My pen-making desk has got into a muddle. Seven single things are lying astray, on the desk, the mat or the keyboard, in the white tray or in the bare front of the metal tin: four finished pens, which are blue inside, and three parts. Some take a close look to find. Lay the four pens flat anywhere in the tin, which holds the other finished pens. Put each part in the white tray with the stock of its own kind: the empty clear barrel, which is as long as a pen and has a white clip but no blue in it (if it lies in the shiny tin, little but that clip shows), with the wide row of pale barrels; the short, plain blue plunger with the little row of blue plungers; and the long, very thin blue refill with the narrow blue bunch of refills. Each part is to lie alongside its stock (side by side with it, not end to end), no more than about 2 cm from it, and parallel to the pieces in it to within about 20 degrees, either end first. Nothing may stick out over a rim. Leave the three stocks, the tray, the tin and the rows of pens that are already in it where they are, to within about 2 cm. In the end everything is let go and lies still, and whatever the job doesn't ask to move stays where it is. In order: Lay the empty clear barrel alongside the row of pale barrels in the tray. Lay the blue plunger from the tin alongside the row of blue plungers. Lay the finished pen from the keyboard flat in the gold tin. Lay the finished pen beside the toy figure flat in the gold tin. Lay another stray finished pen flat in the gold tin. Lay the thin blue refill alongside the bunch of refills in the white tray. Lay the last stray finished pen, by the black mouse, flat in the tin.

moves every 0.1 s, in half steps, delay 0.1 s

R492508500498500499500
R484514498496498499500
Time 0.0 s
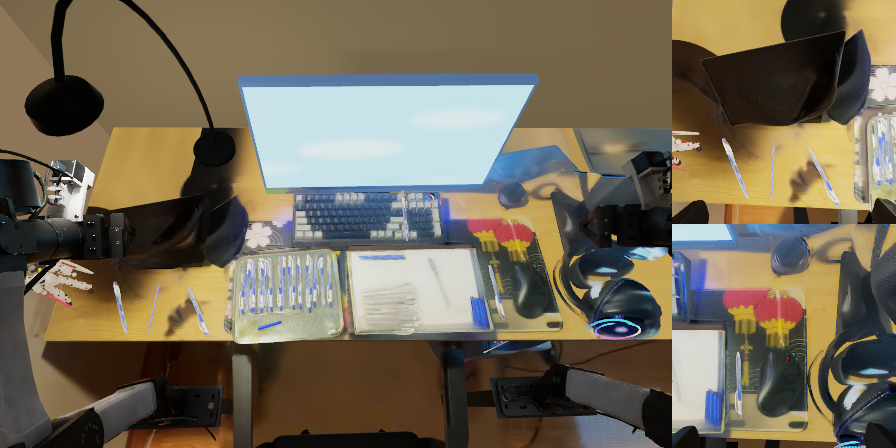C564 R622650329497589545600502503092 L400648321495588547600502507092

R464534496492496500492
R449548496488496499492
R459538497492498498500
R462534496495502496489
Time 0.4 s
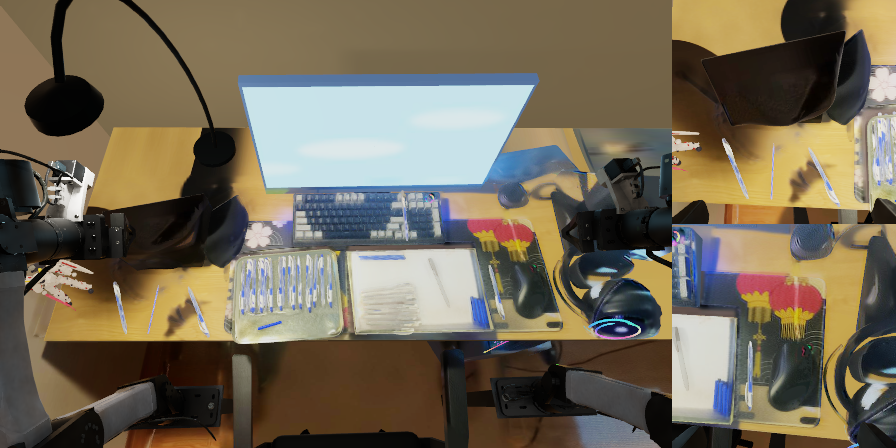C564 R614656328493593537600504509085 L400648321495588547600502507092

R461536497495504495489
R447548496491500493495
R462534496495502495500
R465536499495504495488
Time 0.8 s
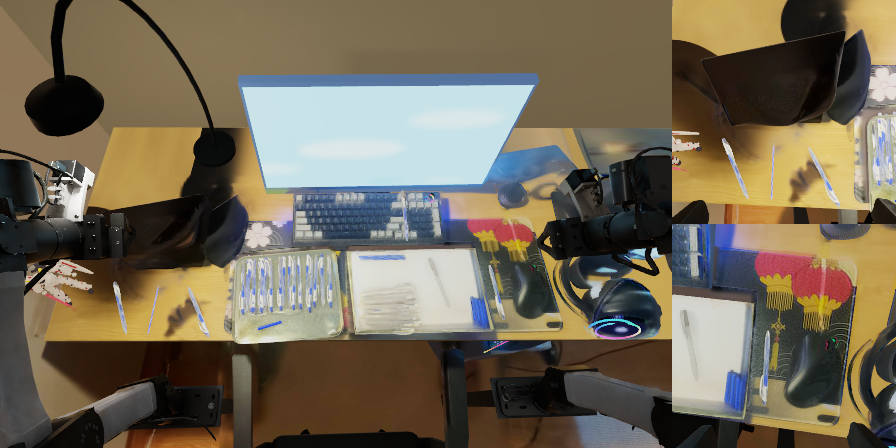C564 R605664327493595530599503514074 L400648321495588547600502507092

R462542502493504494488
R448556500490502493494
R460546501491504493500
R462550504490504493488
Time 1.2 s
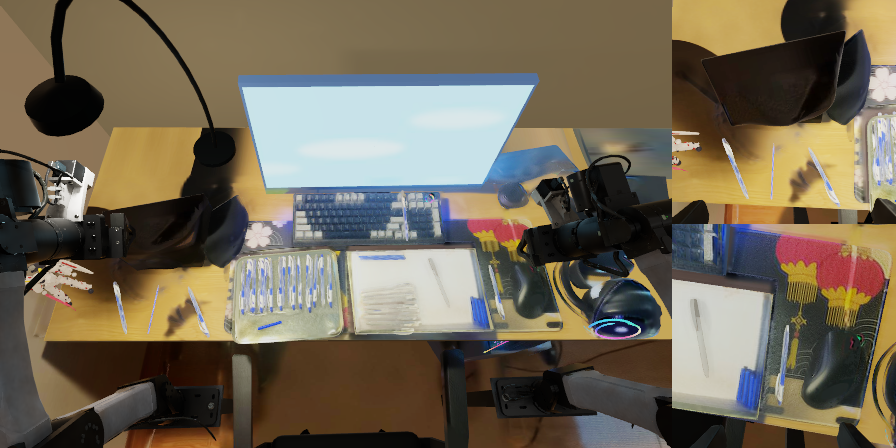C564 R597671325493597525598503517063 L400648321495588547600502507092

R460550503490504493488
R448560500488500492494
R461550499490502493500
R461550499490502493490
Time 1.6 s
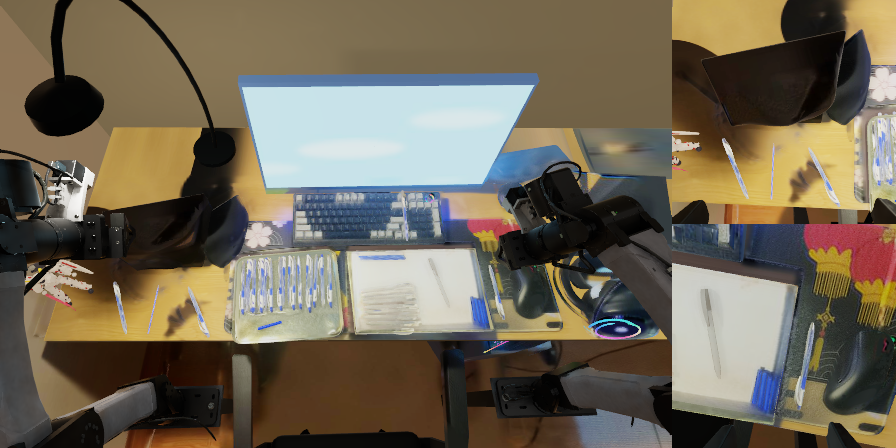C564 R588679325494598517598502520052 L400648321495588547600502507092

R456552500490502493490
R447562498488500492494
R459554497490502493500
R459552497490502493495
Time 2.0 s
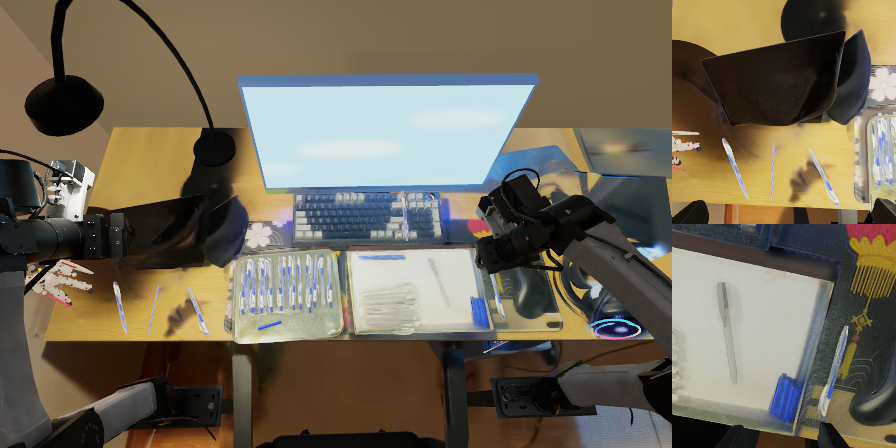C564 R580687324495599511597502523042 L400648321495588547600502507092

R455554498490500493495
R445562495486498492500
R460550495488500492500
R468544495491502493500
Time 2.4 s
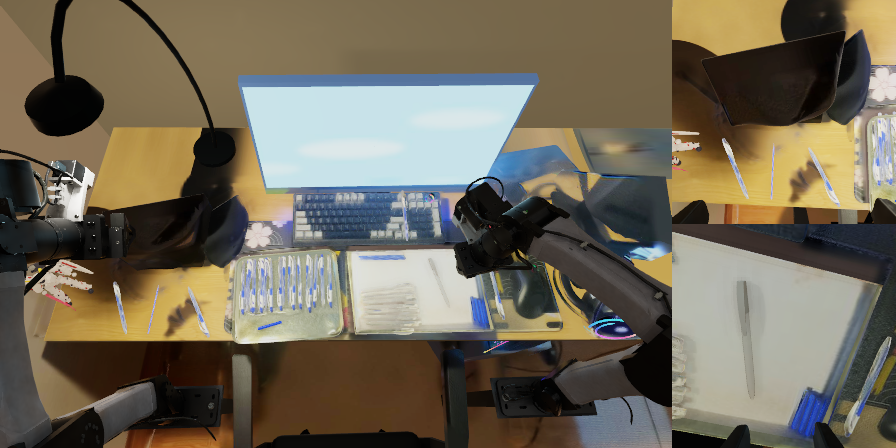C564 R572696324498600504597501526037 L400648321495588547600502507092

R471536498495502496500
R472538496495500496500
R476538495493500496500
R485528494493502496500
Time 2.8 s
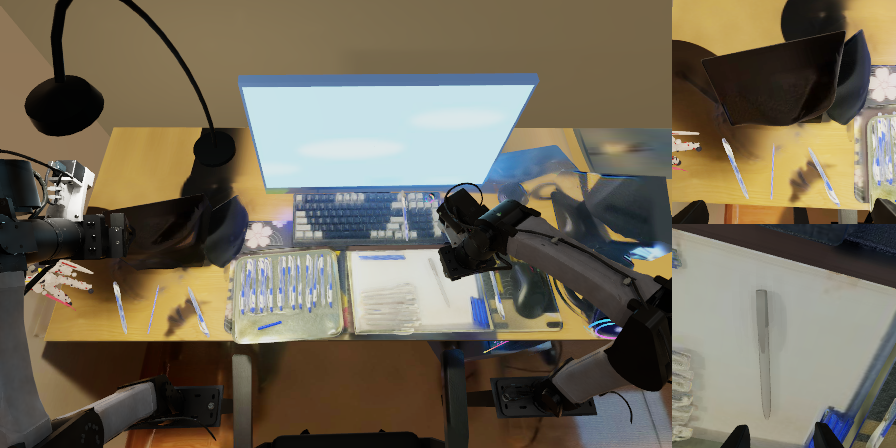C564 R567702324500600502596500527037 L400648321495588547600502507092

R491526493493502496500
R494524492494502498500
R494524490494502498500
R495526488494502498500
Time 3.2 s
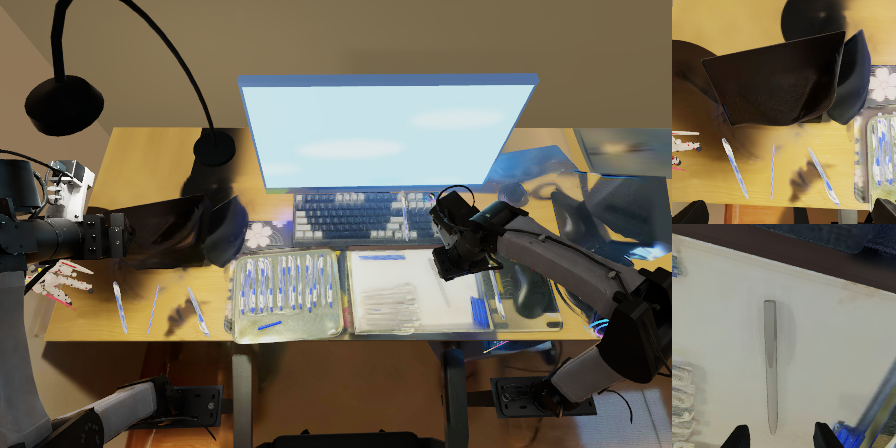C564 R565705325500600501596500527037 L400648321495588547600502507092

R496528486493502496500
R498528485493502496500
R500528485493502496500
R502522486493502496500
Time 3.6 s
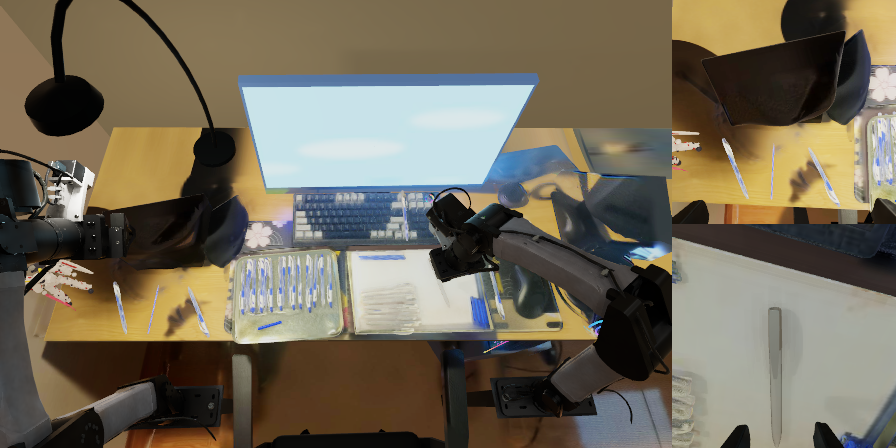C564 R564708325500600502596500527037 L400648321495588547600502507092

R502516486493502496500
R502512486493502496500
R504512485493502496500
R504512485493500496500
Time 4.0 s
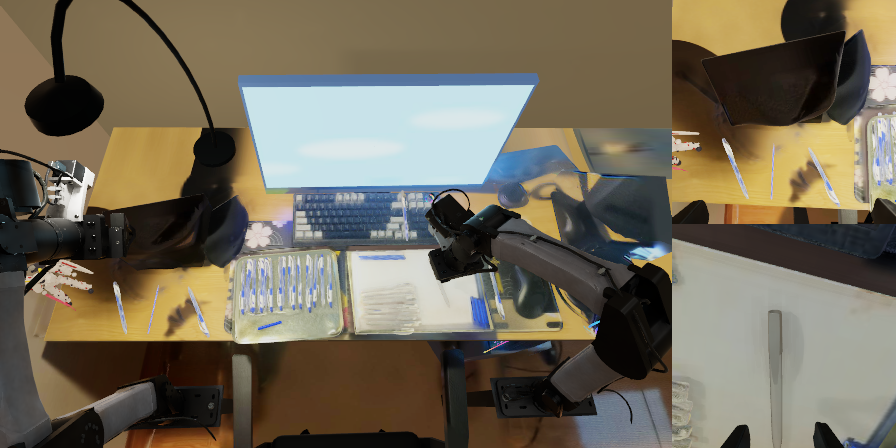C564 R564709325500600502596500527037 L400648321495588547600502507092

R504512485493500496500
R504510485493500496500
R504512485493500496500
R504512485493500496500
R504510485493500496500
R505510483493500496500
R505510483493500496500
R505510483493500496500
R504510485493500496500
R504510485493500496500
R504508485493502496500
R504508487493502496500
R504508487493502496500
R504508487493502496500
R504508487493500496500
R506508487493500496500
R506508487493500496500
R506506487493500496500
R506506487493500496500
R506506487493500496500
R504512487493500496500
R502518484493500496500
R502520484495502496500
R502520486
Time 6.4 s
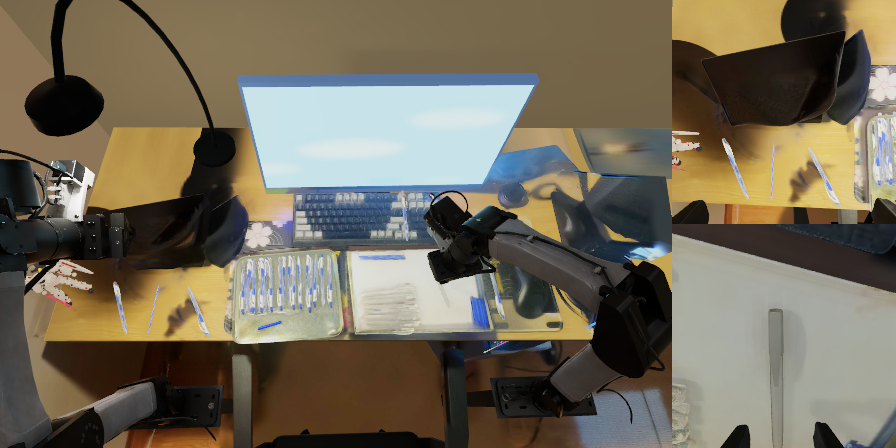C564 R564711324501600500596499527037 L400648321495588547600502507092

R499520489
R496518493
R495520495
R497522495
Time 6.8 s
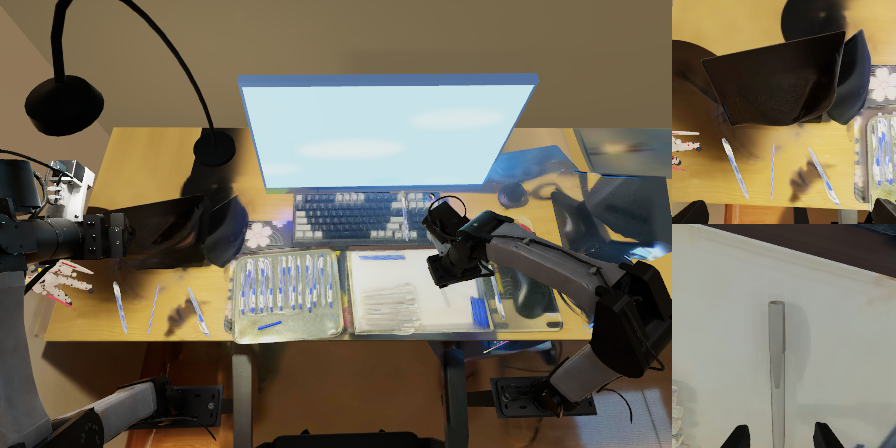C564 R564713323501600499596499527037 L400648321495588547600502507092

R499520496
R499522496
R499522498
R499520498
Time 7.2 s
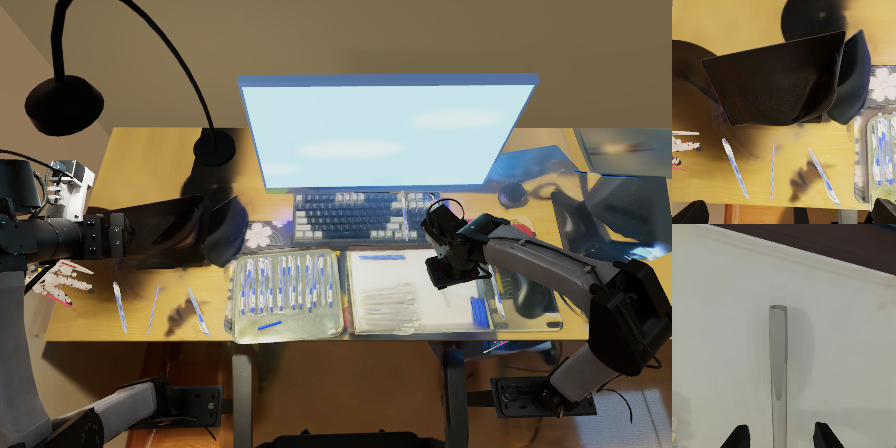C564 R564715323501600499596499527037 L400648321495588547600502507092

R499520496
R499520496
R499520496
R499520496
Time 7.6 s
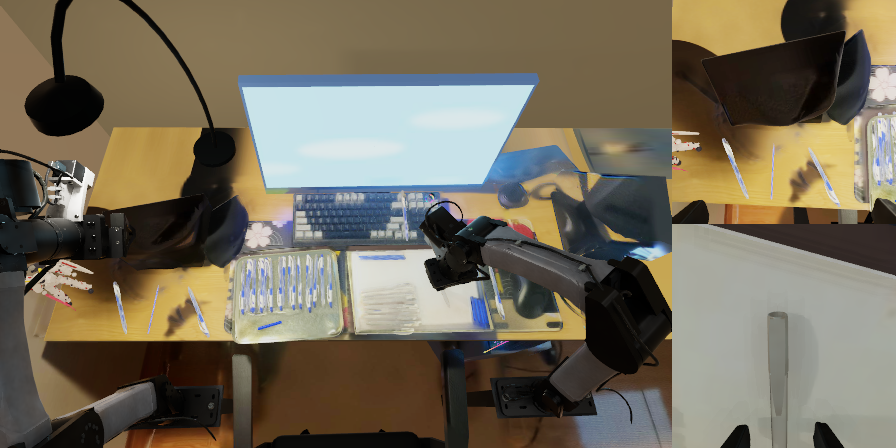C564 R564718323501600500596499526037 L400648321495588547600502507092

R499518496
R499518496
R499518496
R502520494
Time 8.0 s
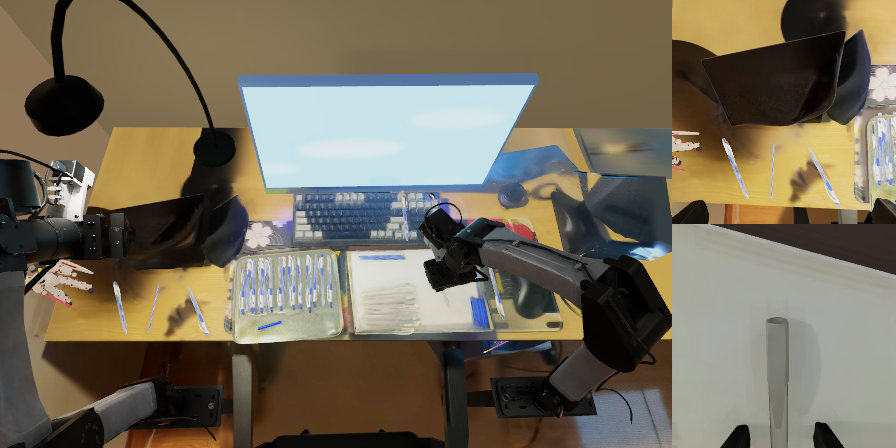C564 R564719323501600500596499526037 L400648321495588547600502507092

R500500500500500500500
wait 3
R498500499500500500464
R498500499500500500464
R498500499500500500486
R498500499500500500492
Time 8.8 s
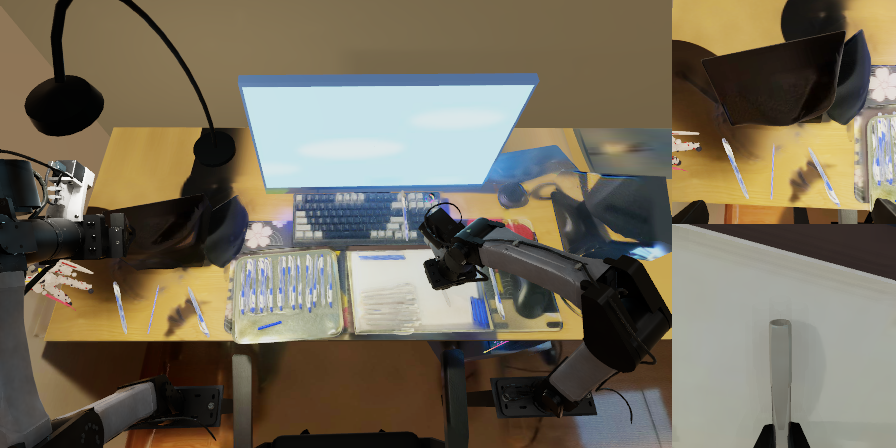C564 R564719323502600500596498526009 L400648321495588547600502507092

R499500498500500500492
R499500498500500500492
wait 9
R502494499
R502486499
R501470498498498499492
R499452498498496499492
R494436498498488499492
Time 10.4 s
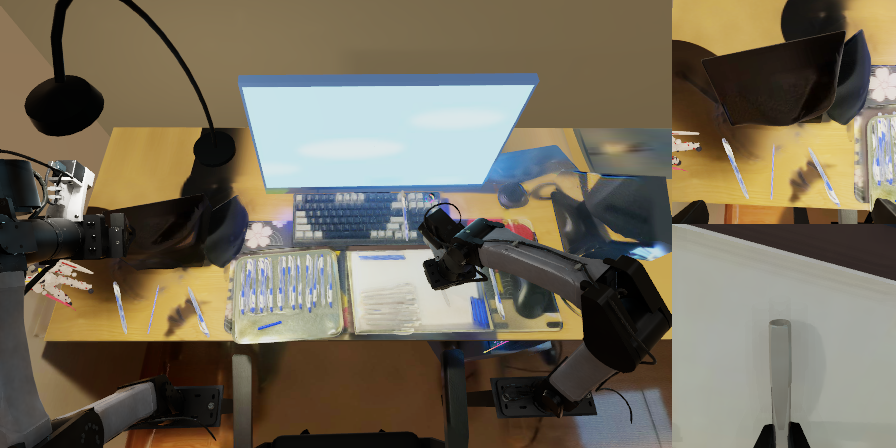C564 R564719323502600500596498527009 L400648321495588547600502507092

R484422504501478502492
R476426504501464502492
R473434501501454502492
R471444498499448502492
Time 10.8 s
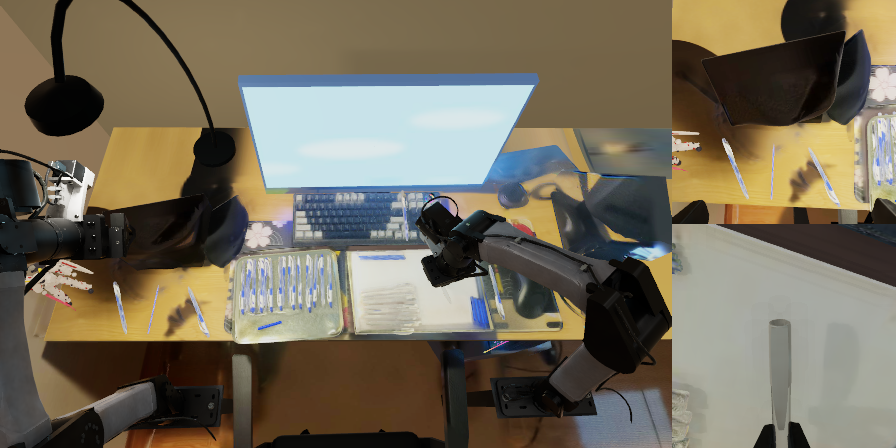C564 R561713323502600500594499535009 L400648321495588547600502507092

R470454496499444502492
R470460496498442499492
R469466498498440499492
R469472498497438497492
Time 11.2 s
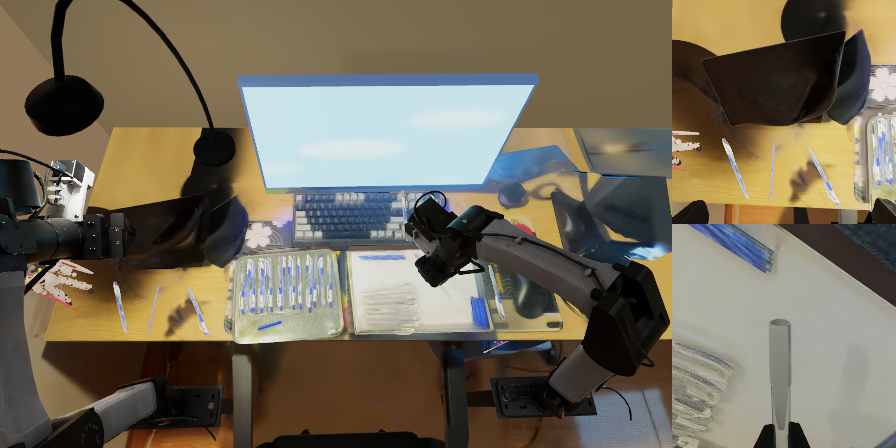C564 R556707323500600501582499557009 L400648321495588547600502507092

R469476498497438497492
R469480498497438497492
R468482497497438497492
R467486499497438497492
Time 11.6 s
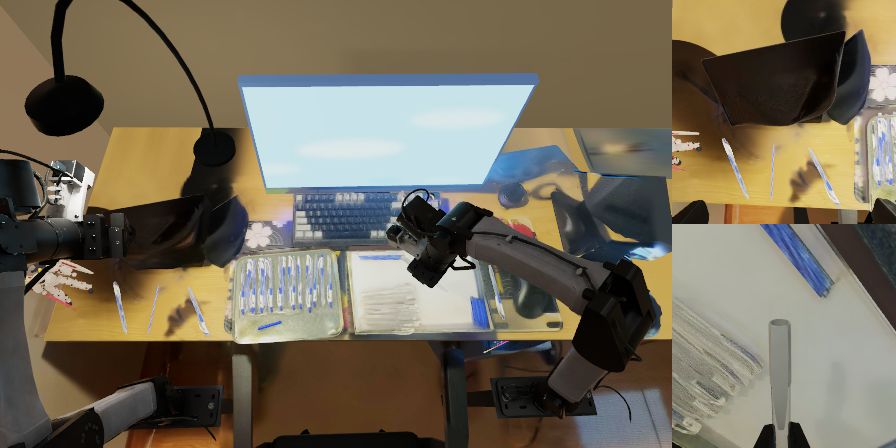C564 R550704324500600501563499578009 L400648321495588547600502507092

R465488499497438497492
R465490499497438497492
R465490499497440497492
R465492499497440497492
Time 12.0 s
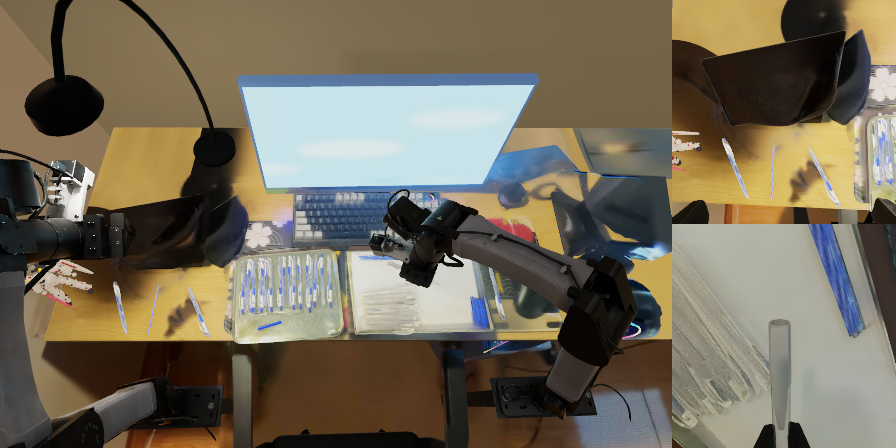C564 R545704324501600500542499591009 L400648321495588547600502507092

R467492499497438497492
R468496497497440497492
R469500498497440497492
R476508497497450497492
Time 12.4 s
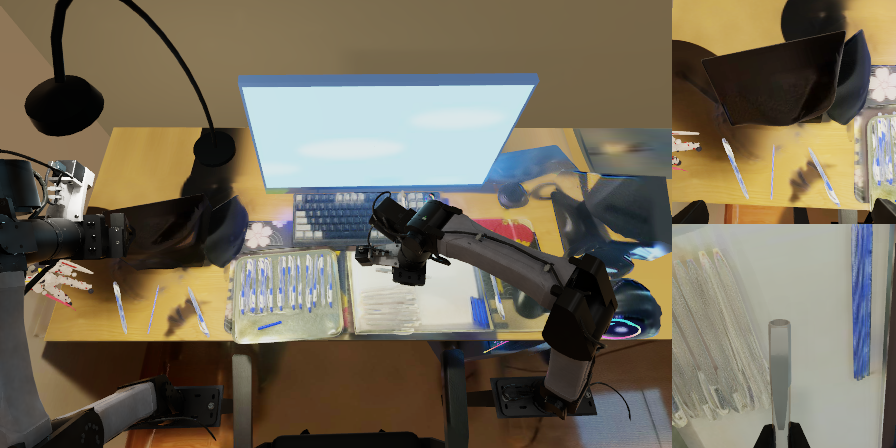C564 R538704324501600500512500599009 L400648321495588547600502507092

R482514499499458498492
R487512501498470499492
R489512503500478500492
R490514506499486502492
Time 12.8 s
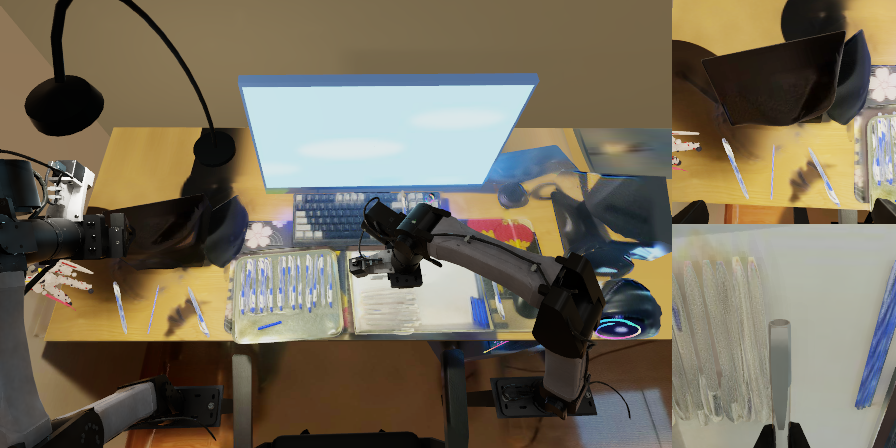C564 R536707323502600499494501600009 L400648321495588547600502507092

R490518507499488502492
R490522506499490502492
R493526504500492500492
R495526503498494499492
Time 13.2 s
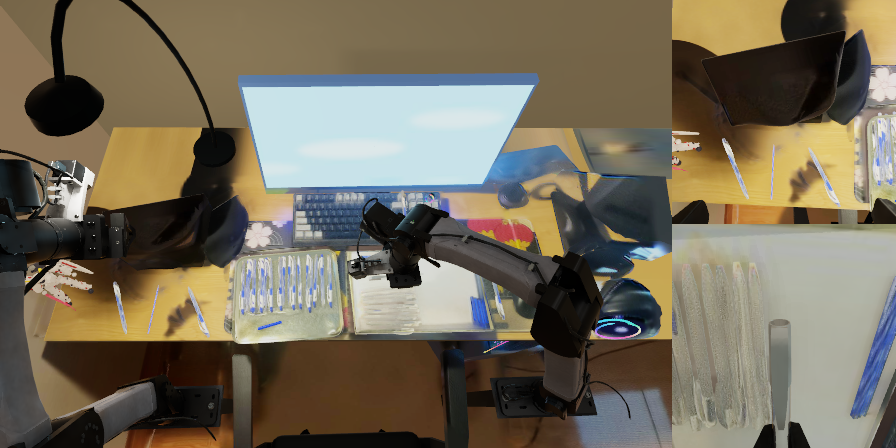C564 R535708324502600500491500600009 L400648321495588547600502507092

R495520503
R495516503
R498512501
R498510501
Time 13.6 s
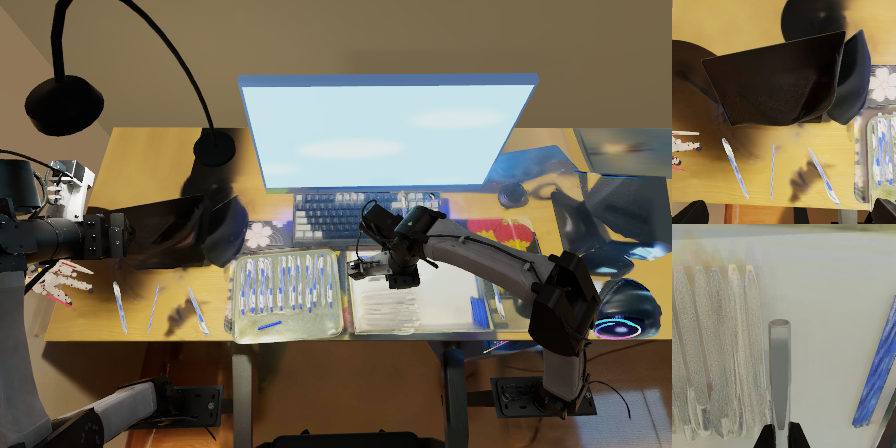C564 R535710324502600500490500600009 L400648321495588547600502507092

R498510501
R498510501
R498510501
R498510501
R498510501
R498510501
R498508499
R498504499
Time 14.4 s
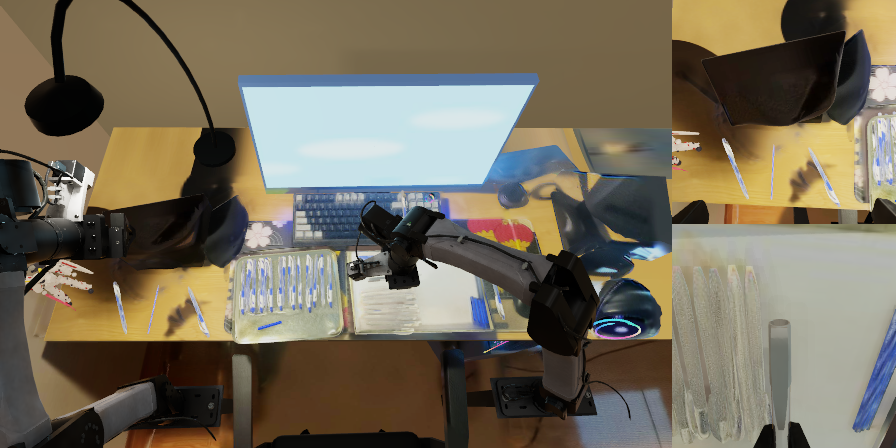C564 R535711324502600499489501599009 L400648321495588547600502507092

hold
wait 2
R496504499
R494510498
R494514498
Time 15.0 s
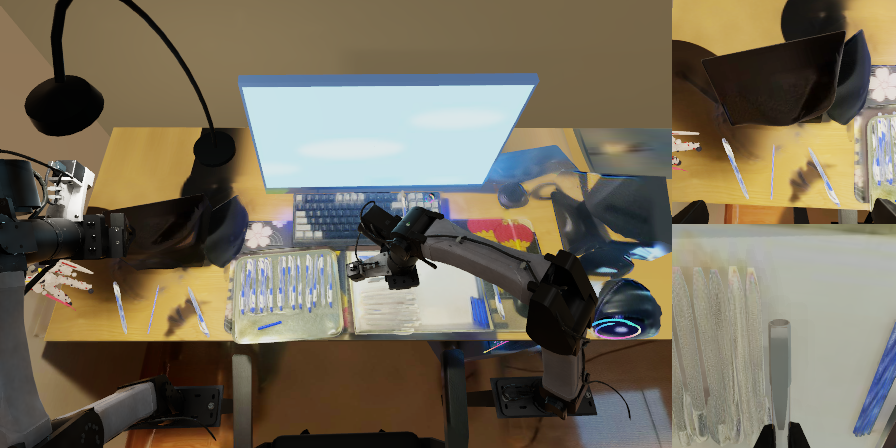C564 R534711324502600499488501599009 L400648321495588547600502507092

R495518496
R495520496
R494516498
R494516498
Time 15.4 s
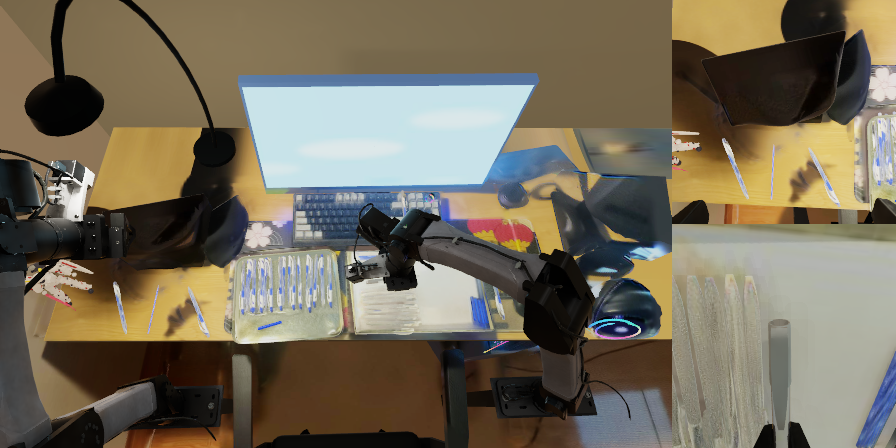C564 R534713324502600499488501599009 L400648321495588547600502507092

R496518499
R499518498
R501520498
R499518498
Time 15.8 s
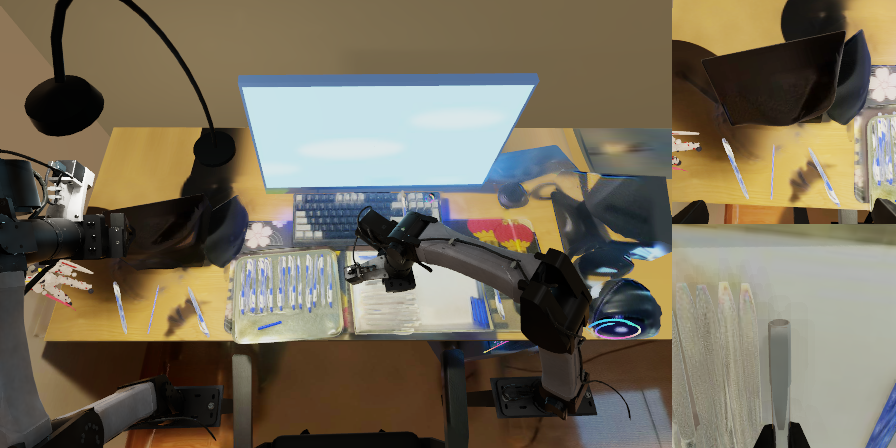C564 R533716324502600499488501599009 L400648321495588547600502507092

R498516499
R498514499
R498514499
R499514498
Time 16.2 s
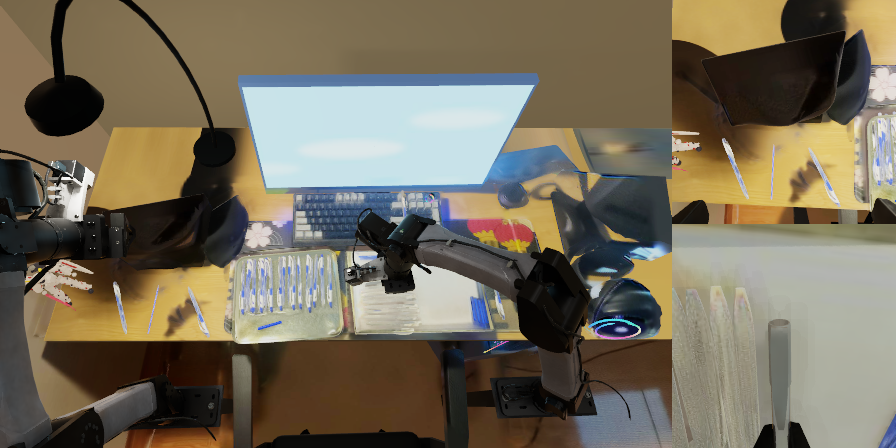C564 R534718323502600499488501599009 L400648321495588547600502507092

R499516498
R501516498
R499516498
R500500500
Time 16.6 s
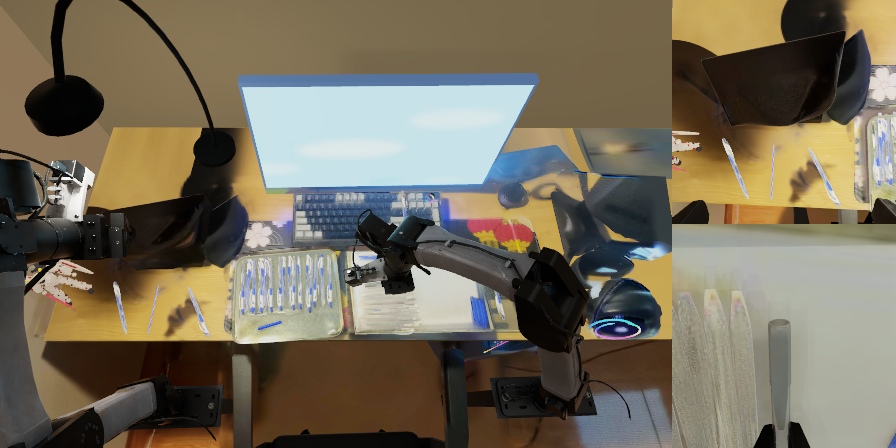C564 R534719323502600499488501599009 L400648321495588547600502507092

R500500500500500500492
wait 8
R499500502500500500514
R499500502500500500510
R498500501500500500508
R500500508
R500500508
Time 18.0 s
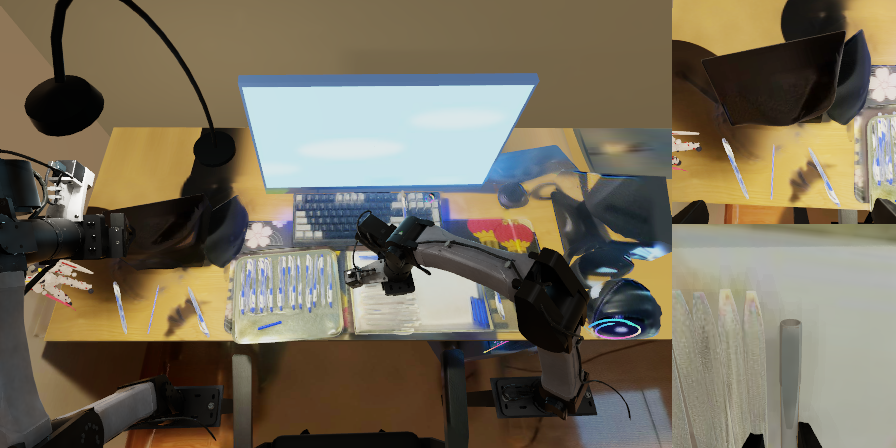C564 R534719322502600497487503599019 L400648321495588547600502507092

R500500508
R500500508
R500500508
R500500508
R500500508
R500500508
R500500508
R500500508
R500500508
R500494508
R500486508
R492468506503500503500
R484448504505500505500
R460426495503498511500
R440410483501496517500
R428414469496496522500
R428428461494498523500
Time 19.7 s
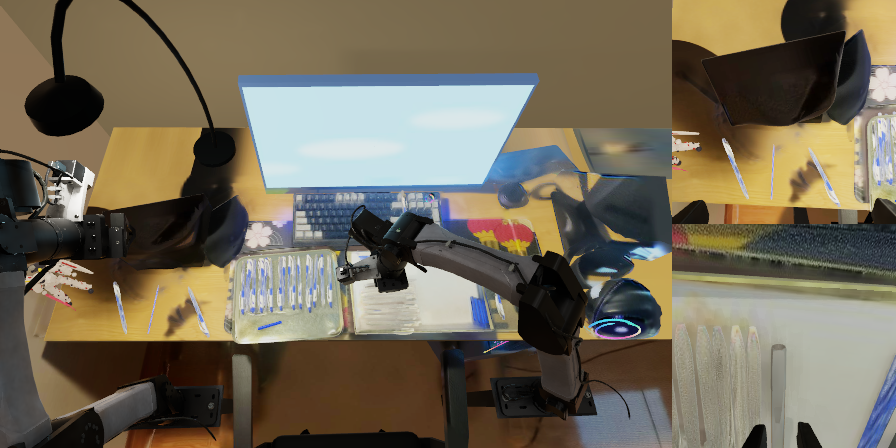C564 R528714323496600500485499599019 L400648321495588547600502507092

R430440460492500523500
R452456470492502514500
R445460472491502516500
R440464471491502518500
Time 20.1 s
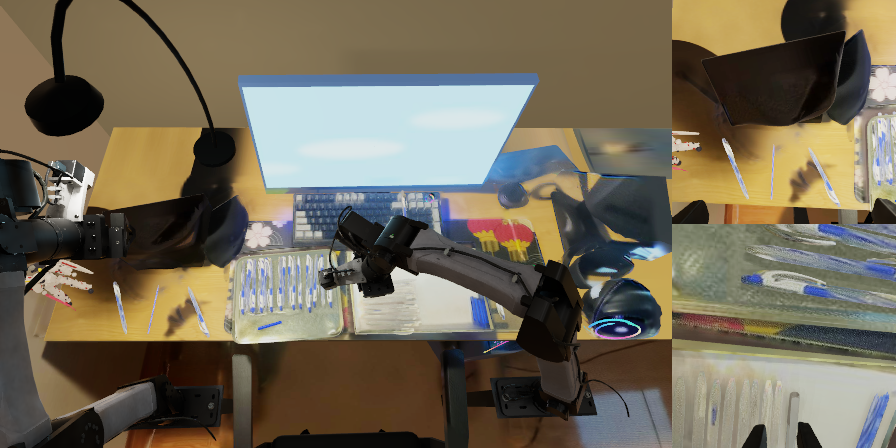C564 R515705318483599498480498598019 L400648321495588547600502507092

R426466467490500520500
R437470472493500517500
R430470474492500521505
R424472475494502523505
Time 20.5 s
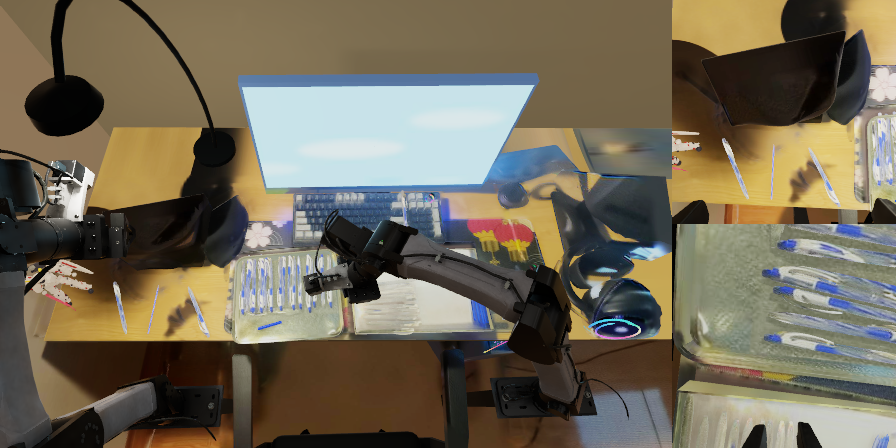C564 R505703313476597494478500598020 L400648321495588547600502507092

R410470473492502527500
R421472478495502526500
R417474479494500528500
R412476480494500529500
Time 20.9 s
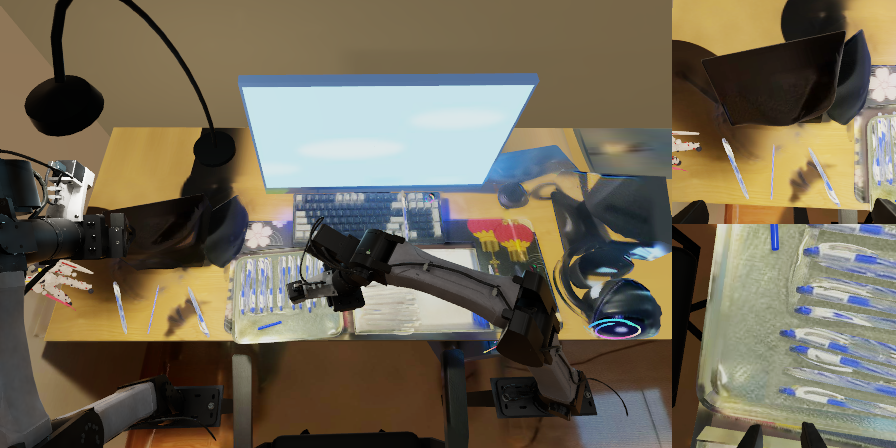C564 R496702308468594490476502597023 L400648321495588547600502507092

R398476480495500534500
R414476482494500529500
R410478479494500529500
R404478479493500531500
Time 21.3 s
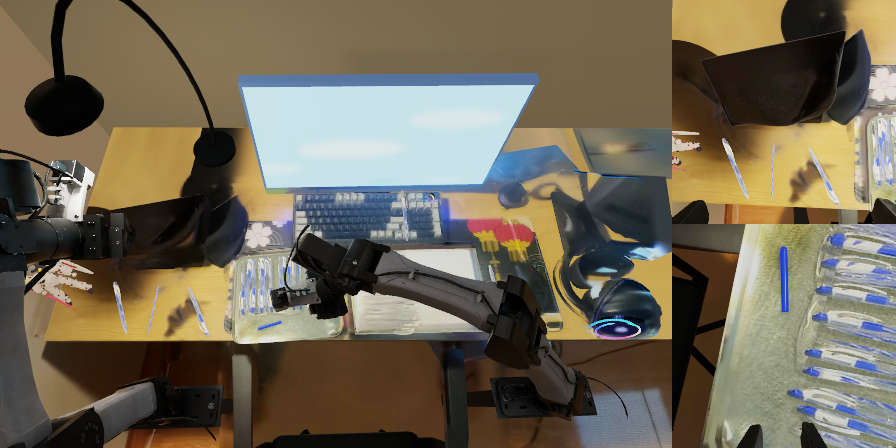C564 R485704303460591487473502596023 L400648321495588547600502507092

R398482480495500534500
R419480484494500529500
R429484486495500526500
R435484494497502526500
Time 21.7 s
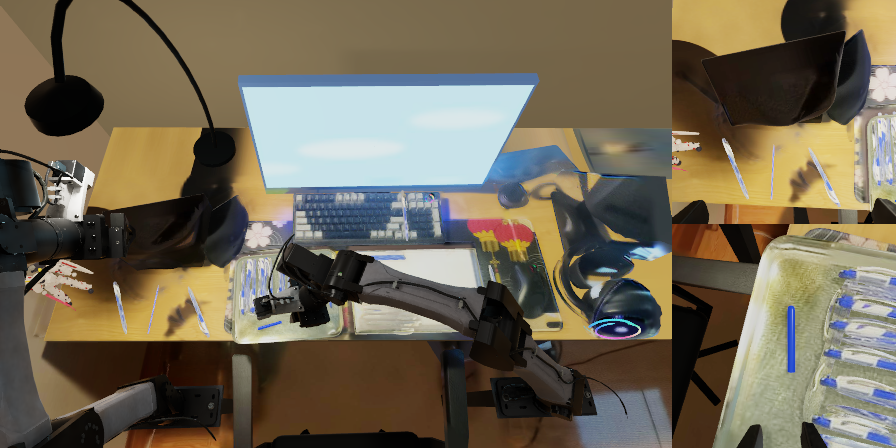C564 R474706299452586483471503596023 L400648321495588547600502507092

R435486496497502526500
R441488494497502524500
R452486495497502520500
R461488497498502516500
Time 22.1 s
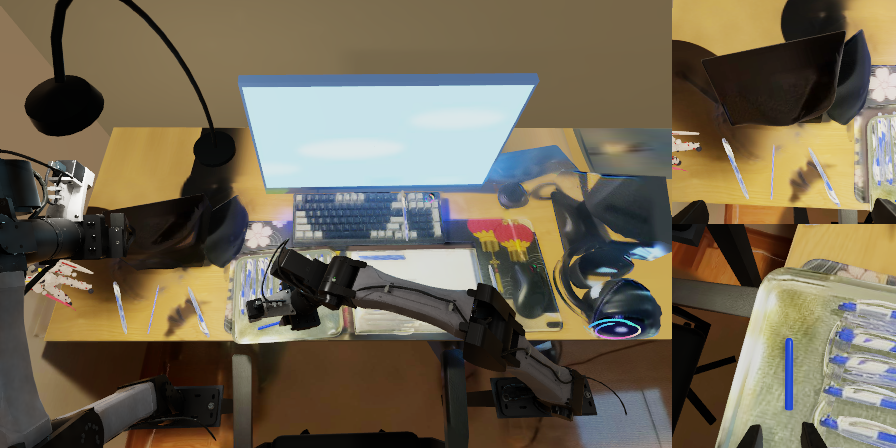C564 R468708298446582482471502596023 L400648321495588547600502507092

R468490502498502514500
R470494502499502512500
R473498501499502512500
R475498499497502510500
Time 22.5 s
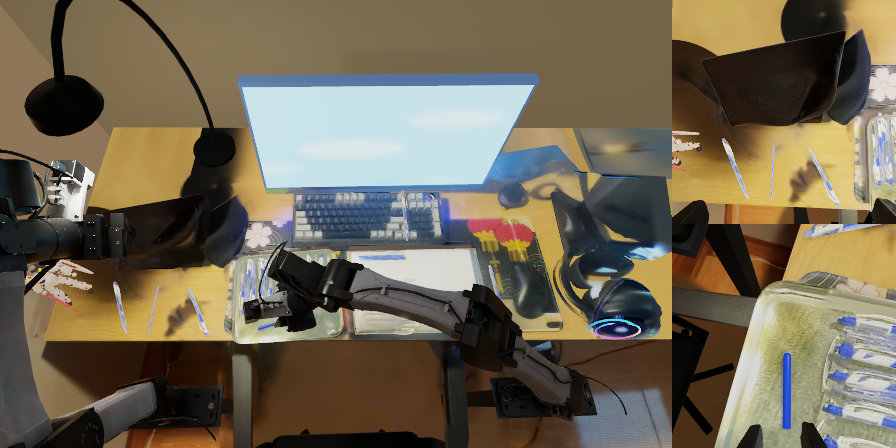C564 R466709298444581482471501596023 L400648321495588547600502507092

R480500498497502510500
R482504497498502508500
R484502498498502508500
R486498498496502505500
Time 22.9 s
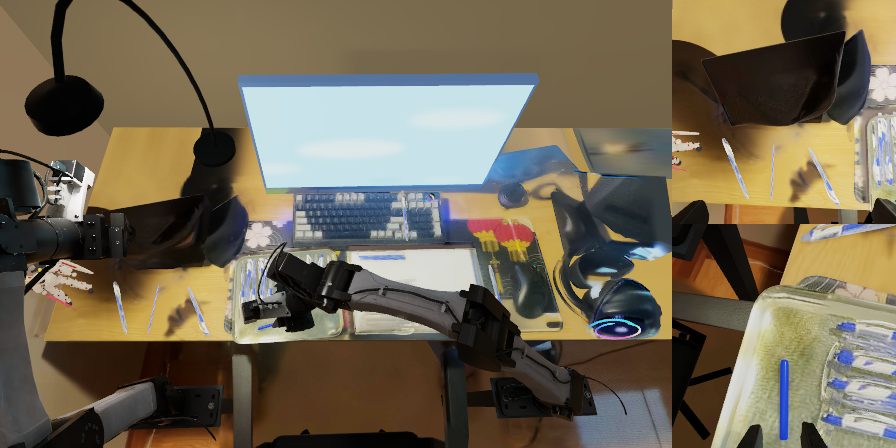C564 R465710298443580482470501596023 L400648321495588547600502507092

R488496499496502505500
R487496501496502505500
R487494501498502506500
R487494501498502506500
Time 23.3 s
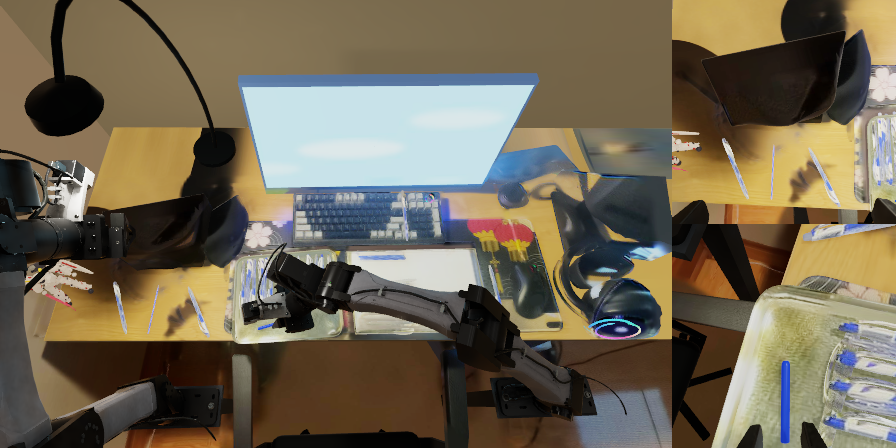C564 R465711297443580481470501595023 L400648321495588547600502507092

R487494501498502506500
R487494501498502506500
R487494501498502506500
R489494501
R492496500
R494496498
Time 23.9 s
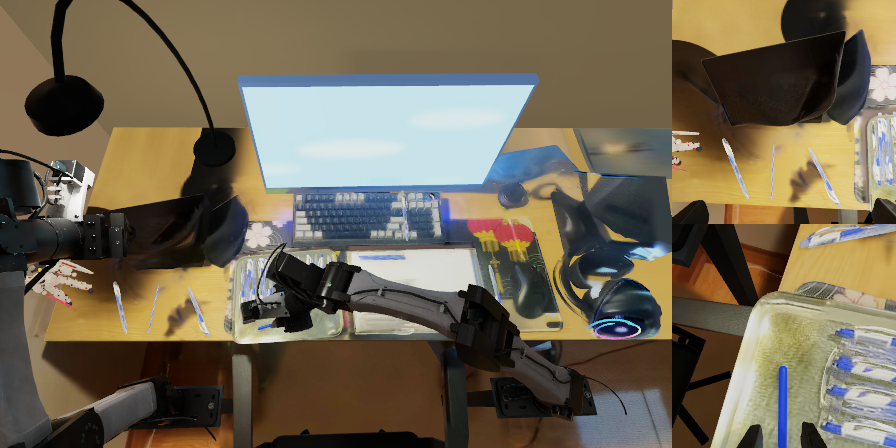C564 R464710298441579482471501596023 L400648321495588547600502507092

R496496499
R496496499
R496496499
R498496499
R498496499
R498496499
R498496499
hold
R498496499
R498496499
R498496499
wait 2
R494500498
R490504497
R486506498
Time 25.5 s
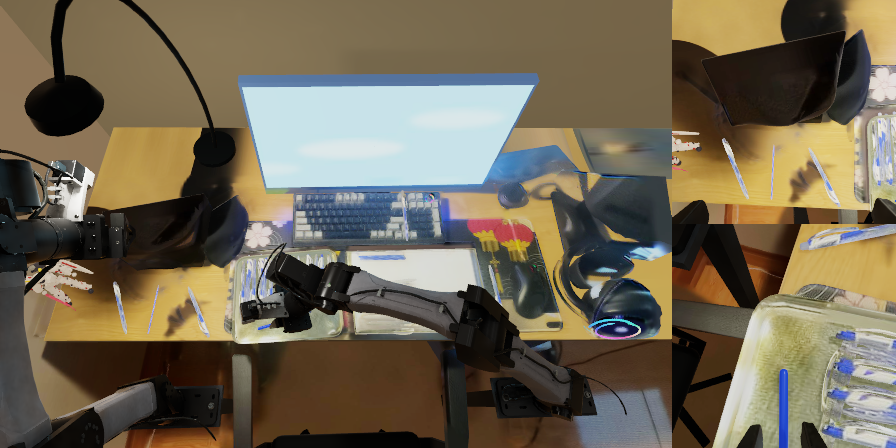C564 R463711297441578481471501596023 L400648321495588547600502507092

R484506498499502502500
R479498500
R481492501
R479492502503502505500
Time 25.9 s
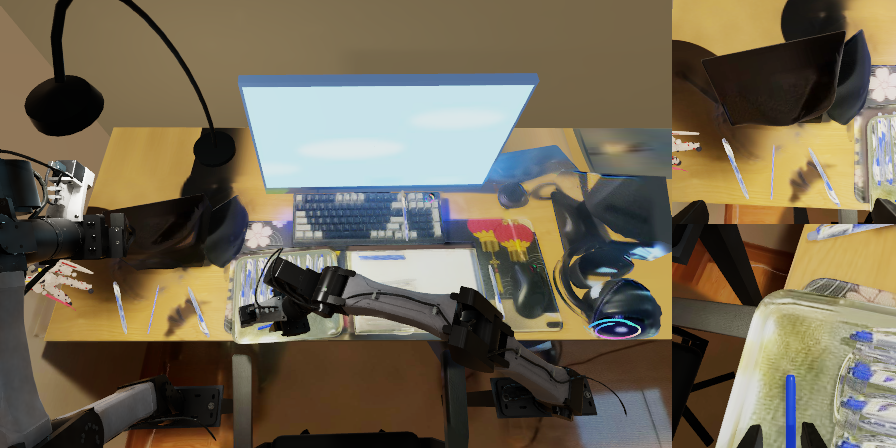C564 R463714296442579480471503596023 L400648321495588547600502507092

R482496503
R484496504
R488500507
R490502507
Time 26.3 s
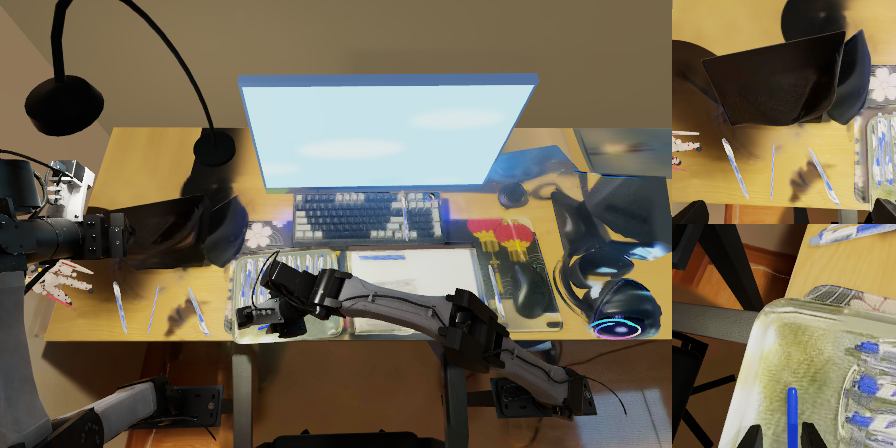C564 R461716295442579480471503596023 L400648321495588547600502507092

R489502509503502503500
R492506508
R493510509
R493506509
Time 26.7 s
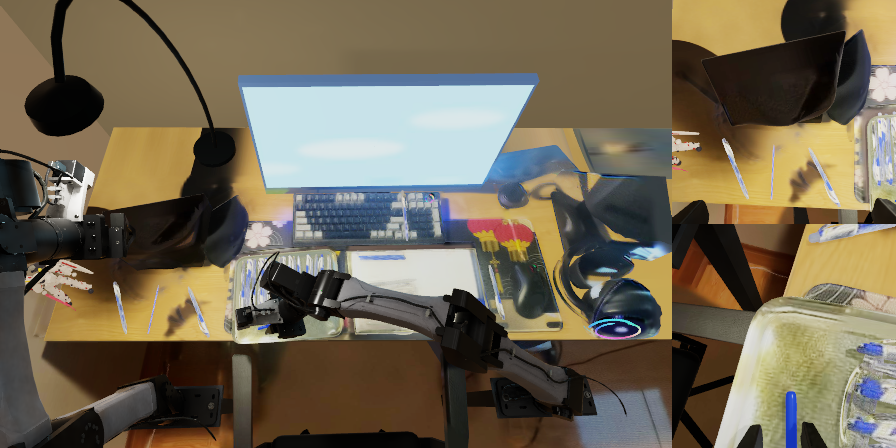C564 R460717295442579480471503596023 L400648321495588547600502507092

R496506507
R496508507
R498512506
R501518504
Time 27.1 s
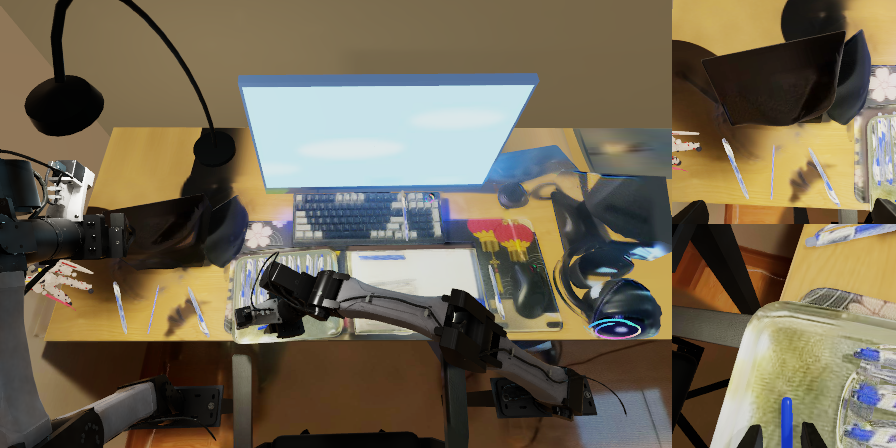C564 R459717296440578481471502596023 L400648321495588547600502507092

R503522505
R505526504
R507530504
R505530504
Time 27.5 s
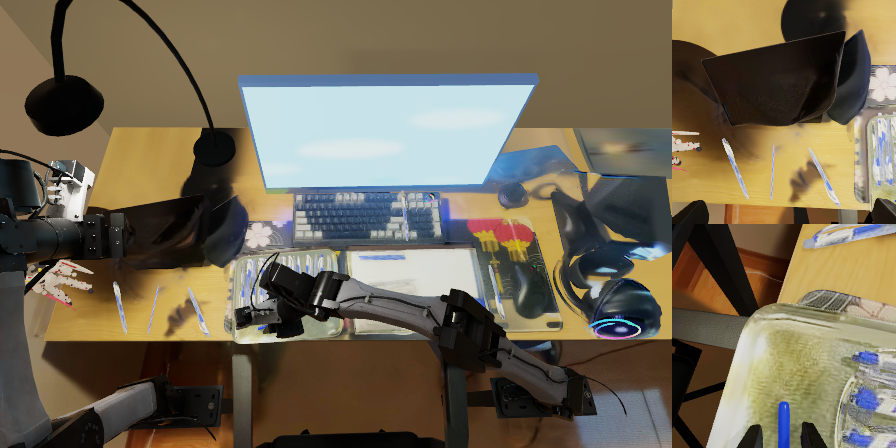C564 R459718296440577481471502596023 L400648321495588547600502507092

R505528504
R505528504
R507532504
R510536503
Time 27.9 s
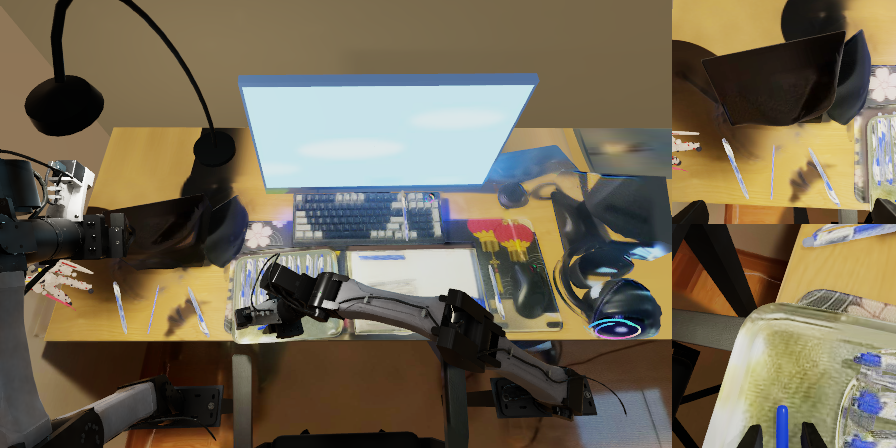C564 R458719296439577481471501596023 L400648321495588547600502507092

R512540503502502494500
R514544502502502492500
R516546502501502490500
R500500500500500500500
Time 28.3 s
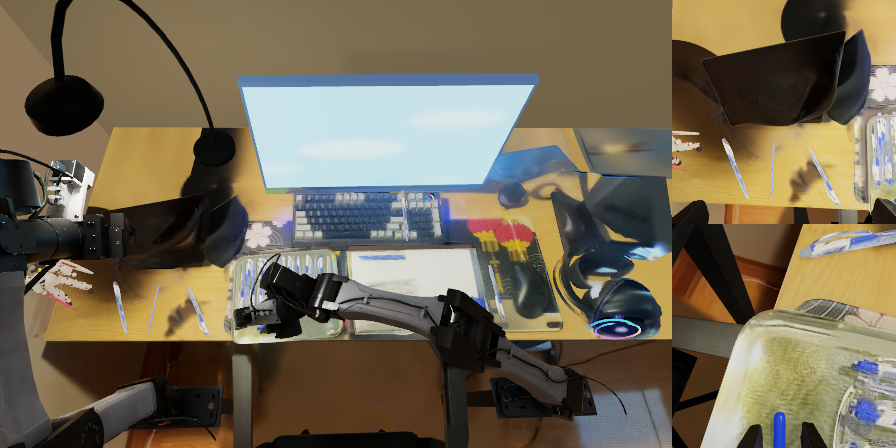C564 R457719296436575481471500596023 L400648321495588547600502507092

R500500500
hold
hold
R500502500500500500477
R500502500500500500477
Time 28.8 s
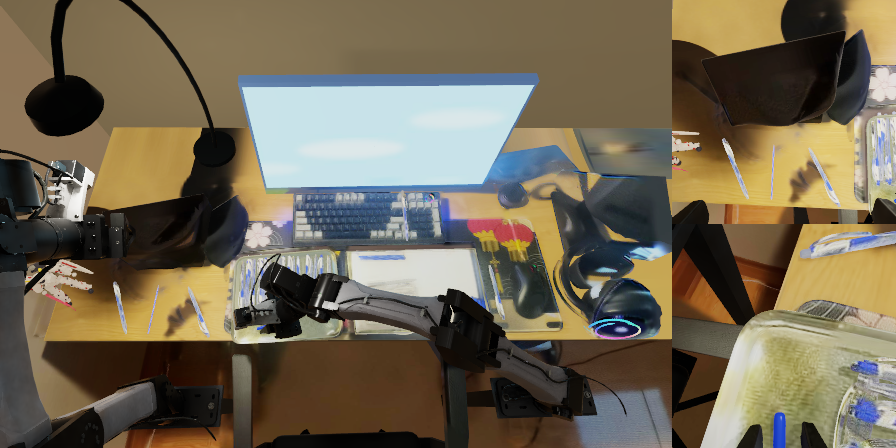C564 R457719296436574481471500596016 L400648321495588547600502507092

R500502500500500500493
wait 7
R500494500
R502486501
R506468502500502500496
R510450503500504500496
R528434506501512498496
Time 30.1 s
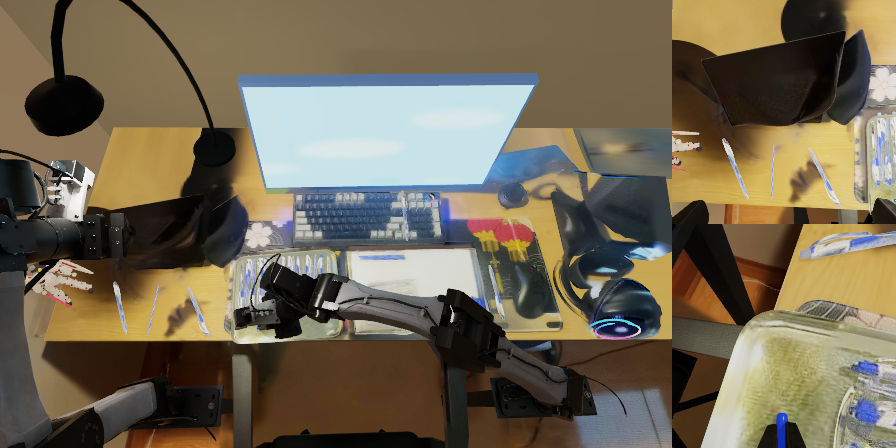C564 R457719296436574481471500596006 L400648321495588547600502507092

R544420506501520498496
R570414511502530499496
R577406522507540504496
R550408529511534511496
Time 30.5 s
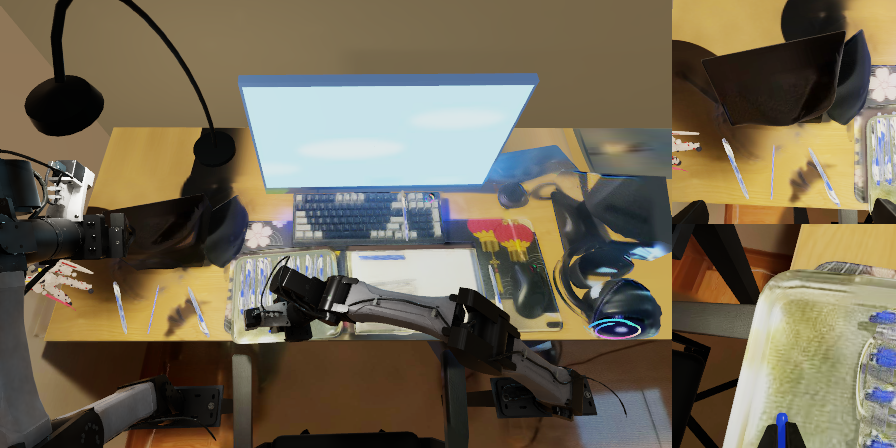C564 R464719294440578481476505597006 L400648321495588547600502507092

R544408537513538514496
R549416541513542514496
R556430538512540510496
R559426541513544512496
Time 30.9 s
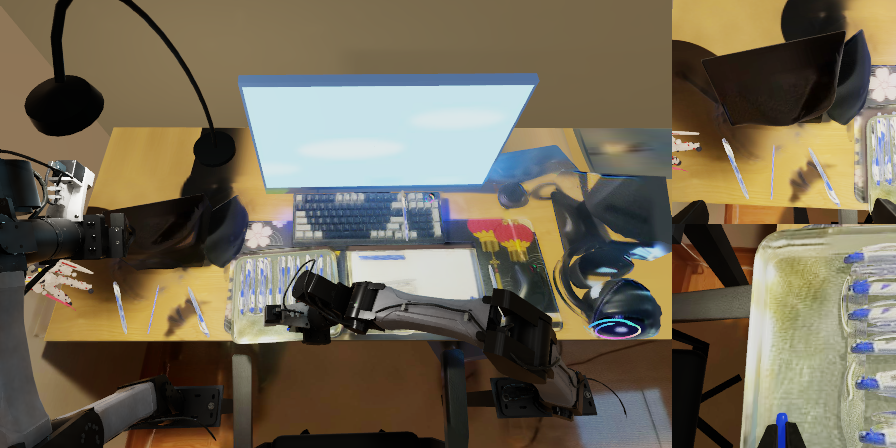C564 R475714294439579491491505599006 L400648321495588547600502507092

R562420546515548514496
R562424544513546512496
R564422545513548512496
R568422546513550512496
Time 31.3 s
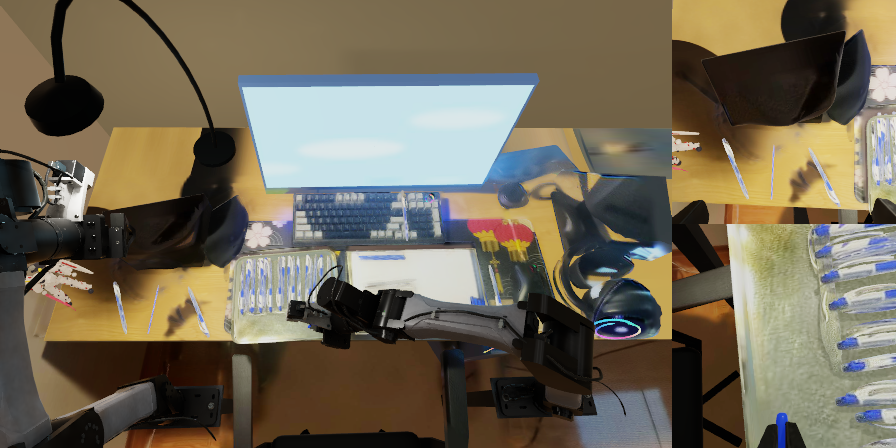C564 R488711295440580503511504599006 L400648321495588547600502507092

R569432542512546510496
R573434543512548510496
R577436544512550510496
R576442542512546508496
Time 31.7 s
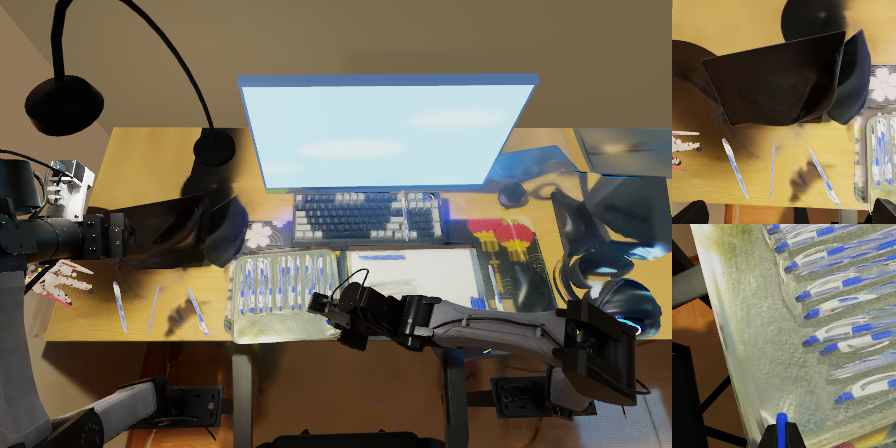C564 R499707297441580515529503596006 L400648321495588547600502507092

R579442543512548508496
R586446543513550506496
R584454540511548505496
R591458540512550503496
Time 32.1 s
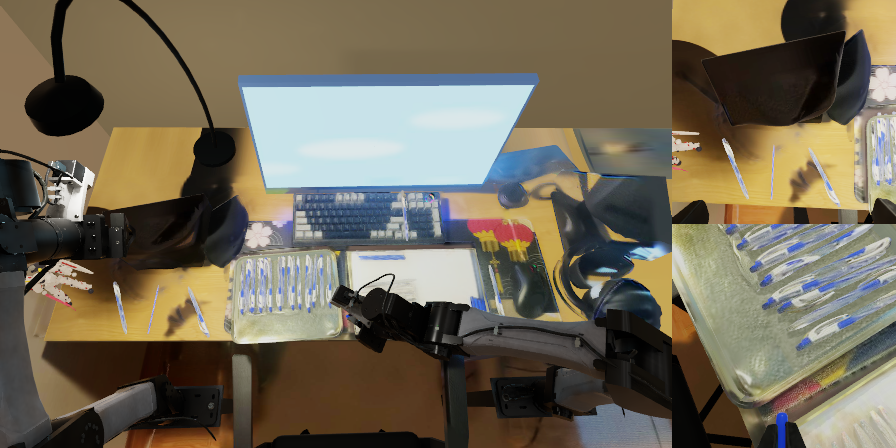C564 R510704299444579526546503589006 L400648321495588547600502507092

R599464538510552501496
R599472534509548498496
R604474535509550496496
R610476537509552496496
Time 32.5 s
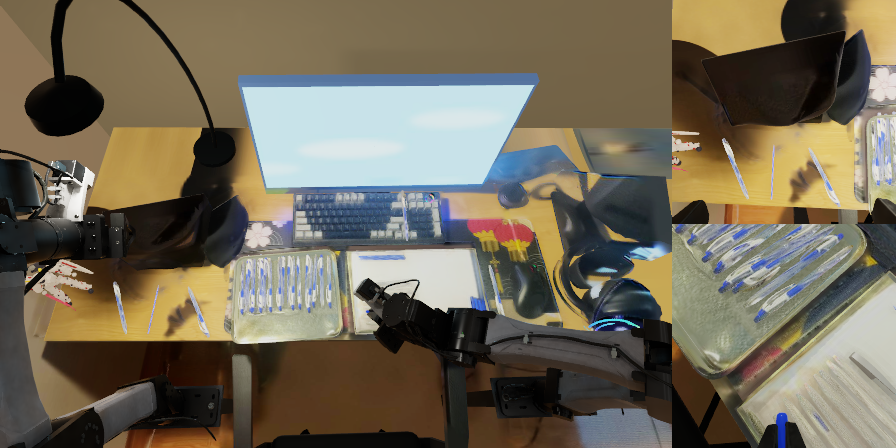C564 R519702300449578536560503580006 L400648321495588547600502507092

R606478536509548496496
R613478536509550496496
R616478537509554496496
R611482533508550494496
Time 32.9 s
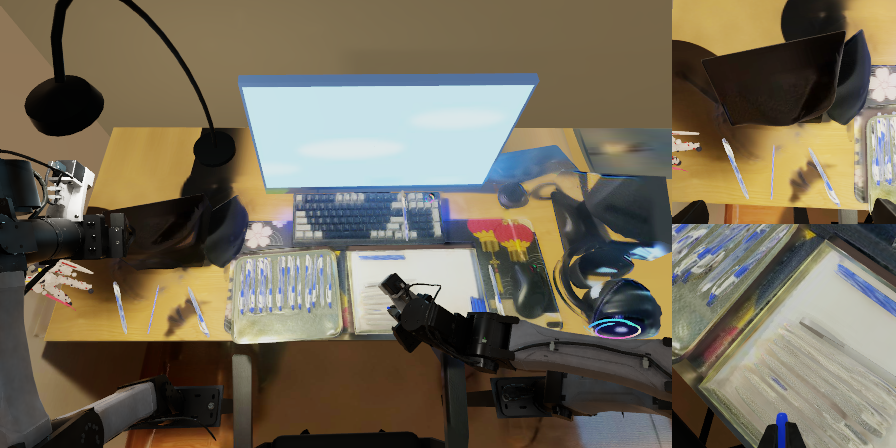C564 R530701302456578544573503568006 L400648321495588547600502507092

R617484535508550492496
R621488534508552492496
R618492531508548492496
R621494528508550492496
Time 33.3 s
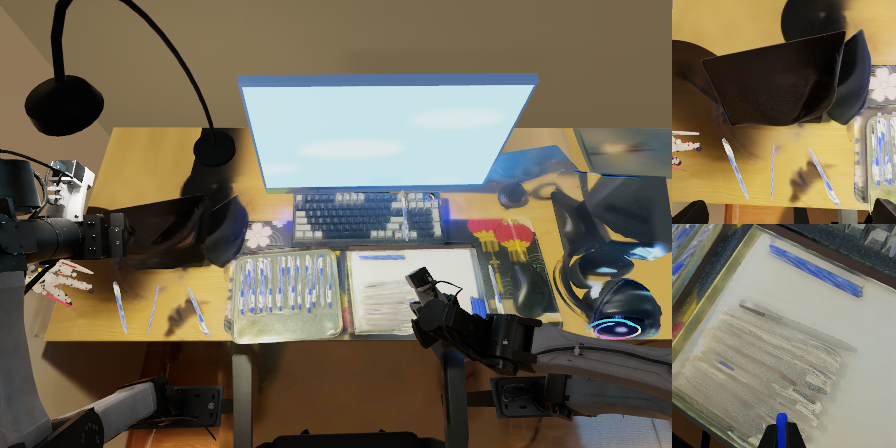C564 R542700304465579551585504552006 L400648321495588547600502507092

R623498528508552492496
R615498526509548490496
R618502525509548490496
R616504524509548490496
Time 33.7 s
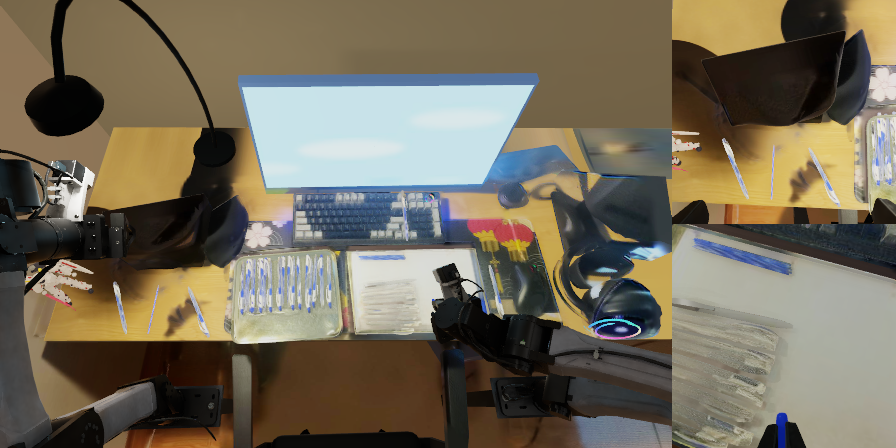C564 R556702306478580556595504532006 L400648321495588547600502507092

R612504521511544491496
R600506520511538491496
R587508516511532491496
R577508515511530489496
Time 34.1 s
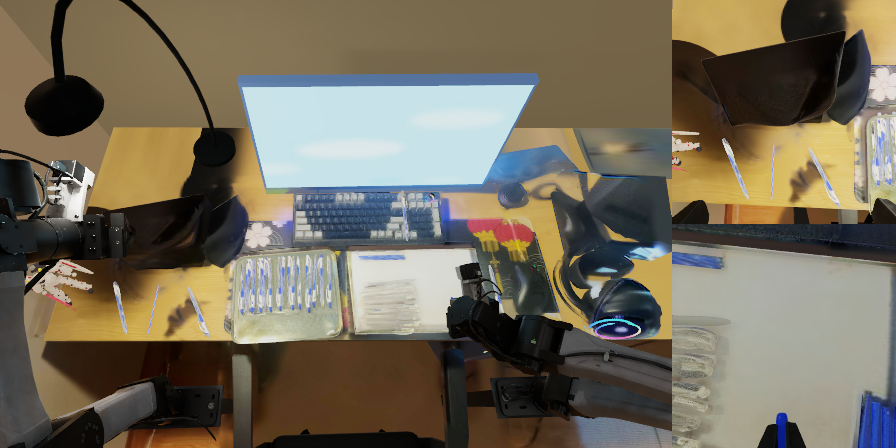C564 R567705308488580558599504516006 L400648321495588547600502507092

R567504514511524491496
R556502514511520491496
R550500514513516491496
R541498516512514493496
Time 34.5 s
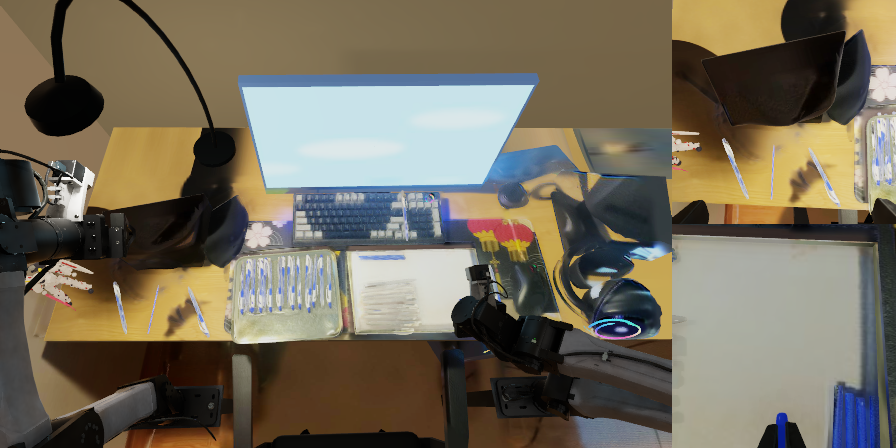C564 R572709308493581558600502508006 L400648321495588547600502507092

R537498517514514494496
R532494519516514496496
R531494517514512496496
R529496516514510494496
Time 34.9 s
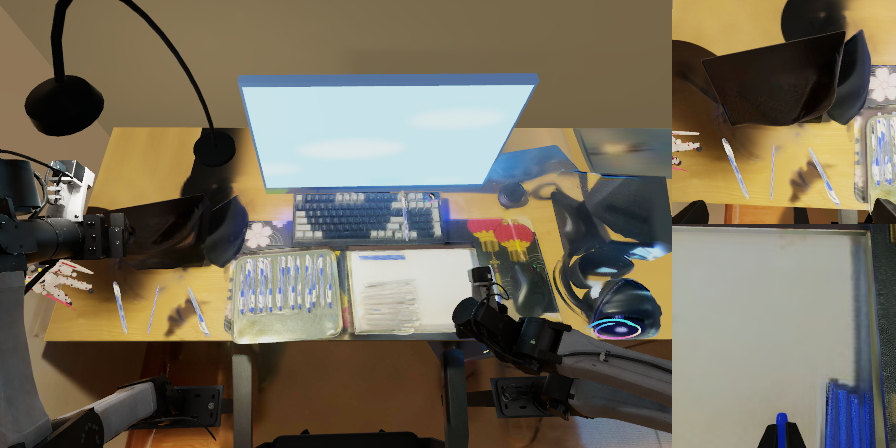C564 R574711307495582558600502506006 L400648321495588547600502507092

R528494518514510494496
R529492516514510494496
R529488516514510494496
R529486516513510491496
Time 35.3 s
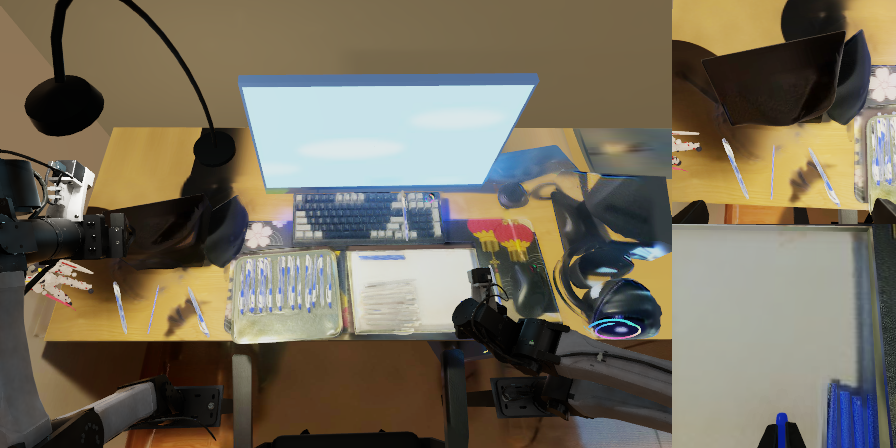C564 R574712308495581558600502506006 L400648321495588547600502507092

R529486516513510491496
R529486516513510491496
R529484516513510491496
R529484516513510491496
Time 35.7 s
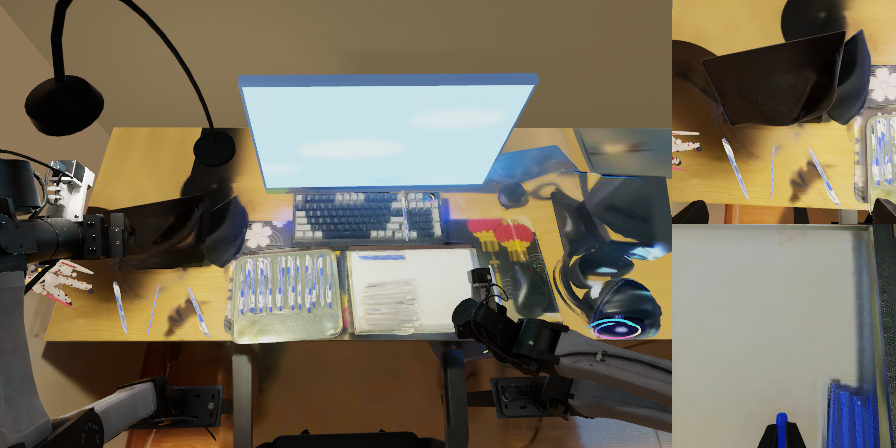C564 R574713308495581558600502506006 L400648321495588547600502507092

R529484516515510492496
R529484516515510492496
R529484516512510493496
R527484516512508493496
R527484516512508493496
R527484516512508493496
R527484516512508493496
R527484516512508493496
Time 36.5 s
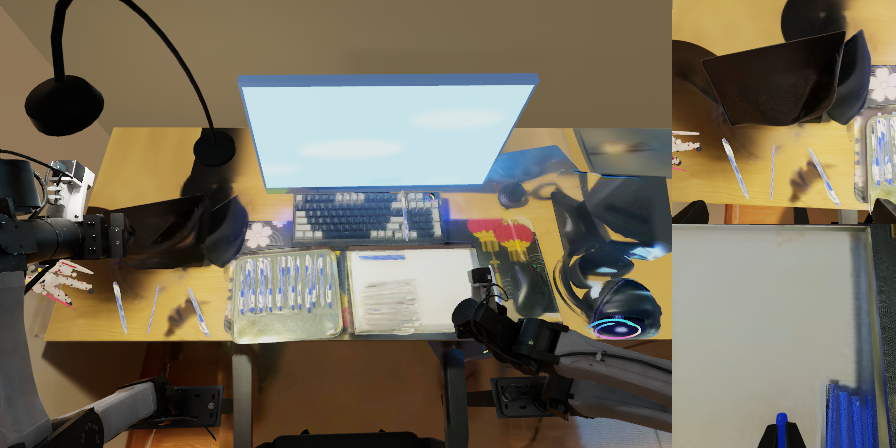C564 R574712308495581558600502505006 L400648321495588547600502507092

R523484513512508493496
R520488510510506494496
R515494504506504493496
R514498502504502495496
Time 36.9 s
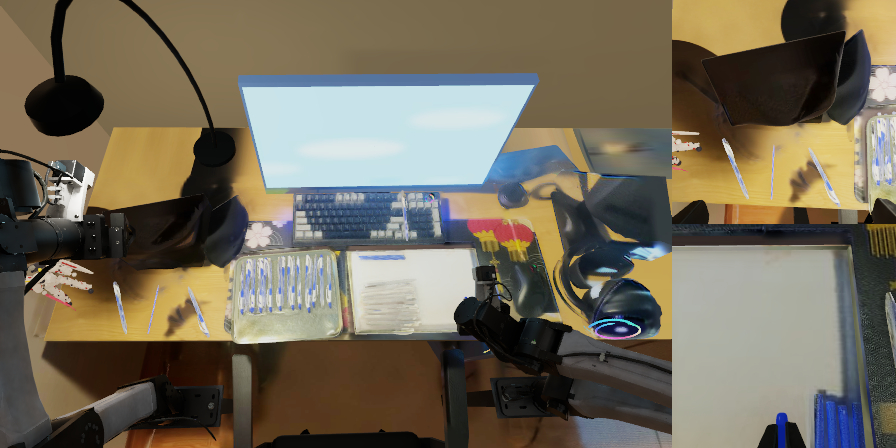C564 R576711310497579562600501503006 L400648321495588547600502507092

R513498499
R511500499
R510498501
R510500501
R510500501
R513504497
R518508497
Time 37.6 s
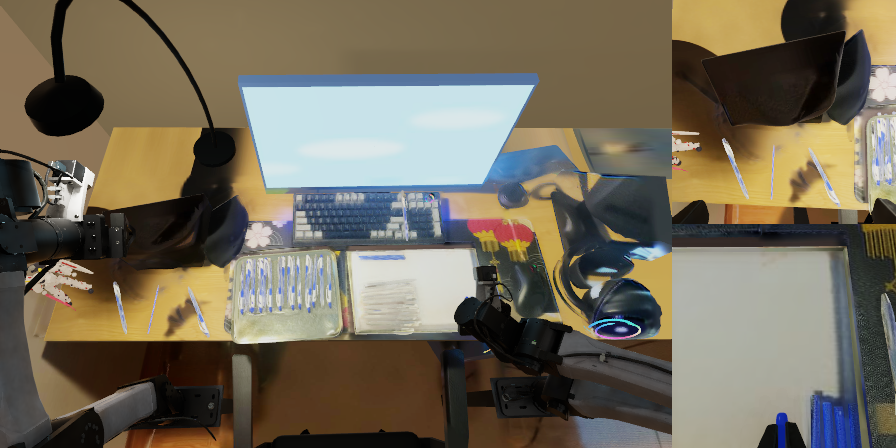C564 R576711310498578562600500502006 L400648321495588547600502507092

R517508499
R515508500
R510508503
R508506502
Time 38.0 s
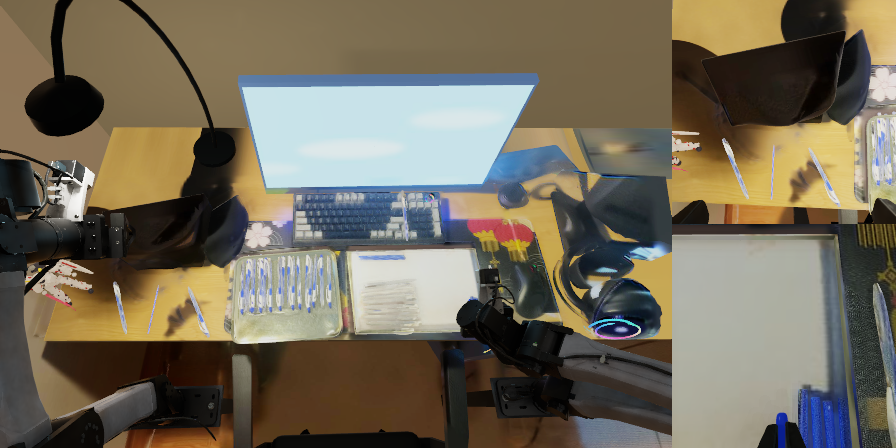C564 R579713309500579562600499501006 L400648321495588547600502507092

R505508504
R501508504
R501508504
R499512504
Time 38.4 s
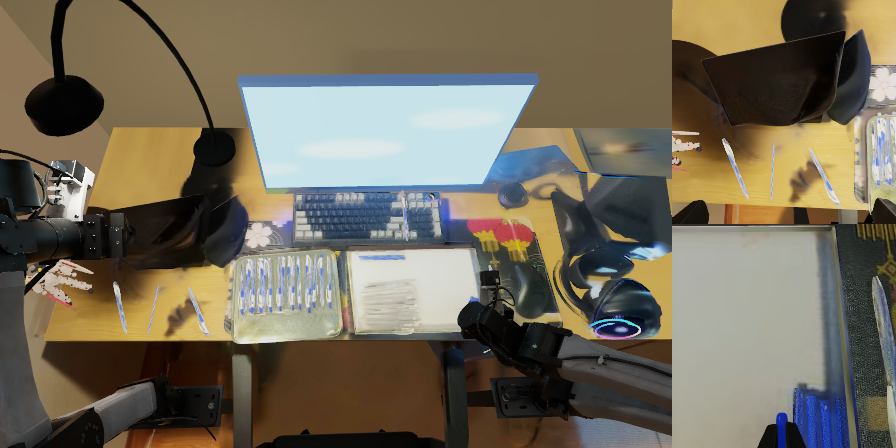C564 R579715308499579562600500501006 L400648321495588547600502507092

R501516504
R501516504
R501516504
R501514504
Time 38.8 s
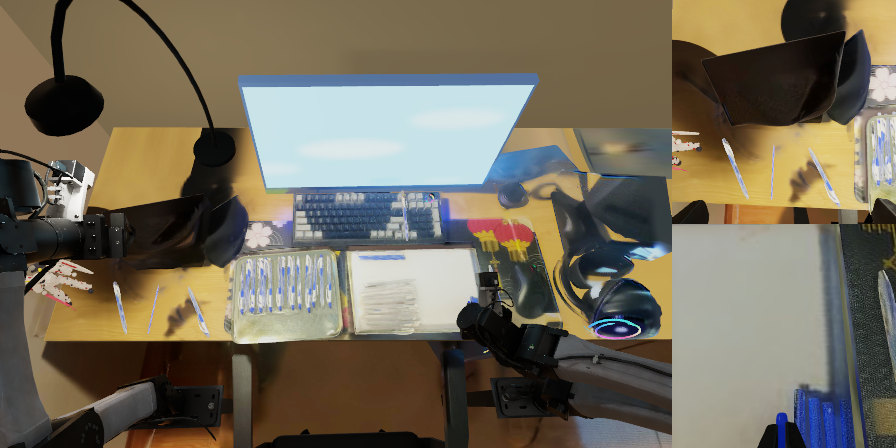C564 R579717309499578562600500501006 L400648321495588547600502507092

R501514502
R501514502
R501514502
R500500500500500500496
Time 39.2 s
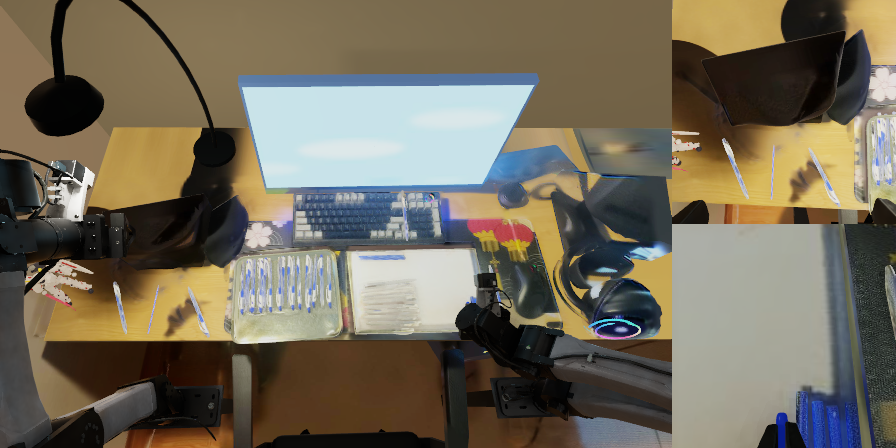C564 R579719309499578563600501501006 L400648321495588547600502507092

R500500500500500500496
hold
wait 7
R501500498500500500514
R501500498500500500510
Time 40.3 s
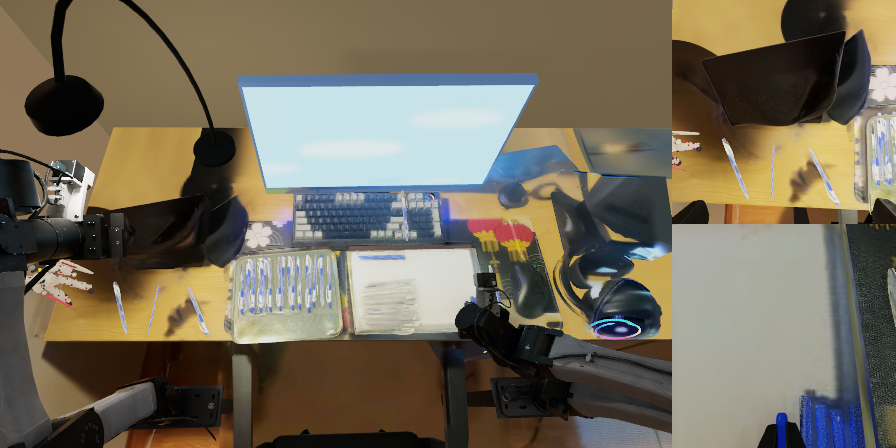C564 R579719309498577563600501501006 L400648321495588547600502507092

R501500498498500499507
hold
hold
hold
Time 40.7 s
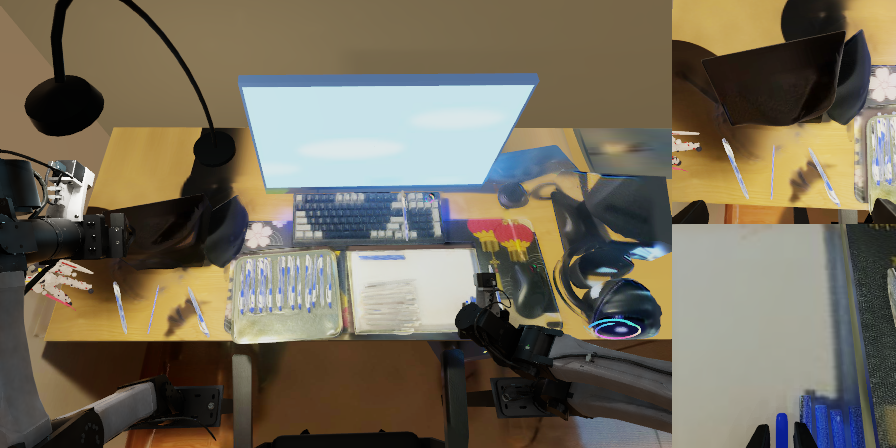C564 R579719309498577563600501501015 L400648321495588547600502507092

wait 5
R500494500
R500486500
R496470505
R489454509
R475438528
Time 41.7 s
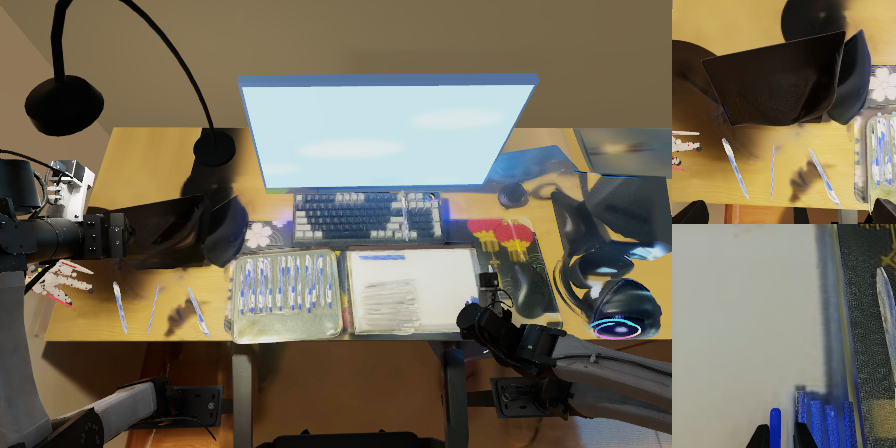C564 R580718309500578562600499501015 L400648321495588547600502507092

R466430540
R460440555500496500505
R454454560499494496505
R455470556497494495500
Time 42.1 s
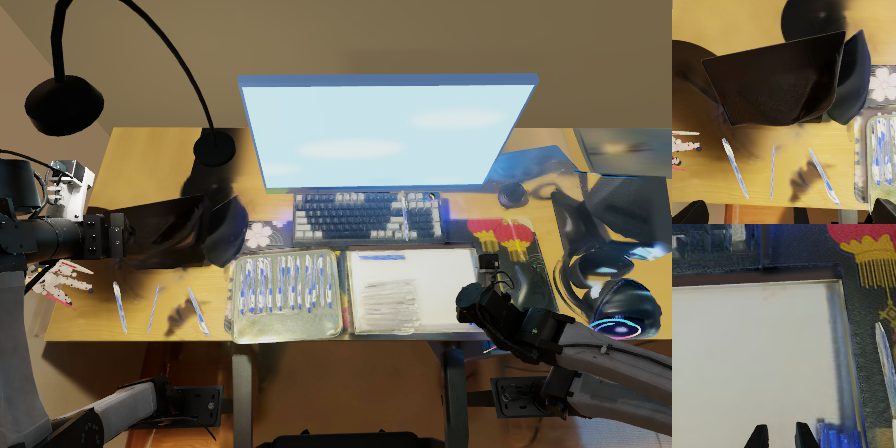C564 R575706316499577564600502498018 L400648321495588547600502507092

R450474561499492496500
R446472568500492500500
R444474574500494500500
R439476576500494500507
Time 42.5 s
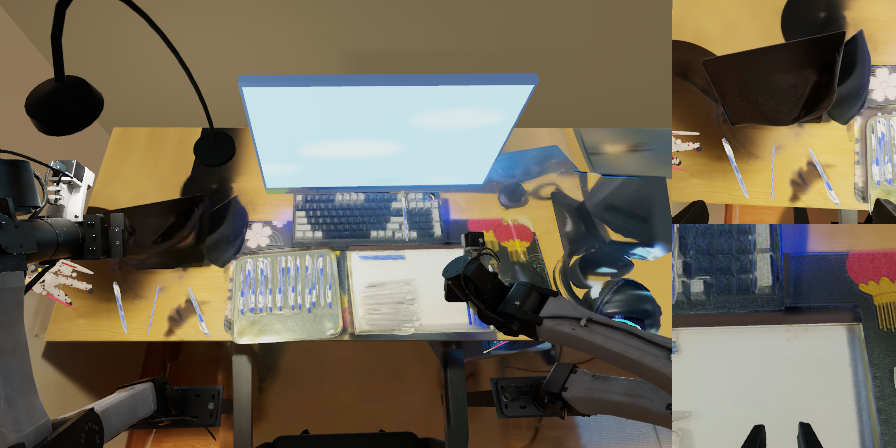C564 R569702326501578563600499499020 L400648321495588547600502507092

R437478578502494501508
R439482576500492500500
R442488575500494500500
R441492577500494500500
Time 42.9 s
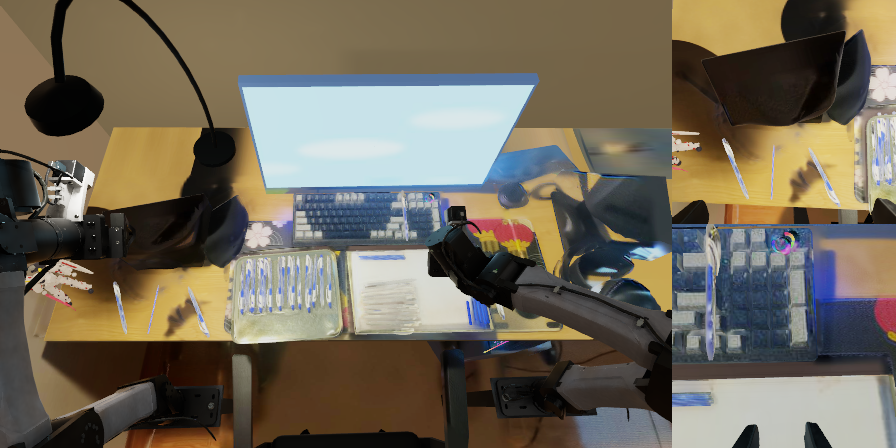C564 R560698338501578563600499500027 L400648321495588547600502507092

R439496576500494500500
R439502576500494500507
R444504574500494500507
R449506565
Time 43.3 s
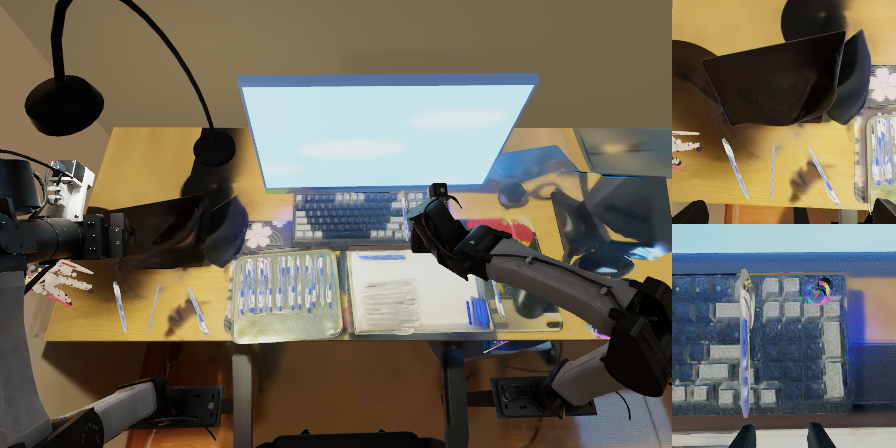C564 R552697351500578563600499501032 L400648321495588547600502507092

R465508544
R469514535
R473520530
R470522533
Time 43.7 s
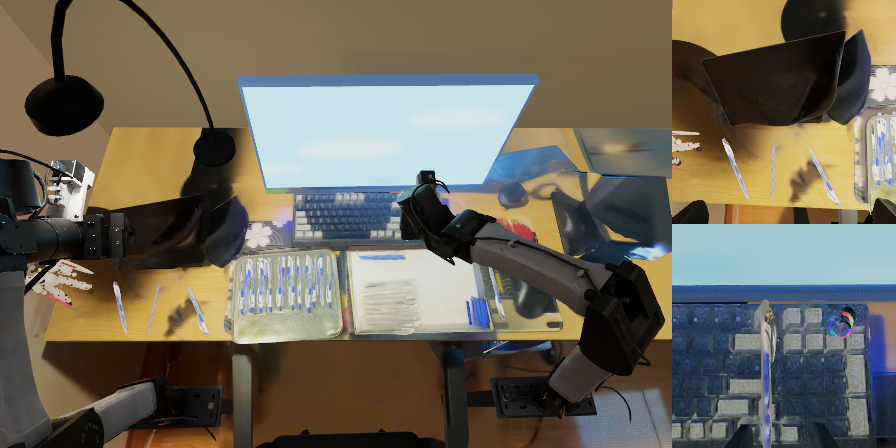C564 R547697357500578563600499501034 L400648321495588547600502507092

R472522532
R477516523
R481516517
R483518516
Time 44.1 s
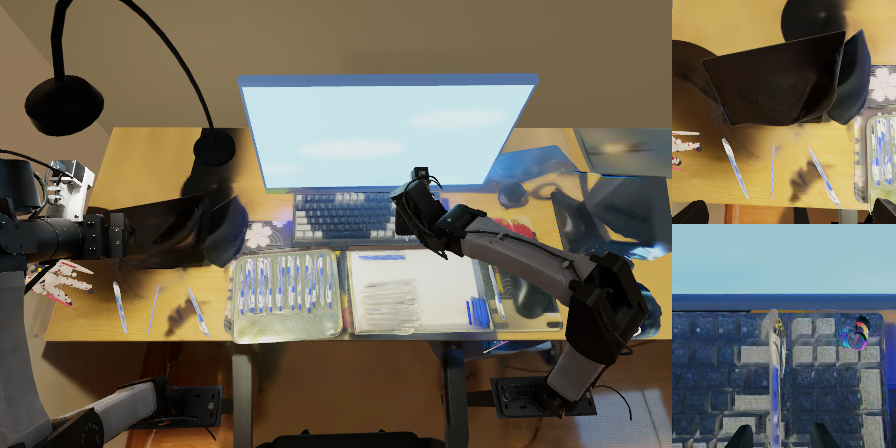C564 R546699360501578562600498502034 L400648321495588547600502507092

R481524515
R481524517
R481524517
R481522517503496505500
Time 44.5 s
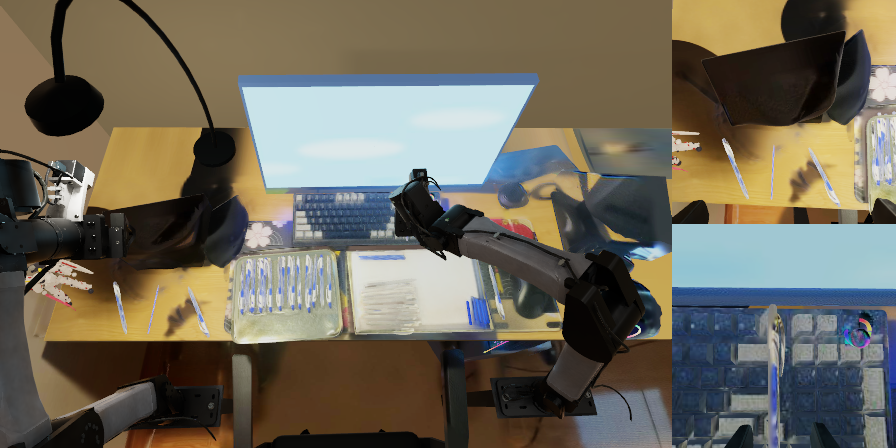C564 R546701360502579561600497502034 L400648321495588547600502507092

R481516517505496505500
R481516517505498505500
R481514515505498505500
R481516515503498505500
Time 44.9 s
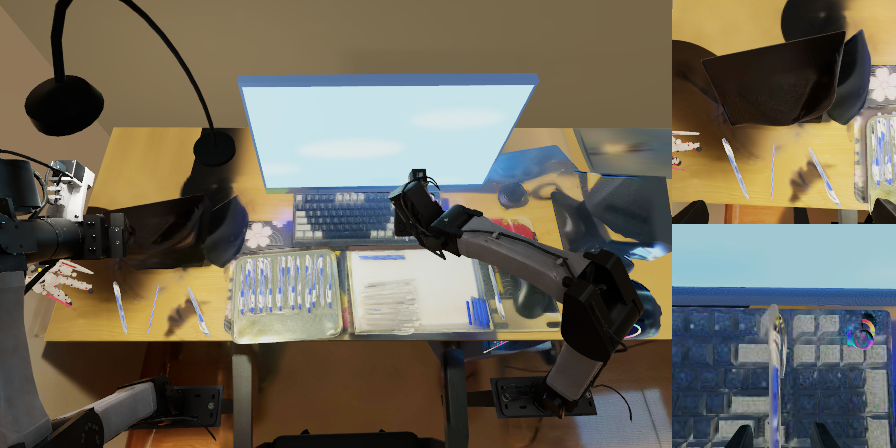C564 R545701360501579561600497502034 L400648321495588547600502507092

R481514515503498505500
R481514515503498505500
R481512515505498505500
R481512515505498505500
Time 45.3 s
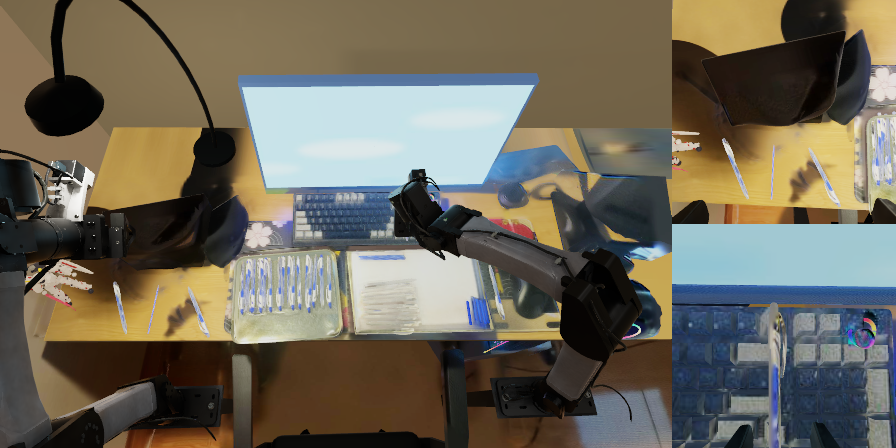C564 R545702360501579561600497502034 L400648321495588547600502507092

R481510515505498505500
R481512515505498505500
R481510515505498505500
R481510515505498505500
R481512515505498505500
R481510515505498505500
R483510516505498505500
R481510515505498505500
R481510515505498505500
R481510515505498505500
R481510515505498505500
R481510515505498505500
R484510514503498505500
R487504509
R492498508
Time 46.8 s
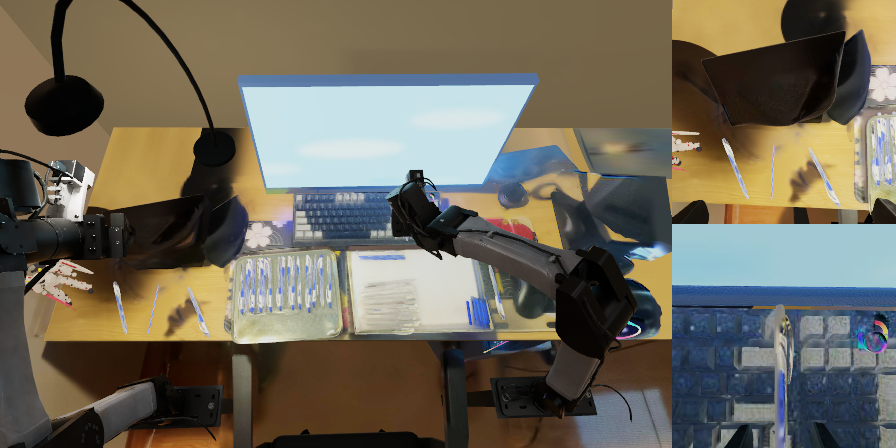C564 R544704361501579561600497502034 L400648321495588547600502507092

R494494507
R495494505
R495494505
R495494505
R497498510
R498502514
R500504516
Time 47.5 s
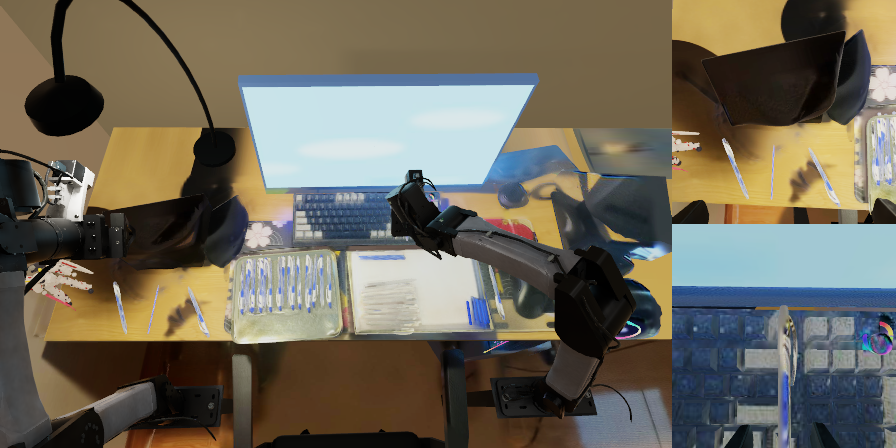C564 R544704362500579561600498503034 L400648321495588547600502507092

R501508517504498501500
R499506518
R498506516
R499514510
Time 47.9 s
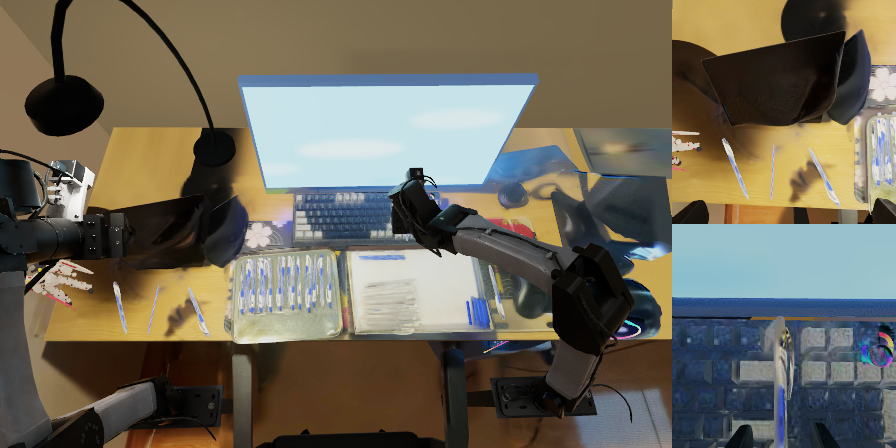C564 R544705364500578562600498503034 L400648321495588547600502507092

R500520506
R499518504
R502522501
R502528499
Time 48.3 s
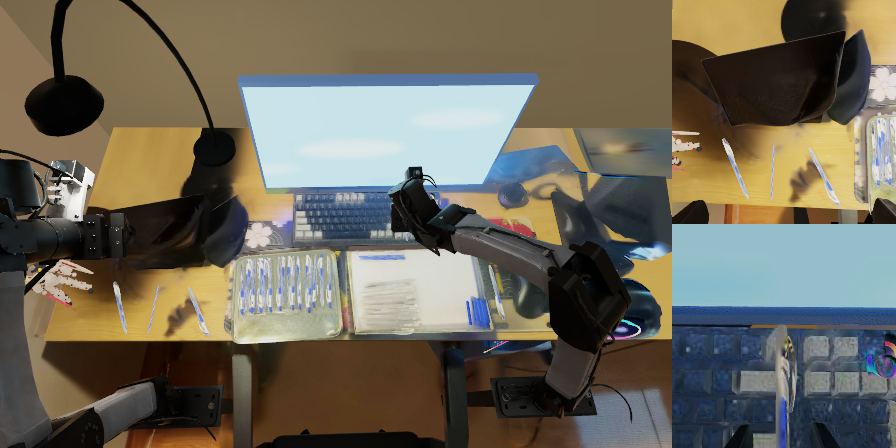C564 R544706366499577563600499503034 L400648321495588547600502507092

R505530495
R506534493
R506534493
R505530495
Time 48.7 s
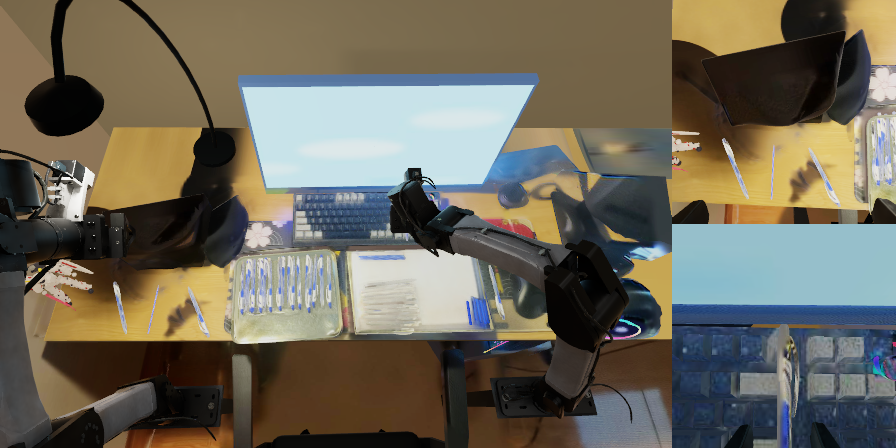C564 R544708366498577564600499503034 L400648321495588547600502507092

R506530493
R506530493
R506530493
R506530493
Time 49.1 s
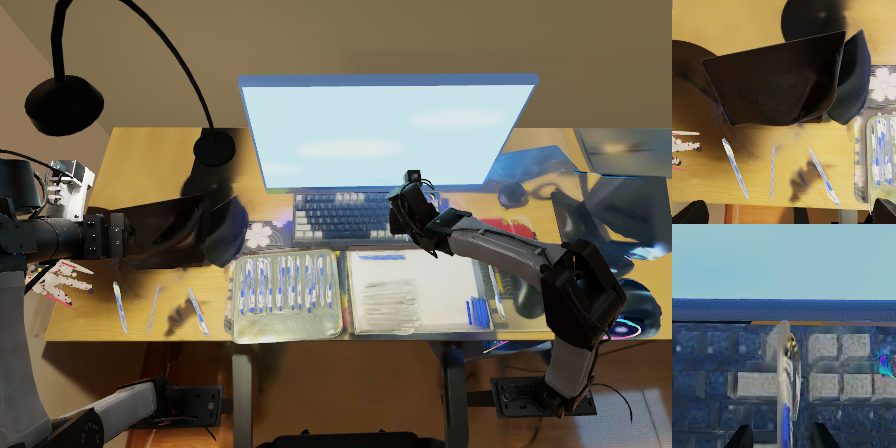C564 R544710366498577564600500503034 L400648321495588547600502507092

R506530493
R506530493
R506530493
R507532491
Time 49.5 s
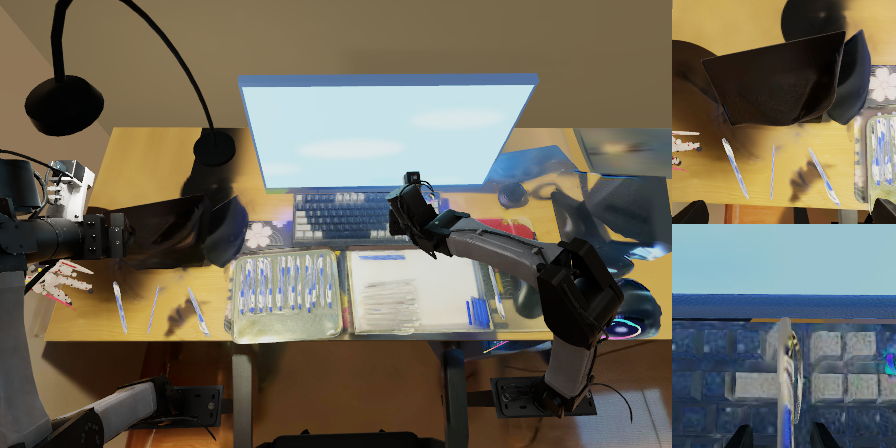C564 R544711366498577564600500503034 L400648321495588547600502507092

R500500500500500500500
hold
hold
hold
R500502500500500500467
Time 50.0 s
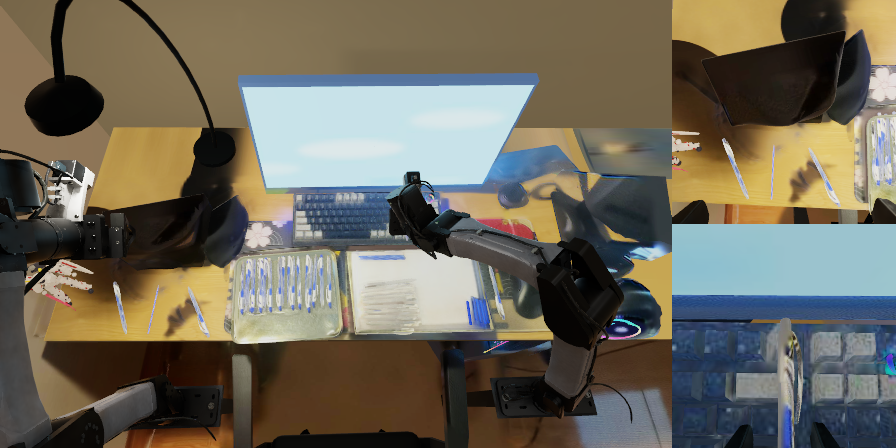C564 R544711366498577564600500503034 L400648321495588547600502507092

R500500500500500500467
R500500500500500500487
R500500500500500500494
R500500500500500500494
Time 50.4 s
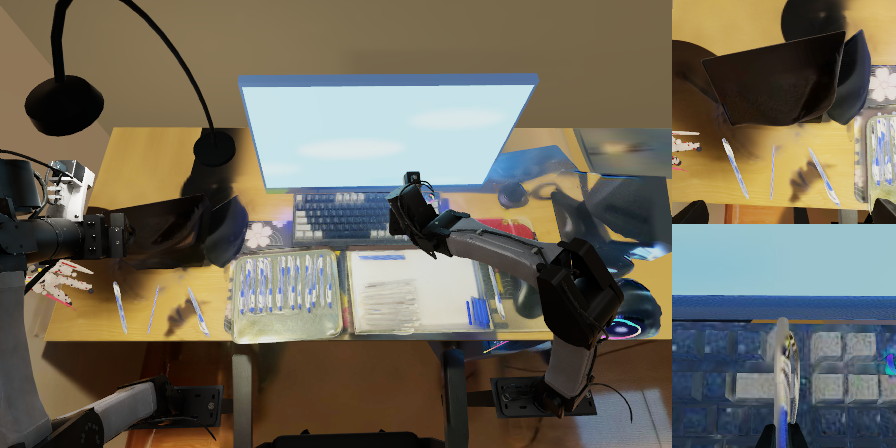C564 R543711366498577564600500503007 L400648321495588547600502507092

R500500500500500500494
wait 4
R501496496
R500492494
R501474490
R500458485
R494438476500496500494
R490418470500492500494
R474410459501480502494
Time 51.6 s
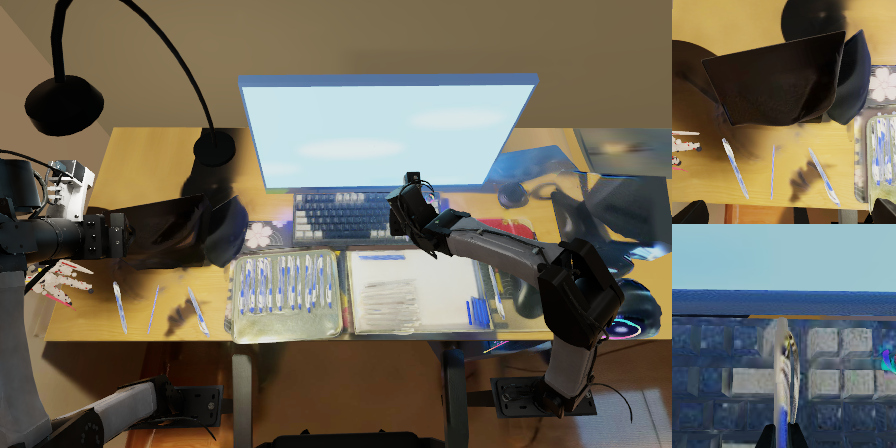C564 R544711366499578563600499503008 L400648321495588547600502507092

R454412450501470504494
R439434435499458504494
R434456425496450501494
R451468438496462499494
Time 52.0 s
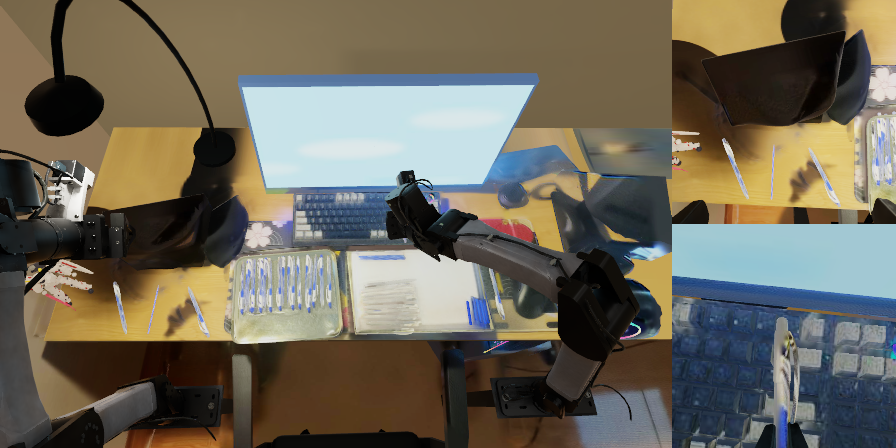C564 R538702360490578562599500517008 L400648321495588547600502507092

R454476435496460499494
R454482427496456499494
R464484436496464499494
R455480431498458499494
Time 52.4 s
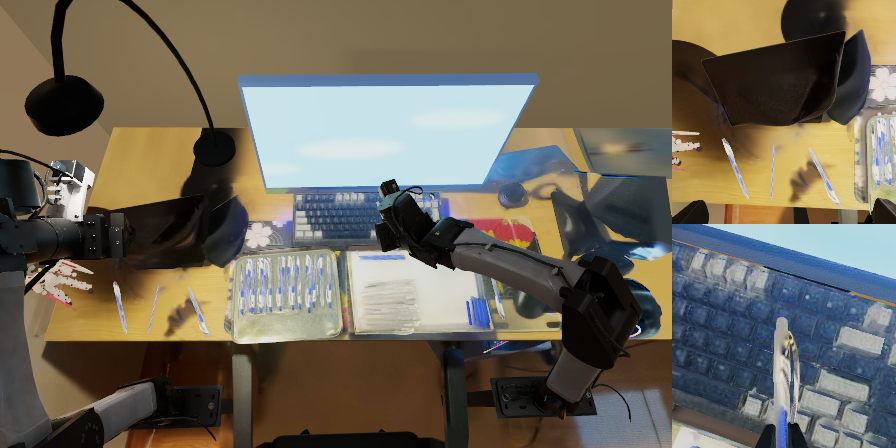C564 R530702352479580557594499535007 L400648321495588547600502507092

R447478429498456501494
R458476441498462501494
R452476433498458501494
R450476428498456501494
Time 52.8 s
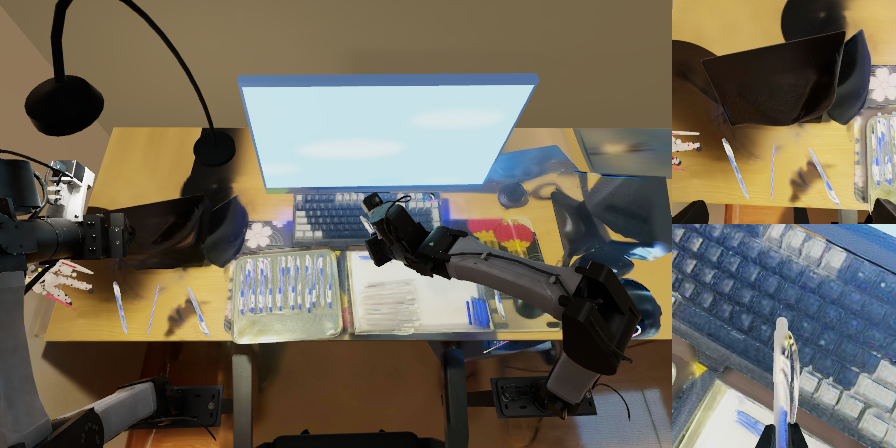C564 R523702345471581551586499550007 L400648321495588547600502507092

R459474439499464502494
R452476433498458501494
R449476430498454501494
R458474443498462501494
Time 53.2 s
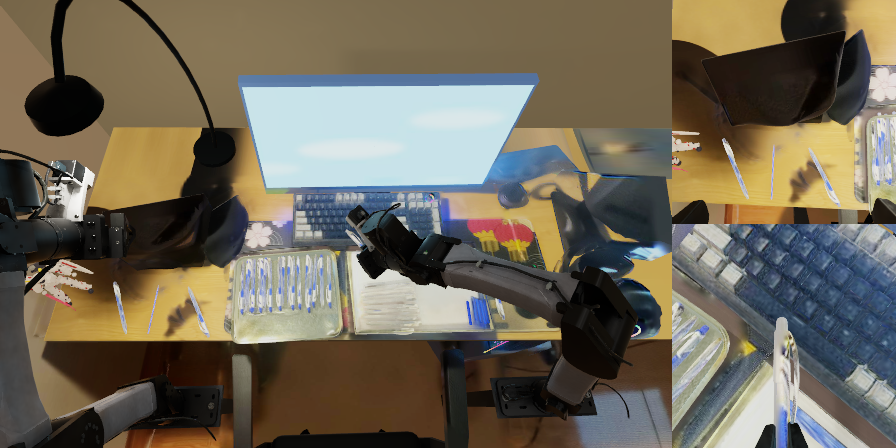C564 R516703337463582543575499567007 L400648321495588547600502507092

R448476434498458501494
R440476431498454501494
R452482443498462501494
R447492435496458499494
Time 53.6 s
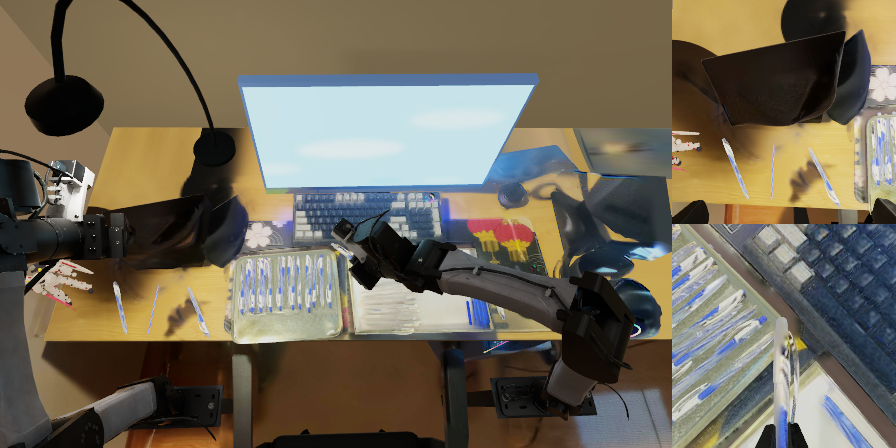C564 R508700330455582535561499579007 L400648321495588547600502507092

R447508429495454495494
R457510440495462495494
R450510432495458495494
R448506427495454495494
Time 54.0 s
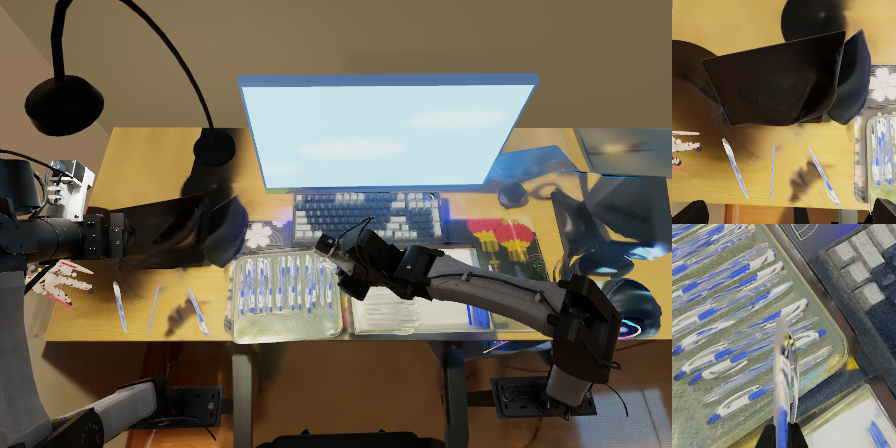C564 R501701323451583526545499589007 L400648321495588547600502507092

R457502440495462496494
R453504431495458495494
R453508424493454494494
R460506437495462495494
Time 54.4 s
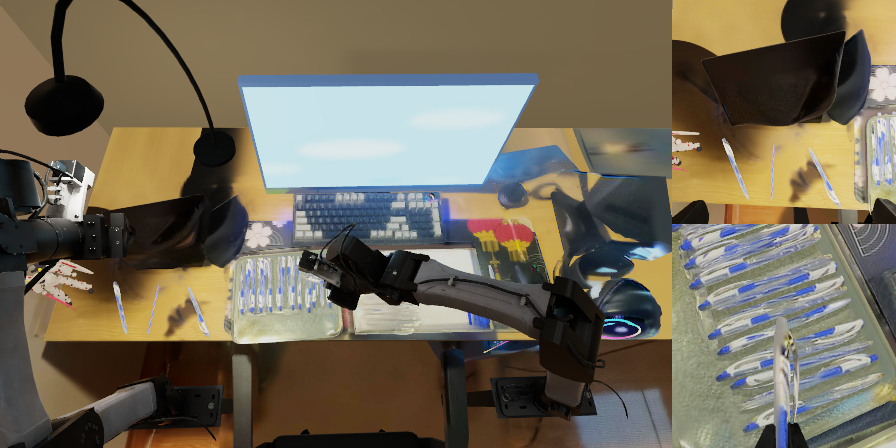C564 R493702316448584517529499596007 L400648321495588547600502507092

R461510431493460494494
R465512432494460492494
R465510438495464495494
R473518441495466495494
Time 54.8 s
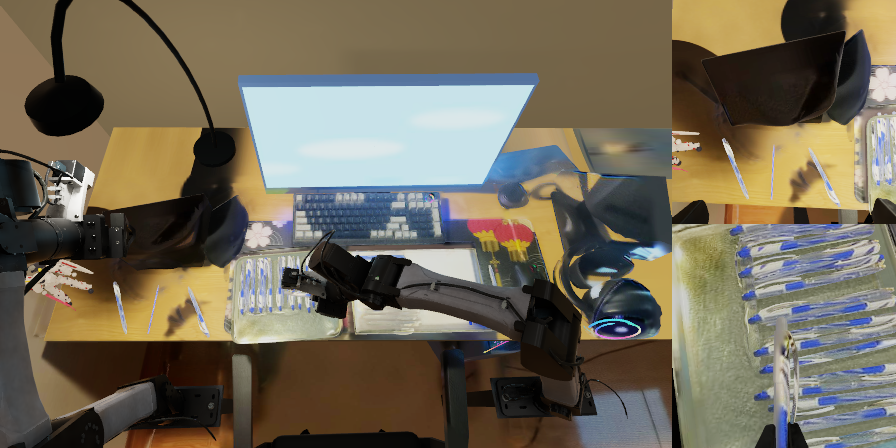C564 R487703310447585509514498599007 L400648321495588547600502507092

R482522445493472494494
R484522454493476494494
R488516461495480496494
R491514466495484496494
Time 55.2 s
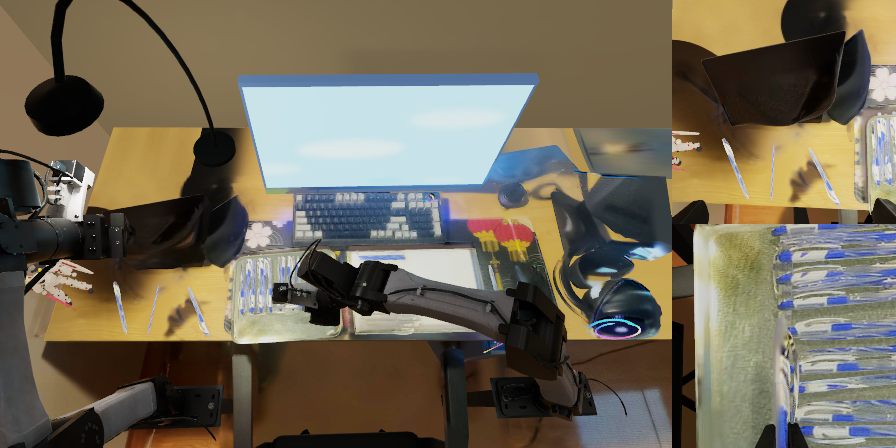C564 R482706304448586502500498600007 L400648321495588547600502507092

R494514469494488498494
R494516471494490498494
R493520473494490498494
R495516474494490498494
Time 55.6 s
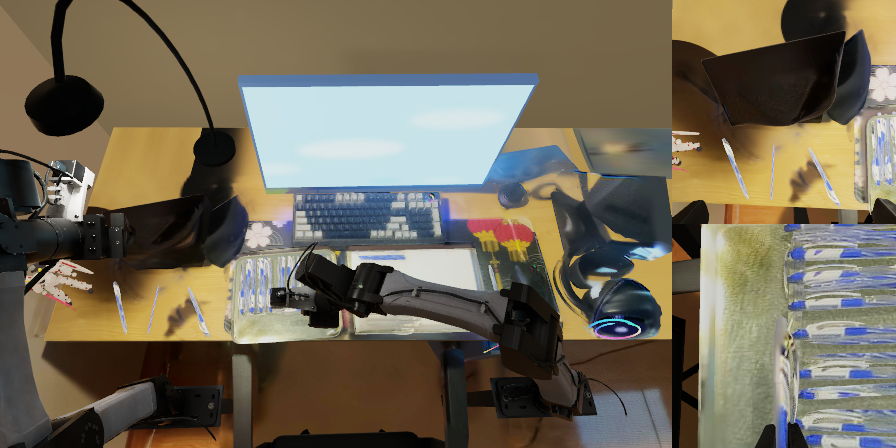C564 R482708303449586500497498600007 L400648321495588547600502507092

R494516476494492500494
R494514476496492501494
R494512478496492501494
R494512478496492501494
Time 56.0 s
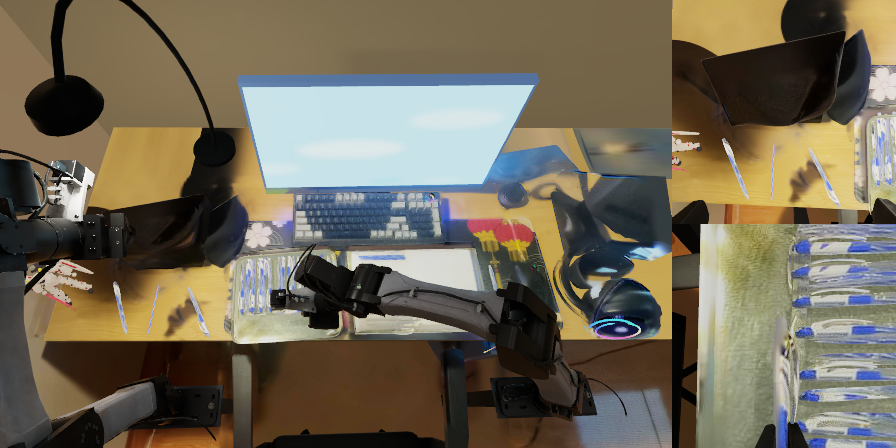C564 R482710303450587499496499600007 L400648321495588547600502507092

R494512476496494501494
R494510478493494502494
R494508478493494502494
R496510478494494500494
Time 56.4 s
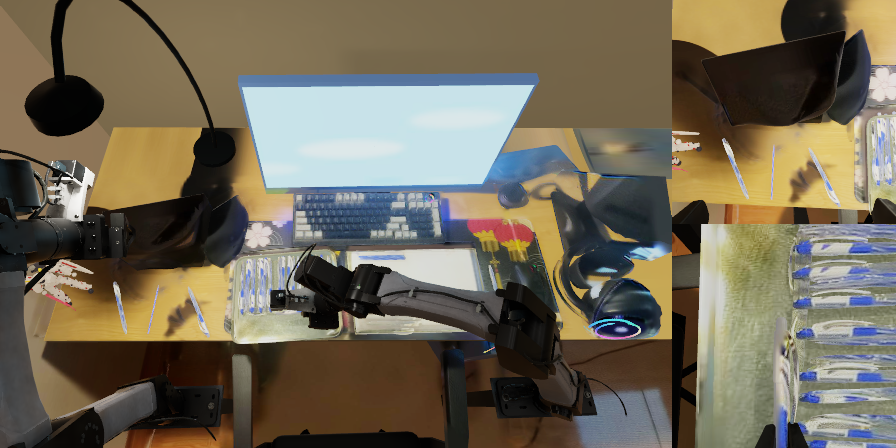C564 R482710303450587499496498600007 L400648321495588547600502507092

R496510478496494501494
R496510478496494501494
R496510478496494501494
R496510478496494501494
R496510478496494501494
R497510481494496500494
R500512485
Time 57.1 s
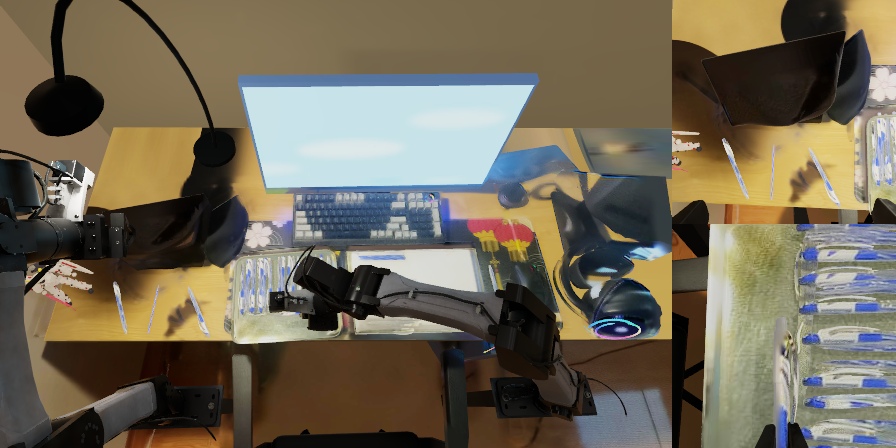C564 R481709302449586498495499600007 L400648321495588547600502507092

R504510493
R505508497
R505506497
R505506497
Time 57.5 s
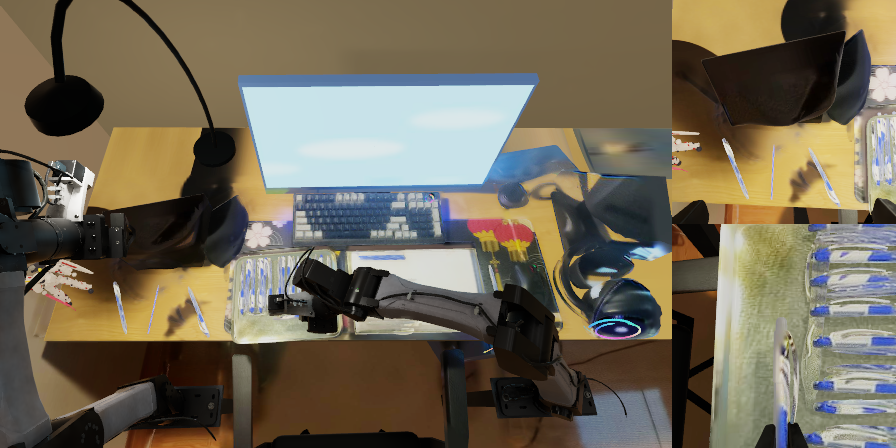C564 R481710300449586496493500600007 L400648321495588547600502507092

R505506497
R503506497
R502504499
R502504499
R502504499
R502504499
R502504499
R502504499
R505510497
R507514498
R507516498
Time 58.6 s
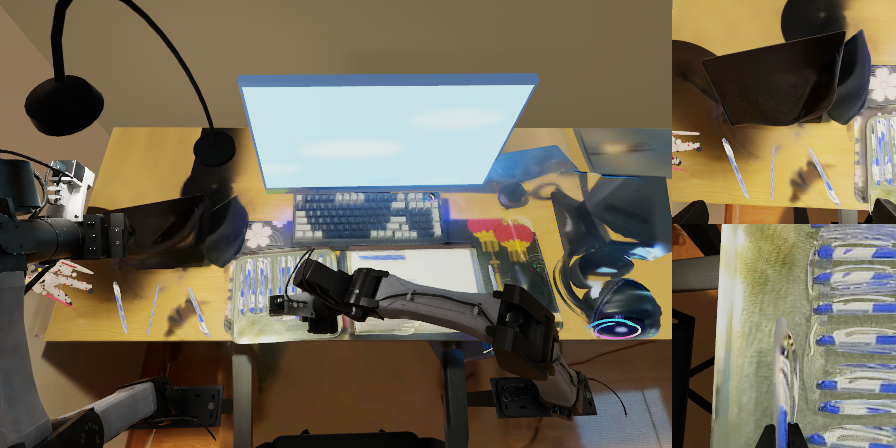C564 R481711300449586496493501600007 L400648321495588547600502507092

R502512499
R500510500
R500508500
R500510500
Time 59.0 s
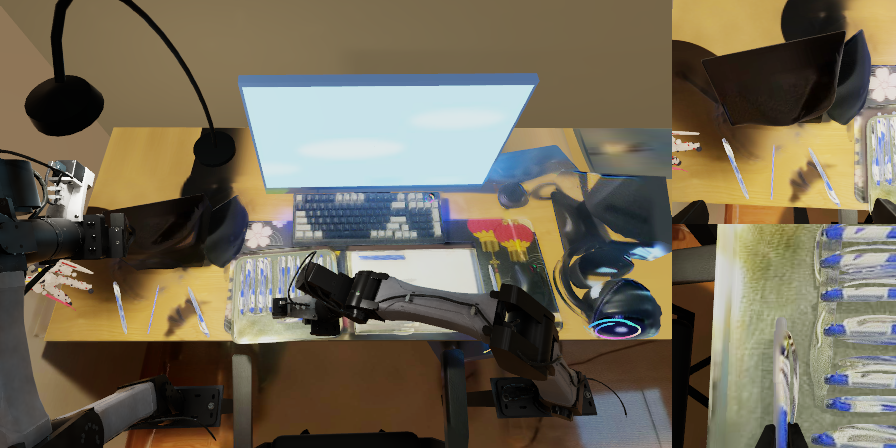C564 R482714299450587495493501600007 L400648321495588547600502507092

R498510501
R498508501
R498512501
R499516502
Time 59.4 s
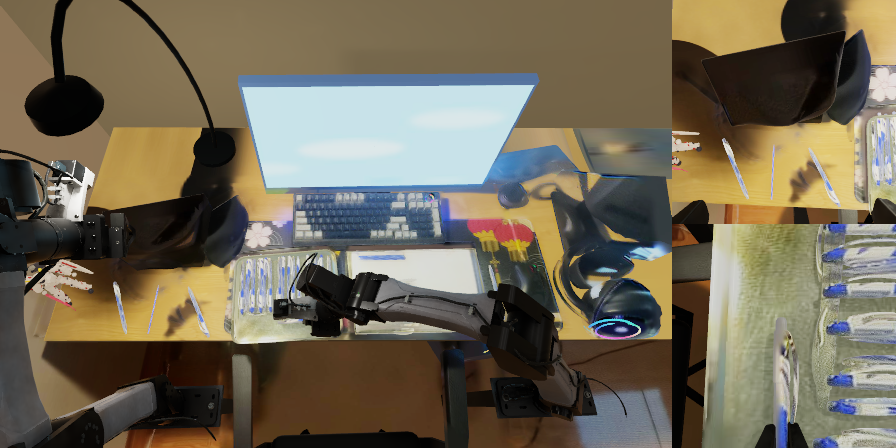C564 R482716299450586496493501600007 L400648321495588547600502507092

R499516502
R499514502
R498512501
R498512501
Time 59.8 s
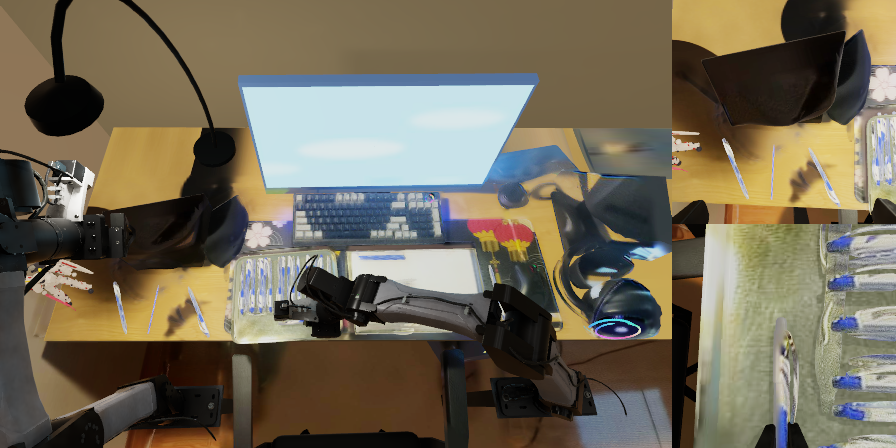C564 R482719299450586496493501600007 L400648321495588547600502507092

R498512501
R500514500
R502518501
R504522499
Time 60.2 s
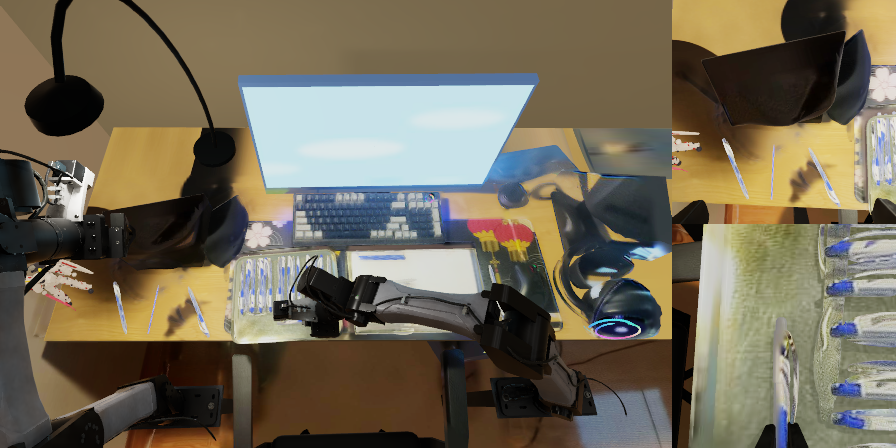C564 R482719299448586496493501600007 L400648321495588547600502507092

R506524500
R500500500500500500494
R500500500
hold
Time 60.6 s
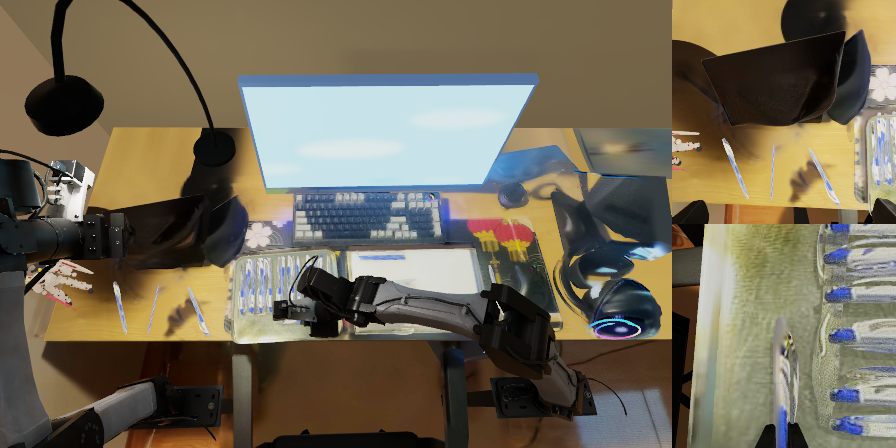C564 R481719300447585496493500600007 L400648321495588547600502507092

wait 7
R500500500500500500514
R500500500500500500510
R502500501500500500507
hold
hold
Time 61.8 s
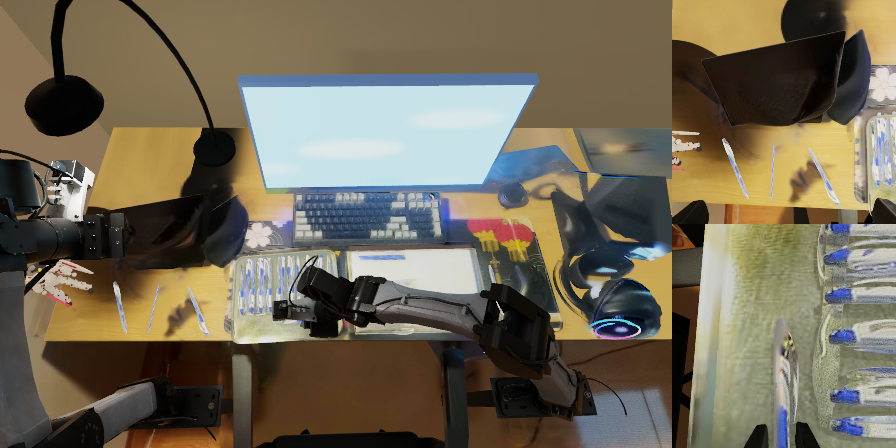C564 R481719300447584496493500600017 L400648321495588547600502507092

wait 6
R502494501
R502488501
R506470502
R512452501501502498500
R534434505501508498500
R556414509501514498500
R549416510502512501500
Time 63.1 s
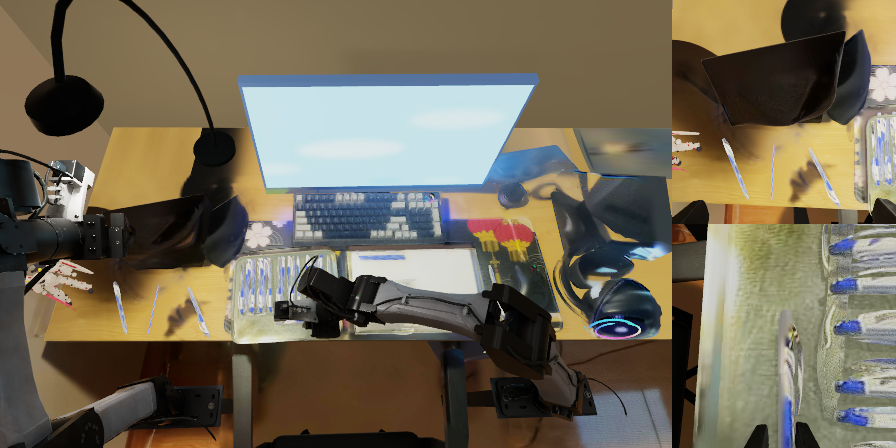C564 R483718299449586495493502600017 L400648321495588547600502507092

R560416517504518501500
R570428526506522502500
R590442527505526497500
R593440530504528499505
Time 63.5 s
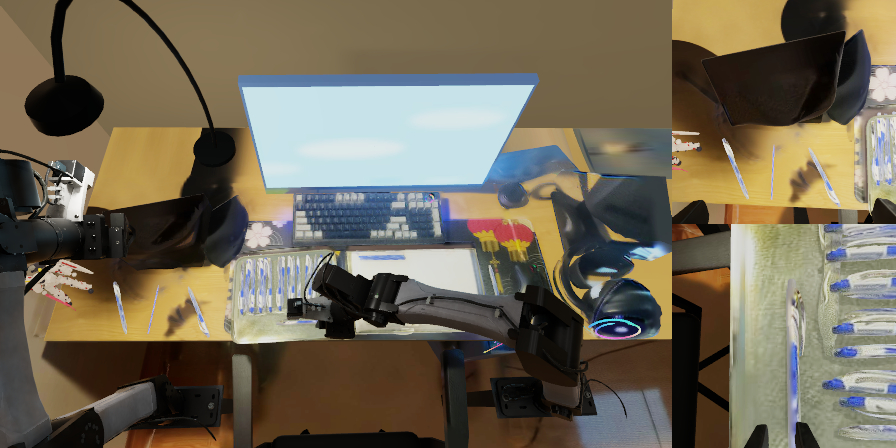C564 R490712298450586495497503600017 L400648321495588547600502507092

R591436532506528500505
R591438532508528500500
R567448527508522502500
R570452524506524500500
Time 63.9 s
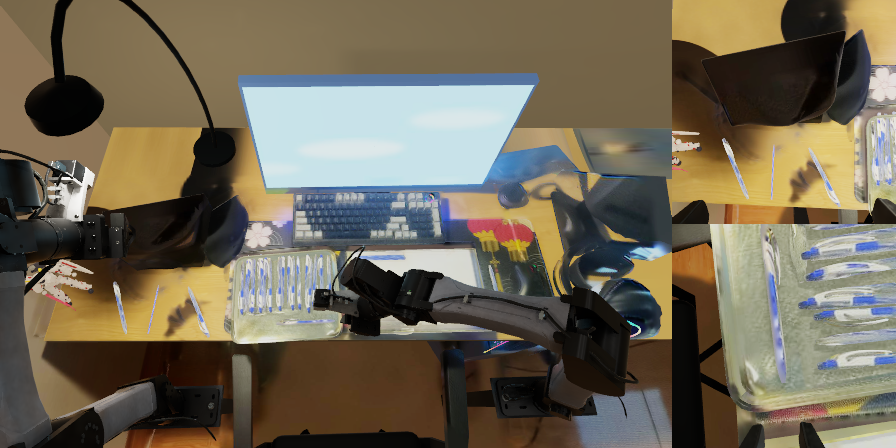C564 R505706300453588501509503600021 L400648321495588547600502507092

R577454523506524500500
R595454524505528497500
R574454525506522500500
R574454525506522500505 L499506498
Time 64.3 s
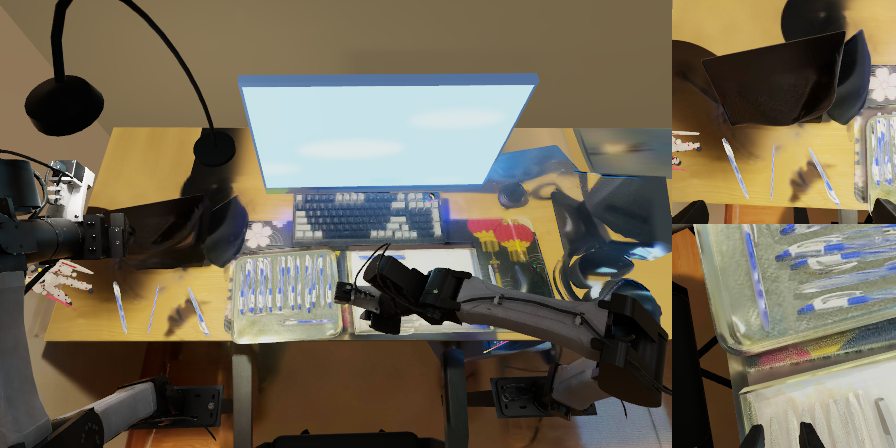C564 R516703302455589505518503598021 L400648321495588547600502507092

R579458522506524500505 L495510496502498501500
R598460519505526495500 L493516494
R578462520505522497500 L493510496
R578460520505522497500 L487518494508494502491
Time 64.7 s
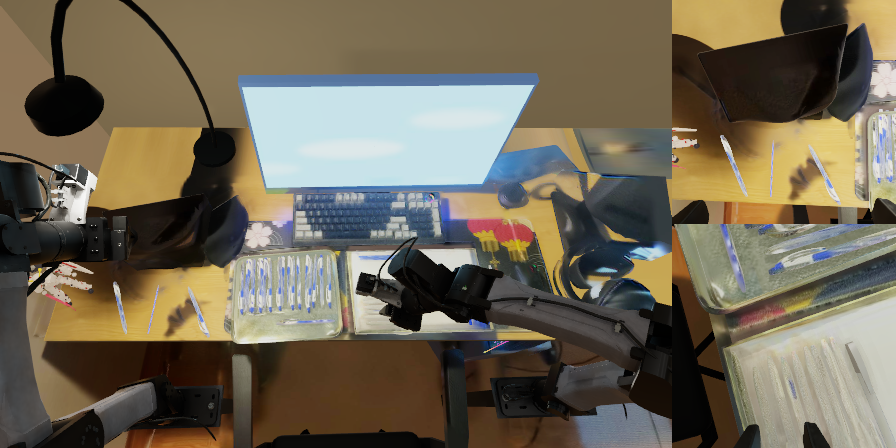C564 R527699304456589509526503596026 L400650320496589545600501507092

R584466517505524497500 L479528492510490501491
R603466516504526495500 L475542487510488501495
R581468514505522495500 L479524494510490501500
R579466514505520495505 L478532498514490502487
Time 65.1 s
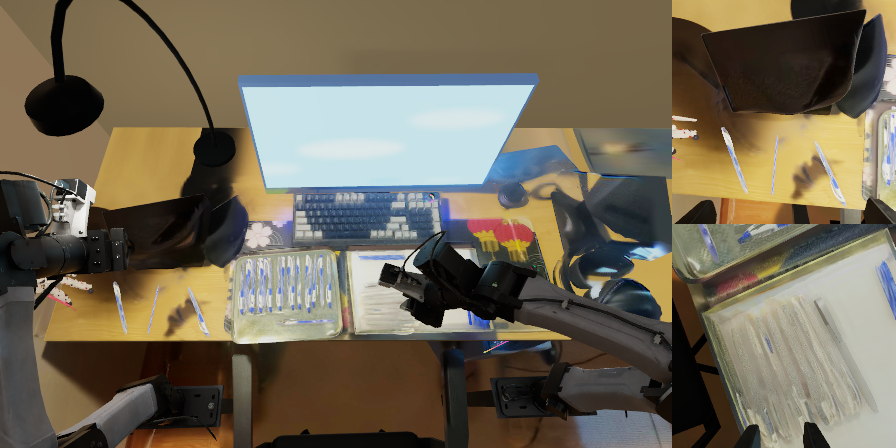C564 R538696306458590513536503593026 L398656317494589545599501512084

R586472512504522495505 L472546494516488502487
R604472515502526492500 L464566486516484502493
R583474509504520495500 L474542495516488502500
R581474506504518495500 L472536503518490503485
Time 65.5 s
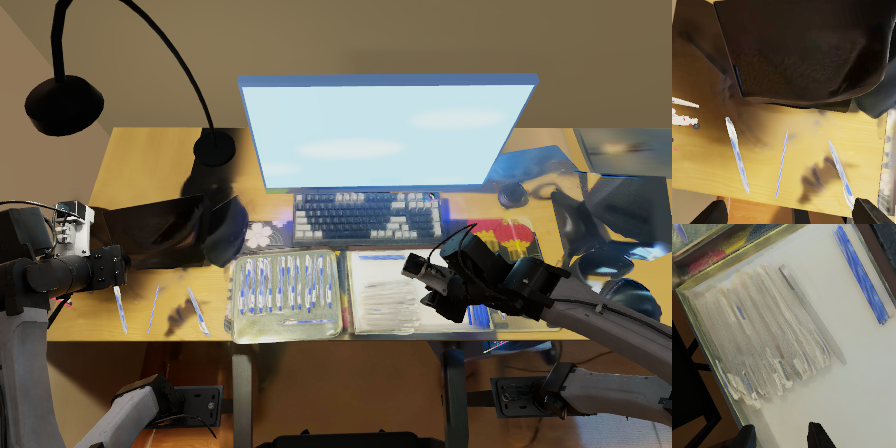C564 R549692309461591517545503589030 L394666313490588546598501520071

R586478505502518492500 L470542502520488503486
R602476508500522492500 L465562492518484503493
R582476504502514494500 L474546495515490504500
R582478498502512494505 L471540500519490505486
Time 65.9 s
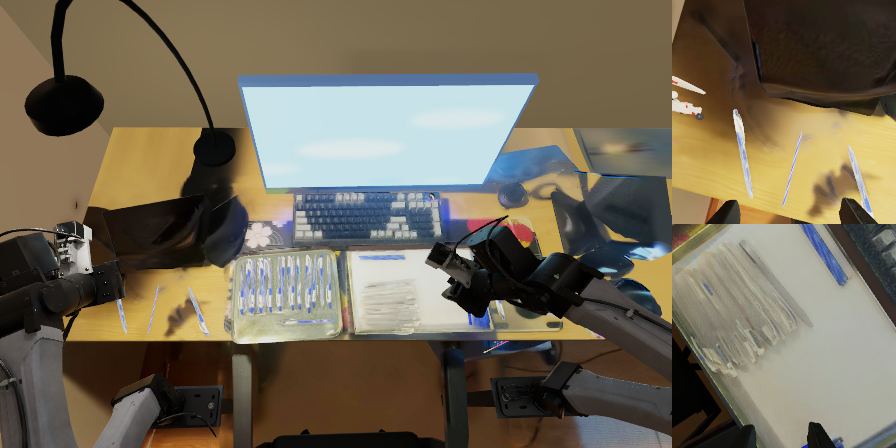C564 R560689311465591520555503584030 L389677309485587547596501528057

R586478497500512492500 L466544501521490506486
R596474498500516494500 L463562492519486505493
R574476494501512496500 L471544498515492506500
R571474491501510496500 L470540502517494507493
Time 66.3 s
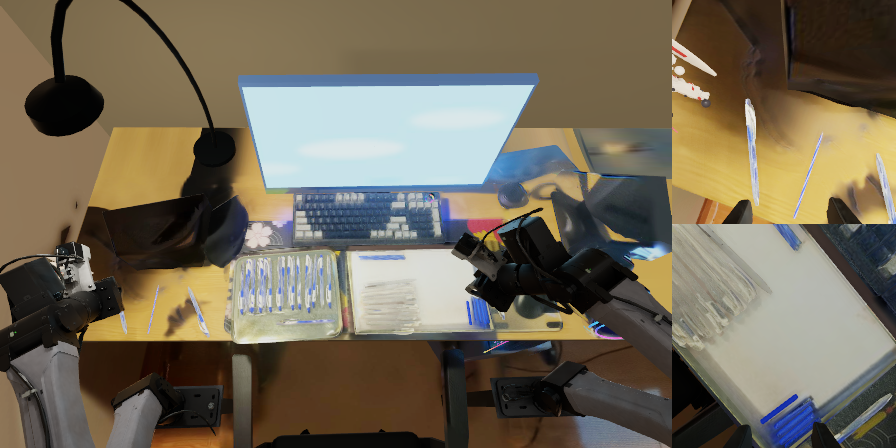C564 R571687313470593523562501578035 L385686306480585549593501536043

R575470492501510498500 L466542503520492510493
R590466498501514498500 L464560494519488507500
R566466495502508499500 L475540499517494507500
R560458494504506499500 L475530508516496509500
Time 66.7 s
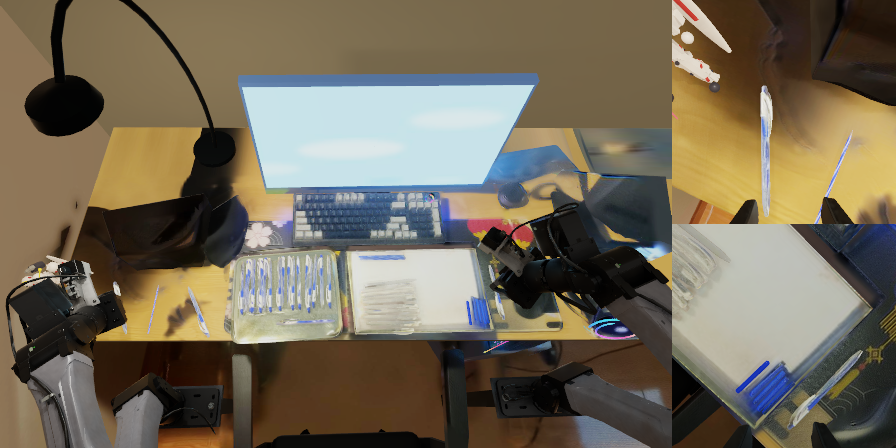C564 R586686315476594523571501570035 L381698302475583550590501544037

R561456496504506501500 L474526511518498511500
R571454499504510501500 L476536506516496509500
R557458497506506500500 L480530505512498508500
R541464493504502499505 L485516510512500508500
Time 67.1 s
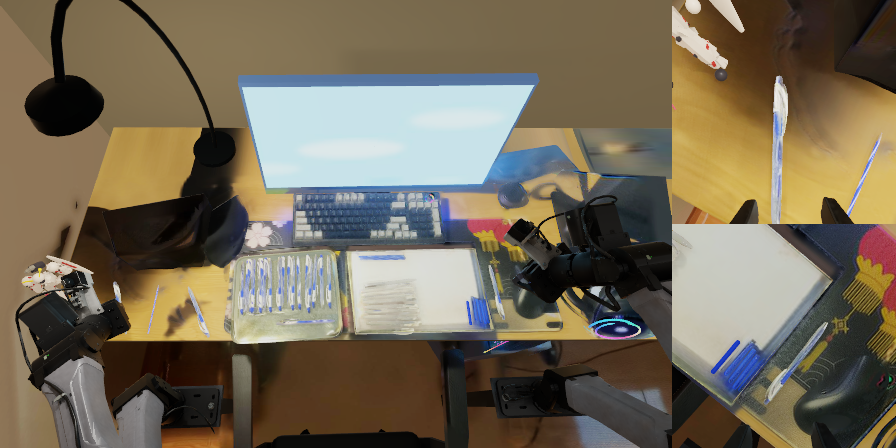C564 R596683316478595524577501564035 L378705300472581551588500547037

R534468491504500501505 L487508515512502508500
R533468493504502501500 L490510512511502505500
R529470494 L491512510509502505500
R521474493504500501500 L493510509507502504500
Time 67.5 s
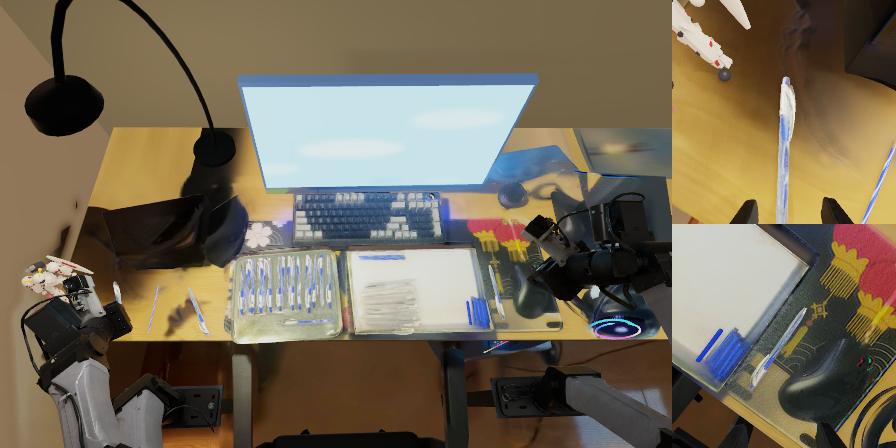C564 R603680317480595525579501562039 L377708301470579553588501548037

R516476494 L495510509505502504500
R510478494 L496506507506502502500
R510478494504500501500 L496506507
R512476495 L498508506
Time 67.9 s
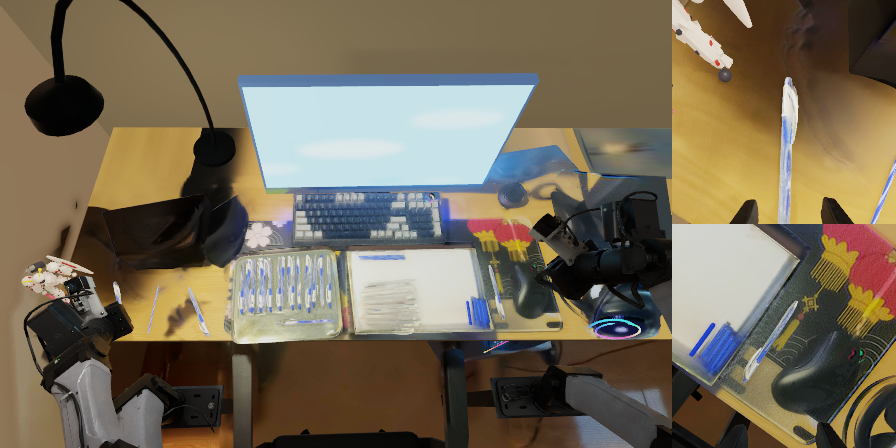C564 R606680317480595525579501561039 L376709301469579554587501549037

R516476496504504501500 L498510506
R512476495 L501508504
R505478495 L498506506
R502480494 L498502506
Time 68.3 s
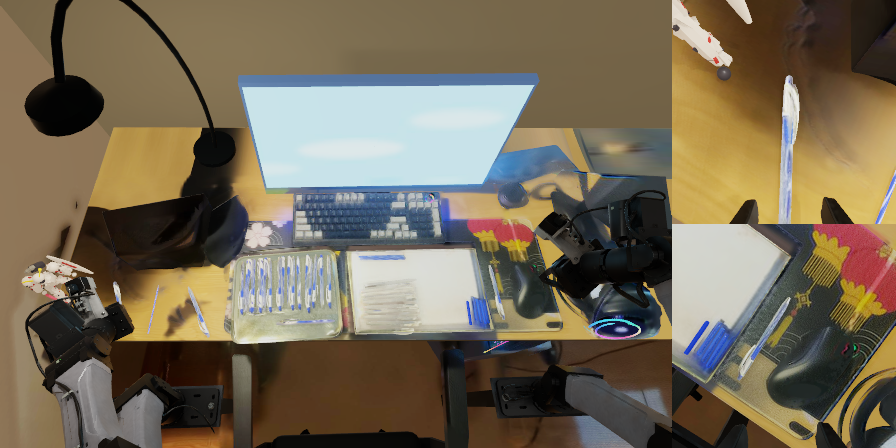C564 R608679317481595525581501559039 L376710301469579554587501549037

R500480494 L500502506
R500480494 L501502504
R500480494 L501502504
R500480494 L501502504
R500480494 L501502504
R500480494 L501502504
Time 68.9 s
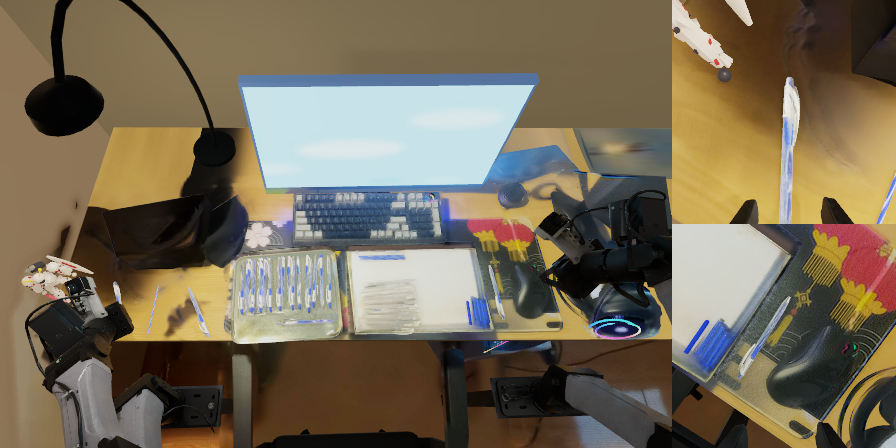C564 R608679317481595525581501559039 L376710301469578554587501549037

R499482496 L499502504
R499486496
R499490496
R499492496
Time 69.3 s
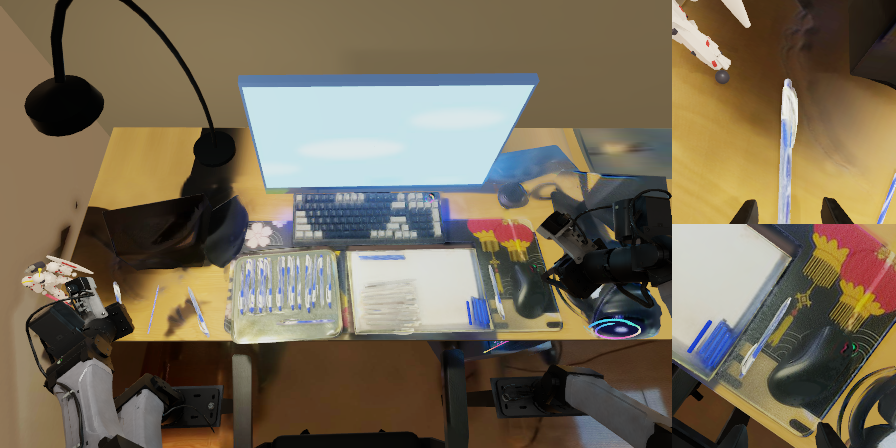C564 R608678317480595525580501559039 L376711302469577555588501548037

R501492498
R501494498
R500496500
hold
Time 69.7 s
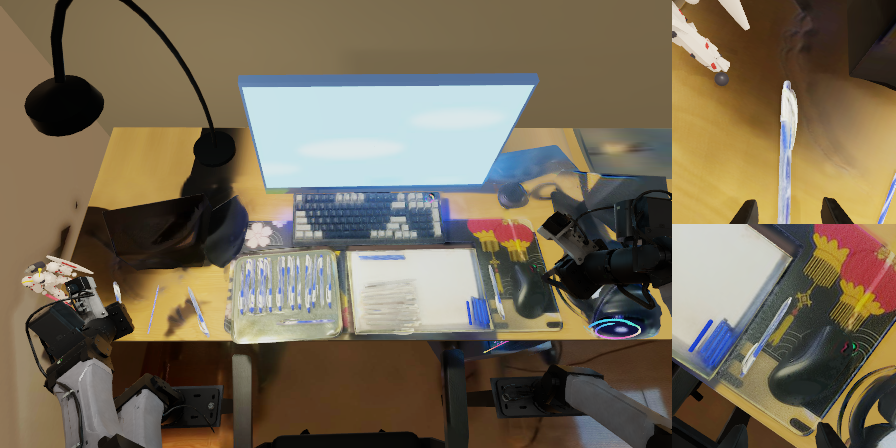C564 R608677316480595525580501559039 L376711302469577556588501548037

hold
hold
hold
hold
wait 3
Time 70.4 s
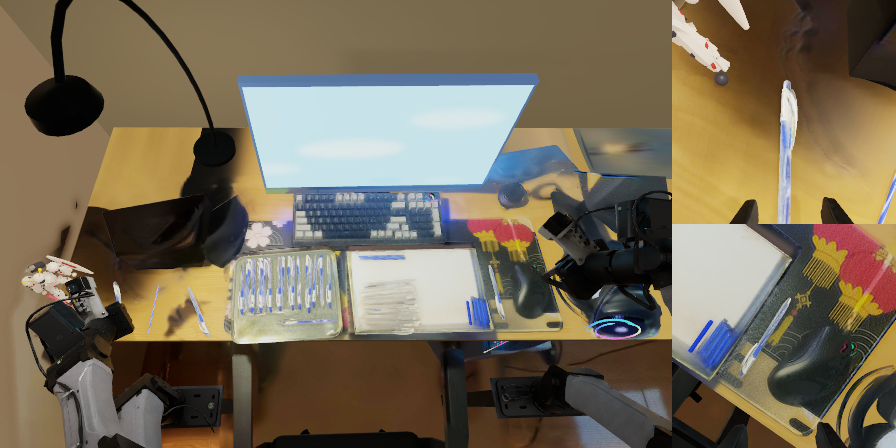C564 R608677316480594526580500559039 L376711302469577556588501548037

hold
L499506502
L497510503500502500500
L495512505
L494510507
L491508510503504503500
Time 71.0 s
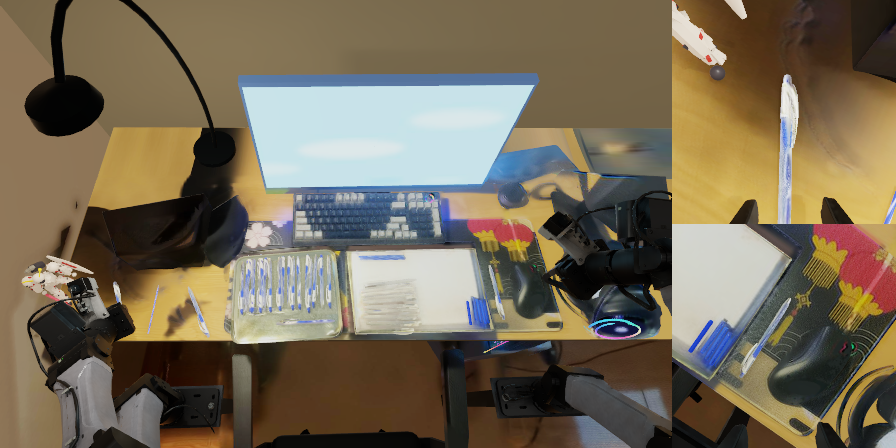C564 R608677316480594526580500559039 L376713302470578555588500547037

L493508510
L493510509
L496510507
L496508505
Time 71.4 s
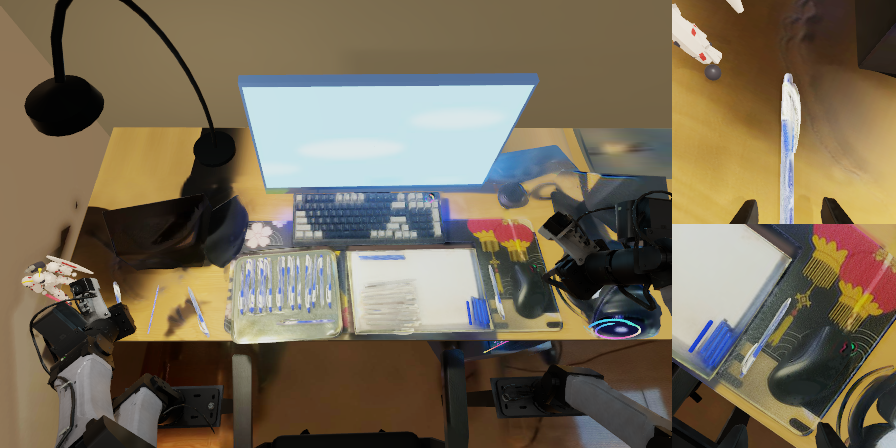C564 R608677316480594526580500559039 L375715302471578555589500547037

L496508505
L496510505
L496510505
L496510505
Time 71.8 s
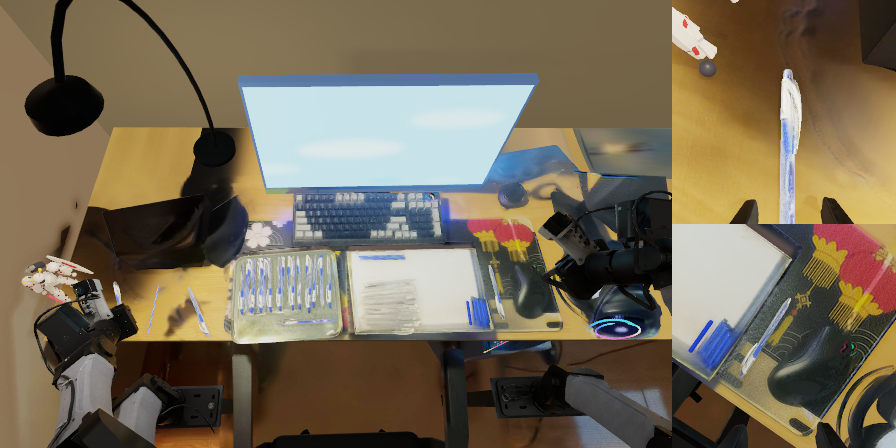C564 R608677316480594526580500559039 L375718302471578556589500546037

L496506505
L496506505
L497506503
L497508503
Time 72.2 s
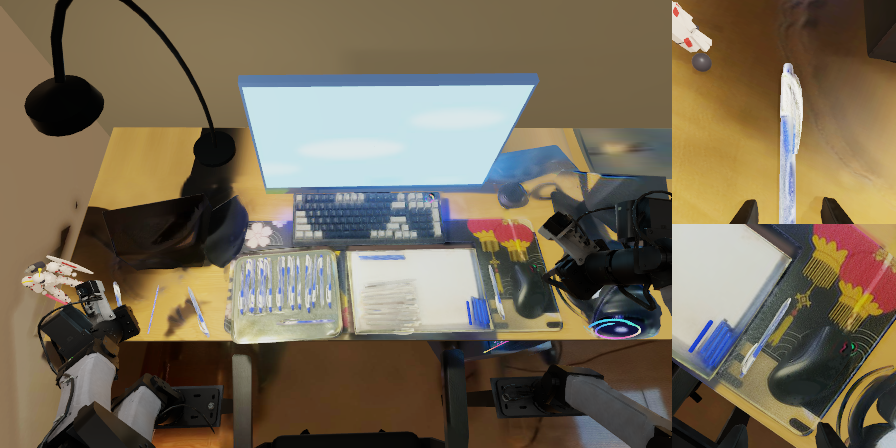C564 R608677316480594526580500559039 L375720303471578556589500546037

L500500500
L500500500
hold
hold
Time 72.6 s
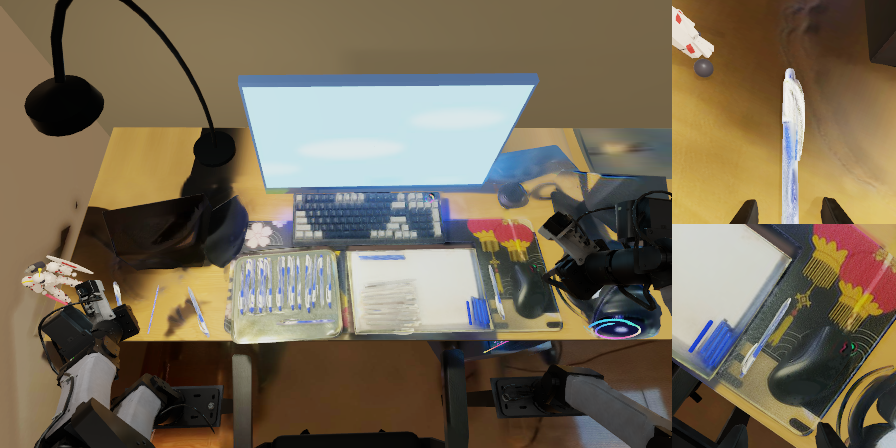C564 R608677316480594526580500559039 L374720303470577557589501546037

L502500499498500499463
L502500499498500499463
L502500499498500499486
L502500499498500499493
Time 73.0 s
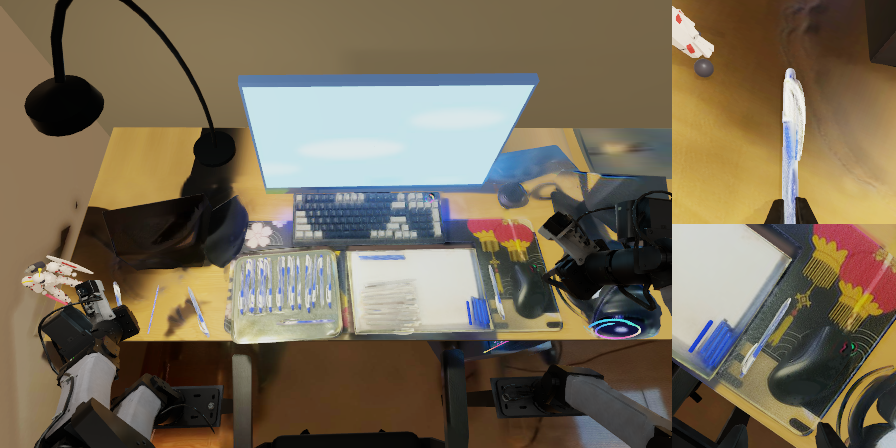C564 R608677316480594526580500559039 L374720303470577557589501546008

L502500499498500499493
L502500499498500499493
hold
hold
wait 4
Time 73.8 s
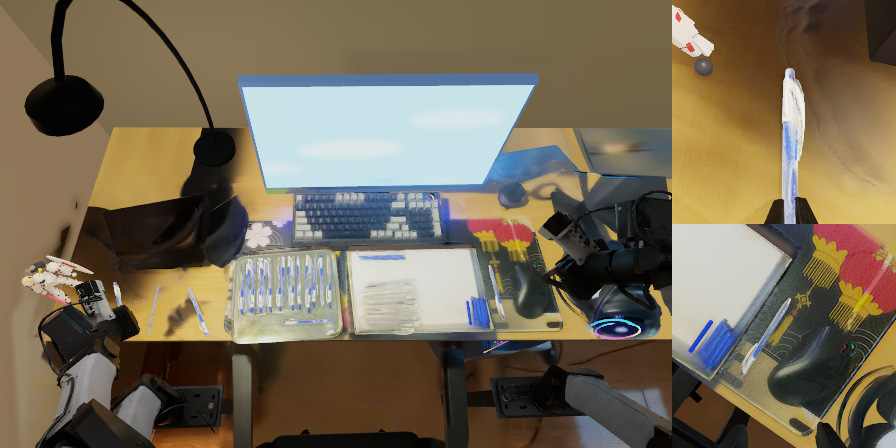C564 R608677316480594526580500559039 L374720303470577557589501546008

L498492499
L498486499
L499466498500502500493
L497446497
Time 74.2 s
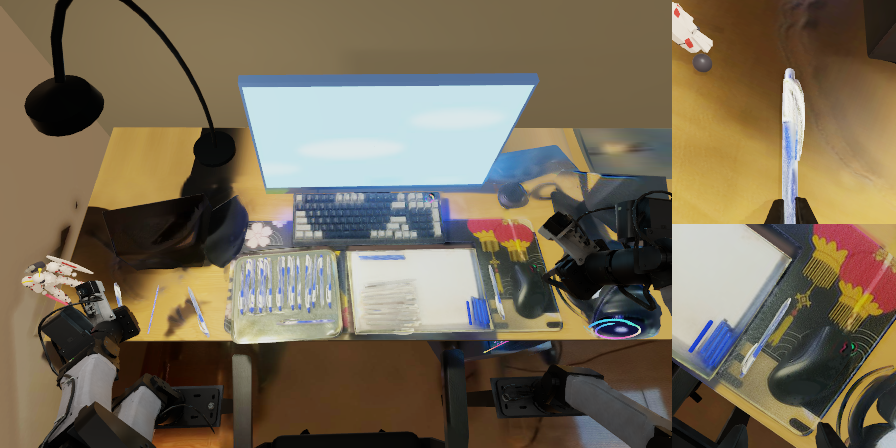C564 R608677316480594526580500559039 L375720302471578556589500546008

L497424489503514503493
L499416481504522501493
L512426466501534498493
L530438461499548496493
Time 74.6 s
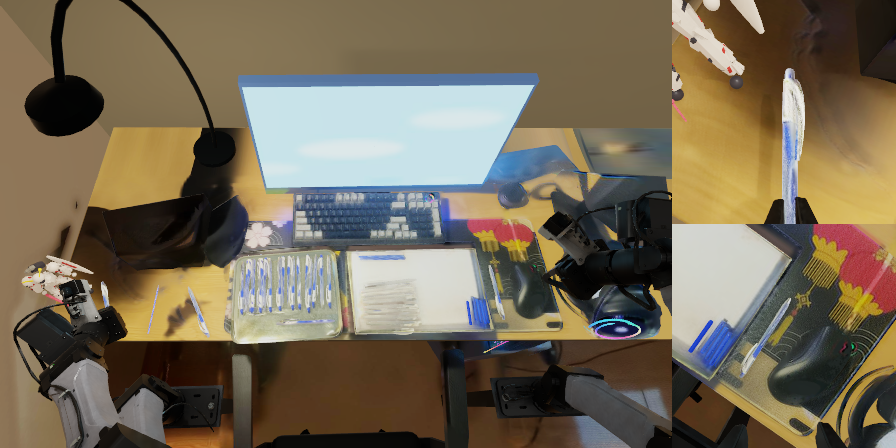C564 R608677316480594526580500559039 L373708299470576557590503544008

L544450462500556494493
L555452468504562495493
L572462481506566493493
L583468486508568494493
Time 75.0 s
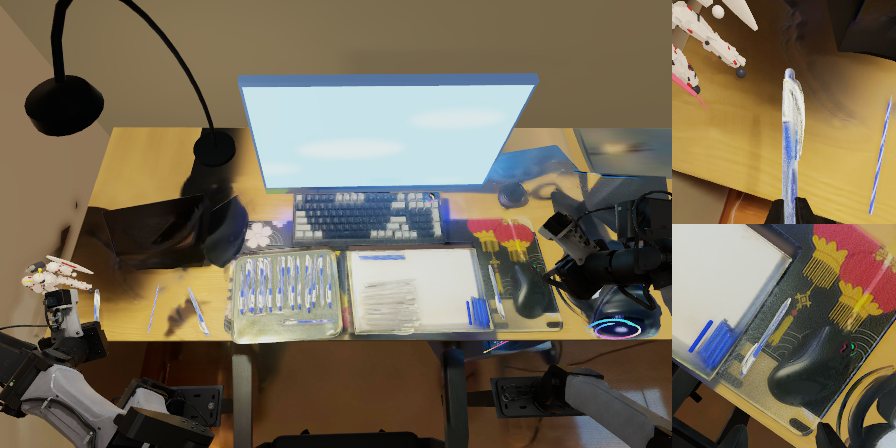C564 R608677316480594526580500559039 L375700291480578559596504527008

L601480495508570494493
L608482499510568494493
L614484501510566494493
L614482501510564494493
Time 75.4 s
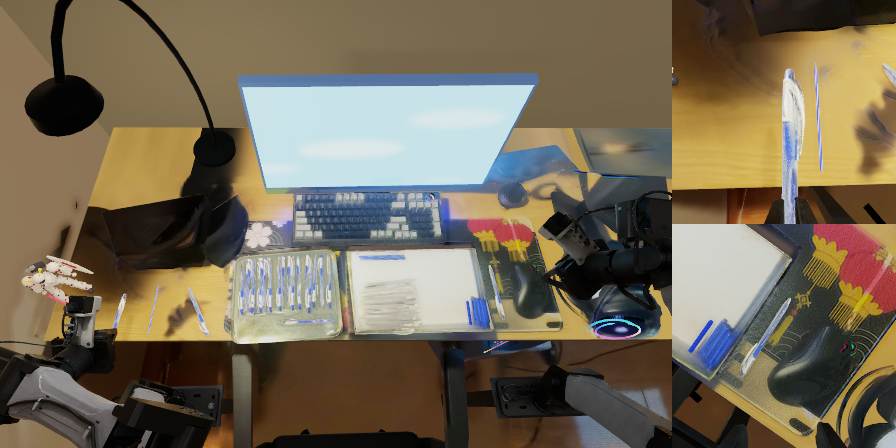C564 R608677316480594526580500559039 L387699288500580561600502497008

L616482501510564494493
L586484503510546493493
L555486505509526490493
L532488505510510488493
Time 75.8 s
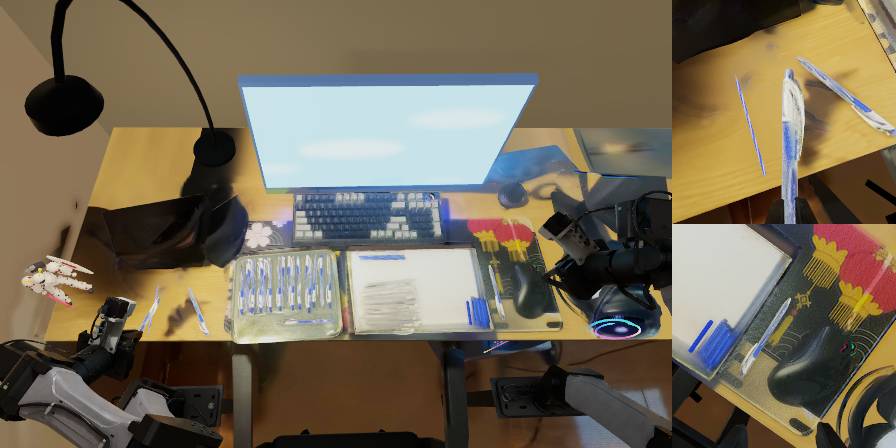C564 R608677316480594526580500559039 L399698287515580559595504470008

L523490508509506490493
L520490510509504490493
L518490509509504490493
L518490509509504490493
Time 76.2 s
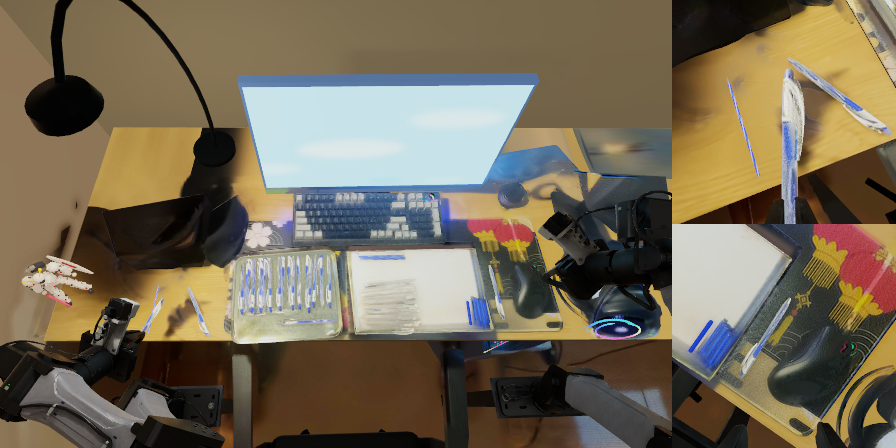C564 R608677316480594526580500559039 L401698287516579558594504467008

L518490509509504490493
L516490509507502490493
L516490509507502490493
L514492508507502490493
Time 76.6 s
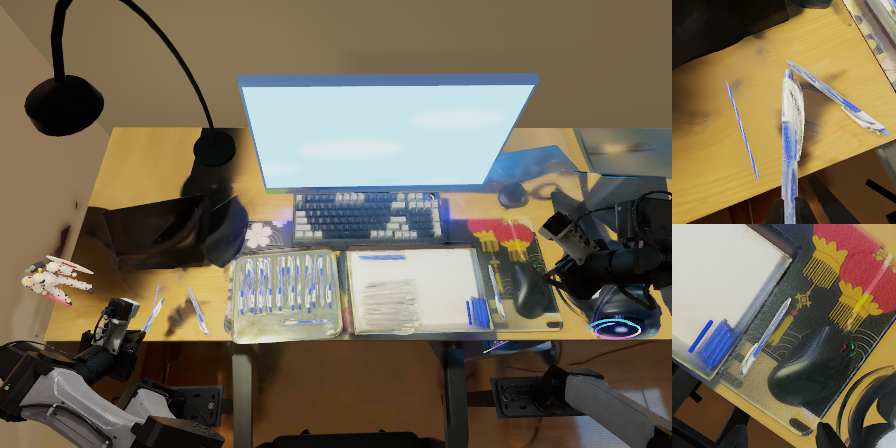C564 R608677316480594526580500559039 L401698287517579559594504467008

L513492506507502491493
L513492506507502491493
L511494505505500491493
L510494507505500491493
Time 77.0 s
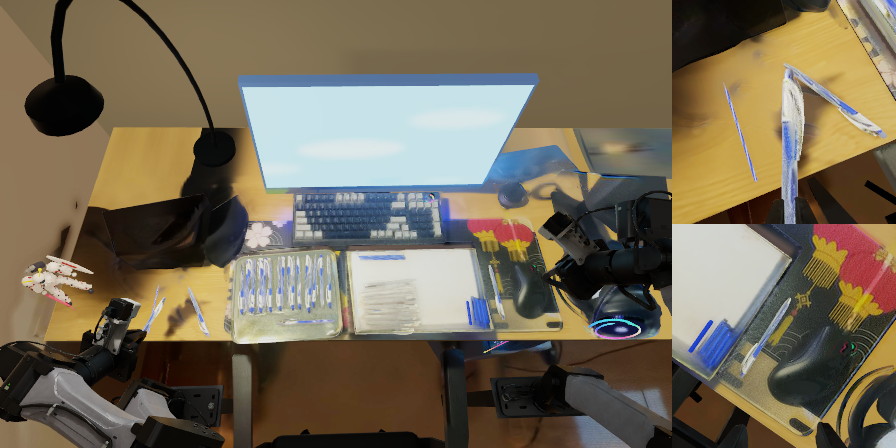C564 R608677316480594526580500559040 L401698287518578559594504466008

L510494507505500491493
L509494507505500491493
L509494507504500493493
L509494507504500493493
L509494507504500493493
L509494505504500493493
L509494507504500493493
L509494505504500493493
L507494504504500493493
L507496504504500493493
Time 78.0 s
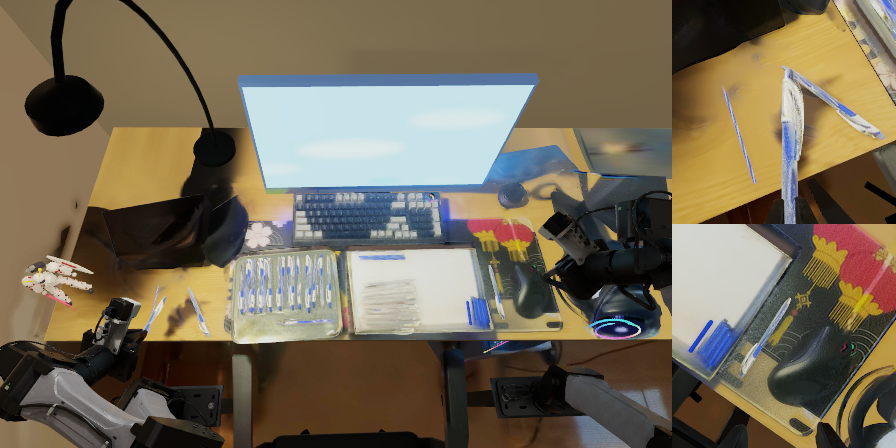C564 R608677316480594526580500559040 L402697287519578560594504466008

L507496504504498493493
L507496504502500492493
L513496506502502494493
L518496509502504492493
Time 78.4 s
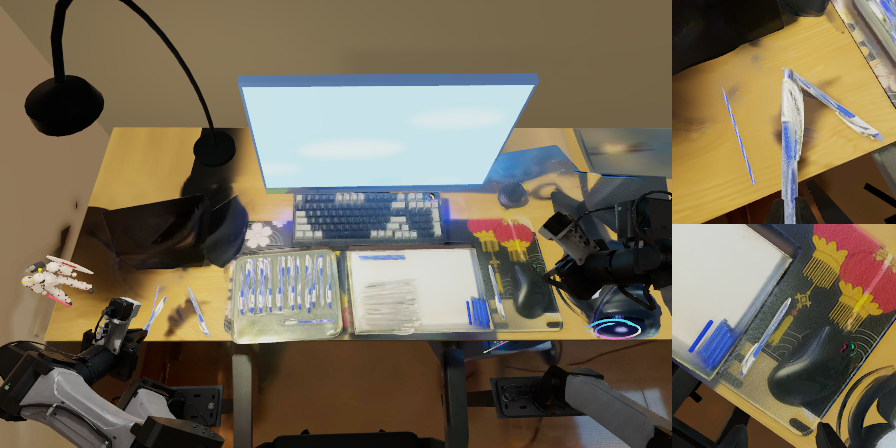C564 R608677316480594526580500559040 L402697288519578560594504465008

L532494519502512492493
L542494526502516492493
L556494536504524495493
L558496543504526495493
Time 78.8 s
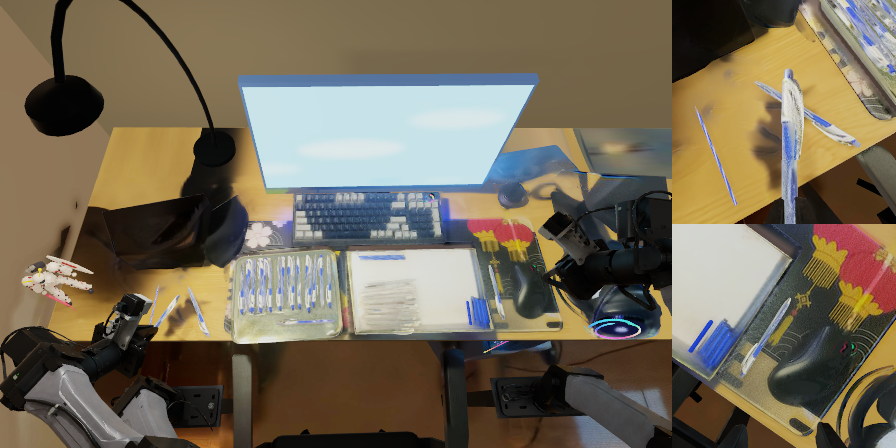C564 R608677316480594526580500559040 L409697290529577556589501454008

L563498541504528495493
L562504538502526494493
L562508532501528496493
L561510527502530501493
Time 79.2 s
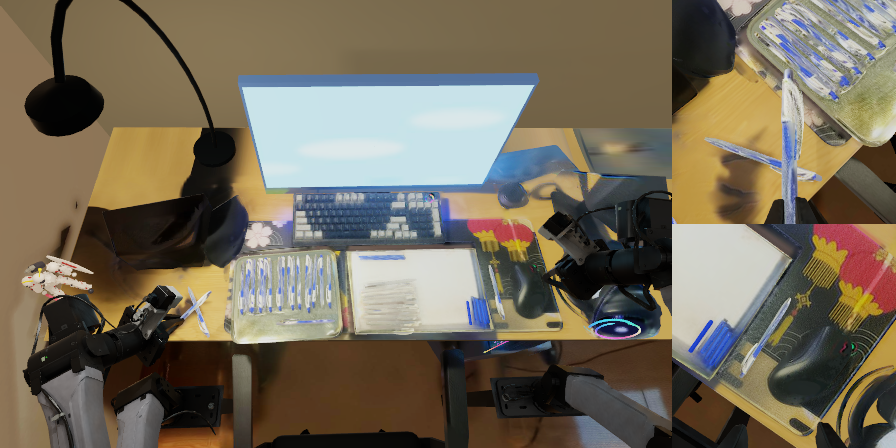C564 R608677316480594526580500559040 L422695294544575549574500433008

L559510525502532501493
L562512524501532502493
L564514524503534503493
L566512525505536504493
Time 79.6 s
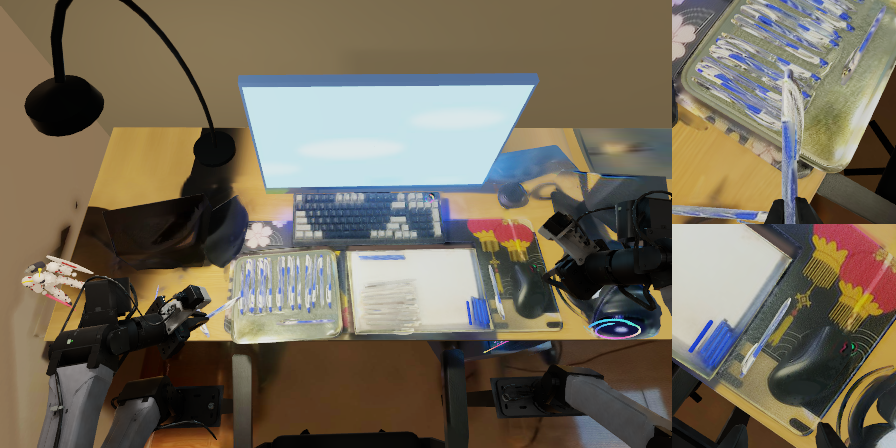C564 R608677316480594526580500559040 L435695294556575535555498416008

L568514523508534502493
L571514522508536502493
L573514520512534501493
L567514519512530501493
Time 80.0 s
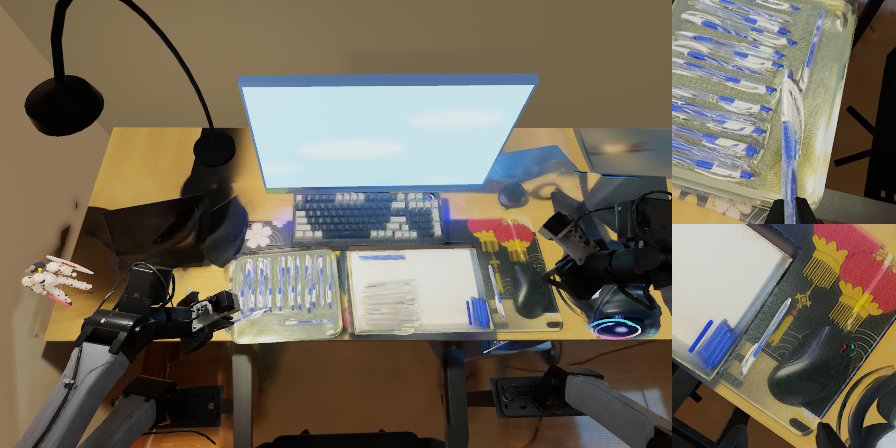C564 R608677316480594526580500559040 L446698293563575520534497406008

L552510523513520499493
L539512525513512499493
L532516526513508497493
L529520523511508499493
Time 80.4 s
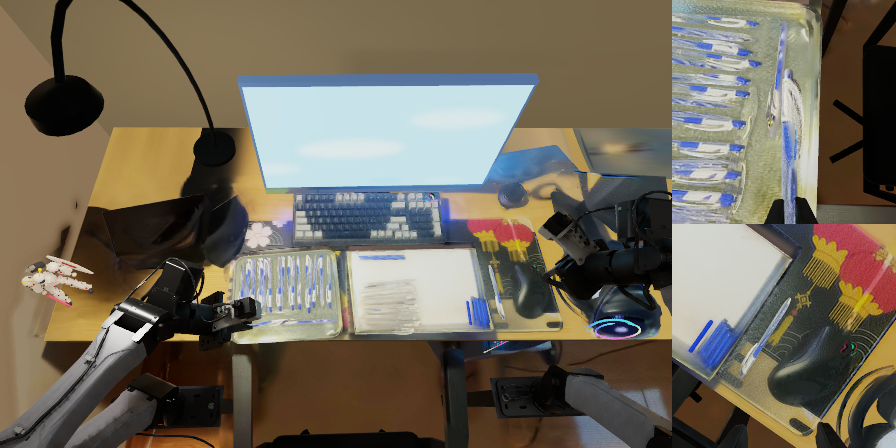C564 R608677316480594526580500559040 L456701291565575508515497401008

L522520519511504499493
L514524516508502500493
L508524517508498500493
L506526516506498502493
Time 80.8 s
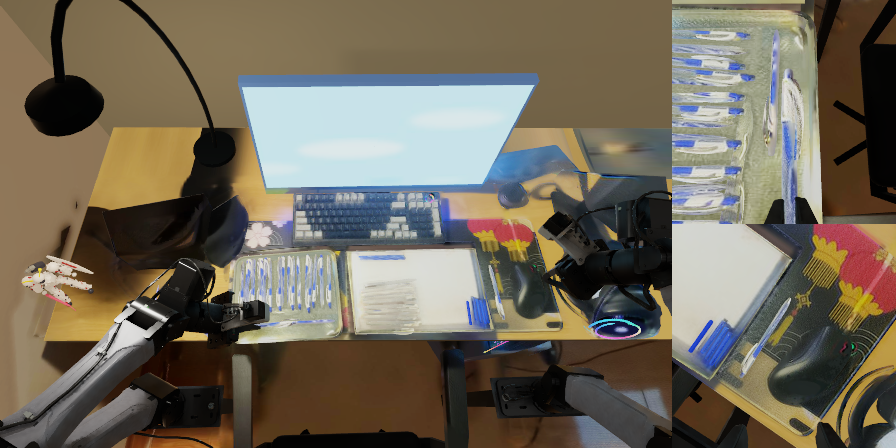C564 R608677316480594526580500559040 L459703292566575506510499401008

L506526516506498502493
L504520516506498502493
L502520515506496502493
L502520515506496500493
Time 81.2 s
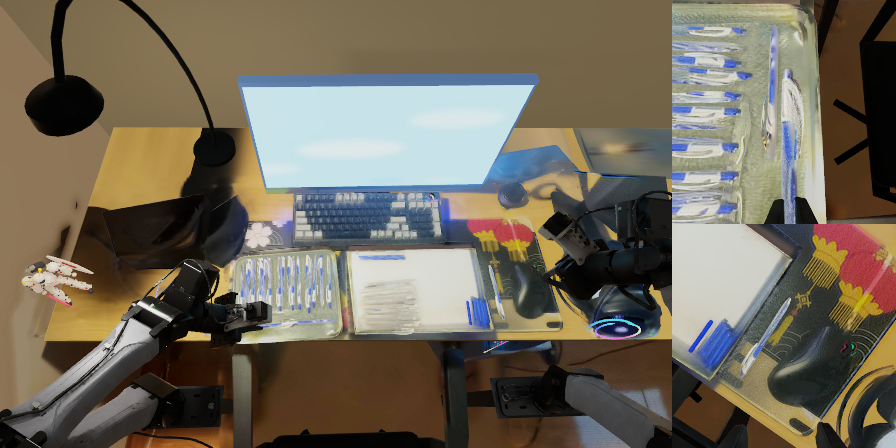C564 R608677316480594526580500559040 L460706292566575505509499400008

L501518513506496502493
L501516513504496501493
L502510515506496502493
L500510515504496501493
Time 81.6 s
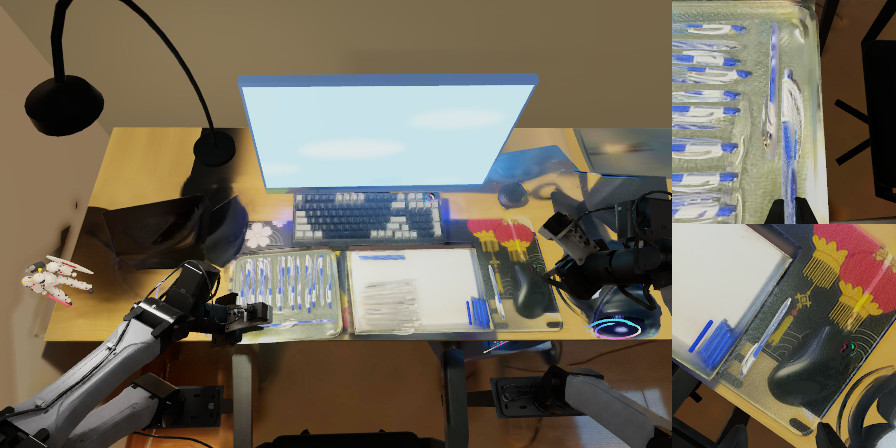C564 R608677316480594526580500559040 L460707292566575505509499400008

L501510513504496501493
L501510513504496501493
L501508513504496501493
L501508513504496501493
L501508513504496501493
L501508513504496501493
L501508513504496501493
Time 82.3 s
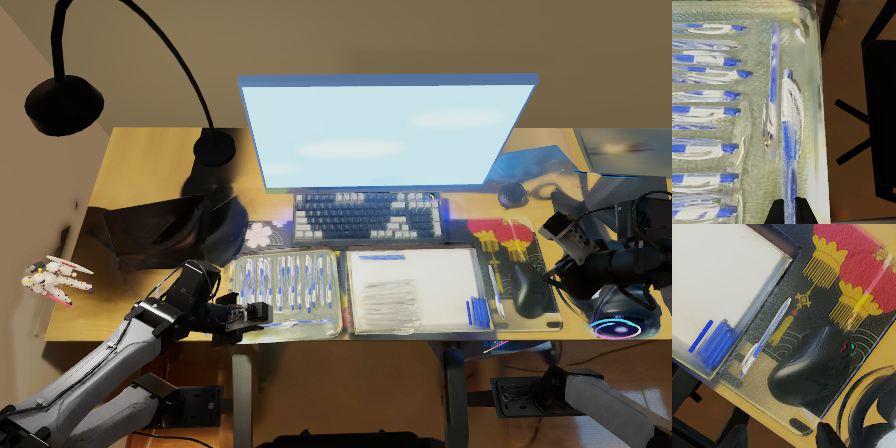C564 R608677316480594526580500559040 L460707292566575505509499400008

L499508510504496501493
L498506506
L499504504
hold
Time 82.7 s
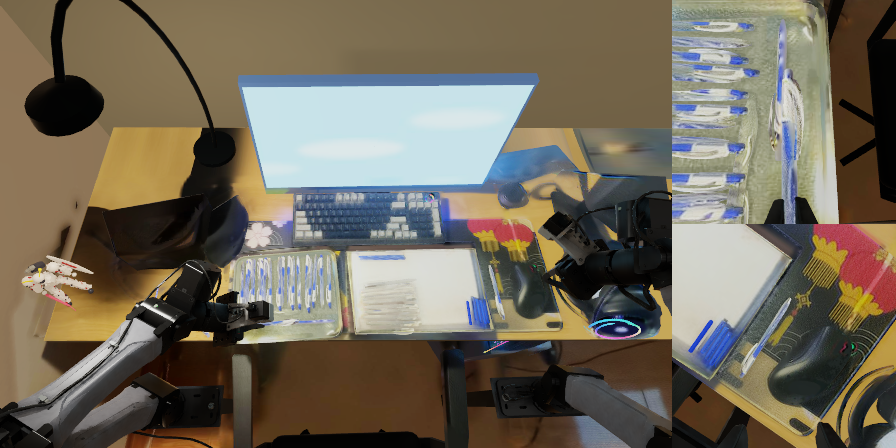C564 R608677316480594526580500559040 L460708294566575507510501401008

hold
hold
hold
L496508499
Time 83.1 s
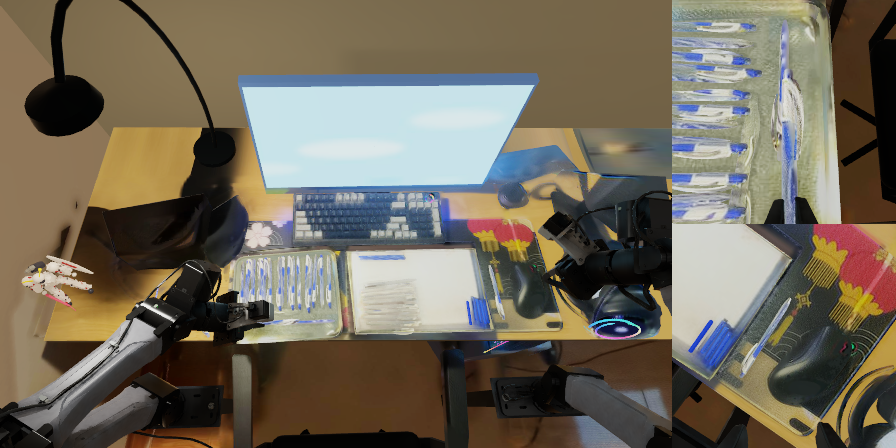C564 R608677316480594526580500559040 L460708294566575508511501401008

L494514498
L494514498
L496514501
L496514501
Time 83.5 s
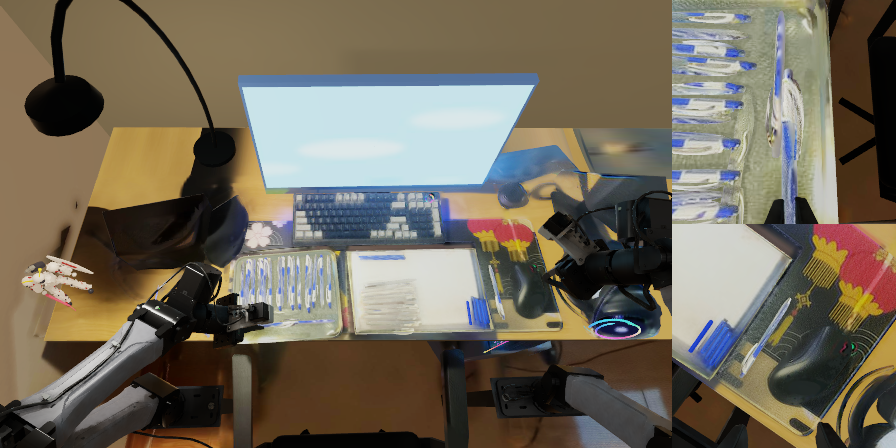C564 R608677316480594526580500559040 L460710293565575507511500401008

L496512501
L496512501
L495512503
L495512505
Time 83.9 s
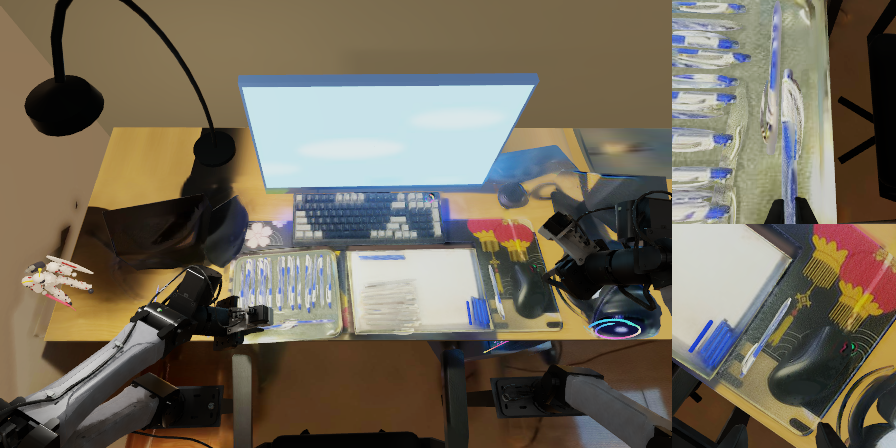C564 R608677316480594526580500559040 L459712292565575507511500401008

L495514505
L496514507
L496512507
L498512508
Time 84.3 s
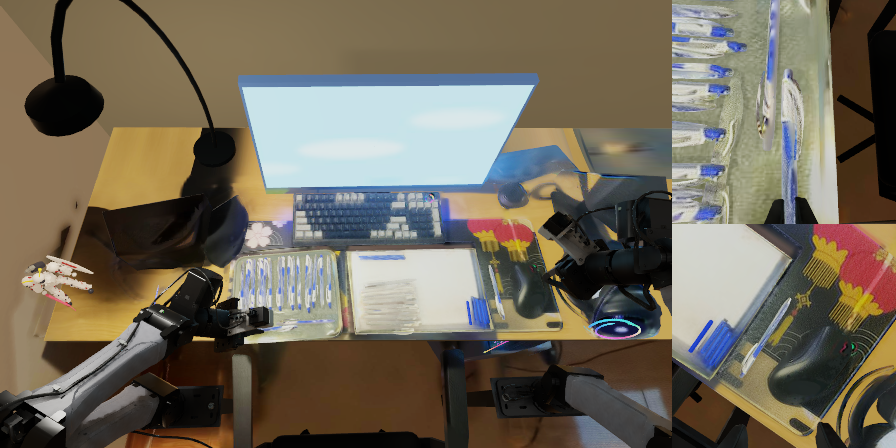C564 R608677316480594526580500559040 L459715292565576506511499401008

L500512508505500497493
L500510508
L500510508
L500508508
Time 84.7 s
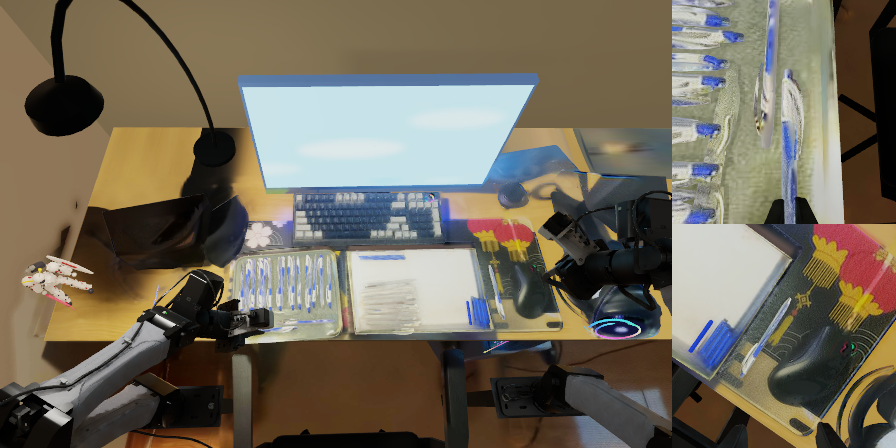C564 R608677316480594526580500559040 L459717292565576507511499401008

L498510506
L498510506
L498510506
L500500500
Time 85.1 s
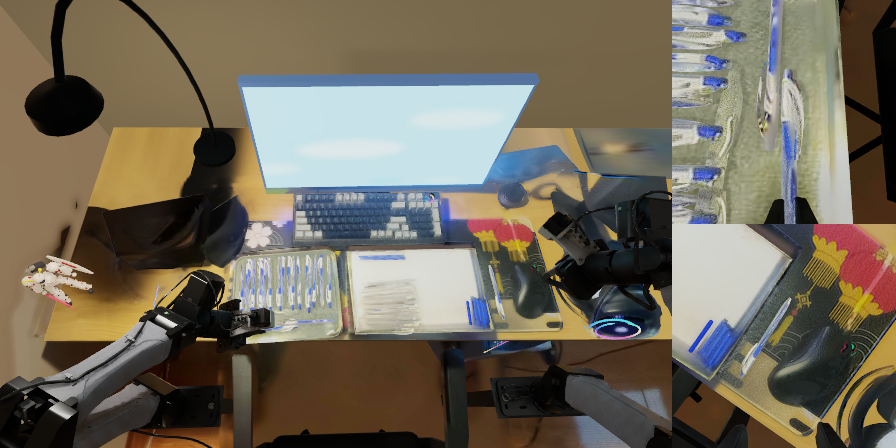C564 R608677316480594526580500559040 L459718293566575508511501401008

L500500500
hold
hold
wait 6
L498500499500500500514
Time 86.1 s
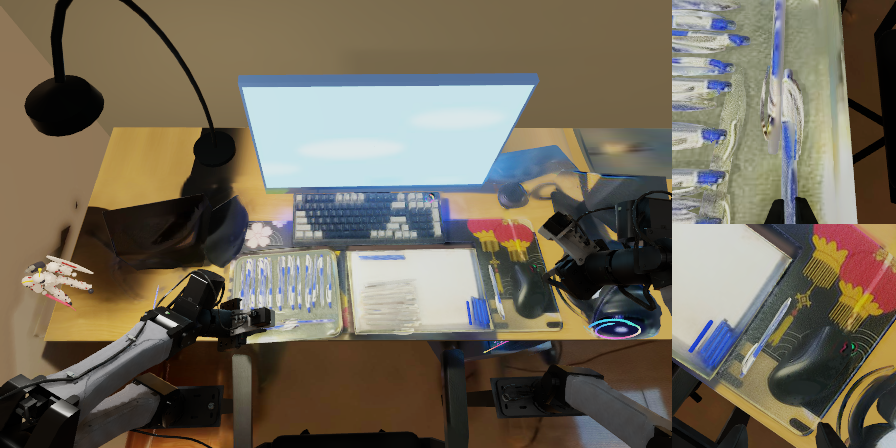C564 R608677316480594526580500559040 L460718293566574508511502401008

L498500499500500500510
L498500499500500500507
hold
hold
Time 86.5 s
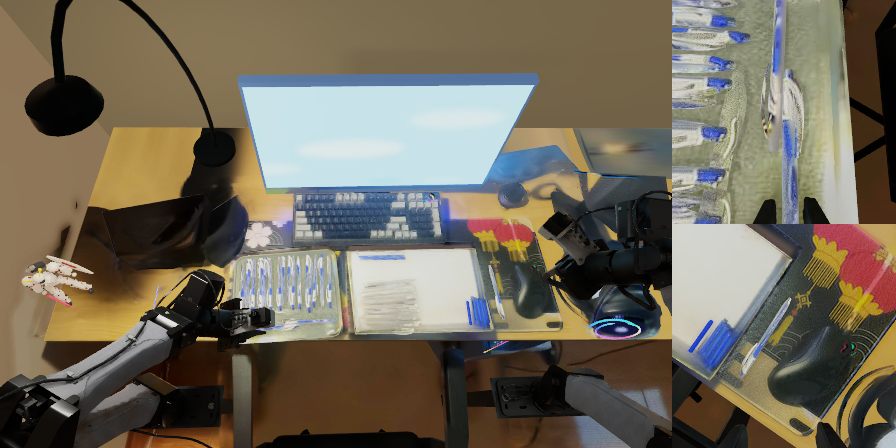C564 R608677316480594526580500559040 L459719293566575509511502401017

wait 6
L502490499
L502484499
L500466500500498500500
L501448502
L497434510502488499500
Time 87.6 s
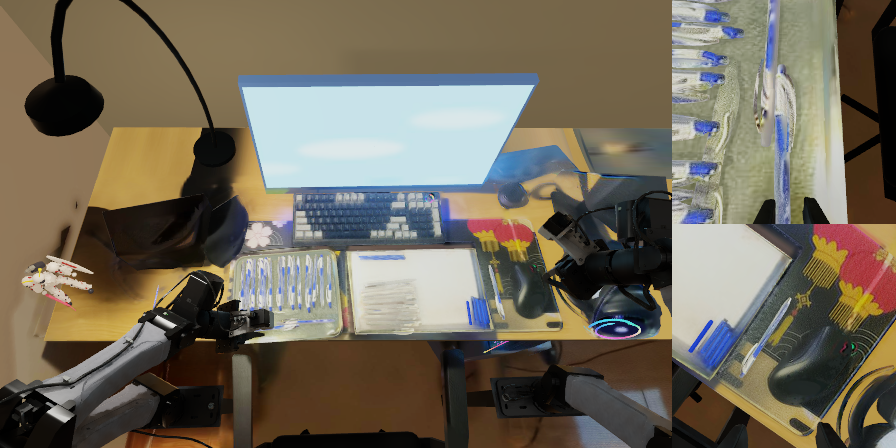C564 R608677316480594526580500559040 L459717292565575508511500401017

L490432514502478501500
L478450511498464506500
L470464512495454509500
L464474517493446510500
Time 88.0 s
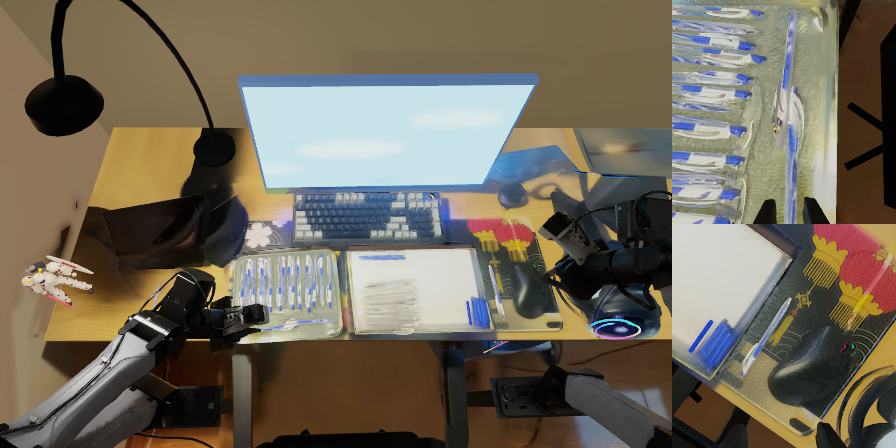C564 R608677316480594526580500559040 L457708293565575516521503402017

L462478518493442510500
L461480520493440510505
L462480518495440511505
L461478520495440511500
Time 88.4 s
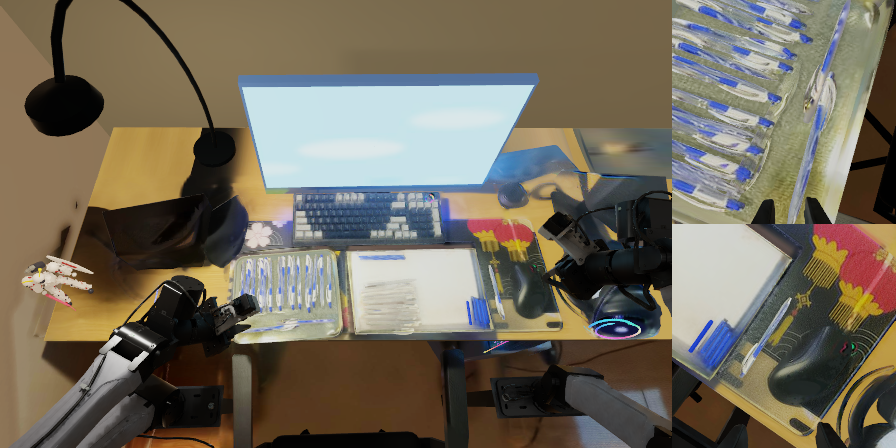C564 R608677316480594526580500559040 L452706294555578529545501411020

L461474522497438510500
L459470526498436508500
L461466529500436506500
L459466528500436506500
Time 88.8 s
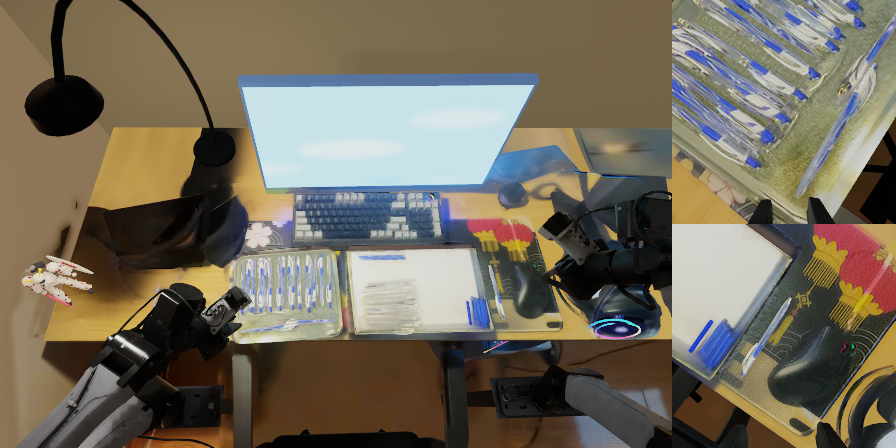C564 R608677316480594526580500560040 L447705295542583537567499426021

L459466528502436507500
L457468527503436505506
L455470529503436505506
L455472529503436505505
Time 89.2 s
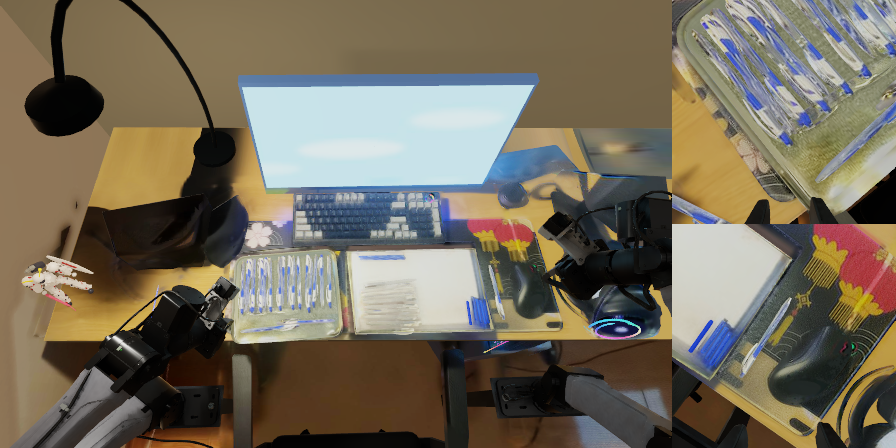C564 R608677316480594526580500560040 L441704296527586543585500447025

L455474527503436505500
L457474527503438503500
L455478527503438503500
L455478527503438503505
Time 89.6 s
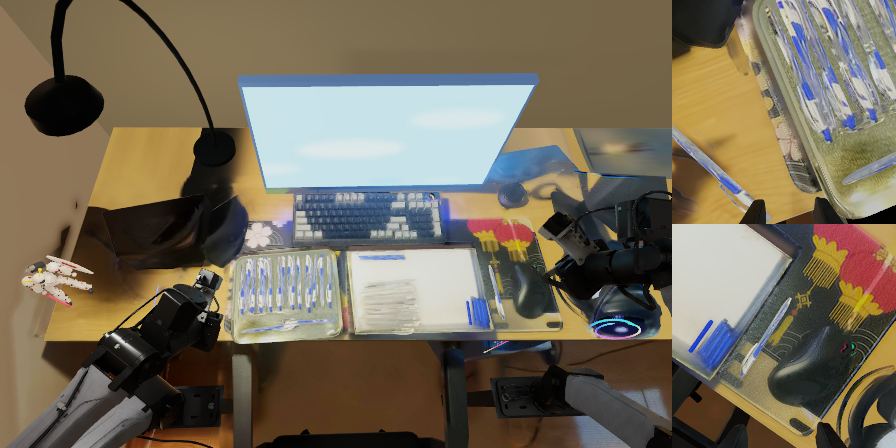C564 R608677316480594526580500560040 L435703298513588546596500473029

L453478526503436503505
L453480528503436503500
L451484528503434503500
L453488526503436503500
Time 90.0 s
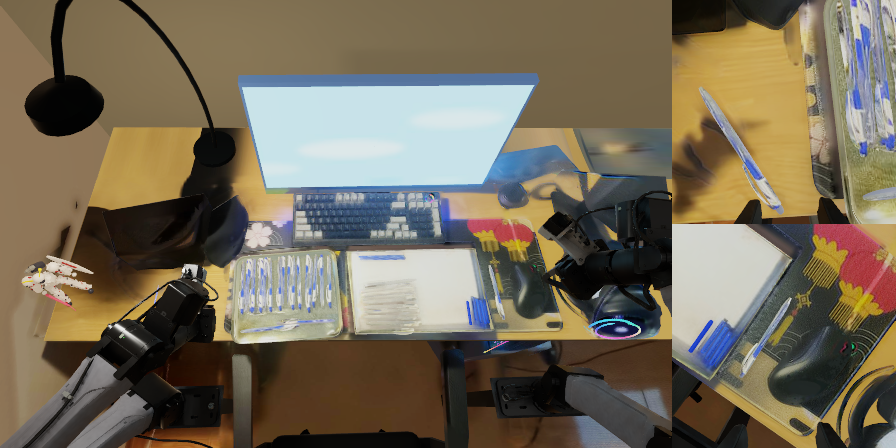C564 R608677316480594526580500560040 L429703299499590543600501500033

L454490524503436503500
L456494525505438504500
L458496524505440504500
L462502523507448504500
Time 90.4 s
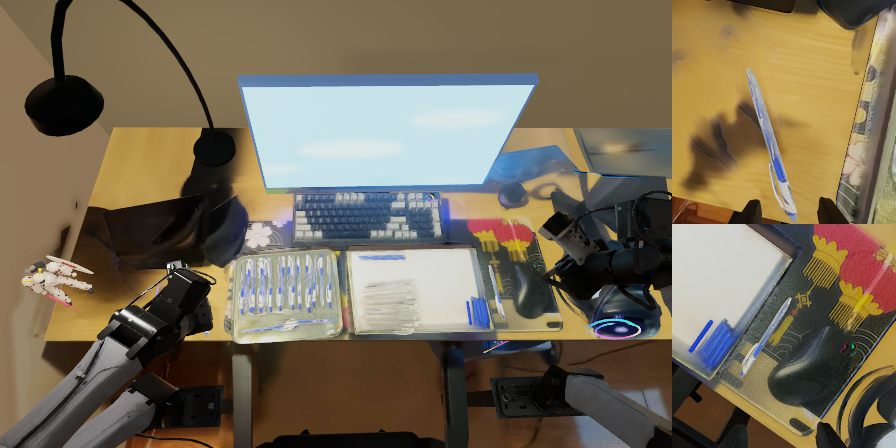C564 R608677316480594526580500560040 L424706301487593535596503529033

L469504522510458503500
L477502525512468503500
L483504524513478504500
L486508521511484505500
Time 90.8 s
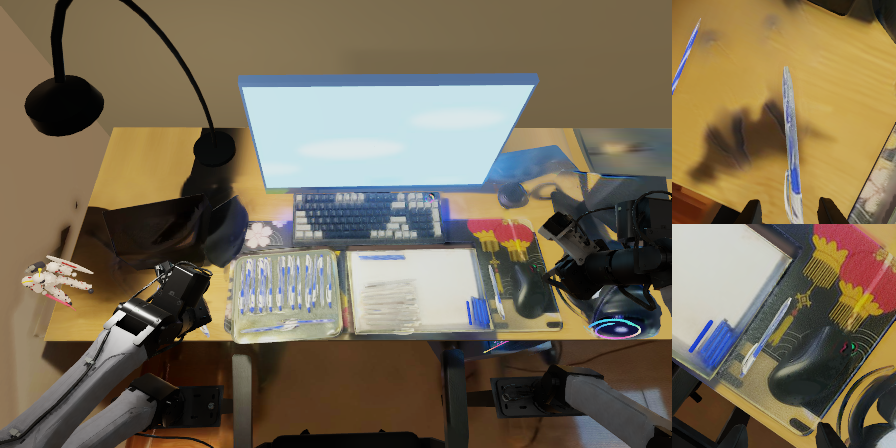C564 R608677316480594526580500560040 L420708301482594530589502546033

L484512518510488507500
L483516516508490508500
L486512515510492509500
L487510517510494507500
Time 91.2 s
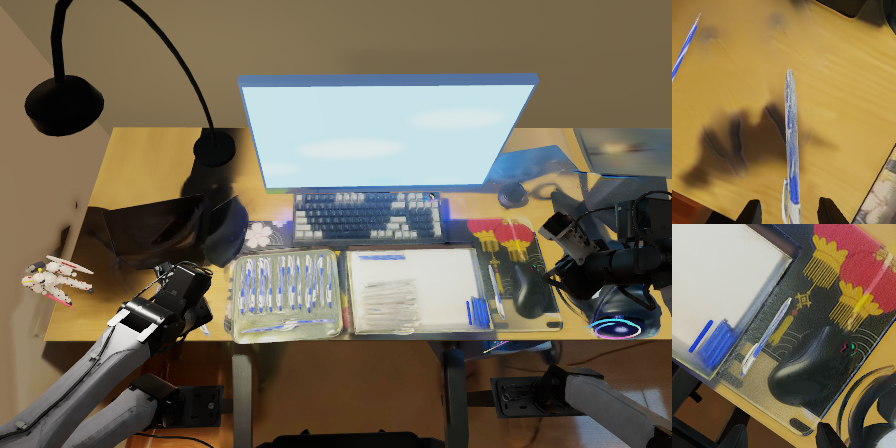C564 R608677316480594526580500560040 L420711302481594529587502549033

L487508517510494507500
L487506515510494507500
L487502515508494508500
L487500515508494508500
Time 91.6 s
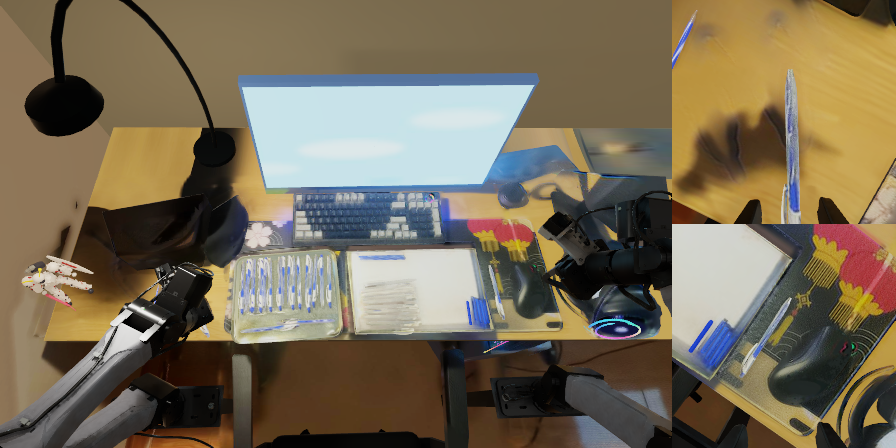C564 R608677316480594526580500560040 L420712302481594530587501549033

L487498515508494508500
L487496515510496507500
L487496515510496507500
L488496513510496509500
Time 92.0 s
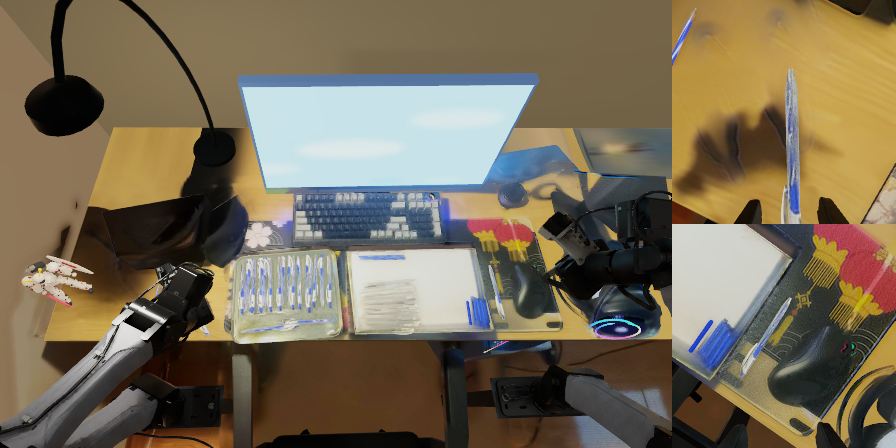C564 R608677316480594526580500560040 L420712302481594530587502549033

L486496513508496508500
L486496513508496508500
L486496513508496508500
L486496513508496508500
L486496513508496508500
L489498511509496507500
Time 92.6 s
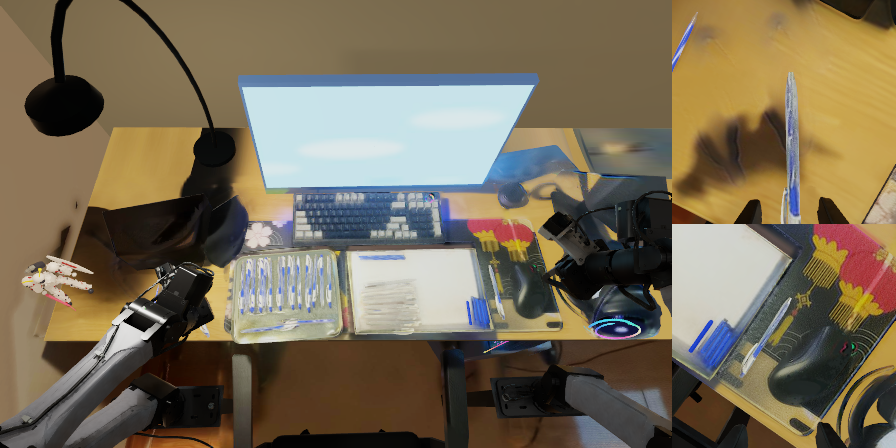C564 R608677316480594526580500560040 L420712302480593531587502550033

L492498508507496506500
L495500503
hold
hold
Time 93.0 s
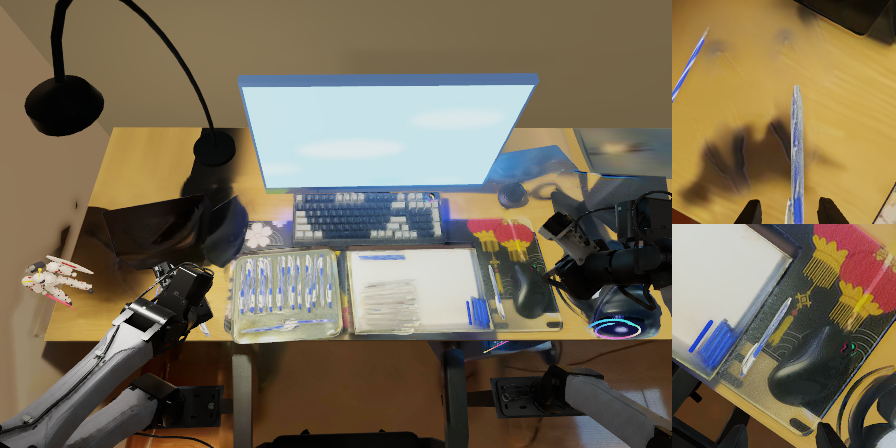C564 R608677316480594526580500560040 L418712303478592533586503551033

hold
hold
hold
hold
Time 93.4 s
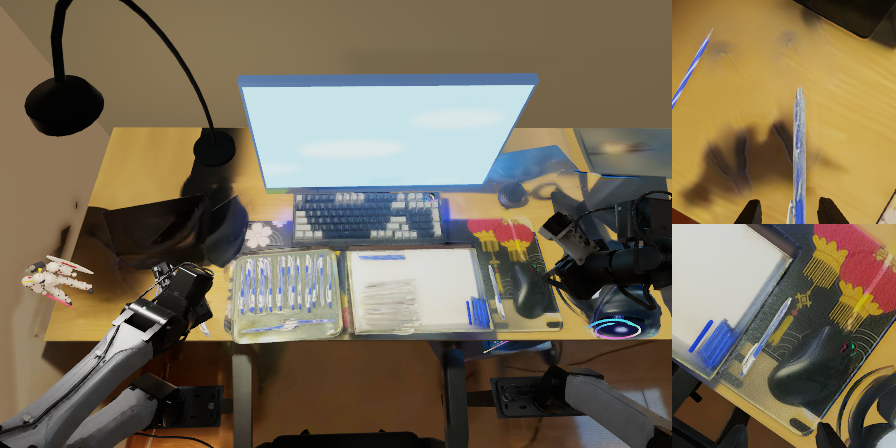C564 R608677316480594526580500560040 L418712304477592533585503552033

hold
hold
L504506501
L503512503
L503512503
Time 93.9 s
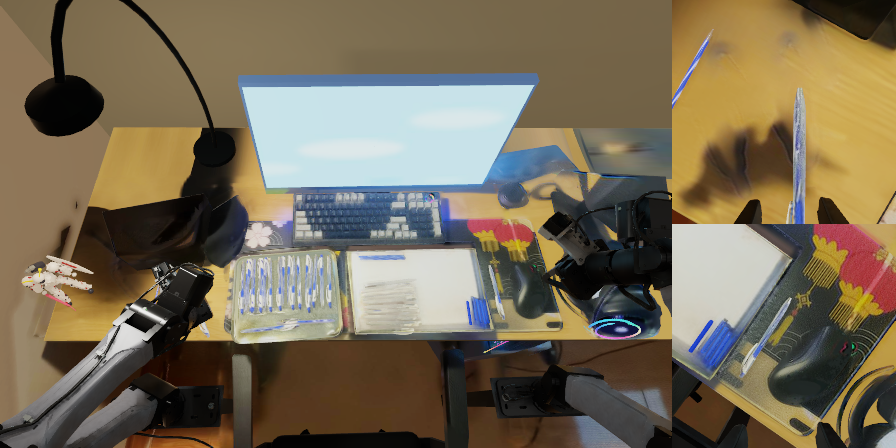C564 R608677316480594526580500560040 L418712304477591533585503552033

L503514505
L505516505
L503516505
L503518503
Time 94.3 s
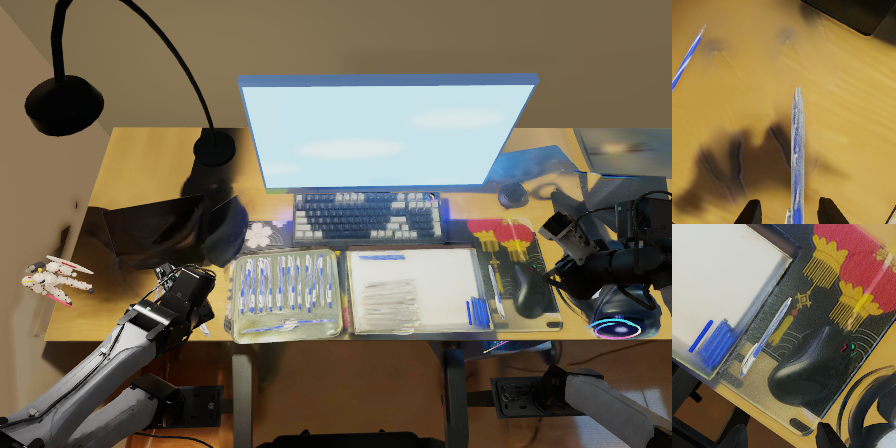C564 R608677316480594526580500560040 L418715304477591533585503552033

L503516503
L503516503
L501516502
L501516502
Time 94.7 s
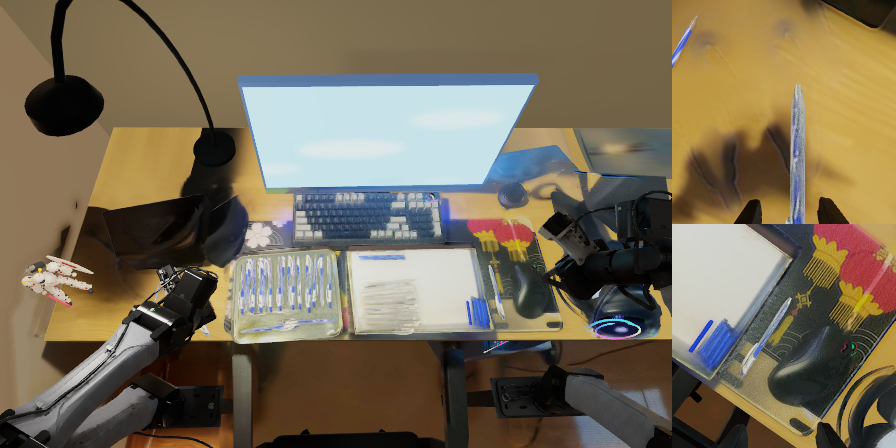C564 R608677316480594526580500560040 L418717304477591533585503552033

L501516502
L501514502
L501514502
L501514502
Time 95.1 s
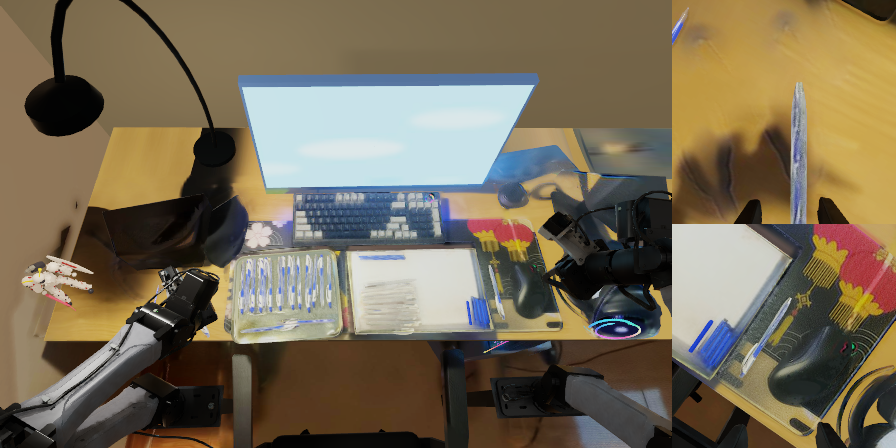C564 R608677316480594526580500560040 L418719304477591533585503552033

L501514502
L501512502
L500516500
L500500500500500500500
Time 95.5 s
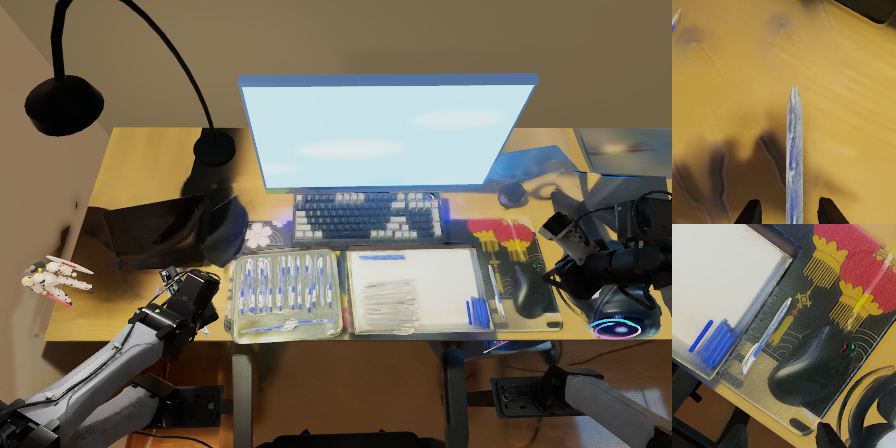C564 R608677316480594526580500560040 L418720305477591535585502552033

L500500500
hold
hold
L501500498498500499467
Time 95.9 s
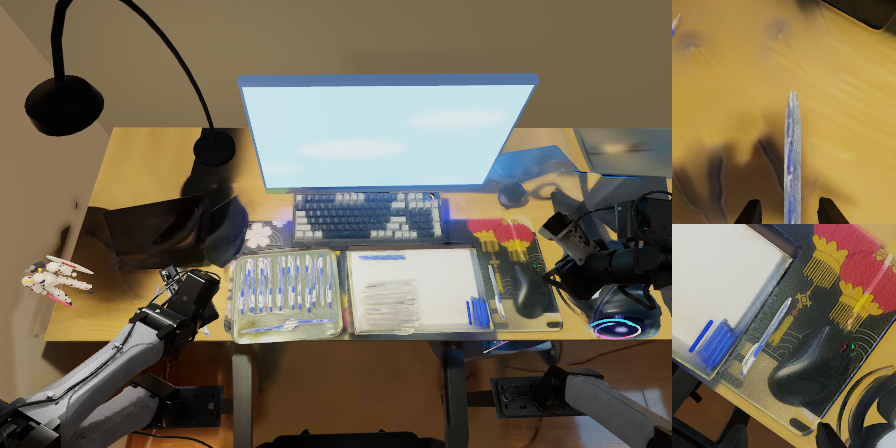C564 R608677316480594526580500560040 L418720305476590536585502552033

L501500498498500499467
L501500498498500499487
L501500498498500499493
L501500498498500499493
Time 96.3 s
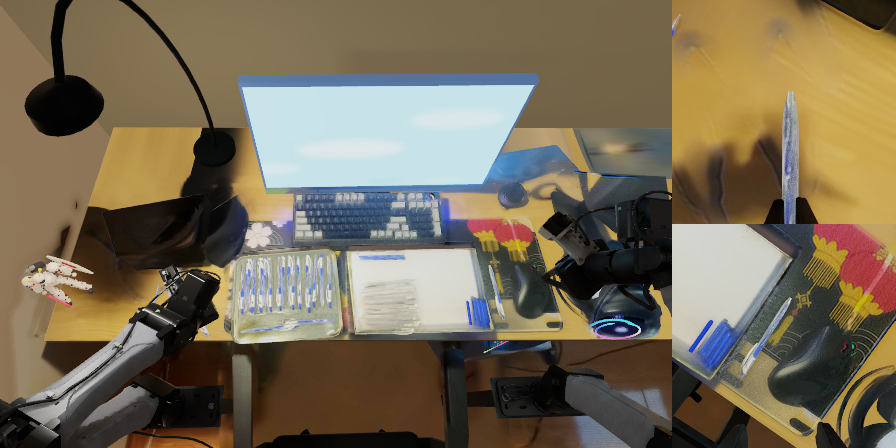C564 R608677316480594526580500560040 L418720305476590535585502552008

L501500498498500499493
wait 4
L502494499
L502486501
L502468501500502500493
L504450501501504498493
L512432501503514497493
L516428496502522499493
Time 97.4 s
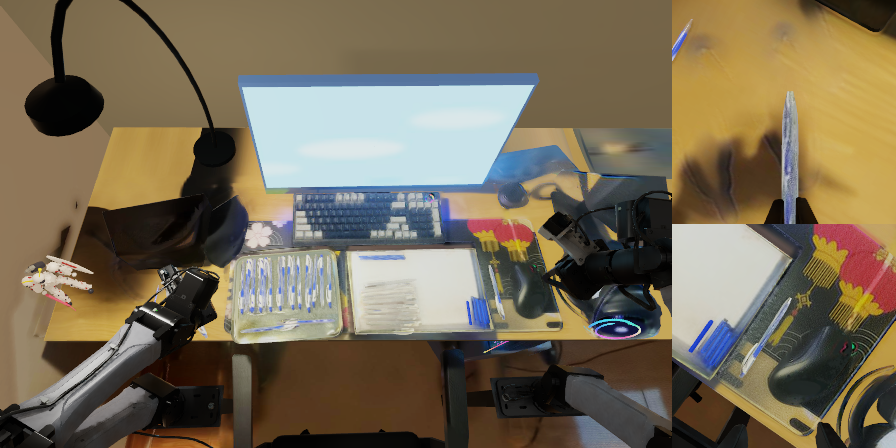C564 R608677316480594526580500560040 L418718305476591534585503553008

L521440485498536499493
L525452478496548501493
L530460473494556500493
L534462474496560501493
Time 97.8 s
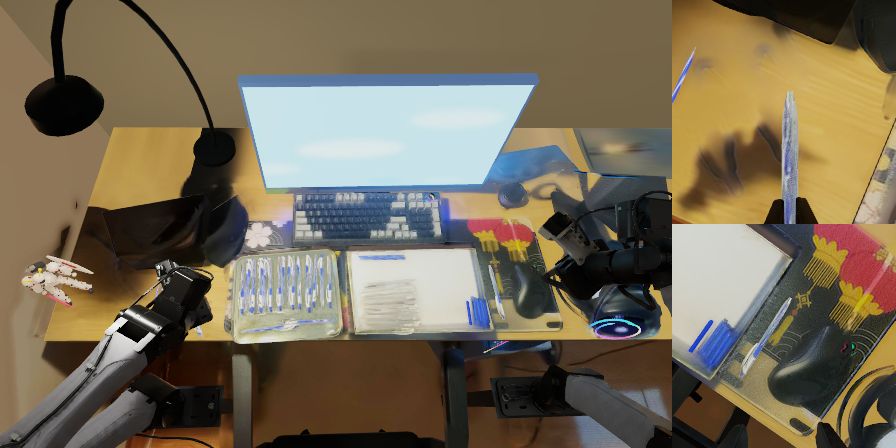C564 R608677316480594526580500560040 L420708304482590540591501541008

L539462478496564501493
L541460480498564499493
L544464483498564499493
L546466484499566498493
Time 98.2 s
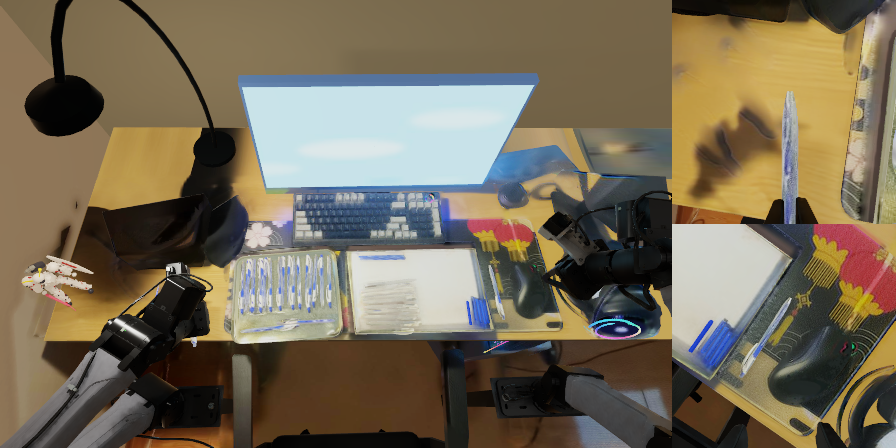C564 R608677316480594526580500560040 L424704300491591541599503515008

L551474487499566498493
L557476491499566496493
L562480494502566494493
L565480497502566494493
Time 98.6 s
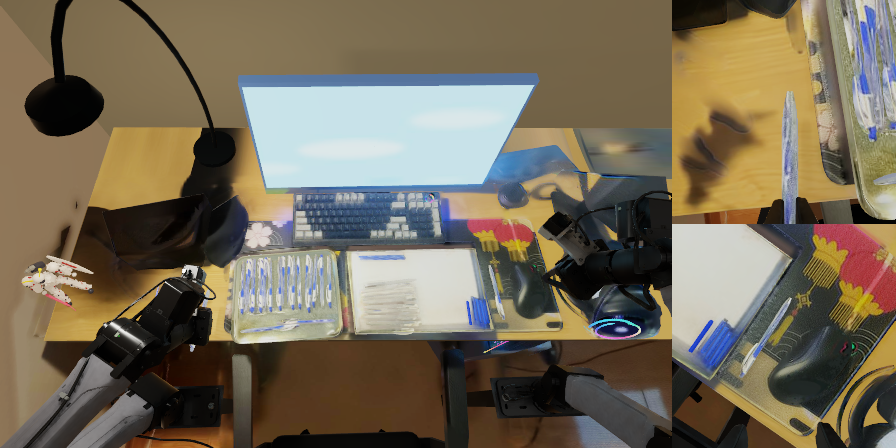C564 R608677316480594526580500560040 L429702297501592539599504488008

L566482500504566495493
L569480505506566493493
L571480507507566491493
L573478512508566488493
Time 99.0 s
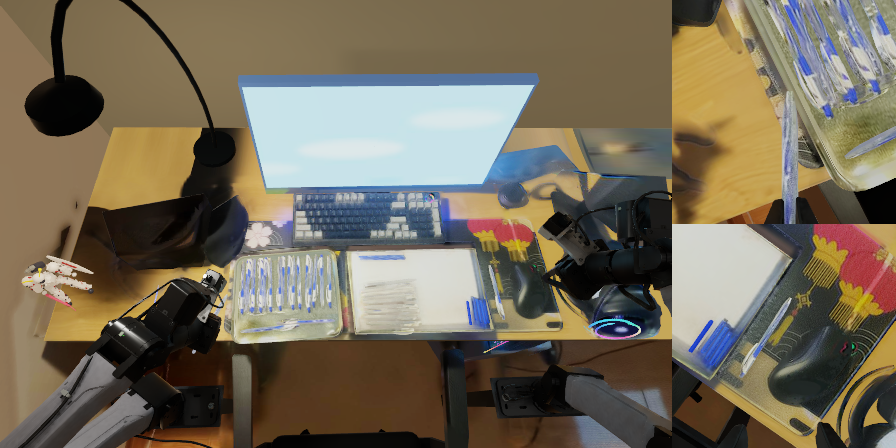C564 R608677316480594526580500560040 L435702295510593536593504464008

L576476519508566486493
L579478522510566486493
L579478522511568484493
L579480522511568484493
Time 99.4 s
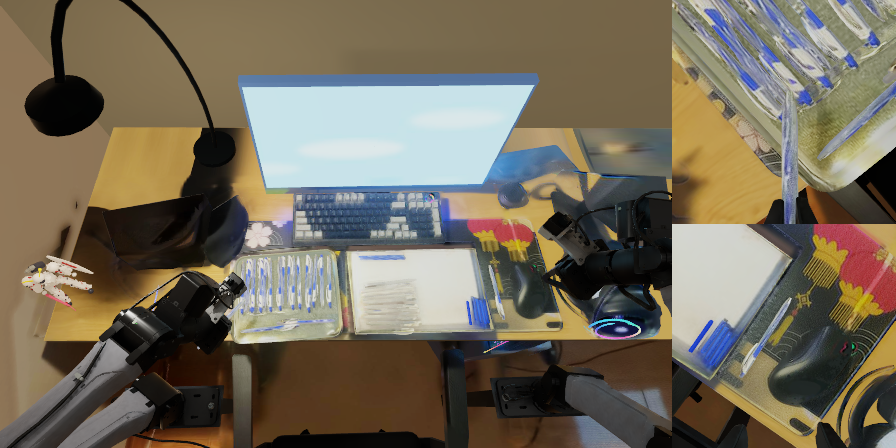C564 R608677316480594526580500560040 L442704295519594527578502437008

L578478524511568482493
L580478526511568482493
L580480525511568484493
L579480522511568484493
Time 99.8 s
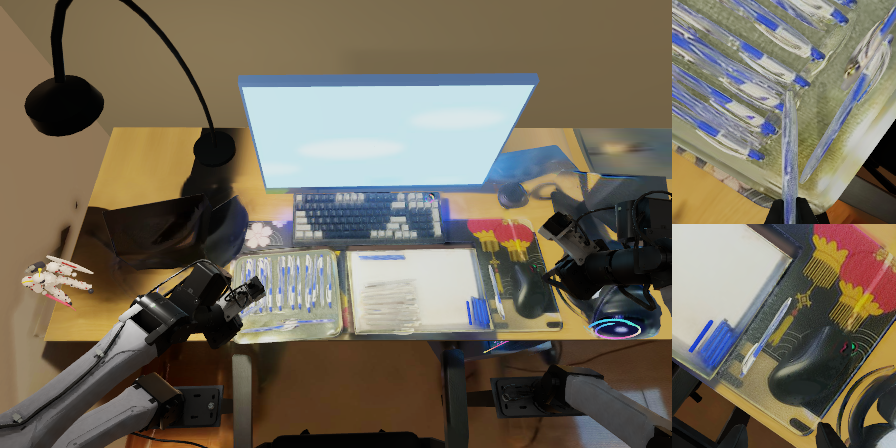C564 R608677316480594526580500560040 L448705296525595520561500421008

L578482520509568482493
L576486519509566482493
L568494515509558482493
L559498512509548484493
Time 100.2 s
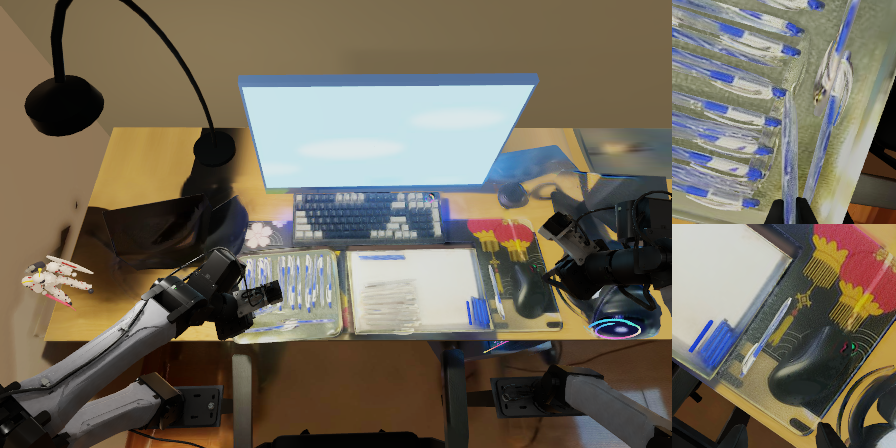C564 R608677316480594526580500560040 L455706298530595511537499407008

L551496510509538484493
L543496510507528483493
L540496511507520483493
L537498510507516483493
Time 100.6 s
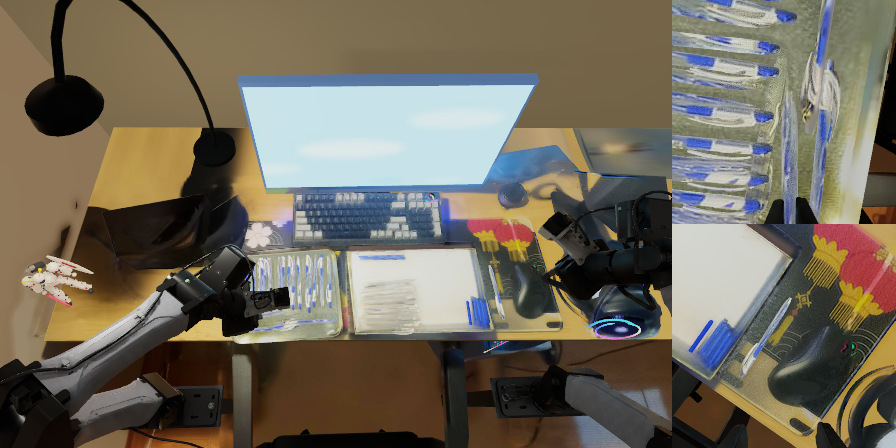C564 R608677316480594526580500560040 L458709298532594506521499402008

L533502507504514485493
L531504502504514487493
L526508497501512488493
L522508494499512487493
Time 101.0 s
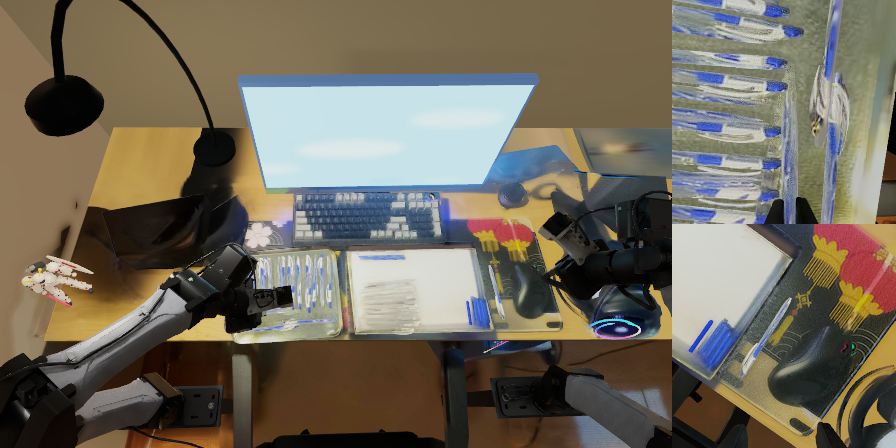C564 R608677316480594526580500560040 L460710300534594508519501402008

L519506491499510489493
L519504491499510489493
L519502491499510489493
L517502490499510489493
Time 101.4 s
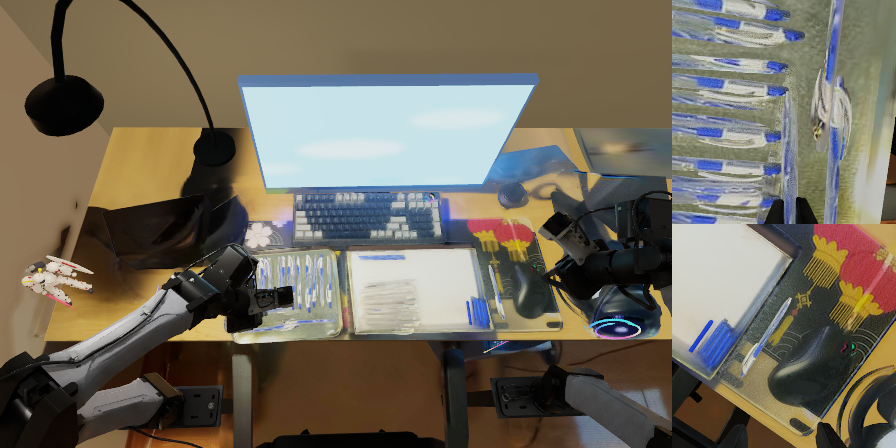C564 R608677316480594526580500560040 L460711301535593508518502402008

L517502490498510491493
L517502490498510491493
L517502490498510491493
L517502490498510491493
L517502490498510491493
L515502492498508491493
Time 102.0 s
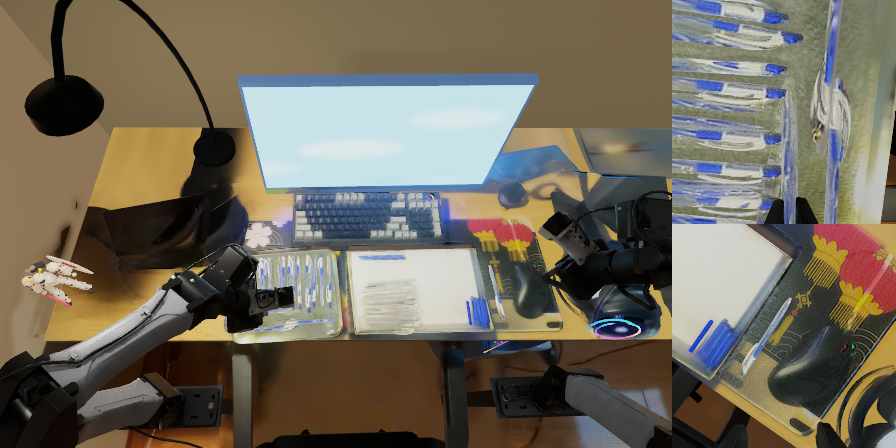C564 R608677316480594526580500560040 L461711300536593508517502401008

L510502494498506493493
L507500498499504496493
L504500499
hold
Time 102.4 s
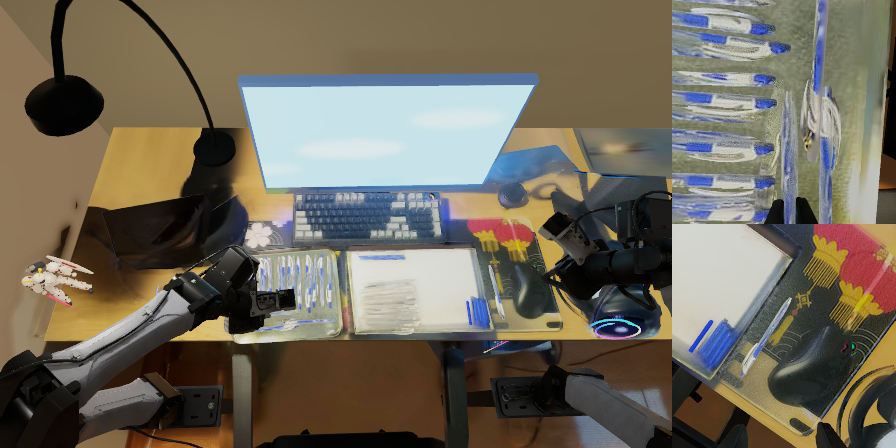C564 R608677316480594526580500560040 L462711300539592506514501401008

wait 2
L501506496
L501510496
L500512494
L501512496
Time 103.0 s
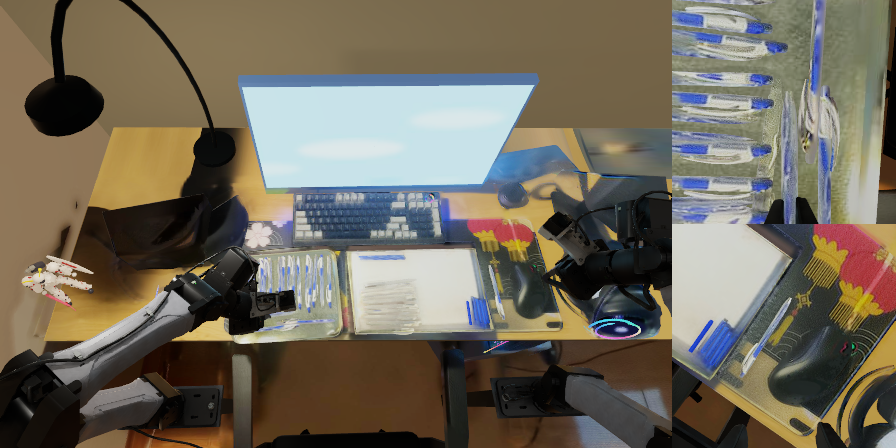C564 R608677316480594526580500560040 L462712299539592506513501401008

L501514496
L501514496
L502514499
L504514501
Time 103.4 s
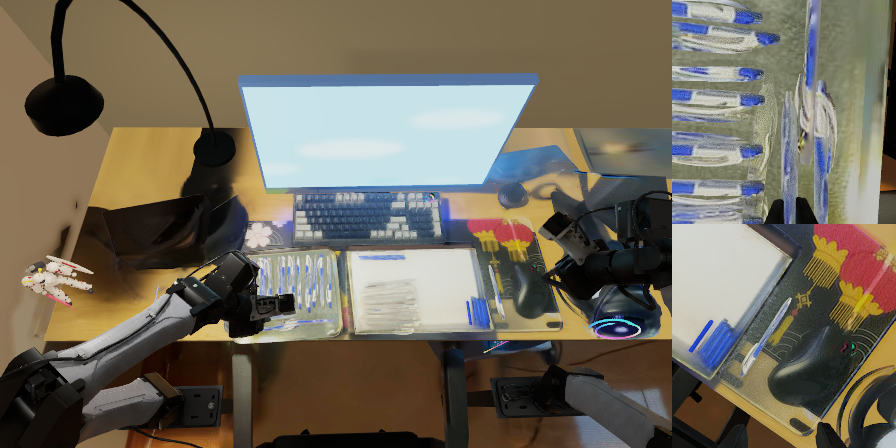C564 R608677316480594526580500560040 L462714298539592506513501401008

L503512503
L503514503
L503514503
L503514503
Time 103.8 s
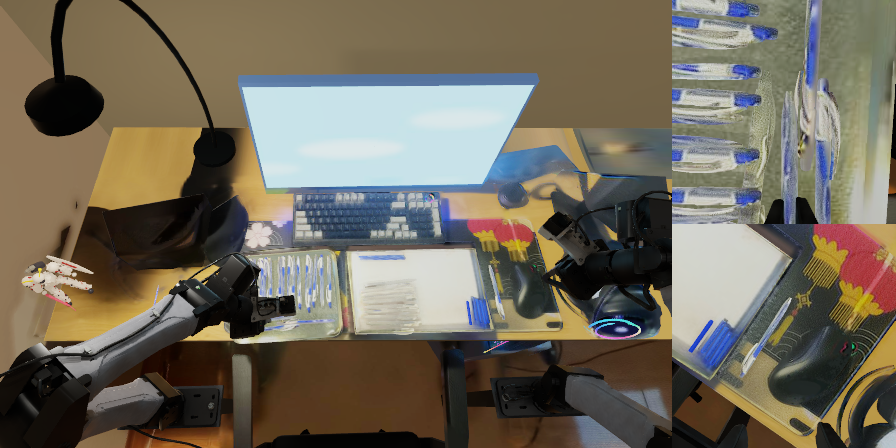C564 R608677316480594526580500560040 L462717298539592506513501401008

L503512503
L503510503
L503510503
L502510501
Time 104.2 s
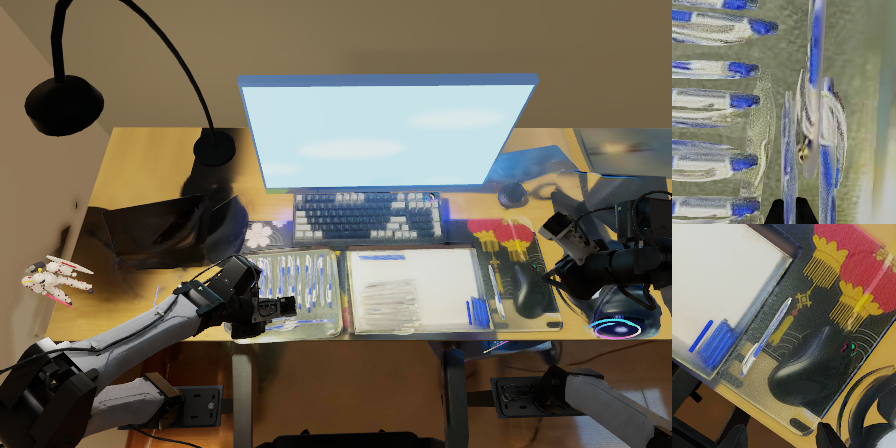C564 R608677316480594526580500560040 L462719298540592506513501401008

L500500500500500500493
L500500500
hold
hold
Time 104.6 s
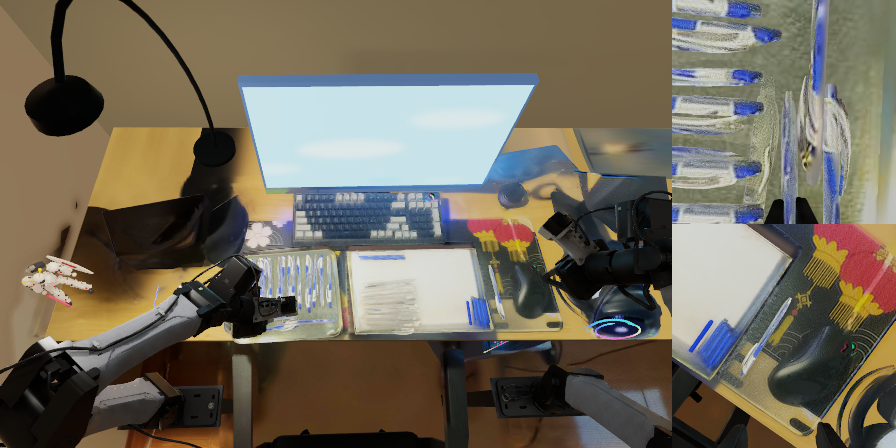C564 R608677316480594526580500560040 L463719299541591507512502401008

hold
hold
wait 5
L498498501502500501514
L498498501502500501510
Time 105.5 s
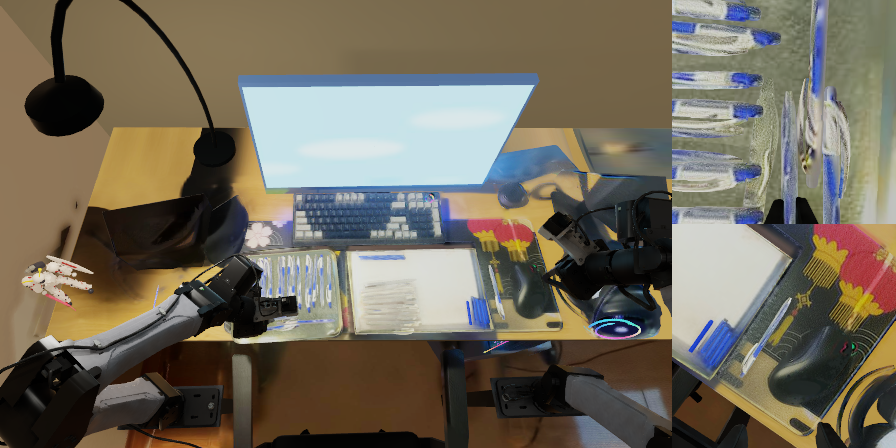C564 R608677316480594526580500560040 L463719299541591506512501401008

L498500501502500501508
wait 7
L498492501
L498484501
L494464500500496500500
L491446504502494499500
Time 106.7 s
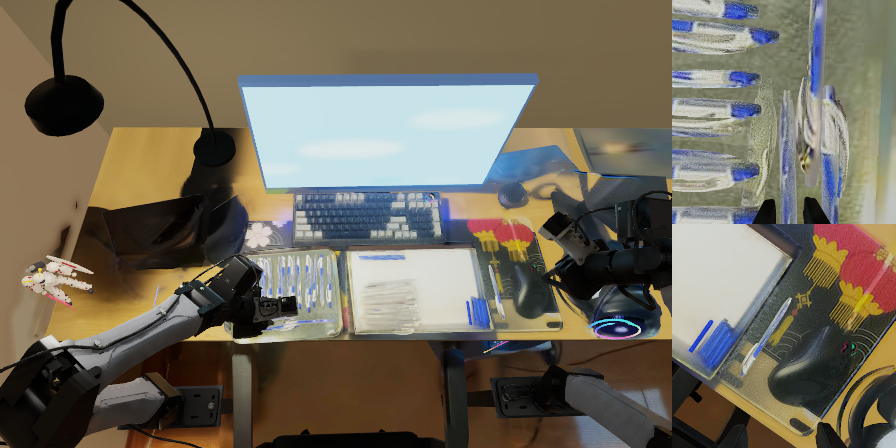C564 R608677316480594526580500560040 L463719298540591505512501401018

L479428509505484497500
L468422512505476497500
L443434511500462500500
L426448511498450501500
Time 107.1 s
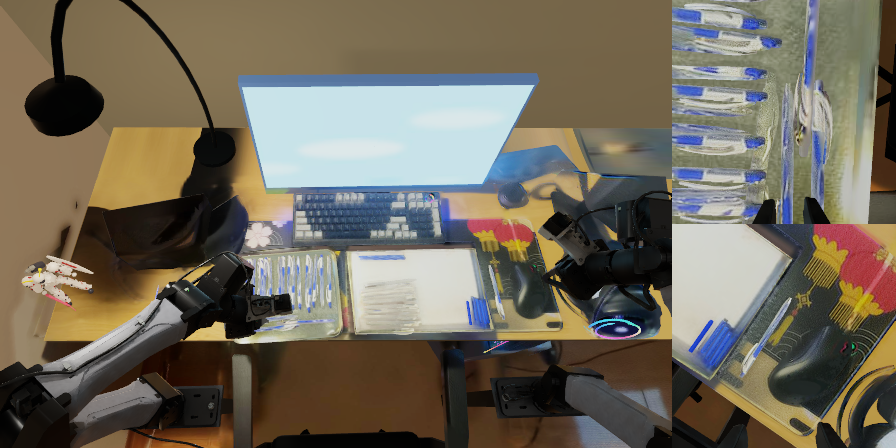C564 R608677316480594526580500560040 L461711298541591508514503401018

L417458508498444501500
L413462505498442501500
L410468502496440501500
L407474497493440502500
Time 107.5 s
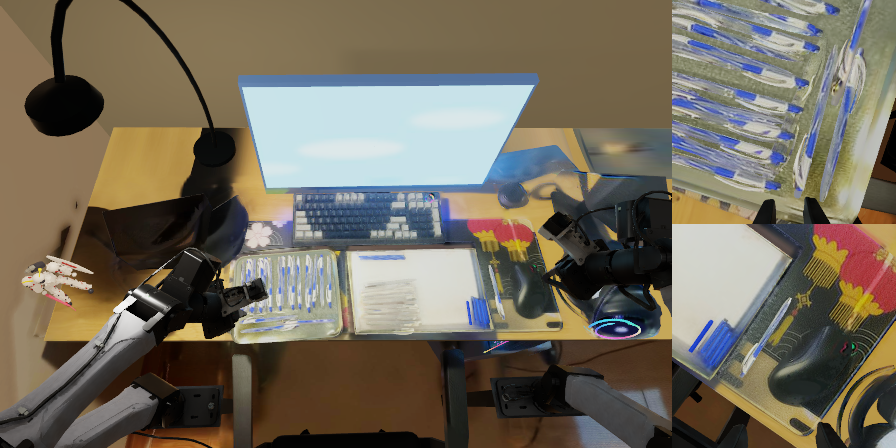C564 R608677316480594526580500560040 L448703300538590521541504409018

L408478495493440502505
L410480494494440500505
L410484496494440500505
L409488498496440499500
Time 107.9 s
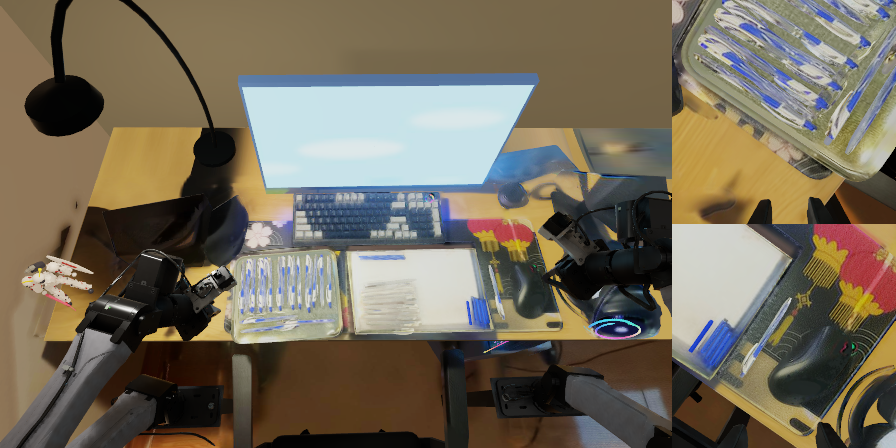C564 R608677316480594526580500560040 L434699301530591529566503425022

L409492499496442499500
L409494499498444499500
L413496501500446500500
L415498501500446500500
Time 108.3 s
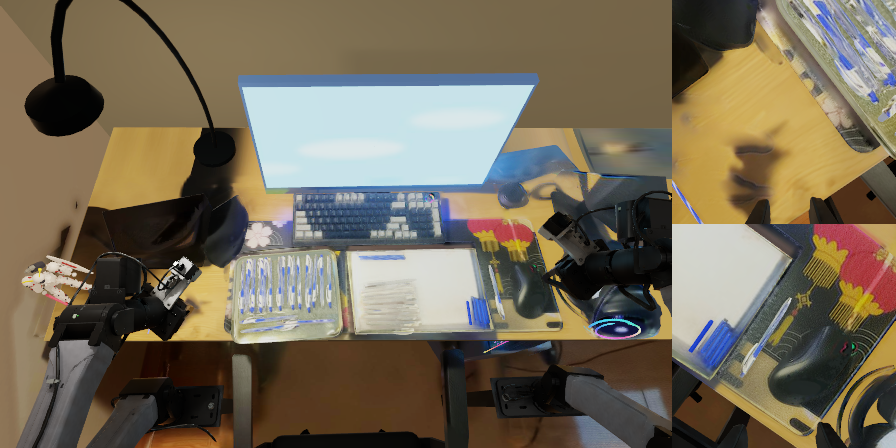C564 R608677316480594526580500560040 L419698301520592535586501449024

L416506502502448501505
L415512501502446501505
L418526502502446501500
L423534508502450501500
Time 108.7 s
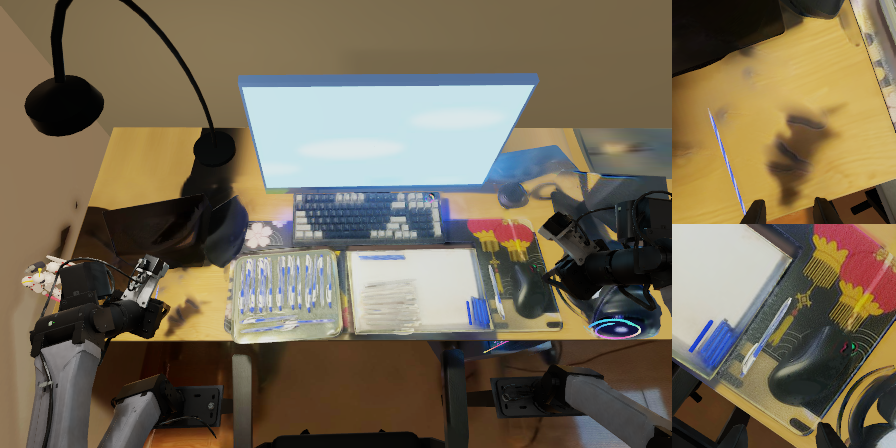C564 R608677316480594526580500560040 L406699301510592538596501474028

L443528511504462501500
L452524516506468502500
L458526515507474504500
L459526513507474504500
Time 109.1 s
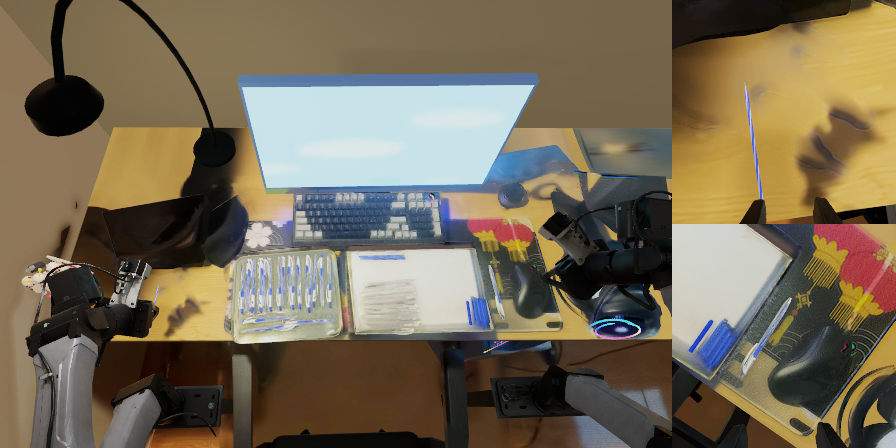C564 R608677316480594526580500560040 L399704300504593538600499491028

L465522513507478504500
L472518513507482504500
L475516514507486504500
L478518511505488504500
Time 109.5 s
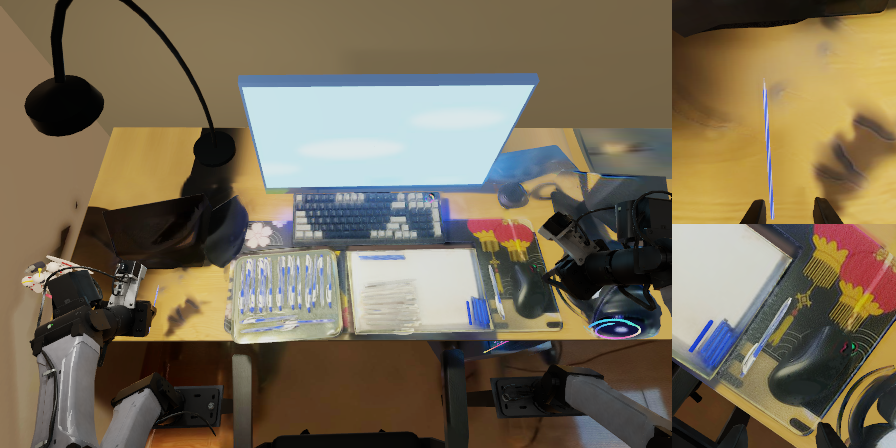C564 R608677316480594526580500560040 L396708301501592538600500497028

L478518511505488504500
L481514509505488504500
L481514509505488504500
L483514508506490502500
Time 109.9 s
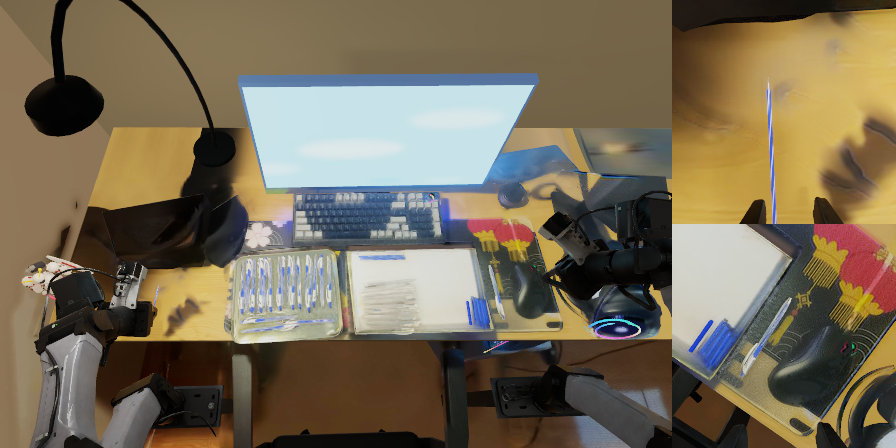C564 R608677316480595526580500560040 L396710301500593538600500499028

L483510508506490502500
L486506506506490502500
L487502509506492502500
L488502507506492502500
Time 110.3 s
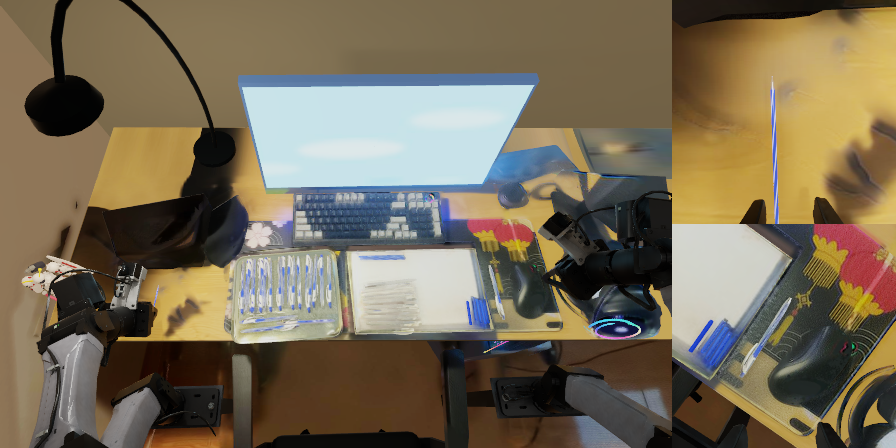C564 R608677316480595526580500560040 L395712301500592538600500500028

L488502507506492502500
L488502507506492502500
L488502507506492502500
L488502505506492502500
L488502505504492501500
L488502505504492501500
L488502505504492501500
L488500505506492502500
L488502505506492502500
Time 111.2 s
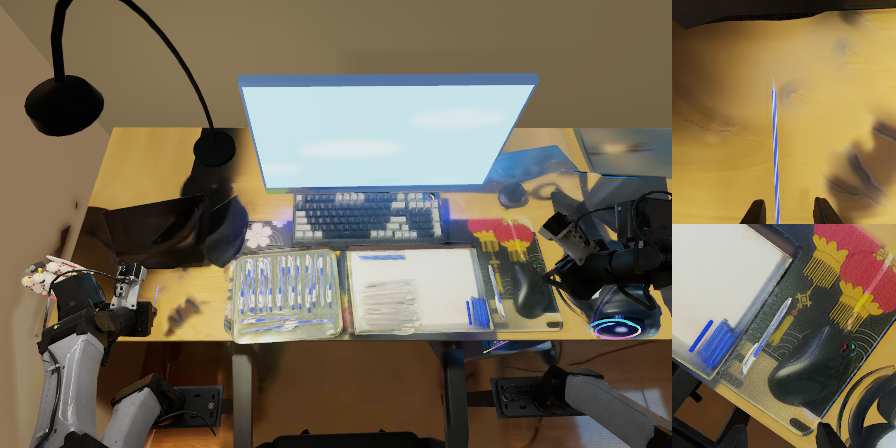C564 R608677316480595526580500560040 L395712301500592539600501500028

L490502506504494501500
L492500506504494501500
L492498506504494501500
L492498506504494501500
L492498506504494501500
L492498506504496501500
L492498506504496501500
L492498506504496501500
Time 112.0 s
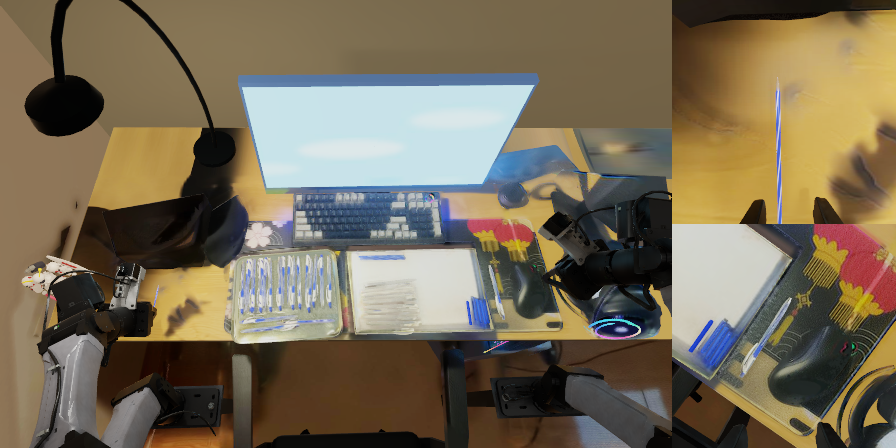C564 R608677316480595526580500560040 L395712301499592539600500501028

L492498506504496501500
L492498506504496501500
L495500505
L497500503
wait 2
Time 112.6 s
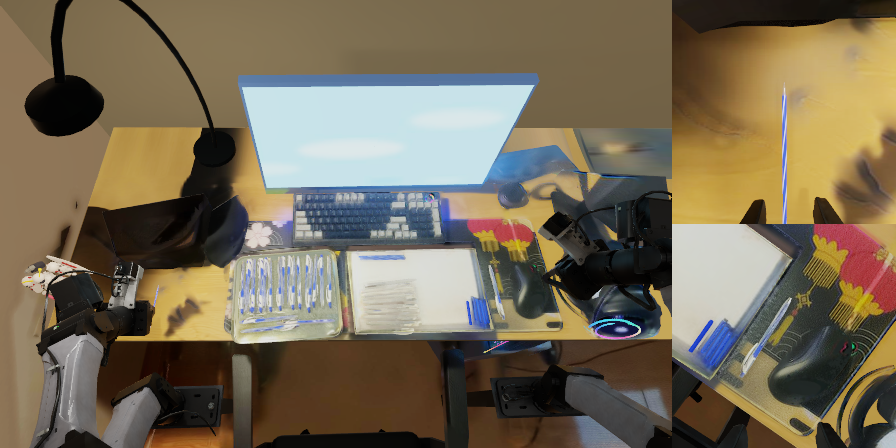C564 R608677316480595526580500560040 L394712302498592540600501502028

hold
L500508500
L498514499
L498514501
L495514503
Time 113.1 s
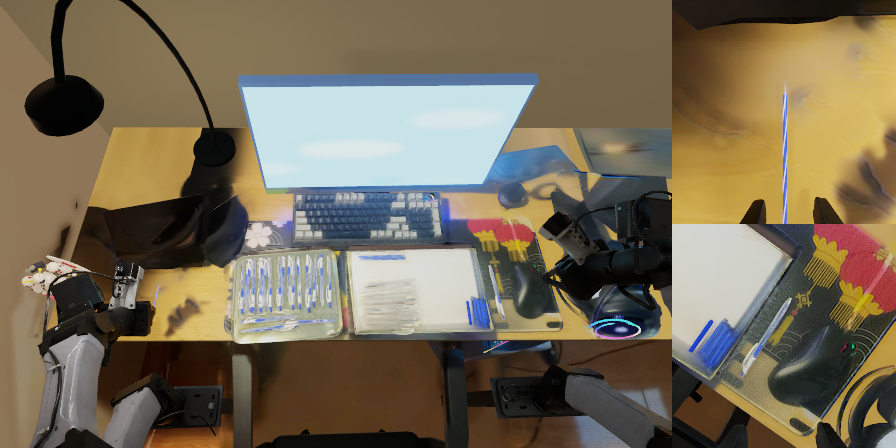C564 R608677316480595526580500560040 L394713302498592540600501503028

L496514505
L497514503
L499514502
L499514504
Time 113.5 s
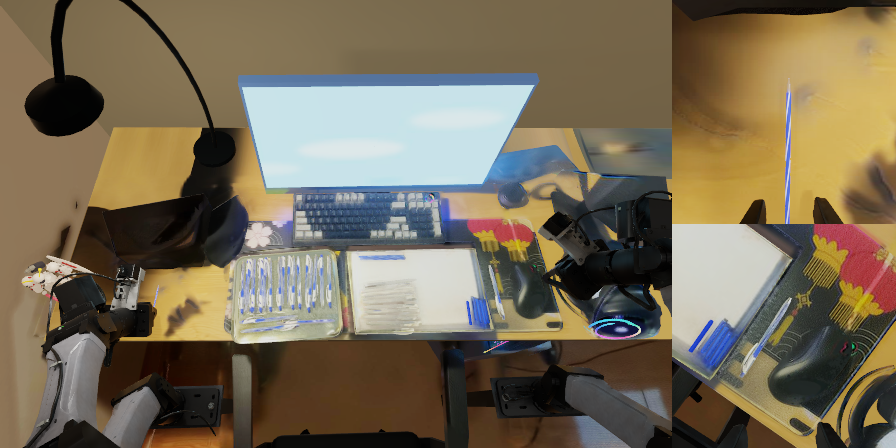C564 R608677316480595526580500560040 L393715302498592540600501503028

L499514504
L499514504
L499514504
L499514504
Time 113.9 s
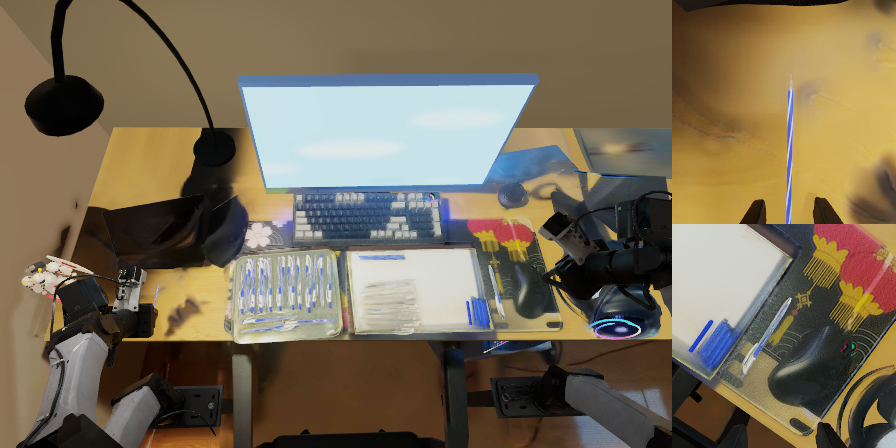C564 R608677316480595526580500560040 L393718302498592539600501504028

L501514504
L501512504
L501510504
L501510504
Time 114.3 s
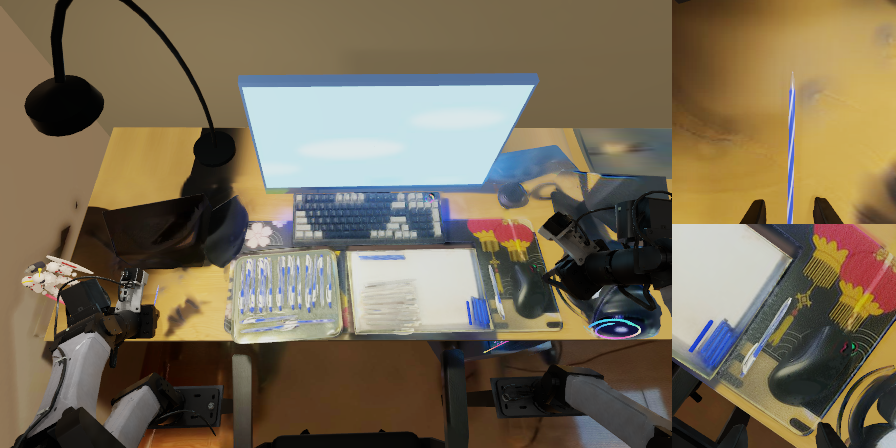C564 R608677316480595526580500560040 L393720302498592540600501504028

L501512502
L504516499
L500500500500500500500
L500500500500500500500
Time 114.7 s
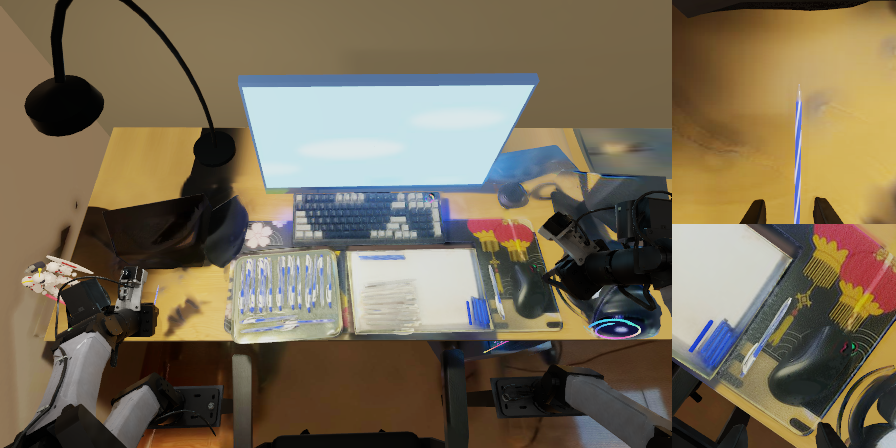C564 R608677316480595526580500560040 L392720303496591542600502504028

hold
hold
L507508491495500496485
L511516484493500496485
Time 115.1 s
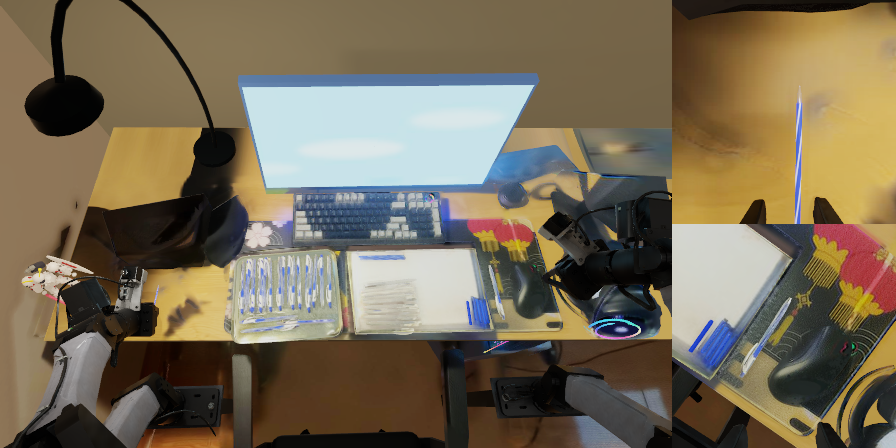C564 R608677316480595526580500560040 L392720303496591542600502504025

L512520479490500493492
L514520479490500493500
L514520479490500493486
L514520479490500493486
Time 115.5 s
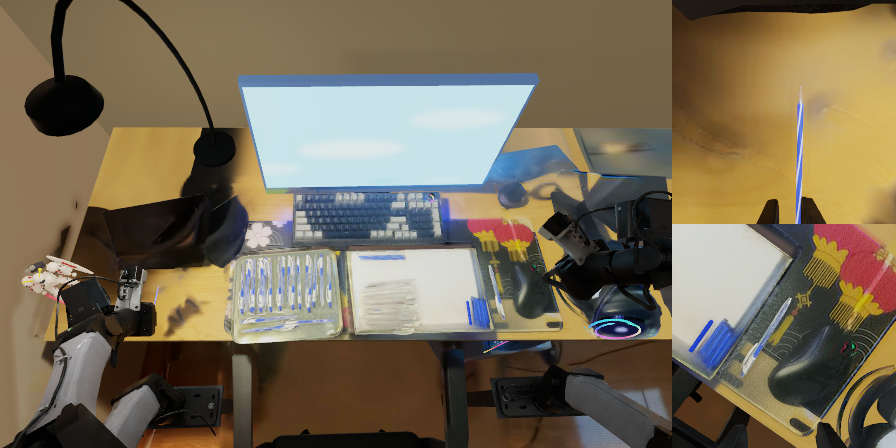C564 R608677316480595526580500560040 L392720304496590542600502504014

L517520478490500493500
L517520478490500493500
L517520478490500493500
L517520478490502493500
L510510486493502496498
L503500497498502499498
L505500497
L503500497
L504500495
L505500495
L505500495
L504500495
L505500495
L505500497
L504500495
L504500495
L505500495
L505500495
L504500495
L504500495
L505500495
L505500495
L505500495
L504500495
L504500495
L505500495
L504500495
L504500495
L503500497
L503500497
L503500497
L504494495
L505486495
L510466494
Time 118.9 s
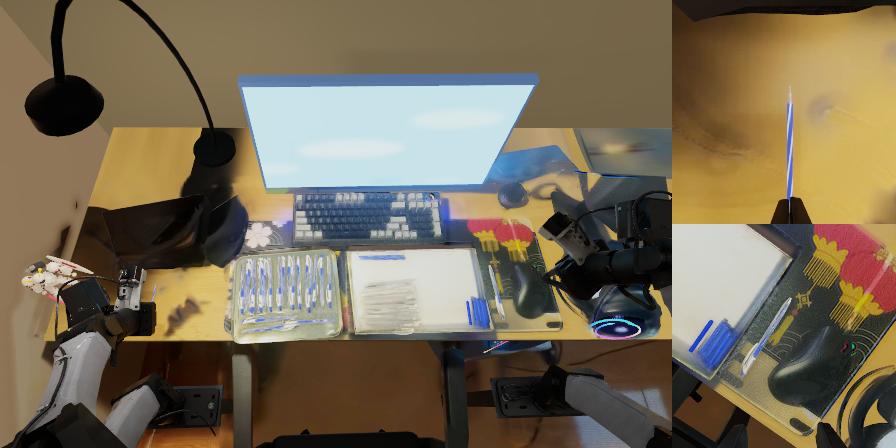C564 R608677316480595526580500560040 L391720304496590542600503505002

L516444496498506499498
L537422496500514500498
L558410493500522500498
L580424483498528499498
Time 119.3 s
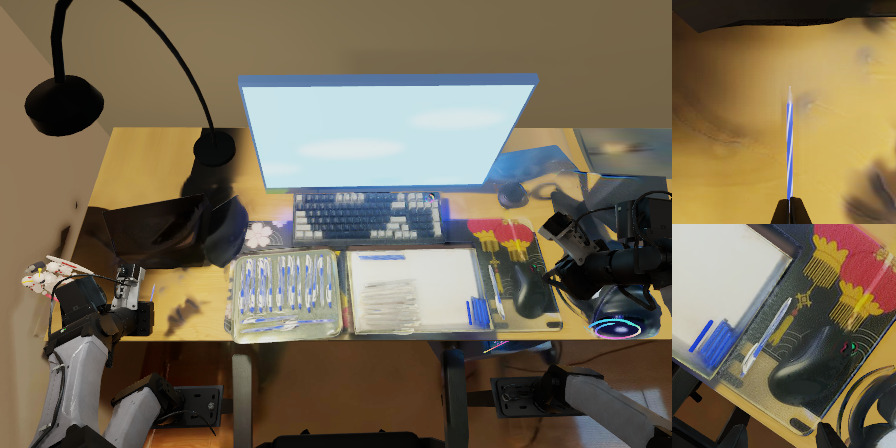C564 R608677316480595526580500560040 L394713303497590543600503501002

L587442472494526498498
L584456465490524497498
L556466472490514497498
L553466482494512498498
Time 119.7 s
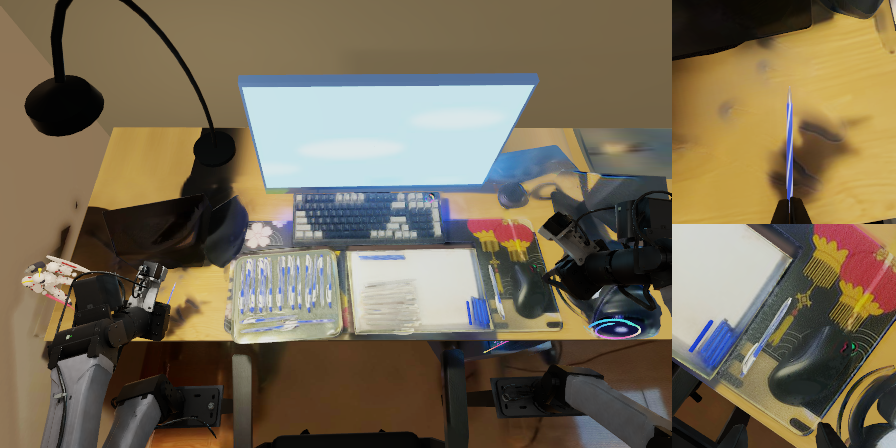C564 R608677316480595526580500560040 L408705301506590543598502482002

L561464488496516501498
L579458491499524502498
L553462496501512502498
L549468503504508501498
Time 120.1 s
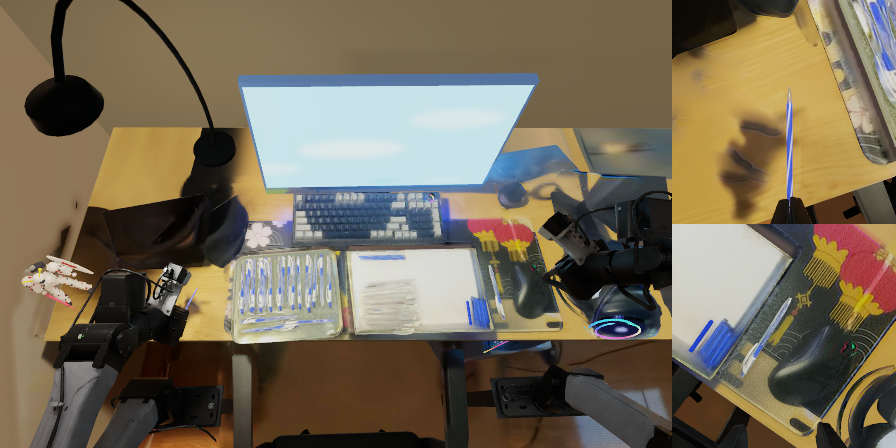C564 R608677316480595526580500560040 L420702298513591539595500468002

L556474509503510503498
L577472515504518501498
L555470519506510500498
L554474530506508500498
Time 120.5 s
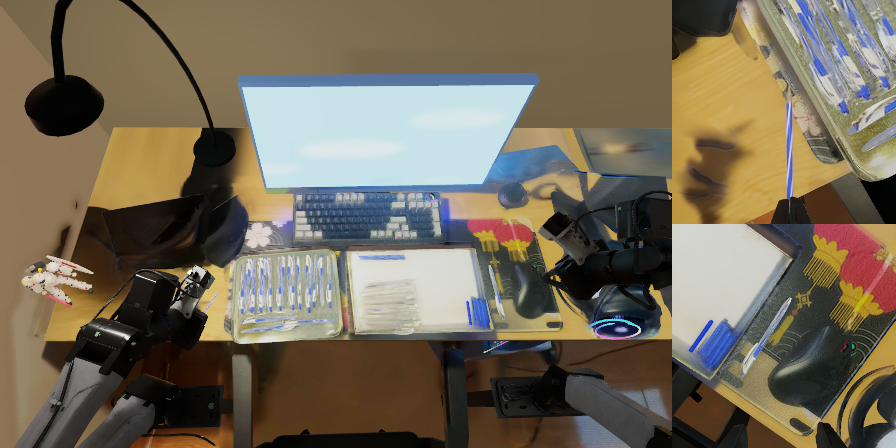C564 R608677316480595526580500560040 L431700297517592535590500456002

L564474539511510499498
L587472545513520497498
L573470543514516496498
L574470546516514494498
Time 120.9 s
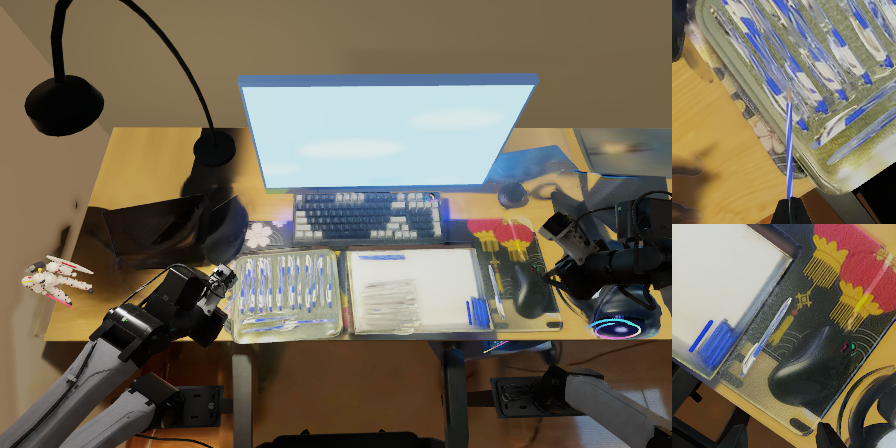C564 R608677316480595526580500560040 L440701298519594530585499448002

L581468545516518494498
L599468548514524494498
L581470543514518494498
L583472544514518494498
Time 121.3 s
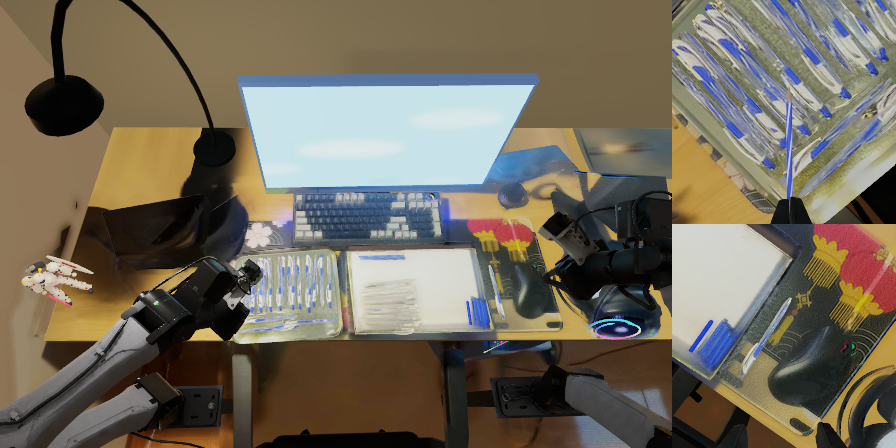C564 R608677316480595526580500560040 L451701301522594527579500439002

L588472543512522493498
L601474547512526493498
L586474541513522491498
L587476539513526491498
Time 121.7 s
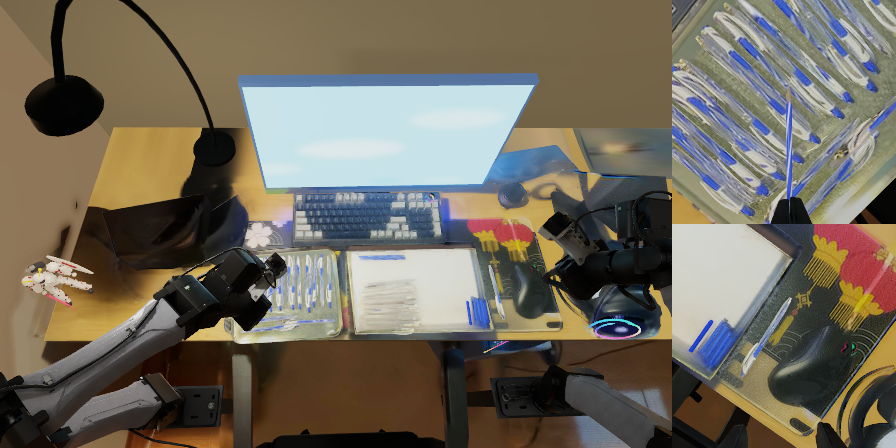C564 R608677316480595526580500560040 L462701305524594526573500432002

L593476540510530493498
L608478545508536492498
L594480535509532490498
L593480532509532490498
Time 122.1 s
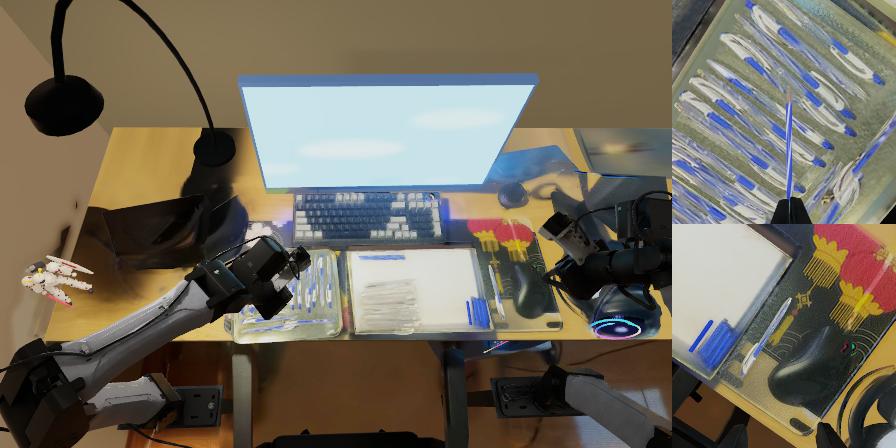C564 R608677316480595526580500560040 L473701311526593524565501424002

L595482531507534491498
L610484539505538491498
L591486530505532491498
L589488525505534491498
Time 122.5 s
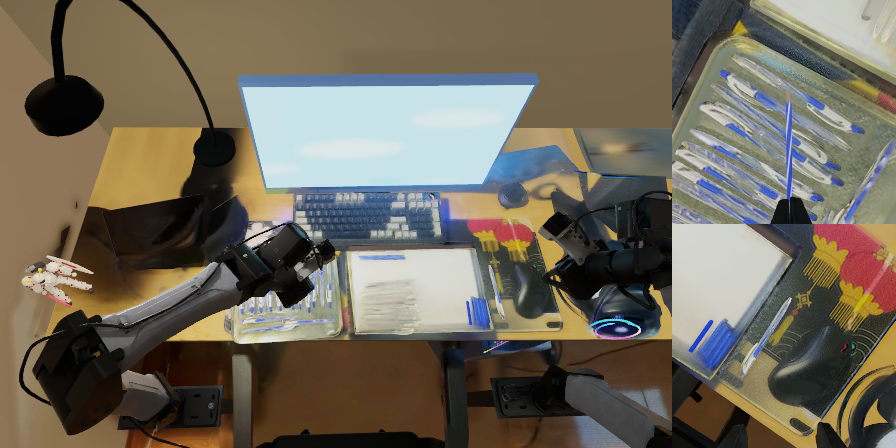C564 R608677316480595526580500560040 L484701316530593521556501417002

L593488524504536493498
L608490530502540492498
L588492518502534494498
L580496512499534498498
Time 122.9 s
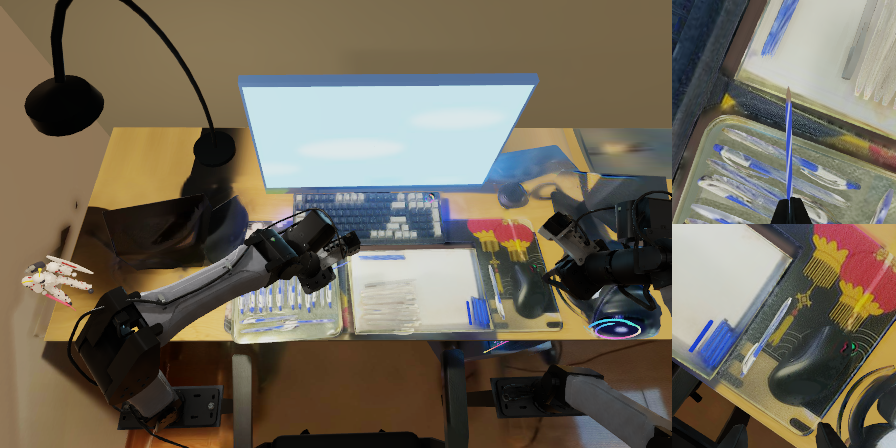C564 R608677316480595526580500560040 L497701323535592519544502410002

L578498509498536499498
L591500517498538499498
L594504514496540499498
L592508511496542501498
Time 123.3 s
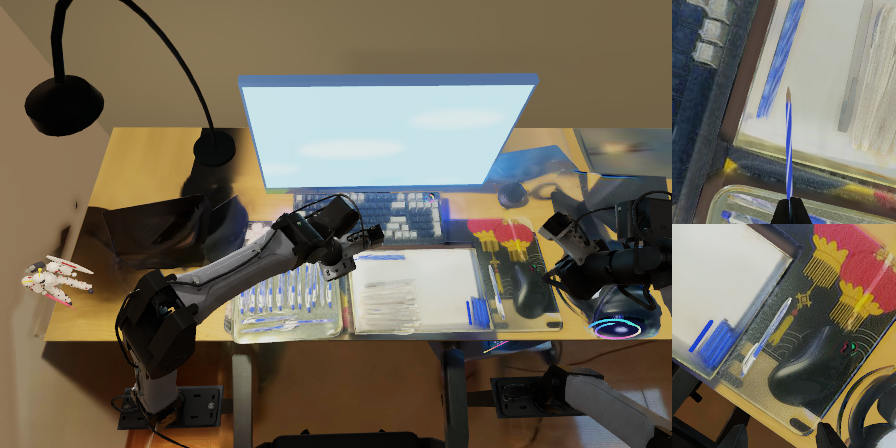C564 R608677316480595526580500560040 L507701328538591516534502406002

L571506499496536501498
L564508495495534503498
L557510491493532504498
L552508492493528502498
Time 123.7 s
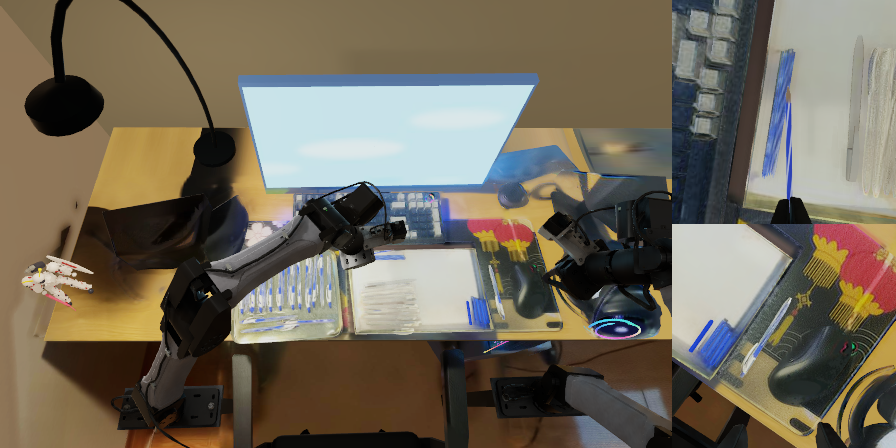C564 R608677316480595526580500560040 L519702334540591511520503402002

L542522485493524502498
L529528479491522504498
L532528482493520502498
L528522481493518502498
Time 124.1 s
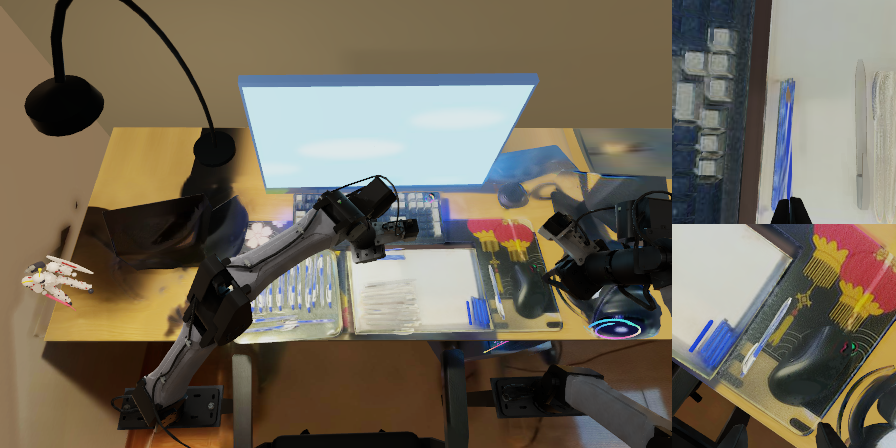C564 R608677316480595526580500560040 L524703336540591508513503401002

L521522477493516502498
L519522476494514500498
L519524478494512500498
L519528478494512498498
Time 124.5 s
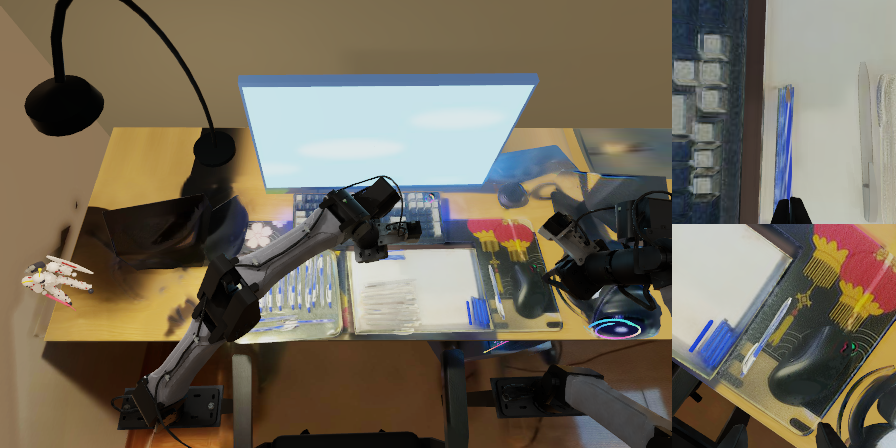C564 R608677316480595526580500560040 L526706336539592506510502400002

L519526478496512499498
L520524481496510499498
L520528481496510499498
L518528480496510499498
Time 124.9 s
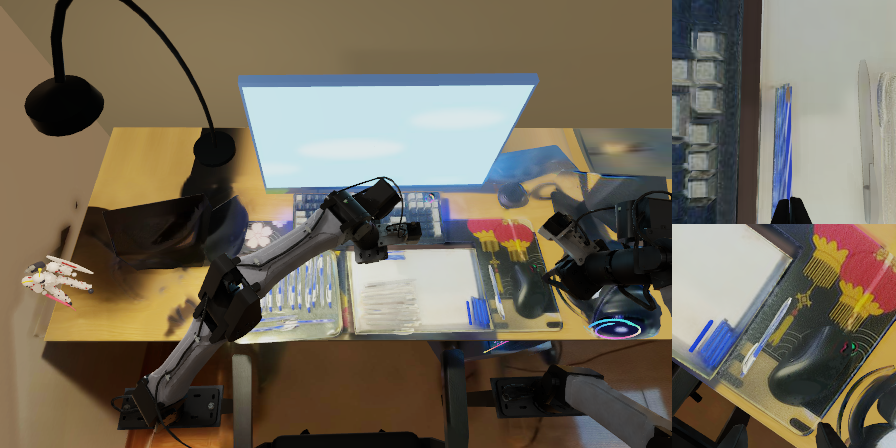C564 R608677316480595526580500560040 L526707336539592505509502400002

L517526482496510499498
L517526482496510499498
L517524482496510499498
L517526482496510499498
L517524482496510499498
L517524482496510499498
L517524482496510499498
L517524482496510499498
L517524482496510499498
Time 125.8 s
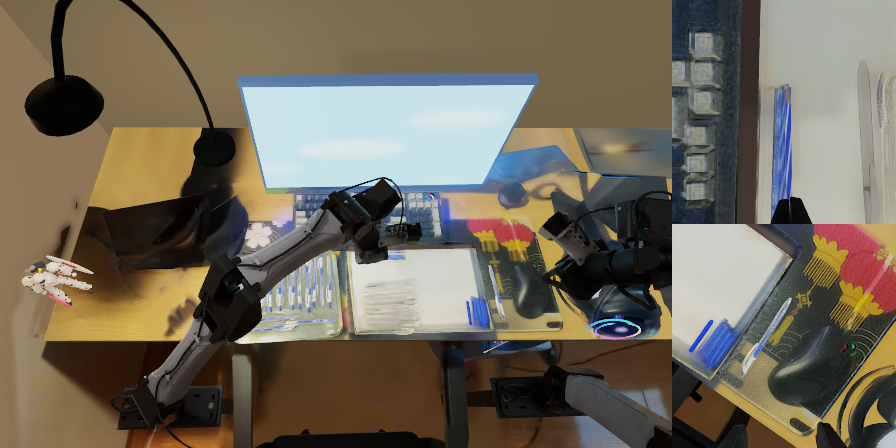C564 R608677316480595526580500560040 L526707336539592505508502400002

L515520483496508499498
L511510489499504498498
L507500496
hold
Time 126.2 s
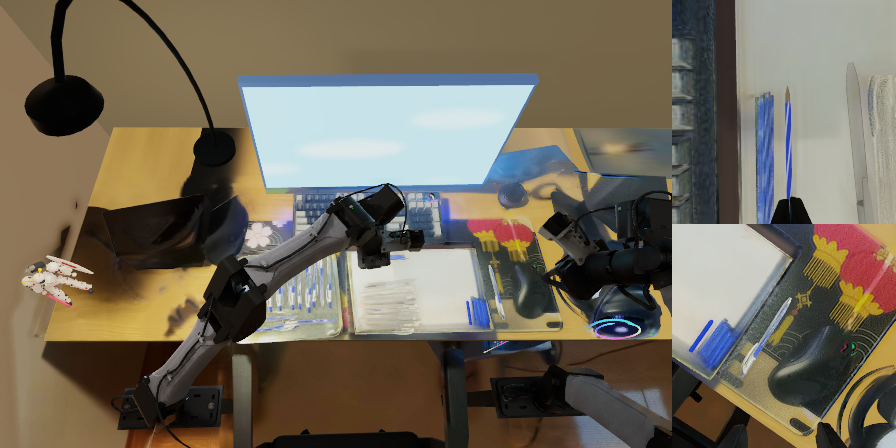C564 R608677316480595526580500560040 L528711333539592502505500400002

L502494501
L500492500
L500494500
L498494499
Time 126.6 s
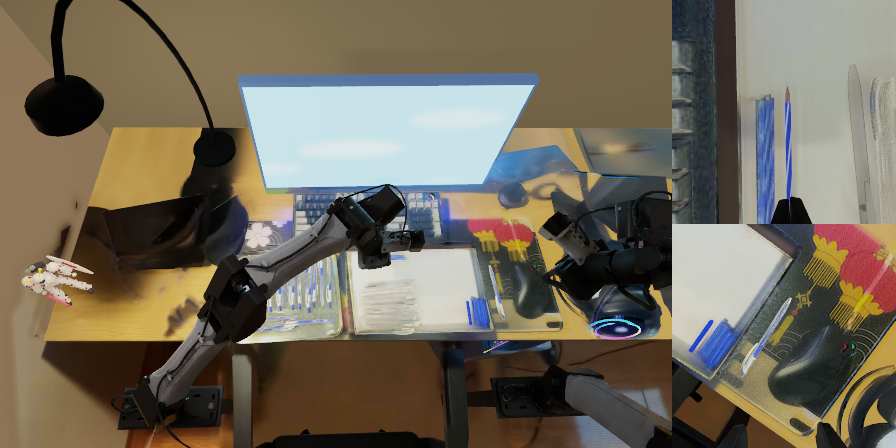C564 R608677316480595526580500560040 L529711334539592502505500400002

L500492500
L498492499
L500492500
L500492500
L500492500
L498492499
L500490500
L498498499
L496502499
L496506499
L496502499
L501496502
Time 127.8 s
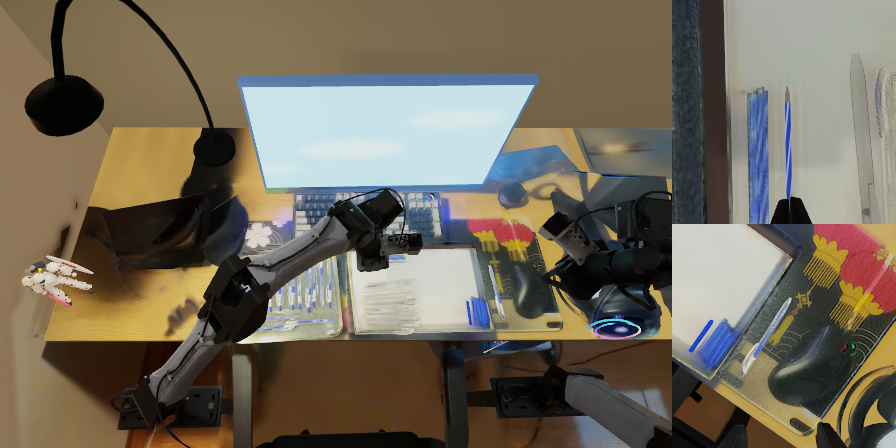C564 R608677316480595526580500560040 L528715333538593501505499400002

L501492504
L503490505502500494498
L505488505504500495498
L503490505504500495498
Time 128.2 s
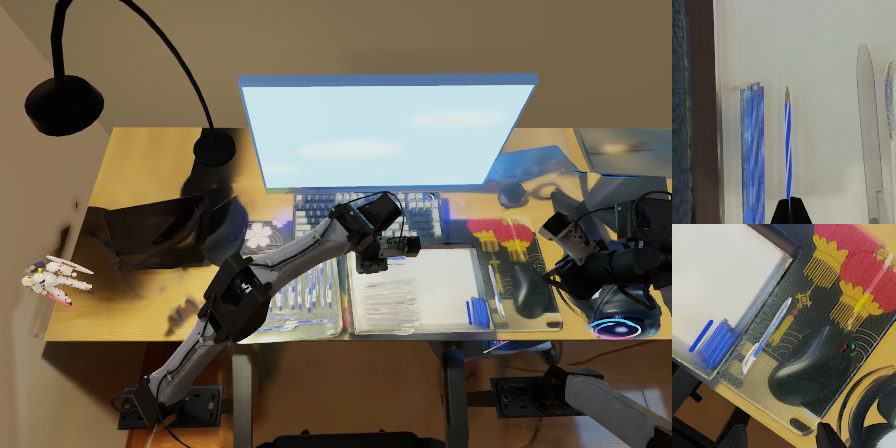C564 R608677316480595526580500560040 L527717333538593501505499400002

L501496502
L499500502
L501492504
L498496501
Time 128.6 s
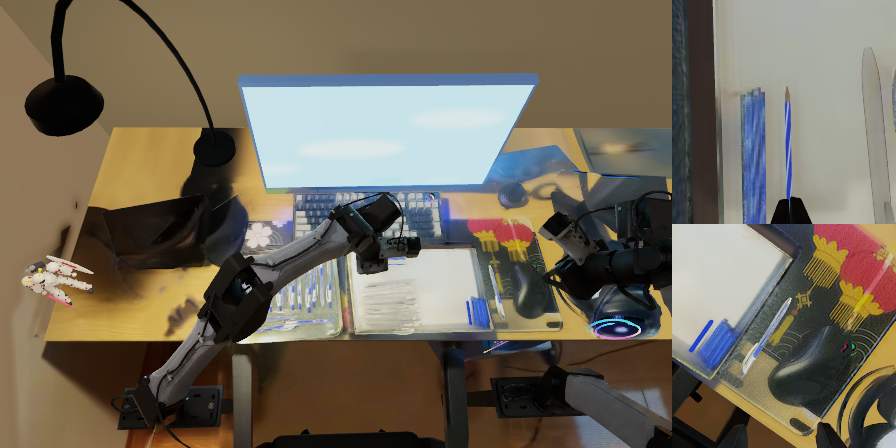C564 R608677316480595526580500560040 L528719333539592501504499400002

L500500500
L500500500
hold
hold
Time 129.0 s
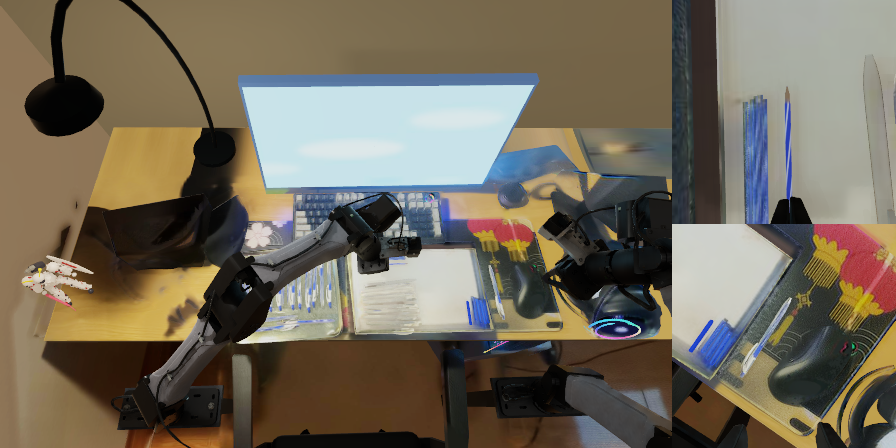C564 R608677316480595526580500560040 L529719333541591501504500400002

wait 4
L496500501
L495500503
L495500503
L496500501
L496500501
L495500503
L495500503
L495498503
L495498503
L495500503
L495500503
L495498503
L495500503
L496500501
L495498503
L495498503
L495500503
L495500503
L495500503
L495498503
L495500503
L495500503
L495500503
L495500503499500502514
L495500503500500500510
L495500503499500502507
L496500501
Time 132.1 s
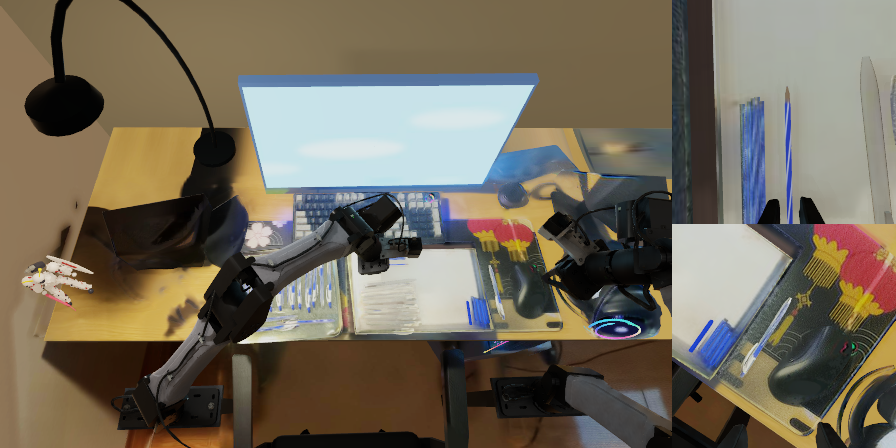C564 R608677316480595526580500560040 L529719333541591501504500400013

L496498501
L495500503
L496500501
L498498501
L495498503
L495500503
L497498503
L497498503
L497498503
L497498503
L497498503
L499498504
L499498504
L499498504
L499498504
L499498504
L499498504
L499498504
L499498504
L499498504
L499498504
L499498504
L499498504
L499498504
L499498504
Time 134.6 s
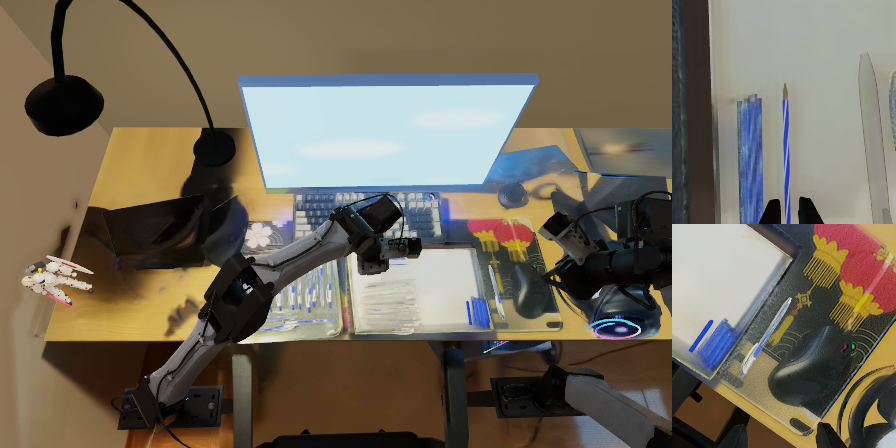C564 R608677316480595526580500560040 L529719333540592501504499400012

L499498504
L499498504
L499498504
L499492504
L501484504
L497468503
L493452502502498499500
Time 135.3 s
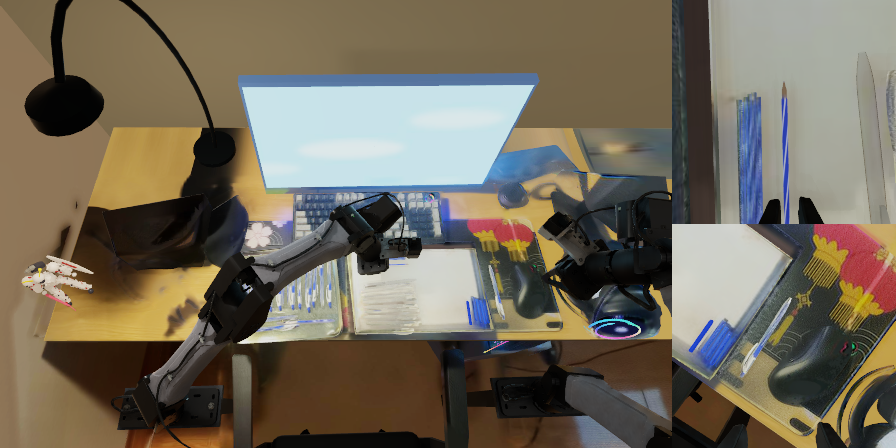C564 R608677316480595526580500560040 L529718333540592501504499400012

L475442499501494498500
L462426496503490497500
L440414492504484495500
L423404493506478493500
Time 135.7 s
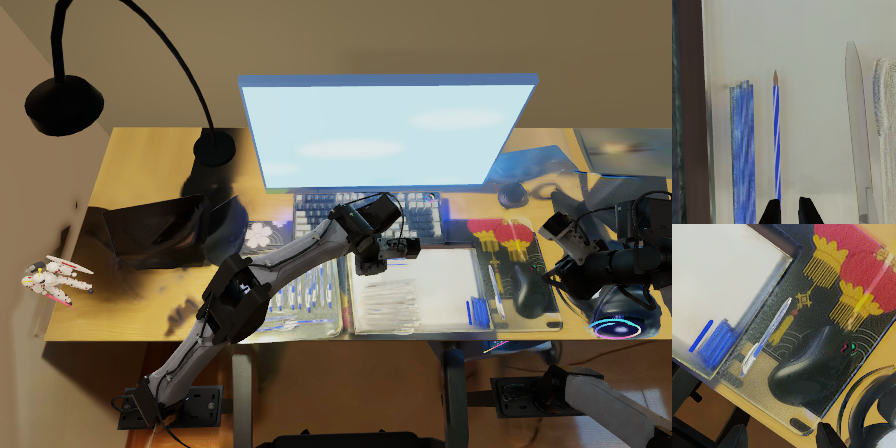C564 R608677316480595526580500560040 L527717331538593499504498400012

L438410506509478490500
L440420514512476487505
L437434511510476486505
L428442505510476488500
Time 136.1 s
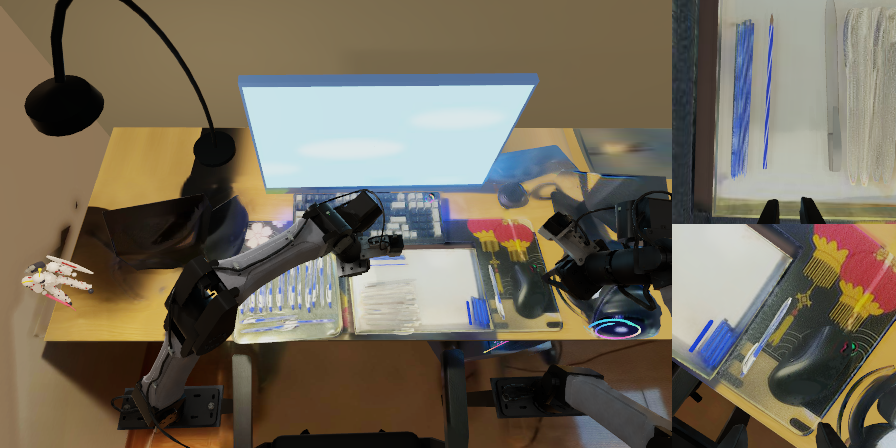C564 R608677316480595526580500560040 L516708328537593502511498401014

L427434509510474486500
L427428509513472485500
L424428506512472487500
L448440508511478489500
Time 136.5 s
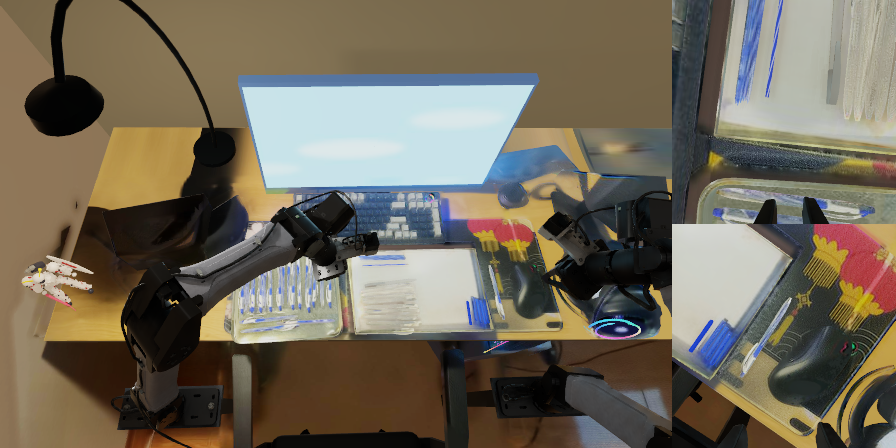C564 R608677316480595526580500560040 L501703325536593506523497403016

L446444508511478489505
L437450503511476491505
L416450497508474492500
L438450506511478491500
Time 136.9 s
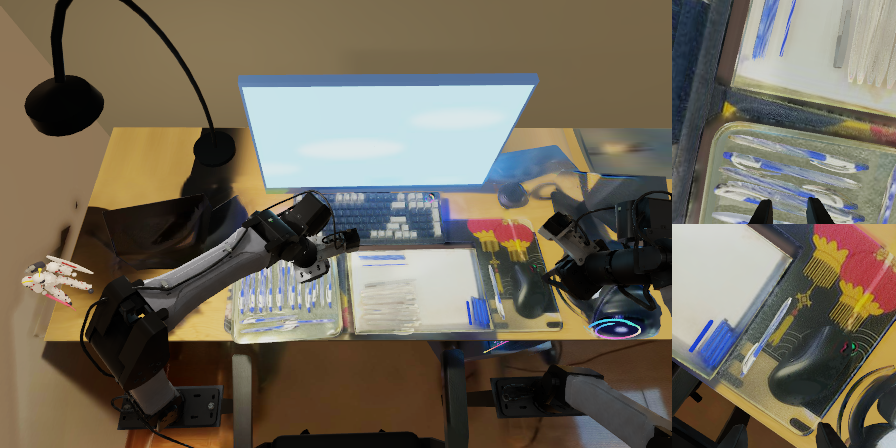C564 R608677316480595526580500560040 L492699324536593510531499405021

L439448504511478491500
L431454495508478492500
L413456490506474493500
L433458496508478492500
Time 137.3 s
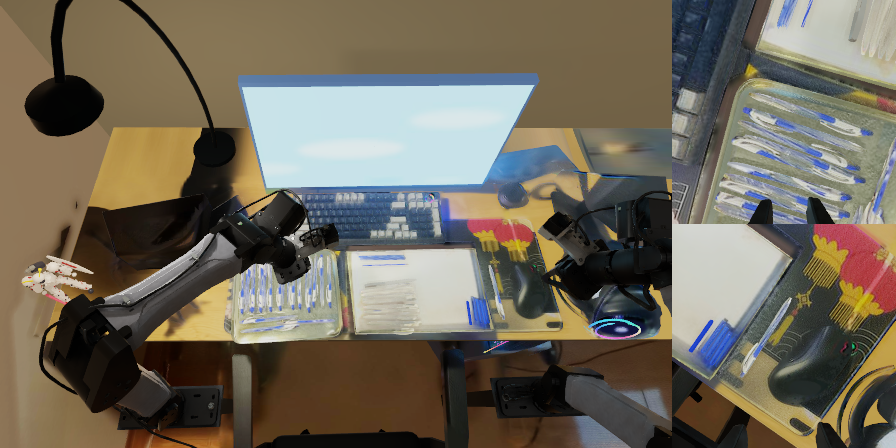C564 R608677316480595526580500560040 L482694324536592516540500408021

L432458491506478493505
L425464485505478495505
L407464482503474497500
L428468484503480497500
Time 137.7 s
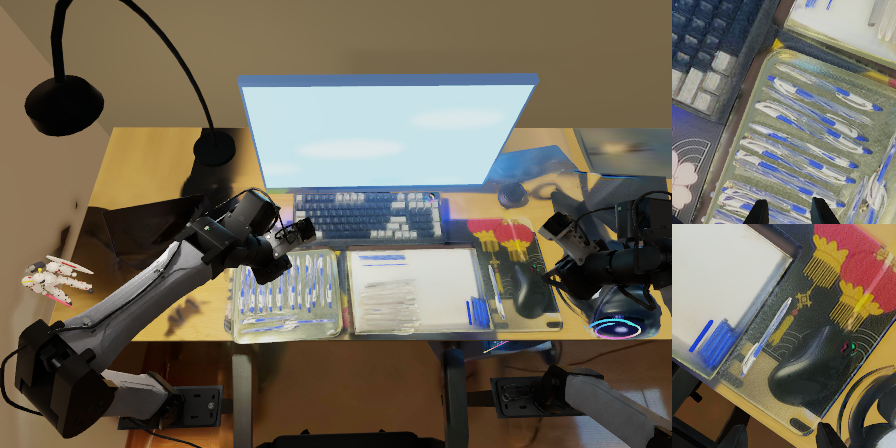C564 R608677316480595526580500560040 L472689323536591522548502412026

R500504500 L428466482503480497500
R498508499498504499500 L425472479502480499500
R496512499 L408470474501476498500
R498512499498506499500 L429474478503482497500
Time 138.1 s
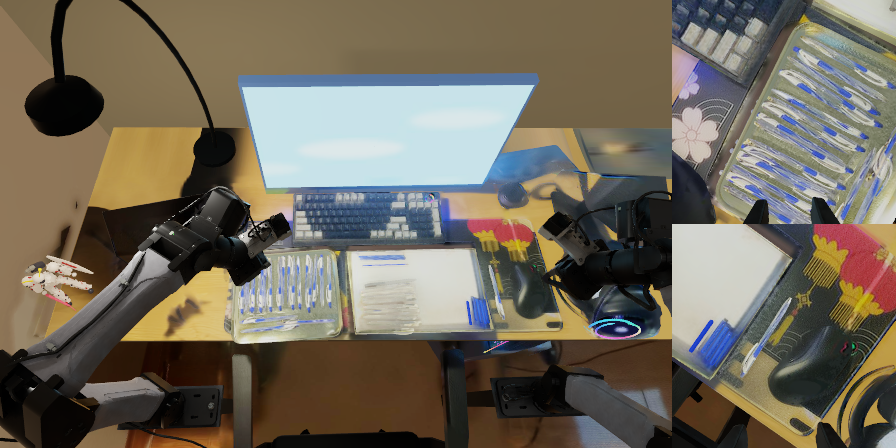C564 R608677316480595526581500559040 L461684322535590526557502418026

R496524499499512498495 L430472476503482497506
R495534503499516498495 L426476473502484499506
R495540505501522496500 L412472471502480499500
R499526510505518495500 L435476473503488497500
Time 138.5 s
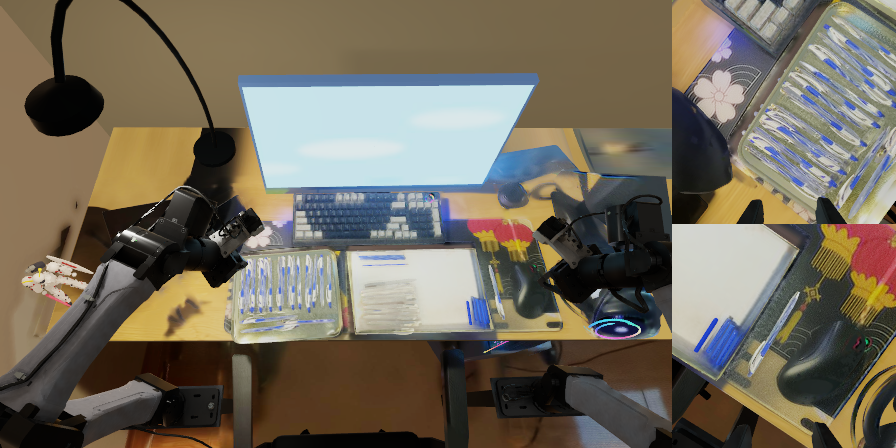C564 R607680314480595523582503557035 L451681321532590530565503424031

R498530514507524496493 L440478471503490497500
R495540517507530496493 L436478468501488496500
R492554514504534495500 L422474468501484496500
R497540518505530495500 L447476468502490494500
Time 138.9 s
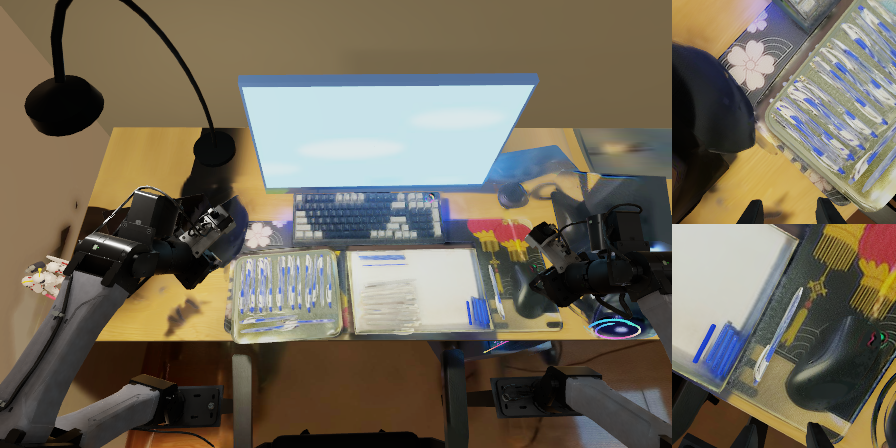C564 R604687313483596522587504549029 L437677320527590535574504433031

R500538523508532494500 L448472469504494493505
R497542524510536494500 L446466470506492493505
R493554519508538494500 L428456474508486492500
R498538520508532494500 L455458477510494493500
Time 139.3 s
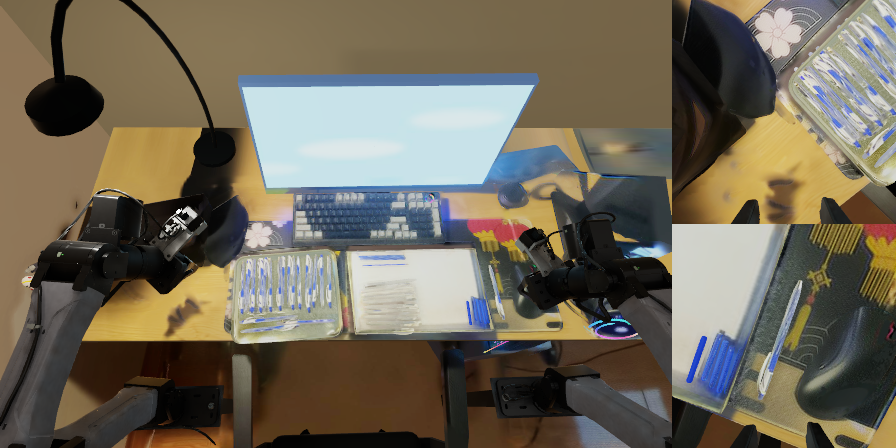C564 R602695312488597522593504537029 L425675317523591535580503440036

R499536525510534494495 L458454478512496493500
R499538527509534496495 L456456477510496494500
R497550520505532495500 L446452479512492495500
R499542518505528495500 L460456480512494495500
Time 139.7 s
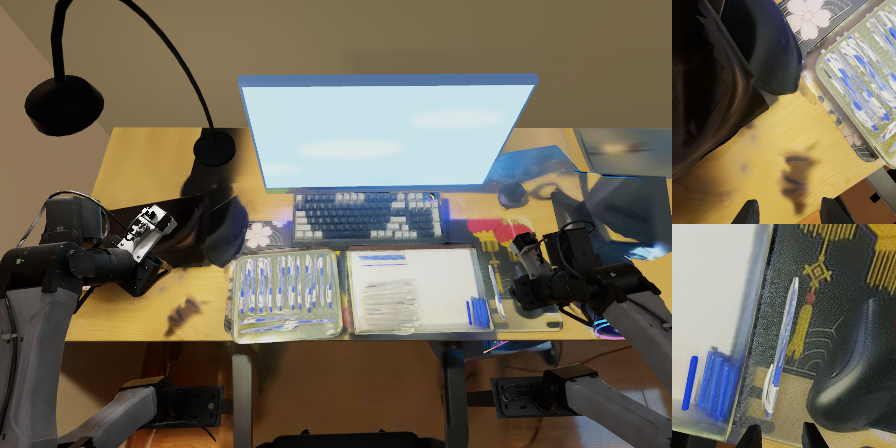C564 R600701313492597523597503525024 L415671315520590538585503448036

R500534521507526496500 L472464482510498494500
R502528521507522496500 L480470482510500494500
R503528518507518496500 L481470486510500494500
R504526516505516495500 L486474490510500494500
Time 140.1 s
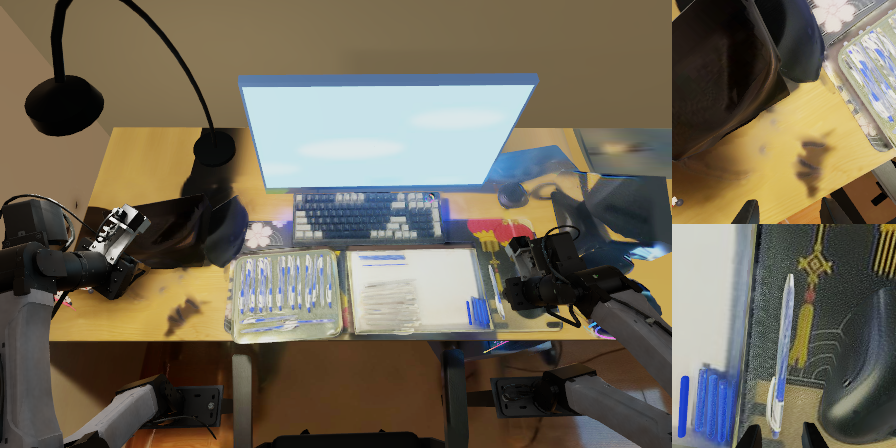C564 R599707313494597523599502515024 L407668313517590540588504453036

R504520514505514495500 L492476492508502494500
R504518516505512495500 L495478495508502494500
R504514514506508493500 L501480496508502494500
R505514512506508493500 L501480496510502494500
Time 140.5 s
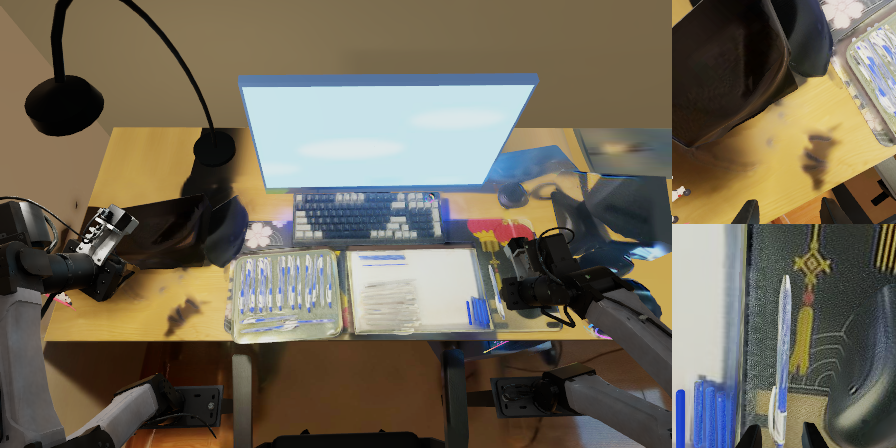C564 R599709313495597523599503511024 L403666312517590541589504454036

R506516510506506493500 L499480496510500494500
R507518510504508495500 L495478496510500494500
R508516508504506495500 L499478498509500496500
R507512510505504495500 L504482499509502496500
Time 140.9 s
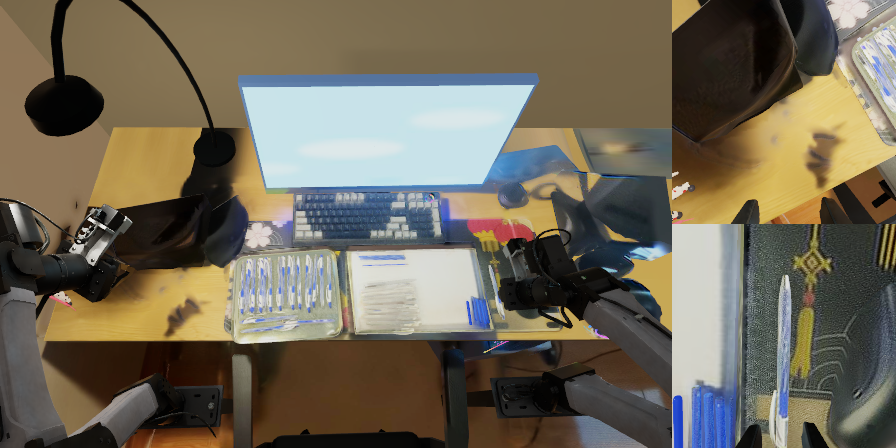C564 R598710313496597523600502509024 L401666312516589542590504456036

R508508508505504495500 L511484499507502496500
R508508508505504495500 L511484499507502496500
R507506510505504495500 L511484499507502496500
R507506510505504495500 L511484499507502496500
R508506508505504495500 L511484499509502496500
R508506508504504495500 L511484499509502496500
R508506508504504495500 L511484499509502496500
R508506508504504495500 L511484499509502496500
R508506508504504495500 L511484499507502496500
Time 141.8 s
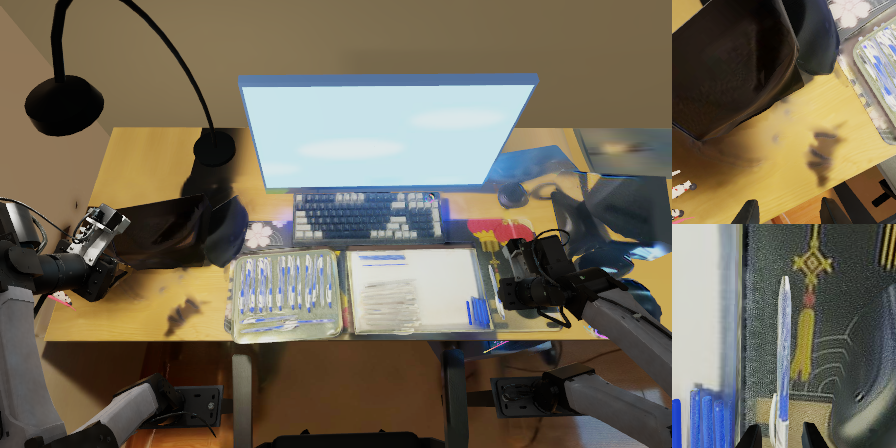C564 R598711314496597523600502509024 L401665312516589542590504456036

R508506508505504495500 L509484498507502496500
R506506508504504495500 L507486498507502498500
R505504505 L505488497507502498500
R503502505 L505488497506500500500
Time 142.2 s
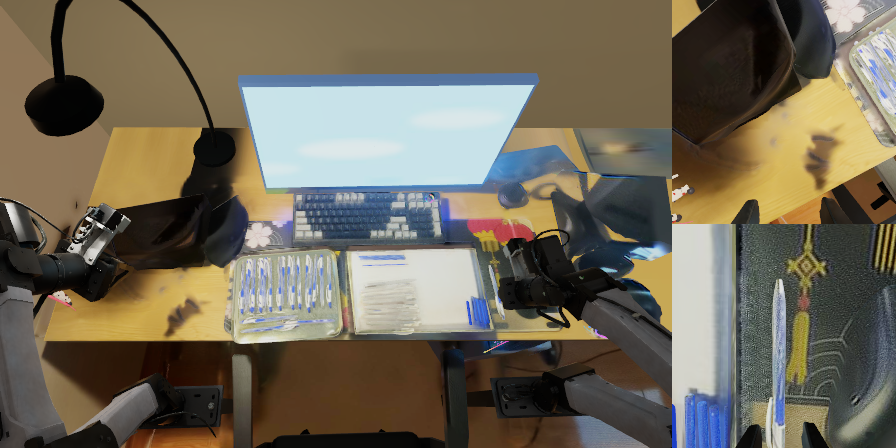C564 R599711314497597524600501508024 L401665312518589542589503455036

R501502504 L505488497506500500500
R501502504 L505490497
R501502504 L505490497
R501500502 L505490497
R501502502 L505490495
L505490495
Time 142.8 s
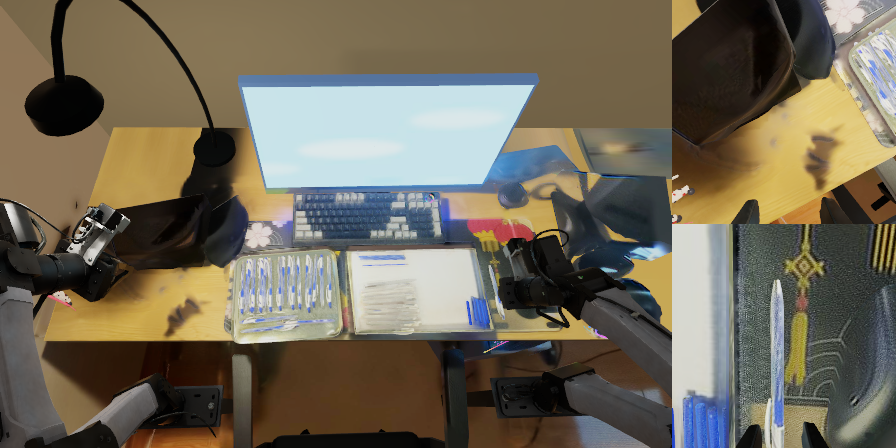C564 R599711314498597524600501507024 L401665312518589543589504455036

L503492497
L502494499
L502496499
L502496499
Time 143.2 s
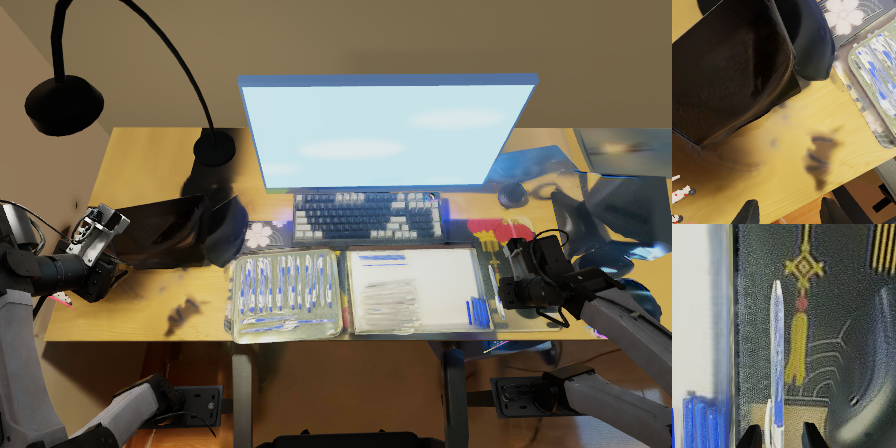C564 R599711314498597524600500507024 L402664312518588544589504455036

L502496499
L503496497
L503496497
L503496497
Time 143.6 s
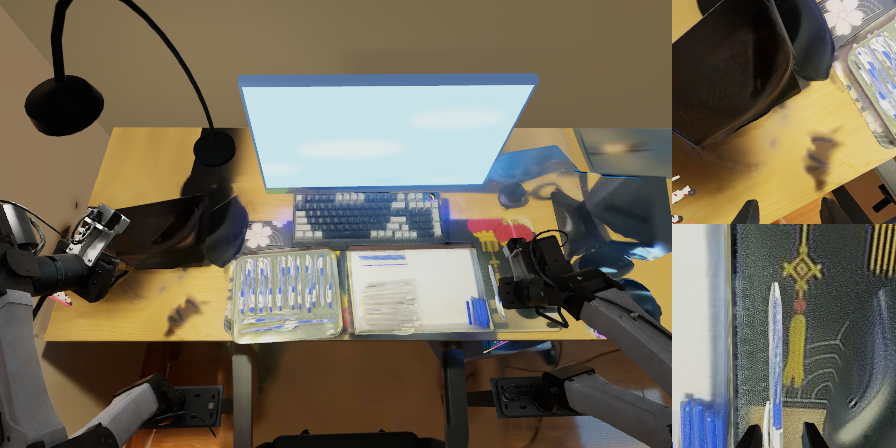C564 R599712315499597525600500507024 L402664312518588544589504455036

L501496498
L501496498
R499504504 L501496498
R498508508
R498510508
R495512509
R495512511
R494510513
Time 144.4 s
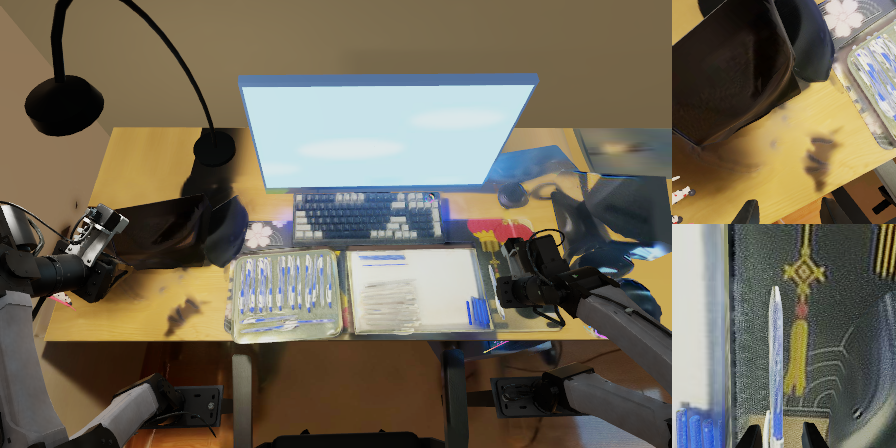C564 R599713315499597524600499507024 L402664312518588544589504455036

R497512512
R498512508
R498512506
R499514504
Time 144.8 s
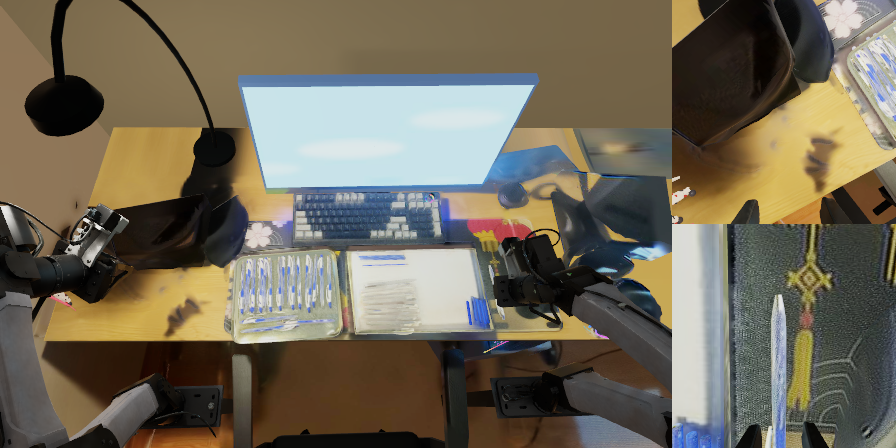C564 R598715316499597524600499507024 L402663312518588545589504455036

R498514506
R499514504
R499512504
R499512504
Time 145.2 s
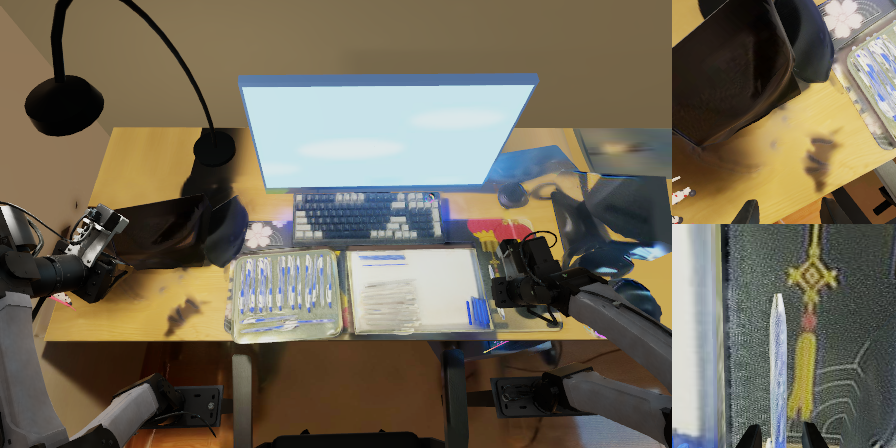C564 R598718316499597524600499507024 L402663312518588545589504455036

R499512504
R499512504
R499512504
R500500500
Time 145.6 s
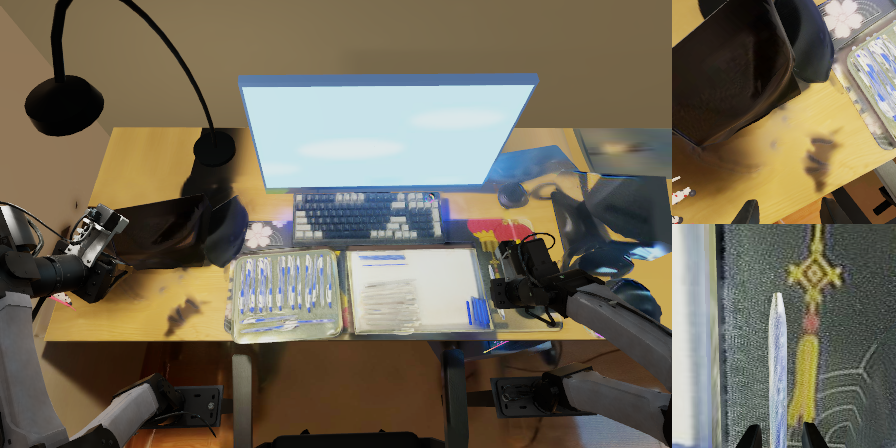C564 R598720317499597525600499507024 L402663312518588545589504455036

R500500500
hold
hold
R501500498498500499476
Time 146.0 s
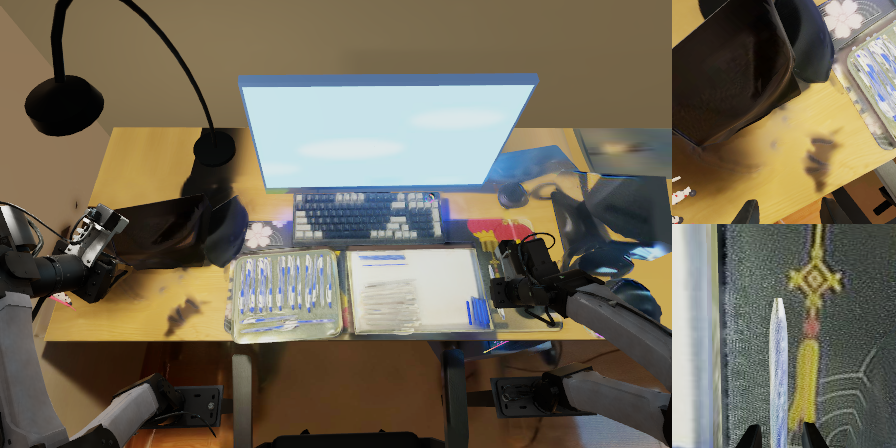C564 R598720317499597525600499507024 L402663312518587545589504455036

R501500498498500499476
R501500498498500499493
R501500498498500499494
R501500498498500499494
R501500498498500499494
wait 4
R501494498
R501486498
R494468498500498500494
R488450499500496500494
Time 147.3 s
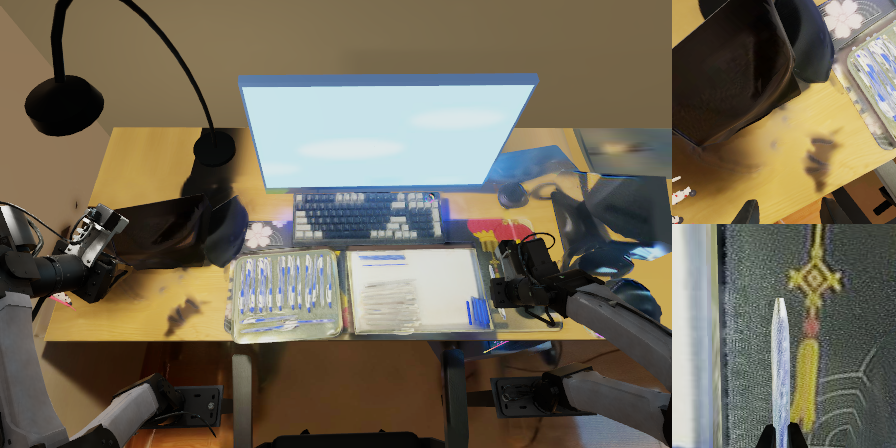C564 R598720317499597525600499507007 L402663312518587545589504455036

R467434499504488501494
R449424496506480502494
R432432489505474504494
R426446483503470503494
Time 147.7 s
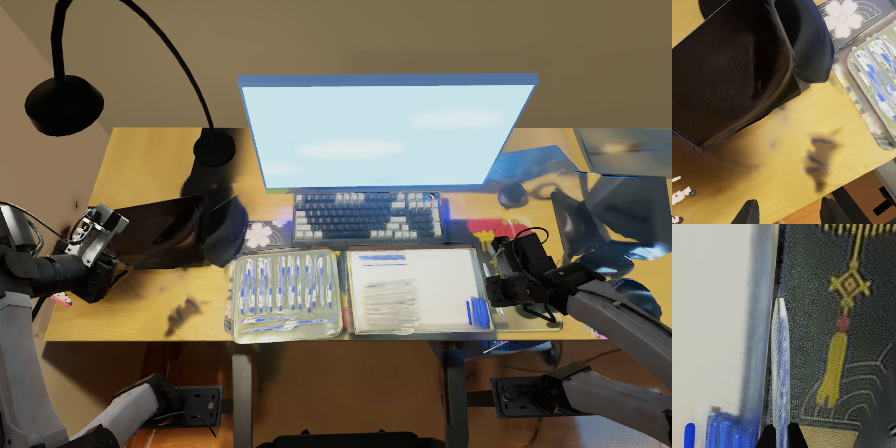C564 R592713316497597524599499516007 L402663312518587545589504455036

R434458484502474501494
R432464485502474501494
R428466490502474501494
R428470490502472501494
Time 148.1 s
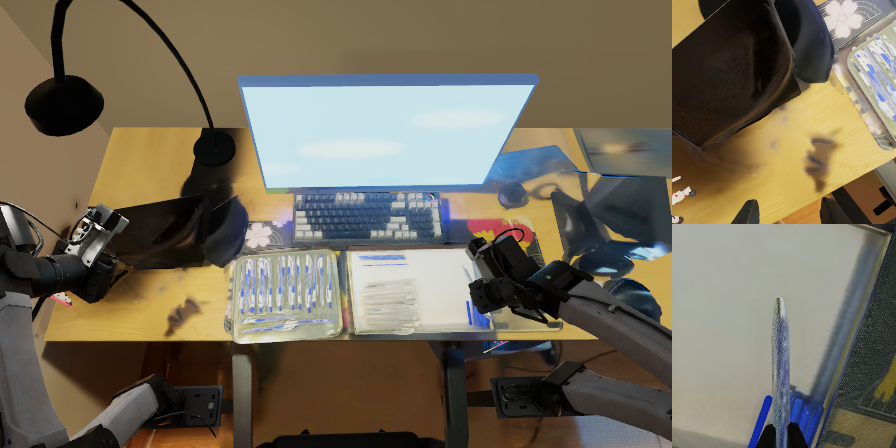C564 R581708313493597523595499531007 L402663312518587545589504455036

R424468491501472502494
R420468490503470503494
R422468491503470503494
R420468490503468503494
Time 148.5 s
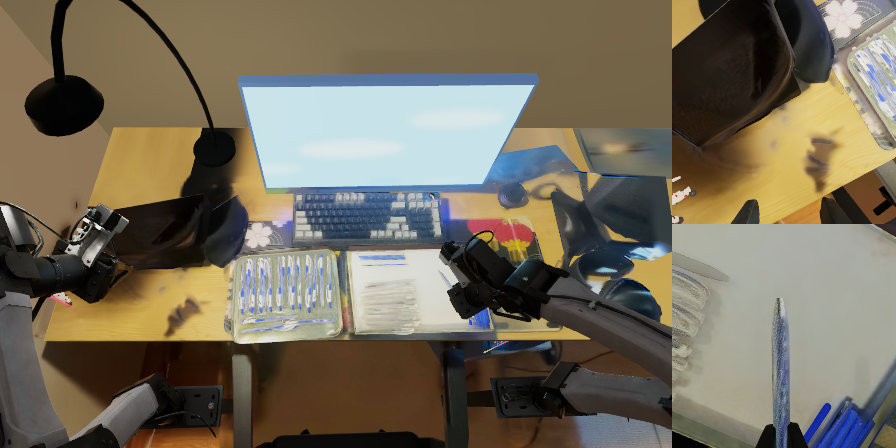C564 R569705311489597521588499547007 L402663312518587545589504455036

R418468489501468502494
R420468488501466502494
R418472488501464502494
R417474485501462504494
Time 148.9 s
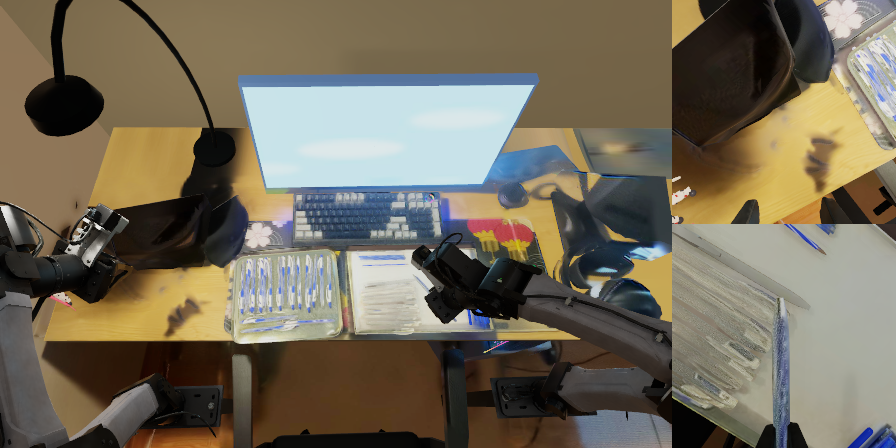C564 R555702309486597520579499561007 L402663312518587545589504455036

R417476483499464504494
R414478482499462504494
R410482479498460506494
R413484478496460505494
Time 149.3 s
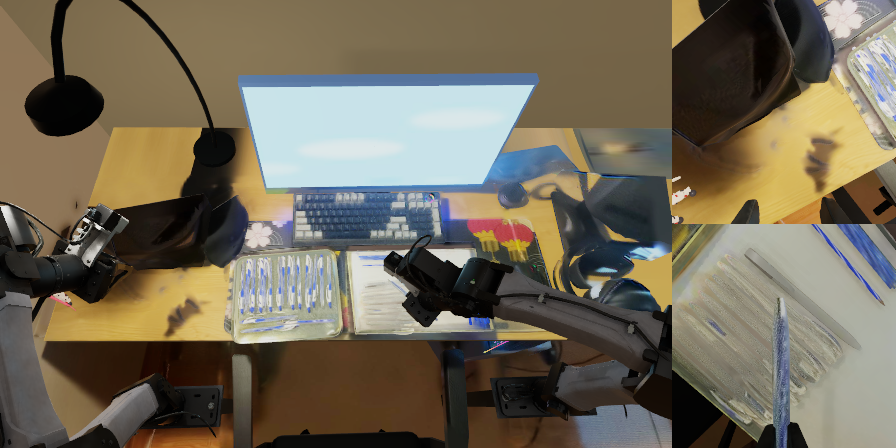C564 R541700307483597518566497575007 L402663312518587545589504455036

R411486477496460505494
R409486477496458505494
R411486475496460505494
R412488473495458505494
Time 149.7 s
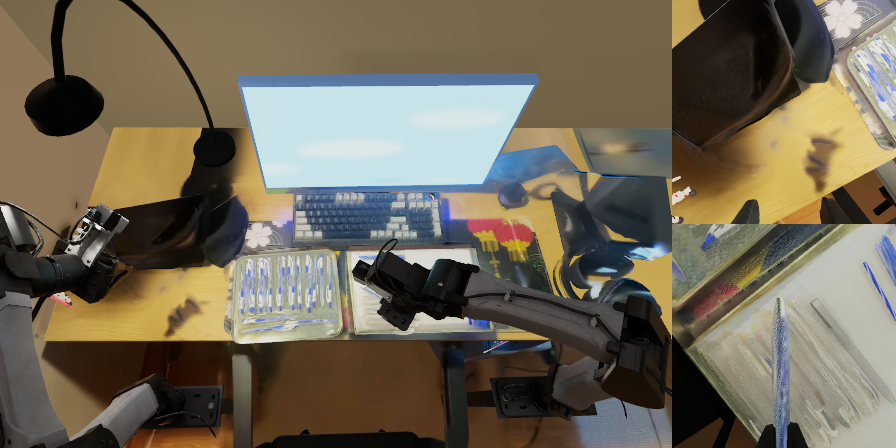C564 R527700305481597516552497585007 L402663312518587545589504455036

R410488473495458505494
R414488474495458505494
R414492472495458505494
R415494470493456502494
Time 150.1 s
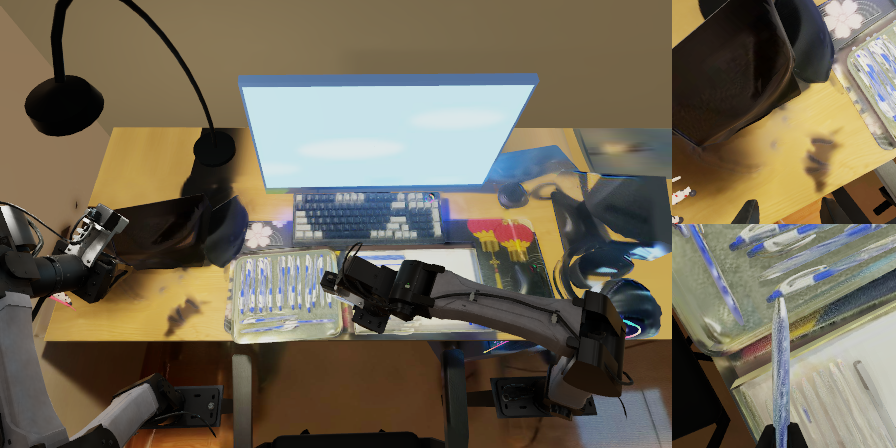C564 R515700303478597512538497593007 L402663312518587545589504455036

R419496471493458502494
R417500469493456502494
R418504467493456502494
R428504469494460500494
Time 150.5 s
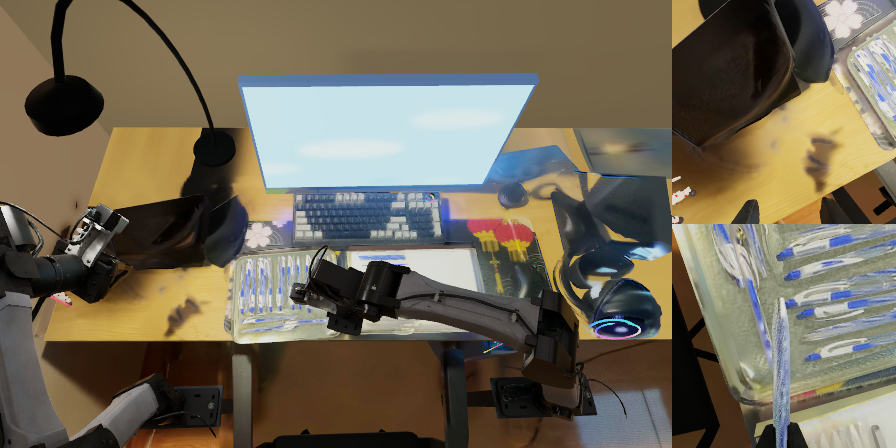C564 R499701301476597507518497598007 L402663312518587545589504455036

R432508469492460500494
R442510469492462500494
R452508472492466500494
R466514474492472500494
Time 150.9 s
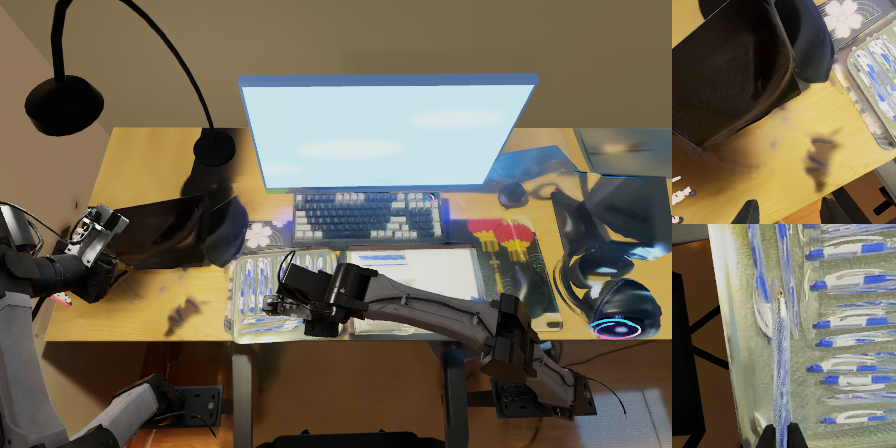C564 R487703299474597504502497600007 L402663312518587545589504455036

R473516476492476500494
R479518478492480500494
R483512481492484500494
R488512482491486502494
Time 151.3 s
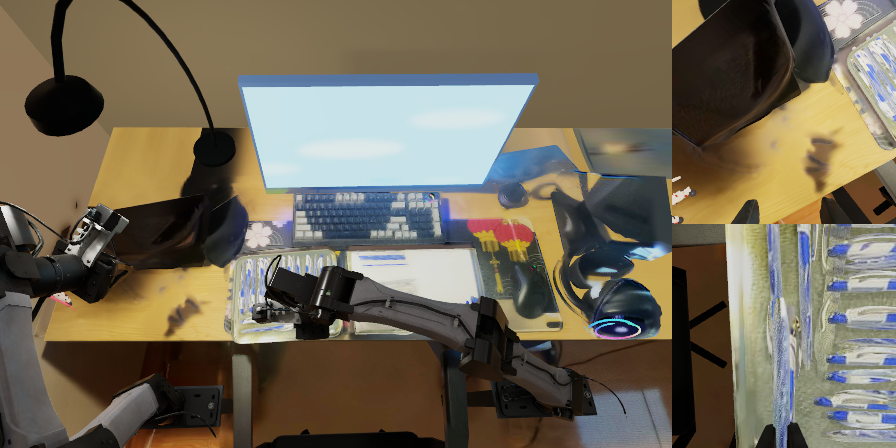C564 R482707297475597501494497600007 L402663312518587545589504455036

R490510483491488502494
R492512483491490502494
R492516485491492502494
R492518485493492502494
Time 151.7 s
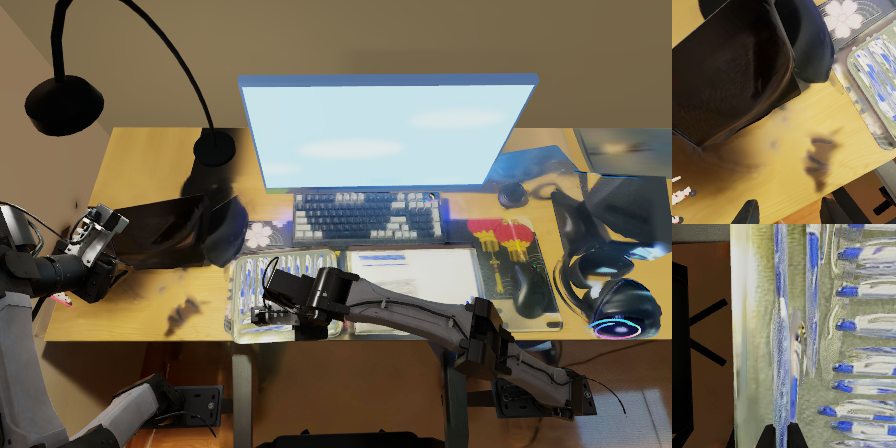C564 R482708297476597500491497600007 L402663312518587545589504455036

R494520486493492502494
R494518486493492504494
R492512485493492504494
R487502488494492507494
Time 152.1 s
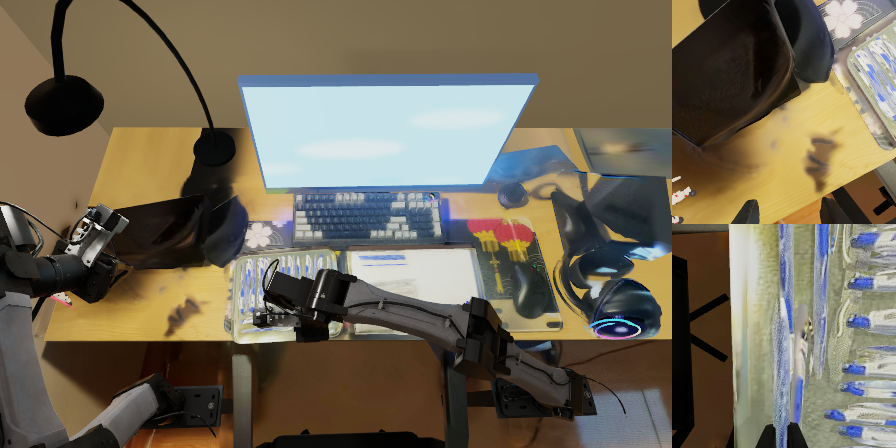C564 R483711296479598500491498600007 L402663312518587545589504455036

R482494489493494509494
R482494489493494509494
R482494489493494509494
R482494489493494509494
R482494489493494509494
R484494491495494509494
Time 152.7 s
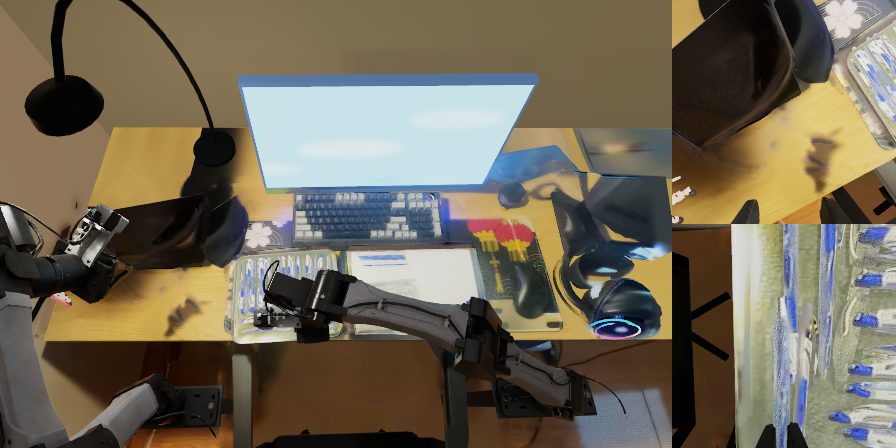C564 R483712296479598499491499600007 L402663312518587545589504455036

R485496494498496508494
R490496497498496506494
R494498498
hold
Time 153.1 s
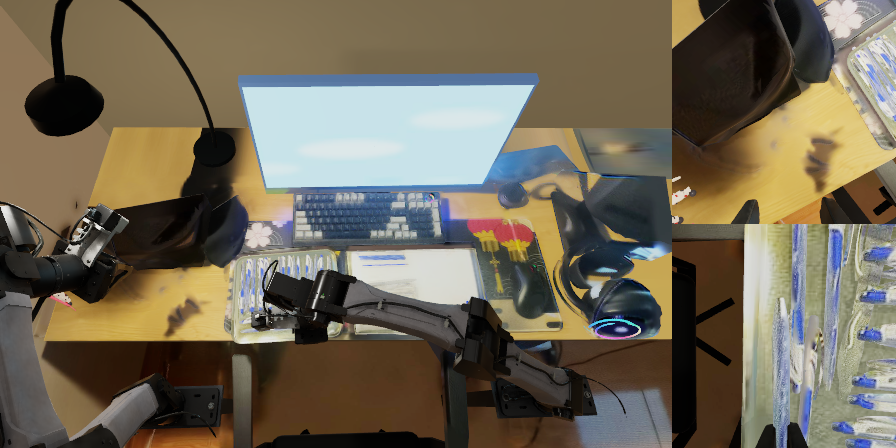C564 R481711295476597497489500599007 L402663312518587545589504455036

hold
hold
R498504499
R501510498
R502516499
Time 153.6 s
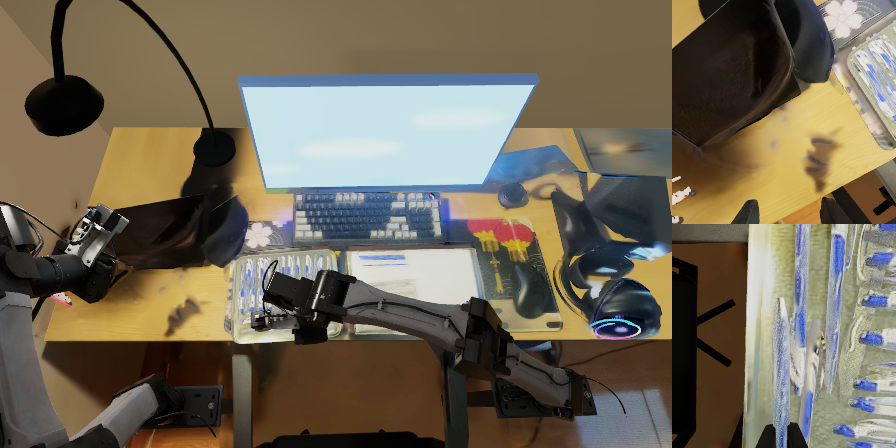C564 R481711295475597496488501599007 L402663312518587545589504455036

R507520496
R505516495
R504508495
R501506496
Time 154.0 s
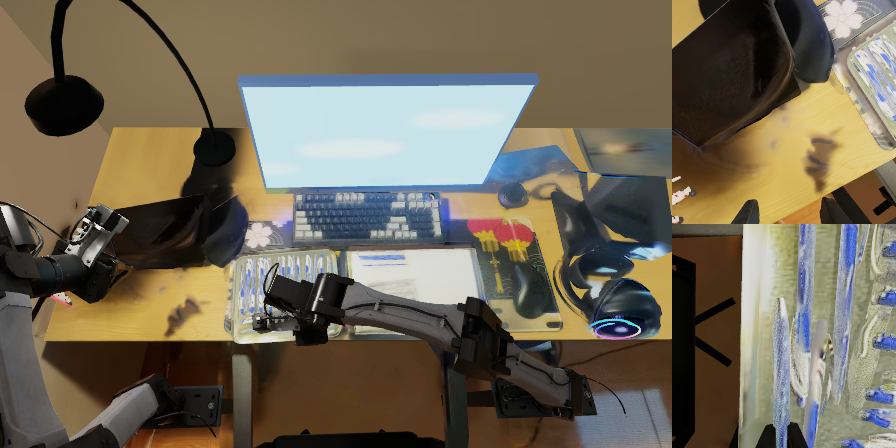C564 R481716295476597496488501599007 L402663312518587545589504455036

R501504496
R502504499
R502504499
R502504499
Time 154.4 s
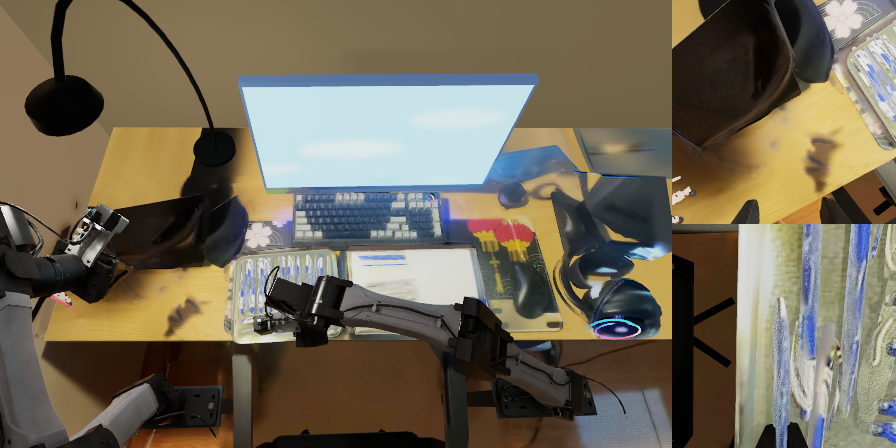C564 R481718294476597496488501599007 L402663312518587545589504455036

hold
R505502497
R505504497
R500500500
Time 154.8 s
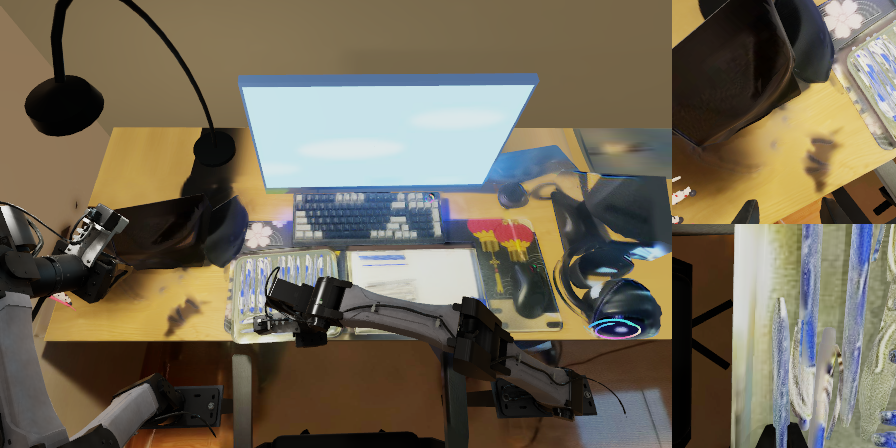C564 R481719294475597496488501599007 L402663312518587545589504455036

hold
hold
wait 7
R500500500500500500514
R500500500500500500510
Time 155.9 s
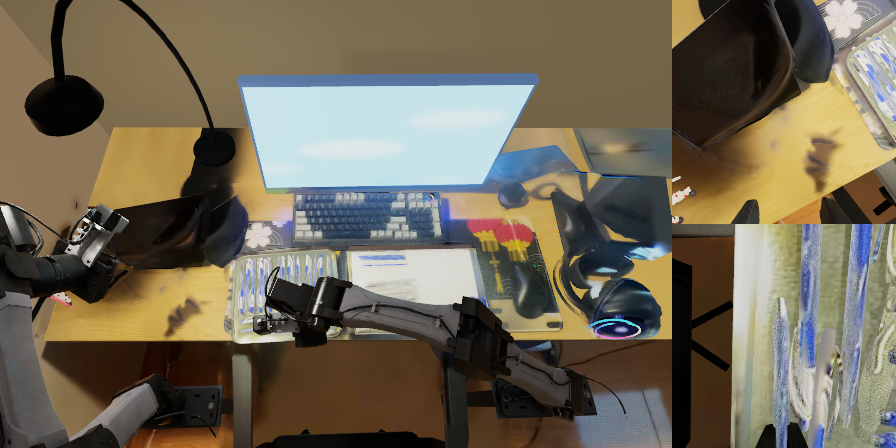C564 R480719295475597496488501599008 L402663312518587545589504455036

R500500500500500500507
hold
hold
hold
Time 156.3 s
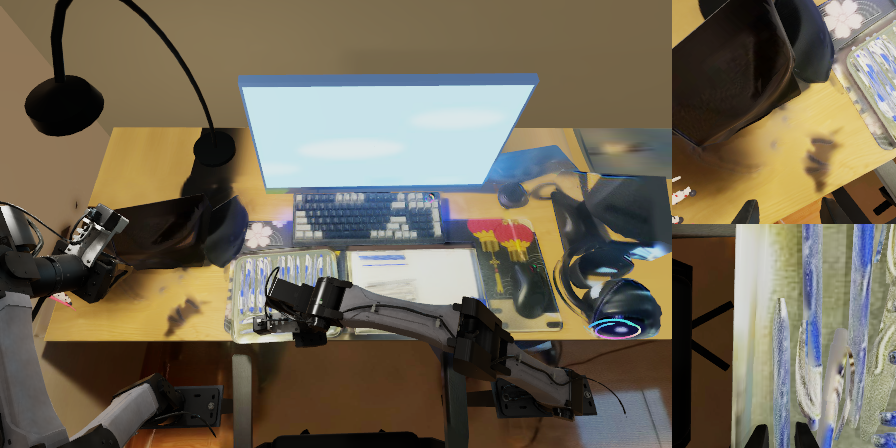C564 R480719295475597496488501599017 L402663312518587545589504455036

hold
R500494500
R502488501
R504472499
R506456500
R520438495
R536424491
R564412485501500498508
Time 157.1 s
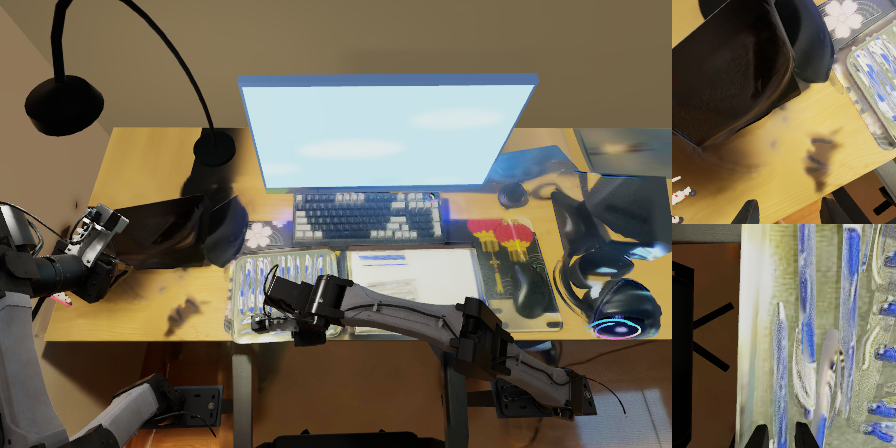C564 R480716295475597496488501599017 L402663312518587545589504455036

R584394480499500502508
R593392478501500504510
R588402481502500507506
R581424485
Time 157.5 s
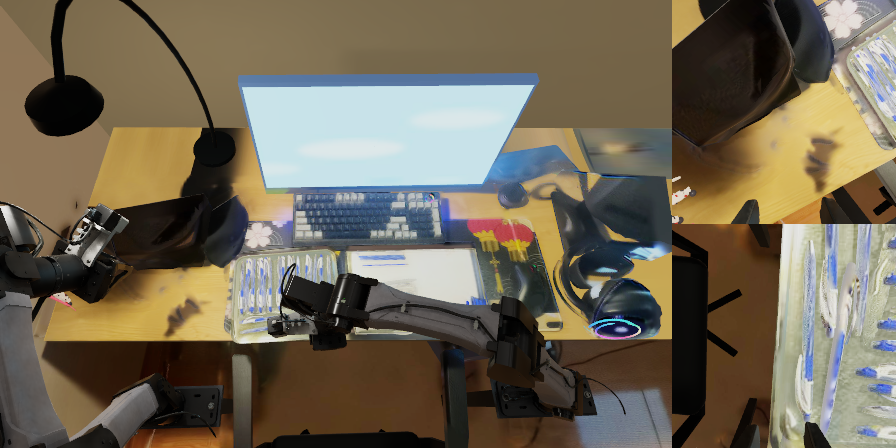C564 R492705291476597495487502599028 L402663312518587545589504455036

R578436487501500502507
R574444487501500502507
R570446488
R558452491
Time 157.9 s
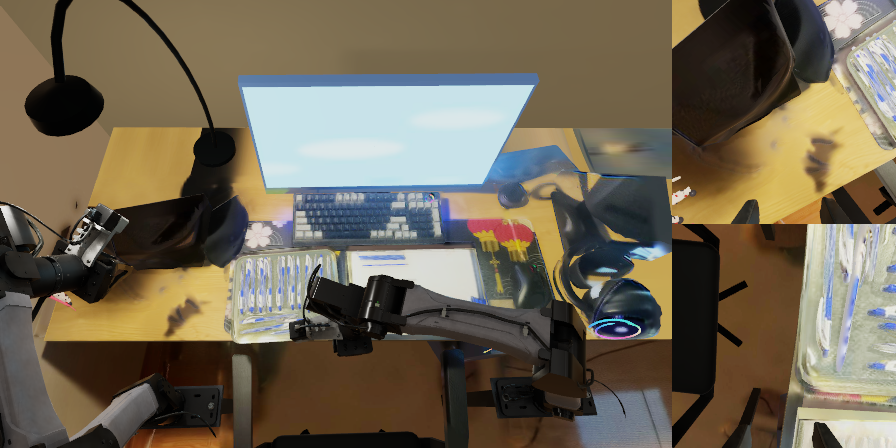C564 R503697288476597495487502599036 L402663312518587545589504455036

R552458494
R549466495
R551472496
R547472496
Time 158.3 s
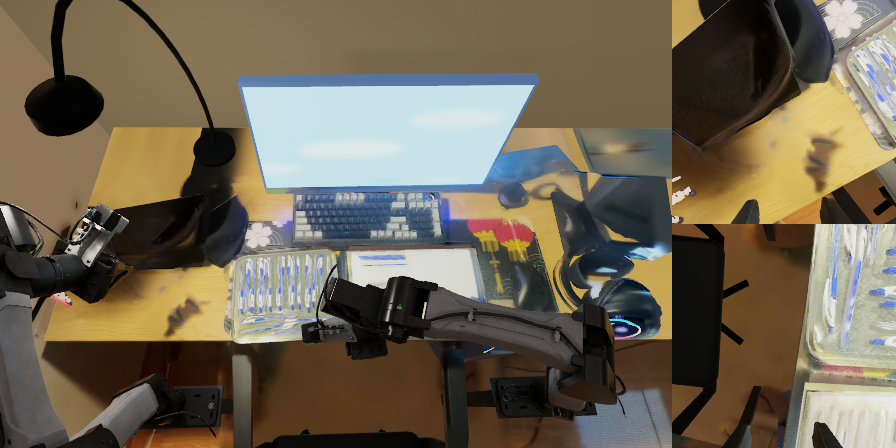C564 R508692286475597496486501599036 L402663312518587545589504455036

R542472499
R540474499
R540476499
R542478499
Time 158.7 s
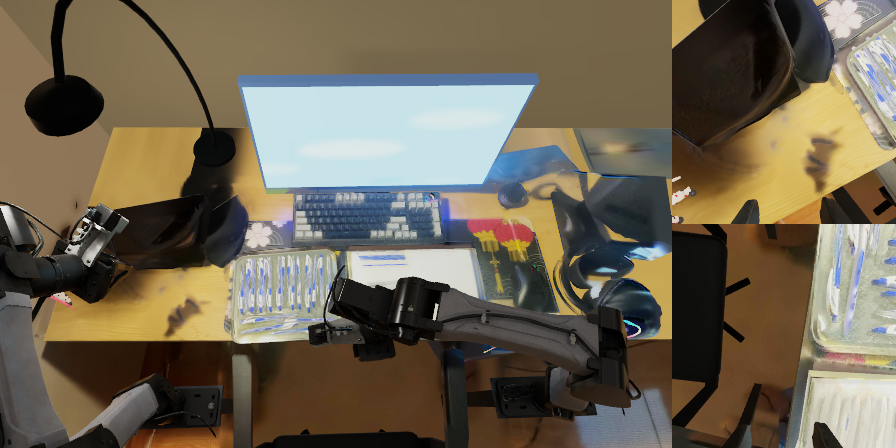C564 R511690285474597496486501599036 L402663312518587545589504455036

R541476501
R535480501
R531482502
R526486503
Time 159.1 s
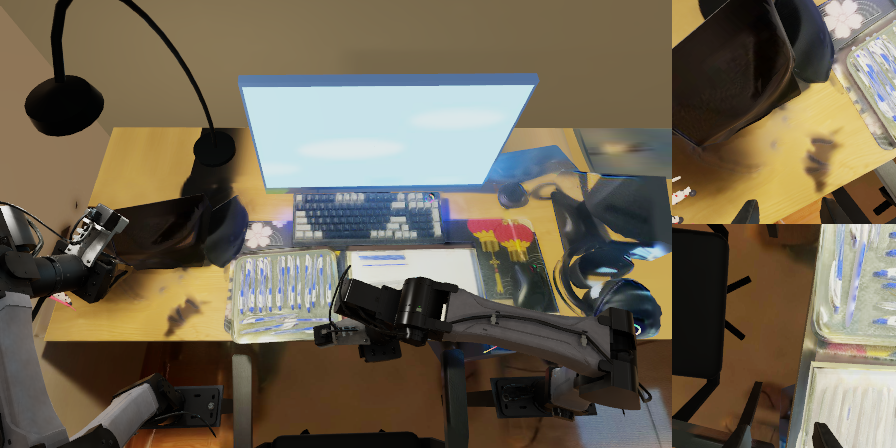C564 R513689285474597496486501599036 L402663312518587545589504455036

R526488503
R526488503
R526488503
R526486503
R526486503
R526486503
R524486503
R524486503
R524486503
R524486503
R524486503
R520486503
R518490503
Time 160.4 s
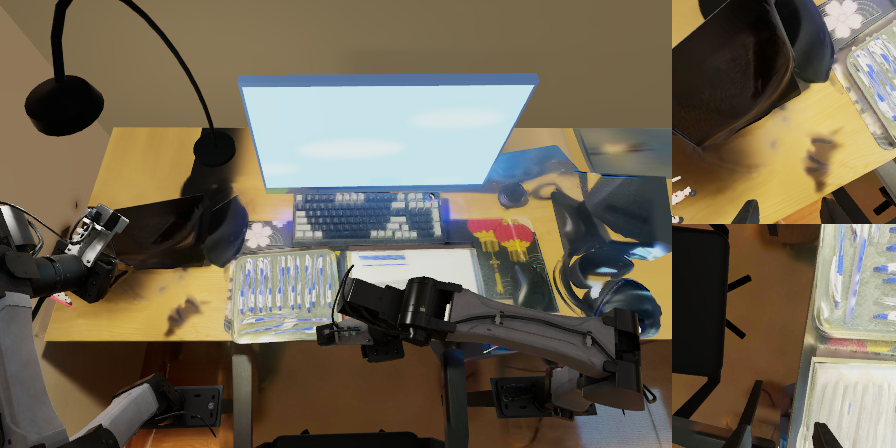C564 R514688285475597496486501599036 L402663312518587545589504455036

R518492503
R516492502
R516492502
R516492502
R516492502
R516492502
R516492502
R512492503
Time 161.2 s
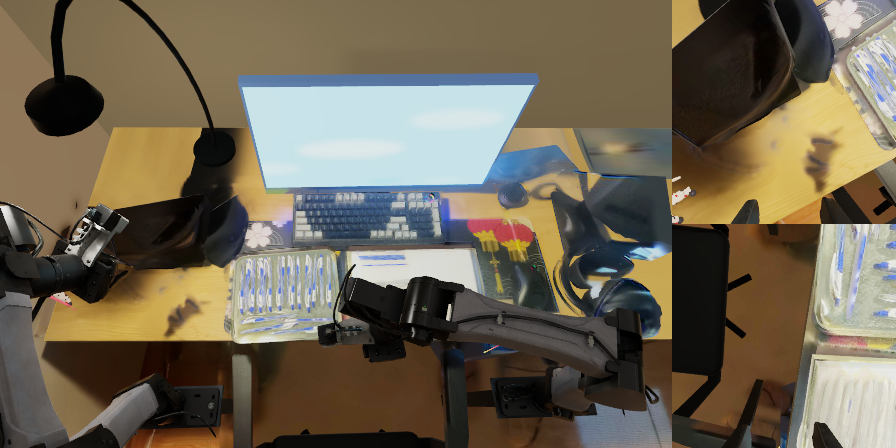C564 R515688285475597496486501599036 L402663312518587545589504455036

R506494502
hold
hold
hold
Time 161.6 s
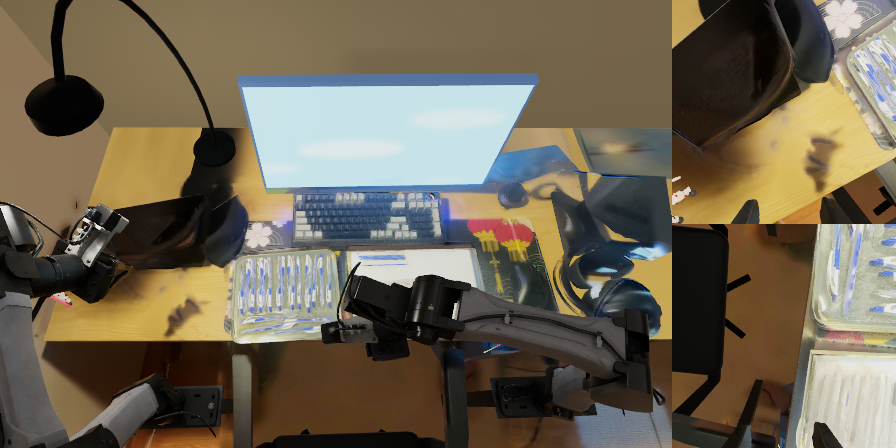C564 R516687285474597496487500599036 L402663312518587545589504455036

hold
hold
hold
hold
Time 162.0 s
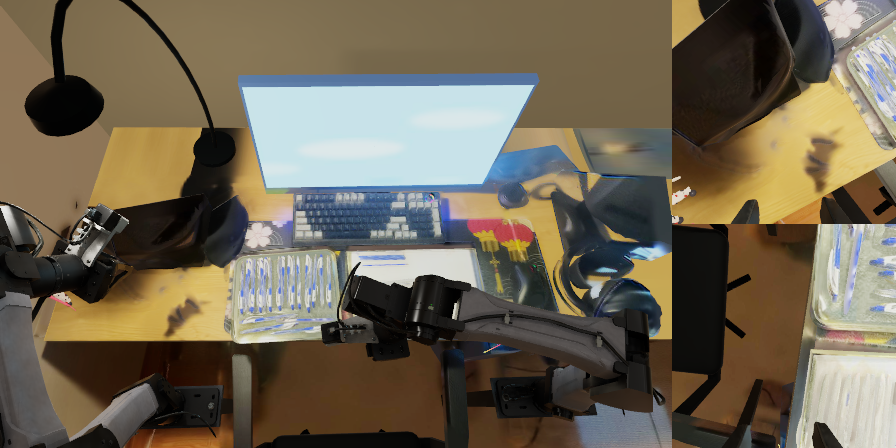C564 R516687285474597496487501599036 L402663312518587545589504455036

hold
hold
hold
hold
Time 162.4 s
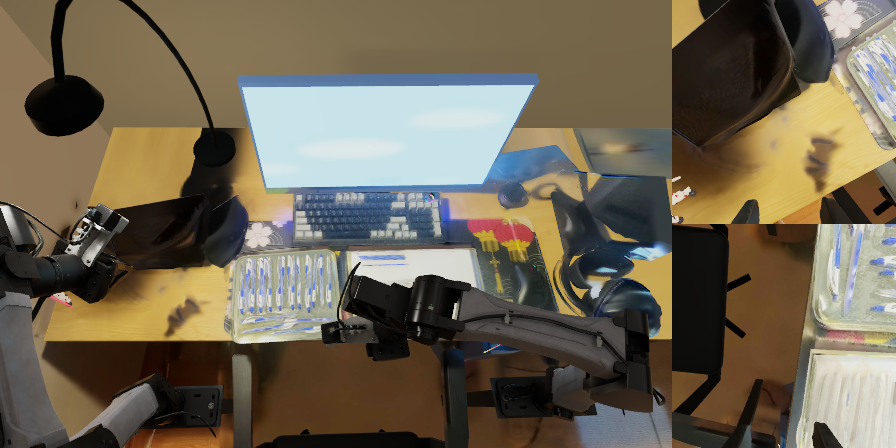C564 R516687285474597496487501599036 L402663312518587545589504455036

hold
hold
hold
hold
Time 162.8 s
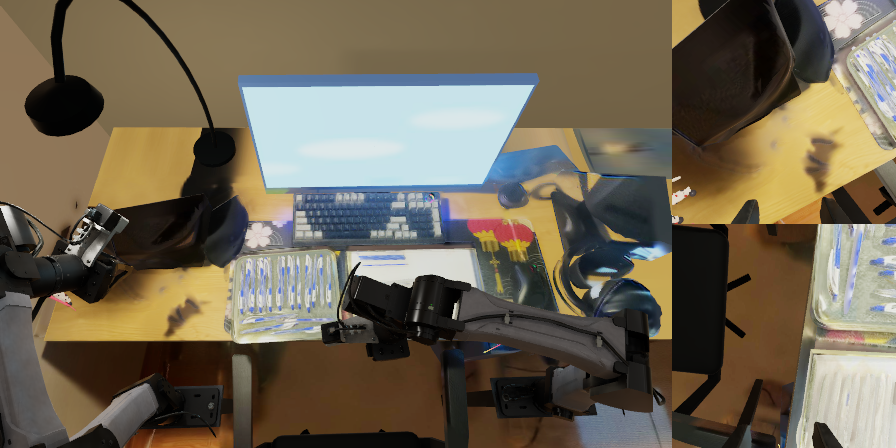C564 R516687285474597496487501599036 L402663312518587545589504455036

done
